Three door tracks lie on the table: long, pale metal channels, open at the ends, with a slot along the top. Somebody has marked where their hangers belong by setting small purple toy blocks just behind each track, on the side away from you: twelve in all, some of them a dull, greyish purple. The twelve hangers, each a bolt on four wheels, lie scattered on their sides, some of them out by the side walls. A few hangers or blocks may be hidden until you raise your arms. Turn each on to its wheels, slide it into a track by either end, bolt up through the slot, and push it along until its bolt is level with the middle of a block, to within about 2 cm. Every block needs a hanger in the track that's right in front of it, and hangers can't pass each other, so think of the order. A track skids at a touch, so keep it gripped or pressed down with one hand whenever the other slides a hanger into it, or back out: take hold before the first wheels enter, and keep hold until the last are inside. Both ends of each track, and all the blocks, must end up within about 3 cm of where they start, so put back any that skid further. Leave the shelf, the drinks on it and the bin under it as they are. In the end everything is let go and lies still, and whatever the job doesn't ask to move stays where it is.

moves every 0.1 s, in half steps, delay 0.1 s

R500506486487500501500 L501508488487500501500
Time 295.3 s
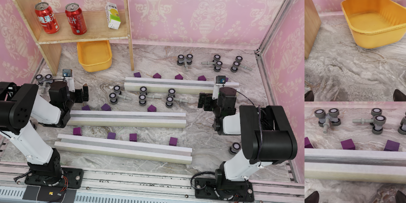C555 R565691392500545589600499500095 L415690406495538592600508503095

R499510473473500501500 L498514477473500501500
R498492467467502502500 L497500472467500499500
R498470470467502502500 L499482473467502499500
R500460468466502501500 L501474474465502498500
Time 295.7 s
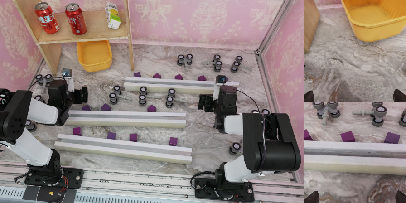C555 R565690389500553585600499500095 L415689403494545589600509502095

R500464461461502500500 L500478468462502499500
R501466455457502503500 L499480463458500498500
R503464449456502501500 L496478459456500497500
R504458445453502502500 L497470454455500496500
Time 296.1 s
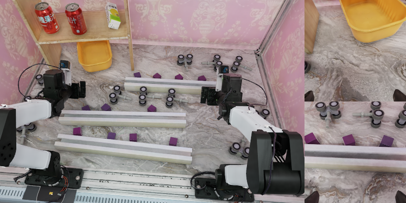C555 R565680387500563578600499500095 L415681401496555583600509499095

R503452442453502502500 L496464452455500496500
R506448437450502503500 L497460447452500496500
R509446433450504503500 L498456443450500495500
R512446429446504502500 L498452438448500494500
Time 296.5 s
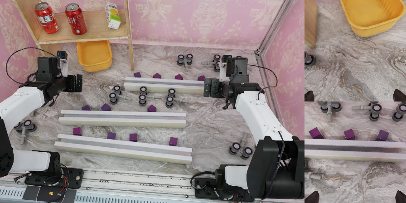C555 R566668383500575567600500500095 L415672399497568573600508497095

R513450427443502502500 L499450434447500496500
R516452422440502503500 L499452430443500495500
R517450417438502502500 L500456425440500496500
R515444421441502501500 L499454422438498495500
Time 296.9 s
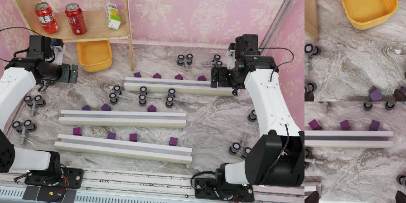C555 R569655378502586550600500497095 L416660395499581559600506494095

R513440424443500502500 L500452418437498496500
R514450437454500503500 L499446422440500496500
R512462450463500501500 L500444425441500494500
R505484460474500502500 L499452444455498496500
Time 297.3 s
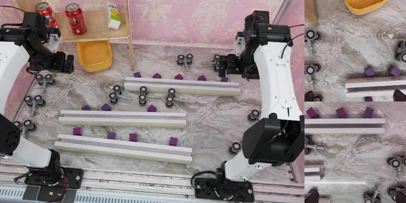C555 R572643375502594534600499495095 L416648390500591540600503493095

R501496474484500502500 L500460461468498498500
R501504477490500501500 L499482463475500498500
R501502484493500500500 L498496467482500498500
R503502485493500500500 L498504470485498497500
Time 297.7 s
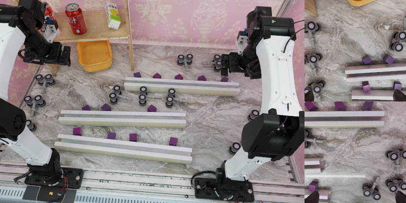C555 R572641373502596529600499495095 L416641389501595530600501493095

R503502485493500500500 L498504477489498498500
R500500486493500500500 L498502482491498499500
R502500487494500501500 L498500484493500500500
R499500490 L499500487
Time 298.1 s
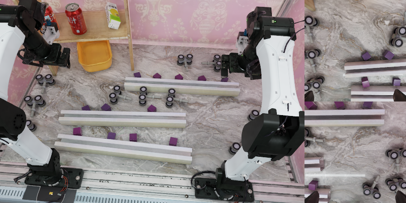C555 R572642372502596528600500495095 L416642386502596527600500493095

R502500494 L499498494
hold
hold
hold
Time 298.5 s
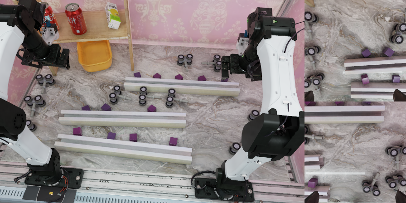C555 R572642371502596526600500495095 L416642385502597525600500493095

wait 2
R486510514504482505500 L499510502501482496500
R470520526506464509500 L499520502499464490500
R448550542510434517500 L496546495496438485500
R429578551513412523500 L495564487492418480500
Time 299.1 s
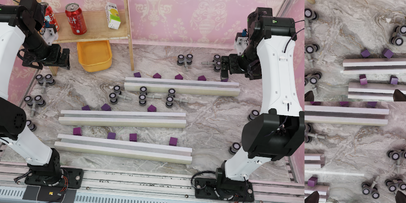C555 R570643372498596528600501504095 L415644385502597523600498501095

R419598556519400525460 L492572480492408480489
R414598560527396528460 L492570480493402481489
R411594563538396530462 L492570480495400482494
R410592562544396532482 L491570482496398485500
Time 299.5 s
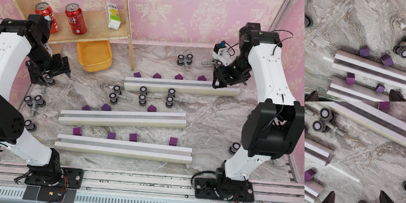C555 R561658377474594524588513546051 L414657381501599514591493541085

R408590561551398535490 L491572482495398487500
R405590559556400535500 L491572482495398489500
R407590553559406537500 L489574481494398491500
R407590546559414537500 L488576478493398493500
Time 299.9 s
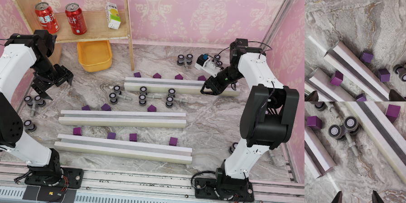C555 R551675385450584521555512582037 L412669377502600508561492579085

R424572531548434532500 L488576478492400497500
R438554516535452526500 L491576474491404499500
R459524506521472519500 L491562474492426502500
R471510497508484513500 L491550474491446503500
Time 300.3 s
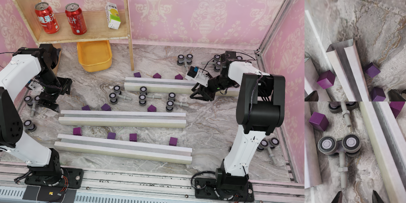C555 R543688390434573518527500596037 L411681372502600502521498598085

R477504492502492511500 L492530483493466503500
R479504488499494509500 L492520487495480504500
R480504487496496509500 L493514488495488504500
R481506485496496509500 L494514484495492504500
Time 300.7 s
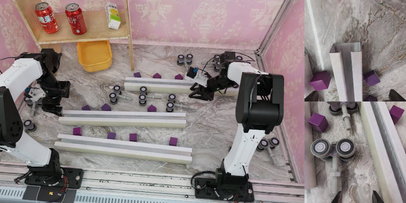C555 R542689391433572519524496597037 L411685371502600501505498600085

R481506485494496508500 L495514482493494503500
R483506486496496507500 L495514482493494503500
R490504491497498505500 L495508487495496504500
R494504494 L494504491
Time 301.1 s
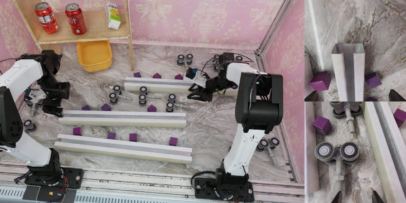C555 R540689390430570517522498597037 L411686370502600500503500600085

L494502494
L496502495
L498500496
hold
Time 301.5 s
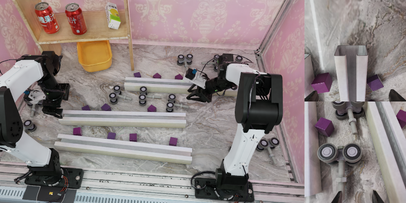C555 R539689389430569516522499598037 L410686370501600499502501600085

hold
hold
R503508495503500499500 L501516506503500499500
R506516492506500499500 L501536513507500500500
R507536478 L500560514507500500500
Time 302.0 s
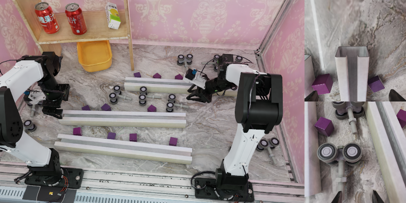C555 R539690388429569516522499598037 L410688369501600499502501600085

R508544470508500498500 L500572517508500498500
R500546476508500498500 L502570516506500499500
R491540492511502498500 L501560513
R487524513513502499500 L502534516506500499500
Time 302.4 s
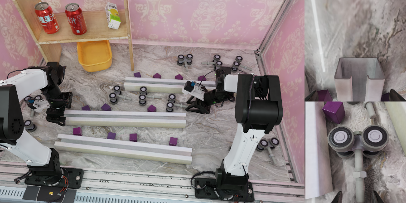C555 R539700381429569513522503598037 L410699367501600497501503600085

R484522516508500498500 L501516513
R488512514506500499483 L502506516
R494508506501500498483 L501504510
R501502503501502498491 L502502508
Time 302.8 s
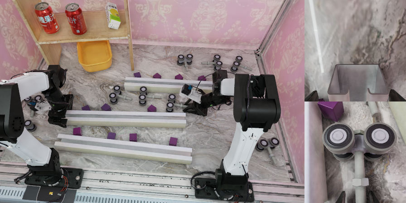C555 R537704382429569515521499598025 L410701368501600499501501600085

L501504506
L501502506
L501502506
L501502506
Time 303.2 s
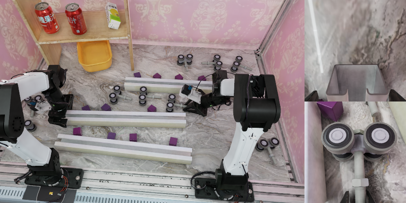C555 R537704382429569516521499598021 L410702368501600499501501600085

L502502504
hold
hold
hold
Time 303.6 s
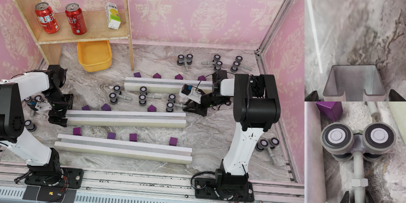C555 R536704382429569516522500598021 L410702368501600500501500600085

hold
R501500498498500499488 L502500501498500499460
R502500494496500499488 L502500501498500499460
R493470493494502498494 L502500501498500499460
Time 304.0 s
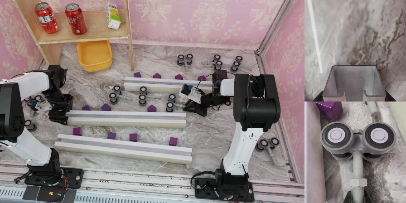C555 R537704382429569516522500598014 L410702368501600499501501600059

R486442493491504499500 L502498501498500499460
R471412500493504500500 L501502503498500499460
R458386513 L502506504500500500460
R456392519502500504500 L501510503
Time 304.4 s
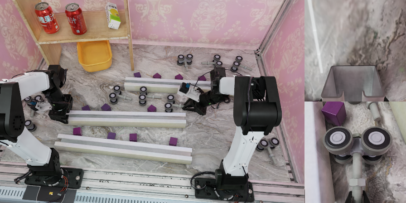C555 R534699381432572514523503597012 L410702368501600499501501600053

R461410515 L502514501
R480416501495502504500 L502514501
R493408496492504502500 L502514501498500499490
R513396495478522497488 L502514501
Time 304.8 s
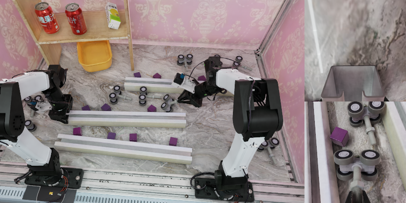C555 R529688382432573512522504597012 L410702368501600499501501600053

R528394490467538492488 L502514501
R543412486453558488488 L502514501
R553434478442572482490 L502514501
R564458473438586477490 L502514501
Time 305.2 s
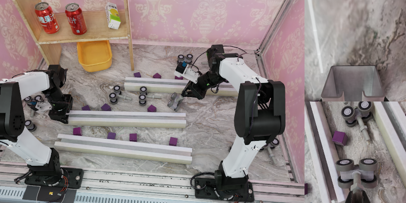C555 R533678382441580511540517590012 L410702369501600499502501600053

R569468472441592473490 L502514501
R571474466449598468490 L502514501
R575472461455600463490 L502514501
R574472458465604459490 L502514501
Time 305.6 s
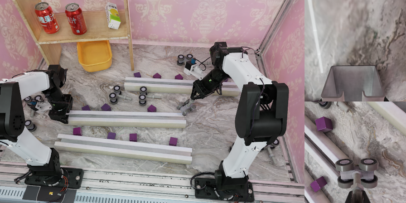C555 R543678377459591506576531557012 L410702369501600499502501600053

R572476454470606458490 L502514501
R569482455476608457490 L502514501
R564492452477608458490 L502514501
R542508456481594463490 L502514501
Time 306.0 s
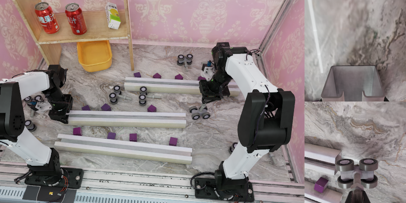C555 R552677371483598505598517508012 L410702369501600499502501600053

R522518464489582466490 L502514501
R498522474496550478490 L502514501
R480520487501526488490 L502514501
R486504503506512494490 L502514501
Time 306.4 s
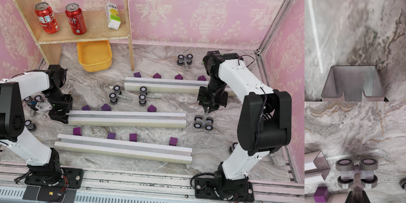C555 R553683363498600497596501474012 L410702369501600499502501600053

R495492511509508497490 L502514501
R504486512509506497490 L502514501
R506486509507504497490 L502514501
R507486507505502496490 L502514501
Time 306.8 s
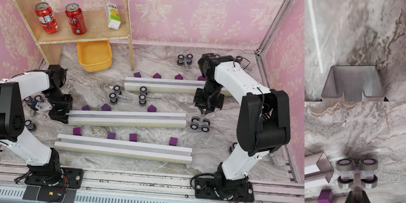C555 R551684364498600498595501470012 L410702369501600499502501600053

R507486504505500496490 L502514501
R507486504 L502514501
R504486505 L502514501
R502488504 L502514501
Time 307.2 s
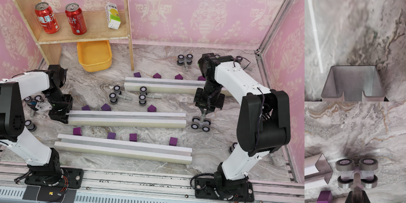C555 R552684364500600498595500470012 L410702369501600499502501600053

R502490504 L502514501
R501492503 L502514501
R501496503 L502514501
L502514501
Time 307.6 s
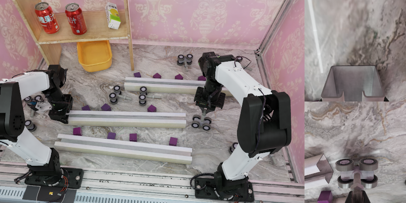C555 R552683364500600500595500470012 L410702368501600499502501600053

L502514501
L502514501
L502514501
L502514501
R498504506510504499490 L502514501
R495510514521508497490 L502514501
R494516513527508496490 L502514501
R492522509527510496490 L502514501
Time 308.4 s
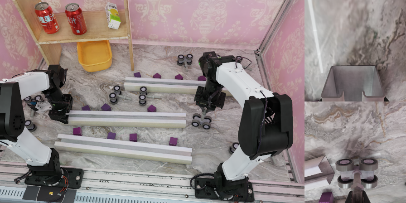C555 R552682365501600505595501468012 L410702368501600499502501600053

R491526506524510497490 L502514501
R492526504524510497490 L502514501
R484522506518508498490 L502514501
R474516507510506499490 L502514501
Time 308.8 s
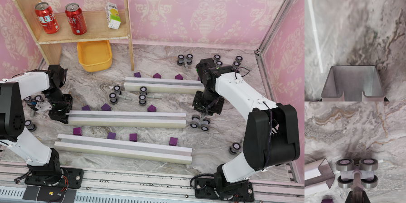C555 R551684362503599514594502466012 L410702368501600499502501600053

R467512514507504500490 L502514501
R466512515 L502514501
R477512516 L502514501
R488512518 L502514501
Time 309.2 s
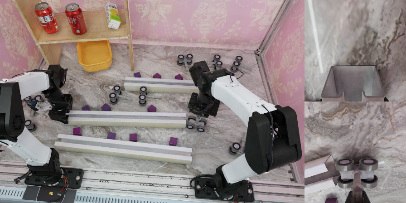C555 R547685361504599516594502466012 L410702369501600499502501600053

R488510518 L502514501
R488510518 L502514501
R488510518 L502514501
R488510518 L502514501
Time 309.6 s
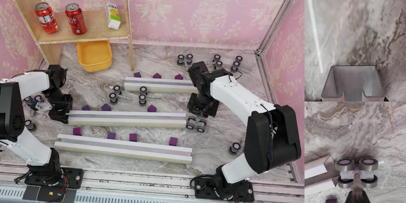C555 R547685361504599515594501465012 L410702369501600499502501600053

R489508517 L502514501
R489504517505500503490 L502514501
R490500515507498504490 L502514501
R491498513507498504490 L502514501
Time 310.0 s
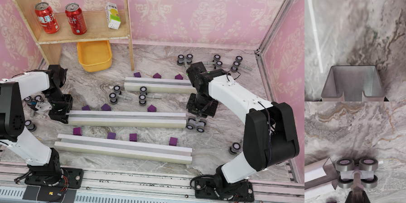C555 R547686362506599515593500464012 L410702369501600499502501600053

R492498509504498505490 L502514501
L502514501
R508502488 L502514501
R507502490 L502514501
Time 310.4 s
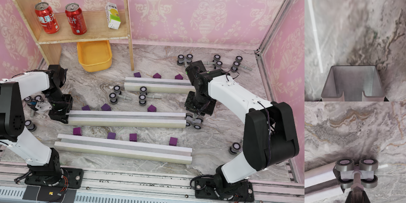C555 R544686365503598519594505465012 L410702369501600499501501600053

R507502490 L502514501
R507502490 L502514501
R507502490 L502514501
R506500492 L502514501
R504500493 L502514501
R504500498 L502514501
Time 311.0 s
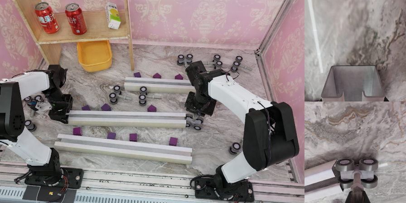C555 R544686364502598518594504465012 L410702369501600499501501600053

L502514501
L502514501
R503500495 L502514501
R502500489 L502514501
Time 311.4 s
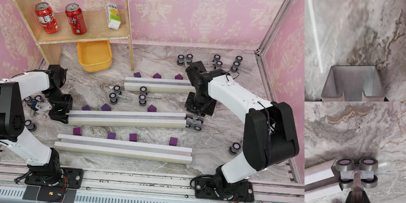C555 R545686364503598518594504465012 L410702369501600499501501600053

R501498484501496498490 L502514501
R501498481501492498490 L502514501
R500500486501480498490 L502514501
R497502491499470497490 L502514501
R495506497498464499490 L502514501
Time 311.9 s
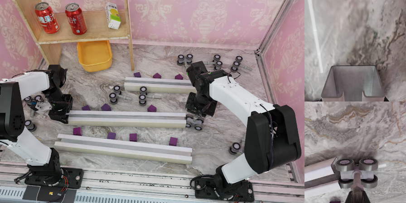C555 R545685363502598519595504469012 L410702369501600499501501600053

R494506498498462499490 L502514501
R491506499497464501490 L502514501
R490506501496468499490 L502514501
R482508502494476501490 L502514501
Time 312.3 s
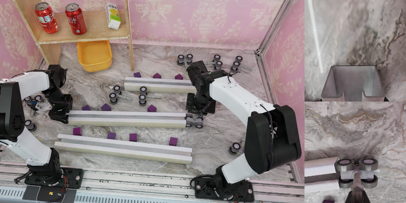C555 R544685365501598521599502486012 L410702369501600499501501600053

R472508505494484501490 L502514501
R455508506494490501490 L502514501
R443504505496494502490 L502514501
R436502505 L502514501
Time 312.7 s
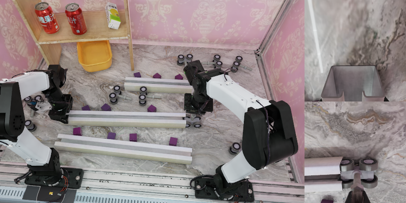C555 R541686366500598519600501494012 L410702369501600499502501600053

R439502505 L502514501
R446502502 L502514501
R454502500496504502490 L502514501
R471506497490500501490 L503514499
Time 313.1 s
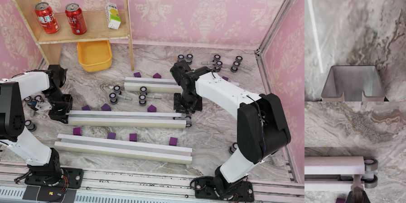C555 R532686366498598518600502497012 L410702369501600499502501600053

R483508496484496499490 L502514501
R488524497481494499536 L502514501
R489542495478492500536 L502514501
R493552493478492500527 L502514501
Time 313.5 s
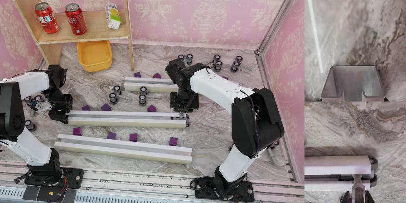C555 R529687367499599514600501498033 L410702369501600499502501600053

R497552491481494499500 L502514501
R500536493488498499500 L502514501
R500524493491502499500 L502514501
R484516494496504499500 L502514501
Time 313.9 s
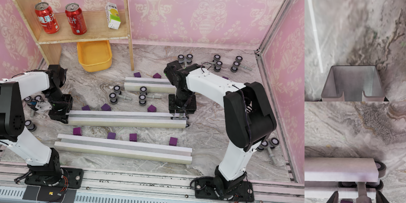C555 R528691367499600508600501501047 L410702369501600499502501600053

R470512494497506498500 L503514499
R431512499504508498490 L502514501
R398512501509508497490 L502514501
R376514501514508497482 L502514501
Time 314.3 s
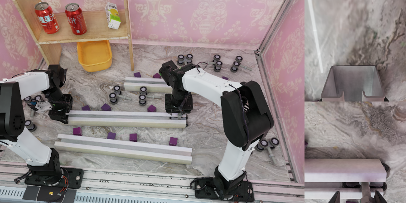C555 R525691367500600509600500500043 L410702369501600499502501600053

R368516503516510498488 L502514501
R370516507520510499493 L503514499
R373516509523512498500 L503514499
R377516511524512497500 L503514499
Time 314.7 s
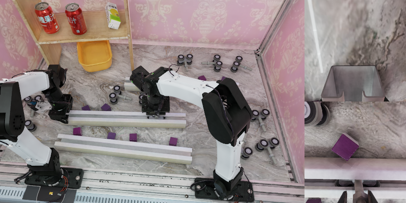C555 R502691366501598518600498502026 L410702369501600499502501600053

R377516511526510498500 L503514499
R380516510524510497500 L503514499
R383520505525508495500 L501514498
R384520504524508492500 L503514499
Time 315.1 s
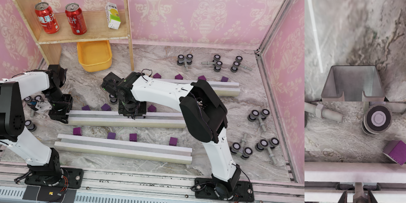C555 R481691368501595531600499502025 L410702369501600499501501600053

R386522501523508491500 L503514499
R395524499521506490500 L501514498
R405526498520506492500 L501514498
R425526497516504494500 L501514498
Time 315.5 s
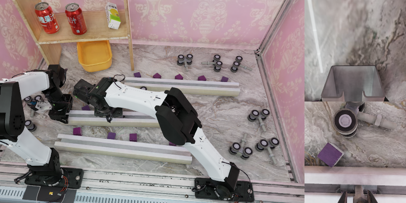C555 R459690369500590543600499502025 L410702369501600499501501600053

R439528497512504496500 L501514498
R471528497506504494500 L501514498
R492530497503504492500 L501514498
R508532496502504489500 L501514498
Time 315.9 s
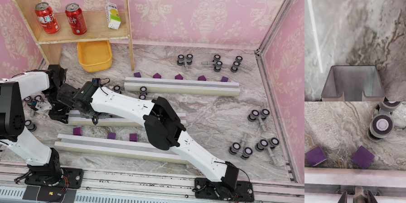C555 R448690369497587548600502502025 L410702369501600499501501600053

R507532497501504491500 L501514498
R507532497501504491500 L501514498
R508532496501504491500 L501514498
R508530496501504491500 L501514498
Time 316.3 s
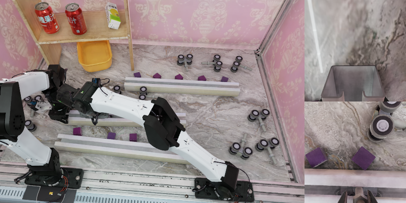C555 R448691369498587549600501501025 L410702369501600499501501600053

R506520494500502493500 L501514498
R505512496 L501514498
R504502501 L501514498
L501514498
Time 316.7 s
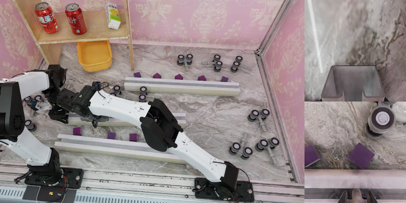C555 R449694369502587549600498500025 L410702369501600499501501600053

R501496503 L501514498
L501514498
L501514498
L501514498
L501514498
L501514498
L501514498
L501514498
L501514498
R499484497501498503528 L501514498
R499468494504498505528 L501514498
R497428486507496512515 L501514498
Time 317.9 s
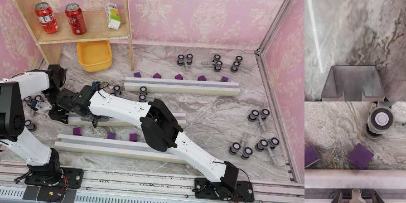C555 R449694369502587549600498500045 L410702369501600499501501600053

R496388478510492517500 L501514498
R492360480513480521500 L501514498
R488348485513466521500 L501514498
R508378510512442511500 L501514498
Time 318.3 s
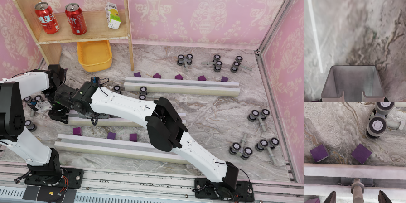C555 R449685367498586551600501503053 L410702369501600499501501600053

R521410533511422502500 L501514498
R541454550508412498485 L501514498
R546470567509408504485 L501514498
R553488567512404508491 L501514498
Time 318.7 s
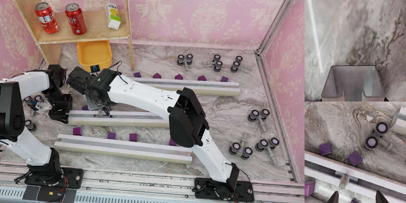C555 R457672371482585549594499535042 L410702369501600499501501600053

R549494560515400513500 L501514498
R552504555519396518500 L501514498
R555510551523396520500 L501514498
R560512547528398523500 L501514498
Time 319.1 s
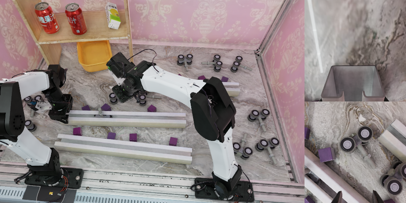C555 R475679383467587538574498568038 L410702369501600499501501600053

R562510544533398527500 L501514498
R564504531539400528500 L501514498
R566498523542400531500 L501514498
R569490513544408532500 L501514498
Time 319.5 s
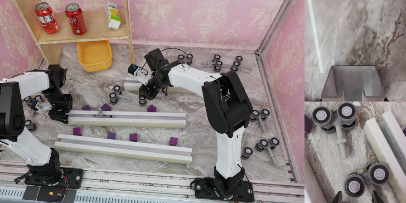C555 R493689392451583526543497590038 L410702369501600499501501600053

R570486506545414533500 L501514498
R554488498537434527500 L501514498
R539490492528452523500 L501514498
R509488487518468520500 L501514498
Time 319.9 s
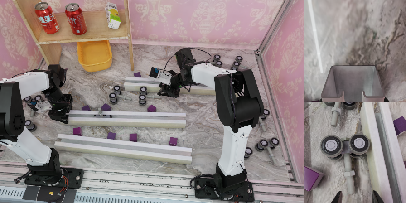C555 R510691397437575521516486598038 L410702369501600499501501600053

R487488479510476517500 L501514498
R480490479505482513500 L501514498
R481488482503486514500 L501514498
R482490483503488514500 L501514498
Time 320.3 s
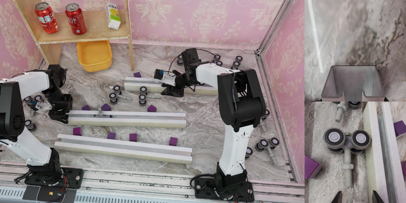C555 R512691396434573520508481598038 L410702369501600499501501600053

R482490483501490513500 L501514498
R486490486501492510500 L501514498
R488488492502496508500 L501514498
R491488496503498507500 L501514498
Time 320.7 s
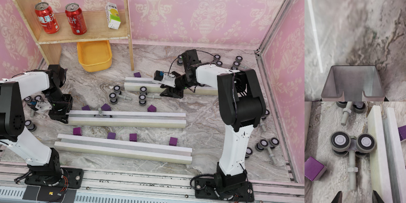C555 R511691395431570517506481598038 L410702369501600499501501600053

R495492497 L501514498
R498490499 L501514498
R499490502 L501514498
R499492502 L501514498
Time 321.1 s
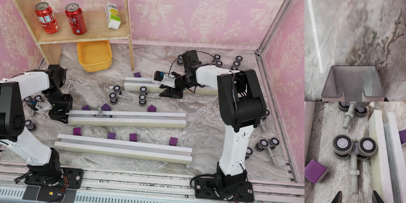C555 R510690394429568517505480598038 L410702369501600499501501600053

L501514498
L501514498
L501514498
L501514498
R503516507501502498500 L501514498
R504530512504502501500 L501514498
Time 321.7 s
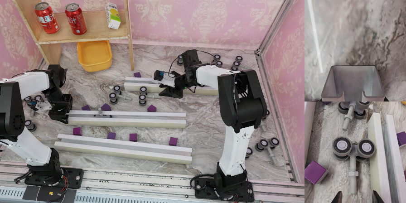C555 R510689394429568518505479598038 L410702369501600499501501600053

R497558512 L501514498
R492584512 L501514498
R484590509495502497500 L501514498
R478586504492502497500 L501514498
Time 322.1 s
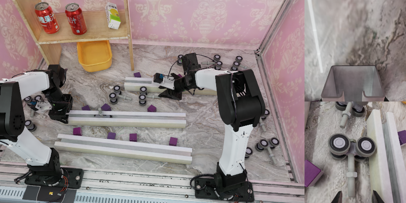C555 R509695395428567520505477597038 L410702369501600499501501600053

R485558504495502497483 L501514498
R496538502496502495483 L501514498
R505530503496504495491 L501514498
R508530503496504495500 L501514498
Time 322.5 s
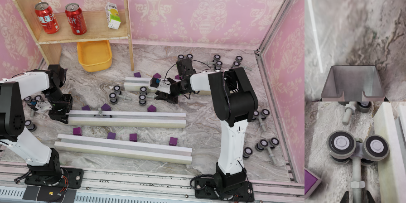C555 R506700395428567518504479598021 L410702369501600499501501600053

R509530501496504495500 L501514498
R509530501494502494500 L501514498
R508532498494502494500 L501514498
R507528500494502494500 L501514498
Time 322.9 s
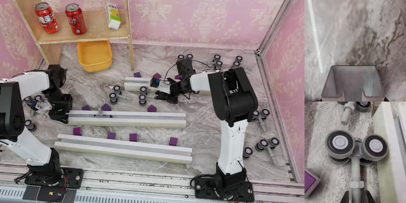C555 R506701395428567518505479598021 L410702369501600499501501600053

R507518500 L501514498
R504508501 L501514498
L501514498
L501514498
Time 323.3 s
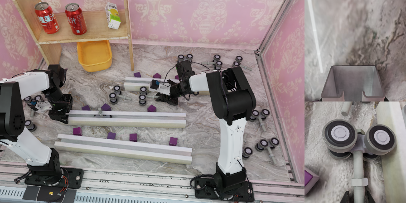C555 R506704395430569518505480598021 L410702369501600499501501600053

L501514498
L501514498
L501514498
L501514498
L501514498
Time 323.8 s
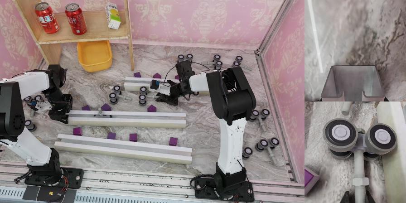C555 R507704395430569517505481598021 L410702369501600499501501600053

R500500500499500502488 L501514498
R501502496497500501488 L501514498
R494472494496502499494 L501514498
R487442491491502499500 L501514498
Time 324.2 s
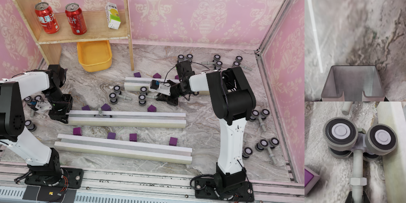C555 R507704395430569517505481598012 L410702369501600499501501600053

R473408497496502499500 L501514498
R457380500 L501514498
R450376500504500505500 L501514498
R452384504507500507500 L501514498
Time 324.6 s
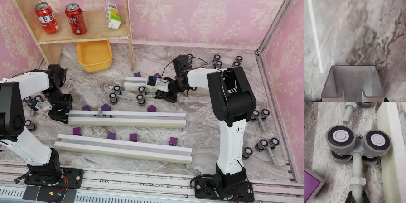C555 R504698394433573514505486599012 L410702369501600499501501600053

R472392498503502507500 L501514498
R489392495499504504500 L501514498
R509376490491516503488 L501514498
R520362485483524500488 L501514498
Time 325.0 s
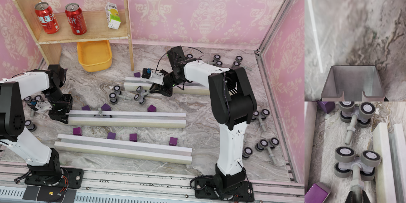C555 R500689394433573512504488599012 L410702369501600499501501600053

R542374473469544499489 L501514498
R561388464459560496490 L501514498
R587416453452574489490 L501514498
R602436446446580483490 L501514498
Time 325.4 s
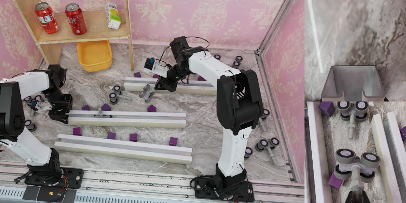C555 R507678390442581510525506597011 L410702369501600499501501600053

R612448445449584475490 L501514498
R616450443451586472490 L501514498
R622452445459588468490 L501514498
R625454444464592464490 L501514498
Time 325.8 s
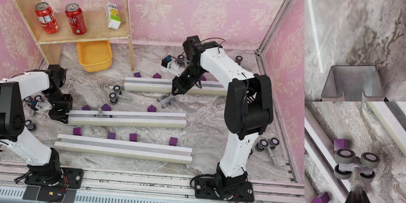C555 R525677381460591504563525573011 L410702369501600499501501600053

R623462446472594462490 L501514498
R620472443478598461490 L501514498
R612488441484598463490 L501514498
R609504436489600463490 L501514498
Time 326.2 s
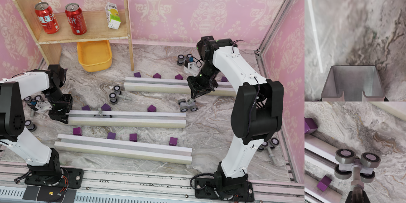C555 R543675375481598502592518534011 L410702369501600499501501600053

R579520440492588468490 L501514498
R554530449499576473490 L501514498
R516526470505548482490 L501514498
R488520485507524490490 L501514498
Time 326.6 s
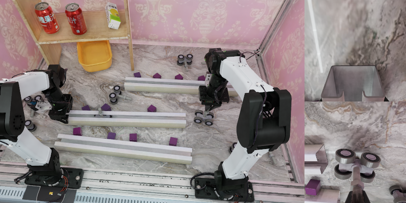C555 R555682364497600496600503493011 L410702369501600499501501600053

R482502502511510495490 L501514498
R489492509513506499490 L501514498
R498488506511506498490 L501514498
R502486501508504498490 L501514498
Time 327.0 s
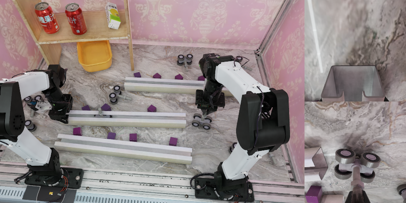C555 R552685364499600497599501488011 L410702369501600499501501600053

R503486499508504498490 L501514498
R504486498508502498490 L501514498
R503486499506502499490 L501514498
R503488499 L501514498
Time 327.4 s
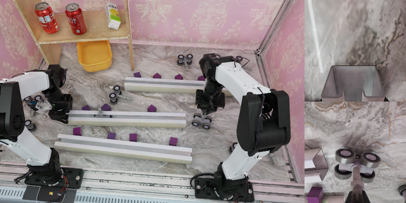C555 R553684364499600498599501486011 L410702369501600499501501600053

R502492501 L501514498
R502496501 L501514498
L501514498
L501514498
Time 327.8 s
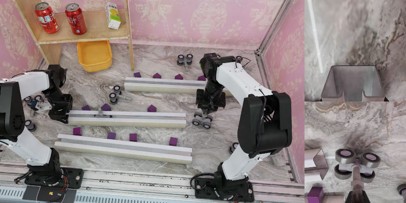C555 R553683364499600500599501486011 L410702369501600499501501600053

L501514498
L501514498
L501514498
L501514498
R499496502 L501514498
R499496502 L501514498
R498498503 L501514498
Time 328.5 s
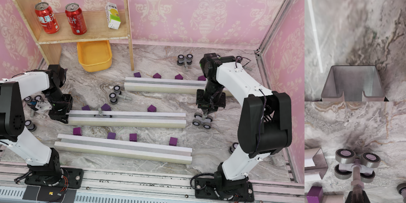C555 R553683363500600499599500486011 L410702369501600499501501600053

L501514498
L501514498
L501514498
R487514501501502503490 L501514498
R477528502499504504490 L501514498
R468528500499504504490 L501514498
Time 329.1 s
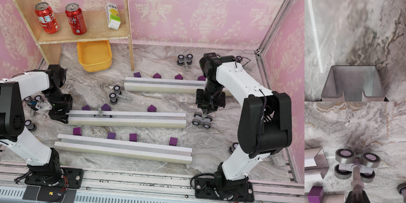C555 R552683364499600500599501486011 L410702369501600499501501600053

R466528496496504502490 L501514498
R467524495493502503490 L501514498
R466524496493502503490 L501514498
R478524497494502501490 L501514498
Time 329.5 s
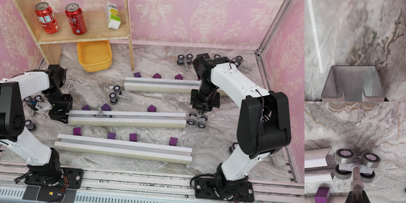C555 R547684364499600501599501487011 L410702369501600499501501600053

R486520500494504501490 L501514498
R493518503 L501514498
R494518501 L501514498
R496518502 L501514498
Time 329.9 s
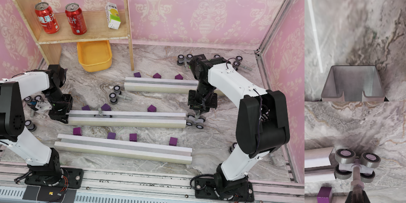C555 R546684363500600501599500486011 L410702369501600499501501600053

R493518503 L501514498
R496516502 L501514498
R497510501 L501514498
R498504499 L501514498
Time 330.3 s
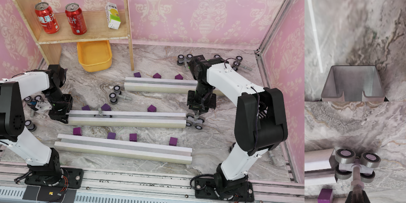C555 R545686364499600499599501485011 L410702369501600499501501600053

R499502497 L501514498
R501502496 L501514498
R502502497 L501514498
R502502497 L501514498
R502502497 L501514498
R502502497 L501514498
R502502497 L501514498
R502502497 L501514498
R502502497 L501514498
R499502490 L501514498
R500502483 L501514498
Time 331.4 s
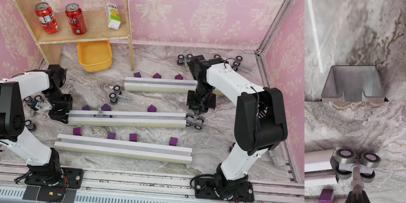C555 R545686364499600499599501485011 L410702369501600499501501600053

R499500480500494500490 L501514498
R495494482502490501490 L501514498
R495494487502478501490 L501514498
R494494494500468500490 L501514498
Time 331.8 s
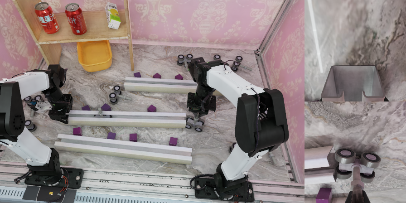C555 R545687362499600498599501486011 L410702369501600499501501600053

R495494497500462500490 L501514498
R494494498498460499490 L501514498
R493494500498460499490 L501514498
R491494503497462498490 L501514498
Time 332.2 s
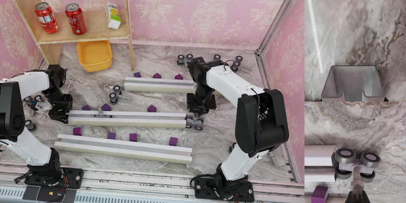C555 R545687363498600500600502500011 L410702369501600499501501600053

R481494504497472498490 L501514498
R471494507497480498490 L501514498
R458496505497486498490 L501514498
R442498507496492502490 L501514498
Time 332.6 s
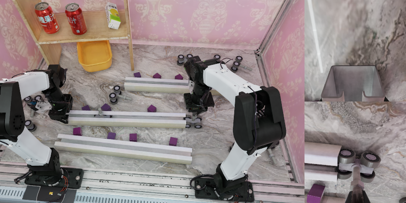C555 R543687364501600499599499512011 L410702369501600499502501600053

R431500506498494506490 L501514498
R422502505499498509490 L501514498
R500500500500500500490 L501514498
R500500500500500500490 L501514498
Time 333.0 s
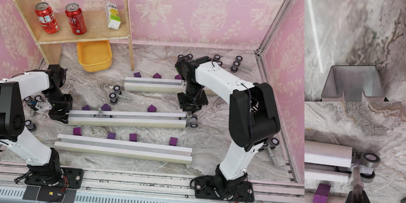C555 R537686365503600499599497517012 L410702369501600499502501600053

R521500497 L501514498
R517500497 L501514498
R515500496 L501514498
R525500495 L501514498
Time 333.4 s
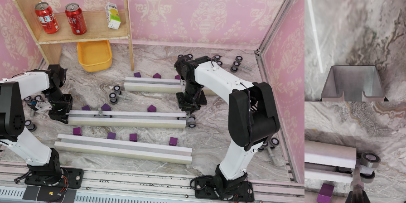C555 R537687365501600499599500517012 L410702369501600499502501600053

R535500495501496496490 L501514498
R545498494 L501514498
R551498493499496494490 L501514498
R552498494500496493490 L501514498
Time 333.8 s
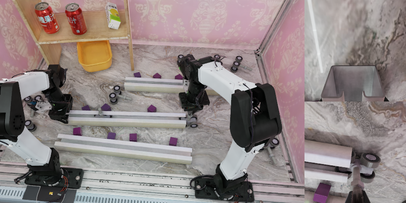C555 R539687365499600499599501517012 L410702369501600499502501600053

R553498493500496493490 L501514498
R554496491500500493490 L501514498
R552492491501506496490 L501514498
R549486488501528496490 L501514498
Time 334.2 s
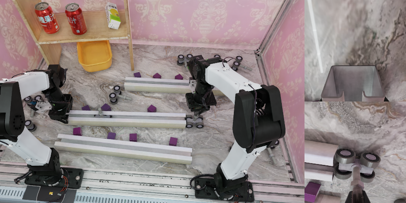C555 R546687365499600498599501516012 L410702369501600499502501600053

R549478485501546498490 L501514498
R544474484500550500490 L501514498
R538470487502546501490 L501514498
R522474488504530501490 L501514498
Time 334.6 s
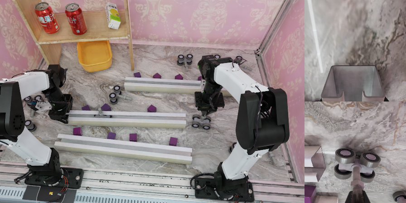C555 R553686364499600497600501497012 L410702369501600499502501600053

R510480492503516499490 L501514498
R504482493503508499490 L501514498
R503486495 L501514498
R503486495 L501514498
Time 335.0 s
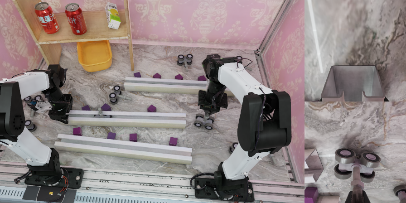C555 R555685363499600497599500488012 L410702369501600499502501600053

R502486497 L501514498
R502486497 L501514498
R501488498 L501514498
R502492501 L501514498
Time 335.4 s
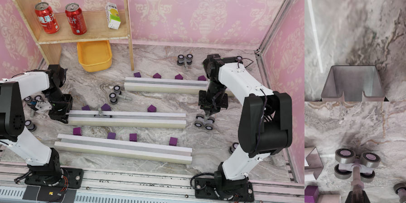C555 R555684362499600498599500487012 L410702369501600499502501600053

R501496503 L501514498
R499498504 L501514498
R501498506 L501514498
R499498504 L501514498
R499498504 L501514498
R499498504 L501514498
R499498504 L501514498
R499500504 L501514498
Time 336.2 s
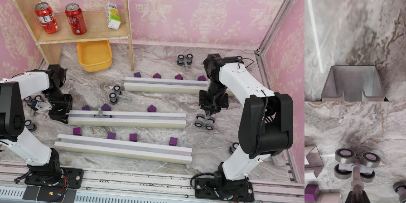C555 R555683362499600498599500486012 L410702369501600499502501600053

L501514498
L501514498
L501514498
R489508505503502502490 L501514498
R480514508502504504490 L501514498
R471520507502506504490 L501514498
R466526504 L501514498
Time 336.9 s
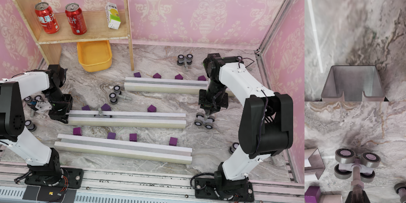C555 R555683363499600500599501485012 L410702369501600499502501600053

R461526498 L501514498
R461526493494502501490 L501514498
R462524491492500502490 L501514498
R464524493492498502490 L501514498
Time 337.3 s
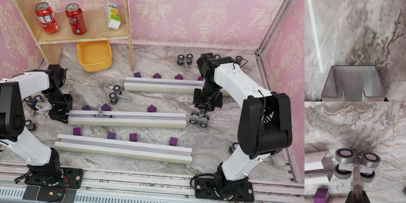C555 R549684364498600502599502484012 L410702369501600499502501600053

R475522495493500500490 L501514498
R484516499 L501514498
R490514501 L501514498
R493512500 L501514498
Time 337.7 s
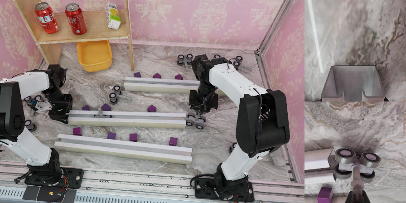C555 R546685363498600500599502484012 L410702369501600499502501600053

R493512500 L501514498
R493512500 L501514498
R494510501 L501514498
R497508501 L501514498
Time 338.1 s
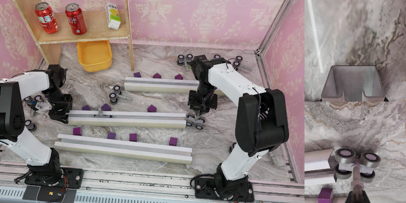C555 R546686364498600499599502484012 L410702369501600499502501600053

L501514498
L501514498
L501514498
L501514498
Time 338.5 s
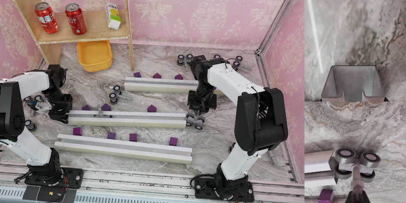C555 R545686364498600499599502484012 L410702369501600499502501600053

L501514498
L501514498
L501514498
L501514498
L501514498
L501514498
R498502489 L501514498
R495502479 L501514498
R495500475498494499490 L501514498
R497496476500492500490 L501514498
R500494486500480500490 L501514498
R500494493500470500490 L501514498
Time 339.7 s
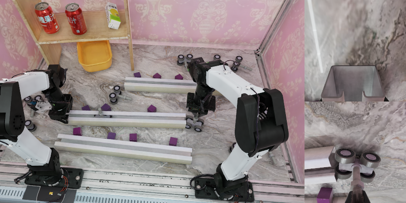C555 R544687362498600498599501486012 L410702369501600499502501600053

R498494496500464500490 L501514498
R497494498498460499490 L501514498
R496494499498462499490 L501514498
R494494501497464498490 L501514498
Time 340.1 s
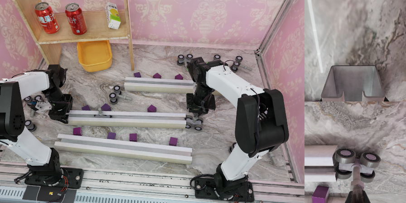C555 R544687363498600500600502500012 L410702369501600499502501600053

R485494504496472499490 L501514498
R475494505496480499490 L501514498
R461496505496488499490 L501514498
R446498505497492501490 L501514498
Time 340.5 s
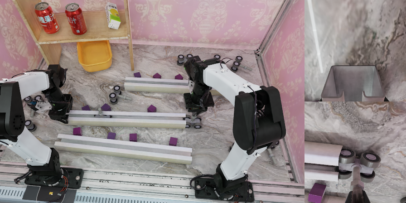C555 R542687364500600499599500512012 L410702369501600499502501600053

R436500505498496503490 L501514498
R437502504 L501514498
R452502504 L501514498
R459502504 L501514498
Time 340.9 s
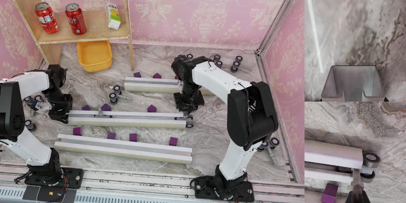C555 R533687365500600499599500517012 L410702369501600499502501600053

R465502505499502502490 L501514498
R465502505 L501514498
R475502505 L501514498
R485502504 L501514498
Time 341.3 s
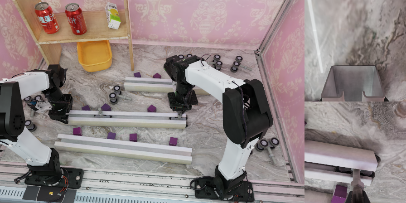C555 R528687365500600498599501517012 L410702369501600499502501600053

R493502503 L501514498
R495502504 L501514498
R496502502 L501514498
R498502503 L501514498
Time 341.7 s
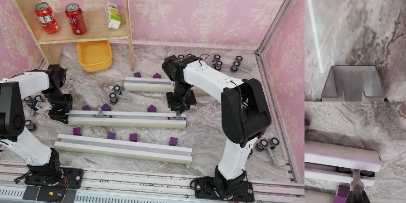C555 R527687365499600498599501516012 L410702369501600499502501600053

L501514498
L501514498
L501514498
L501514498
L501514498
L501514498
L501514498
R497504505503510499537 L501514498
R494506508506520502537 L501514498
R494522508507526500526 L501514498
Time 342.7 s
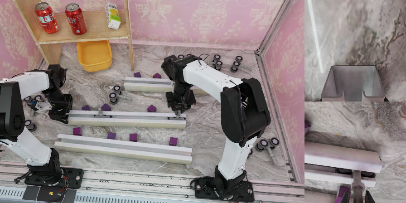C555 R526687366499600499599501514033 L410702369501600499502501600053

R499534502507528497500 L501514498
R506542492503522495500 L501514498
R512542486499516494500 L501514498
R513528487497510493500 L501514498
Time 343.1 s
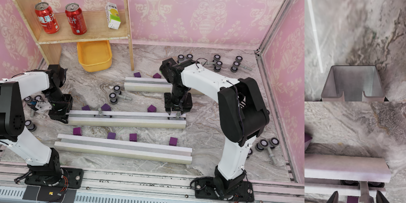C555 R524691367497600502600503504047 L410702369501600499502501600053

R516516487497508493500 L501514498
R501504488497506493500 L501514498
R486496486496506492500 L501514498
R451496486496506492490 L501514498
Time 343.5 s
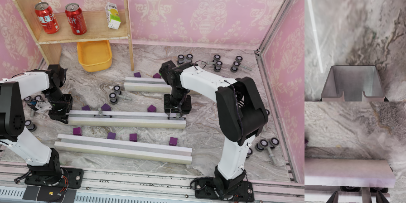C555 R523694367498600501600502500047 L410702369501600499502501600053

R421494492497506493490 L501514498
R398494494498504496483 L501514498
R392494495499504497488 L501514498
R418494496499504497493 L501514498
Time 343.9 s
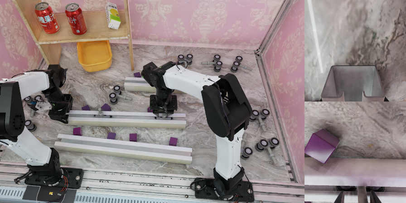C555 R509694367499600501600501502029 L410702369501600499502501600053

R446494495 L501514498
R482494495498504496500 L501514498
R502494494497504493500 L501514498
R513494492499504494500 L501514498
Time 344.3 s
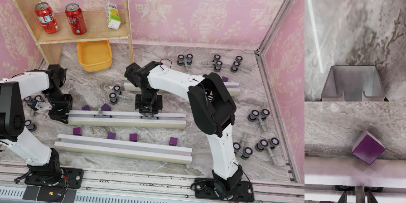C555 R497694367497600501600503502026 L410702369501600499502501600053

R513496492499502494500 L501514498
R513496492499502494500 L501514498
R513496492499502494500 L501514498
R513496492499502494500 L501514498
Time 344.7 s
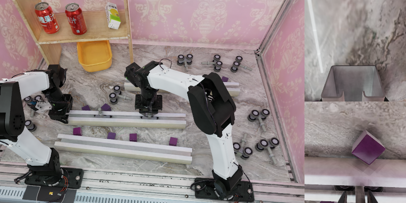C555 R497694367498600501600502501026 L410702369501600499502501600053

R512496493 L501514498
R511496498 L501514498
R510496499 L501514498
R507496500 L501514498
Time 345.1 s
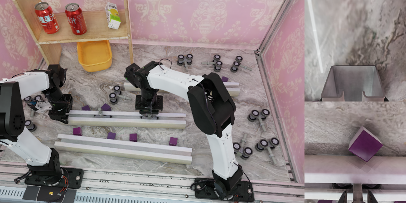C555 R498694366499600500600501500026 L410702369501600499502501600053

R504496501 L501514498
R502496501 L501514498
R502496501 L501514498
R502496501 L501514498
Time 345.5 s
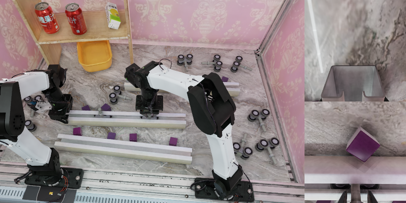C555 R499694366500600500600500500026 L410702369501600499502501600053

L501514498
L501514498
L501514498
L501514498
L501514498
L501514498
R507484493497500498528 L502506497
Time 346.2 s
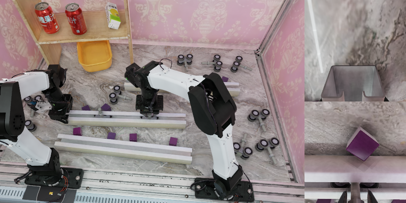C555 R499693366500600501600500500026 L410702369501600499502501600053

R513468485493500493528 L502498494
R509428490494498494515 L502498494497500501518
R503392499498498499500 L503498492496500499518
R519378508514494505500 L502482487493500500531
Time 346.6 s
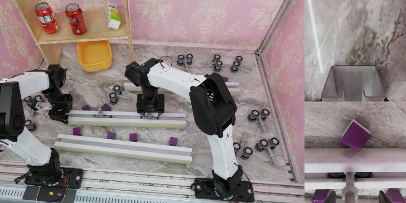C555 R500688365502600498600498500053 L410702369501600499502501600061

R544384506522490507500 L502462482493500500515
R585410495528484505484 L507432490496508499508
R612436496532482502484 L510410499499516497500
R637474491531480497491 L535412519505546496500
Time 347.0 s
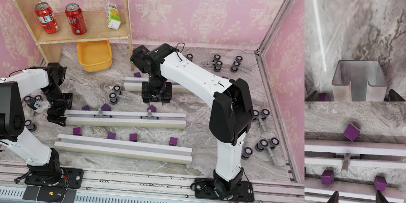C555 R504671365497600508600503503046 L410699367501600495502505600083

R639494497529478496500 L558430529507574493500
R640508500528476495500 L577456533506596494500
R639514502529476493500 L580474535504602493500
R636518502527474492500 L581484538505604496500
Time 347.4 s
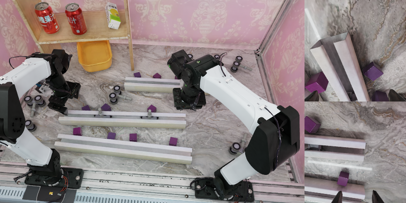C555 R534668358499598520600499508037 L418687375503600500534499594084

R636518502527472492500 L580486539508604496500
R629518502527472492500 L580486542511606495500
R619520498524470492500 L579486544511606495500
R603518494524468492500 L581488545513606495500
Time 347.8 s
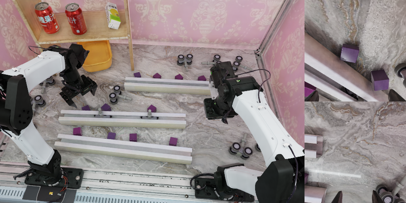C555 R557672354503595530599494510037 L430687381505600500571496571084

R593518495526466493500 L582488546513606495500
R580516492526466493500 L584490544515608496500
R575514493526466493500 L586488548518608495500
R566512491527466492500 L584490547518608495500
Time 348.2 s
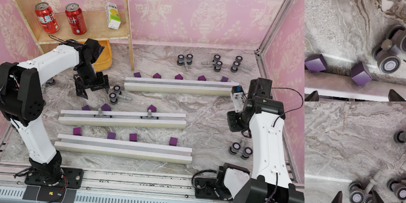C555 R579677346506592538599489512037 L445686389508600501597492521084

R563512492528466490500 L584490547519608496500
R560510490528466490500 L586490548519608496500
R558508489529466489500 L585492545519608496500
R559506487531466487500 L586492544521608497500
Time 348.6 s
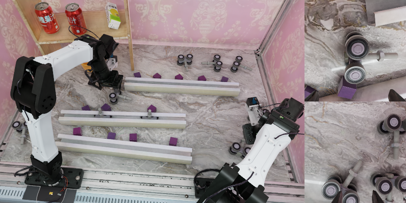C555 R591680339508589546598484514037 L458686396511599504595491471084

R558508481532466485500 L585494543521608497500
R559512477531466482500 L586494541520608499500
R561512471532466481500 L586496541520608499500
R565514462533470479500 L587498539522608500500
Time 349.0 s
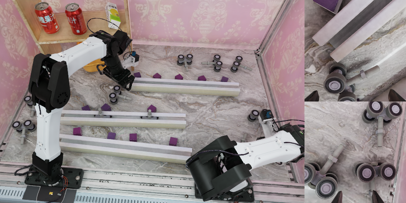C555 R600683331509585553597480515037 L469687402513599506574494433084

R568516452533474479500 L585500535522608500500
R558512460531480482500 L586500534522606500500
R548504472526486483500 L586500537522604500500
R538488494520488482500 L575498531518582498500
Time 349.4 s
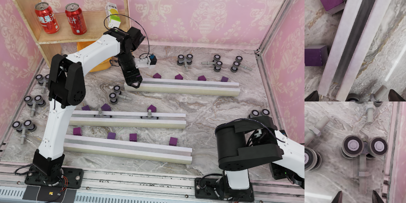C555 R610691319508578562596477516037 L484688410516598509527505404084

R528482505516492487500 L563498525515560496500
R521482512513496492500 L538496509507538497500
R518484510512498496500 L524492500505524496500
R517486511512498496500 L516494494502516497500
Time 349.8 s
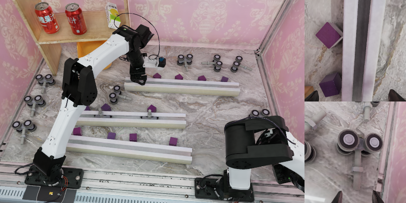C555 R612691318510576564594473519037 L492689414519597511501512401084

R517486511512498496500 L514494493501510496500
R513488509509500497500 L514494493501508496500
R508492506507500497500 L514494493501508496500
R505494503 L514494493501506496500
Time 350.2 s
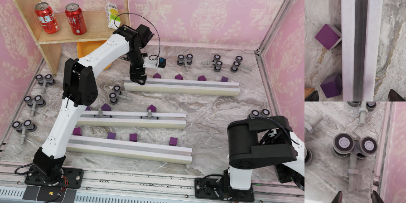C555 R614689319510574567594471518037 L492689414519597511498512401084

L511494495
L506494499
L502494501
L501494503
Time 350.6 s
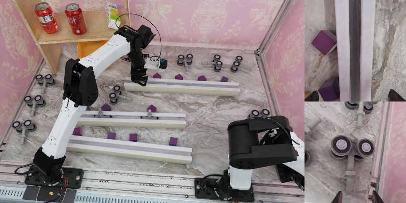C555 R614688319511572568594470518037 L493689413521597510495511401084

L498494503
L498494503
L499494502
L501494503
L501492503
L501492503
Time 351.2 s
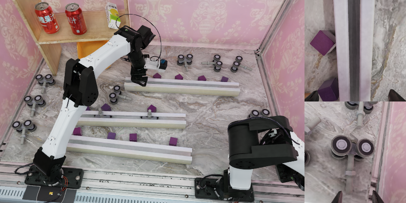C555 R614688319511572568594470518037 L493689413521597509495511401084

L501492503
R509520494498502496500 L504506505
R522538488497504491500 L508520510
R523566494498506492500 L509544511
R517588504498506496500 L511564512499500502500
R506582516499504502500 L507574507
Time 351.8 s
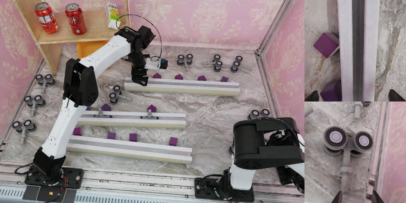C555 R617694319513572568593467517037 L494691414522597511495512401084

R503564524499504502500 L507570504495500504500
R500538517499502502483 L501566498494500506500
R494522508499502502483 L501554496493500507500
R493512500498502503491 L499548494493500507500
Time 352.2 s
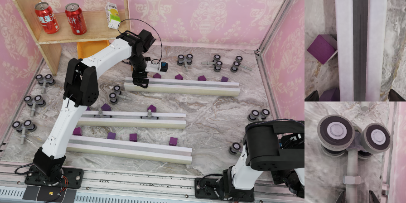C555 R617703322512572568593468517025 L495695415522597511495513401084

R488510499 L499544494494500506500
R487510501 L499544494494500506500
R487510501 L499544494493500507500
R487510501 L499538494494500506500
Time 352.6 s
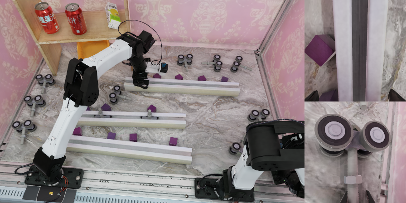C555 R617703322513572568593468516021 L495697414522597511495512401084

R487510501 L498524496495500504500
R488510499
R493506500 L498492503
R497504501 L499492504
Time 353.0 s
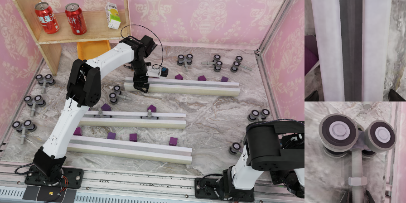C555 R616704322512573568594470516021 L495702413519598508494509401084

R500502500 L499492504
L499492504
L499492504
L501492503
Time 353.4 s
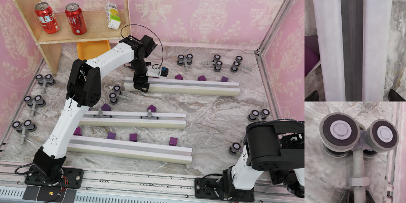C555 R616705322512573567594470516021 L495701414520598508494509401084

L500496500
hold
L497500498
L497500498
R493500500502500504489 L497502498499500502465
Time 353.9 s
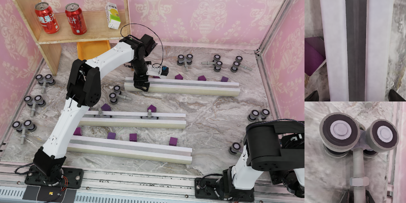C555 R616705322512573567594470516021 L495701414520598509494510401084

R484500502502500508489 L495504497499500502465
R477460509501498513494 L497504498499500502481
R472422517502496516500 L500504500500500500495
R480382533501494513500 L501506503500500500495
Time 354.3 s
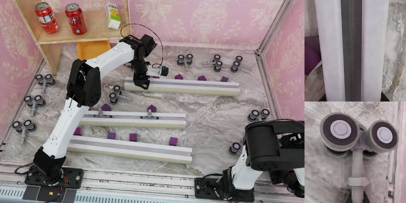C555 R615703322510574567595472517012 L495701414520598508494509401054

R490362547503494507500 L501510503502500501495
R490382547504496505500 L501514503502500501505
R488408540506500506500 L500518500
R490418525504506508500 L497518501
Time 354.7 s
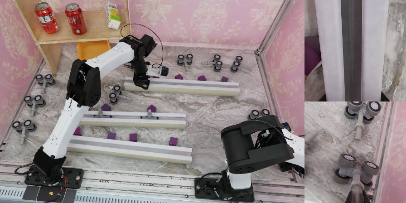C555 R615686328507575566593471522012 L495701414520598508494509401054

R499410516504508508500 L496520499
R516392537505516503488 L496518499
R525384560503522499488 L496520499
R522400597501526498488 L496520499
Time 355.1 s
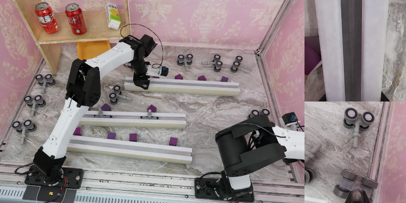C555 R614676331506577563595477519012 L495701414520598508494510401054

R521414615500530500490 L496520499
R525442635494534506490 L496518499
R537454648491538506490 L496518499
R548474658487538508490 L497518498
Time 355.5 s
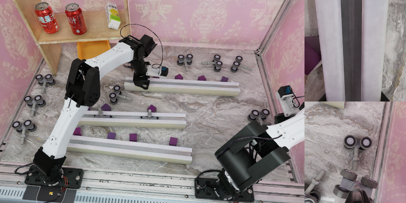C555 R611668349504583556597485517012 L495701413520598509494510401054

R551488660484538509490 L496518499
R554496659484538506490 L496518499
R552502658484536506490 L496518499
R547508652485532504490 L498520499
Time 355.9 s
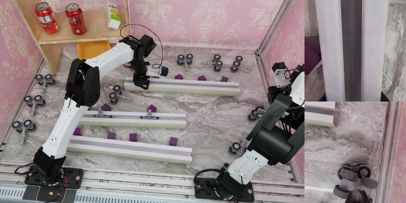C555 R614673374500591541600496507012 L495701413520597509494510401054

R543514644485530504490 L498518499
R527522629491526503490 L496518499
R511530616494522501490 L496518499
R487524573498514499490 L498518499
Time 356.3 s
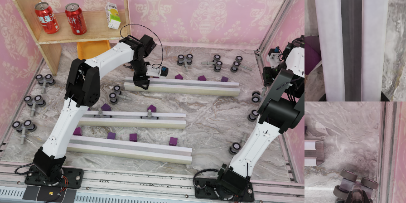C555 R619680397500595531600501496012 L495701413520597509494510401054

R478512543502506497490 L498518499
R487490523506504494490 L498518499
R497486515508502496490 L498518499
R501486513508502496490 L498518499
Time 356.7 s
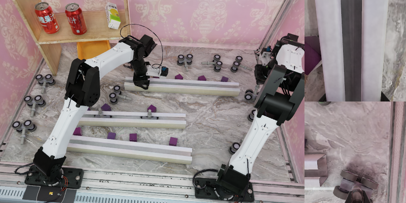C555 R616685403500596528600502493012 L495701413520597509494510401054

R501486513508500496490 L498518499
R502486511508500496490 L498518499
R501486513508500496490 L498518499
R501486513506500494490 L498518499
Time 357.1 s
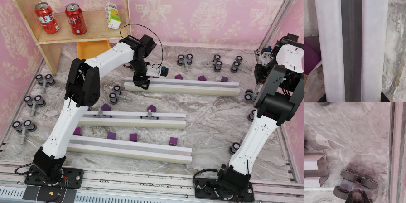C555 R616685403501596528600502492012 L495701413520597509494510401054

R502486511505500496490 L496518499
R503488509505500496490 L497518498
R506488506 L498518499
R508488503 L498518499
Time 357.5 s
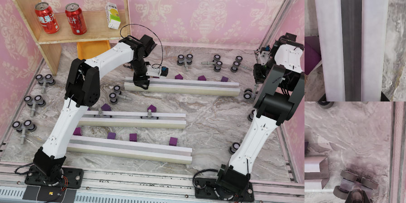C555 R615685404501596529600501493012 L495701413521597509494510401054

R506488502 L498518499
R504490501 L498518499
R504490501 L498518499
R504490501 L497518501
R504490501 L496518499
R502490501 L498518499
R501490503 L498518499
R501490503 L498518499
R502490501 L498518499
R502492501 L498518499
R501492503 L498518499
R501496503 L498518499
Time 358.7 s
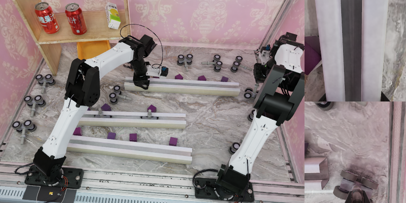C555 R615684404502595530600500492012 L495701413521597509494510401054

L498518499
L498518499
L498518499
L498518499
R502498511507494500490 L498518499
R506494523517486500490 L498518499
R510496531526482498490 L498518499
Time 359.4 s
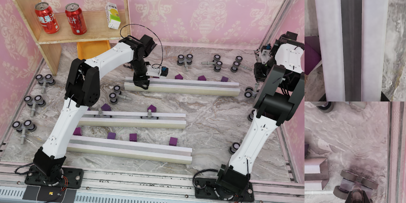C555 R616684405502595531600500493012 L495701413521597509494510401054

R513500535531478497490 L498518499
R508516520523484498490 L498518499
R502528511513488502490 L498518499
R497526508508492503490 L498518499
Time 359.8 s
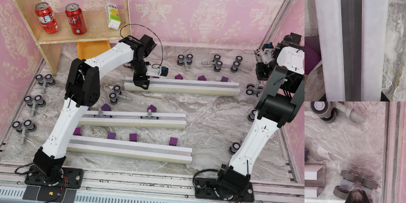C555 R618684407502591541600499499012 L495701413521597509494510401054

R494518506505494503490 L498518499
R495514504505496503536 L498518499
R495514504503496502536 L498518499
R494516501502496504527 L498518499
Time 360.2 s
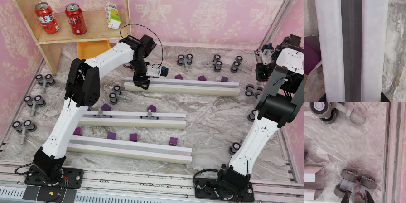C555 R618684408502590543600498500033 L495701413521597509494510401054

R493530496497496505500 L498518499
R491540492493496507500 L498518499
R492542490493496507500 L498518499
R492538490493498507500 L498518499
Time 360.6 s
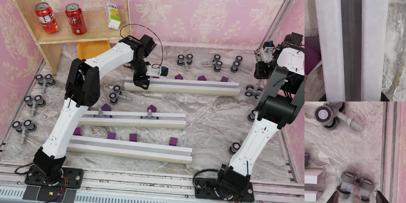C555 R618682409502589546600497501047 L495701413521597509494510401054

R497532493494498506500 L498518499
R499524497495500504500 L498518499
R500518500 L498518499
R500510500 L498518499
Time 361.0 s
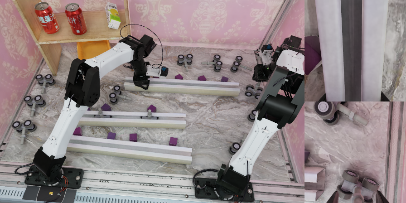C555 R617685408500590544600500502047 L495701413521597509494510401054

L498518499
L498518499
L498518499
L498518499
L497518501
L498518499
R497486491497500501507 L498518499
R492476480493500503507 L498518499
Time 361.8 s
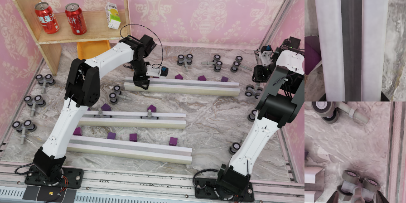C555 R617686408499590543600500502048 L495701413521597509494510401054

R492440473493500503500 L498518499
R494404467 L498518499
R500392468497504501500 L498518499
R501396467498508499500 L498518499
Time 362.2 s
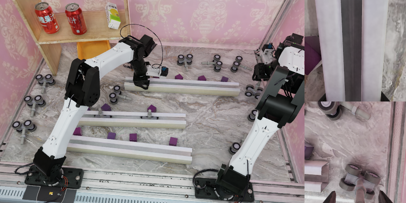C555 R617681406497592540600502501053 L495701413521597509494510401054

R500430468487524501484 L498518499
R498466467476540503484 L498518499
R498506477465554505491 L498518499
R497544486458560505500 L498518499
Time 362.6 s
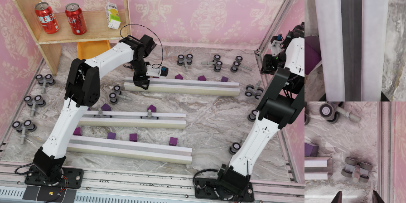C555 R619670404502593537599502490038 L495701413521597509494510401054

R492560494462548506500 L498518499
R492554494469534503500 L498518499
R497522491481522499500 L498518499
R503498492491514496500 L498518499
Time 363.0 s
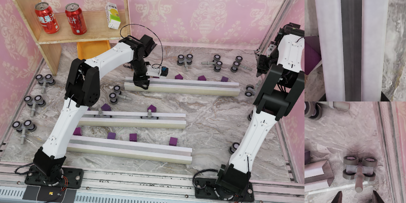C555 R617679405503598521595503470038 L495701413521597509494510401054

R501490491496508495500 L498518499
R498494492496504495500 L497518501
R497494493495502497500 L498518499
R497494493 L498518499
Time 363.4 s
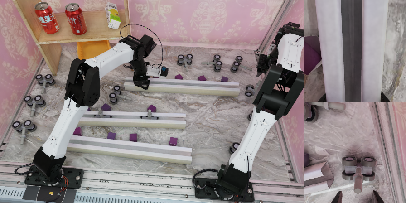C555 R618678405505598520594502467038 L495701413521597509494510401054

R497494493 L498518499
R499496497 L498518499
L498518499
L498518499
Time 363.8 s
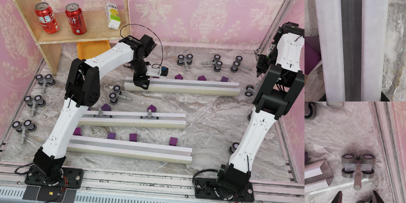C555 R618678405506598518594501466038 L495701413521597509494510401054

L498518499
L498518499
L498518499
L497518501
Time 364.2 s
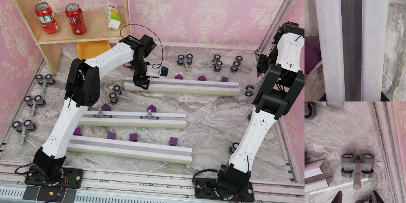C555 R618678404506598518594500466038 L495701413521597509494510401054

L498518499
R501494506512502496500 L498518499
R506488509523502491500 L498518499
R502490501527502489500 L498518499
R504480501534502485500 L498518499
R509496508531502487500 L498518499
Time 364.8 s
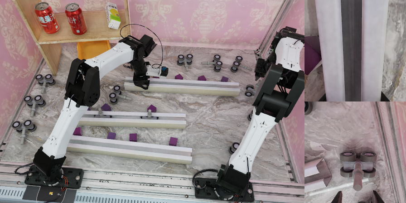C555 R616681402507598520594500466038 L495701413521597509494510401054

R512522518521502490500 L498518499
R515538524513502495500 L498518499
R512548518508502498500 L498518499
R508540510503502499483 L498518499
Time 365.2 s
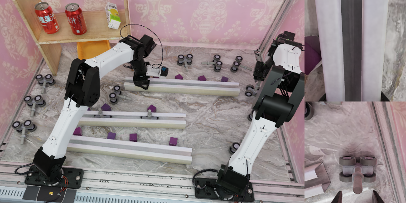C555 R617683402512595528594499465038 L495701413521597509494510401054

R505532503502502501483 L498518499
R503524502499502502491 L498518499
R503520499 L498518499
R503518499 L498518499
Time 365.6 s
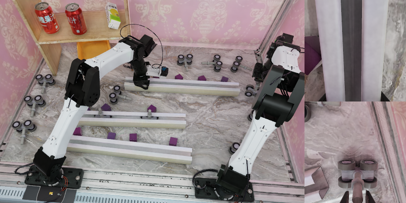C555 R617686403512595529594499465021 L495701413521597509494510401054

R503518499 L497518501
R503516499 L497518501
R503514499 L498518499
R501512498 L498518499
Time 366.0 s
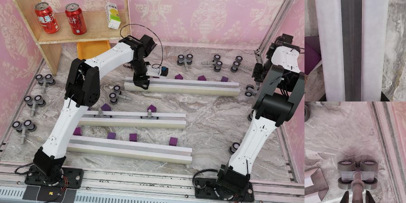C555 R617686403512595529594499465021 L495701413521597509494510401054

R501508498 L498518499
R500504500 L498518499
L498518499
L498518499
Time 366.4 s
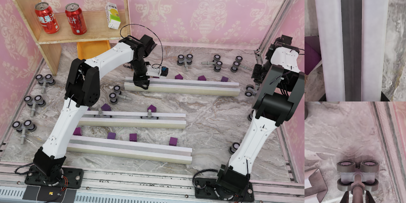C555 R617688403512595528593499464021 L495701413521597509494510401054

L498518499
L498518499
R500500500502500501478 L498518499
R500500500502500501478 L498518499
R497500498501498503489 L498518499
R495502497499498502488 L498518499
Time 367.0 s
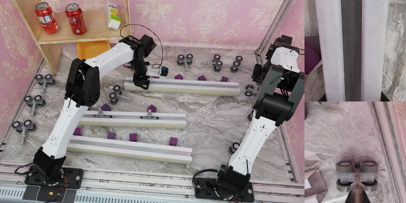C555 R617688403512595528593499464012 L495701413521597509494510401054

R493486496499498502488 L498518499
R493472496 L498518499
R490466501 L498518499
R488460507502496501490 L498518499
R492462509 L498518499
R497464515507496497490 L498518499
R500464517508496496490 L498518499
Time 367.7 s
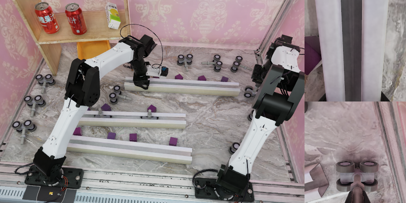C555 R616687401509596525593500465012 L495701413521597509494510401054

R502464518509496494490 L498518499
R502464518509496494490 L498518499
R502464518511498495490 L498518499
R503466517511498495490 L498518499
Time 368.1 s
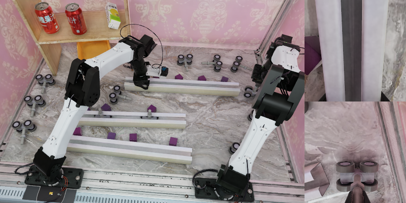C555 R616687402509596525594500465012 L495701413521597509494510401054

R504472512508498496490 L498518499
R503478507505498496490 L497518501
R501482506505498496490 L497518501
R501486503 L498518499
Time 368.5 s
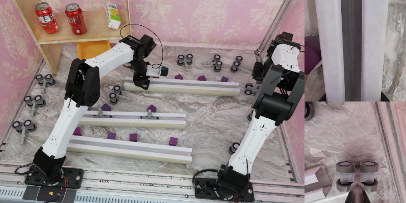C555 R616685404510596527594500465012 L495701413521597509494510401054

R500490500 L498518499
R503490499 L498518499
R503490499 L498518499
R503490499 L498518499
R501492498 L498518499
R501496498 L498518499
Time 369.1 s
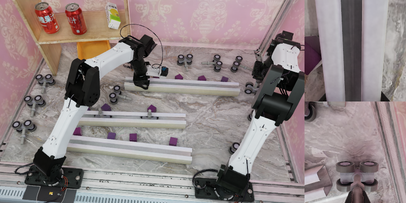C555 R616684404510595528594500466012 L495701413521597509494510401054

L498518499
R501506498 L498518499
R501508498 L498518499
R501508498 L498518499
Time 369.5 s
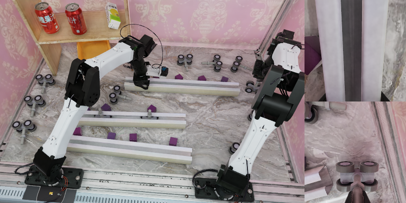C555 R616682404511595529594500466012 L495701413521597509494510401054

R501508498 L498518499
R501508498 L498518499
R501508498 L498518499
R501506498 L498518499
R501506498 L498518499
R500504500 L498518499
R497512501500502500490 L498518499
R493518503501504498490 L498518499
R487524501 L498518499
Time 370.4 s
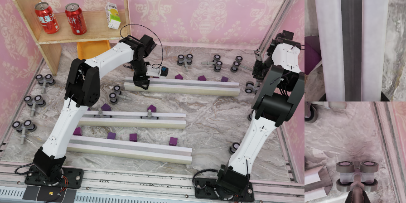C555 R616684404511595529594500466012 L495701413521597509494510401054

R483522500 L497518501
R476508503 L497518501
R471496504503504499490 L498518499
R463496504 L498518499
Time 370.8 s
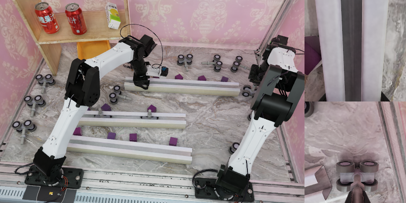C555 R614688403512595528594498466012 L495701413521597509494510401054

R458496505501502503490 L498518499
R467496502 L498518499
R479496498 L498518499
R489496498 L498518499
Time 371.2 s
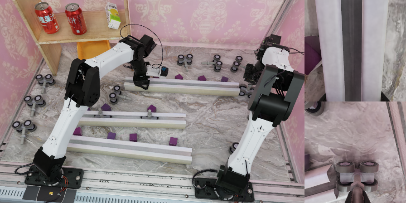C555 R609688404513595528594498466012 L495701413521597509494510401054

R492496497 L498518499
R492496497 L498518499
R492496497 L498518499
R494496498 L498518499
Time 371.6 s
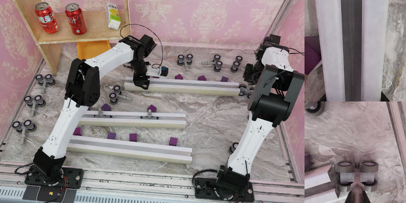C555 R609688404513595528594498465012 L495701413521597509494510401054

R496496499 L498518499
R497496501 L498518499
R498496499 L498518499
L498518499
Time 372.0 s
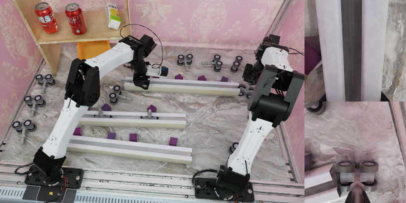C555 R608688404512595528593499465012 L495701413521597509494510401054

L498518499
L498518499
L498518499
L498518499
L498518499
L498518499
L498518499
R502498497 L498518499
R501496491501498498490 L498518499
R498498489501494498490 L498518499
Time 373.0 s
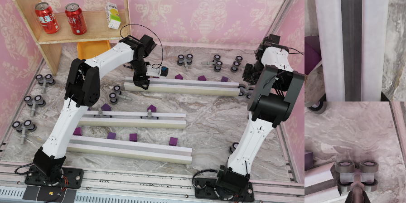C555 R608687403512595528594499465012 L495701413521597509494510401054

R498502489501490498490 L498518499
R499504494498478499490 L497518501
R497506498497470501490 L497518501
R494506501497464501490 L498518499
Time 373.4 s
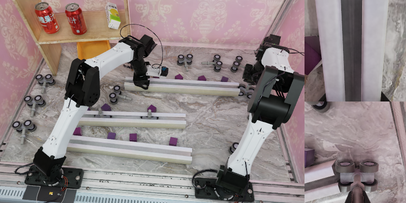C555 R607686403512595530595498470012 L495701413521597509494510401054

R493506503496462502490 L498518499
R492506504496464502490 L498518499
R493506507496466502490 L498516499
R485508512497476505490 L497516501
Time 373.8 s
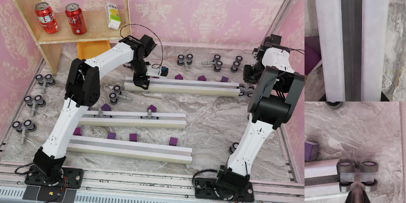C555 R607686403509594532599496486012 L495701413521597509494510401054

R476508518498482506490 L497518501
R460510516500488507490 L497516501
R446510516500492507490 L497518501
R430512518499494509490 L497516501
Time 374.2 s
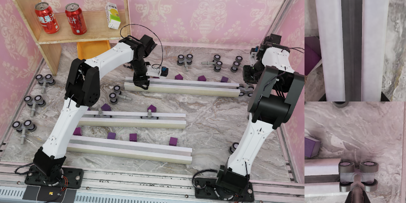C555 R606686404508595531599494492012 L495701413521597509494510401054

R417510516499494512490 L497516501
R418508515501496513490 L498518499
R438508506501500510490 L498516499
R473506504497504508490 L498518499
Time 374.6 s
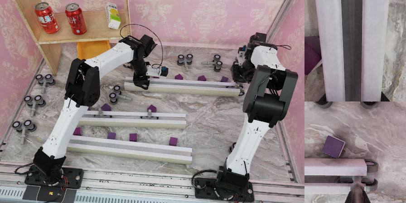C555 R594687406505595530600496497012 L495701413521597509494510401054

R492510502493502507490 L498516499
R503524507489502505536 L498516499
R507538512487502505536 L497516501
R507546512487502505527 L497516501
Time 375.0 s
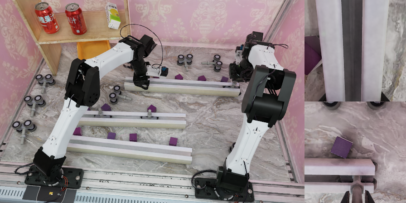C555 R592685407504595532600497497033 L495701413521597509494510401054

R502574494478502507500 L497516501
R498582482474502509500 L498516499
R499572480477502509500 L498516499
R500560483480502508500 L498516499
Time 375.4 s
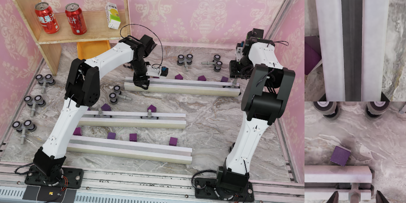C555 R593685410504595532600497497047 L495701413521597509494510401054

R500558483483502508500 L497516501
R498558484483502508500 L497516501
R498558484481502507500 L497516501
R498554484484502506500 L498516499
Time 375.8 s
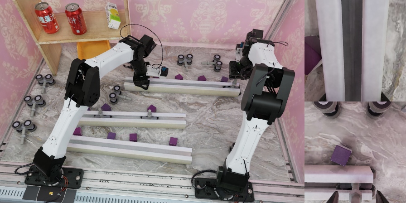C555 R593687410503595531600498497047 L495701413521597509494510401054

R499540487488502504500 L498516499
R500516493493502503500 L498516499
R501504496 L497516501
R502502497 L497516501
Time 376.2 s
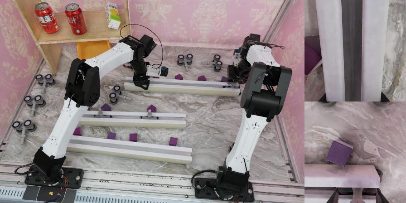C555 R592692408501597525600500497047 L495701413521597509494510401054

L497516501
L498516499
L498516499
L498516499
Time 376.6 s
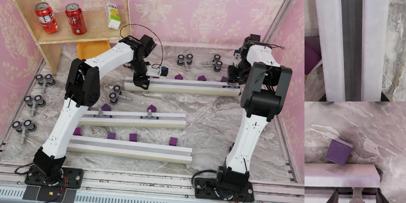C555 R592693408501597524600500496047 L495701413521597509494510401054

L497516501
L497516501
L497516501
L498516499
R485500504503502499479 L498516499
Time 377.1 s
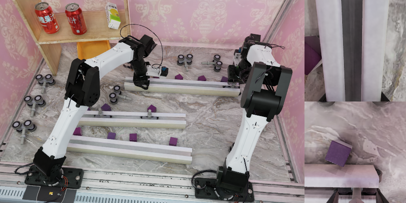C555 R592692408501597524600500496047 L495701413521597509494510401054

R471498507506504499479 L498516499
R431498506508504498488 L497516498496500502500
R394500503511504498500 L497518498
R381492502511502498500 L497508498
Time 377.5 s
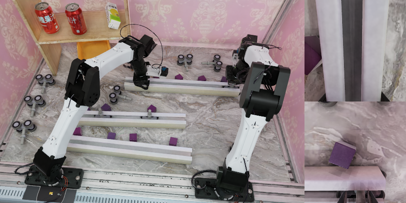C555 R588694408502597525600500494026 L495701413521597509494510401054

R385478507513500499500 L498502496
R404474510516502498500 L498502496
R418476507516506498500
R419476506516506498500 L496484495496500502530
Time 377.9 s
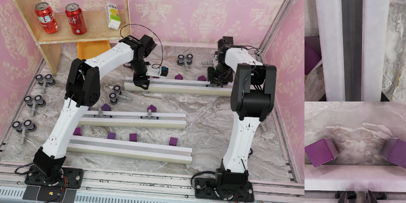C555 R570695409501597526600500496026 L495701413520598509495510401054

R415476508516504498500 L493466493497500501530
R411476507514504497500 L494422491502500497518
R409476506514504497500 L499366497511502491500
R412478506516504498500 L479344495515502488500
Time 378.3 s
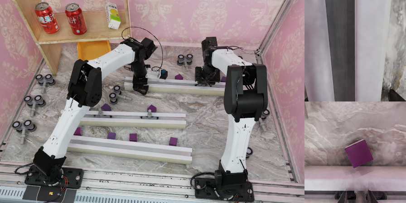C555 R557695410502596529600499495026 L493704412516599505494506400083

R412478508516504498500 L456336490518504488500
R413478511516504498500 L404354464511504495500
R412480513516504498500 L367372451507506500500
R411482517516504498500 L346392442504506505500
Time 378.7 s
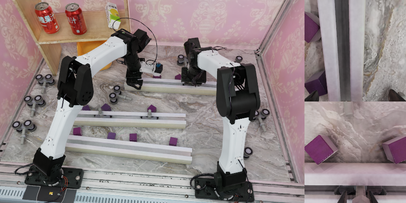C555 R543695409502595532600499496026 L485691409516599506495507400083

R413486518516504498500 L346406442506508506500
R413492518513504499500 L348414439504510508500
R414494517513504499500 L348418432502512508500
R412494516511504498500 L347418430502512508500
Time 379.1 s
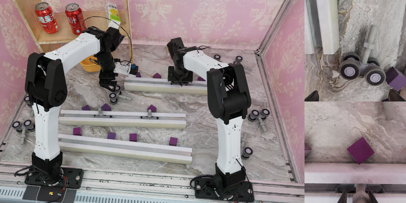C555 R529693411502593536600499496026 L458684400509600503496503400083

R413494511511502498500 L345422427499514509500
R414496510512502496500 L352426427499512509500
R415496508512502496500 L359430427499512509500
R415496508509504497500 L396438440501510506500
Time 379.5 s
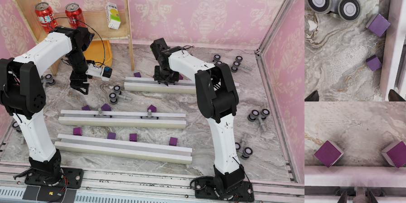C555 R515693413502592540600499496026 L433678392502600499496499400083

R413496507509504497500 L427444451502508504500
R415498505508504496500 L467452466504508501500
R417500502508504496500 L489460473504506498500
R420500501509502494500 L501462477505506496500
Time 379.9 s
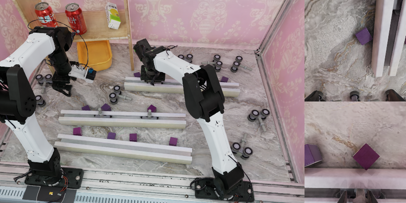C555 R501693414503590543600499496026 L421676387499600498496498400083

R422500501509502494500 L502460479506504494500
R430500501507502493500 L502460479506504494500
R435498500508502496500 L502460479506504494500
R447500500508500496500 L502464482506502494500
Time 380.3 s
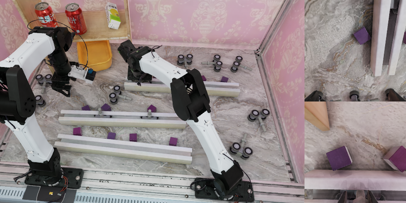C555 R487693416503589546600499496026 L420675386499600498494498400083

R457498500507500497500 L503474488505502496500
R473498501507500497500 L504488493
R486498500505500496500 L504498501
R492500497503500495500 L503500502
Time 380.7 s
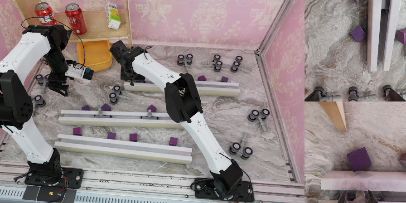C555 R481693416502588548600500497026 L420671384500600500493500400083

R494500498505500496500 L502500504
R494500498505500496500 L502500504
R494500498505500496500 L502500504
R494500498 L499500504
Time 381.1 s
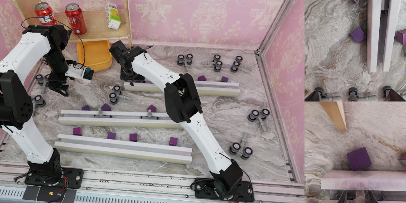C555 R481693416503588548600499497026 L421671384500600500493500400083

R494500498 L499500504
R496502499
L501500503
hold
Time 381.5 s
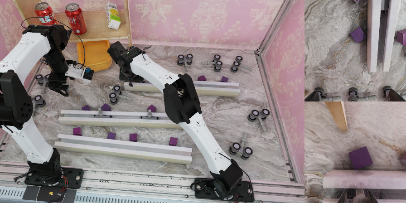C555 R481693416504587549600497497026 L421671384500600500493500400083

hold
hold
hold
R503486492499500502528
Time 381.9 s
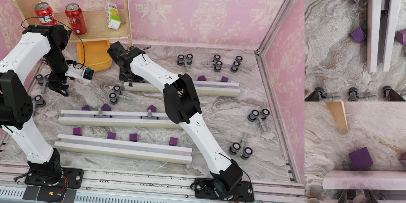C555 R481693416504587550600497496026 L421671384500600500493500400083

R504470483500500500528
R504426469502500501515
R502376458506498506500
R507346464510496509500 L501500503
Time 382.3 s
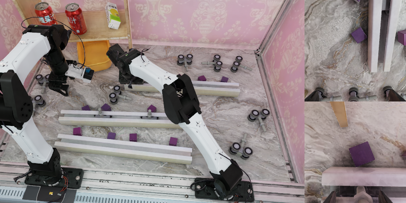C555 R480694413505588548600496497053 L421671384500600501493501400083

R513330473513492513500 L501500503500498500500
R559362501507488514500 L517504514502496497500
R601402522498484511500 L534508525503494495500
R641458545488482507484 L576520549505494489500
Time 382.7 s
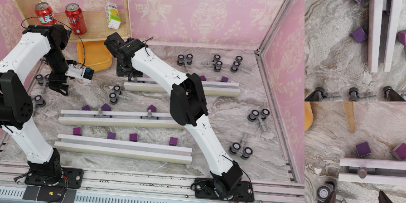C555 R481675410497586552600502502053 L421671385501600501494501400083

R663488566487482505484 L611534568506494484500
R656516566485478504491 L638544581505494482500
R638524560484474506500 L645546586506492480500
R625524558486470507500 L647544590506490480500
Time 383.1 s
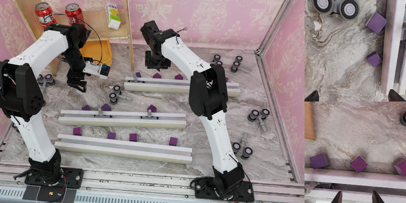C555 R509678420496590543600503502038 L438676394506600503492503400083

R621536557486470507500 L647542587506490480500
R620550554486474507500 L640542582505492482500
R627554547486478507500 L634542576505494482500
R601534532489484505500 L602534559503496485500
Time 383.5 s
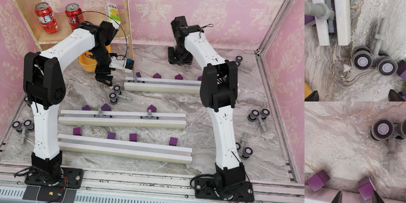C555 R531686431491593536599506509038 L461682408514599507493508401083

R573514525496488507500 L575526543502496489500
R532494510498490506500 L539516521499496494500
R501486498499488504500 L519510511
R493486496499490504500 L507510504
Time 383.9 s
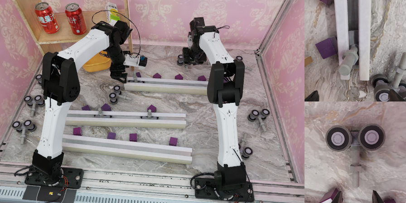C555 R545691436490594534599507510038 L473685414519598509493511401083

R496488495498492503500 L503512499
R496488495498494503500 L501514498
R496488495498496503500 L502516497
R499494494 L502514497
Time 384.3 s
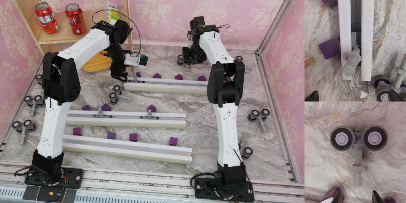C555 R544690436488594533599508512038 L473685414519598510494511401083

R501498496 L501508498
hold
hold
hold
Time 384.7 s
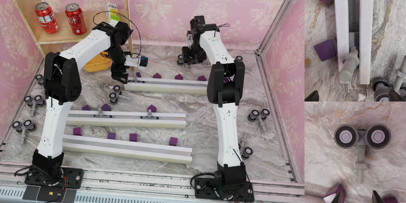C555 R543689435487594532599509514038 L473687414519598508494509401083

hold
hold
hold
hold
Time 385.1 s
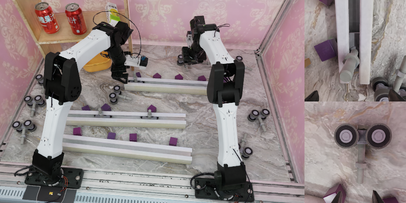C555 R543689435487594532599509514038 L473687414519598508494509401083

hold
R502514508504500501500 L506516509504500498500
R503530517509502501500 L510532517507500497500
R503560517507502500500 L512558515505500496500
R503572517 L511580512
R501560520506502502500 L508582506500500500500
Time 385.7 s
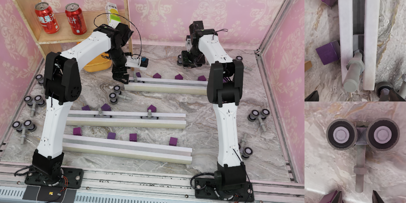C555 R543696435487594531599509514038 L474690415520597509495511401083

R501554520504502501500 L507576504
R502542511502502501492 L503550502500500500500
R503528502498502499492 L503528499
R503514499500502500465 L504514501
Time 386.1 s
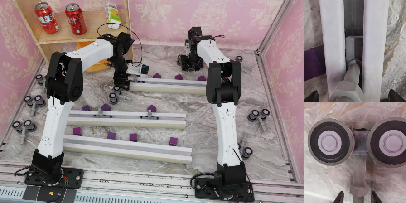C555 R543703437487594532599509514032 L474700415520598508495509401083

R503508499500502500469 L501512498
R503506499500502500488 L501512496
R503506499500502500488 L501512496
R503506499500502500488 L499512494
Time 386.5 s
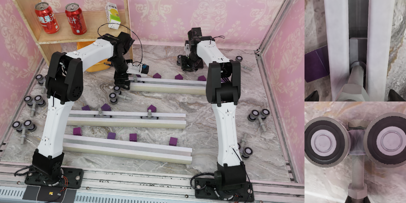C555 R543704437487594532599509514012 L474700416520598509495510401083

R502508497 L501510496
R503508495 L501506496
R505490486496506499490
R507474478491512499490
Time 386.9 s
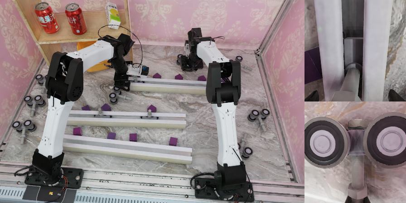C555 R543704438487593534599509514012 L474702415520598508495509401083

R513430456490532501490
R519388436491550503490
R530358402492568502490
R540332387500582500490
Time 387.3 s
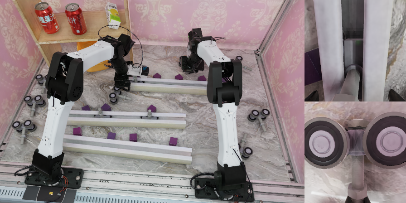C555 R545703431490596527599511499012 L474702415520598508495510401083

R548336383511588495490
R554350380517592490490
R564390377519592486490
R573428371517594482490
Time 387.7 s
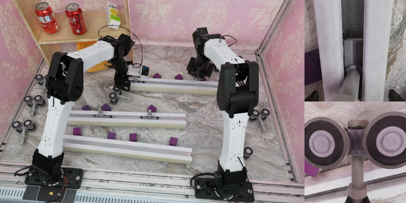C555 R551688409503597522591506460012 L474702415520598508495510401083

R581466381521596483490
R582482396528598483490
R582512435536592486490
R583536467542588487490
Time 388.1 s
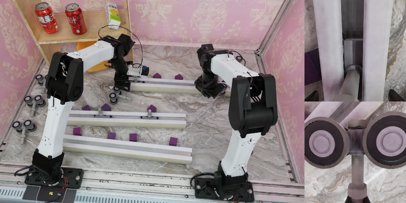C555 R560690385518597514566499425012 L474702415520598508495509401083

R577548494539572488490
R568550507535558487490
R549524521528536487490
R535510526522520486490
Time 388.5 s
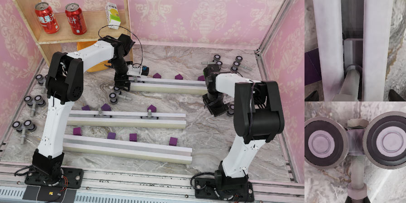C555 R569703376524596514538504407012 L474702415520598508495509401083

R527500513511510488490
R523498501503506488490
R521498497501506488526
R521496495501506488526
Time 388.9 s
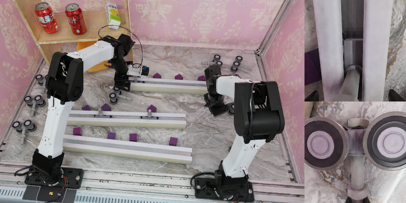C555 R571704379526595519533510406014 L474702415520598508495509401083

R523492494501508481521
R524488492501508474500
R526482491501508462500
R523478491502508451500
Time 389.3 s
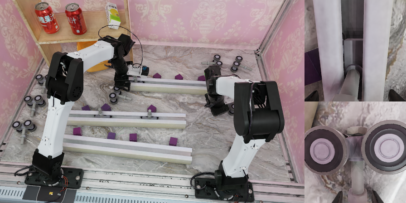C555 R572704380532593520531510406037 L474702415520598508495509401083

R518478491502508443500
R521478490504508440500
R521482490503508442500
R521482490505508443500
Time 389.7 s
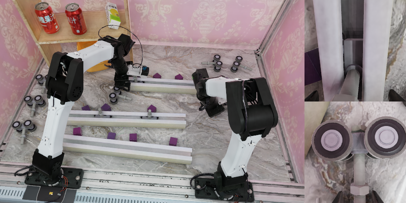C555 R571704380548585521533505406037 L474702415520598508495509401083

R518486491502506453500
R516486491501504462500
R516482494501502474484
R513484495498502482484
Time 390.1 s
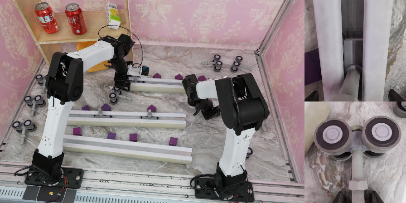C555 R571706379564574522532501405037 L474702415520598508495509401083

R512484493497502486491
R510484492496500488500
R509484494495500489500
R507484493495500489500
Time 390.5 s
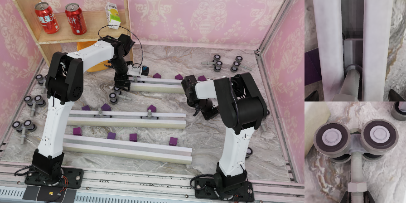C555 R572705379566572522531500405021 L474702415520598508495509401083

R508486496497500491500
R506488499498500492500
R503490499
R502494501
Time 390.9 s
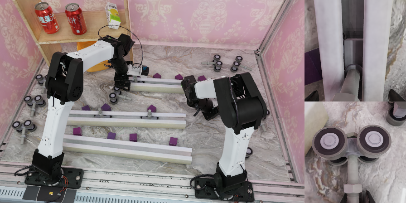C555 R573704378569569521531497405021 L474702415520598508495510401083

hold
hold
hold
R495502504502496501516
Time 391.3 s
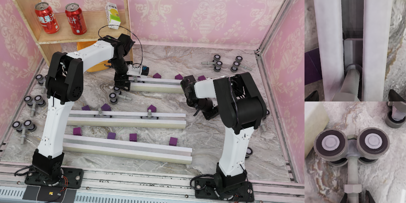C555 R573704378570569521531497405021 L474702415520598508495510401083

R491502506502492501516
R488504504502490501509
R486504503502488501500
R492504497501492503484
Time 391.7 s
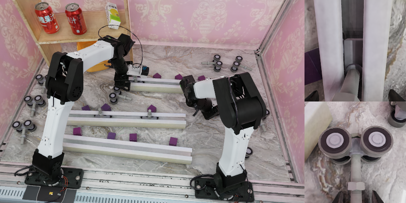C555 R572704379569569522533497406037 L474702415520598508495510401083

R497502498501494503484
R498500499502496501491
hold
hold
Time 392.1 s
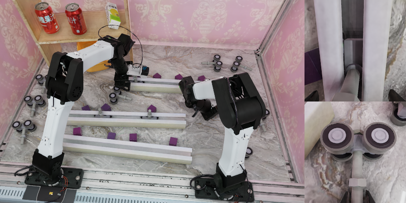C555 R571704378569569523535496406021 L474702415520598508495510401083

hold
R498494503
R498494503
hold
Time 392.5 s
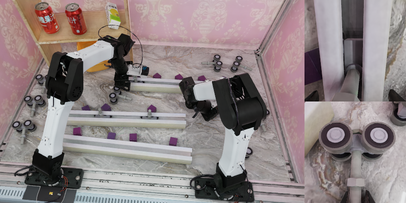C555 R571704378569569524536497407021 L474702415520598508495510401083

hold
hold
hold
R504498498501502498489 L500500500499500502465
R508496496501502496489 L499502502499500502465
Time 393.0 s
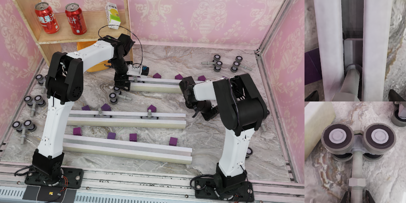C555 R571704378568568525536497407018 L474702415520598508495510401075

R514466497506502477494 L501500503500500500482
R520436499514502458500 L502500504500500500495
R530404506518500445500 L502504504500500500495
R536384515523500438500 L502508504500500500495
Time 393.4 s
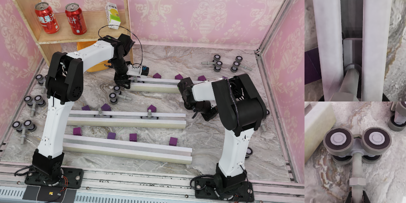C555 R572701378573563527537496407012 L474702415520598508495509401054

R541380521524502439500 L502512504500500500505
R544382525526502440500 L502516504
R538400519516502458500 L502516504
R535414512508502474500 L501516503
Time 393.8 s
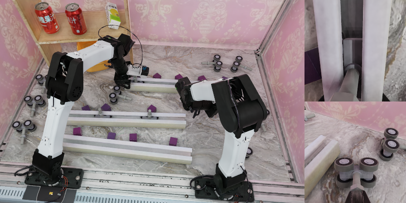C555 R576689379586541532537494407012 L474702415520598508495509401054

R524408511503500485500 L501516503
R518398510498500489500 L501516503
R519400518490492501488 L501516503
R529404525482486509488 L501516503
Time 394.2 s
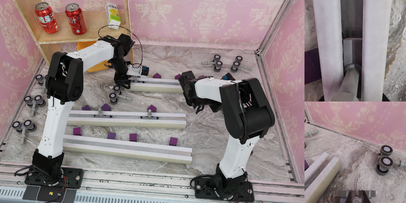C555 R578680381586538533538493408012 L474702415520598508495509401054

R552424530474480521488 L501516503
R564446541468474529490 L500516500
R567474550462466535490 L500516500
R560490557461458536490 L500516500
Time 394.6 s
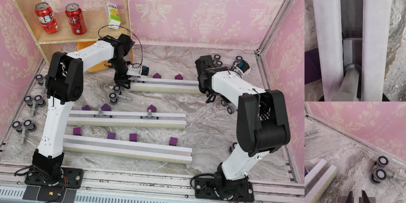C555 R586671382581550531543486411012 L474702415520598508495509401054

R553496567463450538490 L500516500
R551496575467444538490 L500516500
R550504580469440539490 L500516500
R549512574468438541490 L500516500
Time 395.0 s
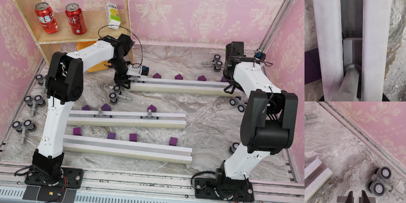C555 R599672388561574529562478425012 L474702415520598508495509401054

R549516567471438543490 L502514501
R548514561477440545490 L500516500
R551512556484444545490 L500516500
R554512553489448545490 L500514500
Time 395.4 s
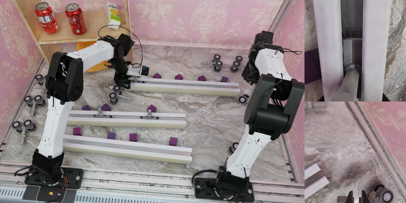C555 R610676396537589527582482445012 L474702415520598508495509401054

R540518551496456538490 L500514500
R527524550502464533490 L500516500
R494528534503476524490 L500516500
R472526527503486517490 L500516500
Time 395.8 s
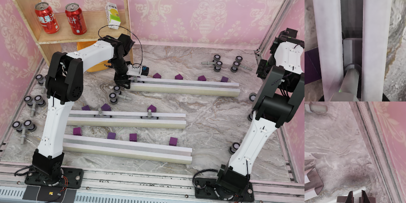C555 R621680401518595525591493460012 L474702415520598508495509401054

R473510523508492510490 L500514500
R479502520507494507490 L500514500
R490498518508496506490 L500514500
R498490518509498504490 L500514500
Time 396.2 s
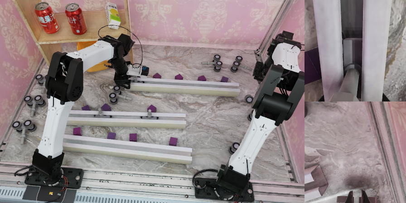C555 R617684402513596524593496464011 L474702415520598508495509401054

R499490519509498504490 L500514500
R499490519509498504490 L500516500
R500490517509498504490 L500516500
R502490516508500503490 L500514500
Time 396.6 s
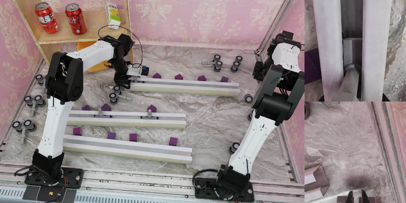C555 R617684403512596526593498464011 L474702415520598508495509401054

R502492511 L500514500
R503492509 L500514500
R504496505 L500514500
L500514500
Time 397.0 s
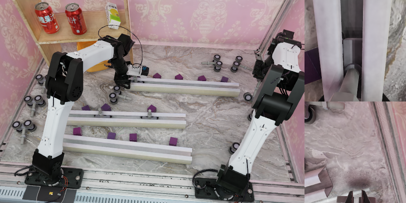C555 R616683404511595528594500465011 L474702415520598508495509401054

L500516500
L500516500
L500514500
L500514500
L500514500
L500514500
R508496513511500495490 L500516500
R514488526524500490490 L500514500
R518480534540500484490 L500514500
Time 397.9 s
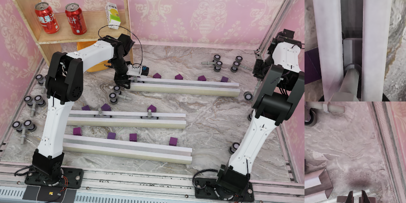C555 R617682405511595529594500465011 L474702415520598508495509401054

R520466535552498480490 L500514500
R521440536563498475490 L500514500
R525434541568498471490 L500514500
R524436543569498472490 L500514500
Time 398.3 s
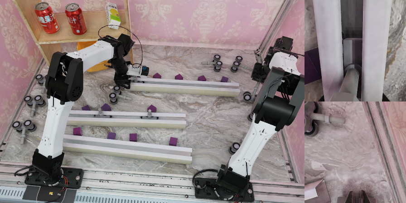C555 R618685407517587545594500465012 L474702415520598508495509401054

R523438542569498472490 L500516500
R520450535560498475490 L500514500
R517460528551500479490 L500514500
R511480519536500486490 L500516500
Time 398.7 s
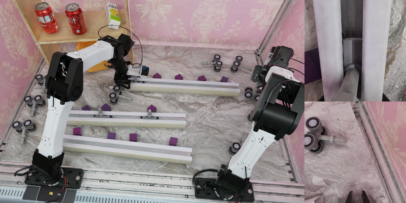C555 R619683409525572565594499465012 L474702415520598508495509401054

R508498510523500491490 L500514500
R503502502514500497490 L500516500
R502504497508500498490 L500514500
R501504496504500501537 L500516500
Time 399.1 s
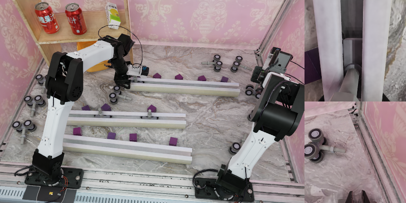C555 R620682411527564572594498466012 L474702415520598508495509401054

R499504494504502501537 L500514500
R499504494503502499527 L500514500
R500506493 L500514500
R498508492 L500514500
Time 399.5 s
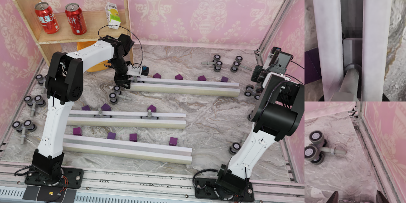C555 R621682411527563573594499466047 L474702415520598508495509401054

R498506492 L500514500
R499502494 L500514500
R501496498 L500514500
R503492499 L500514500
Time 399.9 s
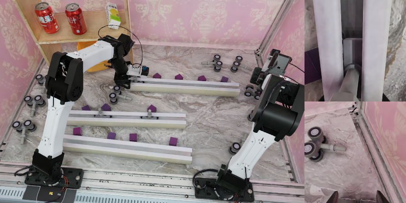C555 R620684410527563572594499465047 L474702415520598508495509401054

R503492499 L500514500
R501494498 L500514500
R501496498 L500514500
L500514500
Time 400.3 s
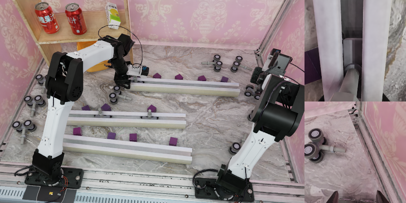C555 R620683411528562573594499465047 L474702415520598508495509401054

L500516500
L500514500
L500514500
L500514500
R496494492496500502506 L500516500
R491486482492498504506 L500516500
R486450471492500504500 L500514500
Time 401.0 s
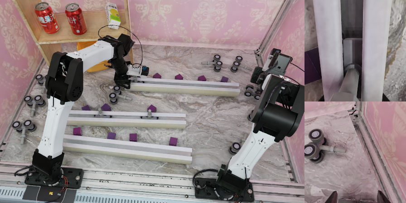C555 R620682410528563573594499465051 L474702415520598508495509401054

R483418464492500504500 L500514500
R485410468492500504500 L500514500
R489416473491500503500 L500516500
R489462473476500510500 L500514500
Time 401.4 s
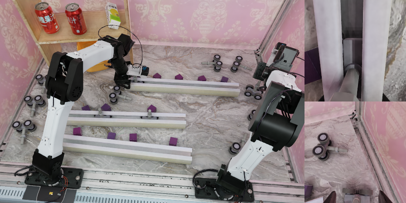C555 R618669406528563572594499465053 L474702415520598508495509401054

R487504469460500516500 L500514500
R486534474449498521485 L500514500
R487556477443498524485 L500514500
R485578476434498526491 L500514500
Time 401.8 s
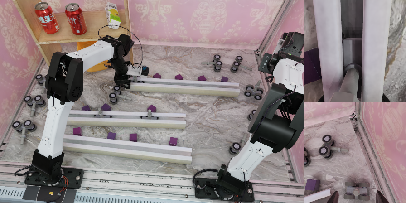C555 R618662405525571566593500464042 L474702415520598508495509401054

R483584472432498526500 L500516500
R481578471433498525500 L500514500
R478570468434496526500 L500514500
R476566472437496525500 L500514500
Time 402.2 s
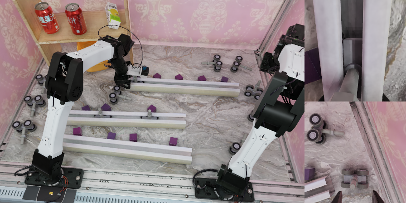C555 R620669405518587545593501462038 L474702415520598508495509401054

R477564477440494525500 L500514500
R480556484452494518500 L500514500
R482548490464494514500 L500514500
R480536487473494511500 L500514500
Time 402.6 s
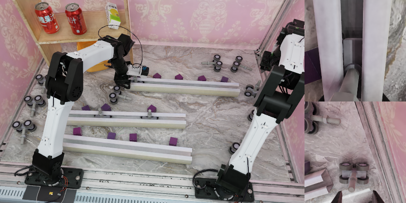C555 R621673406511595529593501462038 L474702415520598508495509401054

R480526487480494508500 L500514500
R481524485483494508500 L500514500
R482526488484494506500 L500514500
R484526492487494505500 L500514500
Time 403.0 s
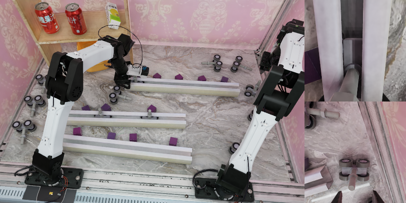C555 R620674405509597523593501462038 L474702415520598508495509401054

R484526494487494505500 L500514500
R486524495489496505500 L500514500
R491516496493498503500 L500514500
R496506495 L500514500
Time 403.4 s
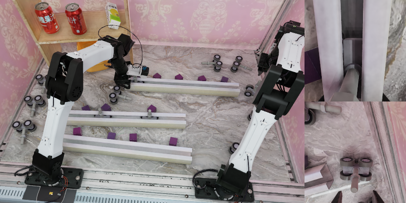C555 R619677406507598520593501464038 L474702415520598508495509401054

L500514500
L500514500
L500514500
L500516500
L500514500
L500514500
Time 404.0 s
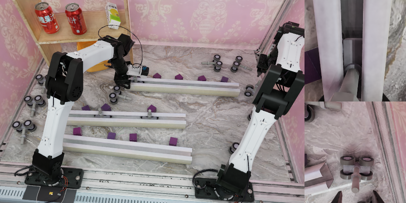C555 R618678405506598518593501464038 L474702415520598508495509401054

R502494501 L500516500
R502488504511502495500 L500514500
R503482507521506490500 L500514500
R498482499528508487500 L500514500
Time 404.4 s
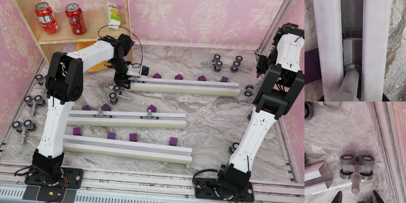C555 R618680404506598517593501464038 L474702415520598508495509401054

R499472502534510485500 L500514500
R504490515532508485500 L500514500
R510518528524506490500 L500514500
R512536532514504493500 L500514500
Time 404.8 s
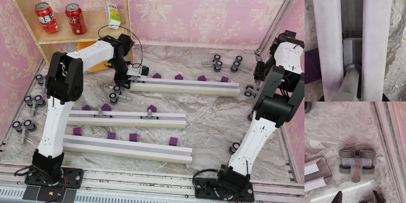C555 R616682399510596524592500462038 L474702415520598508495509401054

R510544528509504497500 L500514500
R506530523506504499483 L500514500
R503522517503502499483 L500514500
R503516514502502501491 L500514500
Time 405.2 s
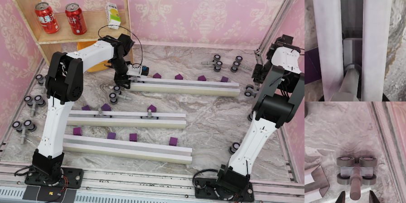C555 R616686401512595528592500461026 L474702415520598508495509401054

R502512511 L500516500
R501512510 L500516500
R501512510 L500516500
R501512510 L500514500
R501512510 L500514500
R500508507 L500514500
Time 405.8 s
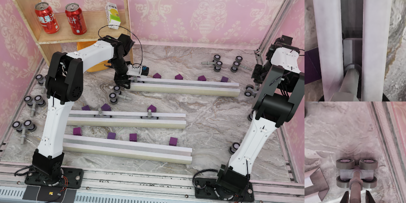C555 R617687402512595528592500461021 L474702415520598508495509401054

R499500504 L500514500
R499496504 L500514500
R501496503 L500514500
R500496500 L500516500
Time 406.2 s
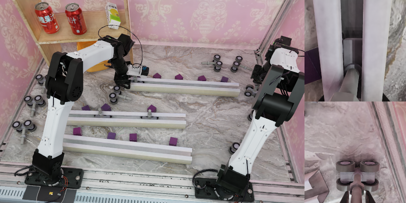C555 R617688403512595528592500460021 L474702415520598508495509401054

R502496501 L500514500
R502496501 L500514500
R502496501 L500514500
L500514500
R502496501 L500514500
R502496501 L500514500
R502496501501500498478 L500516500
R500496500501500498478 L500514500
R498498499500500500489 L500516500
R498498496497500501488 L500514500
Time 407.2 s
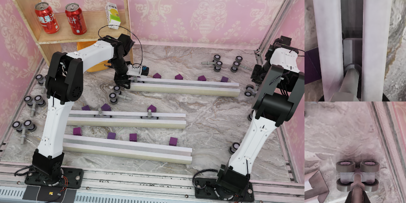C555 R617688403512595528592500460012 L474702415520598508495509401054

R496484495497498501488 L500514500
R496470495 L500514500
R498462503500492500490 L500514500
R503456517504490498490 L500514500
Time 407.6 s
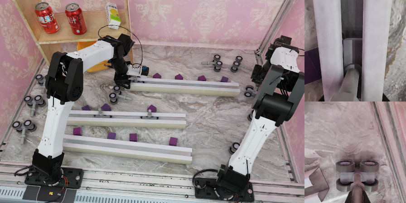C555 R616688402511596525592500460012 L474702415520598508495509401054

R504464519508490496490 L500514500
R503474514507492497490 L500516500
R500484507504494498490 L500514500
R500484507504494498490 L500514500
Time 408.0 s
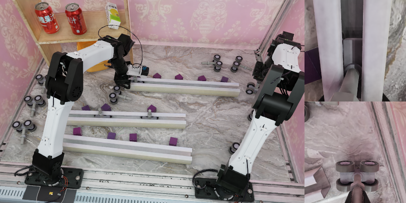C555 R617684403511596526593499462012 L474702415520598508495509401054

R500484507506496499490 L500514500
R501484510506496499490 L500514500
R501484510506496499490 L500514500
R502484508506498499490 L500514500
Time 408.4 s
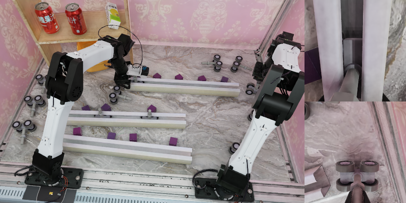C555 R617684403511596526593499464012 L474702415520598508495509401054

R501488506 L500514500
R501494503 L500514500
R501494503 L500514500
R502494501 L500514500
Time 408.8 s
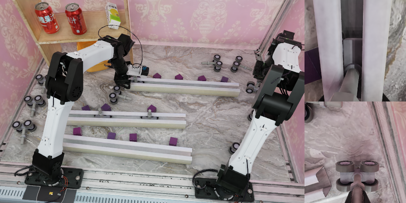C555 R617683404511596527593500464012 L474702415520598508495509401054

R502494501 L500514500
R502494501 L500514500
R502494501 L500514500
R502494501 L500514500
R502496501 L500514500
R502496501 L500514500
R502496501 L500514500
R502496501 L500514500
L500514500
L500514500
L500514500
R494506501 L500514500
R488514499502500497490 L500514500
R481526497 L500514500
R472534488498500499490 L500514500
R466524489 L500514500
R466510494 L500514500
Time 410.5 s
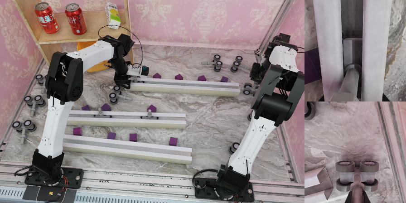C555 R614687403510596528594500466012 L474702415520598508495509401054

R466500496 L500514500
R465496498 L500514500
R476500496 L500514500
R488504492 L500516500
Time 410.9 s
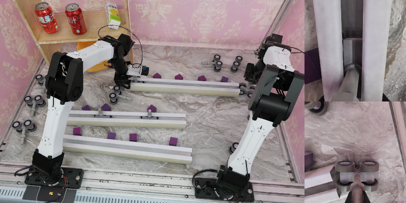C555 R608687404510595529594500467012 L474702415520598508495509401054

R498506489 L500516500
R499504487 L500514500
R498504489 L500514500
R498504489 L500514500
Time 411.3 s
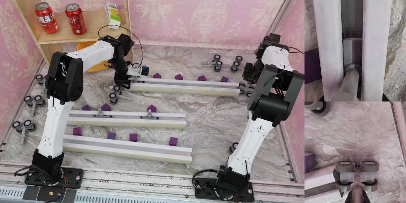C555 R608687404510595529594500466012 L474702415520598508495509401054

R498504492 L500514500
R499502494 L500514500
L500514500
L500514500
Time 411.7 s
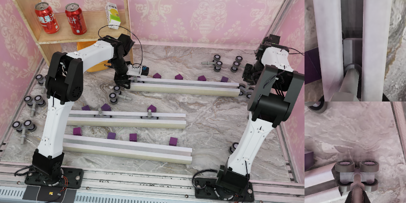C555 R608688403511595528594500465012 L474702415520598508495509401054

L500514500
L500514500
L500516500
L500514500
R500500493499498502490 L500514500
R501500488 L500514500
R498500484499492502490 L500514500
R499500487499490502490 L500514500
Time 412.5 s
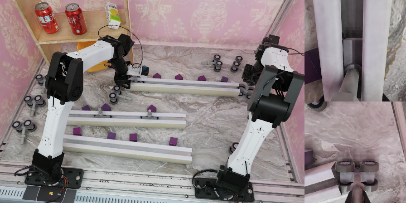C555 R607687402511595528594499465012 L474702415520598508495509401054

R497500493500478500490 L500514500
R497502498497468501490 L500514500
R496504499497462501490 L500514500
R494504501496462502490 L500514500
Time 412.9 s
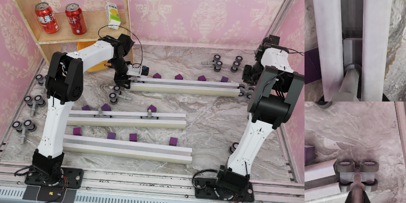C555 R607687402510595529596498473012 L474702415520598508495509401054

R496504502496464502490 L500514500
R497504505495466504490 L500516500
R487506508497474505490 L500514500
R477506513496480507490 L500514500
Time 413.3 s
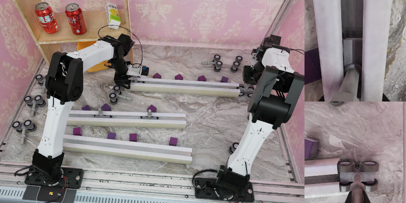C555 R606686403508595531599495488012 L474702415520598508494509401054

R458508515497486508490 L500516500
R445510514497490508490 L500516500
R428510514498492511490 L499514502
R415512515498492513490 L500514500
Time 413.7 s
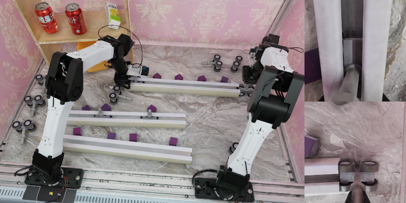C555 R605687403510595529599492492012 L474702415520598508494509401054

R412508513499494516490 L500514500
R428504507498496513490 L500514500
R463506501497500512490 L500514500
R486508500493502510490 L500514500
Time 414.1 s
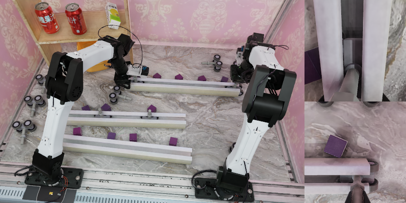C555 R593687406505596529600496497012 L474702415520598508495509401054

R498520503492500509536 L500514500
R503530509490500508536 L500514500
R503540507487500508527 L500514500
R498560496482500509500 L500514500
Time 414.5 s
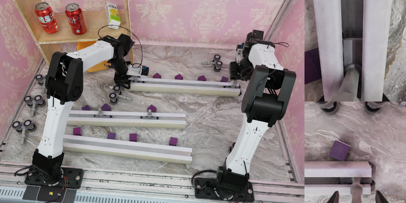C555 R593684408505595532600496496046 L474702415520598508495509401054

R495568487479500510500 L500514500
R494564484479500510500 L500514500
R496556485482500509500 L500514500
R496554485482500509500 L500514500
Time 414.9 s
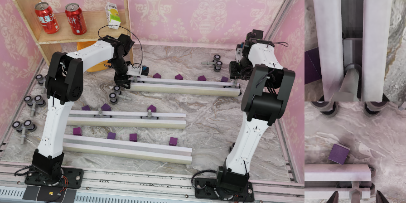C555 R593686409505595531600496496047 L474702415520598508495509401054

R496554485482500509500 L500514500
R496554485482500509500 L500514500
R494550484484500509500 L500514500
R496534485488500507500 L500514500
R498514489494500506500 L500514500
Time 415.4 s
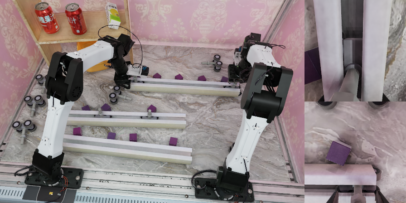C555 R592691408502596526600498497047 L474702415520598508495509401054

R500506493 L500514500
R501504496 L500514500
R501504498 L500514500
L500514500
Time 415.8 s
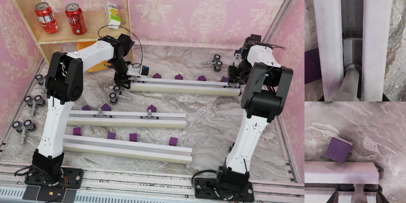C555 R592692407501597524600500496047 L474702415520598508495509401054

L500514500
L500514500
L500514500
R486500503501502498478 L500514500
R472500503501506498478 L500514500
R436500505501506498488 L500514500
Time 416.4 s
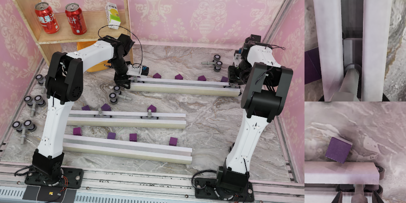C555 R592692407500597524600500496037 L474702415520598508495509401054

R403500504499506497500 L498514499
R371496505 L498506499
R361490505 L498498499
R365486503504506501500 L499500497498500503500
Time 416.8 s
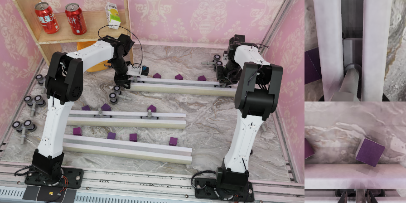C555 R578694408502598522600499496025 L474702415520598508495509401054

R375484500504508501500
R381482502504510501500 L494486491495500504530
R378482502503508499500 L492470487492500504530
R377482507504508498500 L490436486492502504518
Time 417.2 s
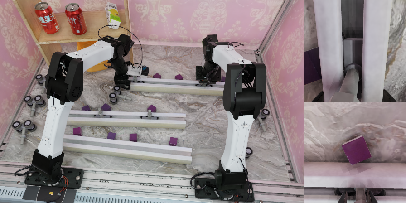C555 R557695409501598522600499496025 L474702415520598508495509401074

R376486508504508498500 L490402491495502504500
R377494507501508498500 L472390484498502506500
R380500503499508497500 L451396469497504508500
R380500503499508497500 L409408441494506513500
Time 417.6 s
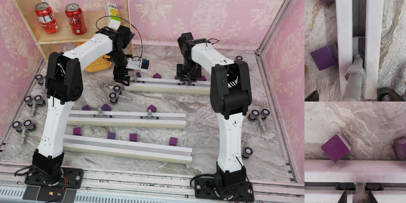C555 R537693410502597523600499496025 L474692415519598507495508400083

R379500500498506499500 L377398429497506515500
R377500499 L362400422497504515500
R379500500498504499500 L366406424500504514500
R401498501501502498500 L400430440499504512500
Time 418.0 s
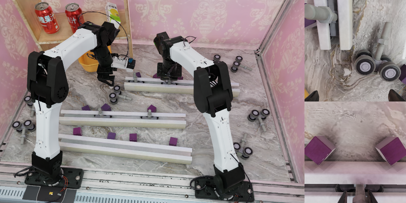C555 R519693412502597523600499496025 L460683407514599504495505400083

R423498503503500499500 L429450452499504509500
R461496498 L462466470498504506500
R487498498 L480472477498504503500
R498498496 L486472481
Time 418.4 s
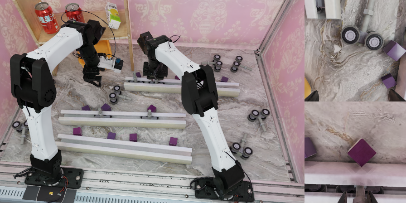C555 R504693414500597524600500498025 L448677401511599504495504400083

L487472484
L487472484
L487472484
L488472485
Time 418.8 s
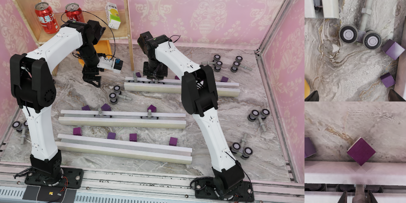C555 R504693413500597524600500497025 L447677401510599503495504400083

L494476491
L498486496
L501494503
L501498506
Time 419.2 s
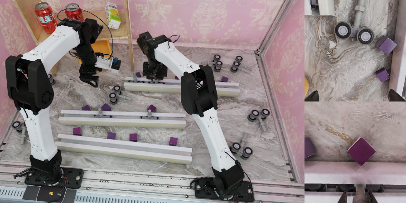C555 R504693413501597524600499496025 L446674398510599503494503400083

L503498507
L501500506
L501500506
L502502504
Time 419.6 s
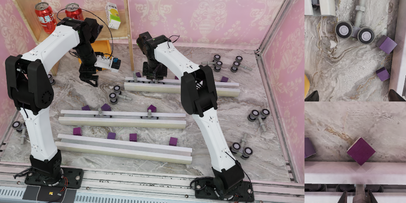C555 R504693413502597525600499496025 L446673399510599503494504400083

L501504503
L501504503
L501504503
L501504503
R502486489498500499528 L502504501
R505472479497502498528 L501504503
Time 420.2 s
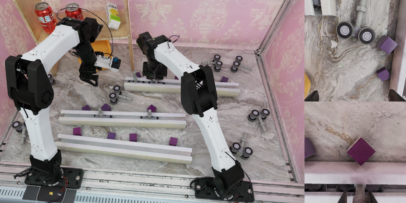C555 R504693413502597525600499497032 L446673399510599504494504400083

R505432467498502499515 L501504503
R510394461 L502504504
R521370473509514501500 L518510512502498497500
R531358482518526502500 L533516522503496495500
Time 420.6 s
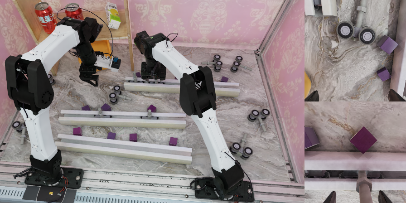C555 R503688410503597522600498497053 L446673399510599504494505400083

R570374506528554502500 L574534545504496491500
R602398528535578502500 L608550558505496486500
R627440552539594500485 L632560565504498483500
R646474570539602495484 L637564561502498482500
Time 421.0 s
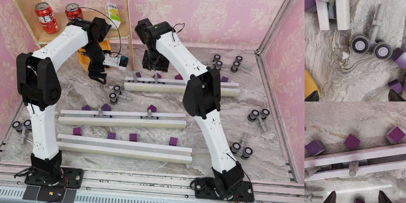C555 R508672410507595532597501475050 L455678406512599507494508400083

R649510586543602493491 L608546551501496484500
R645528593546602492500 L579532536502496487500
R638548596549598492500 L545514516498496492500
R633556599552596491500 L524504504499496494500
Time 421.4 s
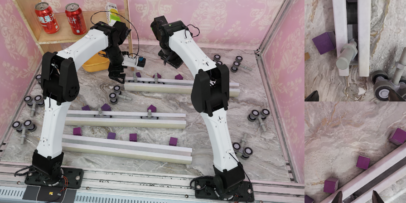C555 R528674421527588539574507433037 L471686414517598509493510401083

R630558597555594494500 L517504497496498495500
R629548594561590495500 L512508493495498497500
R623526593569584498500 L510506492495498497500
R618506589573580499500 L510506492495498497500
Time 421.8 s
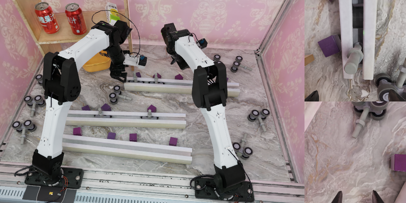C555 R545688435547578540539522411037 L472686415518598510494511401083

R597496570562562498500 L509506494
R576498551546546497500 L506506494
R553494526527528496500 L505506496
R538490516518518495500 L504502498
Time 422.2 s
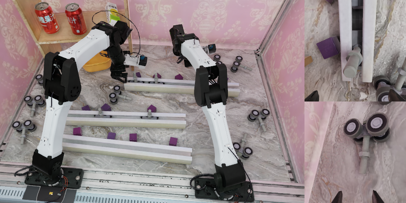C555 R557691444558568544514545412037 L473687415519598508495510401083

R529486507511510495500
R525488505507508493500
R525490502504508493500
R524490500504506493500
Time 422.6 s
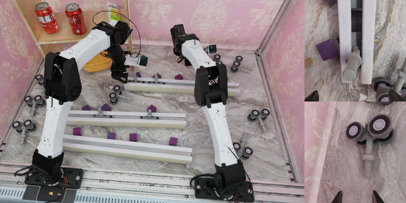C555 R558691446560567545510549413037 L473687415519598508495509401083

R522492500503506495500
R517496500
R511496498
R506496499
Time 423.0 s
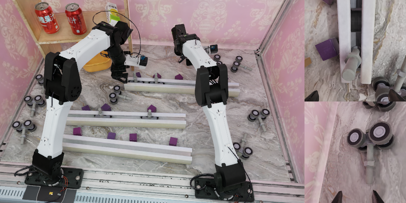C555 R560690446562564544509550414037 L473687415519598508495509401083

hold
hold
hold
hold
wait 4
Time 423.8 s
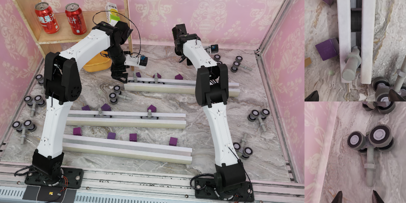C555 R561689446563564544509551414037 L473687415519598508495509401083

hold
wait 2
R501518496494502501500 L506516506504500498500
R503534492490504501500 L510534514507500497500
R508556496487504501500 L511560512505500496500
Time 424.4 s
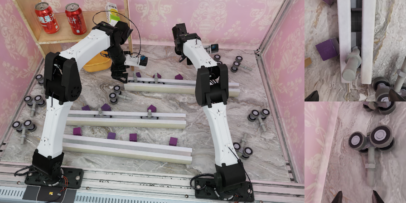C555 R561689447563564545509551415037 L473687415519598508495509401083

R513578495486504500500 L510576509
R520580499487504501500 L508574506501500498500
R523568506492504502500 L508568503
R522552510 L506544502500500500500
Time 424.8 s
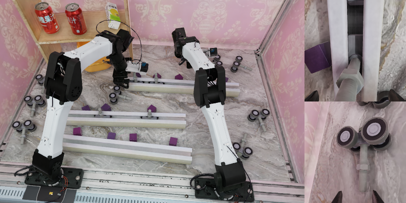C555 R562697447564565540508547412037 L474697415519598508495509401083

R521542512 L504526498
R512530508498500503483 L503512499
R505526503496498502483 L501506498
R499524502496498502491 L499506497
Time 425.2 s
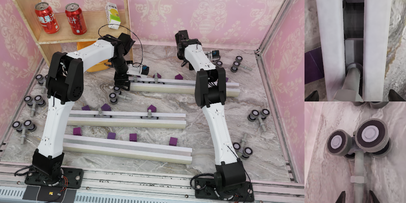C555 R566701447565566538505546411025 L474701415519598508494509401083

R498522499 L499506497
R498522499 L499506497
R498522499 L499506497
R498522499 L498506496
R499520497 L498504496
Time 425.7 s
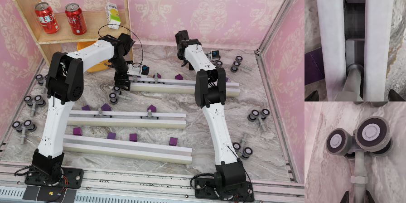C555 R566701448564566538505546411021 L475701415520598508494509401083

R501516498
R501508498 L499496502
L499494502
L499494502
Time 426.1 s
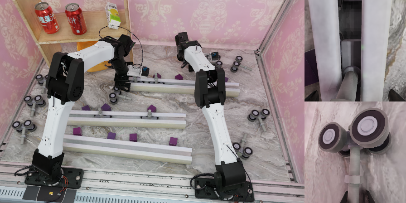C555 R565704447564567538506545411021 L474702415519598508494509401083

L499494502
L499494502
L499494502
L499496502
L499496502
L499496502
L500496500
L500496500
L500496500
L499496502
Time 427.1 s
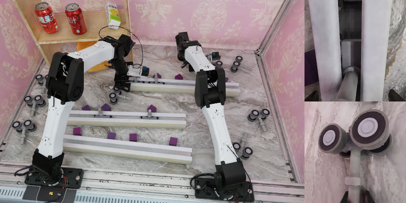C555 R566704448564567538506545411021 L474702415519598508495509401083

R502494501502500497489 L500496500500500500465
R506490502502500494489 L502496501500500500465
R513458502508504474494 L502494501500500500482
R519424501514506454500 L501496503500500500495
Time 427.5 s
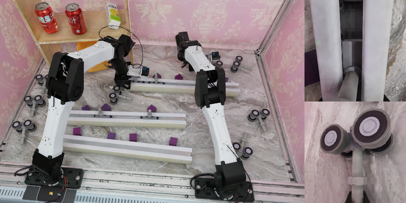C555 R566704448564567538506545411012 L474702415519598508495509401054

R529386503520508439500 L501500503501500498495
R534352506528510430500 L501502503501500498495
R537326506531508432500 L502508501501500498505
R543306505535510434500 L503512499
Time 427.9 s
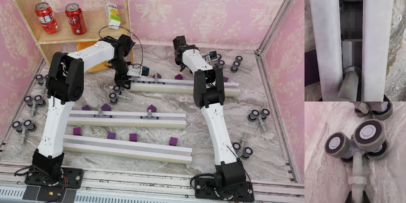C555 R569703447577551538516542411012 L474702415519598508495509401054

R538308504531508454500 L501512498
R535322502529508471500 L501512498
R523328498523508484500 L501512498
R517328492521506487500 L501512498
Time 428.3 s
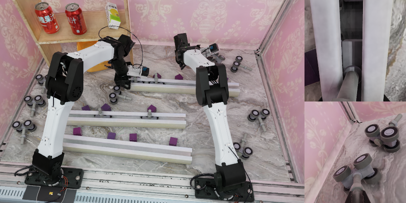C555 R573690448584535542526542413012 L474702415520598508495510401054

R515326488516502494488 L501512498
R514318486513500499488 L501512498
R534332467501494510489 L501512498
R556350449489488519490 L501512498
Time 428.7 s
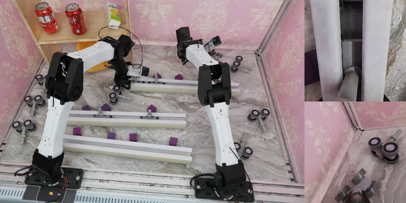C555 R574681447583536542529536411011 L474702415520598509495510401054

R579382426475484526490 L501512498
R591414415465480527490 L501510498
R589446415461472529490 L501510498
R577468414457466529490 L501512498
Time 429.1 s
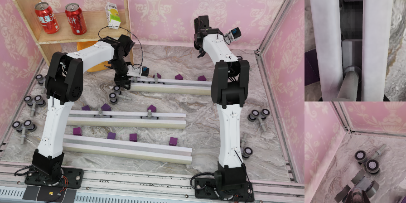C555 R587672437574556538530523407011 L474702415520598509495510401054

R566474417457458531490 L501510498
R561466420463454533490 L498510499
R561460420468452534490 L498510499
R563458422470450533490 L501510498
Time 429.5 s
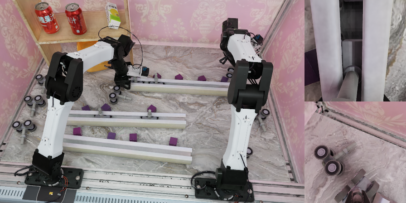C555 R600678424558576528540503408011 L474702415520598509495510401054

R561462423475448534490 L501510498
R558470421475446534490 L501510498
R544480421477450530490 L498510499
R531484425479456524490 L498510499
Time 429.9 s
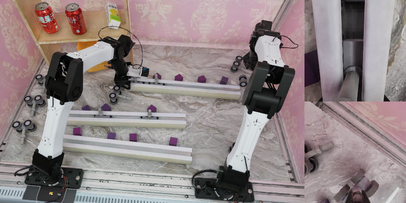C555 R616680412535591523557499418011 L475702414520598509493510401054

R497486457492470516490 L500510500
R473486489503480507490 L500510500
R464482507508486503490 L500510500
R469470510512492501490 L500510500
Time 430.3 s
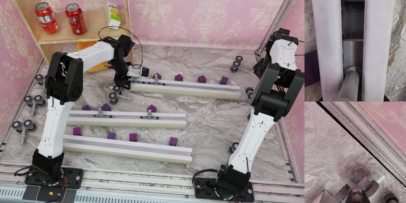C555 R620684402524596514566495425011 L475702414520598509492510401054

R481462511513494499490 L500510500
R486462507513496499490 L500510500
R486462507513496499490 L500510500
R486462507513496499490 L500510500
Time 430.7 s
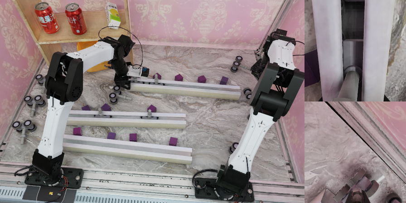C555 R619685403523596515568495426011 L475702414520598509492510401054

R487462508511498498490 L498510499
R492466509511498498490 L498510499
R500472507509500497490 L500510500
R505484503505502496490 L500510500
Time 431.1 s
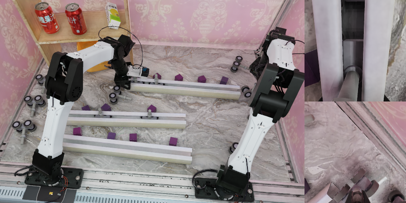C555 R616682403522596519569499428011 L475702414520598509493510401054

R507496500 L500510500
R506504499 L498510499
R506504499 L498510499
R506504499 L500510500
R506504499 L500510500
R506504499 L500510500
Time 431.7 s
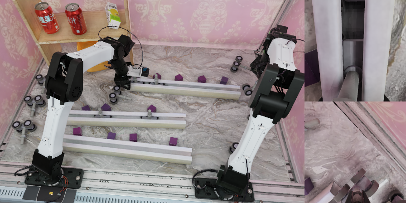C555 R616680404522595521569500428011 L475702414520598509493510401054

R504504501 L500510500
R503504499 L500510500
R502504501 L498510499
R502504501 L500510500
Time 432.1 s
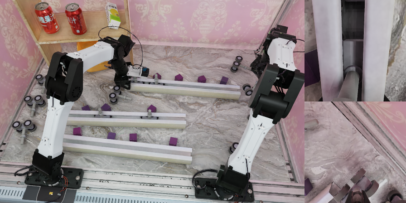C555 R617680404523595521569499427011 L475702414520598509493510401054

R502504501 L500510500
R499504502 L500510500
R499504502 L498510499
R499504502 L500510500
R502504501 L500510500
R502504501 L500510500
R502504501 L500510500
R511510502505512496490 L498510499
R522514503509524490490 L498510499
R530524508510542482490 L498510499
R534526513510556478490 L500510500
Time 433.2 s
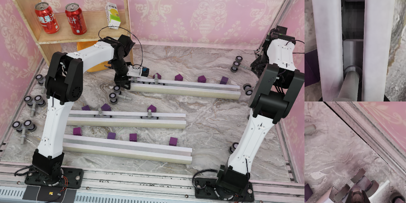C555 R618681404527594521564499423011 L475702414520598509493510401054

R529510515515550478490 L500510500
R523502513517542482490 L500510500
R513502506513526487490 L500510500
R508510498507516490490 L500510500
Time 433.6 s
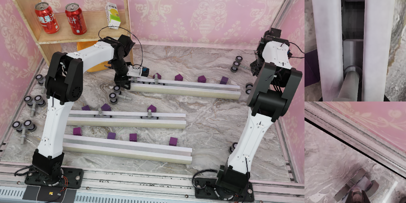C555 R621684406538591518547498412011 L475702414520598509493510401054

R504510493502508494490 L500510500
R500504493 L498510499
R498502492499502497537 L500510500
R498502492499500497537 L500510500
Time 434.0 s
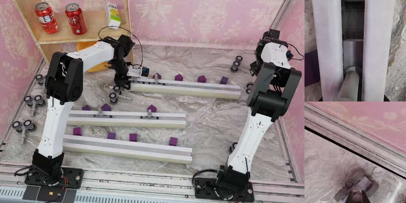C555 R623685407542589519541500409016 L475702414520598509493510401054

R497504491497500498527 L500510500
R495506487 L500510500
R493504486 L498510499
R493500488 L498510499
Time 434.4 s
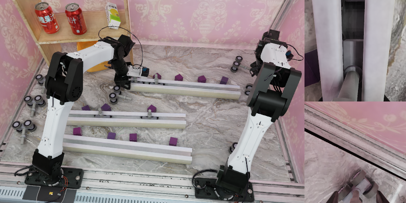C555 R623686406543588518541499409047 L475702414520598509493510401054

R494496494 L500510500
R497494498 L500510500
R497498498 L500510500
L500510500
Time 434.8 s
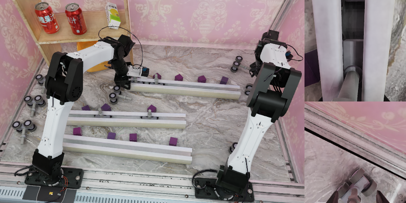C555 R623685406543588518541499409047 L475702414520598509493510401054

L500508500
L500510500
L500510500
L498510499
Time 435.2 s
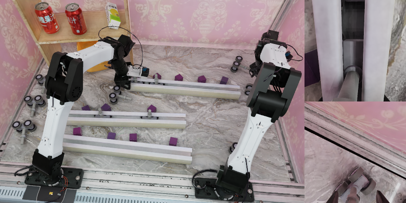C555 R622685405543589517541498409047 L475702414520598509493510401054

L498510499
L500510500
L500510500
R496488492499500502506 L500510500
R491476484493500503506 L498510499
R483440482493500503500 L500510500
R478402483 L500510500
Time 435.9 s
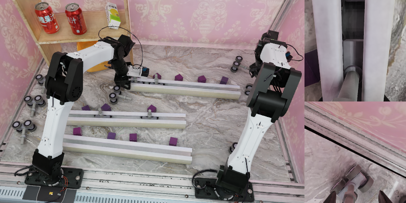C555 R622685404542590515541496409053 L475702414520598509493510401054

R477398492498492503500 L500510500
R477410492497484505500 L500510500
R480456491485460512500 L500510500
R477498492475438519500 L500510500
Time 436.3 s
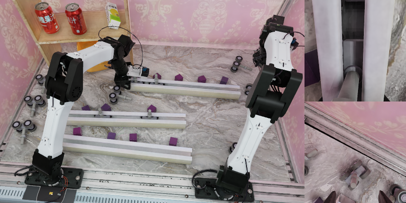C555 R619668405542589519545498411053 L475702414520598509493510401054

R479530495470418526484 L498510499
R486550500470408530484 L500510500
R492572502473406530492 L500508500
R492584502474406531500 L500510500
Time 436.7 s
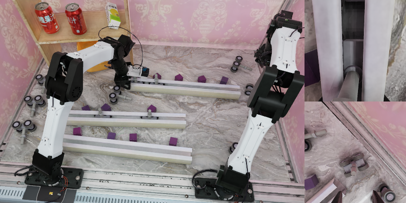C555 R618666404528594522573494432037 L475702414520598509493510401054

R492574502480426525500 L500510500
R496558507488448521500 L498510499
R496540507494468516500 L500510500
R496528507497482512500 L500510500
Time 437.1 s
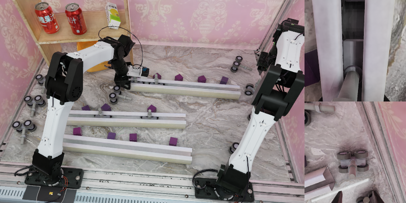C555 R618674404513597519591496459037 L475702414520598509493510401054

R497526505498490511500 L500510500
R498526506498494511500 L498510499
R499530504496496509500 L500508500
R499530504496496509500 L500510500
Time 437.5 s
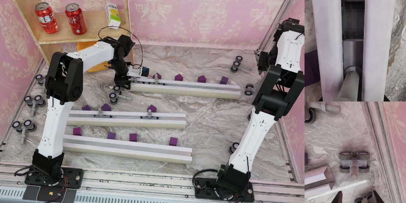C555 R618674404511597520593497464037 L475702414520598509493510401054

R499526502496498509500 L500510500
R498516499498498506500 L498510499
L500510500
R499496502 L500510500
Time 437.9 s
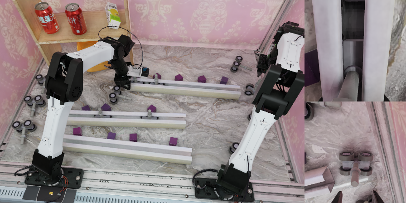C555 R618678404507598518594500465037 L475702414520598509493510401054

R499496502 L500510500
R500496500 L500510500
L498510499
L498510499
L500510500
L500510500
L500510500
L500510500
R501492506511502495500 L500510500
R505484511520504492500 L498510499
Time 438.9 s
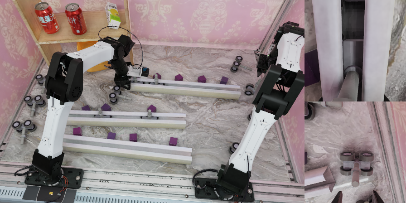C555 R618678404506598518594500465037 L475702414520598509493510401054

R502486511527504489500 L498510499
R505482518533504484500 L500510500
R507504522528504487500 L500510500
R511530529520504492500 L500510500
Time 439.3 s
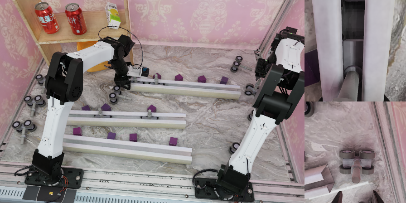C555 R616680402509597523594500465037 L475702414520598509493510401054

R514542533513504495500 L500510500
R510546528507502497500 L500510500
R507534522503502499483 L500510500
R505528513502502501483 L500510500
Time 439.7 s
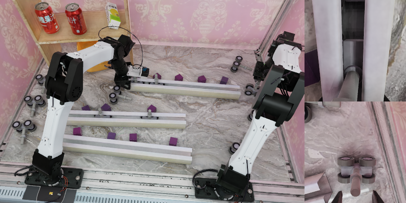C555 R617684403512595528593499464034 L475702414520598509493510401054

R503526509499502502490 L500510500
R502522508 L498510499
R500520507 L498510499
R502520508 L498510499
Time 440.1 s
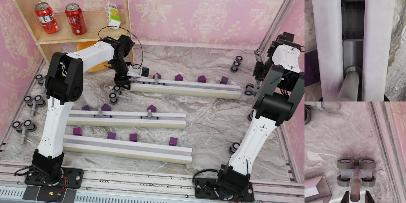C555 R618685404512595529593499464020 L475702414520598509493510401054

R502520508 L500510500
R501518506 L500510500
R501510506 L500510500
R501500506 L500510500
R501498503 L500510500
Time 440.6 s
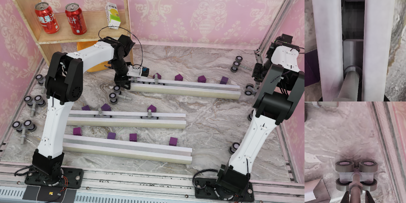C555 R618688404511595528593499464020 L475702414520598509493510401054

L500510500
L500510500
L498510499
L500510500
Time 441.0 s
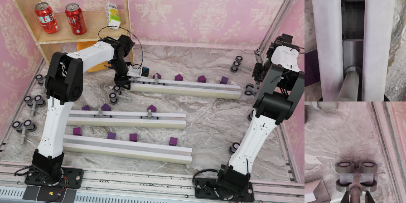C555 R618688405512595528593499463020 L475702414520598509493510401054

R498498499500500500479 L498510499
R500498500500500500479 L500510500
R499500497500500500488 L500510500
R496500495499500502488 L500510500
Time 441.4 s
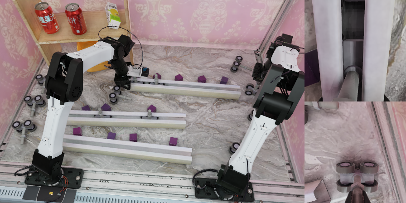C555 R618688405511595528593500464012 L475702414520598509493510401054

R496486495497500501488 L500510500
R494470494 L500510500
R492464490500500500490 L500510500
R491458492 L498510499
R496458499507498497490 L500510500
R496460499507498497490 L500510500
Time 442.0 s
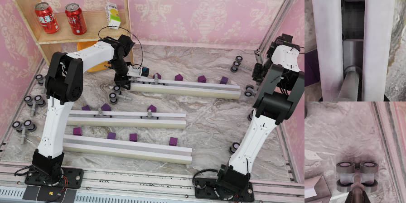C555 R617687403510596526593500463012 L475702414520598509493510401054

R496460499507498497490 L500510500
R496460499507498497490 L498510499
R496460499507498497490 L500510500
R496460499507498497490 L500510500
R497460501507498497490 L500510500
R499462504508498496490 L500510500
R502468508508498496490 L500510500
R504478512508500496490 L500510500
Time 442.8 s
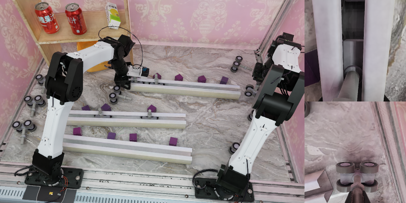C555 R616685402509596525593500464012 L475702414520598509493510401054

R505490511 L498510499
R504496508 L500510500
R504498508 L500510500
R504498508 L500510500
R504498508 L498510499
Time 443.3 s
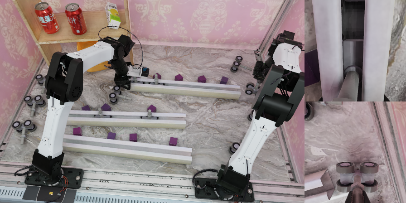C555 R616683402510596527593500464012 L475702414520598509493510401054

R503498507 L498510499
R502500504 L498510499
L500510500
L500510500
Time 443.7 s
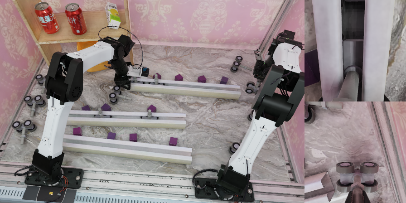C555 R616682403511595529593500464012 L475702414520598509493510401054

L500510500
L500510500
R497510493 L500510500
R493516488501502498490 L500510500
R486524478499504497490 L500510500
R477532465496506499490 L500510500
R472522474496506499490 L500510500
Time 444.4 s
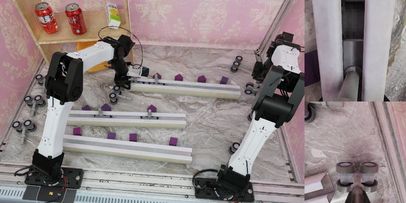C555 R615684402511595530593500464012 L475702414520598509493510401054

R470514484 L500510500
R468508493498502499490 L500510500
R467506495 L498510499
R478508493 L500510500
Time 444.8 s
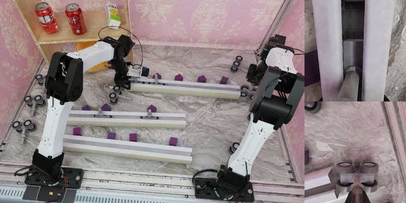C555 R610685401512595529593500464012 L475702414520598509493510401054

R491510489 L500510500
R493510486 L500510500
R493510486 L498510499
R493510486 L500510500
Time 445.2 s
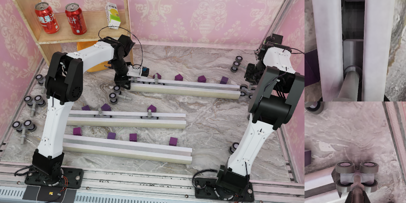C555 R609685402513595529593498463012 L475702414520598509493510401054

R493512486 L500510500
R493510488 L500510500
R497506493 L500510500
R501502496 L500510500
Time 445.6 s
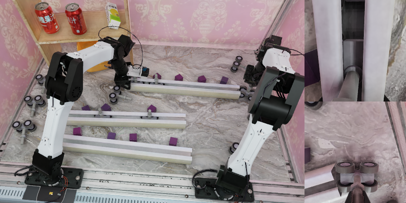C555 R608686400513595528593499463012 L475702414520598509493510401054

R501502496 L498510499
L498510499
L498510499
L500510500
L500510500
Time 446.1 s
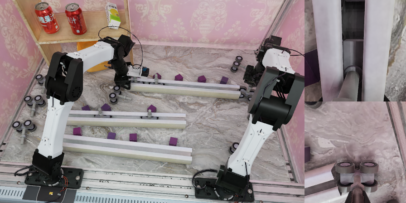C555 R608686400512595528593499463012 L475702414520598509493510401054

R500500493 L500510500
R498502489 L500510500
R497502486500494500490 L500510500
R498500492500490500490 L500510500
R496500495498480499490 L500510500
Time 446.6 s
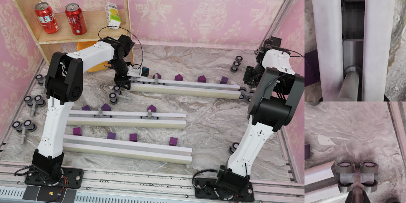C555 R607686399513595528593499463012 L475702414520598509493510401054

R493502500497468501490 L500510500
R492502502497462501490 L498510499
R491502503496460502490 L498510499
R492502504496462502490 L500508500
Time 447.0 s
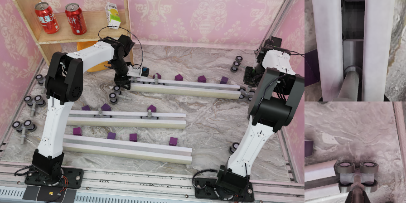C555 R607686400511595530597497474012 L475702414520598509493510401054

R491504506496466502490 L500510500
R482504509495474504490 L500510500
R473504515497480505490 L498510499
R457508514496486507490 L500510500
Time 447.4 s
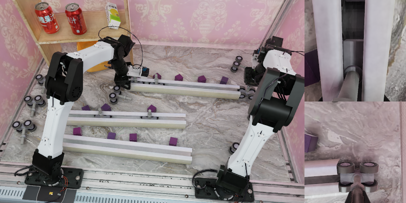C555 R607686400509595531599495486012 L475702414520598509493510401054

R441510513496490507490 L498510499
R425510515496490509490 L500510500
R411512515497492512490 L500510500
R406512514498492518490 L500510500
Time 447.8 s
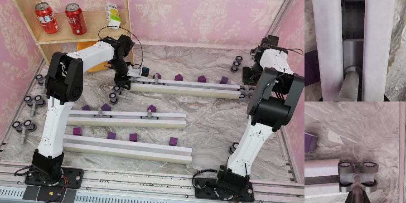C555 R605686401513594530599490489012 L475702414520598509494510401054

R407506512499492519490 L498510499
R435502507500496514490 L500510500
R460502502499502509490 L500510500
R481502497 L500510500
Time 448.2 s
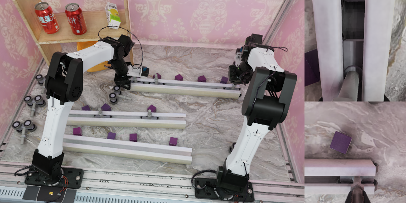C555 R591687404505595531600496495012 L475702414520598509494510401054

R489502495 L497510501
R492502504 L497510501
R495504511 L500508500
R497502522 L500510500
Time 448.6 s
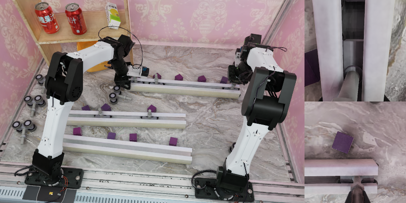C555 R590687404505595531600498493012 L475702414520598509494510401054

R498502532 L500510500
R498502532 L500510500
R497502527 L500508500
R497502519 L500508500
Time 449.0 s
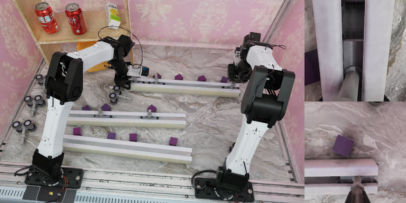C555 R590687405504595529600497493012 L475702415520598509495510401054

R498502518 L498508499
R498502518 L500508500
R498502518 L500508500
R497502515 L498508499
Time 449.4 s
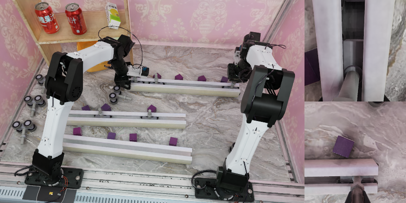C555 R590687406504596529600497493012 L475702415520598509496510401054

R498502511 L498508499
R497502508 L498508499
R498502506 L500508500
R498502506 L498508499
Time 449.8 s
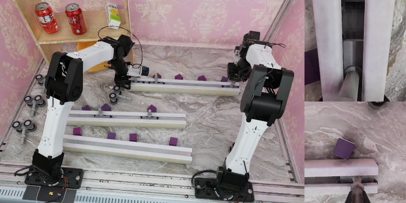C555 R590687407504596529600497494012 L475702415520598509497510401054

R498502506 L498508499
R497502505 L498508499
R498502503 L500508500498506503500
R498502503 L500508500498506503500
R498502503 L500508500499506502500
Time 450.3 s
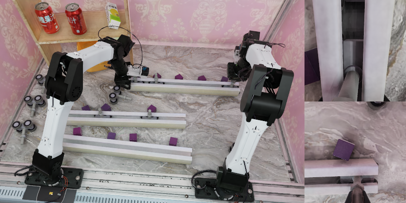C555 R590687407505596529600497493012 L475702415520598508497509400054

L498508499
L498508499
L498508499
L498508499
L500508500
R497504501497496501536 L500508500501506503500
R498506499493494503536 L500508500501506503500
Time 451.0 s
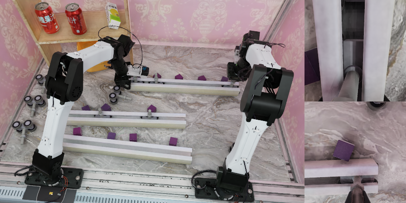C555 R590686408504595530600498492016 L475702415520598508497509400054

R501522496489490502527 L498508499501506503500
R507554476477488502500 L498508499501506503500
R508572460471490500500 L498508499501506503500
R510568456469490499500 L498508499501506503500
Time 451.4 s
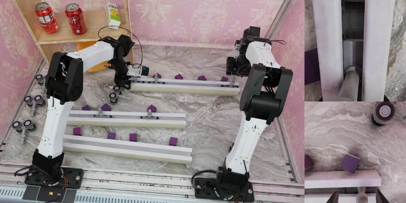C555 R589685413501594535600502492047 L475702415520598508497509400054

R510548456473490497500 L498508499501506503500
R512538457477492494500 L498508499501506503500
R513532456477492494500 L498508499501506503500
R513532456477492494500 L497508501501506503500
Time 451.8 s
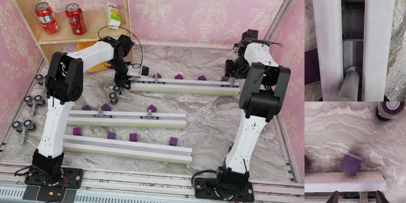C555 R589688413500594533600503492047 L475702415520598508497509400054

R513532456477492494500 L498508499501506503500
R513532456477492494500 L498508499501506503500
R510530456479492495500 L498508499501506503500
R509526462482492495500 L498508499501506503500
R508520470487496498500 L498508499501506503500
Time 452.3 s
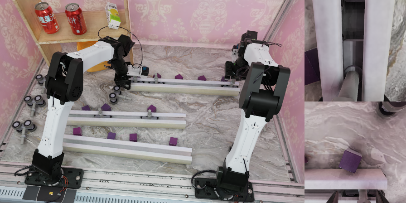C555 R589690411500596529600502495047 L475702415520598508497509400054

R505516479491498499500 L498508499501506503500
R500512486493500500500 L497508501501506503500
R499506494 L498508499501506503500
L498508499501506503500
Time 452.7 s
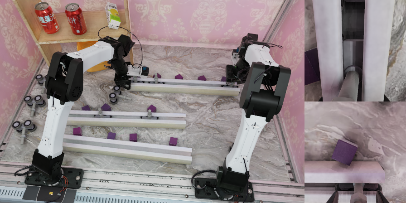C555 R590692408501597524600500496047 L475702415520598508497509400054

R498498503 L498508499501506503500
R498496503 L498508499501506503500
R498496503 L498508499501506503500
R498496503 L498508499501506503500
R498496503 L498508499501506503500
R501496503 L498508499501506503500
R501496503 L498508499501506503500
R501496503 L498508499501506503500
R501496503 L498508499501506503500
R485496504503504499478 L498508499501506503500
R469496506503506499478 L498508499501506503500
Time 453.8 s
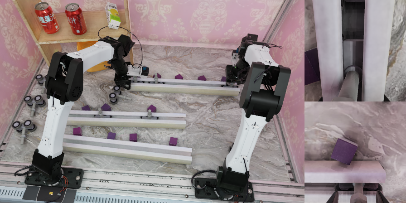C555 R590692408501597523600500496042 L475702415520598508497509400054

R432498507503506499488 L498508499501506503500
R398498508 L498508499501506503500
R369496508503504502500 L498508499501506503500
R359488509505504503500 L498508499501506503500
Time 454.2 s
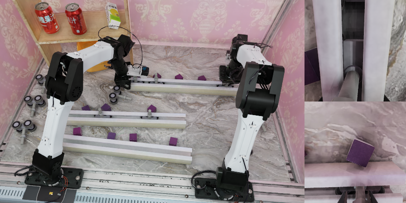C555 R581694408503598522600498494025 L475702415520598508497509400054

R362482508505506503500 L498508499501506503500
R370480507505506503500 L498508499501506503500
R373482509505506503500 L498508499501506503500
R374482512505506503500 L498508499501506503500
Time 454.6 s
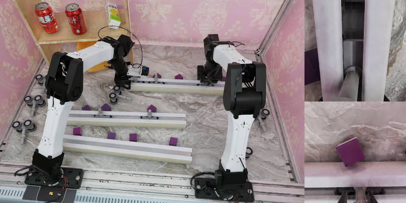C555 R559694409503598522600498496025 L475702415520598508497509400054

R373486513503506502500 L498508499501506503500
R372496510 L498508499501506503500
R397500510501502503500 L498508499501506503500
R420502508501500503500 L498508499501506503500
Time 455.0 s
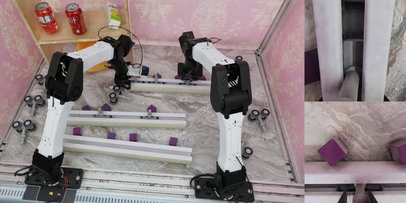C555 R538692412503597524600498496025 L475702415520598508497509400054

R458500505 L498508499501506503500
R482500505 L498508499501506503500
R492500502 L498508499501506503500
R493498503 L498508499501506503500
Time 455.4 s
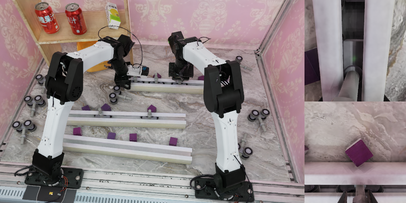C555 R531693412502597524600499496025 L475702415520598508497509400054

R493498503 L498508499501506503500
R493498503 L498508499501506503500
R493498503 L498508499501506503500
R494500501 L498508499501506503500
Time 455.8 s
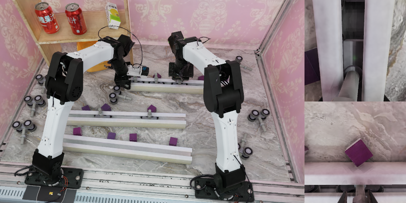C555 R531693412502597523600499496025 L475702415520598508497509400054

R494500501 L498508499501506503500
R494500501 L498508499501506503500
R494500501 L498508499501506503500
R496500502 L498508499501506503500
L498508499501506503500
L498508499501506503500
L498508499501506503500
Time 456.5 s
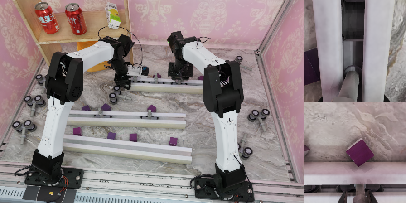C555 R531692412502597523600499496025 L475702415520598508497509400054

L498508499501506503500
R502484489497500498528 L498508499501506503500
R506468477494500498528 L498508499501506503500
R505428472495500497515 L498508499501506503500
R506396466 L498508499501506503500
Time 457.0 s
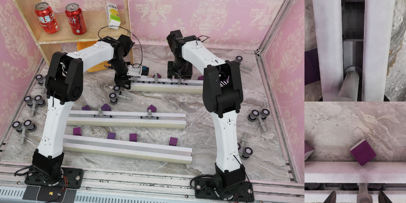C555 R530691412501597523600500497053 L475702415520598508497509400054

R517388471506498499500 L498508499501506503500
R532396471514496500500 L498508499501506503500
R563430453519494496500 L498508499501506503500
R585454446523490494500 L498508499501506503500
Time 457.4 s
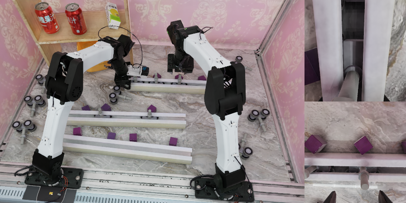C555 R529678409500596527600501498053 L475702415520598508497509400054

R608478443526488493500 L498508499501506503500
R617486451533486494500 L498508499501506503500
R625492447537482491484 L498508499501506503500
R626494442540478491484 L498508499501506503500
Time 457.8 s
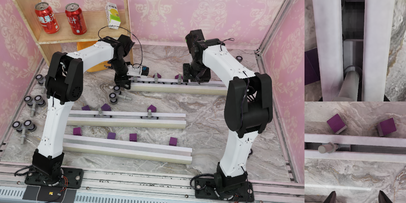C555 R546678396501595533600498502049 L475702415520598508497509400054

R629496437541476489491 L498508499501506503500
R631498434541474489500 L498508499501506503500
R629502430542472487500 L498508499501506503500
R626504428541470486500 L498508499501506503500
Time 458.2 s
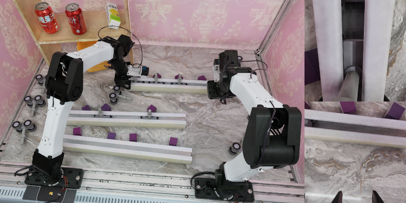C555 R568681382502589546600494506037 L475702415520598508497509400054

R616506431541468486500 L498508499501506503500
R609506436539468485500 L498508499501506503500
R599506439537468484500 L498508499501506503500
R591506441536466483500 L498508499501506503500
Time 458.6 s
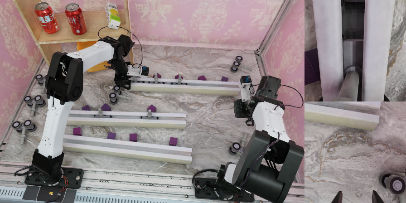C555 R591685368504581558599489508037 L475702415520598508497509400054

R588506441534470482500 L498508499501506503500
R587508438532474481500 L498508499501506503500
R566514448525482488500 L498508499501506503500
R548516458516488494500 L498508499501506503500
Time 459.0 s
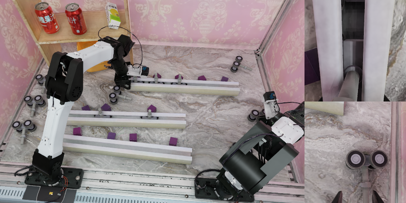C555 R610687356507573568598483509037 L475702415520598508497509400054

R516506480512488496500 L498508499501506503500
R499498494509488497500 L498508499501506503500
R493490503511490495500 L498508499501506503500
R494490501508494496500 L498508499501506503500
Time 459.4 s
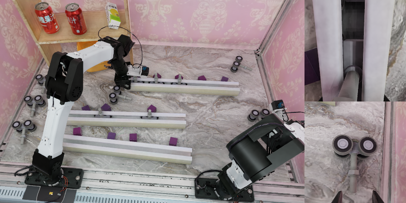C555 R614690352505571570598482512037 L475702415520598508497509400054

R496492499507496497500 L498508499501506503500
R494492498506498499500 L498508499501506503500
R494494498 L498508499501506503500
R494496498 L498508499501506503500
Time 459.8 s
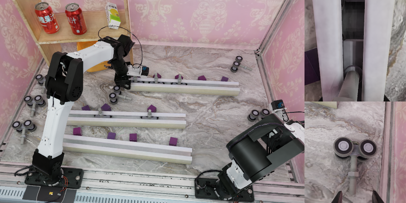C555 R614689352504569572597481513037 L475702415520598508497509400054

R495500497 L498508499501506503500
R495502497 L498508499501506503500
R497504498 L498508499501506503500
L498508499501506503500
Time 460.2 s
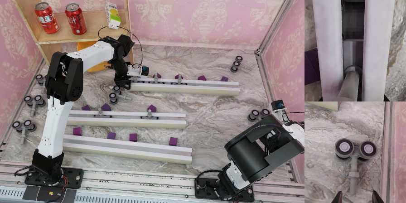C555 R614688352504568573597480513037 L475702415520598508497509400054

L498508499501506503500
L498508499501506503500
L498508499501506503500
R512514501502500494500 L498508499501506503500
R522526503504502491500 L498508499501506503500
R525554510503502492500 L498508499501506503500
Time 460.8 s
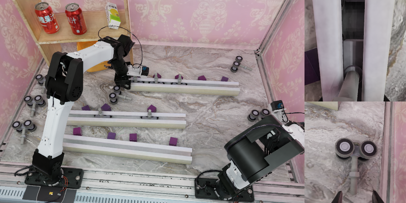C555 R614689352505568573597479513037 L475702415520598508497509400054

R526574515503504495500 L498508499501506503500
R519572522501502498500 L498508499501506503500
R511560527500502500500 L498508499501506503500
R510530524499502497483 L498508499501506503500
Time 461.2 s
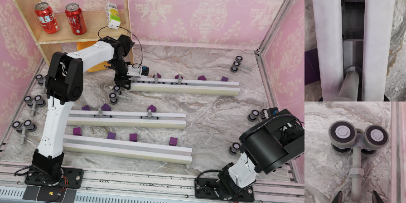C555 R615701353504568573597481512037 L475702415520598508497509400054

R505516513498502499483 L498508499501506503500
R508508503498504499491 L498508499501506503500
R504508501 L498508499501506503500
R503510499 L498508499501506503500
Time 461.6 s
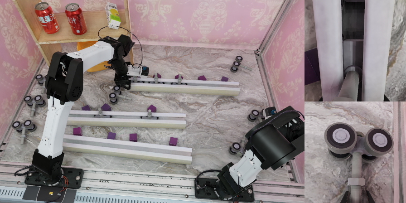C555 R615703355505567574597479513021 L475702415520598508497509400054

R501512498496504502500 L498508499501506503500
R501512498494504501500 L498508499501506503500
R501512498493502503500 L498508499501506503500
R501510498 L498508499501506503500
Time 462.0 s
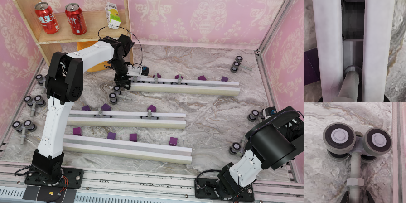C555 R615703355505567574597479512021 L475702415520598508497509400054

R501508498 L498508499501506503500
L498508499501506503500
L498508499501506503500
L498508499501506503500
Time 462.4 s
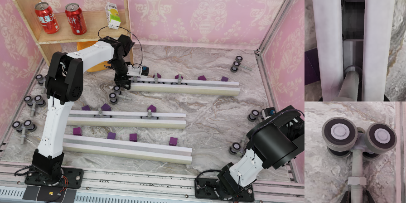C555 R615704355505569572597480512021 L475702415520598508497509400054

R503496502 L498508499501506503500
R503496502 L498508499501506503500
R502496501 L498508499501506503500
L498508499501506503500
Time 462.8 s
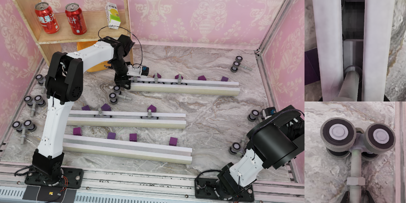C555 R616704355505569572597480512021 L475702415520598508497509400054

L498508499501506503500
L498508499501506503500
R499496504506500499489 L498508499501506503500
R497492508507498500489 L498508499501506503500
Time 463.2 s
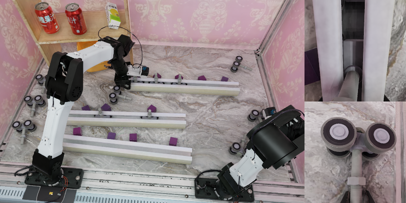C555 R616704355505569572597481512021 L475702415520598508497509400054

R497462515528496502494 L498508499501506503500
R497432522547494502500 L498508499501506503500
R496400534563494504500 L498508499501506503500
R499376540570494499500 L498508499501506503500
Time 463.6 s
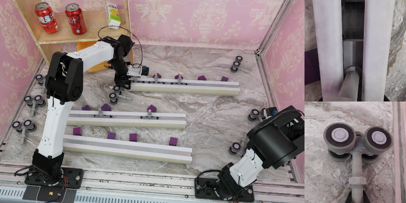C555 R615703356504566575598482511012 L475702415520598508497509400054

R498374547570494496500 L498508499501506503500
R496382545567492497500 L498508499501506503500
R490410537545494501500 L498508499501506503500
R485430529525494502500 L498508499501506503500
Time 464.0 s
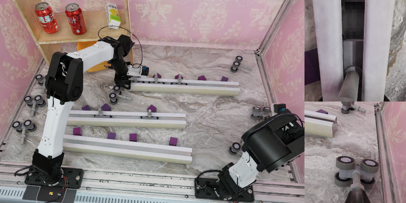C555 R615690361503541591599483504012 L475702415520598508497509400054

R489424517512496501500 L498508499501506503500
R490410508507496500500 L498508499501506503500
R504412515493502503488 L498508499501506503500
R513420528482506502488 L498508499501506503500
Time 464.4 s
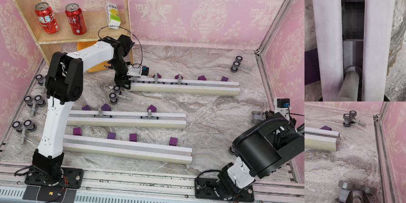C555 R614682363501539592599488504011 L475702415520598508497509400054

R517442550468508505489 L498508499501506503500
R520466559458512508490 L498508499501506503500
R524488562452518511490 L498508499501506503500
R526506561448520513490 L498508499501506503500
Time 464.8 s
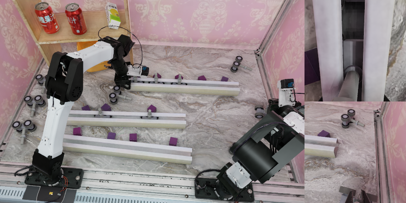C555 R615674372500554584600492505011 L475702415520598508497509400054

R527510559446524512490 L498508499501506503500
R529504558446524509490 L498508499501506503500
R530496559448526506490 L498508499501506503500
R529494558448528506490 L498508499501506503500
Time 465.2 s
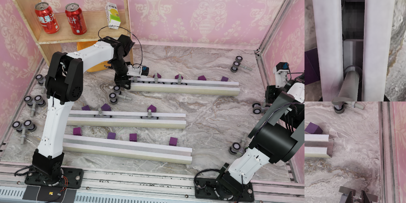C555 R617678384500577563600501499011 L475702415520598508497509400054

R524498557449528504490 L498508499501506503500
R519502554452528504490 L498508499501506503500
R509508554457526503490 L498508499501506503500
R502512554464524500490 L498508499501506503500
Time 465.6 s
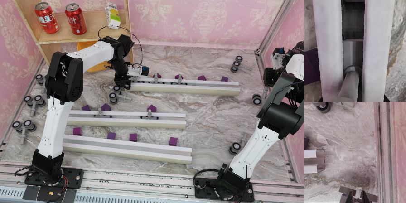C555 R620679397502591542599503489011 L475702415520598508497509400054

R487516537477516499490 L498508499501506503500
R477516520488510497490 L498508499501506503500
R484506499495506497490 L498508499501506503500
R498496496499506497490 L498508499501506503500
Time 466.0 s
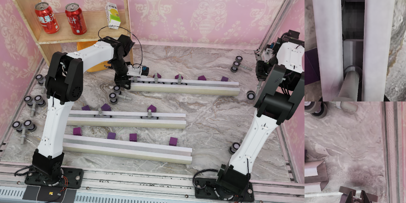C555 R617683405503595530599502484011 L475702415520598508497509400054

R508490496503506495490 L498508499501506503500
R511488498503504495490 L498508499501506503500
R511486498503504495490 L498508499501506503500
R512482501504502493490 L498508499501506503500
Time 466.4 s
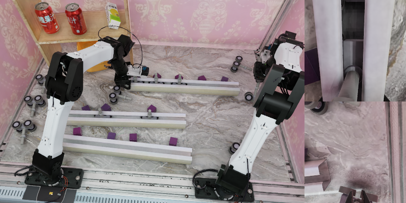C555 R616685405503596528599502483011 L475702415520598508497509400054

R509482501505502496490 L498508499501506503500
R506484502505502496490 L498508499501506503500
R503484502 L498508499501506503500
R504484501 L498508499501506503500
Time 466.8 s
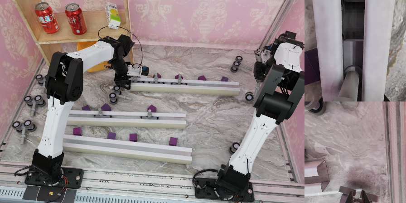C555 R616685405504596528598501482011 L475702415520598508497509400054

R503484499 L498508499501506503500
R502486501 L498508499501506503500
R500492500 L498508499501506503500
L498508499501506503500
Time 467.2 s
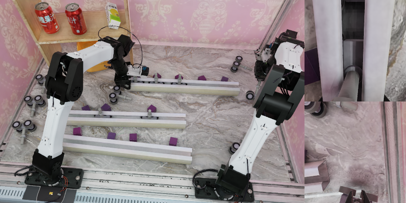C555 R616683405505595530598500482011 L475702415520598508497509400054

L498508499501506503500
L498508499501506503500
L498508499501506503500
L498508499501506503500
R505496513511498498490 L498508499501506503500
R509492526521496495490 L498508499501506503500
R512484532537494491490 L498508499501506503500
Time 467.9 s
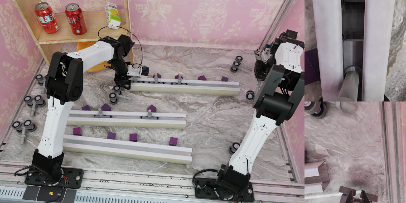C555 R617683405506595531598500482011 L475702415520598508497509400054

R514472541550490490490 L498508499501506503500
R513462545558488489490 L498508499501506503500
R516456552565486486490 L498508499501506503500
R516458552566486484490 L498508499501506503500
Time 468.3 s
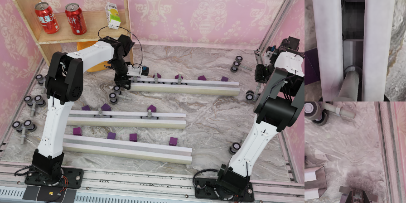C555 R617684405508590543598500482011 L475702415520598508497509400054

R512460549564486483490 L498508499501506503500
R512466547556486485490 L498508499501506503500
R511468544548488486490 L498508499501506503500
R508484539536490490490 L498508499501506503500
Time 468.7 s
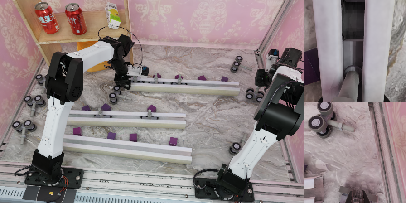C555 R619684406510576564599500484011 L475702415520598508497509400054

R504498529524492492490 L498508499501506503500
R500498524516492494490 L498508499501506503500
R499500519511492498490 L498508499501506503500
R499500516508494498537 L498508499501506503500
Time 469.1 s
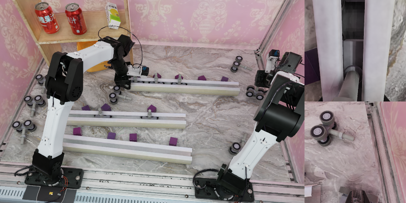C555 R619684407511570570599499485011 L475702415520598508497509400054

R497500515507494500537 L498508499501506503500
R497502515506494499527 L498508499501506503500
R496510509502494501500 L498508499501506503500
R496514507 L498508499501506503500
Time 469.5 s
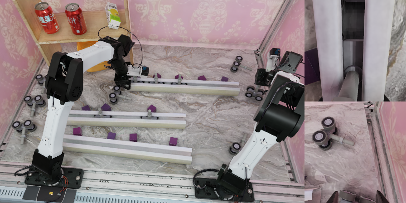C555 R620682409511567573599498486047 L475702415520598508497509400054

R496516502 L498508499501506503500
R497518501 L498508499501506503500
R497518501 L498508499501506503500
R500518500 L498508499501506503500
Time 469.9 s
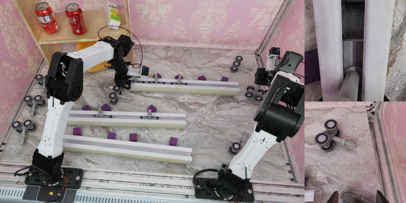C555 R619682409510566574599498488047 L475702415520598508497509400054

R500516500 L498508499501506503500
R500508500 L498508499501506503500
L498508499501506503500
L498508499501506503500
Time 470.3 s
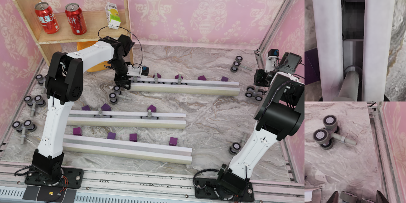C555 R619684409509568573599499488047 L475702415520598508497509400054

L498508499501506503500
L498508499501506503500
L498508499501506503500
L498508499501506503500
R495488489496500502506 L498508499501506503500
R492478480493500503506 L498508499501506503500
R490440469493500503500 L498508499501506503500
R490398462 L498508499501506503500
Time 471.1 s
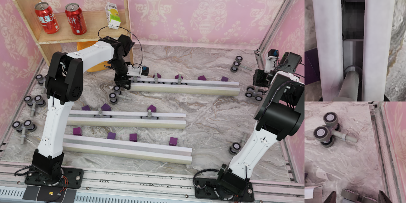C555 R618684408508570571599500488052 L475702415520598508497509400054

R494384462496504502500 L498508499501506503500
R499394463493506503500 L498508499501506503500
R494450462474510509500 L498508499501506503500
R491502460456516516500 L498508499501506503500
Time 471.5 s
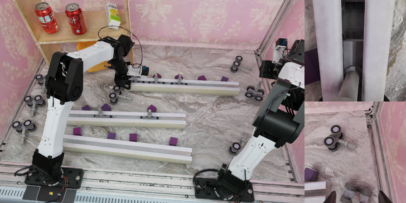C555 R619667406509570571599500487052 L475702415520598508497509400054

R491536463444520518485 L498508499501506503500
R492560466438524521485 L498508499501506503500
R483574464432526522492 L498508499501506503500
R484568463431526521500 L498508499501506503500
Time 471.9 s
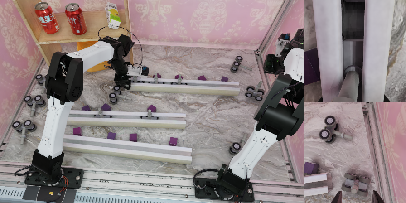C555 R620667405509583554598502480038 L475702415520598508497509400054

R486556467434526516500 L498508499501506503500
R488550468438526514500 L498508499501506503500
R491542474453520509500 L498508499501506503500
R492534483465516505500 L498508499501506503500
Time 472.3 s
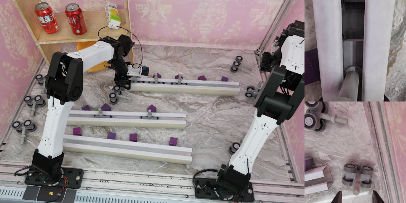C555 R620674407507595531595502470038 L475702415520598508497509400054

R493522478476510503500 L498508499501506503500
R493512481483508500500 L498508499501506503500
R495508479487506501500 L498508499501506503500
R494508484490504501500 L498508499501506503500
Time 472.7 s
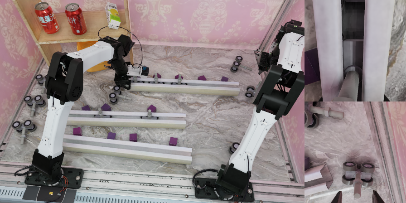C555 R619676407507597523594502466038 L475702415520598508497509400054

R495512487490504501500 L498508499501506503500
R496512488490504501500 L498508499501506503500
R495512489493502500500 L498508499501506503500
R497508493 L498508499501506503500
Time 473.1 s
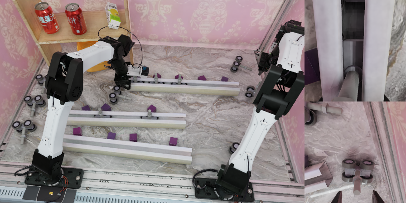C555 R619677406507598520594501465038 L475702415520598508497509400054

R498504496 L498508499501506503500
R498502496 L498508499501506503500
R498502496 L498508499501506503500
R498502496 L498508499501506503500
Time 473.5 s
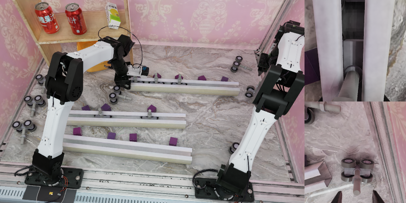C555 R619677406507598519593500464038 L475702415520598508497509400054

L498508499501506503500
L498508499501506503500
R501492503 L498508499501506503500
R501492503 L498508499501506503500
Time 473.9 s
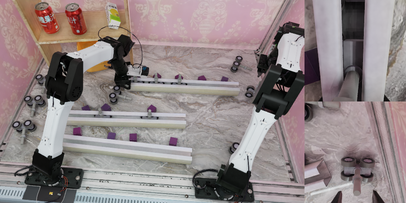C555 R619678405507598518593500464038 L475702415520598508497509400054

R501492503 L498508499501506503500
R501492503 L498508499501506503500
R502486504512504496500 L498508499501506503500
R506480506523506491500 L498508499501506503500
R499482494528510487500 L498508499501506503500
R501474491534512485500 L498508499501506503500
R507496504529510486500 L498508499501506503500
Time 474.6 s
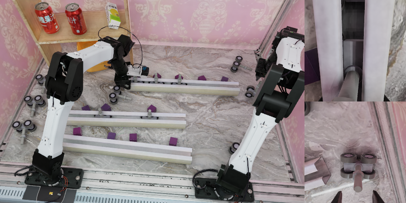C555 R617680401508598520593500462038 L475702415520598508497509400054

R514524519522506488500 L498508499501506503500
R517544528514504493500 L498508499501506503500
R514554522507502497500 L498508499501506503500
R512534518504502498482 L498508499501506503500
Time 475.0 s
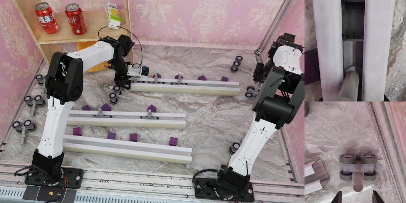C555 R616684400512595527592500460038 L475702415520598508497509400054

R508526513503502499482 L498508499501506503500
R504522508500502500491 L498508499501506503500
R504520505 L498508499501506503500
R504518505 L498508499501506503500
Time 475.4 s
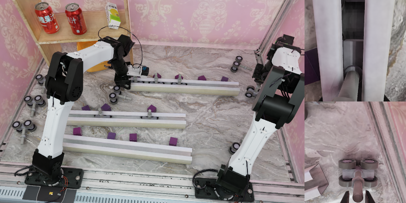C555 R617685401513595529592500460020 L475702415520598508497509400054

R504518505 L498508499501506503500
R505518503 L498508499501506503500
R503516502 L498508499501506503500
R502512501 L498508499501506503500
R502506501 L498508499501506503500
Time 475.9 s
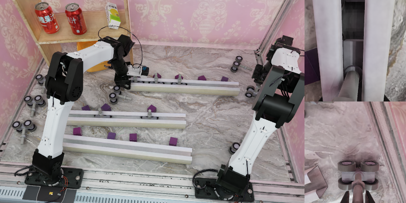C555 R617687402513595529591500459020 L475702415520598508497509400054

L498508499501506503500
L498508499501506503500
L498508499501506503500
L497508501501506503500
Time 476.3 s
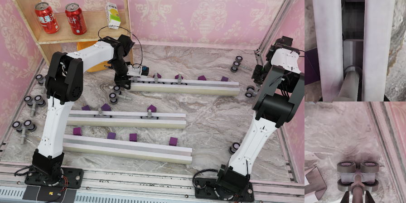C555 R617688402513595528591500459020 L475702415520598508497509400054

L498508499501506503500
R498498499500500500479 L498508499501506503500
R498500499500500500479 L498508499501506503500
R498500496499498502488 L498508499501506503500
R496502495498498503488 L498508499501506503500
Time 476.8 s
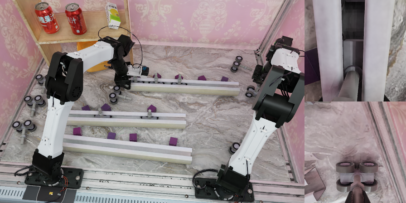C555 R618687402514595528591499459012 L475702415520598508497509400054

R494486494498496503488 L498508499501506503500
R492470494495496504490 L498508499501506503500
R494462508498490503490 L498508499501506503500
R498456525503486499490 L498508499501506503500
R498458528507486497490 L498508499501506503500
R498458525509490497490 L498508499501506503500
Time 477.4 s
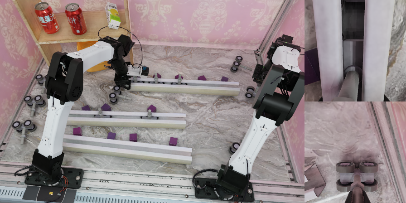C555 R617687401512596524592499461012 L475702415520598508497509400054

R498460518511492498490 L498508499501506503500
R500460517511494498490 L498508499501506503500
R502460518511494498490 L498508499501506503500
R502460518511494498490 L498508499501506503500
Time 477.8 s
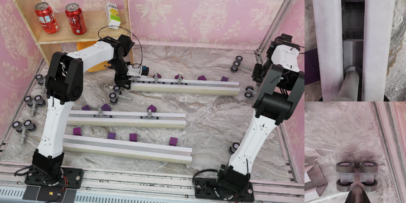C555 R617687402511597524593499463012 L475702415520598508497509400054

R503464517511496498490 L498508499501506503500
R504474512508498498490 L498508499501506503500
R501482506 L498508499501506503500
R502484504 L498508499501506503500
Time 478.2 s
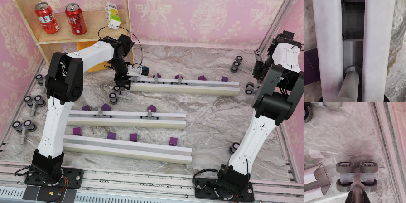C555 R617684404510596527593500464012 L475702415520598508497509400054

R503486502 L498508499501506503500
R502488501 L498508499501506503500
R503490499 L498508499501506503500
R501490498 L498508499501506503500
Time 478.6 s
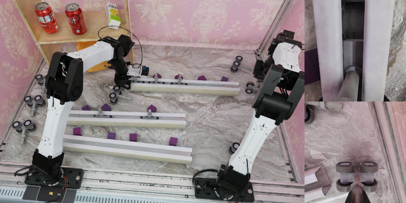C555 R617683404510596527594500465012 L475702415520598508497509400054

R501492498 L498508499501506503500
R500492500 L498508499501506503500
R500492500 L498508499501506503500
R500494500 L498508499501506503500
L498508499501506503500
L498508499501506503500
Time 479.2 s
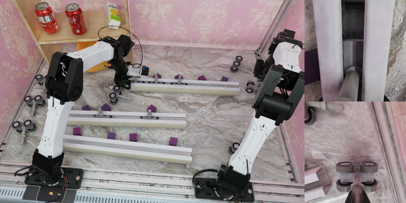C555 R617682404511595528594500465012 L475702415520598508497509400054

L498508499501506503500
L498508499501506503500
R495510504501500498490 L498508499501506503500
R491518506502500497490 L498508499501506503500
R483528503 L498508499501506503500
R476536503499498497490 L498508499501506503500
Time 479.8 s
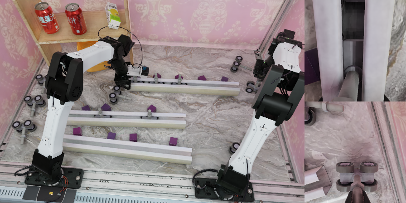C555 R617683404511595529594500465012 L475702415520598508497509400054

R471528504 L498508499501506503500
R469518506499502497490 L498508499501506503500
R469508506 L498508499501506503500
R468504505499502497490 L498508499501506503500
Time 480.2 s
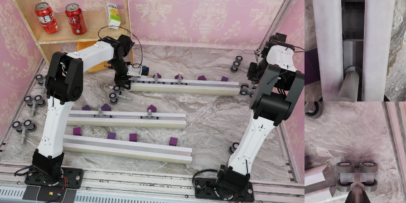C555 R612687404510595528594500467012 L475702415520598508497509400054

R482504502 L498508499501506503500
R493508500 L498508499501506503500
R498510496 L498508499501506503500
R498510496 L498508499501506503500
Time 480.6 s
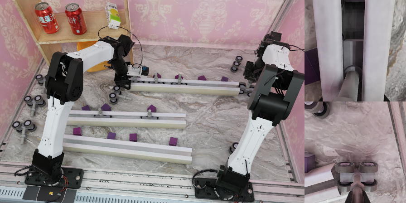C555 R609686405511595529594499467012 L475702415520598508497509400054

R498510496 L498508499501506503500
R497510498 L498508499501506503500
R498508499 L498508499501506503500
R499504502 L498508499501506503500
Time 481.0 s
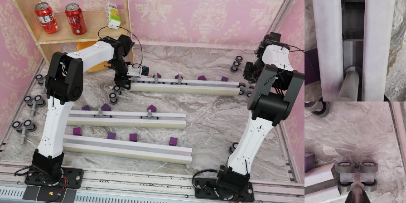C555 R608686405511595528594499466012 L475702415520598508497509400054

L498508499501506503500
L498508499501506503500
L498508499501506503500
L498508499501506503500
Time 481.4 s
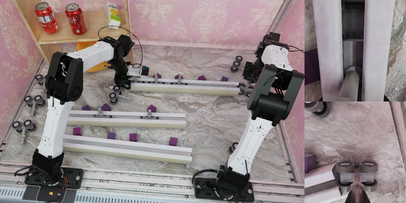C555 R608686405511595528594499466012 L475702415520598508497509400054

L498508499501506503500
L498508499501506503500
L498508499501506503500
L498508499501506503500
L498508499501506503500
R500502493 L498508499501506503500
R499504487 L498508499501506503500
R498504484500494500490 L498508499501506503500
R496496485501490498490 L498508499501506503500
R496496492500480500490 L498508499501506503500
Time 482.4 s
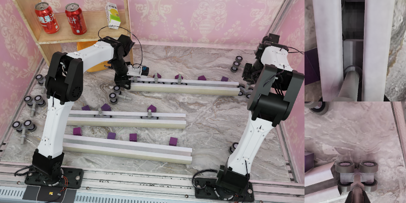C555 R608687404511595528594499467012 L475702415520598508497509400054

R493496496500470500490 L498508499501506503500
R494496498498464499490 L498508499501506503500
R493496500497460501490 L498508499501506503500
R493498503499462502490 L498508499501506503500
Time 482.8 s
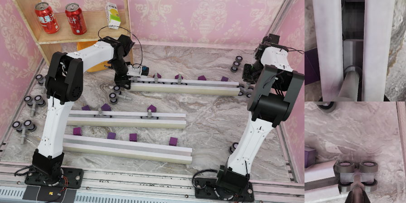C555 R607687405510595530597497478012 L475702415520598508497509400054

R493498503498466503490 L498508499501506503500
R486500507498474503490 L498508499501506503500
R476502510497482505490 L498508499501506503500
R460506509497488505490 L498508499501506503500
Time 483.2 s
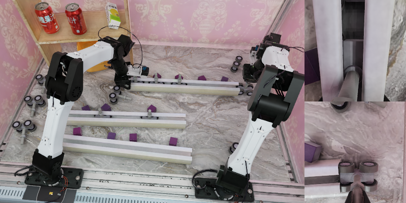C555 R606686406507594532600496491012 L475702415520598508497509400054

R447508507497490505490 L498508499501506503500
R432510507497492508490 L498508499501506503500
R421510507498494511490 L498508499501506503500
R427506504498496511490 L498508499501506503500
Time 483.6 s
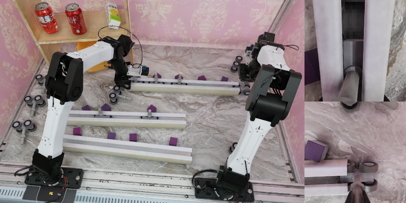C555 R601687407507595531600494495012 L474702415521598508497509400054

R442504500497500508490 L498508499501506503500
R466506496494500508490 L498508499501506503500
R481508497492500509490 L498508499501506503500
R493522500490500508536 L498508499501506503500
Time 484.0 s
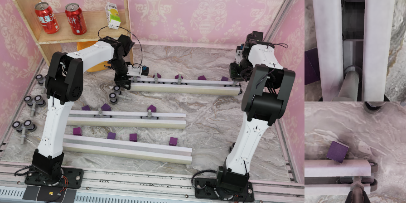C555 R593687408505595530600496497012 L474702415521598508498509400054

R498536503487500508536 L498508499501506503500
R499546502487500508527 L498508499501506503500
R495564489481500511500 L498508499501506503500
R492564483479500510500 L498508499501506503500
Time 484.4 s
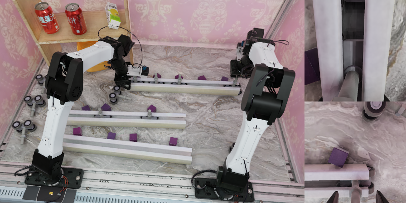C555 R594685410505595532600496497047 L474702415521598508498509400054

R491556484482500509500 L498508499501506503500
R491548484484500509500 L498508499501506503500
R494544484484500509500 L498508499501506503500
R494544484484500509500 L498508499501506503500
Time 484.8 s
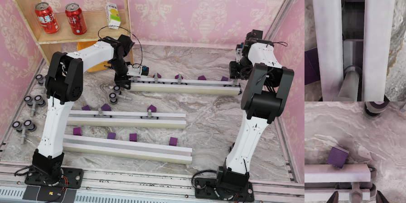C555 R594687410505595531600496497047 L474702415521598508498509400054

R494544484484500509500 L498508499501506503500
R493540486484500509500 L500508500501506503500
R493526488490500508500 L498508499501506503500
R496508492 L497508501501506503500
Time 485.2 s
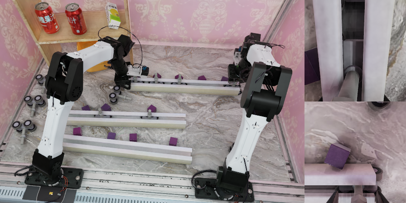C555 R593692409502597525600499497047 L474702415521598508498509400054

R499496497 L498508499501506503500
R501496498 L498508499501506503500
R503496499 L498508499501506503500
R503494499 L498508499501506503500
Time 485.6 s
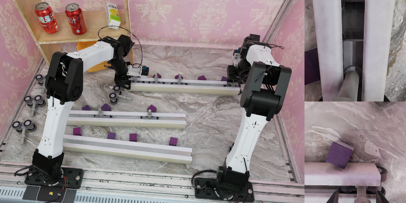C555 R592693409500597524600500497047 L474702415521598508498509400054

R503494499 L498508499501506503500
R502496501 L498508499501506503500
R502496501 L498508499501506503500
R500496500 L498508499501506503500
R500496500 L497508501501506503500
R500496500 L498508499501506503500
R487496501501502498478 L498508499501506503500
R474496502501504498478 L498508499501506503500
R440496503501506498488 L498508499501506503500
R407496505 L498508499501506503500
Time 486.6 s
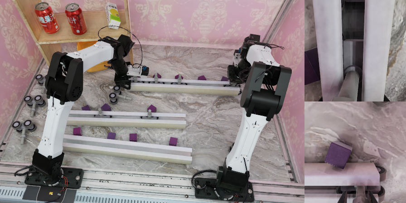C555 R592693409501597524600500495026 L474702415521598508498509400054

R377498507 L498508499501506503500
R366498506 L498508499501506503500
R371500505 L497508501501506503500
R382500503 L497508501501506503500
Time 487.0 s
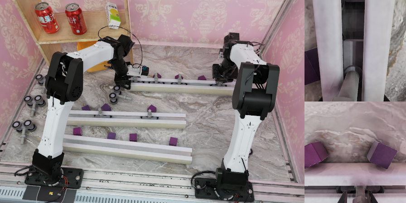C555 R574693410501597524600500496025 L474702415521598508498509400054

R410500502500502500500 L498508499501506503500
R431500502500500500500 L498508499501506503500
R463500501 L498508499501506503500
R483500503 L498508499501506503500
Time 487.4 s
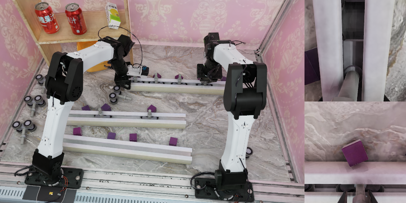C555 R560693410501597524600500497025 L474702415521598508498509400054

R492500504 L498508499501506503500
R493500503 L497508501501506503500
R493500503 L498508499501506503500
R493502503 L498508499501506503500
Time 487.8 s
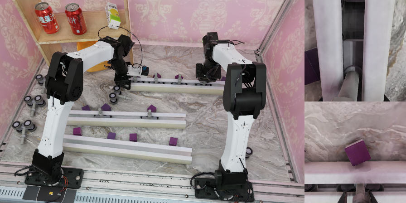C555 R559692410501597524600500496025 L474702415521598508498509400054

R493502503 L498508499501506503500
R493502503 L498508499501506503500
R496504502 L498508499501506503500
R499504502 L498508499501506503500
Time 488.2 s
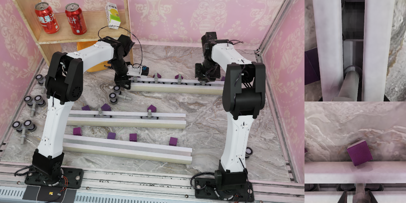C555 R558692410502597524600499496025 L474702415521598508498509400054

R500504500 L498508499501506503500
R500504500 L498508499501506503500
R500504500 L498508499501506503500
R500504500 L498508499501506503500
R500504500 L498508499501506503500
R500504500 L498508499501506503500
R500504500 L498508499501506503500
R500504500 L498508499501506503500
R501490488496500499528 L498508499501506503500
R501474477491500499528 L498508499501506503500
R500432471491496499515 L498508499501506503500
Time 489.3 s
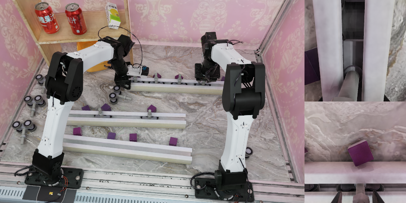C555 R558692410502597524600499496045 L474702415521598508498509400054

R501394467492494497500 L498508499501506503500
R517380482501476496500 L498508499501506503500
R532380495506458494500 L498508499501506503500
R568408517513436487484 L498508499501506503500
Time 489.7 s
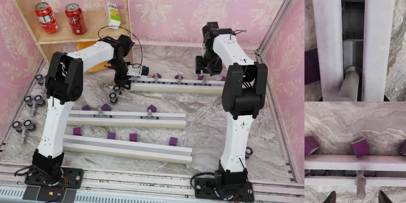C555 R557680411501597524600499502053 L474702415521598508498509400054

R602434538520420485484 L498508499501506503500
R632476551523416480491 L498508499501506503500
R642510562523416477500 L497508501501506503500
R639538570523416477500 L498508499501506503500
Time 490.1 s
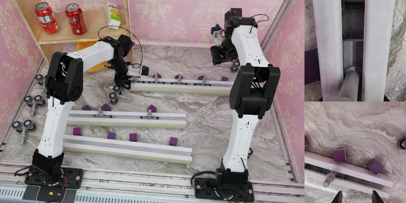C555 R574670418497594534594491532037 L474702415521598508498509400054

R632546577526416476500 L500508500501506503500
R631544574530414474500 L498508499501506503500
R632540569533414472500 L498508499501506503500
R628542560533418469500 L497508501501506503500
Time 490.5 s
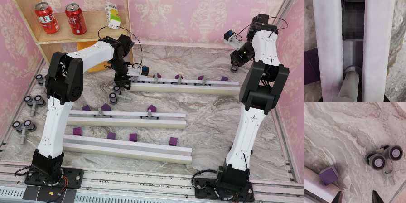C555 R597680428493591541576478561037 L474702415521598508498509400054

R625546551532422466500 L498508499501506503500
R593538534525442474500 L498508499501506503500
R566528520517460482500 L498508499501506503500
R531506511511474491500 L498508499501506503500
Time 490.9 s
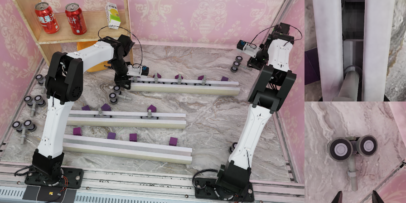C555 R618689435491587549551462577037 L474702415521598508498509400054

R509490511511482495500 L498508499501506503500
R498490503506488499500 L498508499501506503500
R498494499504494501500 L498508499501506503500
R501494498 L498508499501506503500
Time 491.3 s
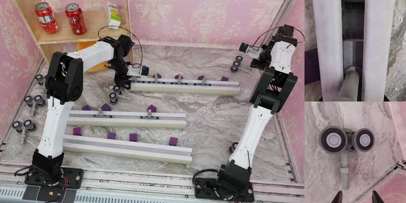C555 R620690437490585552544457579037 L474702415521598508498509400054

R501494498 L498508499501506503500
R501494496 L498508499501506503500
R499496494 L498508499501506503500
R498496496 L497508501501506503500
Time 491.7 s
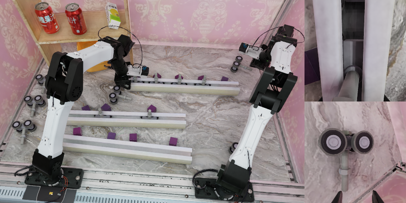C555 R620690437489584552543456579037 L474702415521598508498509400054

R499492497 L498508499501506503500
R503482499 L498508499501506503500
R504482501 L498508499501506503500
R504482501 L498508499501506503500
R503484499 L498508499501506503500
R503484499 L498508499501506503500
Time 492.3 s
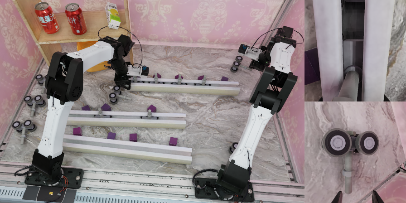C555 R619691436488585552543457580037 L474702415521598508498509400054

R503488499 L498508499501506503500
L497508501501506503500
R501506498 L498508499501506503500
R500508500 L498508499501506503500
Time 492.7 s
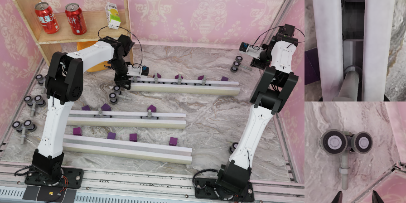C555 R620688437489584553542456579037 L474702415521598508498509400054

R500508500 L498508499501506503500
R500508500 L498508499501506503500
R502524497493500503500 L498508499501506503500
R504540493488500504500 L498508499501506503500
R508558496487500505500 L498508499501506503500
R508584498484502506500 L498508499501506503500
R504600498483500508500 L498508499501506503500
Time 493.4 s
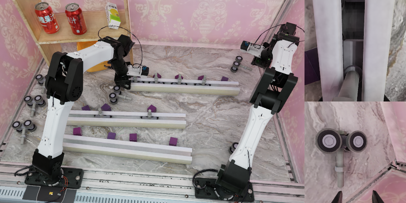C555 R621688438489584554542455579037 L474702415521598508498509400054

R501598503485500504500 L498508499501506503500
R498582506489500502500 L498508499501506503500
R496568509492500502500 L498508499501506503500
R499552509494500501492 L498508499501506503500
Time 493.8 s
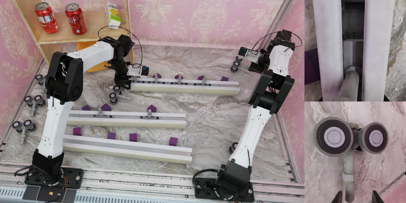C555 R621698438487586549544461581037 L474702415521598508498509400054

R498542506496500499492 L498508499501506503500
R497538501494500501466 L498508499501506503500
R497536501494500501470 L498508499501506503500
R497536501494500501488 L498508499501506503500
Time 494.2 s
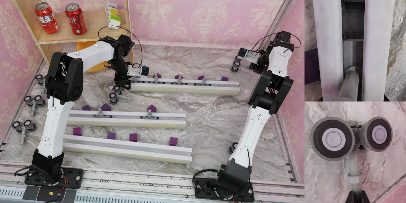C555 R622699438487586549544460581011 L474702415521598508498509400054

R497536501494500501489 L498508499501506503500
R497536501494500501489 L498508499501506503500
R497534498494500501490 L498508499501506503500
R496532495492502502490 L498508499501506503500
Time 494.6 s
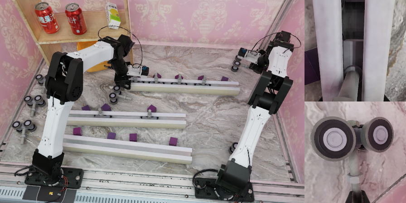C555 R622700439487586550544460581011 L474702415521598508498509400054

R494530491492502502490 L498508499501506503500
R497510491492508502490 L498508499501506503500
R498488489493514503490 L498508499501506503500
R497466479494532506490 L498508499501506503500
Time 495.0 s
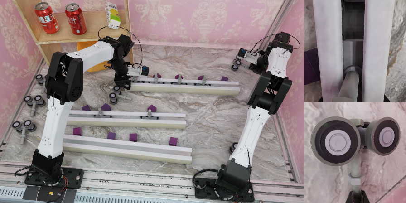C555 R622701440488586550545460580010 L474702415521598508498509400054

R497448472496548509490 L498508499501506503500
R495432453495564511490 L498508499501506503500
R497418440498574511490 L498508499501506503500
R507420422499582504490 L497508501501506503500
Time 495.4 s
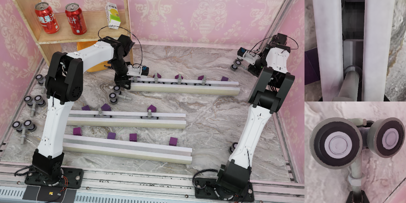C555 R620702435493588547562467571010 L474702415521598508498509400054

R515424414503586499490 L498508499501506503500
R530442402504586491490 L498508499501506503500
R539460396506584484490 L498508499501506503500
R540468387512584479490 L498508499501506503500
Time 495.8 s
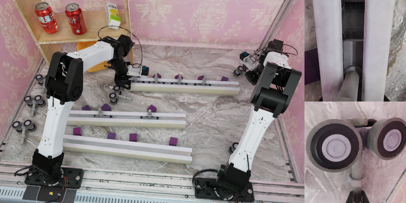C555 R618702418507592538585474545005 L474702415521598508498509400054

R539470381517584475500 L498508499501506503500
R535460398523576472500 L498508499501506503500
R530460409525566474500 L498508499501506503500
R500500500500500500500 L498508499501506503500
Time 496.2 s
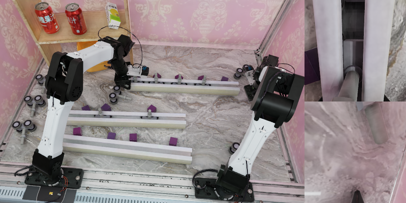C555 R619706397527591530594468513000 L474702415521598508498509400054

R500500500500500500500 L498508499501506503500
R501498510 L498508499501506503500
R493498478 L498508499501506503500
R491498474 L497508501501506503500
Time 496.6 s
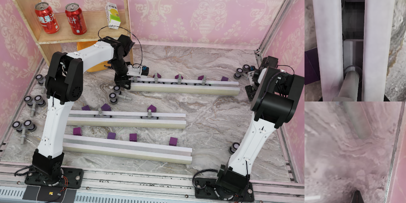C555 R621706398532589531593464508000 L474702415521598508498509400054

R491498477 L498508499501506503500
R490498476 L500508500501506503500
R490498476 L498508499501506503500
R491498477495500504500 L498508499501506503500
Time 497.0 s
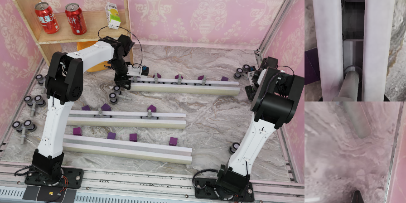C555 R621706398532589532593463508000 L474702415521598508498509400054

R491498482495500504500 L498508499501506503500
R492498487 L498508499501506503500
R496498492 L498508499501506503500
R498498496 L498508499501506503500
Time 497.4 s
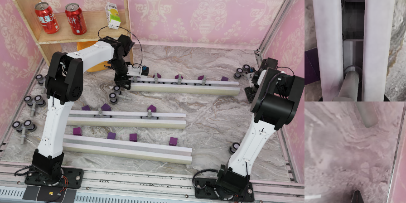C555 R620706396531590531593465509000 L474702415521598508498509400054

L498508499501506503500
L498508499501506503500
R501498503 L498508499501506503500
R499486494499500502540 L498508499501506503500
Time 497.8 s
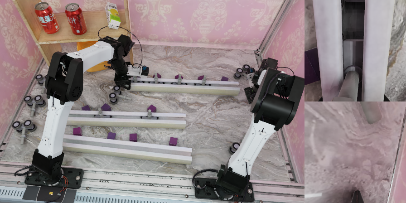C555 R619706395531590530593465509000 L474702415521598508498509400054

R495472487495500504540 L498508499501506503500
R492438483495498504540 L498508499501506503500
R495406487498496503515 L498508499501506503500
R502388511509488501508 L498508499501506503500
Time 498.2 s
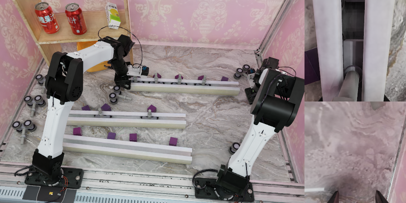C555 R617703391527593524595470511049 L474702415521598508498509400054

R514376541523482498500 L497508501501506503500
R515396568534466499500 L498508499501506503500
R510422582539452502500 L498508499501506503500
R507446589544442503484 L498508499501506503500
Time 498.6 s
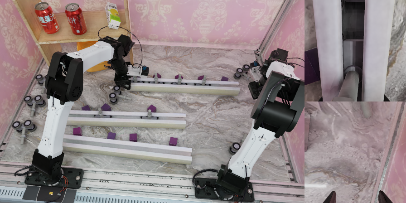C555 R616692392520594529595474518053 L474702415521598508498509400054

R509452600550438500484 L498508499501506503500
R514458608555438496491 L498508499501506503500
R513464613557438495500 L497508501501506503500
R514468608558440493500 L498508499501506503500
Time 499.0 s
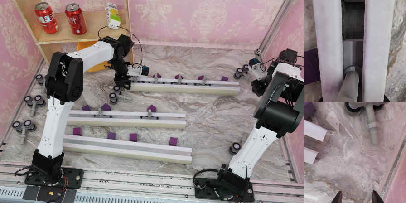C555 R615691398502589546590478538038 L474702415521598508498509400054

R516466605559444491500 L498508499501506503500
R520466588551458489500 L498508499501506503500
R524466572542472487500 L498508499501506503500
R523464559533482486500 L498508499501506503500
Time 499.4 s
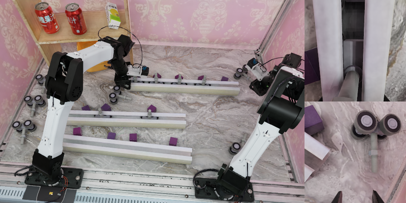C555 R614693406488580558581474553038 L474702415521598508498509400054

R524462550528488487500 L498508499501506503500
R525466546523492487500 L498508499501506503500
R525468541521496487500 L498508499501506503500
R528468541521496487500 L498508499501506503500
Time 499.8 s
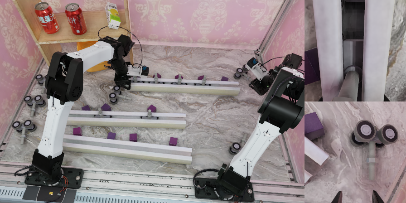C555 R614692408485577561579472555038 L474702415521598508498509400054

R526468540519496489500 L498508499501506503500
R524472536517498490500 L498508499501506503500
R518480524513498492500 L498508499501506503500
R508490513508500496500 L498508499501506503500
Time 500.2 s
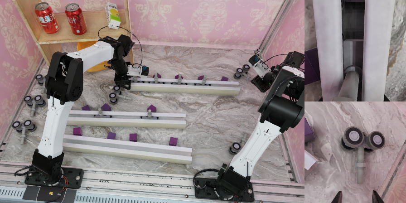C555 R617690412487574566577465554038 L474702415521598508498509400054

R504496505 L498508499501506503500
L498508499501506503500
L498508499501506503500
L498508499501506503500
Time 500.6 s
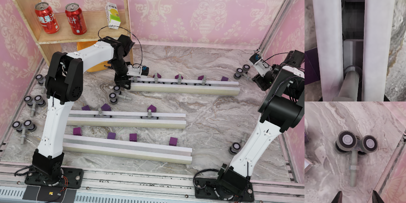C555 R617688413488572568576462553038 L474702415521598508498509400054

R499504497 L498508499501506503500
R498504499 L498508499501506503500
R498504499 L498508499501506503500
L498508499501506503500
L498508499501506503500
L498508499501506503500
R507514504501502498500 L498508499501506503500
R512526511505502496500 L498508499501506503500
R516548516504504498500 L498508499501506503500
R515566517 L498508499501506503500
R509568516 L498508499501506503500
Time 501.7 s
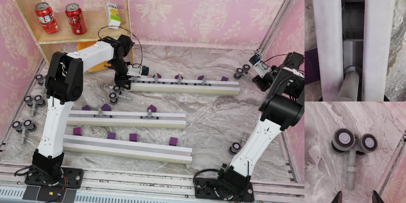C555 R619692415489571569576461552038 L474702415521598508498509400054

R504560515 L497508501501506503500
R500544517 L497508501501506503500
R498532521501502498500 L498508499501506503500
R498522513498502499483 L498508499501506503500
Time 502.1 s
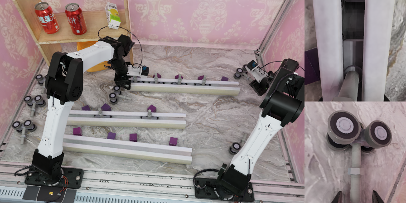C555 R620702417488571569577462552038 L474702415521598508498509400054

R496512509498502499483 L498508499501506503500
R496504507499502497491 L498508499501506503500
R498500506 L498508499501506503500
R498500506 L498508499501506503500
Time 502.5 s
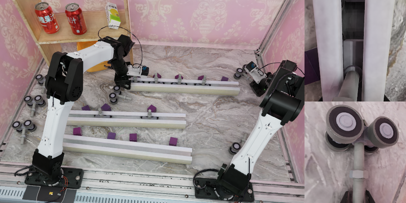C555 R620704418488571569577463552021 L474702415521598508498509400054

R497502505 L498508499501506503500
R497502505 L497508501501506503500
R498502503 L498508499501506503500
L498508499501506503500
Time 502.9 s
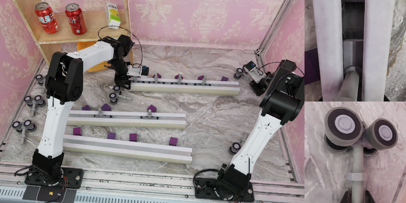C555 R620704418489571569577462551021 L474702415521598508498509400054

L498508499501506503500
L498508499501506503500
L498508499501506503500
L498508499501506503500
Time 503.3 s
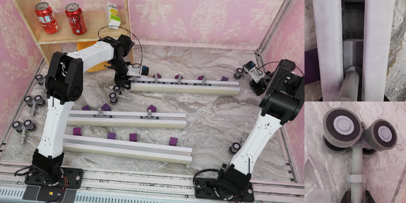C555 R620704418490571569577461551021 L474702415521598508498509400054

L497508501501506503500
L498508499501506503500
R496498502502498501488 L498508499501506503500
R494494506505498503488 L498508499501506503500
R489460512520494513494 L498508499501506503500
R486428517538490523500 L498508499501506503500
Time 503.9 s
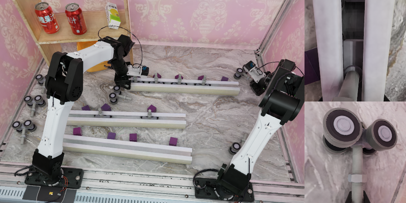C555 R620704419490571569577461551012 L474702415521598508498509400054

R479392527552488530500 L498508499501506503500
R478356536562486530500 L498508499501506503500
R477338545566486528500 L498508499501506503500
R476324549568486521500 L498508499501506503500
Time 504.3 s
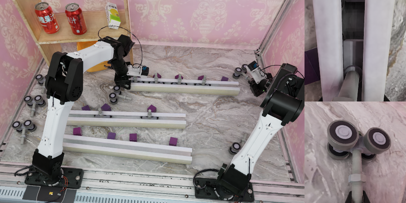C555 R617701420479560577582468547012 L474702415521598508498509400054

R478336543553490511500 L498508499501506503500
R482356534534492504500 L498508499501506503500
R487358523523492498500 L498508499501506503500
R490350515519492496500 L498508499501506503500
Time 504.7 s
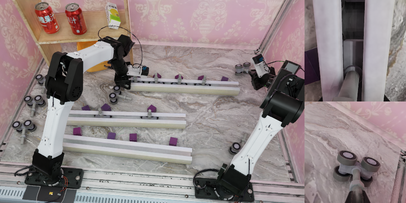C555 R614691424474546585585470542012 L474702415521598508498509400054

R492338509514494497488 L498508499501506503500
R494330501509496497488 L498508499501506503500
R493346488496502499488 L498508499501506503500
R492364476486510500490 L498508499501506503500
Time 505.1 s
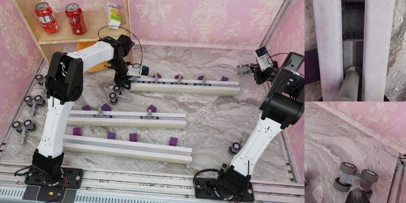C555 R614682423472549583587476544012 L474702415521598508498509400054

R491396460474516502490 L497508501501506503500
R489424452466522504490 L498508499501506503500
R494448448462528503490 L498508499501506503500
R500460447462532503490 L497508501501506503500
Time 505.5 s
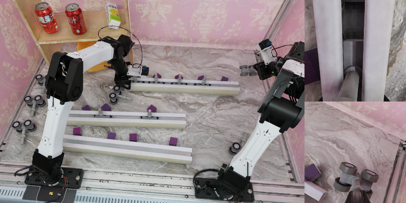C555 R613677417477564573591488539012 L474702415521598508498509400054

R510460449461534500490 L497508501501506503500
R520454453462536499490 L498508499501506503500
R529446464465534495490 L498508499501506503500
R534454467463534497490 L498508499501506503500
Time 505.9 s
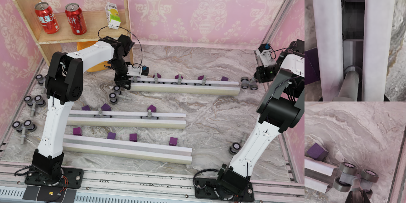C555 R613681409484581557596500527012 L474702415521598508498509400054

R535472473461534498490 L498508499501506503500
R534492475457534500490 L498508499501506503500
R518504481463530497490 L498508499501506503500
R504504491473524497490 L497508501501506503500
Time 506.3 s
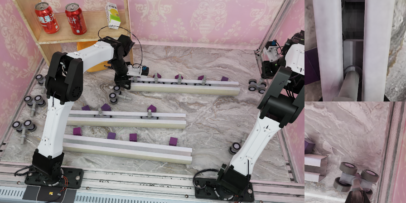C555 R620679406495592539600502508012 L474702415521598508498509400054

R480500494486514495490 L498508499501506503500
R472494503497506498490 L498508499501506503500
R479484505 L498508499501506503500
R489476505507500497490 L497508501501506503500
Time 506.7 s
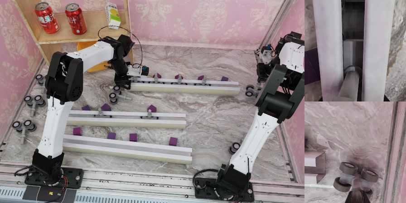C555 R617685404497596527600503501012 L474702415521598508498509400054

R501464506509500494490 L498508499501506503500
R502464504509500494490 L498508499501506503500
R502464504508500496490 L498508499501506503500
R502464504508500496490 L498508499501506503500
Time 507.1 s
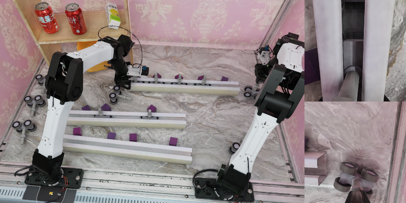C555 R616686405497596527600503500012 L474702415521598508498509400054

R501464503508500496490 L498508499501506503500
R501466503508500496490 L498508499501506503500
R501468503508500496490 L498508499501506503500
R501476503507500497490 L498508499501506503500
R501490503 L498508499501506503500
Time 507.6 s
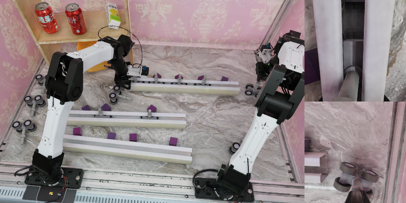C555 R616682405499596530600501500012 L474702415521598508498509400054

L498508499501506503500
R501508503 L498508499501506503500
R501508503 L498508499501506503500
R501508503 L498508499501506503500
R499508502 L497508501501506503500
R499508502 L498508499501506503500
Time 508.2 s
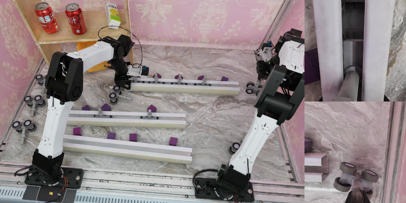C555 R617681405499595531600501500012 L474702415521598508498509400054

R500506500 L498508499501506503500
R499504502 L498508499501506503500
R499504502 L497508501501506503500
R499504502 L498508499501506503500
R496510509504500498490 L498508499501506503500
R494518520511500495490 L498508499501506503500
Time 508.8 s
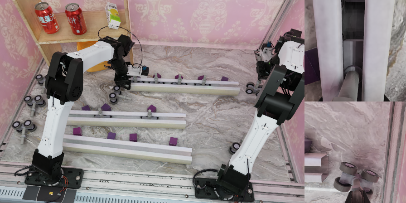C555 R617681405499595531600501500012 L474702415521598508498509400054

R486526517512500493490 L497508501501506503500
R481520514512502493490 L498508499501506503500
R479498510512502493490 L498508499501506503500
R473498504505502496490 L498508499501506503500
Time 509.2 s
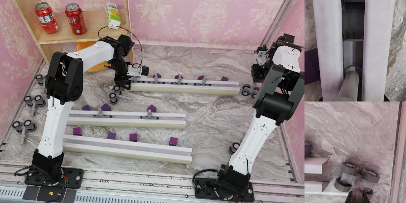C555 R614686406500594533600500501012 L474702415521598508498509400054

R468498500 L498508499501506503500
R465498498 L498508499501506503500
R475498495 L498508499501506503500
R487498494 L500508500501506503500
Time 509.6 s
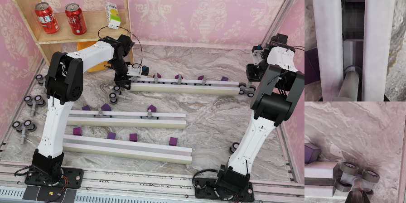C555 R609687408501593536600499501012 L474702415521598508498509400054

R498498492 L498508499501506503500
R498498492 L498508499501506503500
R498498492 L498508499501506503500
R498498492 L497508501501506503500
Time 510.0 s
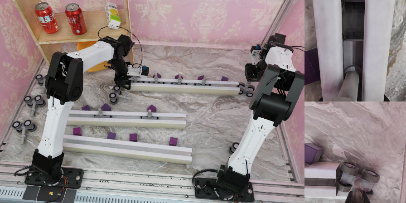C555 R608687408501593536600498500012 L474702415521598508498509400054

R498498492 L498508499501506503500
R498498492 L498508499501506503500
R497498493 L498508499501506503500
R499498494 L498508499501506503500
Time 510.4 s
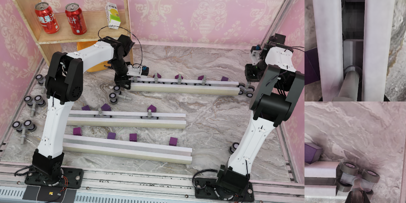C555 R608687408502593536600498500012 L474702415521598508498509400054

R498498496 L498508499501506503500
L498508499501506503500
L498508499501506503500
L498508499501506503500
R500498493500498500490 L498508499501506503500
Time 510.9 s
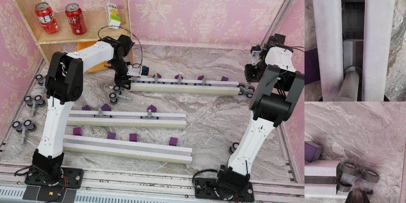C555 R608687407502594535600498500012 L474702415521598508498509400054

R499496487 L498508499501506503500
R497496486500492500490 L498508499501506503500
R496498488500490500490 L498508499501506503500
R496498492499478502490 L498508499501506503500
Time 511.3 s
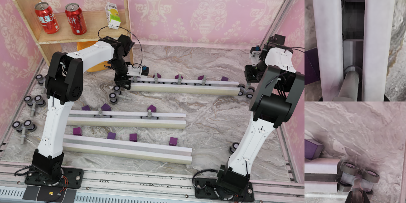C555 R607686406502593535600497500012 L474702415521598508498509400054

R493498496499468502490 L498508499501506503500
R491498499499462502490 L498508499501506503500
R488498499496460502490 L497508501501506503500
R491500503495464504490 L498508499501506503500
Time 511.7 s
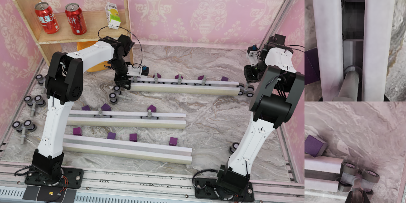C555 R606685407500593537599495513012 L475702415521598508497509400054

R492506504495466504490 L498508499501506503500
R483508510496474507490 L497508501501506503500
R476508515498482506490 L497508501501506503500
R459510514497488508490 L497508501501506503500
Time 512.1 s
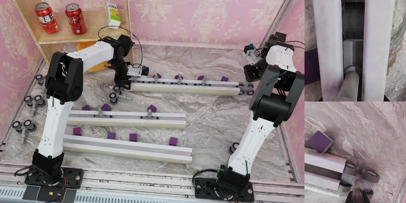C555 R606685407497593536596493526012 L475702415521598508497509400054

R448510513499490509490 L500508500501506503500
R432512512499492509490 L500508500501506503500
R419510513499494512490 L497508501501506503500
R428506507499500512490 L497508501501506503500
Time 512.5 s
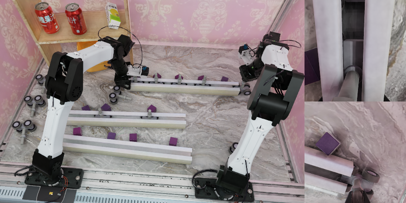C555 R602686408496594534595493529012 L475702415521598508497509400054

R447506503499506509490 L497508501501506503500
R479508498493522507490 L498508499501506503500
R498510496487538505490 L498508499501506503500
R509526497483548503536 L497508501501506503500
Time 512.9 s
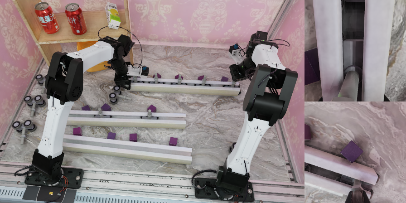C555 R591686409494594533596497529012 L475702415521598508497509400054

R516542498481556504536 L497508501501506503500
R512550501483544503527 L497508501501506503500
R509560501483530503500 L500508500501506503500
R506558499484516502500 L498508499501506503500
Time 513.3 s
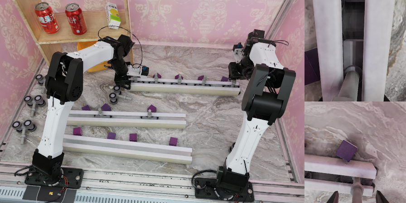C555 R592685408499595530600498510047 L475702415521598508497509400054

R506550502487510501500 L497508501501506503500
R506542502489506502500 L497508501501506503500
R506540502489504502500 L497508501501506503500
R506540502489502502500 L500508500501506503500
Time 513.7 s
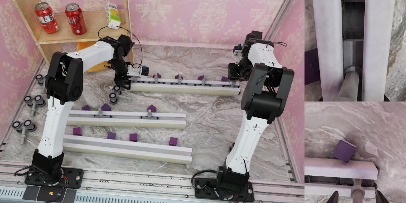C555 R592688408500596528600499504047 L475702415521598508497509400054

R506540502490502501500 L500508500501506503500
R506536499492502502500 L497508501501506503500
R504522498 L497508501501506503500
R503508499 L497508501501506503500
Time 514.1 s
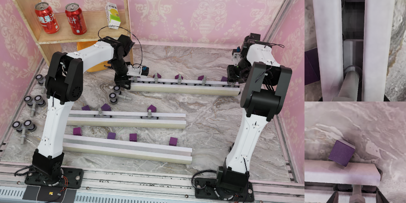C555 R592692409500597524600499503047 L475702415521598508497509400054

L498508499501506503500
L500508500501506503500
L497508501501506503500
L497508501501506503500
R483500500500506500478 L497508501501506503500
R467500502502512501478 L500508500501506503500
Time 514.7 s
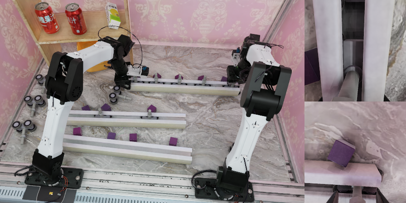C555 R592693408500597524600500502042 L475702415521598508497509400054

R452500499501512503488 L498508499501506503500
R440500496501508503500 L497508501501506503500
R451496494 L497508501501506503500
R470490494 L497508501501506503500
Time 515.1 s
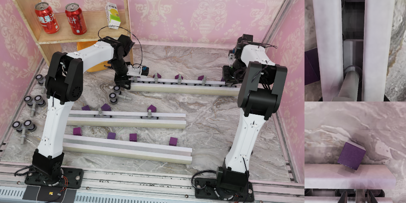C555 R586695409501597522600499498025 L475702415521598508497509400054

R486484495 L500508500501506503500
R493482496 L500508500501506503500
R493484496 L497508501501506503500
R493482496 L497508501501506503500
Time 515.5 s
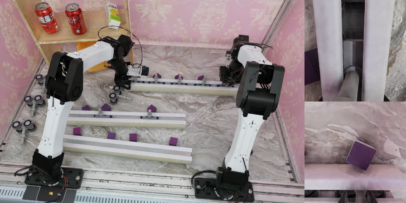C555 R584695409501598522600500496025 L475702415521598508497509400054

R493484496 L497508501501506503500
R494486498 L500508500501506503500
R494492501 L498508499501506503500
R496498502 L497508501501506503500
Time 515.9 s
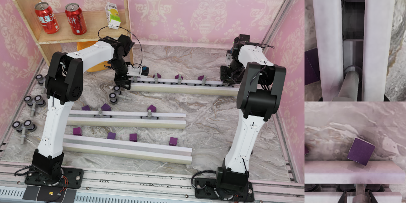C555 R584693408501597523600500496025 L475702415521598508497509400054

R496502502 L497508501501506503500
R496502502 L497508501501506503500
R496502502 L499508502501506503500
R496502502 L500508500501506503500
R496502502 L497508501501506503500
L497508501501506503500
L497508501501506503500
L498508499501506503500
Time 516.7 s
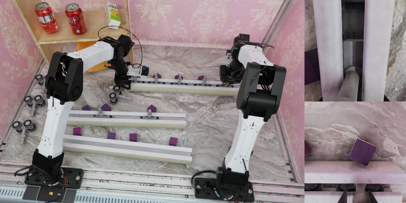C555 R584693408501597524600500496025 L475702415521598508497509400054

L498508499501506503500
L498508499501506503500
R499486487494500501528 L498500499499506504500
R498470477490498501528 L497492498499506504500
R499430473491500499515 L497492498499506504516
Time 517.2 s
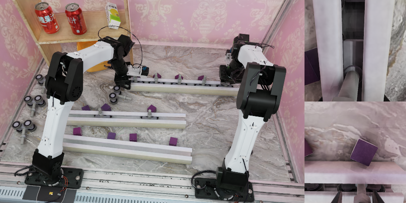C555 R583693408500597523600501497045 L475702415521598508497509400054

R504392476 L496492495499506504516
R507388468501504498500 L494472491498508506525
R510402453501508498500 L489442488498510506515
R508450402494516501500 L488402489499506504508
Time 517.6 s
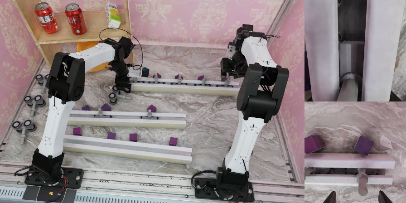C555 R582680407499597524600501497053 L474705414520598506499506400080

R512490364486522503500 L489368495502502501500
R514522329478528504484 L477368487500476500500
R519526329479530503484 L466382472497454498500
R518528331482530502492 L445410446491432499500
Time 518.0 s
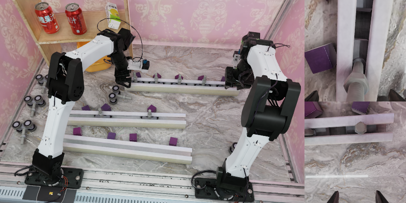C555 R581677385498598518599504489042 L475695415520598506507505400084

R515528331483528500500 L434418436489418498500
R513530330481528499500 L427426436491410499500
R513530330479526498500 L432434444494408498500
R512530332478526500500 L429444445494406498500
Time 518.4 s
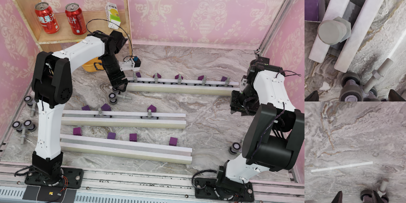C555 R582682358498599511597505475037 L465691404516599501547494412084

R513530335477524499500 L427448444493406500500
R511524370479518498500 L427450444493406503500
R507518404482512498500 L426450445495408504500
R506510444485504497500 L425454442494408506500
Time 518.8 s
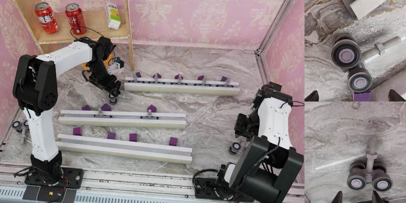C555 R583686336498600507592504461037 L454691394513599498584488447084

R506508466487502498500 L422456440493408507500
R505504475488500499500 L420460439494408508500
R506504477488500499500 L421462435493408510500
R506504477488500499500 L422464430492408512500
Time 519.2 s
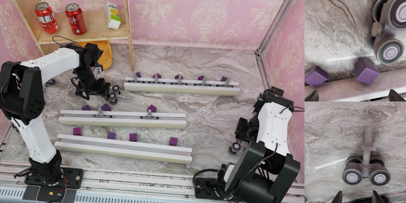C555 R583686334498600506591504459037 L442691384511599495599488494084

R506504477488500499500 L423464429494408513500
R503504481489500498500 L423466421492408516500
R503504485491500499500 L424468415490408518500
R501502491 L427468412490410518500
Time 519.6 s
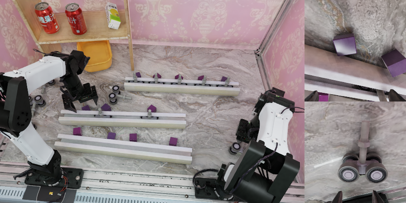C555 R583686332499600503591502459037 L431690373509599494590494544084

R501502496 L427470408489408519500
L429472401491410520500
L432472396490410522500
L436474391490412522500
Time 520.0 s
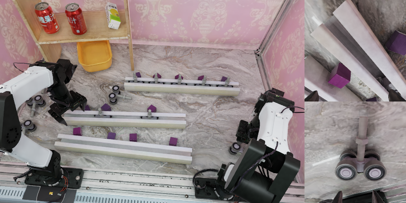C555 R584687331499600500591501459037 L421690361506599492558503582084

L438474391490414522500
L449476408492434519500
L459476424494456516500
L473478448495480511500
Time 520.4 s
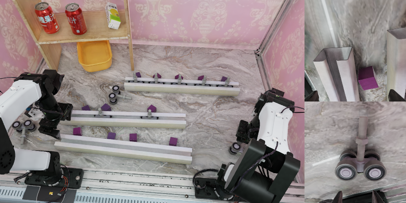C555 R584687331499600500591501459037 L414689348504599491517509598084

L480480462496494509500
L486480471496502509500
L486480474496506509500
L486480474497508508500
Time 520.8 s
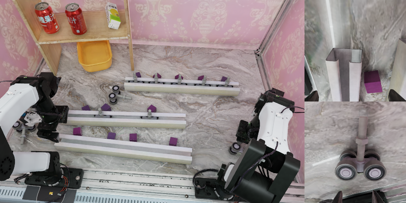C555 R584687331499600500591501459037 L412689345503599490506509599084

L485480476496510507500
L488482478497510505500
L492486483495510504500
L494490491496508502500
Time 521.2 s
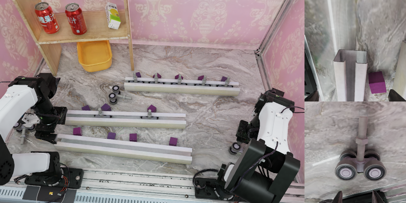C555 R584687331499600500591501459037 L411688343501599489508511599084

L498492499
L499494504
L501496506
L501498506
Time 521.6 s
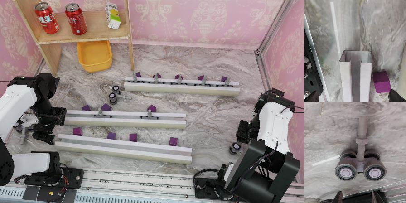C555 R584687331499600500591501459037 L411687342500599488511512599084

hold
hold
hold
hold
hold
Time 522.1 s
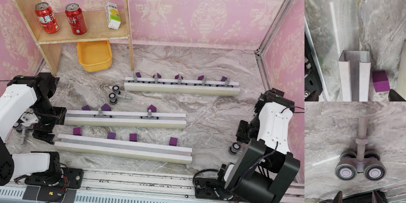C555 R584687331499600500591501459037 L411686342500599488511512599084

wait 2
R511504519504500498500
R520508538505500496500
R539518567507502497500
R554524592508502496500
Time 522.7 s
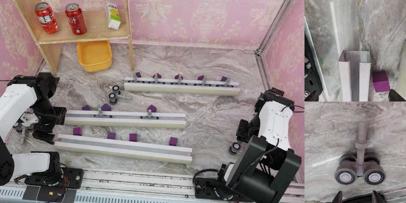C555 R584688332499600500591501459037 L411686342500599488511512599084

R557530601511502495500
R555534597513502492500
R538546569512502493500
R525554546510502492500
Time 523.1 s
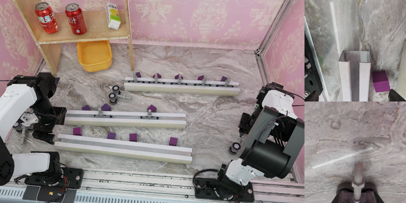C555 R591696343498600499591501459037 L411686342500599488511512599084

R512552525508500496500
R502552508503500499500
R501534506500500500492
R501516506500500500492
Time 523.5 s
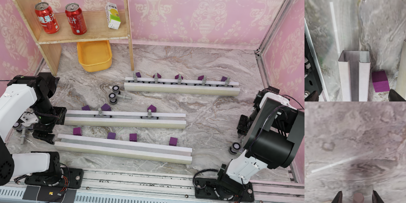C555 R593704346499600500591501458036 L411687342500599488511512599084

R501504506501500498465
R499502504500500500469
R501502503500498500488
R501502503500500500489
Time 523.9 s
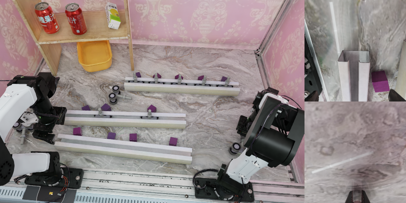C555 R593705346499600501591501458011 L411687342500599488511512599084

R499502502500500500489
R497502501
R495502497497500501490
R496486495
R494468494
R488442499508502496490
R483416508521504490490
R472412517537504481490
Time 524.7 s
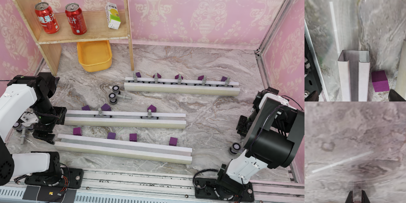C555 R592704346499600501591501458011 L411687342500599488511512599084

R463426519546504478490
R454454510544506477490
R458468508544508477490
R466468518547510474490
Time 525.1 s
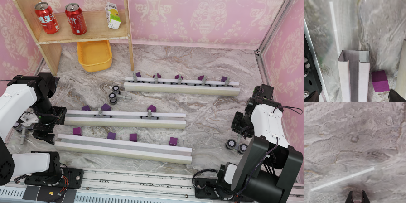C555 R585692347510596524591500459011 L411687342500599488511512599084

R475462529553512471490
R481458535559514470490
R483454537562516469490
R483450539563516470490
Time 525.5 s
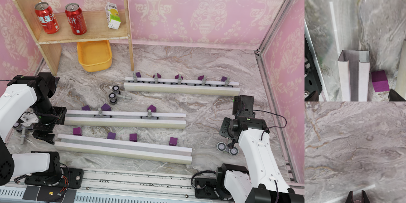C555 R578691346520589541592498461011 L411687342500599488511512599084

R484444545565518471490
R486440546567520473490
R487438544569520477490
R485432543571520480490
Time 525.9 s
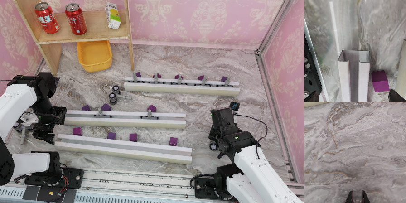C555 R570690348530572562593492464011 L411687342500599488511512599084

R485428540574520483490
R480432533572518483490
R478434526569516484490
R486440514558514489490
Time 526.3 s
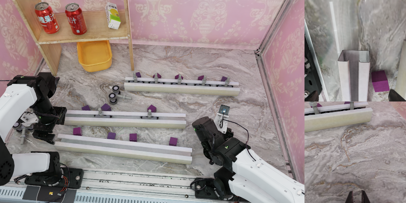C555 R564687351536551578593490464011 L411687342500599488511512599084

R492446504551512496490
R499456497541510504490
R502466494538510509490
R504476498530510508490
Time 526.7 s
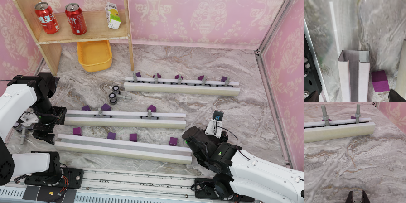C555 R560686351535538585593491465011 L411687342500599488511512599084

R506486502525510505490
R507488504519510503490
R507490504513508502490
R505490503508504498537
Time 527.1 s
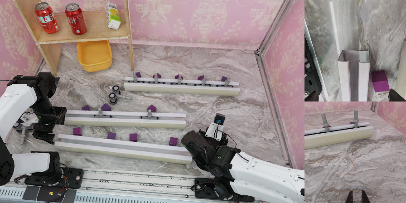C555 R561686350537532587593496463011 L411687342500599488511512599084

R504490501507504500537
R504488501507504500527
R503486502507504500500
R503486502507504500500
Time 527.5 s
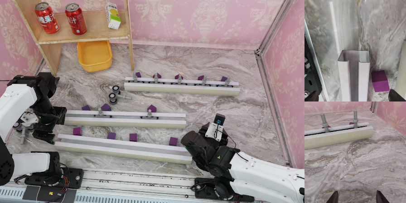C555 R561687350537532587592496462047 L411687342500599488511512599084

R503488502507504500500
R502490501506502502500
R499492502
R499496502
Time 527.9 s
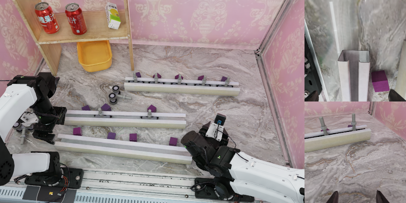C555 R561685350539529587592496461047 L411687342500599488511512599084

hold
hold
hold
hold
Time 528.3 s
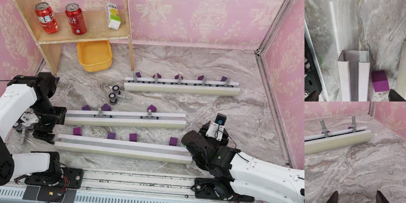C555 R561685351539529588592498460047 L411687342500599488511512599084

R503490495494500494506
R508478491491500489506
R507446493490498491500
R503416495492498497500
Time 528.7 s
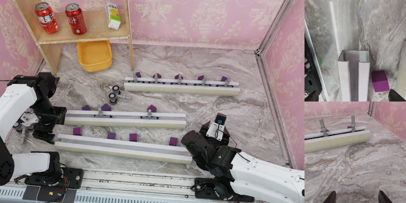C555 R562683350539529587592495461053 L411687342500599488511512599084

R500428493483498503500
R498456489471496507500
R495494482453494512500
R493516478443494517500
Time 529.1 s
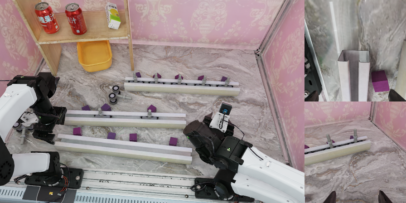C555 R561670350537534587592498462053 L411687342500599488511512599084

R488528478438494521500
R485532476438494524500
R483532474439492526485
R480528472439492526485
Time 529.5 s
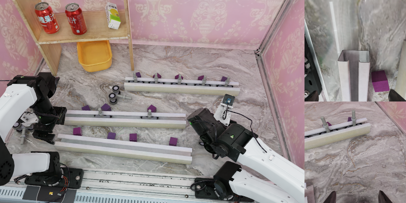C555 R561670349533557575592497461049 L411687342500599488511512599084

R477524473441490527491
R476524472441488527500
R477524470441488527500
R477520470442488529500
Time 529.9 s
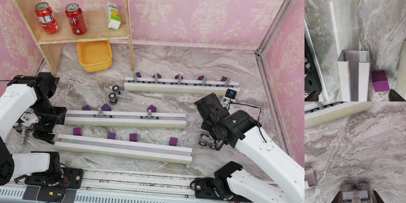C555 R561673347527577557592498460038 L411687342500599488511512599084

R474516470442490529500
R474514470443490531500
R474512470443490531500
R475510469444492532500
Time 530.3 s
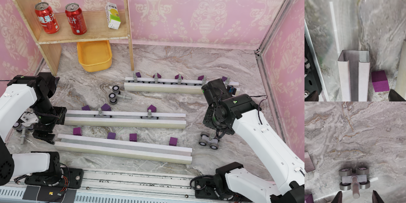C555 R560675346518592535592497461038 L411687342500599488511512599084

R477508470447492532500
R477504473450494531500
R481500478459496525500
R484498484469498520500
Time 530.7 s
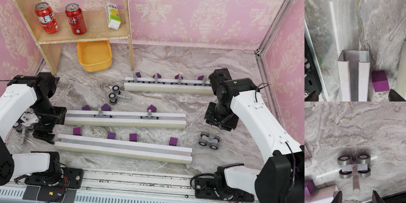C555 R559677345507599511592498461038 L411687342500599488511512599084

R486496486481498514500
R487494484488500511500
R488494485491500510500
R489494488492500509500
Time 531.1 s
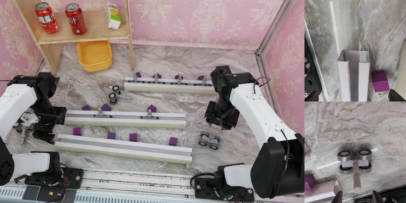C555 R559678345503600504592498462038 L411687342500599488511512599084

R489492488492500509500
R491492489492500509500
R492494490493500507500
R496498492495500504500
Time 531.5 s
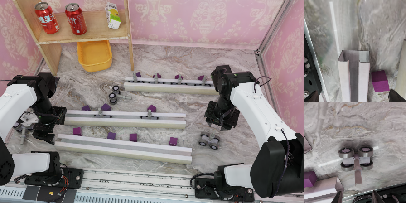C555 R558677344501600502592500462038 L411687342500599488511512599084

R496500495
hold
hold
hold
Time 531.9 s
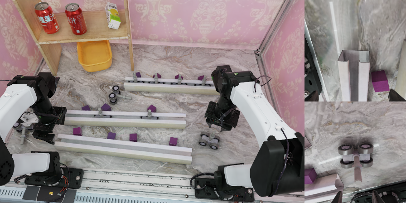C555 R558677343500600500592500462038 L411687342500599488511512599084

hold
R498498499493496503500 L501520506506498499500
R498496496486492507500 L501540513510498499500
R497502501481490511500 L501568510510498499500
R501512503477490513500 L501584503507498500500
R500538500484492509500 L500578500506498499500
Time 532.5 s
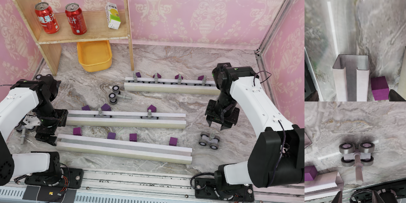C555 R558677344497600494593500464038 L411693342500599490510510599084

R498558499494496506500 L501566498503498499500
R497564491498498503500 L500542500
R496564488499498502500 L502524497500500500500
R497540493499498502483 L502512497
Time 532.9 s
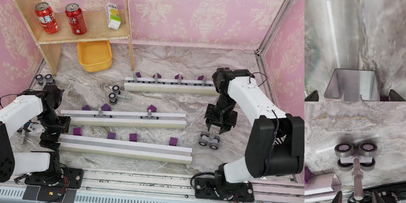C555 R558684343495599487594500466038 L411701341500599490510510599084

R498524496499498502483 L502510494
R498514499500500500491 L500510493
R498512496 L500508493
R499512494 L501508491
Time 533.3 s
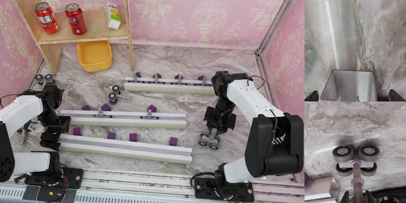C555 R558687343494599487594501466021 L411701342500600491510509599084

R500510493 L501508491
R500510493 L501508491
R500508493 L502506494
R499506497
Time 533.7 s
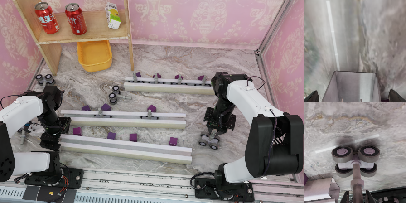C555 R558687342495599486594500466021 L411702341500599490510510599084

hold
hold
hold
hold
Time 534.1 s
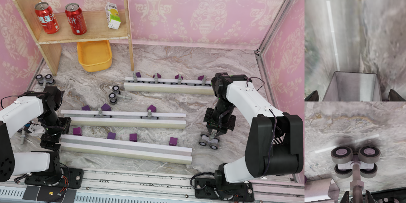C555 R558688342495599486594500466021 L411702341500599490509510599084

hold
R501500498499500502478 L500500500500500500465
R501500498499500502478 L499500497498500499465
R501500496497500501489 L500500500500500500481
R501498491496500499488 L500500500500500500495
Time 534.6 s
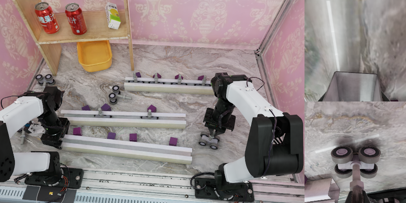C555 R558688342494599486594501466012 L411702341500599490509510599055

R503480481493500500488 L501504503500502500495
R503464471491502499490 L501508503500500500495
R508444428491506499490 L499512502500500500505
R512426392496510499490 L499514502
R503438389503514499490 L500514500
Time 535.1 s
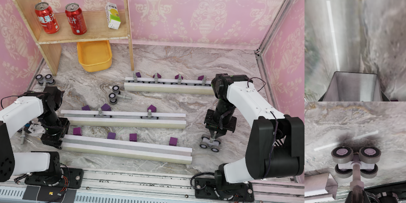C555 R558685338494599485594500465012 L411702341500599490509510599055

R492466391500514500490 L500514500
R478502422492508502490 L500514500
R468518454490502501490 L500514500
R475512483 L500514500
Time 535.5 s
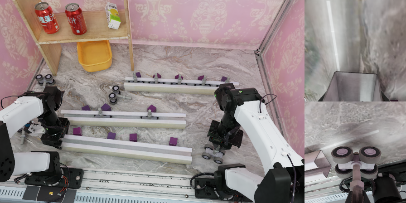C555 R557681324495599488593500463012 L411702341500599490509510599055

R485504497 L500514500
R494496506503506502490 L500514500
R498494503 L500514500
R499494502 L500514500
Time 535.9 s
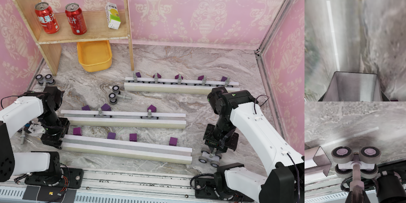C555 R554683323495599486593500463012 L411702341500599490509510599055

R498494499 L500514500
R498494499 L500514500
R498494499 L500514500
R500494500 L500514500
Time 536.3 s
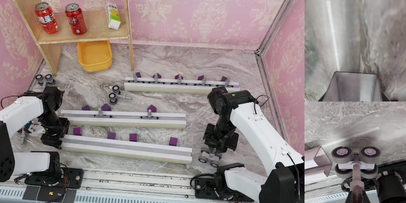C555 R554683323494599486592500462012 L411702341500599490509510599055

R500496500 L500514500
R500496500 L500514500
R500496500 L500514500
R500496500 L500514500
L500514500
R501496503 L500514500
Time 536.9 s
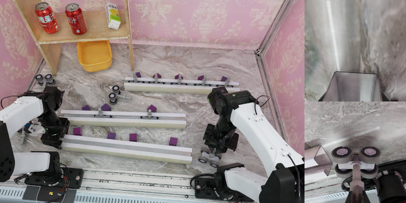C555 R554682323494599486592500462012 L411702341500599490509510599055

L500514500
L500514500
L500514500
R493512503502502501490 L500514500
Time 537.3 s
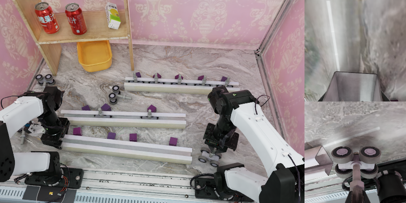C555 R554682323494599487592501462012 L411702341500599490509510599055

R488522507504506505490 L500514500
R485532504504508505490 L500514500
R484542499504508505490 L500514500
R477534499501506503490 L500514500
R470522502501506503490 L500514500
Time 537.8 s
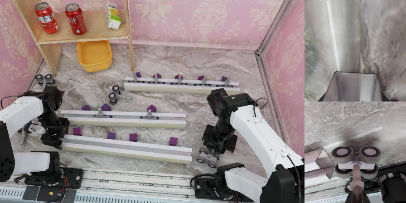C555 R553685323492599488591502459012 L411702341500599490509510599055

R466514508501502503490 L500514500
R466514508499500502490 L500514500
R476512508 L500514500
R486508507 L500514500
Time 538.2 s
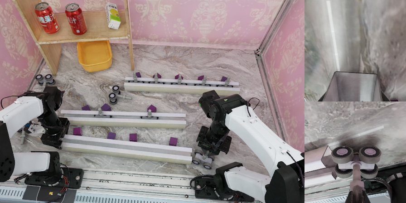C555 R548686322492599486592502460012 L411702341500599490509510599055

R492506509 L500514500
R493506507 L500514500
R493506507 L500514500
R493506507 L500514500
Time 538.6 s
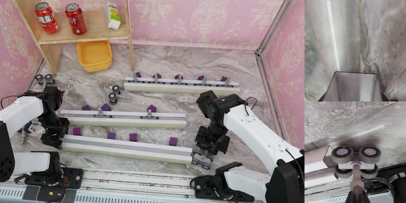C555 R548687323491599486591502459012 L411702341500599490509510599055

R494506506 L500514500
R498504503 L500514500
L500514500
R501504498 L500514500
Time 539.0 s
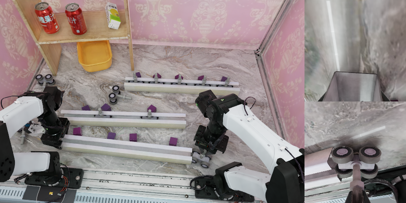C555 R547687324491599488591503459012 L411702341500599490509510599055

R501502496 L500514500
R501502496 L500514500
R501502496 L500514500
R502502497 L500514500
R502502497 L500514500
R502502497 L500514500
L500514500
L500514500
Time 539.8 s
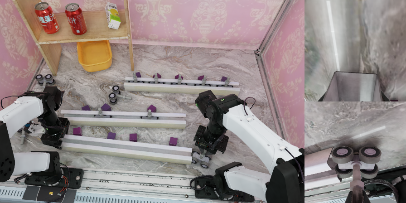C555 R547687324491599488591503459012 L411702341500599490509510599055

L500514500
R498500492 L500514500
R498500484501502498490 L500514500
R497500479501498498490 L500514500
R499498480501494498490 L500514500
R499498490500482500490 L500514500
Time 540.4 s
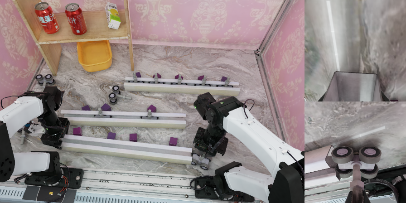C555 R546688322491599489592504460012 L411702341500599490509510599055

R499498494498472499490 L500514500
R499500497497466501490 L500514500
R499498502496462499490 L500514500
R497496505497464501490 L500514500
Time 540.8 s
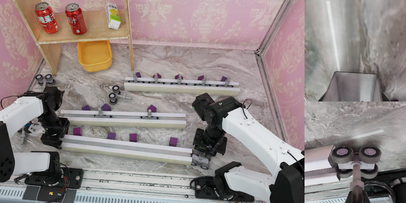C555 R546688322493599489595504470012 L411702341500599490510510599055

R494494508498466499490 L500514500
R482496512498474499490 L500514500
R471496514500480500490 L500514500
R454498518501488503490 L500514500
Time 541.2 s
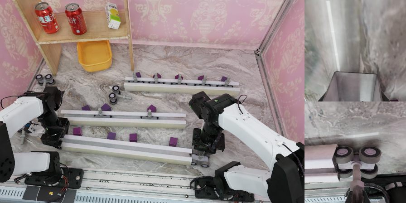C555 R545688323496599486599501483012 L411702341500599490510510599055

R442500519501494506490 L500514500
R429500520501498510490 L500514500
R418502517501502513490 L500514500
R417504519500504517490 L500514500
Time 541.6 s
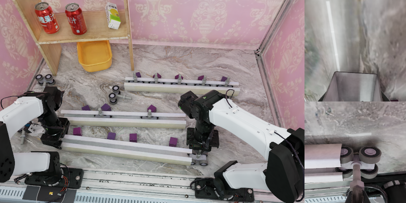C555 R541687324503599485599495490012 L410702341500599490510510599055

R426504520502504516490 L500514500
R451506520503504509490 L500514500
R468508519506500506490 L500514500
R477522520509498504536 L500514500
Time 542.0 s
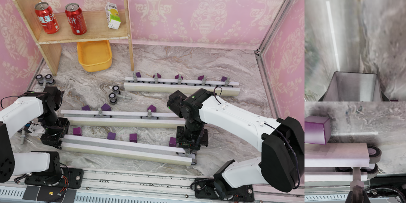C555 R533687325499599484600500490012 L410703341500600490510510599055

R481534521509498504536 L500514500
R484542516507498500527 L500514500
R493540510 L500514500
R497526508 L500514500
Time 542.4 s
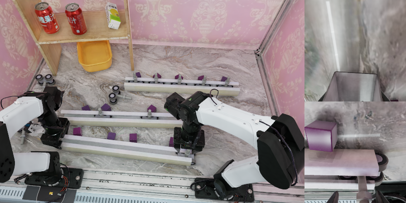C555 R531691326497599485600501491047 L410703341500600490510510599055

R498516506504502498500 L500514500
R480504508501504498500 L500514500
R463500509501506498500 L500514500
R424498516503506499491 L500514500
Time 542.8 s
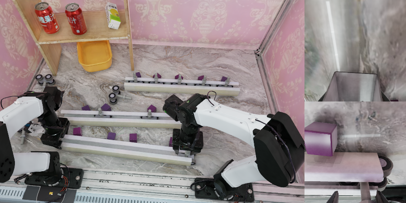C555 R530693326498599485600500491047 L410703341500600490510510599055

R389494524506506502490 L500514500
R364494529506506502482 L500514500
R357496529505508503487 L500514500
R360498529505508503493 L500514500
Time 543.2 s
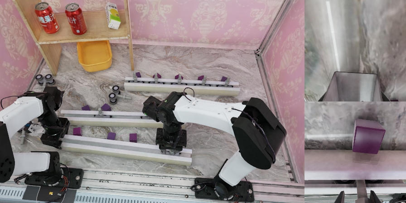C555 R514693327501599484600498493029 L410703341500600490510510599055

R365498525503508502500 L500514500
R365500522503506502500 L500514500
R367500521 L500514500
R392502517504504501500 L500514500
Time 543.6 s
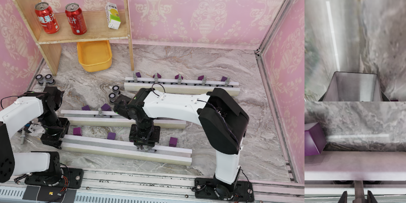C555 R492693331500599485600499492025 L410703341500600490510510599055

R418502515504502501500 L500514500
R459504506 L500514500
R485504504 L500514500
R498504503 L500514500
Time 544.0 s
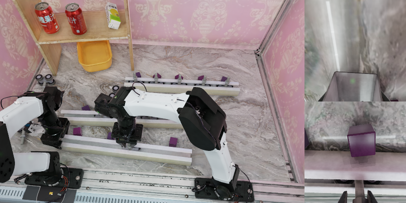C555 R479693333497599486600502492025 L410703341500600490510510599055

R498506503 L500514500
R498506503 L500514500
R498506503 L500514500
R498504503 L500514500
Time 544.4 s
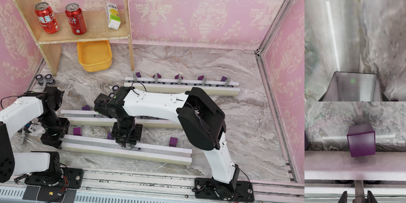C555 R479693333498599486600501491025 L410703341500600490510510599055

L500514500
L500514500
L500514500
L500514500
L500514500
L502514501
R507482497499500497528 L500514500
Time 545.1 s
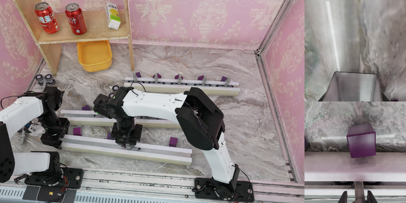C555 R479693333499599486600500491025 L410703341500600490510510599055

R514466493497500493528 L500514500
R513432495496498495515 L500514500
R513406495497494498500 L500514500
R502412518504476512500 L500514500
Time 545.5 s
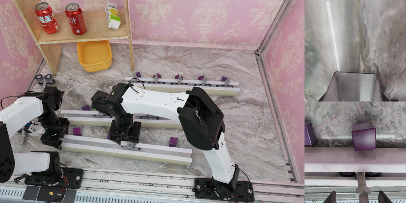C555 R478687333498599487600501491053 L410703341500600490510510599055

R495430540510460524500 L500514500
R496464574522438539500 L500514500
R491478610532422553500 L500514500
R488488629542412562485 L500514500
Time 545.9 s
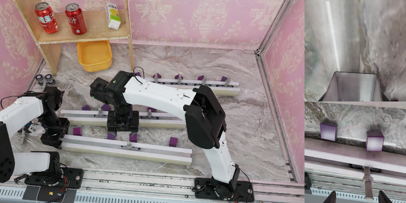C555 R476680340490599491599511510053 L410703341500600490510510599055

R483496633550406565485 L500514500
R476500629558404564491 L500514500
R472496628566404564500 L500514500
R467490632574406562500 L500514500
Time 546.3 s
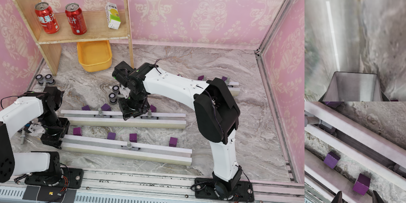C555 R479684360468595500583528548038 L410703341500600490510510599055

R467482635581408562500 L500514500
R470486630582416558500 L500514500
R477500624582422550500 L502514501
R486516592560442536500 L500514500
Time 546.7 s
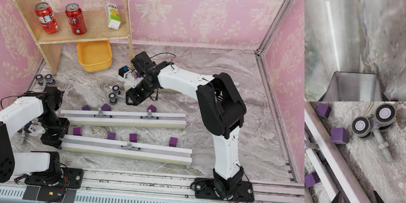C555 R478685378446583511555525579038 L410703341500600490510510599055

R492522562541460525500 L500514500
R490506529525472520500 L500514500
R488492511516480516500 L500514500
R488490499511486512500 L500514500
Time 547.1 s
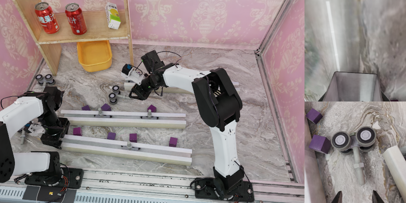C555 R479690392434574517536511593038 L410703341500600490510510599055

R492494497505490511500 L500514500
R493496496503492509500 L500514500
R496498495503492509500 L500514500
R496498495503494507500 L500514500
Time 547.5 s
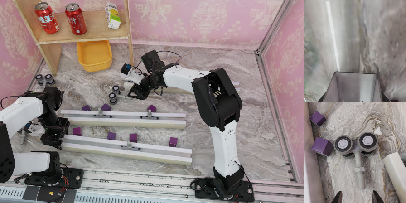C555 R478690392432571516532509594038 L410703341500600490510510599055

R497496498501496506500 L500514500
R499492502 L500514500
R501494503 L500514500
R503496502 L500514500
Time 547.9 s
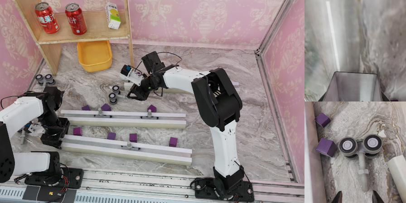C555 R477690391430569515529510595038 L410703341500600490510510599055

L500514500
L500514500
L500514500
R501514506503496499500 L500514500
R502528508504492501500 L500514500
R494556513504490501500 L500514500
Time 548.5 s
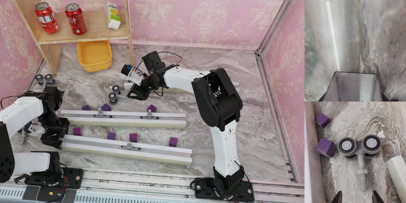C555 R477690392429569515529509595038 L410703341500600490510510599055

R486584514500490500500 L500514500
R480588508497494498500 L500514500
R475572505 L500514500
R478534504500498500483 L500514500
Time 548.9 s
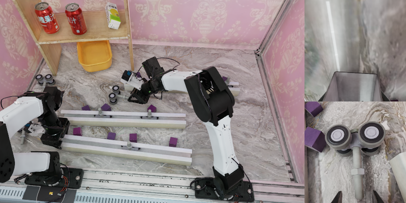C555 R477701393429570512526510596038 L410703341500600490510510599055

R482510505502498501483 L500514500
R484502502502498501491 L500514500
R484502502 L500514500
R484502502 L500514500
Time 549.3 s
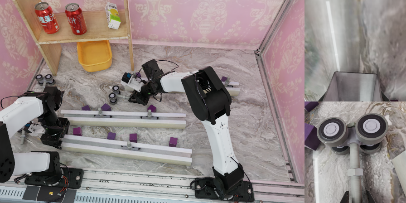C555 R476704394429570512526510596021 L410703341500600490510510599055

R486502500 L500514500
R488504499 L502514501
R493502500 L500514500
L500514500
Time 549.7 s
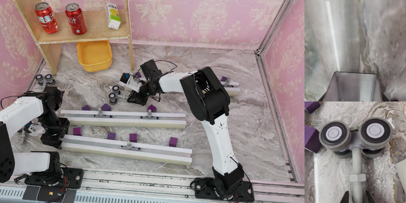C555 R475704393429570511525510596021 L410703341500600490510510599055

L500514500
L500514500
L500514500
L500514500
L500514500
L500514500
R503504499498502499488 L500514500
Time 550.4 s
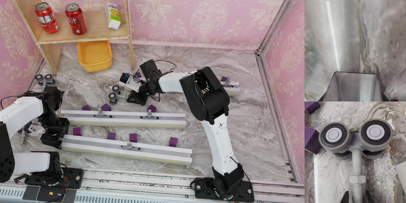C555 R474704393429569511524509597021 L410703341500600490510510599055

R505506496497502498488 L500514500
R499480494493502496494 L500514500
R494456494492502494500 L500514500
R476426500494502494500 L500514500
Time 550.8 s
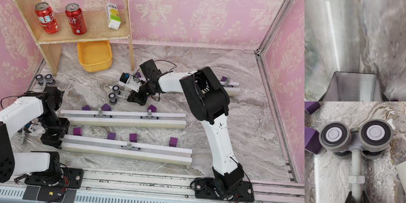C555 R474703393430570510525511596012 L410703341500600490510510599055

R461404508 L500514500
R456406509502500501500 L500514500
R462422503 L500514500
R486434493 L500514500
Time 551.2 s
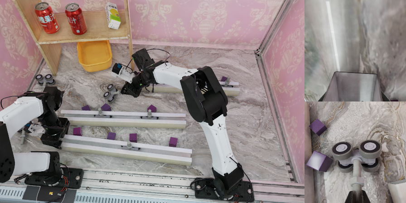C555 R468691396430571511525510596012 L410703341500600490510510599055

R501432488492500497500 L500514500
R515416488489504498488 L500514500
R521398487487508498488 L500514500
R561398478473522497488 L500514500
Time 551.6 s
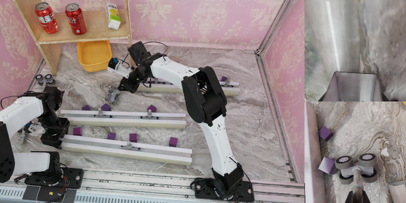C555 R467685394433574508526514595012 L410703341500600490510510599055

R598394472465536495490 L500514500
R640404464455550491490 L500514500
R664406461452560489490 L500514500
R668420447451564486490 L500514500
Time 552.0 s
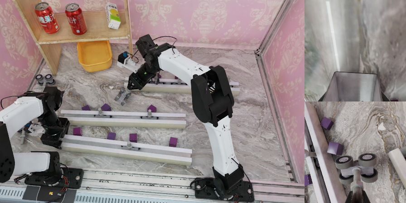C555 R481678391440580503544530585011 L410703341500600490510510599055

R665438435449564483490 L500514500
R657450418450562481490 L500514500
R654456408452560478490 L502514501
R648456392456560475490 L500514500
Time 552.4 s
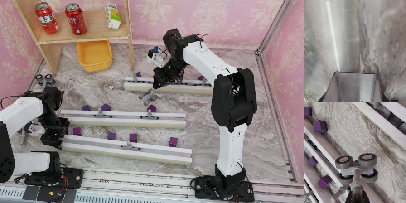C555 R507673385451587501573540556011 L410703341500600490510510599055

R643454384461558476490 L500514500
R632464372465558474490 L500514500
R624474362466558472490 L500514500
R615492351465560469490 L500514500
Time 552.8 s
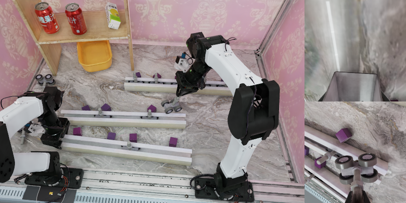C555 R528669372463593499590536524011 L410703341500600490510510599055

R608504346465562469490 L500514500
R603516343468564469490 L500514500
R598522340469566467490 L500514500
R591530340473566465490 L500514500
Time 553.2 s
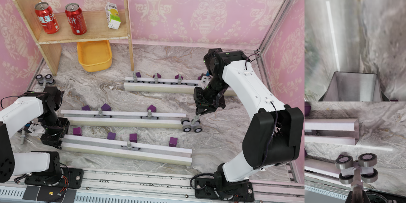C555 R544671352476597495597524491011 L410703341500600490510510599055

R586536341475566466490 L500514500
R562544361479558471490 L500514500
R542548381481552475490 L500514500
R512542419485530483490 L500514500
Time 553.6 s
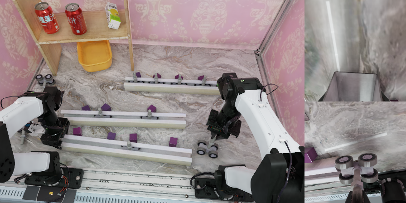C555 R555678331488599492591508460011 L410703341500600490510510599055

R493534447488514489490 L500514500
R491518470492504494490 L500514500
R499510480495504497490 L500514500
R505504482495506497490 L500514500
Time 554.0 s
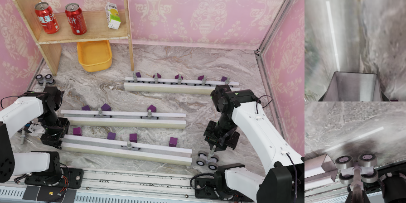C555 R554682326491599490589503454011 L410703341500600490510510599055

R506502477493504496490 L500514500
R508502474492502497490 L500514500
R508502474492500497490 L500514500
R508502474492500497490 L500514500
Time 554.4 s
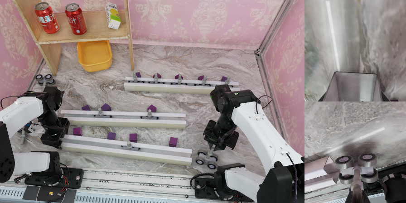C555 R554683326491599490588503452011 L410703341500600490510510599055

R506498477492500497490 L500514500
R506498484 L500514500
R504498491 L502514501
R502500497 L500514500
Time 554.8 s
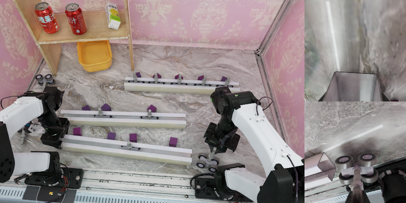C555 R554683323492599487588501452011 L410703341500600490510510599055

L500514500
L500514500
L500514500
R501502503511506495490 L500514500
R504502505518510491490 L500514500
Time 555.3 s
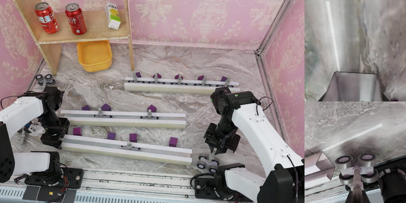C555 R554683323492599487588501452011 L410703341500600490510510599055

R505504503527514489490 L500514500
R504504508529514489490 L500514500
R499504509530510491490 L500514500
R498504511530506491490 L500514500
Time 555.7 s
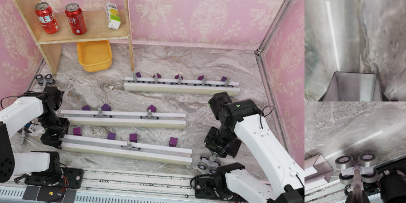C555 R555683320496600497586502449011 L410703341500600490510510599055

R497502515523506494490 L500514500
R498502521517508497490 L500514500
R499500523511508498490 L500514500
R499500523510504499490 L500514500
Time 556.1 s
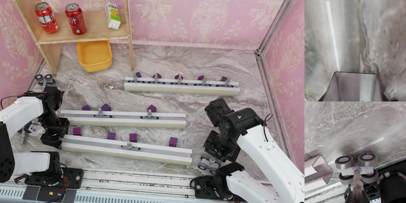C555 R555683319499600505585503448011 L410703341500600490510510599055

R496500524510502499490 L500514500
R496500524510502499490 L500514500
R495500521509502501490 L500514500
R497500515507500500490 L500514500
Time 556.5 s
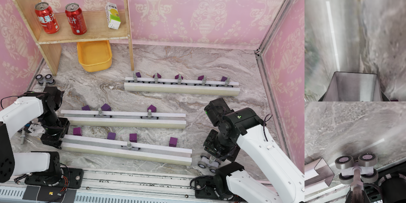C555 R555683321500600507585504447011 L410703341500600490510510599055

R499500509 L500514500
L500514500
L500514500
L500514500
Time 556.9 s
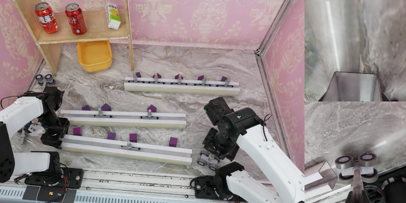C555 R555683322500600509585505447011 L410703341500600490510510599055

L500514500
R491508503499502502490 L500514500
R481514507499504502490 L500514500
R473514508 L500514500
R468508508 L500514500
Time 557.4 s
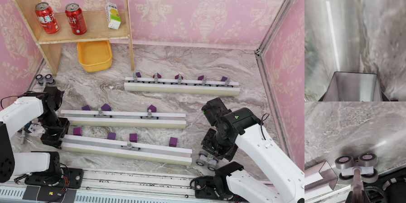C555 R553685322500600508585505447011 L410703341500600490510510599055

R467502509502504501490 L500514500
R468498508502502501490 L502514501
R478496507 L500514500
R488496507 L500514500
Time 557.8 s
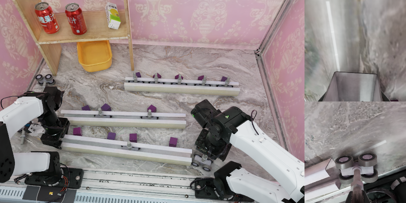C555 R549686322500600508586504449011 L410703341500600490510510599055

R491496506 L500514500
R494496506 L500514500
R494496506 L500514500
R494496506 L500514500
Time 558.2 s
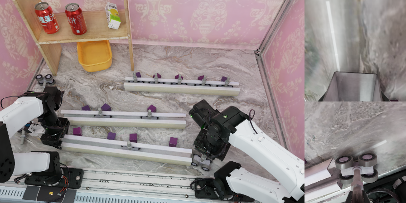C555 R548686323500600508585504448011 L410703341500600490510510599055

R495496504 L500514500
R495496504 L500514500
R495496504 L500514500
R496496502 L500514500
R496496502 L500514500
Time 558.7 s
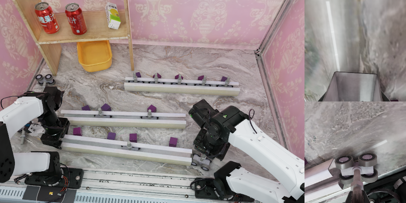C555 R548686323500600508585504447011 L410703341500600490510510599055

R497496501 L500514500
R500496500 L500514500
L500514500
L500514500
L500514500
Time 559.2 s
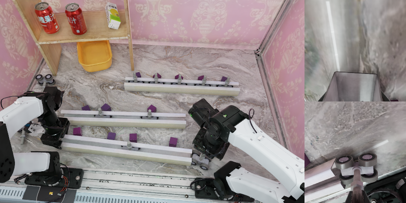C555 R547686323499600509585505447011 L410703341500600490510510599055

R501498491 L500514500
R501498484498500499490 L500514500
R499498480498496499490 L500514500
R500500478498492499490 L500514500
R500500486498480499490 L500514500
R500502493497470498490 L502514501
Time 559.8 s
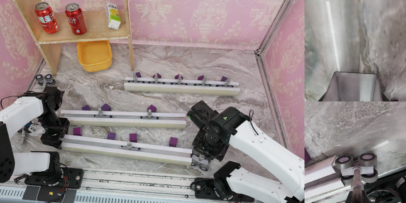C555 R546685322499599510586506450011 L410703341500600490510510599055

R499504497495464497490 L500514500
R496502502496460499490 L500514500
R495502504496462499490 L500514500
R492502504496466499490 L500514500
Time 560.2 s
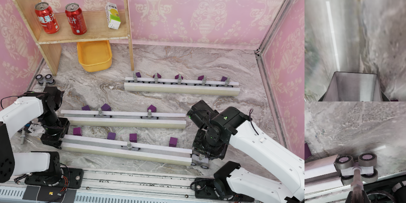C555 R546685323498599511593505463011 L410703341500600490510510599055

R482504509497474501490 L500514500
R469504513499484502490 L500514500
R457504514498490503490 L500514500
R446502516499494504490 L500514500
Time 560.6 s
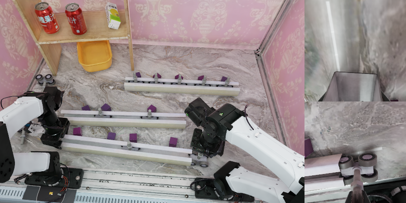C555 R544685325499600509596504473011 L410703341500600490510510599055

R442502514 L500514500
R442502511 L500514500
R451504508501502503490 L500514500
R458504508 L500514500
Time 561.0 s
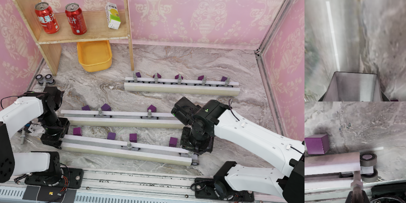C555 R535685326498600507597504477011 L410703341500600490510510599055

R467504506 L500514500
R469504506500502500490 L500514500
R481504504 L500514500
R488504504 L500514500
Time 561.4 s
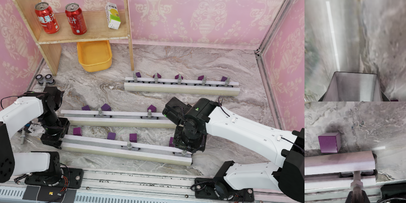C555 R530685327497600506597504477011 L410703341500600490510510599055

R496504502 L500514500
R497504501 L500514500
R497504501 L500514500
R497504501 L500514500
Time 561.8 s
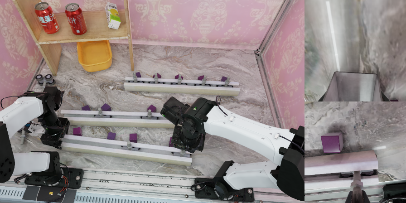C555 R529685327497600506597504476011 L410703341500600490510510599055

R499504502 L500514500
L500514500
L500514500
L500514500
R502504501 L500514500
R503504499 L502514501
R503504499 L500514500
R498506496494488498537 L500514500
R494510494486478500537 L500514500
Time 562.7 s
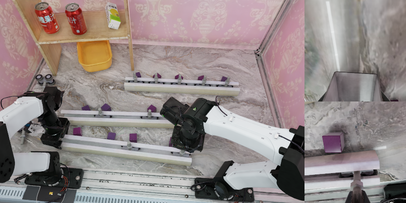C555 R529686327497600507597504476016 L410703341500600490510510599055

R491528492482472502527 L500514500
R490540491479470503500 L500514500
R495542489482478502500 L500514500
R505546486483484500500 L500514500
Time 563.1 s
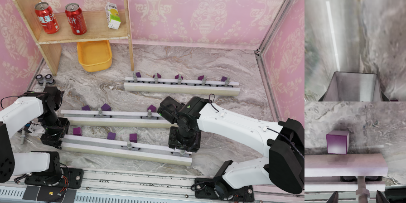C555 R527690328497600500599503487047 L410703341500600490510510599055

R511530483486492500500 L500514500
R511516483488496499500 L500514500
R488502485486498500490 L500514500
R471498485481500499490 L500514500
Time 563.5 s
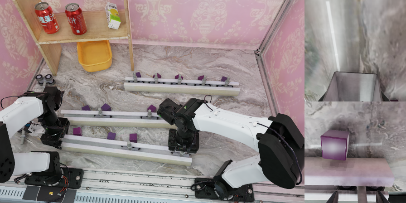C555 R527694328498600496600502490045 L410703341500600490510510599055

R452494492481498499482 L500514500
R443492495483498500488 L500514500
R457492495488500504493 L500514500
R480494491491502503500 L500514500
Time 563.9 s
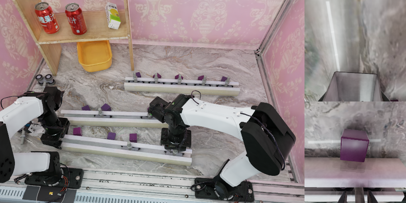C555 R520694329500600490600499492026 L410703341500600490510510599055

R497494486492502502500 L500514500
R499494487493502503500 L500514500
R499494487493502503500 L500514500
R499494487493500503500 L500514500
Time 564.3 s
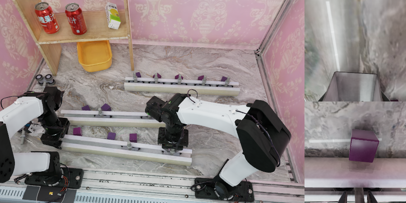C555 R519694329500599489600499492025 L410703341500600490510510599055

R501494488493500503500 L500514500
R501494491 L500514500
R502494494 L500514500
R502496497 L500514500
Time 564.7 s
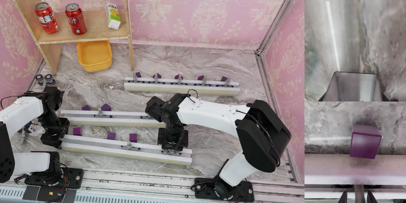C555 R518694328499599487600500491025 L410703341500600490510510599055

R503496499 L500514500
R503498502 L500514500
R503498502 L500514500
R503500502 L500514500
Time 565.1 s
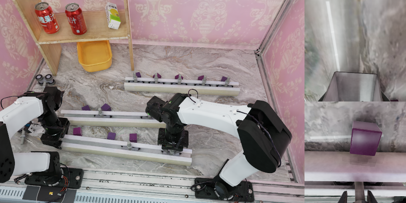C555 R518694327498599486600501491025 L410703341500600490510510599055

L500514500
R511484495499500494528 L501506498
R517466490494500491528 L501496496498498499500
R514430490496494495515 L502498494497498501516
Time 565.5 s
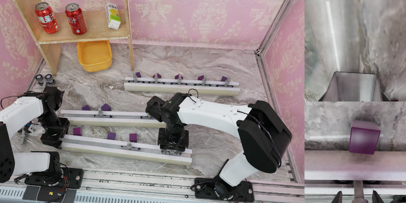C555 R518692327498599485600500491045 L410703341500600490510510599055

R510404492497490498500 L501498491496498499516
R511414502501466513500 L501480488493500500525
R514438512504446522500 L498460484491502499515
R527476511508426527531 L494434498498516499508
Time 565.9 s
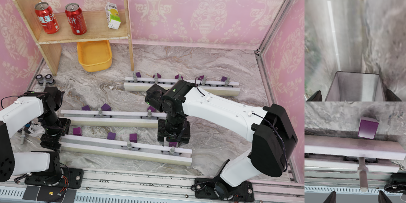C555 R518678329494599488600506499053 L411702340500599488510512599080

R525496512514414533531 L488414518509528497500
R524512504519406537516 L469432535523552498500
R522524496520402538500 L450462541531570501500
R517528492525400538500 L442486533533580505460
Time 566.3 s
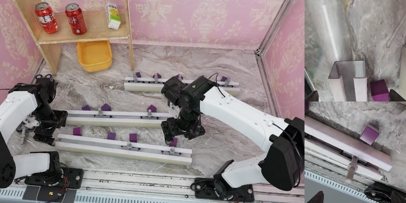C555 R524676330483598491592519535083 L408693344500600495522505598084

R513530492528400541500 L438496535538586509460
R511530491533402541500 L442496529540586512473
R509528490535404541500 L443492527543586515493
R508528491538408540500 L445486528547584520500
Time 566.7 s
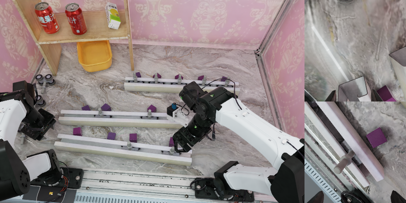C555 R529680328470595492564526573083 L398692346499599512550490586040

R507526493541412540500 L446482526548582522500
R507528497539420538500 L449480526549580528500
R507526500539426538500 L446474526548578532500
R508524503534442532500 L446474524549576538500
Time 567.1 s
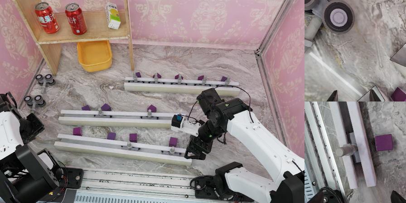C555 R534683327457590495529519594083 L390691346498595531573480566039

R507522504527456528500 L445472521550576544500
R499516502515472520500 L448474516550572548500
R493512500507486514500 L449474511549570550500
R488508497502492511500 L449476504545564552500
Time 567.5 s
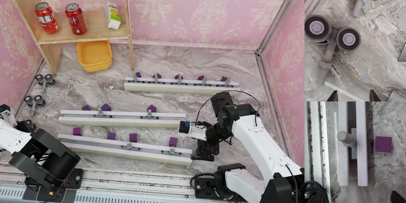C555 R537686328450587498512509599083 L381690344494587550588481543039

R488508497499496509500 L448480499544560553500
R488508497497496508500 L457486493537544545500
R491508496497498508500 L462490489530532537500
R491508496497498508500 L476486500521524529500
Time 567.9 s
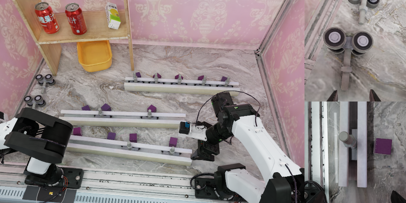C555 R537686328449586498509508599083 L374691340492577563596489525039

R492506497498500506500 L484482509516518523500
R494504498 L490480515514514519500
L491482513512510515500
L491482510511508512500
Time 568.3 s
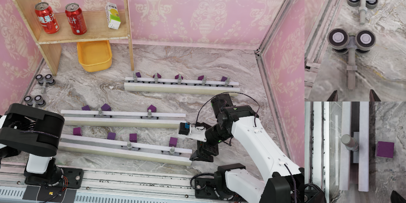C555 R536687327446584497508508599083 L373691339492574567598494519039

L491484510509506511500
L492486509509504508500
L491488506506502506500
L493492503
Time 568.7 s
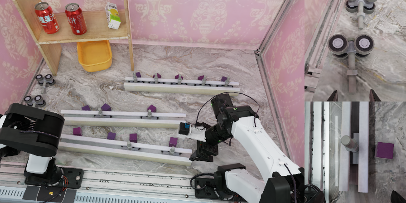C555 R536687327446584498508508599083 L373690340492571569599496516039

L496494499
L496496499
L497498498
L497498498
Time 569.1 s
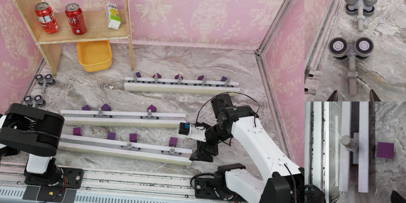C555 R536687327446584498509508599083 L373689340491570571599497515039

L497498498
hold
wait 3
R494516506503502499500 L491518496498498506500
R489532509506504499500 L481534492498498511500
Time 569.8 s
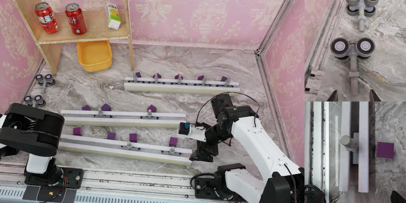C555 R536687327446584498509509599083 L372689340490570571599498515039

R480556508507504500500 L479562498499496509500
R477566509509504501500 L487586505
R479562510507504500500 L498582518500498500500
R484552513508502498500 L502566526499498497500
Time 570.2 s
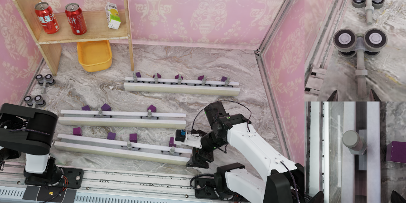C555 R533695325446584495509512599083 L370695340487570571599501517039

R489528517508502498500 L502538518498498499483
R495514514506500499500 L504524508497498498483
R500502514506500499500 L506518499497498498491
R499500512506500499500 L511518498496498495500
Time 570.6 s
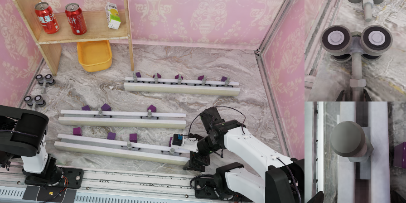C555 R532702324446584495509511599083 L370702343489569572599500515022

R501500510506500499500 L512518496496498495500
R501500510506500499500 L514518497496498495500
R502500508 L514518497496498495500
R502500508 L514518497496498495500
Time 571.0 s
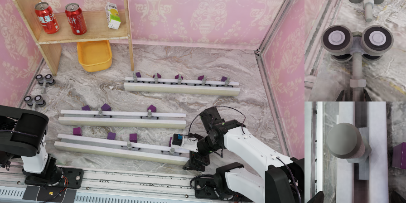C555 R531702324446584496509511599083 L370702343489569572599500515022

R500500507 L511514495496498495500
R501500506 L507510497
R501500506 L504504498
L503504499
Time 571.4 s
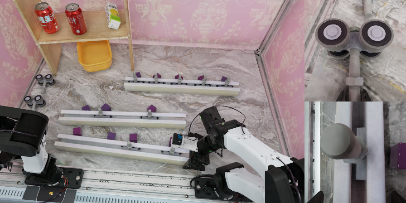C555 R532702325446584497510510599083 L371703343489570571599499516022

hold
hold
hold
R500498500502500501465 L506500499501500496488
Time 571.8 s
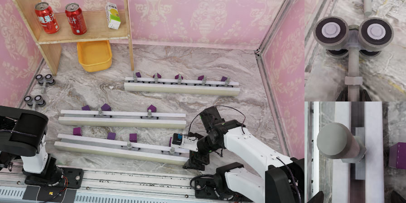C555 R532702325446584497510509599083 L371704343489570570599499516022

R500498500502498501465 L510502499500500493488
R500498500500498500481 L511474505499500490493
R498500499500498500494 L511448512499500487500
R497502501502498501494 L503420528499502490500
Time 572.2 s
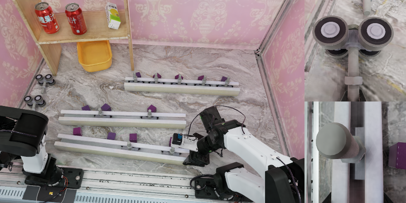C555 R532702325446584498510509599055 L372703343491571569599497516012

R498506503502500501494 L487400544502502497500
R499510502502500501504 L486410546506502499500
R500514500 L490426539506500499500
R499514497 L498430521503498495500
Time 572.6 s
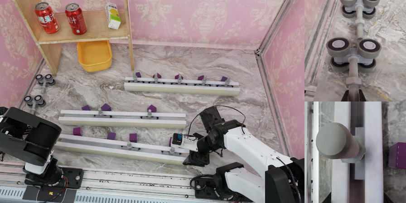C555 R532702325446584498510509599055 L372692349494573568599496512012

R501514496498500499500 L499416509501496496500
R501514496 L498412499489496498488
R499514497 L501420491478494500488
R499514497 L512438489468494498489
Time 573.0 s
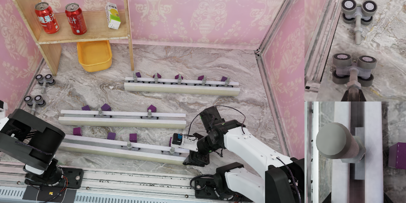C555 R532702325446584498510509599055 L372684349496577563599493514012

R499514497 L517454482458490498490
R499514497 L521468480453490498490
R499514497 L518474476452488499490
R499514497 L516476477451486501490
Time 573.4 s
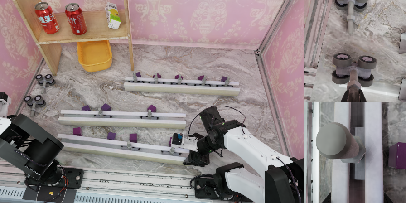C555 R532702325446584498510509599055 L376681348499588547599493515012

R499514497 L513478477451484501490
R499514497 L513480480451484501490
R499514497 L515482481453482502490
R499514497 L522490486456484504490
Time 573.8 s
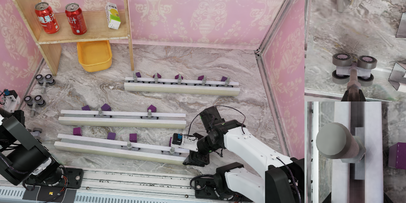C555 R532702325446584498510509599055 L382681345502598518598495518012

R499514497 L529496489463486504490
R501514496 L533504491477490506490
R499514497 L532508492488494504490
R499514497 L517506492495496504490
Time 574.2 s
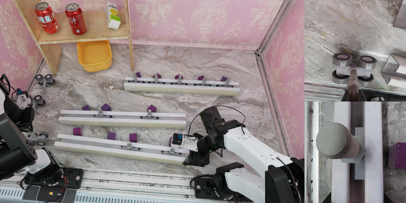C555 R532702325446584498510509599055 L388684345503600500598497519012

R499514497 L506500492499494504490
R499514497 L495490497503496507490
R499514497 L493488500503496507490
R499514497 L493488500503498507490
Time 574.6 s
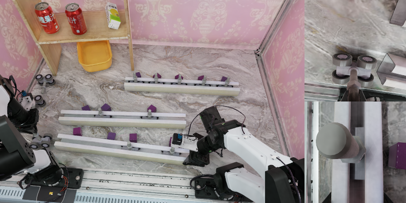C555 R532702325446584498510509599055 L391685344503600498598497520012

R499514497 L494490498
R499514497 L494490498
R499514497 L496492499
R501514496 L497494501
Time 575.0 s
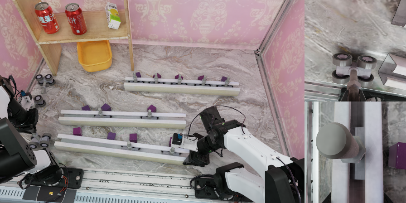C555 R532702325446584498510509599055 L390684344501600499598499521012

R499514497 L499496502
R499514497 L499496502
R499514497 L499496502
R501514496 L499496502
R501514496 L499496502
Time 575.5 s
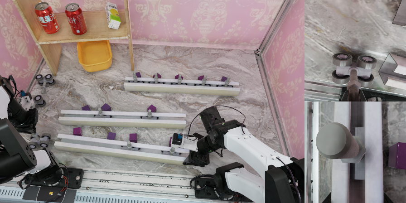C555 R532702325446584498510509599055 L390684344501600499598500521012

R501514496 L499496502
R499514497
R499514497
R499514497
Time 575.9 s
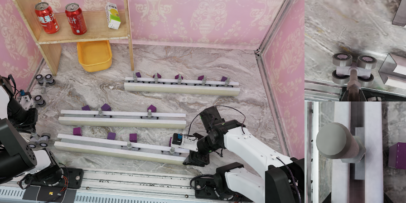C555 R532702325446584498510509599055 L390684344500600499598500521012

R501514496
R499514497 L506506502509492504490
R501514496 L509514504519482508490
R499514497 L517522497523478508490
R499514497 L523530491523476508490
R499514497 L527526492514482505490
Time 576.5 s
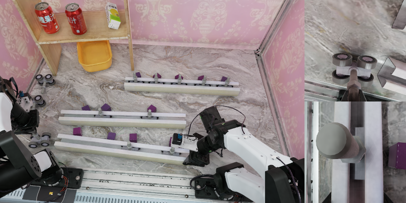C555 R532702325446584498510509599055 L392684343496600507596502527012

R501514496 L531520497507488500490
R499514497 L529514503504494501490
R499514497 L531514501503498499490
R499514497 L522514500
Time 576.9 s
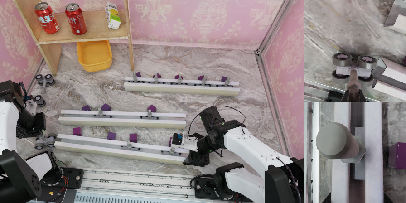C555 R532702325446584498510509599055 L397685342495599511595502530012

R499514497 L508514498
R499514497 L506514499
R499514497 L506514499
R501514496 L506514499
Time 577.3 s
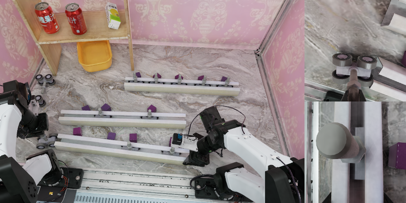C555 R532702325446584498510509599055 L398685342493599512595503530012

R499514497 L504514501
R499514497 L503512502
R499514497 L502506504
R499514497 L499502504
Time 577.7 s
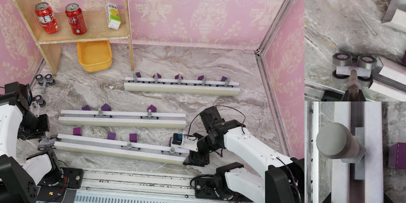C555 R532702325446584498510509599055 L399687342494599510595502531012

R499514497 L499500504
R501514496
R499514497
R499514497
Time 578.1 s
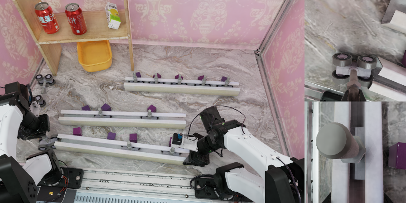C555 R532702325446584498510509599055 L399687342494599511595502531012

R501514496
R501514496
R499514497 L500500493498502499490
R499514497 L501500488497504501490
R501514496 L501500484497508501490
R501514496 L501500481497512501490
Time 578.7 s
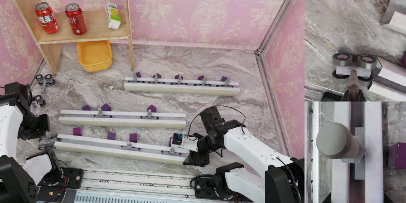C555 R532702325446584498510509599055 L399687342494599512595502531012

R501514496 L502500487497520501490
R499514497 L504500491497530501490
R501514496 L507502497496536499490
R501514496 L507502500496538499490
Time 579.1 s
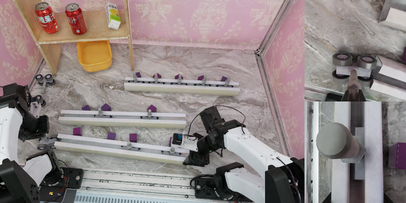C555 R532702325446584498510509599055 L399687342494599514597502525012

R499514497 L508502498496534499490
R501514496 L509500501496530499490
R501514496 L519500501496522499490
R499514497 L529502500496514499490
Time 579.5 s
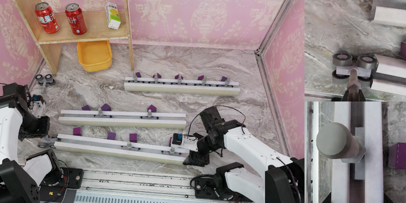C555 R532702325446584498509509599055 L400687343496599515600503509012

R499514497 L543500497496506499490
R501514496 L548502494
R501514496 L548504489496492499490
R501514496 L547502488497488501490
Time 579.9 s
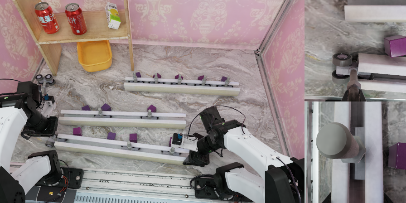C555 R532702325446584498510509599055 L408687343498599513600502499012

R501514496 L541502489497490501490
R501514496 L537502491497494501490
R501514496 L519504496493502500490
R501514496 L510506499487510498490
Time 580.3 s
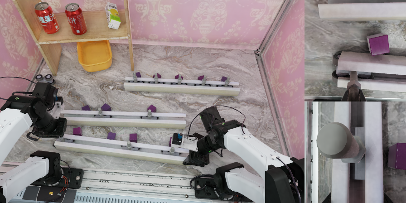C555 R532702325446584498510509599055 L415687342498599514600503497012

R501514496 L502522501481514497537
R501514496 L498538503476518496537
R501514496 L498544499478516497527
R501514496 L498542492482512498500
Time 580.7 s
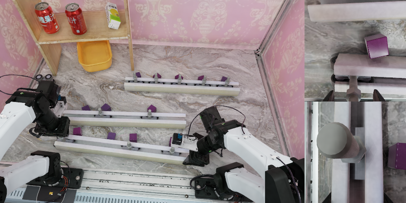C555 R532702325446584498510509599055 L415690344499600506600501494047

R501514496 L499528487488506499500
R501514496 L497516486491500499500
R501514496 L512504486493494500500
R501514496 L527500485493490500500
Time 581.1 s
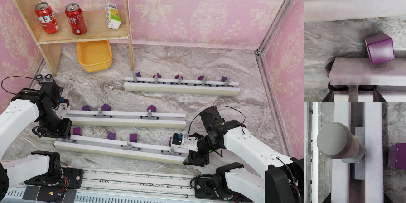C555 R532702325446584498510509599055 L415694344500600502600500492047

R501514496 L556500482493490500491
R501514496 L574500483494486498491
R501514496 L592498482494484498482
R501514496 L601496486497482498487
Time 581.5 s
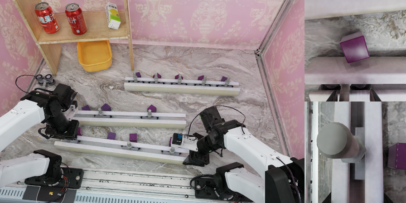C555 R532702325446584498510509599055 L425694342500600502599500489036

R501514496 L613494490497482498493
R501514496 L618494490499480497500
R501514496 L619494491499482497500
R501514496 L619496491499486497500
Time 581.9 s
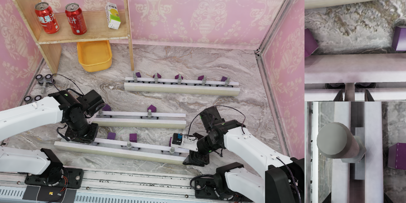C555 R532702325446584498510509599055 L443694338499600499599501487027

R501514496 L594496493498490499500
R501514496 L570496496500494500500
R501514496 L534496499500494500500
R501514496 L514498500499494502500
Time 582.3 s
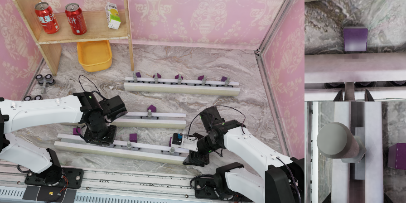C555 R532702325446584498510509599055 L457694337500600499599499487027

R501514496 L504498501
R501514496
R501514496
R501514496
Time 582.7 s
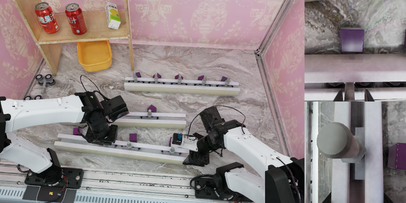C555 R532702325446584498510509599055 L458694337501600499599499489027

R501514496
R501514496
R501514496
R501514496
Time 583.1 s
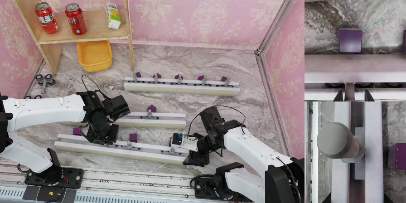C555 R532702325446584498510509599055 L459694337500600499600500490027

R501514496
R501514496 L496500499
R501514496 L496500499
R501514496 L487484494498500506528
R501514496 L479468488496500509528
R501514496 L480434491496502509515
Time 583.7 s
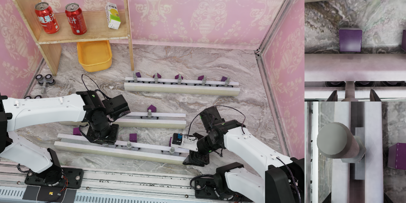C555 R532702325446584498510509599055 L459693337500600498599500490046

R501514496 L477406494499504509500
R501514496 L469404525509504504500
R501514496 L453416552518506502500
R501514496 L416452581525504505484
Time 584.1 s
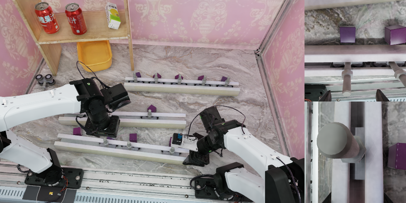C555 R532702325446584498510509599055 L460679339502600500599498490054

R501514496 L396476601534506506484
R501514496 L377496603539508507491
R501514496 L368512599540510508500
R501514496 L370522593540512508500
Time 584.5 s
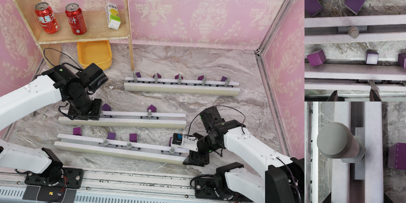C555 R532702325446584498510509599055 L444674354502599515600498496039

R501514496 L378524591542512506500
R501514496 L384524583544514506500
R501514496 L387522578544516506500
R501514496 L395518567545516504500
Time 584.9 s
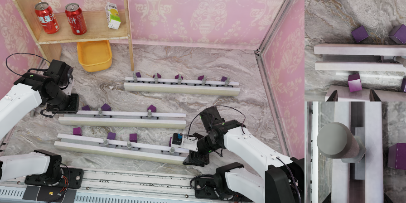C555 R532702325446584498510509599055 L422678365499595531600501501039

R501514496 L398516562545518504500
R501514496 L402514552545518504500
R501514496 L400510548547518505500
R501514496 L400508541550518505500
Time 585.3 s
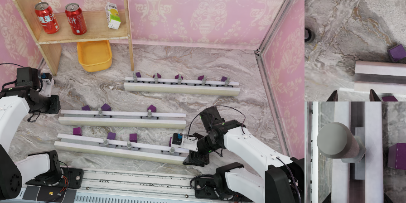C555 R532702325446584498510509599055 L402683370497589545600500506039

R501514496 L398504537553518507500
R501514496 L394508528550516507500
R501514496 L392512521548514508500
R501514496 L415514512536510507500
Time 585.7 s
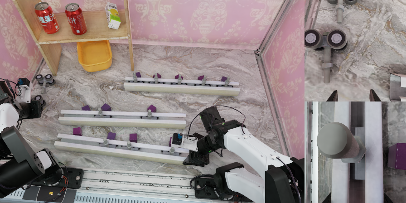C555 R532702325446584498510509599055 L383687371496580560599497511039

R501514496 L438512506527508506500
R501514496 L472500510522510507500
R501514496 L491496510516512508500
R501514496 L501494510512510508500
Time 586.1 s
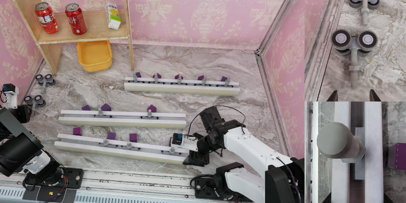C555 R532702325446584498510509599055 L372689370495574567599496512039

R501514496 L504498508510508507500
R501514496 L504500505509508504500
R501514496 L504500505509508504500
R501514496 L502498504507506504500
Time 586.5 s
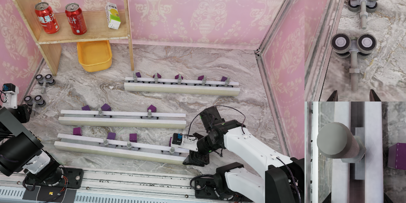C555 R532702325446584498510509599055 L372689371496573569599497510039

R501514496 L501498503505502503500
R501514496
R501514496
R501514496
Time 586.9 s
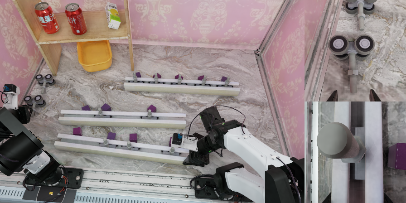C555 R532702325446584498510509599055 L373689371496571570600498508039

R501514496
R501514496
R501514496
R501514496
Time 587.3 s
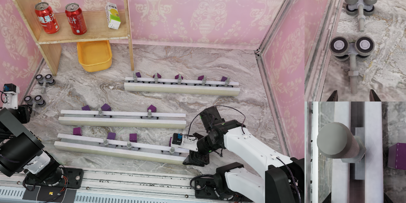C555 R532702325446584498510509599055 L372689371496570571600498508039

R501514496
R501514496 L492512502502498504500
R501514496 L482524505504498508500
R501514496 L482550512506496506500
R501514496 L482568519504496505500
R501514496 L489566524501498503500
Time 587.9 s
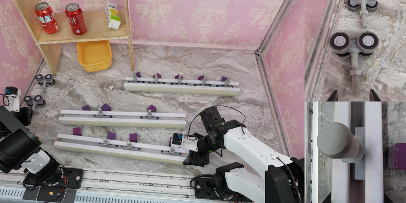C555 R532702325446584498510509599055 L372695371495570571600499509039

R501514496 L490552529501498503500
R501514496 L490524525502498504483
R501514496 L493514514501498503483
R501514496 L494504506499496502491
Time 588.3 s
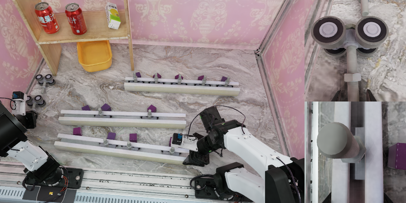C555 R532702325446584498510509599055 L372703374497570571600497508027

R501514496 L496506502
R501514496 L497508501
R501514496 L497508501
R501514496 L497508501
R501514496 L497508501
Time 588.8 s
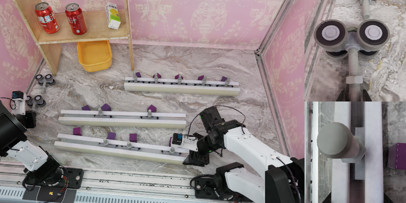C555 R532702325446584498510509599055 L372703374496570572600498508022

R501514496 L497508501
R501514496 L497504501
R501514496
R501514496
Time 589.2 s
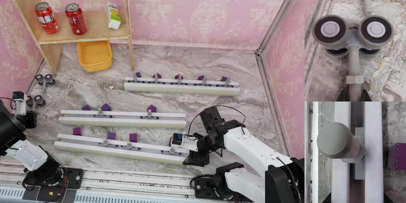C555 R532702325446584498510509599055 L372704374495571570600498509022

R501514496
R501514496
R501514496
R501514496
R501514496
R501514496
R501514496
R501514496 L503502499498500499488
R501514496 L505504496496500495488
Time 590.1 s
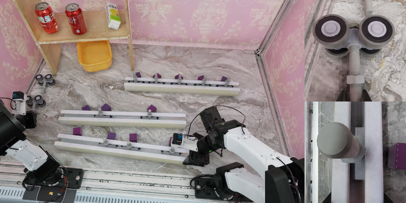C555 R532702325446584498510509599055 L372704374495571570600498509022

R501514496 L506480499494498494493
R501514496 L507458504493498493500
R501514496 L503430524495498497500
R501514496 L497406544
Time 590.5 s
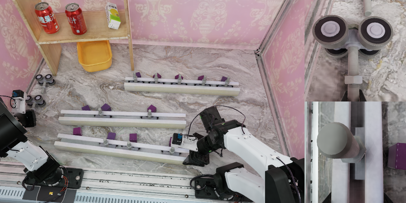C555 R532702325446584498509509599055 L372702374496574568599496510012

R501514496 L496416545504500501500
R501514496 L499434538
R501514496 L505442511498498496500
R501514496 L509430497494500494500
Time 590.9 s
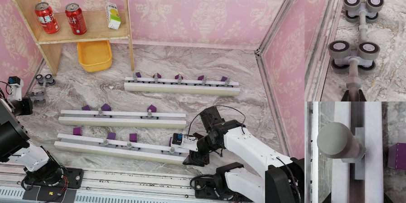C555 R532702325446584498509509599055 L372691381497574567600497509012

R501514496 L511418476486500495488
R501514496 L516420455478498497488
R501514496 L524440432466498496489
R501514496 L528456415459498496490
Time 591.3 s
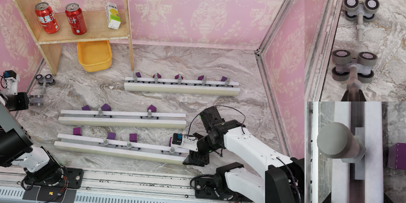C555 R532702325446584498509509599055 L373683378498580559599494512012

R501514496 L532472406453498498490
R501514496 L533480401449498497490
R501514496 L533482401449496497490
R501514496 L531482400451496498490
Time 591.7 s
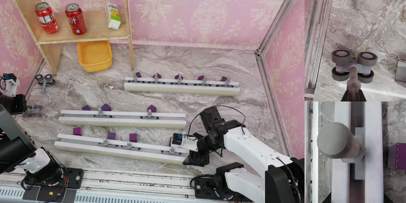C555 R532702325446584498509509599055 L377680365500593538599494516012

R501514496 L533484401451494498490
R501514496 L534486400450494500490
R501514496 L543496408454492500490
R501514496 L549504413457490500490
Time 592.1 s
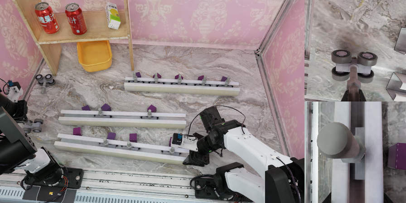C555 R532702325446584498509509599055 L381681353501599514598497518012

R501514496 L551514435471494500490
R501514496 L551526450479496498490
R501514496 L536520464487498498490
R501514496 L520508475493496500490
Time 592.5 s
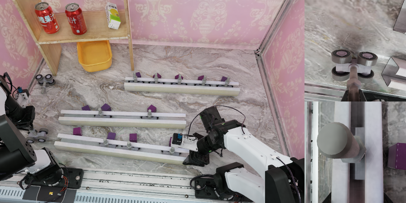C555 R532702325446584498509509599055 L388683346500600501598499518012

R501514496 L508498481496494499490
R501514496 L505498482
R501514496 L505500482
R501514496 L505500482
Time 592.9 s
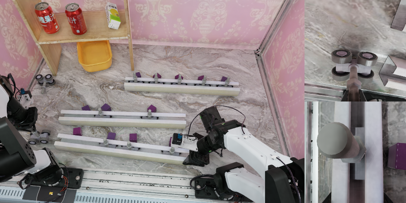C555 R532702325446584498509509599055 L390684346500600501598499519012

R501514496 L505500482
R501514496 L506500484
R501514496 L503500488
R501514496 L502500494
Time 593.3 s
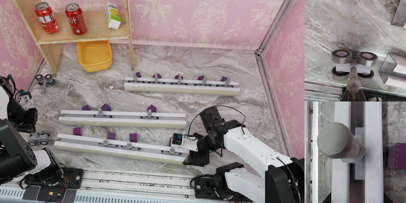C555 R532702325446584498509509599055 L390684344501600500598499520012

R501514496
R501514496
R501514496
R501514496
R501514496 L504508501505492503490
R501514496 L511516502508484506490
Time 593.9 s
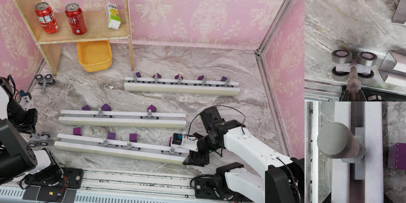C555 R532702325446584498509509599055 L390684344501600499598499521012

R501514496 L517520500512480508490
R501514496 L518520502512480508490
R501514496 L520512506510484507490
R501514496 L523506506507490504490
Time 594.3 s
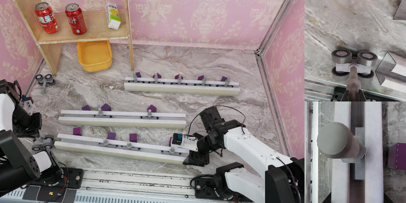C555 R532702325446584498509509599055 L394687341499600501596501528012

R501514496 L525500510505496503490
R501514496 L527500511505500503490
R501514496 L519500508
R501514496 L508500506
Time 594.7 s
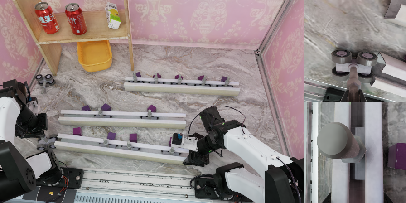C555 R532702325446584498509509599055 L398687342498600503596501529012

R501514496
R501514496 L498500503
R501514496 L497500505
R501514496 L498500503
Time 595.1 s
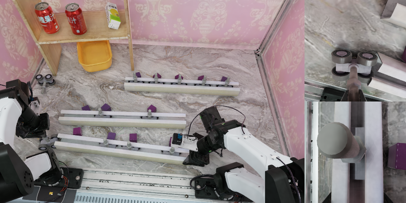C555 R532702325446584498509509599055 L399687342498600503596501530012

R501514496 L498500503
R501514496 L499500504
R501514496 L499500504
R501514496 L499500504
R501514496 L499500504
R501514496 L499500504
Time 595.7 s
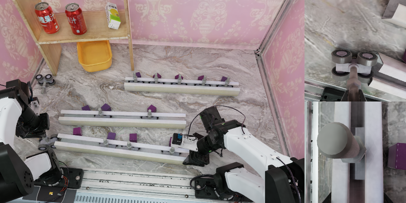C555 R532702325446584498509509599055 L399687342497600503595502530012

R501514496
R501514496
R501514496
R501514496 L500500493500502500490
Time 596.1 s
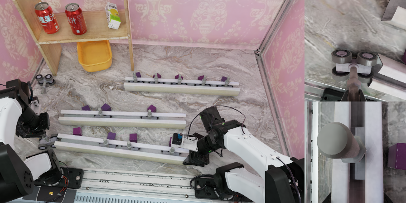C555 R532702325446584498509509599055 L399687342497600504595502530012

R501514496 L499500487498504499490
R501514496 L500500483498508499490
R501514496 L499498480498512499490
R501514496 L503500485498522499490
R501514496 L506500492498530499490
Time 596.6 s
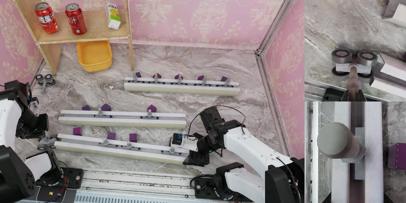C555 R532702325446584498509509599055 L398687341496600505596502528012

R501514496 L509500497497536498490
R501514496 L510502499497538498490
R501514496 L513502499495536497490
R501514496 L513502499495534497490
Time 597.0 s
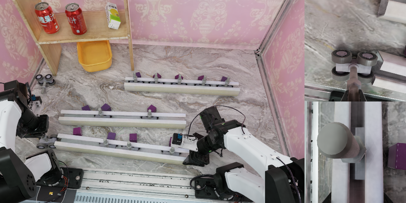C555 R532702325446584498509509599055 L399687342496600507599503515012

R501514496 L524502500495524497490
R501514496 L536500497495516497490
R501514496 L547502495495508497490
R501514496 L552502491
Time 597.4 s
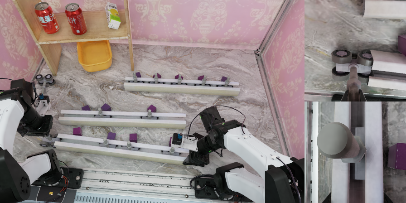C555 R532702325446584498509509599055 L402687343497600506600503501012

R501514496 L554502488497494498490
R501514496 L557502488498490496490
R501514496 L550502490498492496490
R501514496 L543502493498494496490
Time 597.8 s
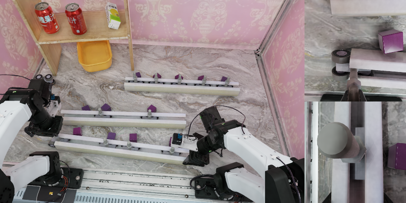C555 R532702326446584498509508599055 L411687342496600506600504496012

R501514496 L527504499496502495490
R501514496 L515508503494508494490
R501514496 L504522508494512491537
R501514496 L502538508491516492537
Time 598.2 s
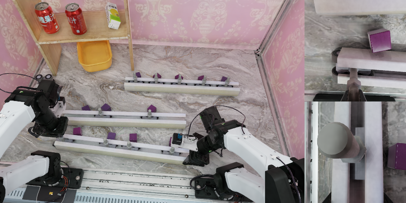C555 R532702326446584498510508599055 L414687342496600505600504496016

R502514494 L502546504490514493527
R501514496 L503542495490512493500
R501514496 L504526493494506494500
R502514494 L506514492494500494500
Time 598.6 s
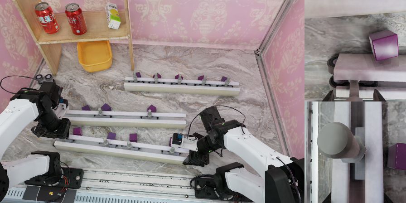C555 R532702326446584498510508599055 L414693343497600501600503492047

R502514494 L524504490496496495491
R502514494 L541498486493494496491
R502514494 L553498485493500496482
R502514494 L556498485495502497487
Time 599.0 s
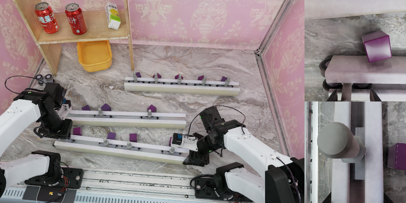C555 R532702326446584498510508599055 L417694343498600501599502490036

R502514494 L539498488496498495493
R501514496 L522496493496494495500
R502514494 L509496497496490495500
R502514494 L507496497496494495500
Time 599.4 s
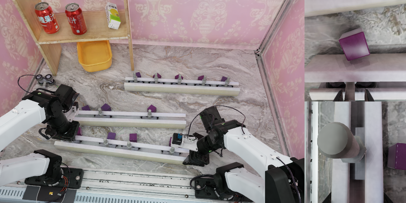C555 R532702326446584498510508599055 L423694341498600501599503487027

R502514494 L507496497496496495500
R501514496 L507496497495498497500
R502514494 L507496497496498495500
R502514494 L505496496
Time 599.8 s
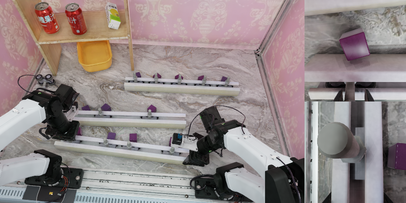C555 R532702326446584498510508599055 L423694341498600500599502489027

R501514496 L504498498
R502514494
R501514496
R502514494
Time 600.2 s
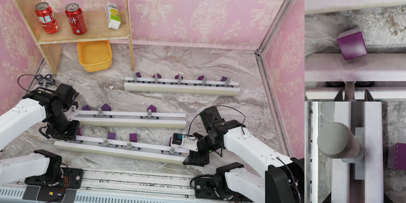C555 R532702326446584498510508599055 L424694341500600499599500490027

R501514496
R501514496
R502506494 L495482489496500502528
R503498492 L492464483492502504528
R502498489496500499515 L491434492497504505515
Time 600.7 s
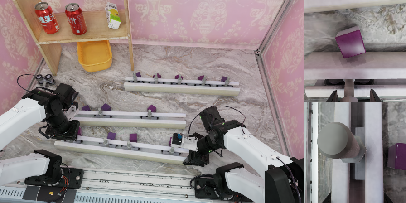C555 R532702326446584498510508599055 L424692341501600498599499490046

R502500489496498499515 L491416499499504504500
R508486484492498497525 L481430543515506503500
R511472481491498496515 L470452581527506503500
R514444493493498496508 L444488622540504505484
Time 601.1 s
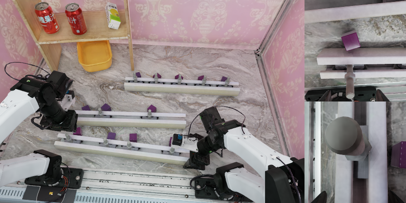C555 R532701324447585496509511599079 L424679345503600504600498490054

R517422507499500494500 L429504655553506507484
R509422547498500484500 L409518670562504508491
R499430577498500474500 L400524669567506509500
R477450605495500465500 L392528656567506509500
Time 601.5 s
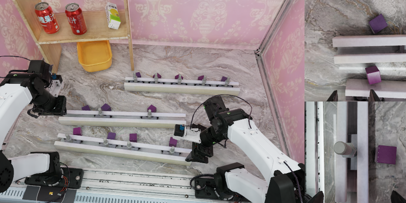C555 R533689330449586499510507599083 L411679364501597525600499497039

R461466619495500461500 L390526653567508509500
R437476614501502460500 L387518653567508509500
R422478609506502458500 L387510653567506509500
R406488589506502458500 L390504645563504506500
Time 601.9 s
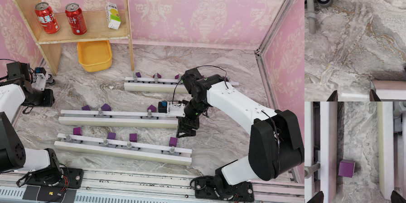C555 R523683350465594495506507600083 L393686382499588548600499503039

R400496577506502458500 L393502633559502506500
R400506558504502459500 L419500602547502505500
R402510542502502458500 L439492580536502507500
R407516527500502461500 L465478556528504509500
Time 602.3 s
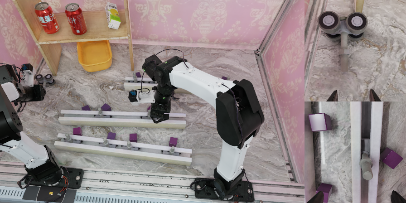C555 R502682363482598498502502600083 L378692396500578563600495507039

R412518516500500464500 L477478538519504508500
R434516509499500473500 L486484524513504509500
R451514505499500480500 L490490518509504508500
R483508500497504486500 L492494516507504507500
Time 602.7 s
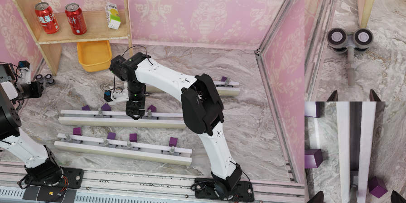C555 R484685367494600500498500600083 L376690400499574568600496506039

R501504498498504489500 L492494516507502507500
R512504493497504491500 L492494516507502507500
R511504495498502492500 L491494513507502507500
R507504497499502494500 L493496510504502505500
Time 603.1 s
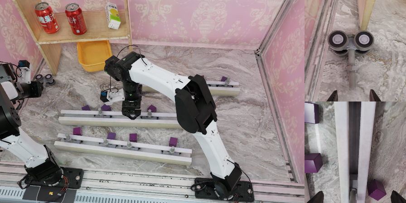C555 R482685368497600499499501600083 L375689401499572569600497505039

R504504498499502494500 L497498505
R503504499
R501504498
R501504498
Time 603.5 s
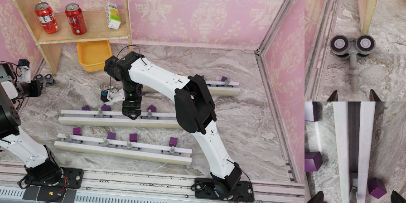C555 R483685368499600499500501600083 L375689402498571570600499504039

hold
hold
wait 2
R493520503503500502500 L496512502504498501500
R487538505506502506500 L493524507508498503500
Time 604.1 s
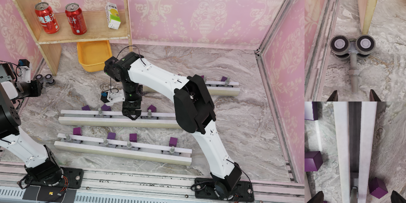C555 R483686367500600499500501600083 L375689402498571570600499504039

R488564504506502506500 L492552512506498502500
R490578501504502505500 L496580509
R493568503504500505500 L501582510498498499500
R492558504504500505500 L505568513498498499500
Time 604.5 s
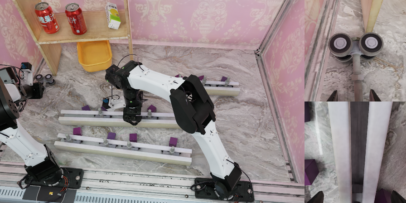C555 R484695366501600498500502600083 L373697404497570571600499504039

R495538504 L503536509500498500483
R497524501502500501500 L505518503500496500483
R499514502 L502508497499496497491
R499510502 L502508494
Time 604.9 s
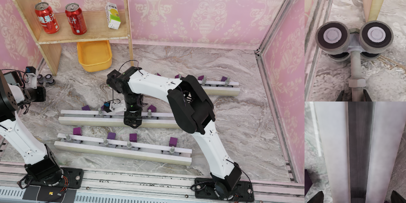C555 R483700366500600499500501600083 L374703406498571571600499503022

R499508502 L503510492
R499506502 L504508493
R499506502 L504508493
R499506502 L503510492
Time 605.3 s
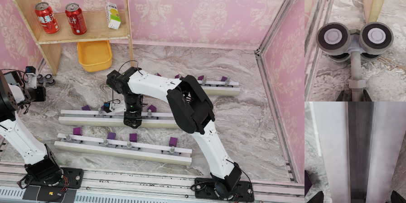C555 R483701366500600499500501600083 L373703406498570571600499504022

R501506498 L503510492
R504504498 L503508492
R504502498 L501506496
L501504498
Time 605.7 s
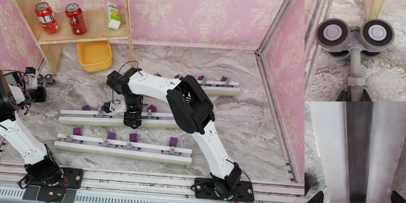C555 R483701366500600499500501600083 L374703405498571571600498505022

hold
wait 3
R500498500500500500460 L503504495497500501488
R500498500500500500460 L506508492494500498488
R500498500499500502460 L505480496492500497493
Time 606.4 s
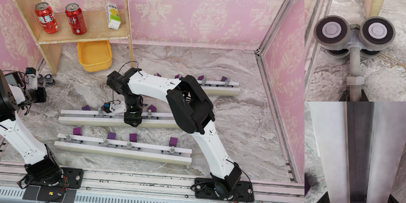C555 R483702366500600499500501600059 L374704405498571570600498505014

R498498499501500503460 L506452499491500496500
R497502501501500503460 L504420519492500497500
R497506501501500503460 L502390540
R497510501 L497384554506502502500
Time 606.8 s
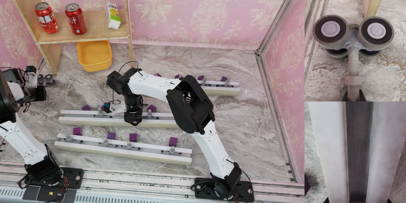C555 R483702366500600499500501600053 L375701405499576565600496506012

R500514500 L496390553512502503500
R500514500 L497396527508500503500
R500514500 L500392507503500499500
R500514500 L501380488496498499488
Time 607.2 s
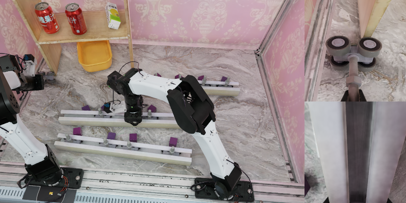C555 R483702366500600500500500600053 L375693411500577564600496505012

R500514500 L503374473491496499488
R500514500 L507394447481492497489
R500514500 L510412425472490495490
R500514500 L511436409465488495490
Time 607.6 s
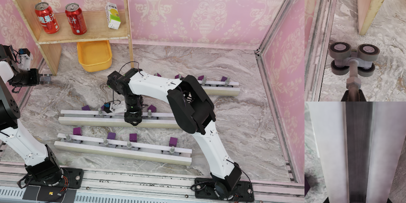C555 R483702366499600500500500600053 L376683405501585553599494509012

R500514500 L512452400457486495490
R500514500 L512460397456484497490
R500514500 L510460396458482498490
R500514500 L512460397458482501490
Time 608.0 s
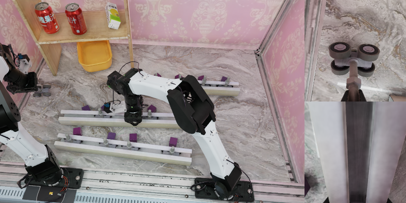C555 R483702366499600500500500600053 L378682390502596529598493516012

R500514500 L513462398458480501490
R500514500 L519472407462480503490
R500514500 L529484414464480503490
R500514500 L537492441478488504490
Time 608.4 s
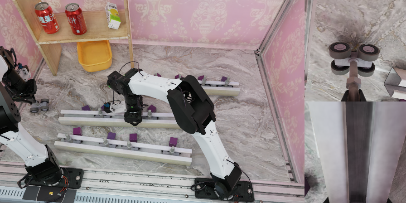C555 R483702366499600500500500600053 L380684377501600506596497526012

R500514500 L545502458487496501490
R500514500 L532496471
R500514500 L514484483
R500514500 L501474491505496503490
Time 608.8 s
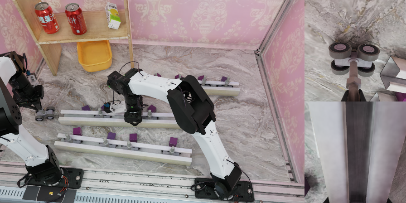C555 R483702366499600500500500600053 L387687371502600496596499527012

R500514500 L499472494505496503490
R500514500 L498474492505496503490
R500514500 L499476490
R500514500 L499478490
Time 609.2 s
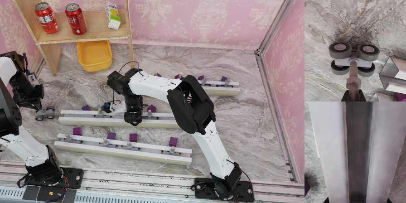C555 R483702366499600500500500600053 L387686372501600498596499528012

R500514500 L501486491
R500514500 L500494493
R500514500 L499498497
R500514500
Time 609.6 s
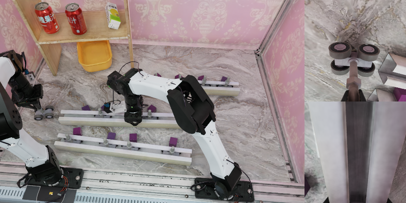C555 R483702366499600500500500600053 L387684370501600499596500529012

R500514500 L497498505
R500514500 L497498505
R500514500 L497498505
R500514500 L497498505
R500514500 L498498506
R500514500 L499500504
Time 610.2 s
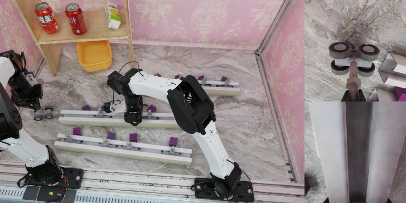C555 R483702366499600500500500600053 L387684370501600498596500529012

R500514500
R500514500
R500514500
R500514500 L507510493491494499490
R500514500 L517518485482486498490
R500514500 L522524481476484496490
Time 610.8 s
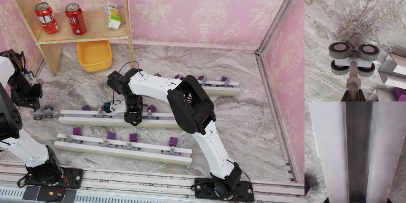C555 R483702366499600500500500600053 L387684370500600498595500531012

R500514500 L528526480475484495490
R500514500 L532518485481488497490
R500514500 L534508489489494498490
R500514500 L537502491494498498490
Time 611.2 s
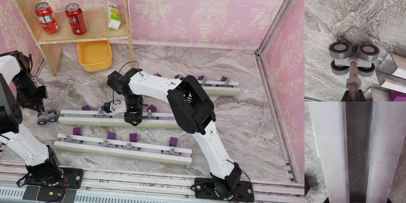C555 R483702366499600500500500600053 L390688369502599489593502537012

R500514500 L539502488494500498490
R500514500 L529502486494500498490
R500514500 L520502482494498498490
R500514500 L511502481494498498490
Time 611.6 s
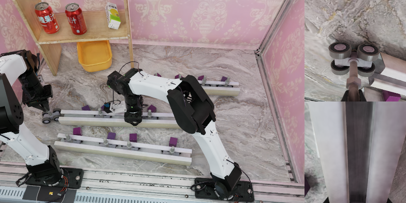C555 R483702366499600500500500600053 L394688370502599489593502536012

R500514500 L509502480494498498490
R500514500 L509502480495500497490
R500514500 L509502480495500497490
R500514500 L509502480495500497490
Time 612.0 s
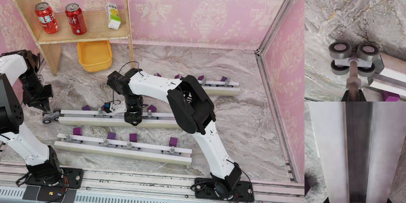C555 R483702366499600500500500600053 L395688370502599488593503536012

R500514500 L508500484
R500514500 L506500492
R500514500 L503500495
R500514500
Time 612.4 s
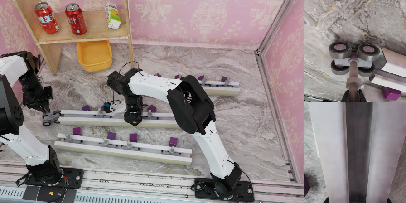C555 R483702366499600500500500600053 L395688368502599486593503536012

R500514500
R500514500
R500514500
R500514500 L502498494
R500514500 L503498488
R500514500 L503498485500504500490
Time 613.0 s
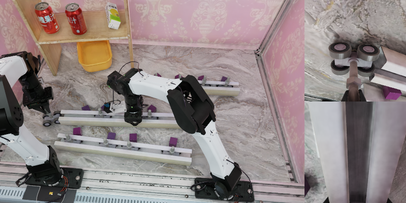C555 R483702366499600500500500600053 L396688367503599486593503536012

R500514500 L501498484499508502490
R500514500 L499500490497520501490
R500514500 L502502494497530501490
R501514498 L502502497496538499490
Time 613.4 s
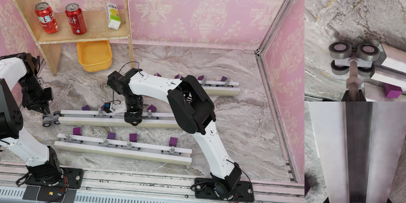C555 R483702366499600500500500600053 L396687367502599488594502534012

R501514498 L503502499494542501490
R501514498 L504502501493540503490
R501514498 L504502501493538503490
R501514498 L513502502492528502490
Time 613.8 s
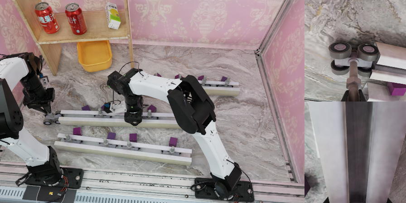C555 R483702366499600500500500600053 L397687368500599489598502519012

R501514498 L524502504492520502490
R501514498 L537504503492514502490
R501514498 L545504504492508502490
R503514499 L549504502494502501490
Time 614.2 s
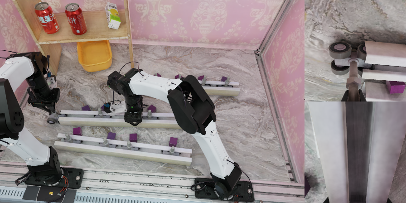C555 R483702366499600500500500600053 L401687368498599489600503509012

R503514499 L552506501
R503514499 L544506506497498501490
R503514499 L540506508
R503514499 L522510515506504499490
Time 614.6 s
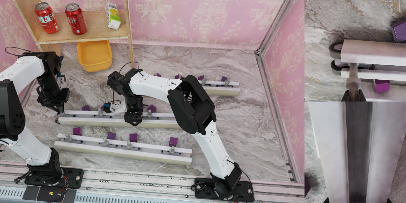C555 R483702366499600500500500600053 L410687368498599488600503505012

R503514499 L508512524514508497490
R503514499 L497526527521512497537
R503512499 L492536530527514496537
R503512499 L492544526522514496527
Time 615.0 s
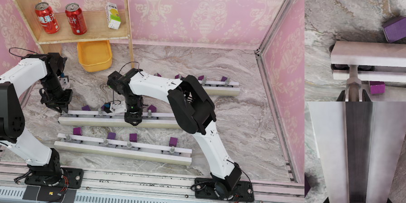C555 R483702366499600500500500600053 L412689368498600491600502503034

R503514499 L494544523515510496500
R503514499 L498530521511506498500
R503512499 L499518516507504500500
R503514499 L513506516506500499500
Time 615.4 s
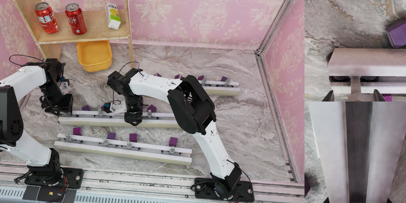C555 R483702366499600500500500600053 L412693368500600496600500500047

R503514499 L527500513504496501500
R503514499 L562502513504496501491
R503514499 L590502513504496501491
R503512499 L583502513504500501482
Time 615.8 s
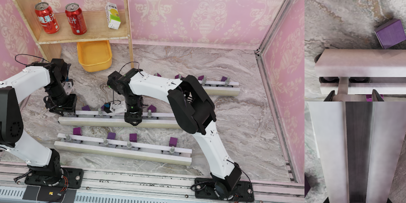C555 R483702366499600500500500600053 L417693368499600497600501499042

R503514499 L569502515504500498487
R503512499 L538504519502496497493
R503512499 L518506520
R503514499 L509508518
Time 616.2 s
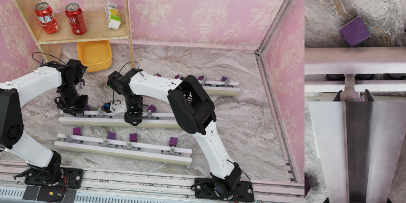C555 R483702366499600500500500600053 L427693367498600498600501497027

R503514499 L509506518
R503514499 L509506518
R503514499 L508506517
R503512499 L507504514
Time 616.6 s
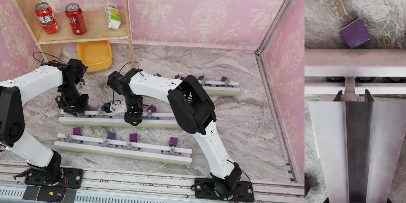C555 R483702366499600500500500600053 L427693368498600497600501499027

R503512499 L507502512
R503512499 L504500508
R503514499 L503500507
R503514499 L501500506
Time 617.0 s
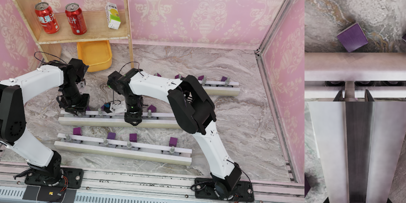C555 R483702366499600500500500600053 L428694369499600497600501499027

R503514499 L501500503
R503514499
R503512499
R503514499
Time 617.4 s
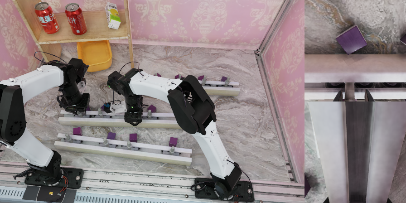C555 R483702366499600500500500600053 L428694370500600498600500499027

R504506498498500496490 L497486491496502502527
R505496496 L493472481493502503527
R505498496496500495517 L491438477491502503515
R504498498498500496517 L488414468488502504500
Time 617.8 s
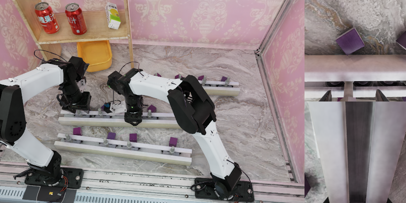C555 R483702366499600500500500600053 L429691371500600499600500499053

R509480494494500494530 L478394483491506503500
R511458491494500494516 L467388492491508503500
R510422492496502495508 L451396508488508504531
R506392499 L438408521488508504531
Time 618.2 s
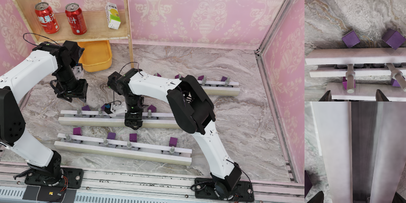C555 R484701365501600497500503600083 L428674375501600502600499497061

R534380504500516500500 L446442516485508504516
R567382504502530501500 L458464505485506504500
R619394498500546500500 L476486486485506504500
R652394504502556501500 L485496480488504504500
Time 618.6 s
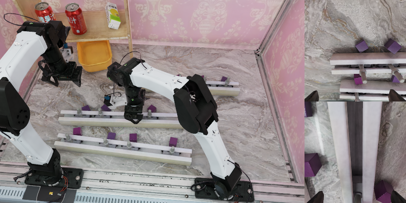C555 R488689366501600498507502600083 L421663383501600503600499497084

R666400501502562501500 L487502477491504503500
R663406499502562501500 L487502479491502503500
R659414496500560500500 L488502482491502503500
R657418493498558499500 L488502482491502503500
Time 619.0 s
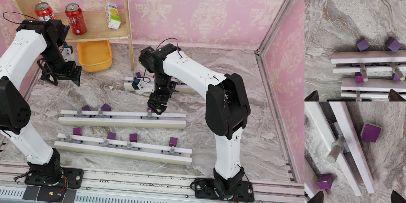C555 R514677369500600498539502592083 L421663383501600502600499496084

R653422492500556500500 L490502486493502503500
R645426489500554500500 L494502491
R610438487500540500500 L496502495
R577448489502528501500 L498502496
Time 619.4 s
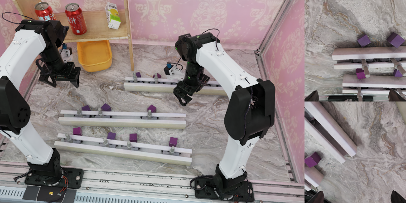C555 R538668371500600499566501576083 L420663381500600499600499496084

R537460489502514501500
R516464491504506501500
R506464492506502502500
R504464493506502502500
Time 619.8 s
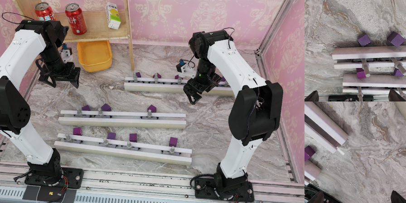C555 R545667370500600497572502570083 L420663381500600498600500495084

R503464495508502503500
R502464494508502503500
R503468495506502502500
R503478495
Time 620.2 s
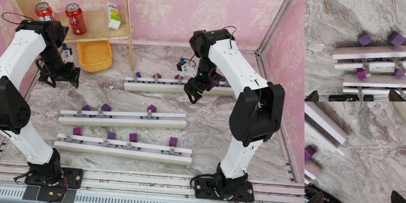C555 R545664370500600499572501570083 L420663380500600498600500495084

R502492497
hold
hold
R499504502
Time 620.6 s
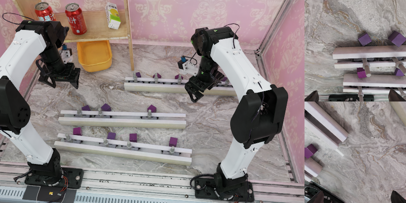C555 R545662369499600500572501569083 L420663380500600498600500495084

hold
hold
hold
hold
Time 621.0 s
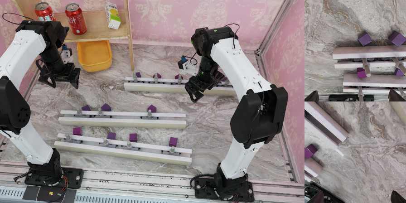C555 R545662369499600500572501569083 L420663380500600498600500495084

hold
hold
hold
hold
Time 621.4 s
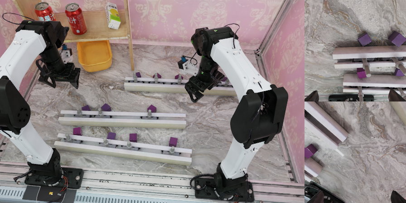C555 R545662369499600500572501569083 L420663380500600498600500495084

hold
hold
hold
hold
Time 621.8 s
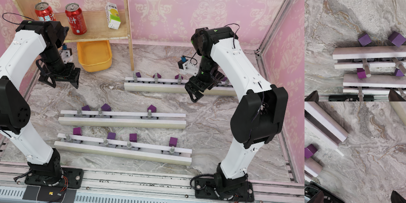C555 R545662369499600500572501569083 L420663380500600498600500495084

done
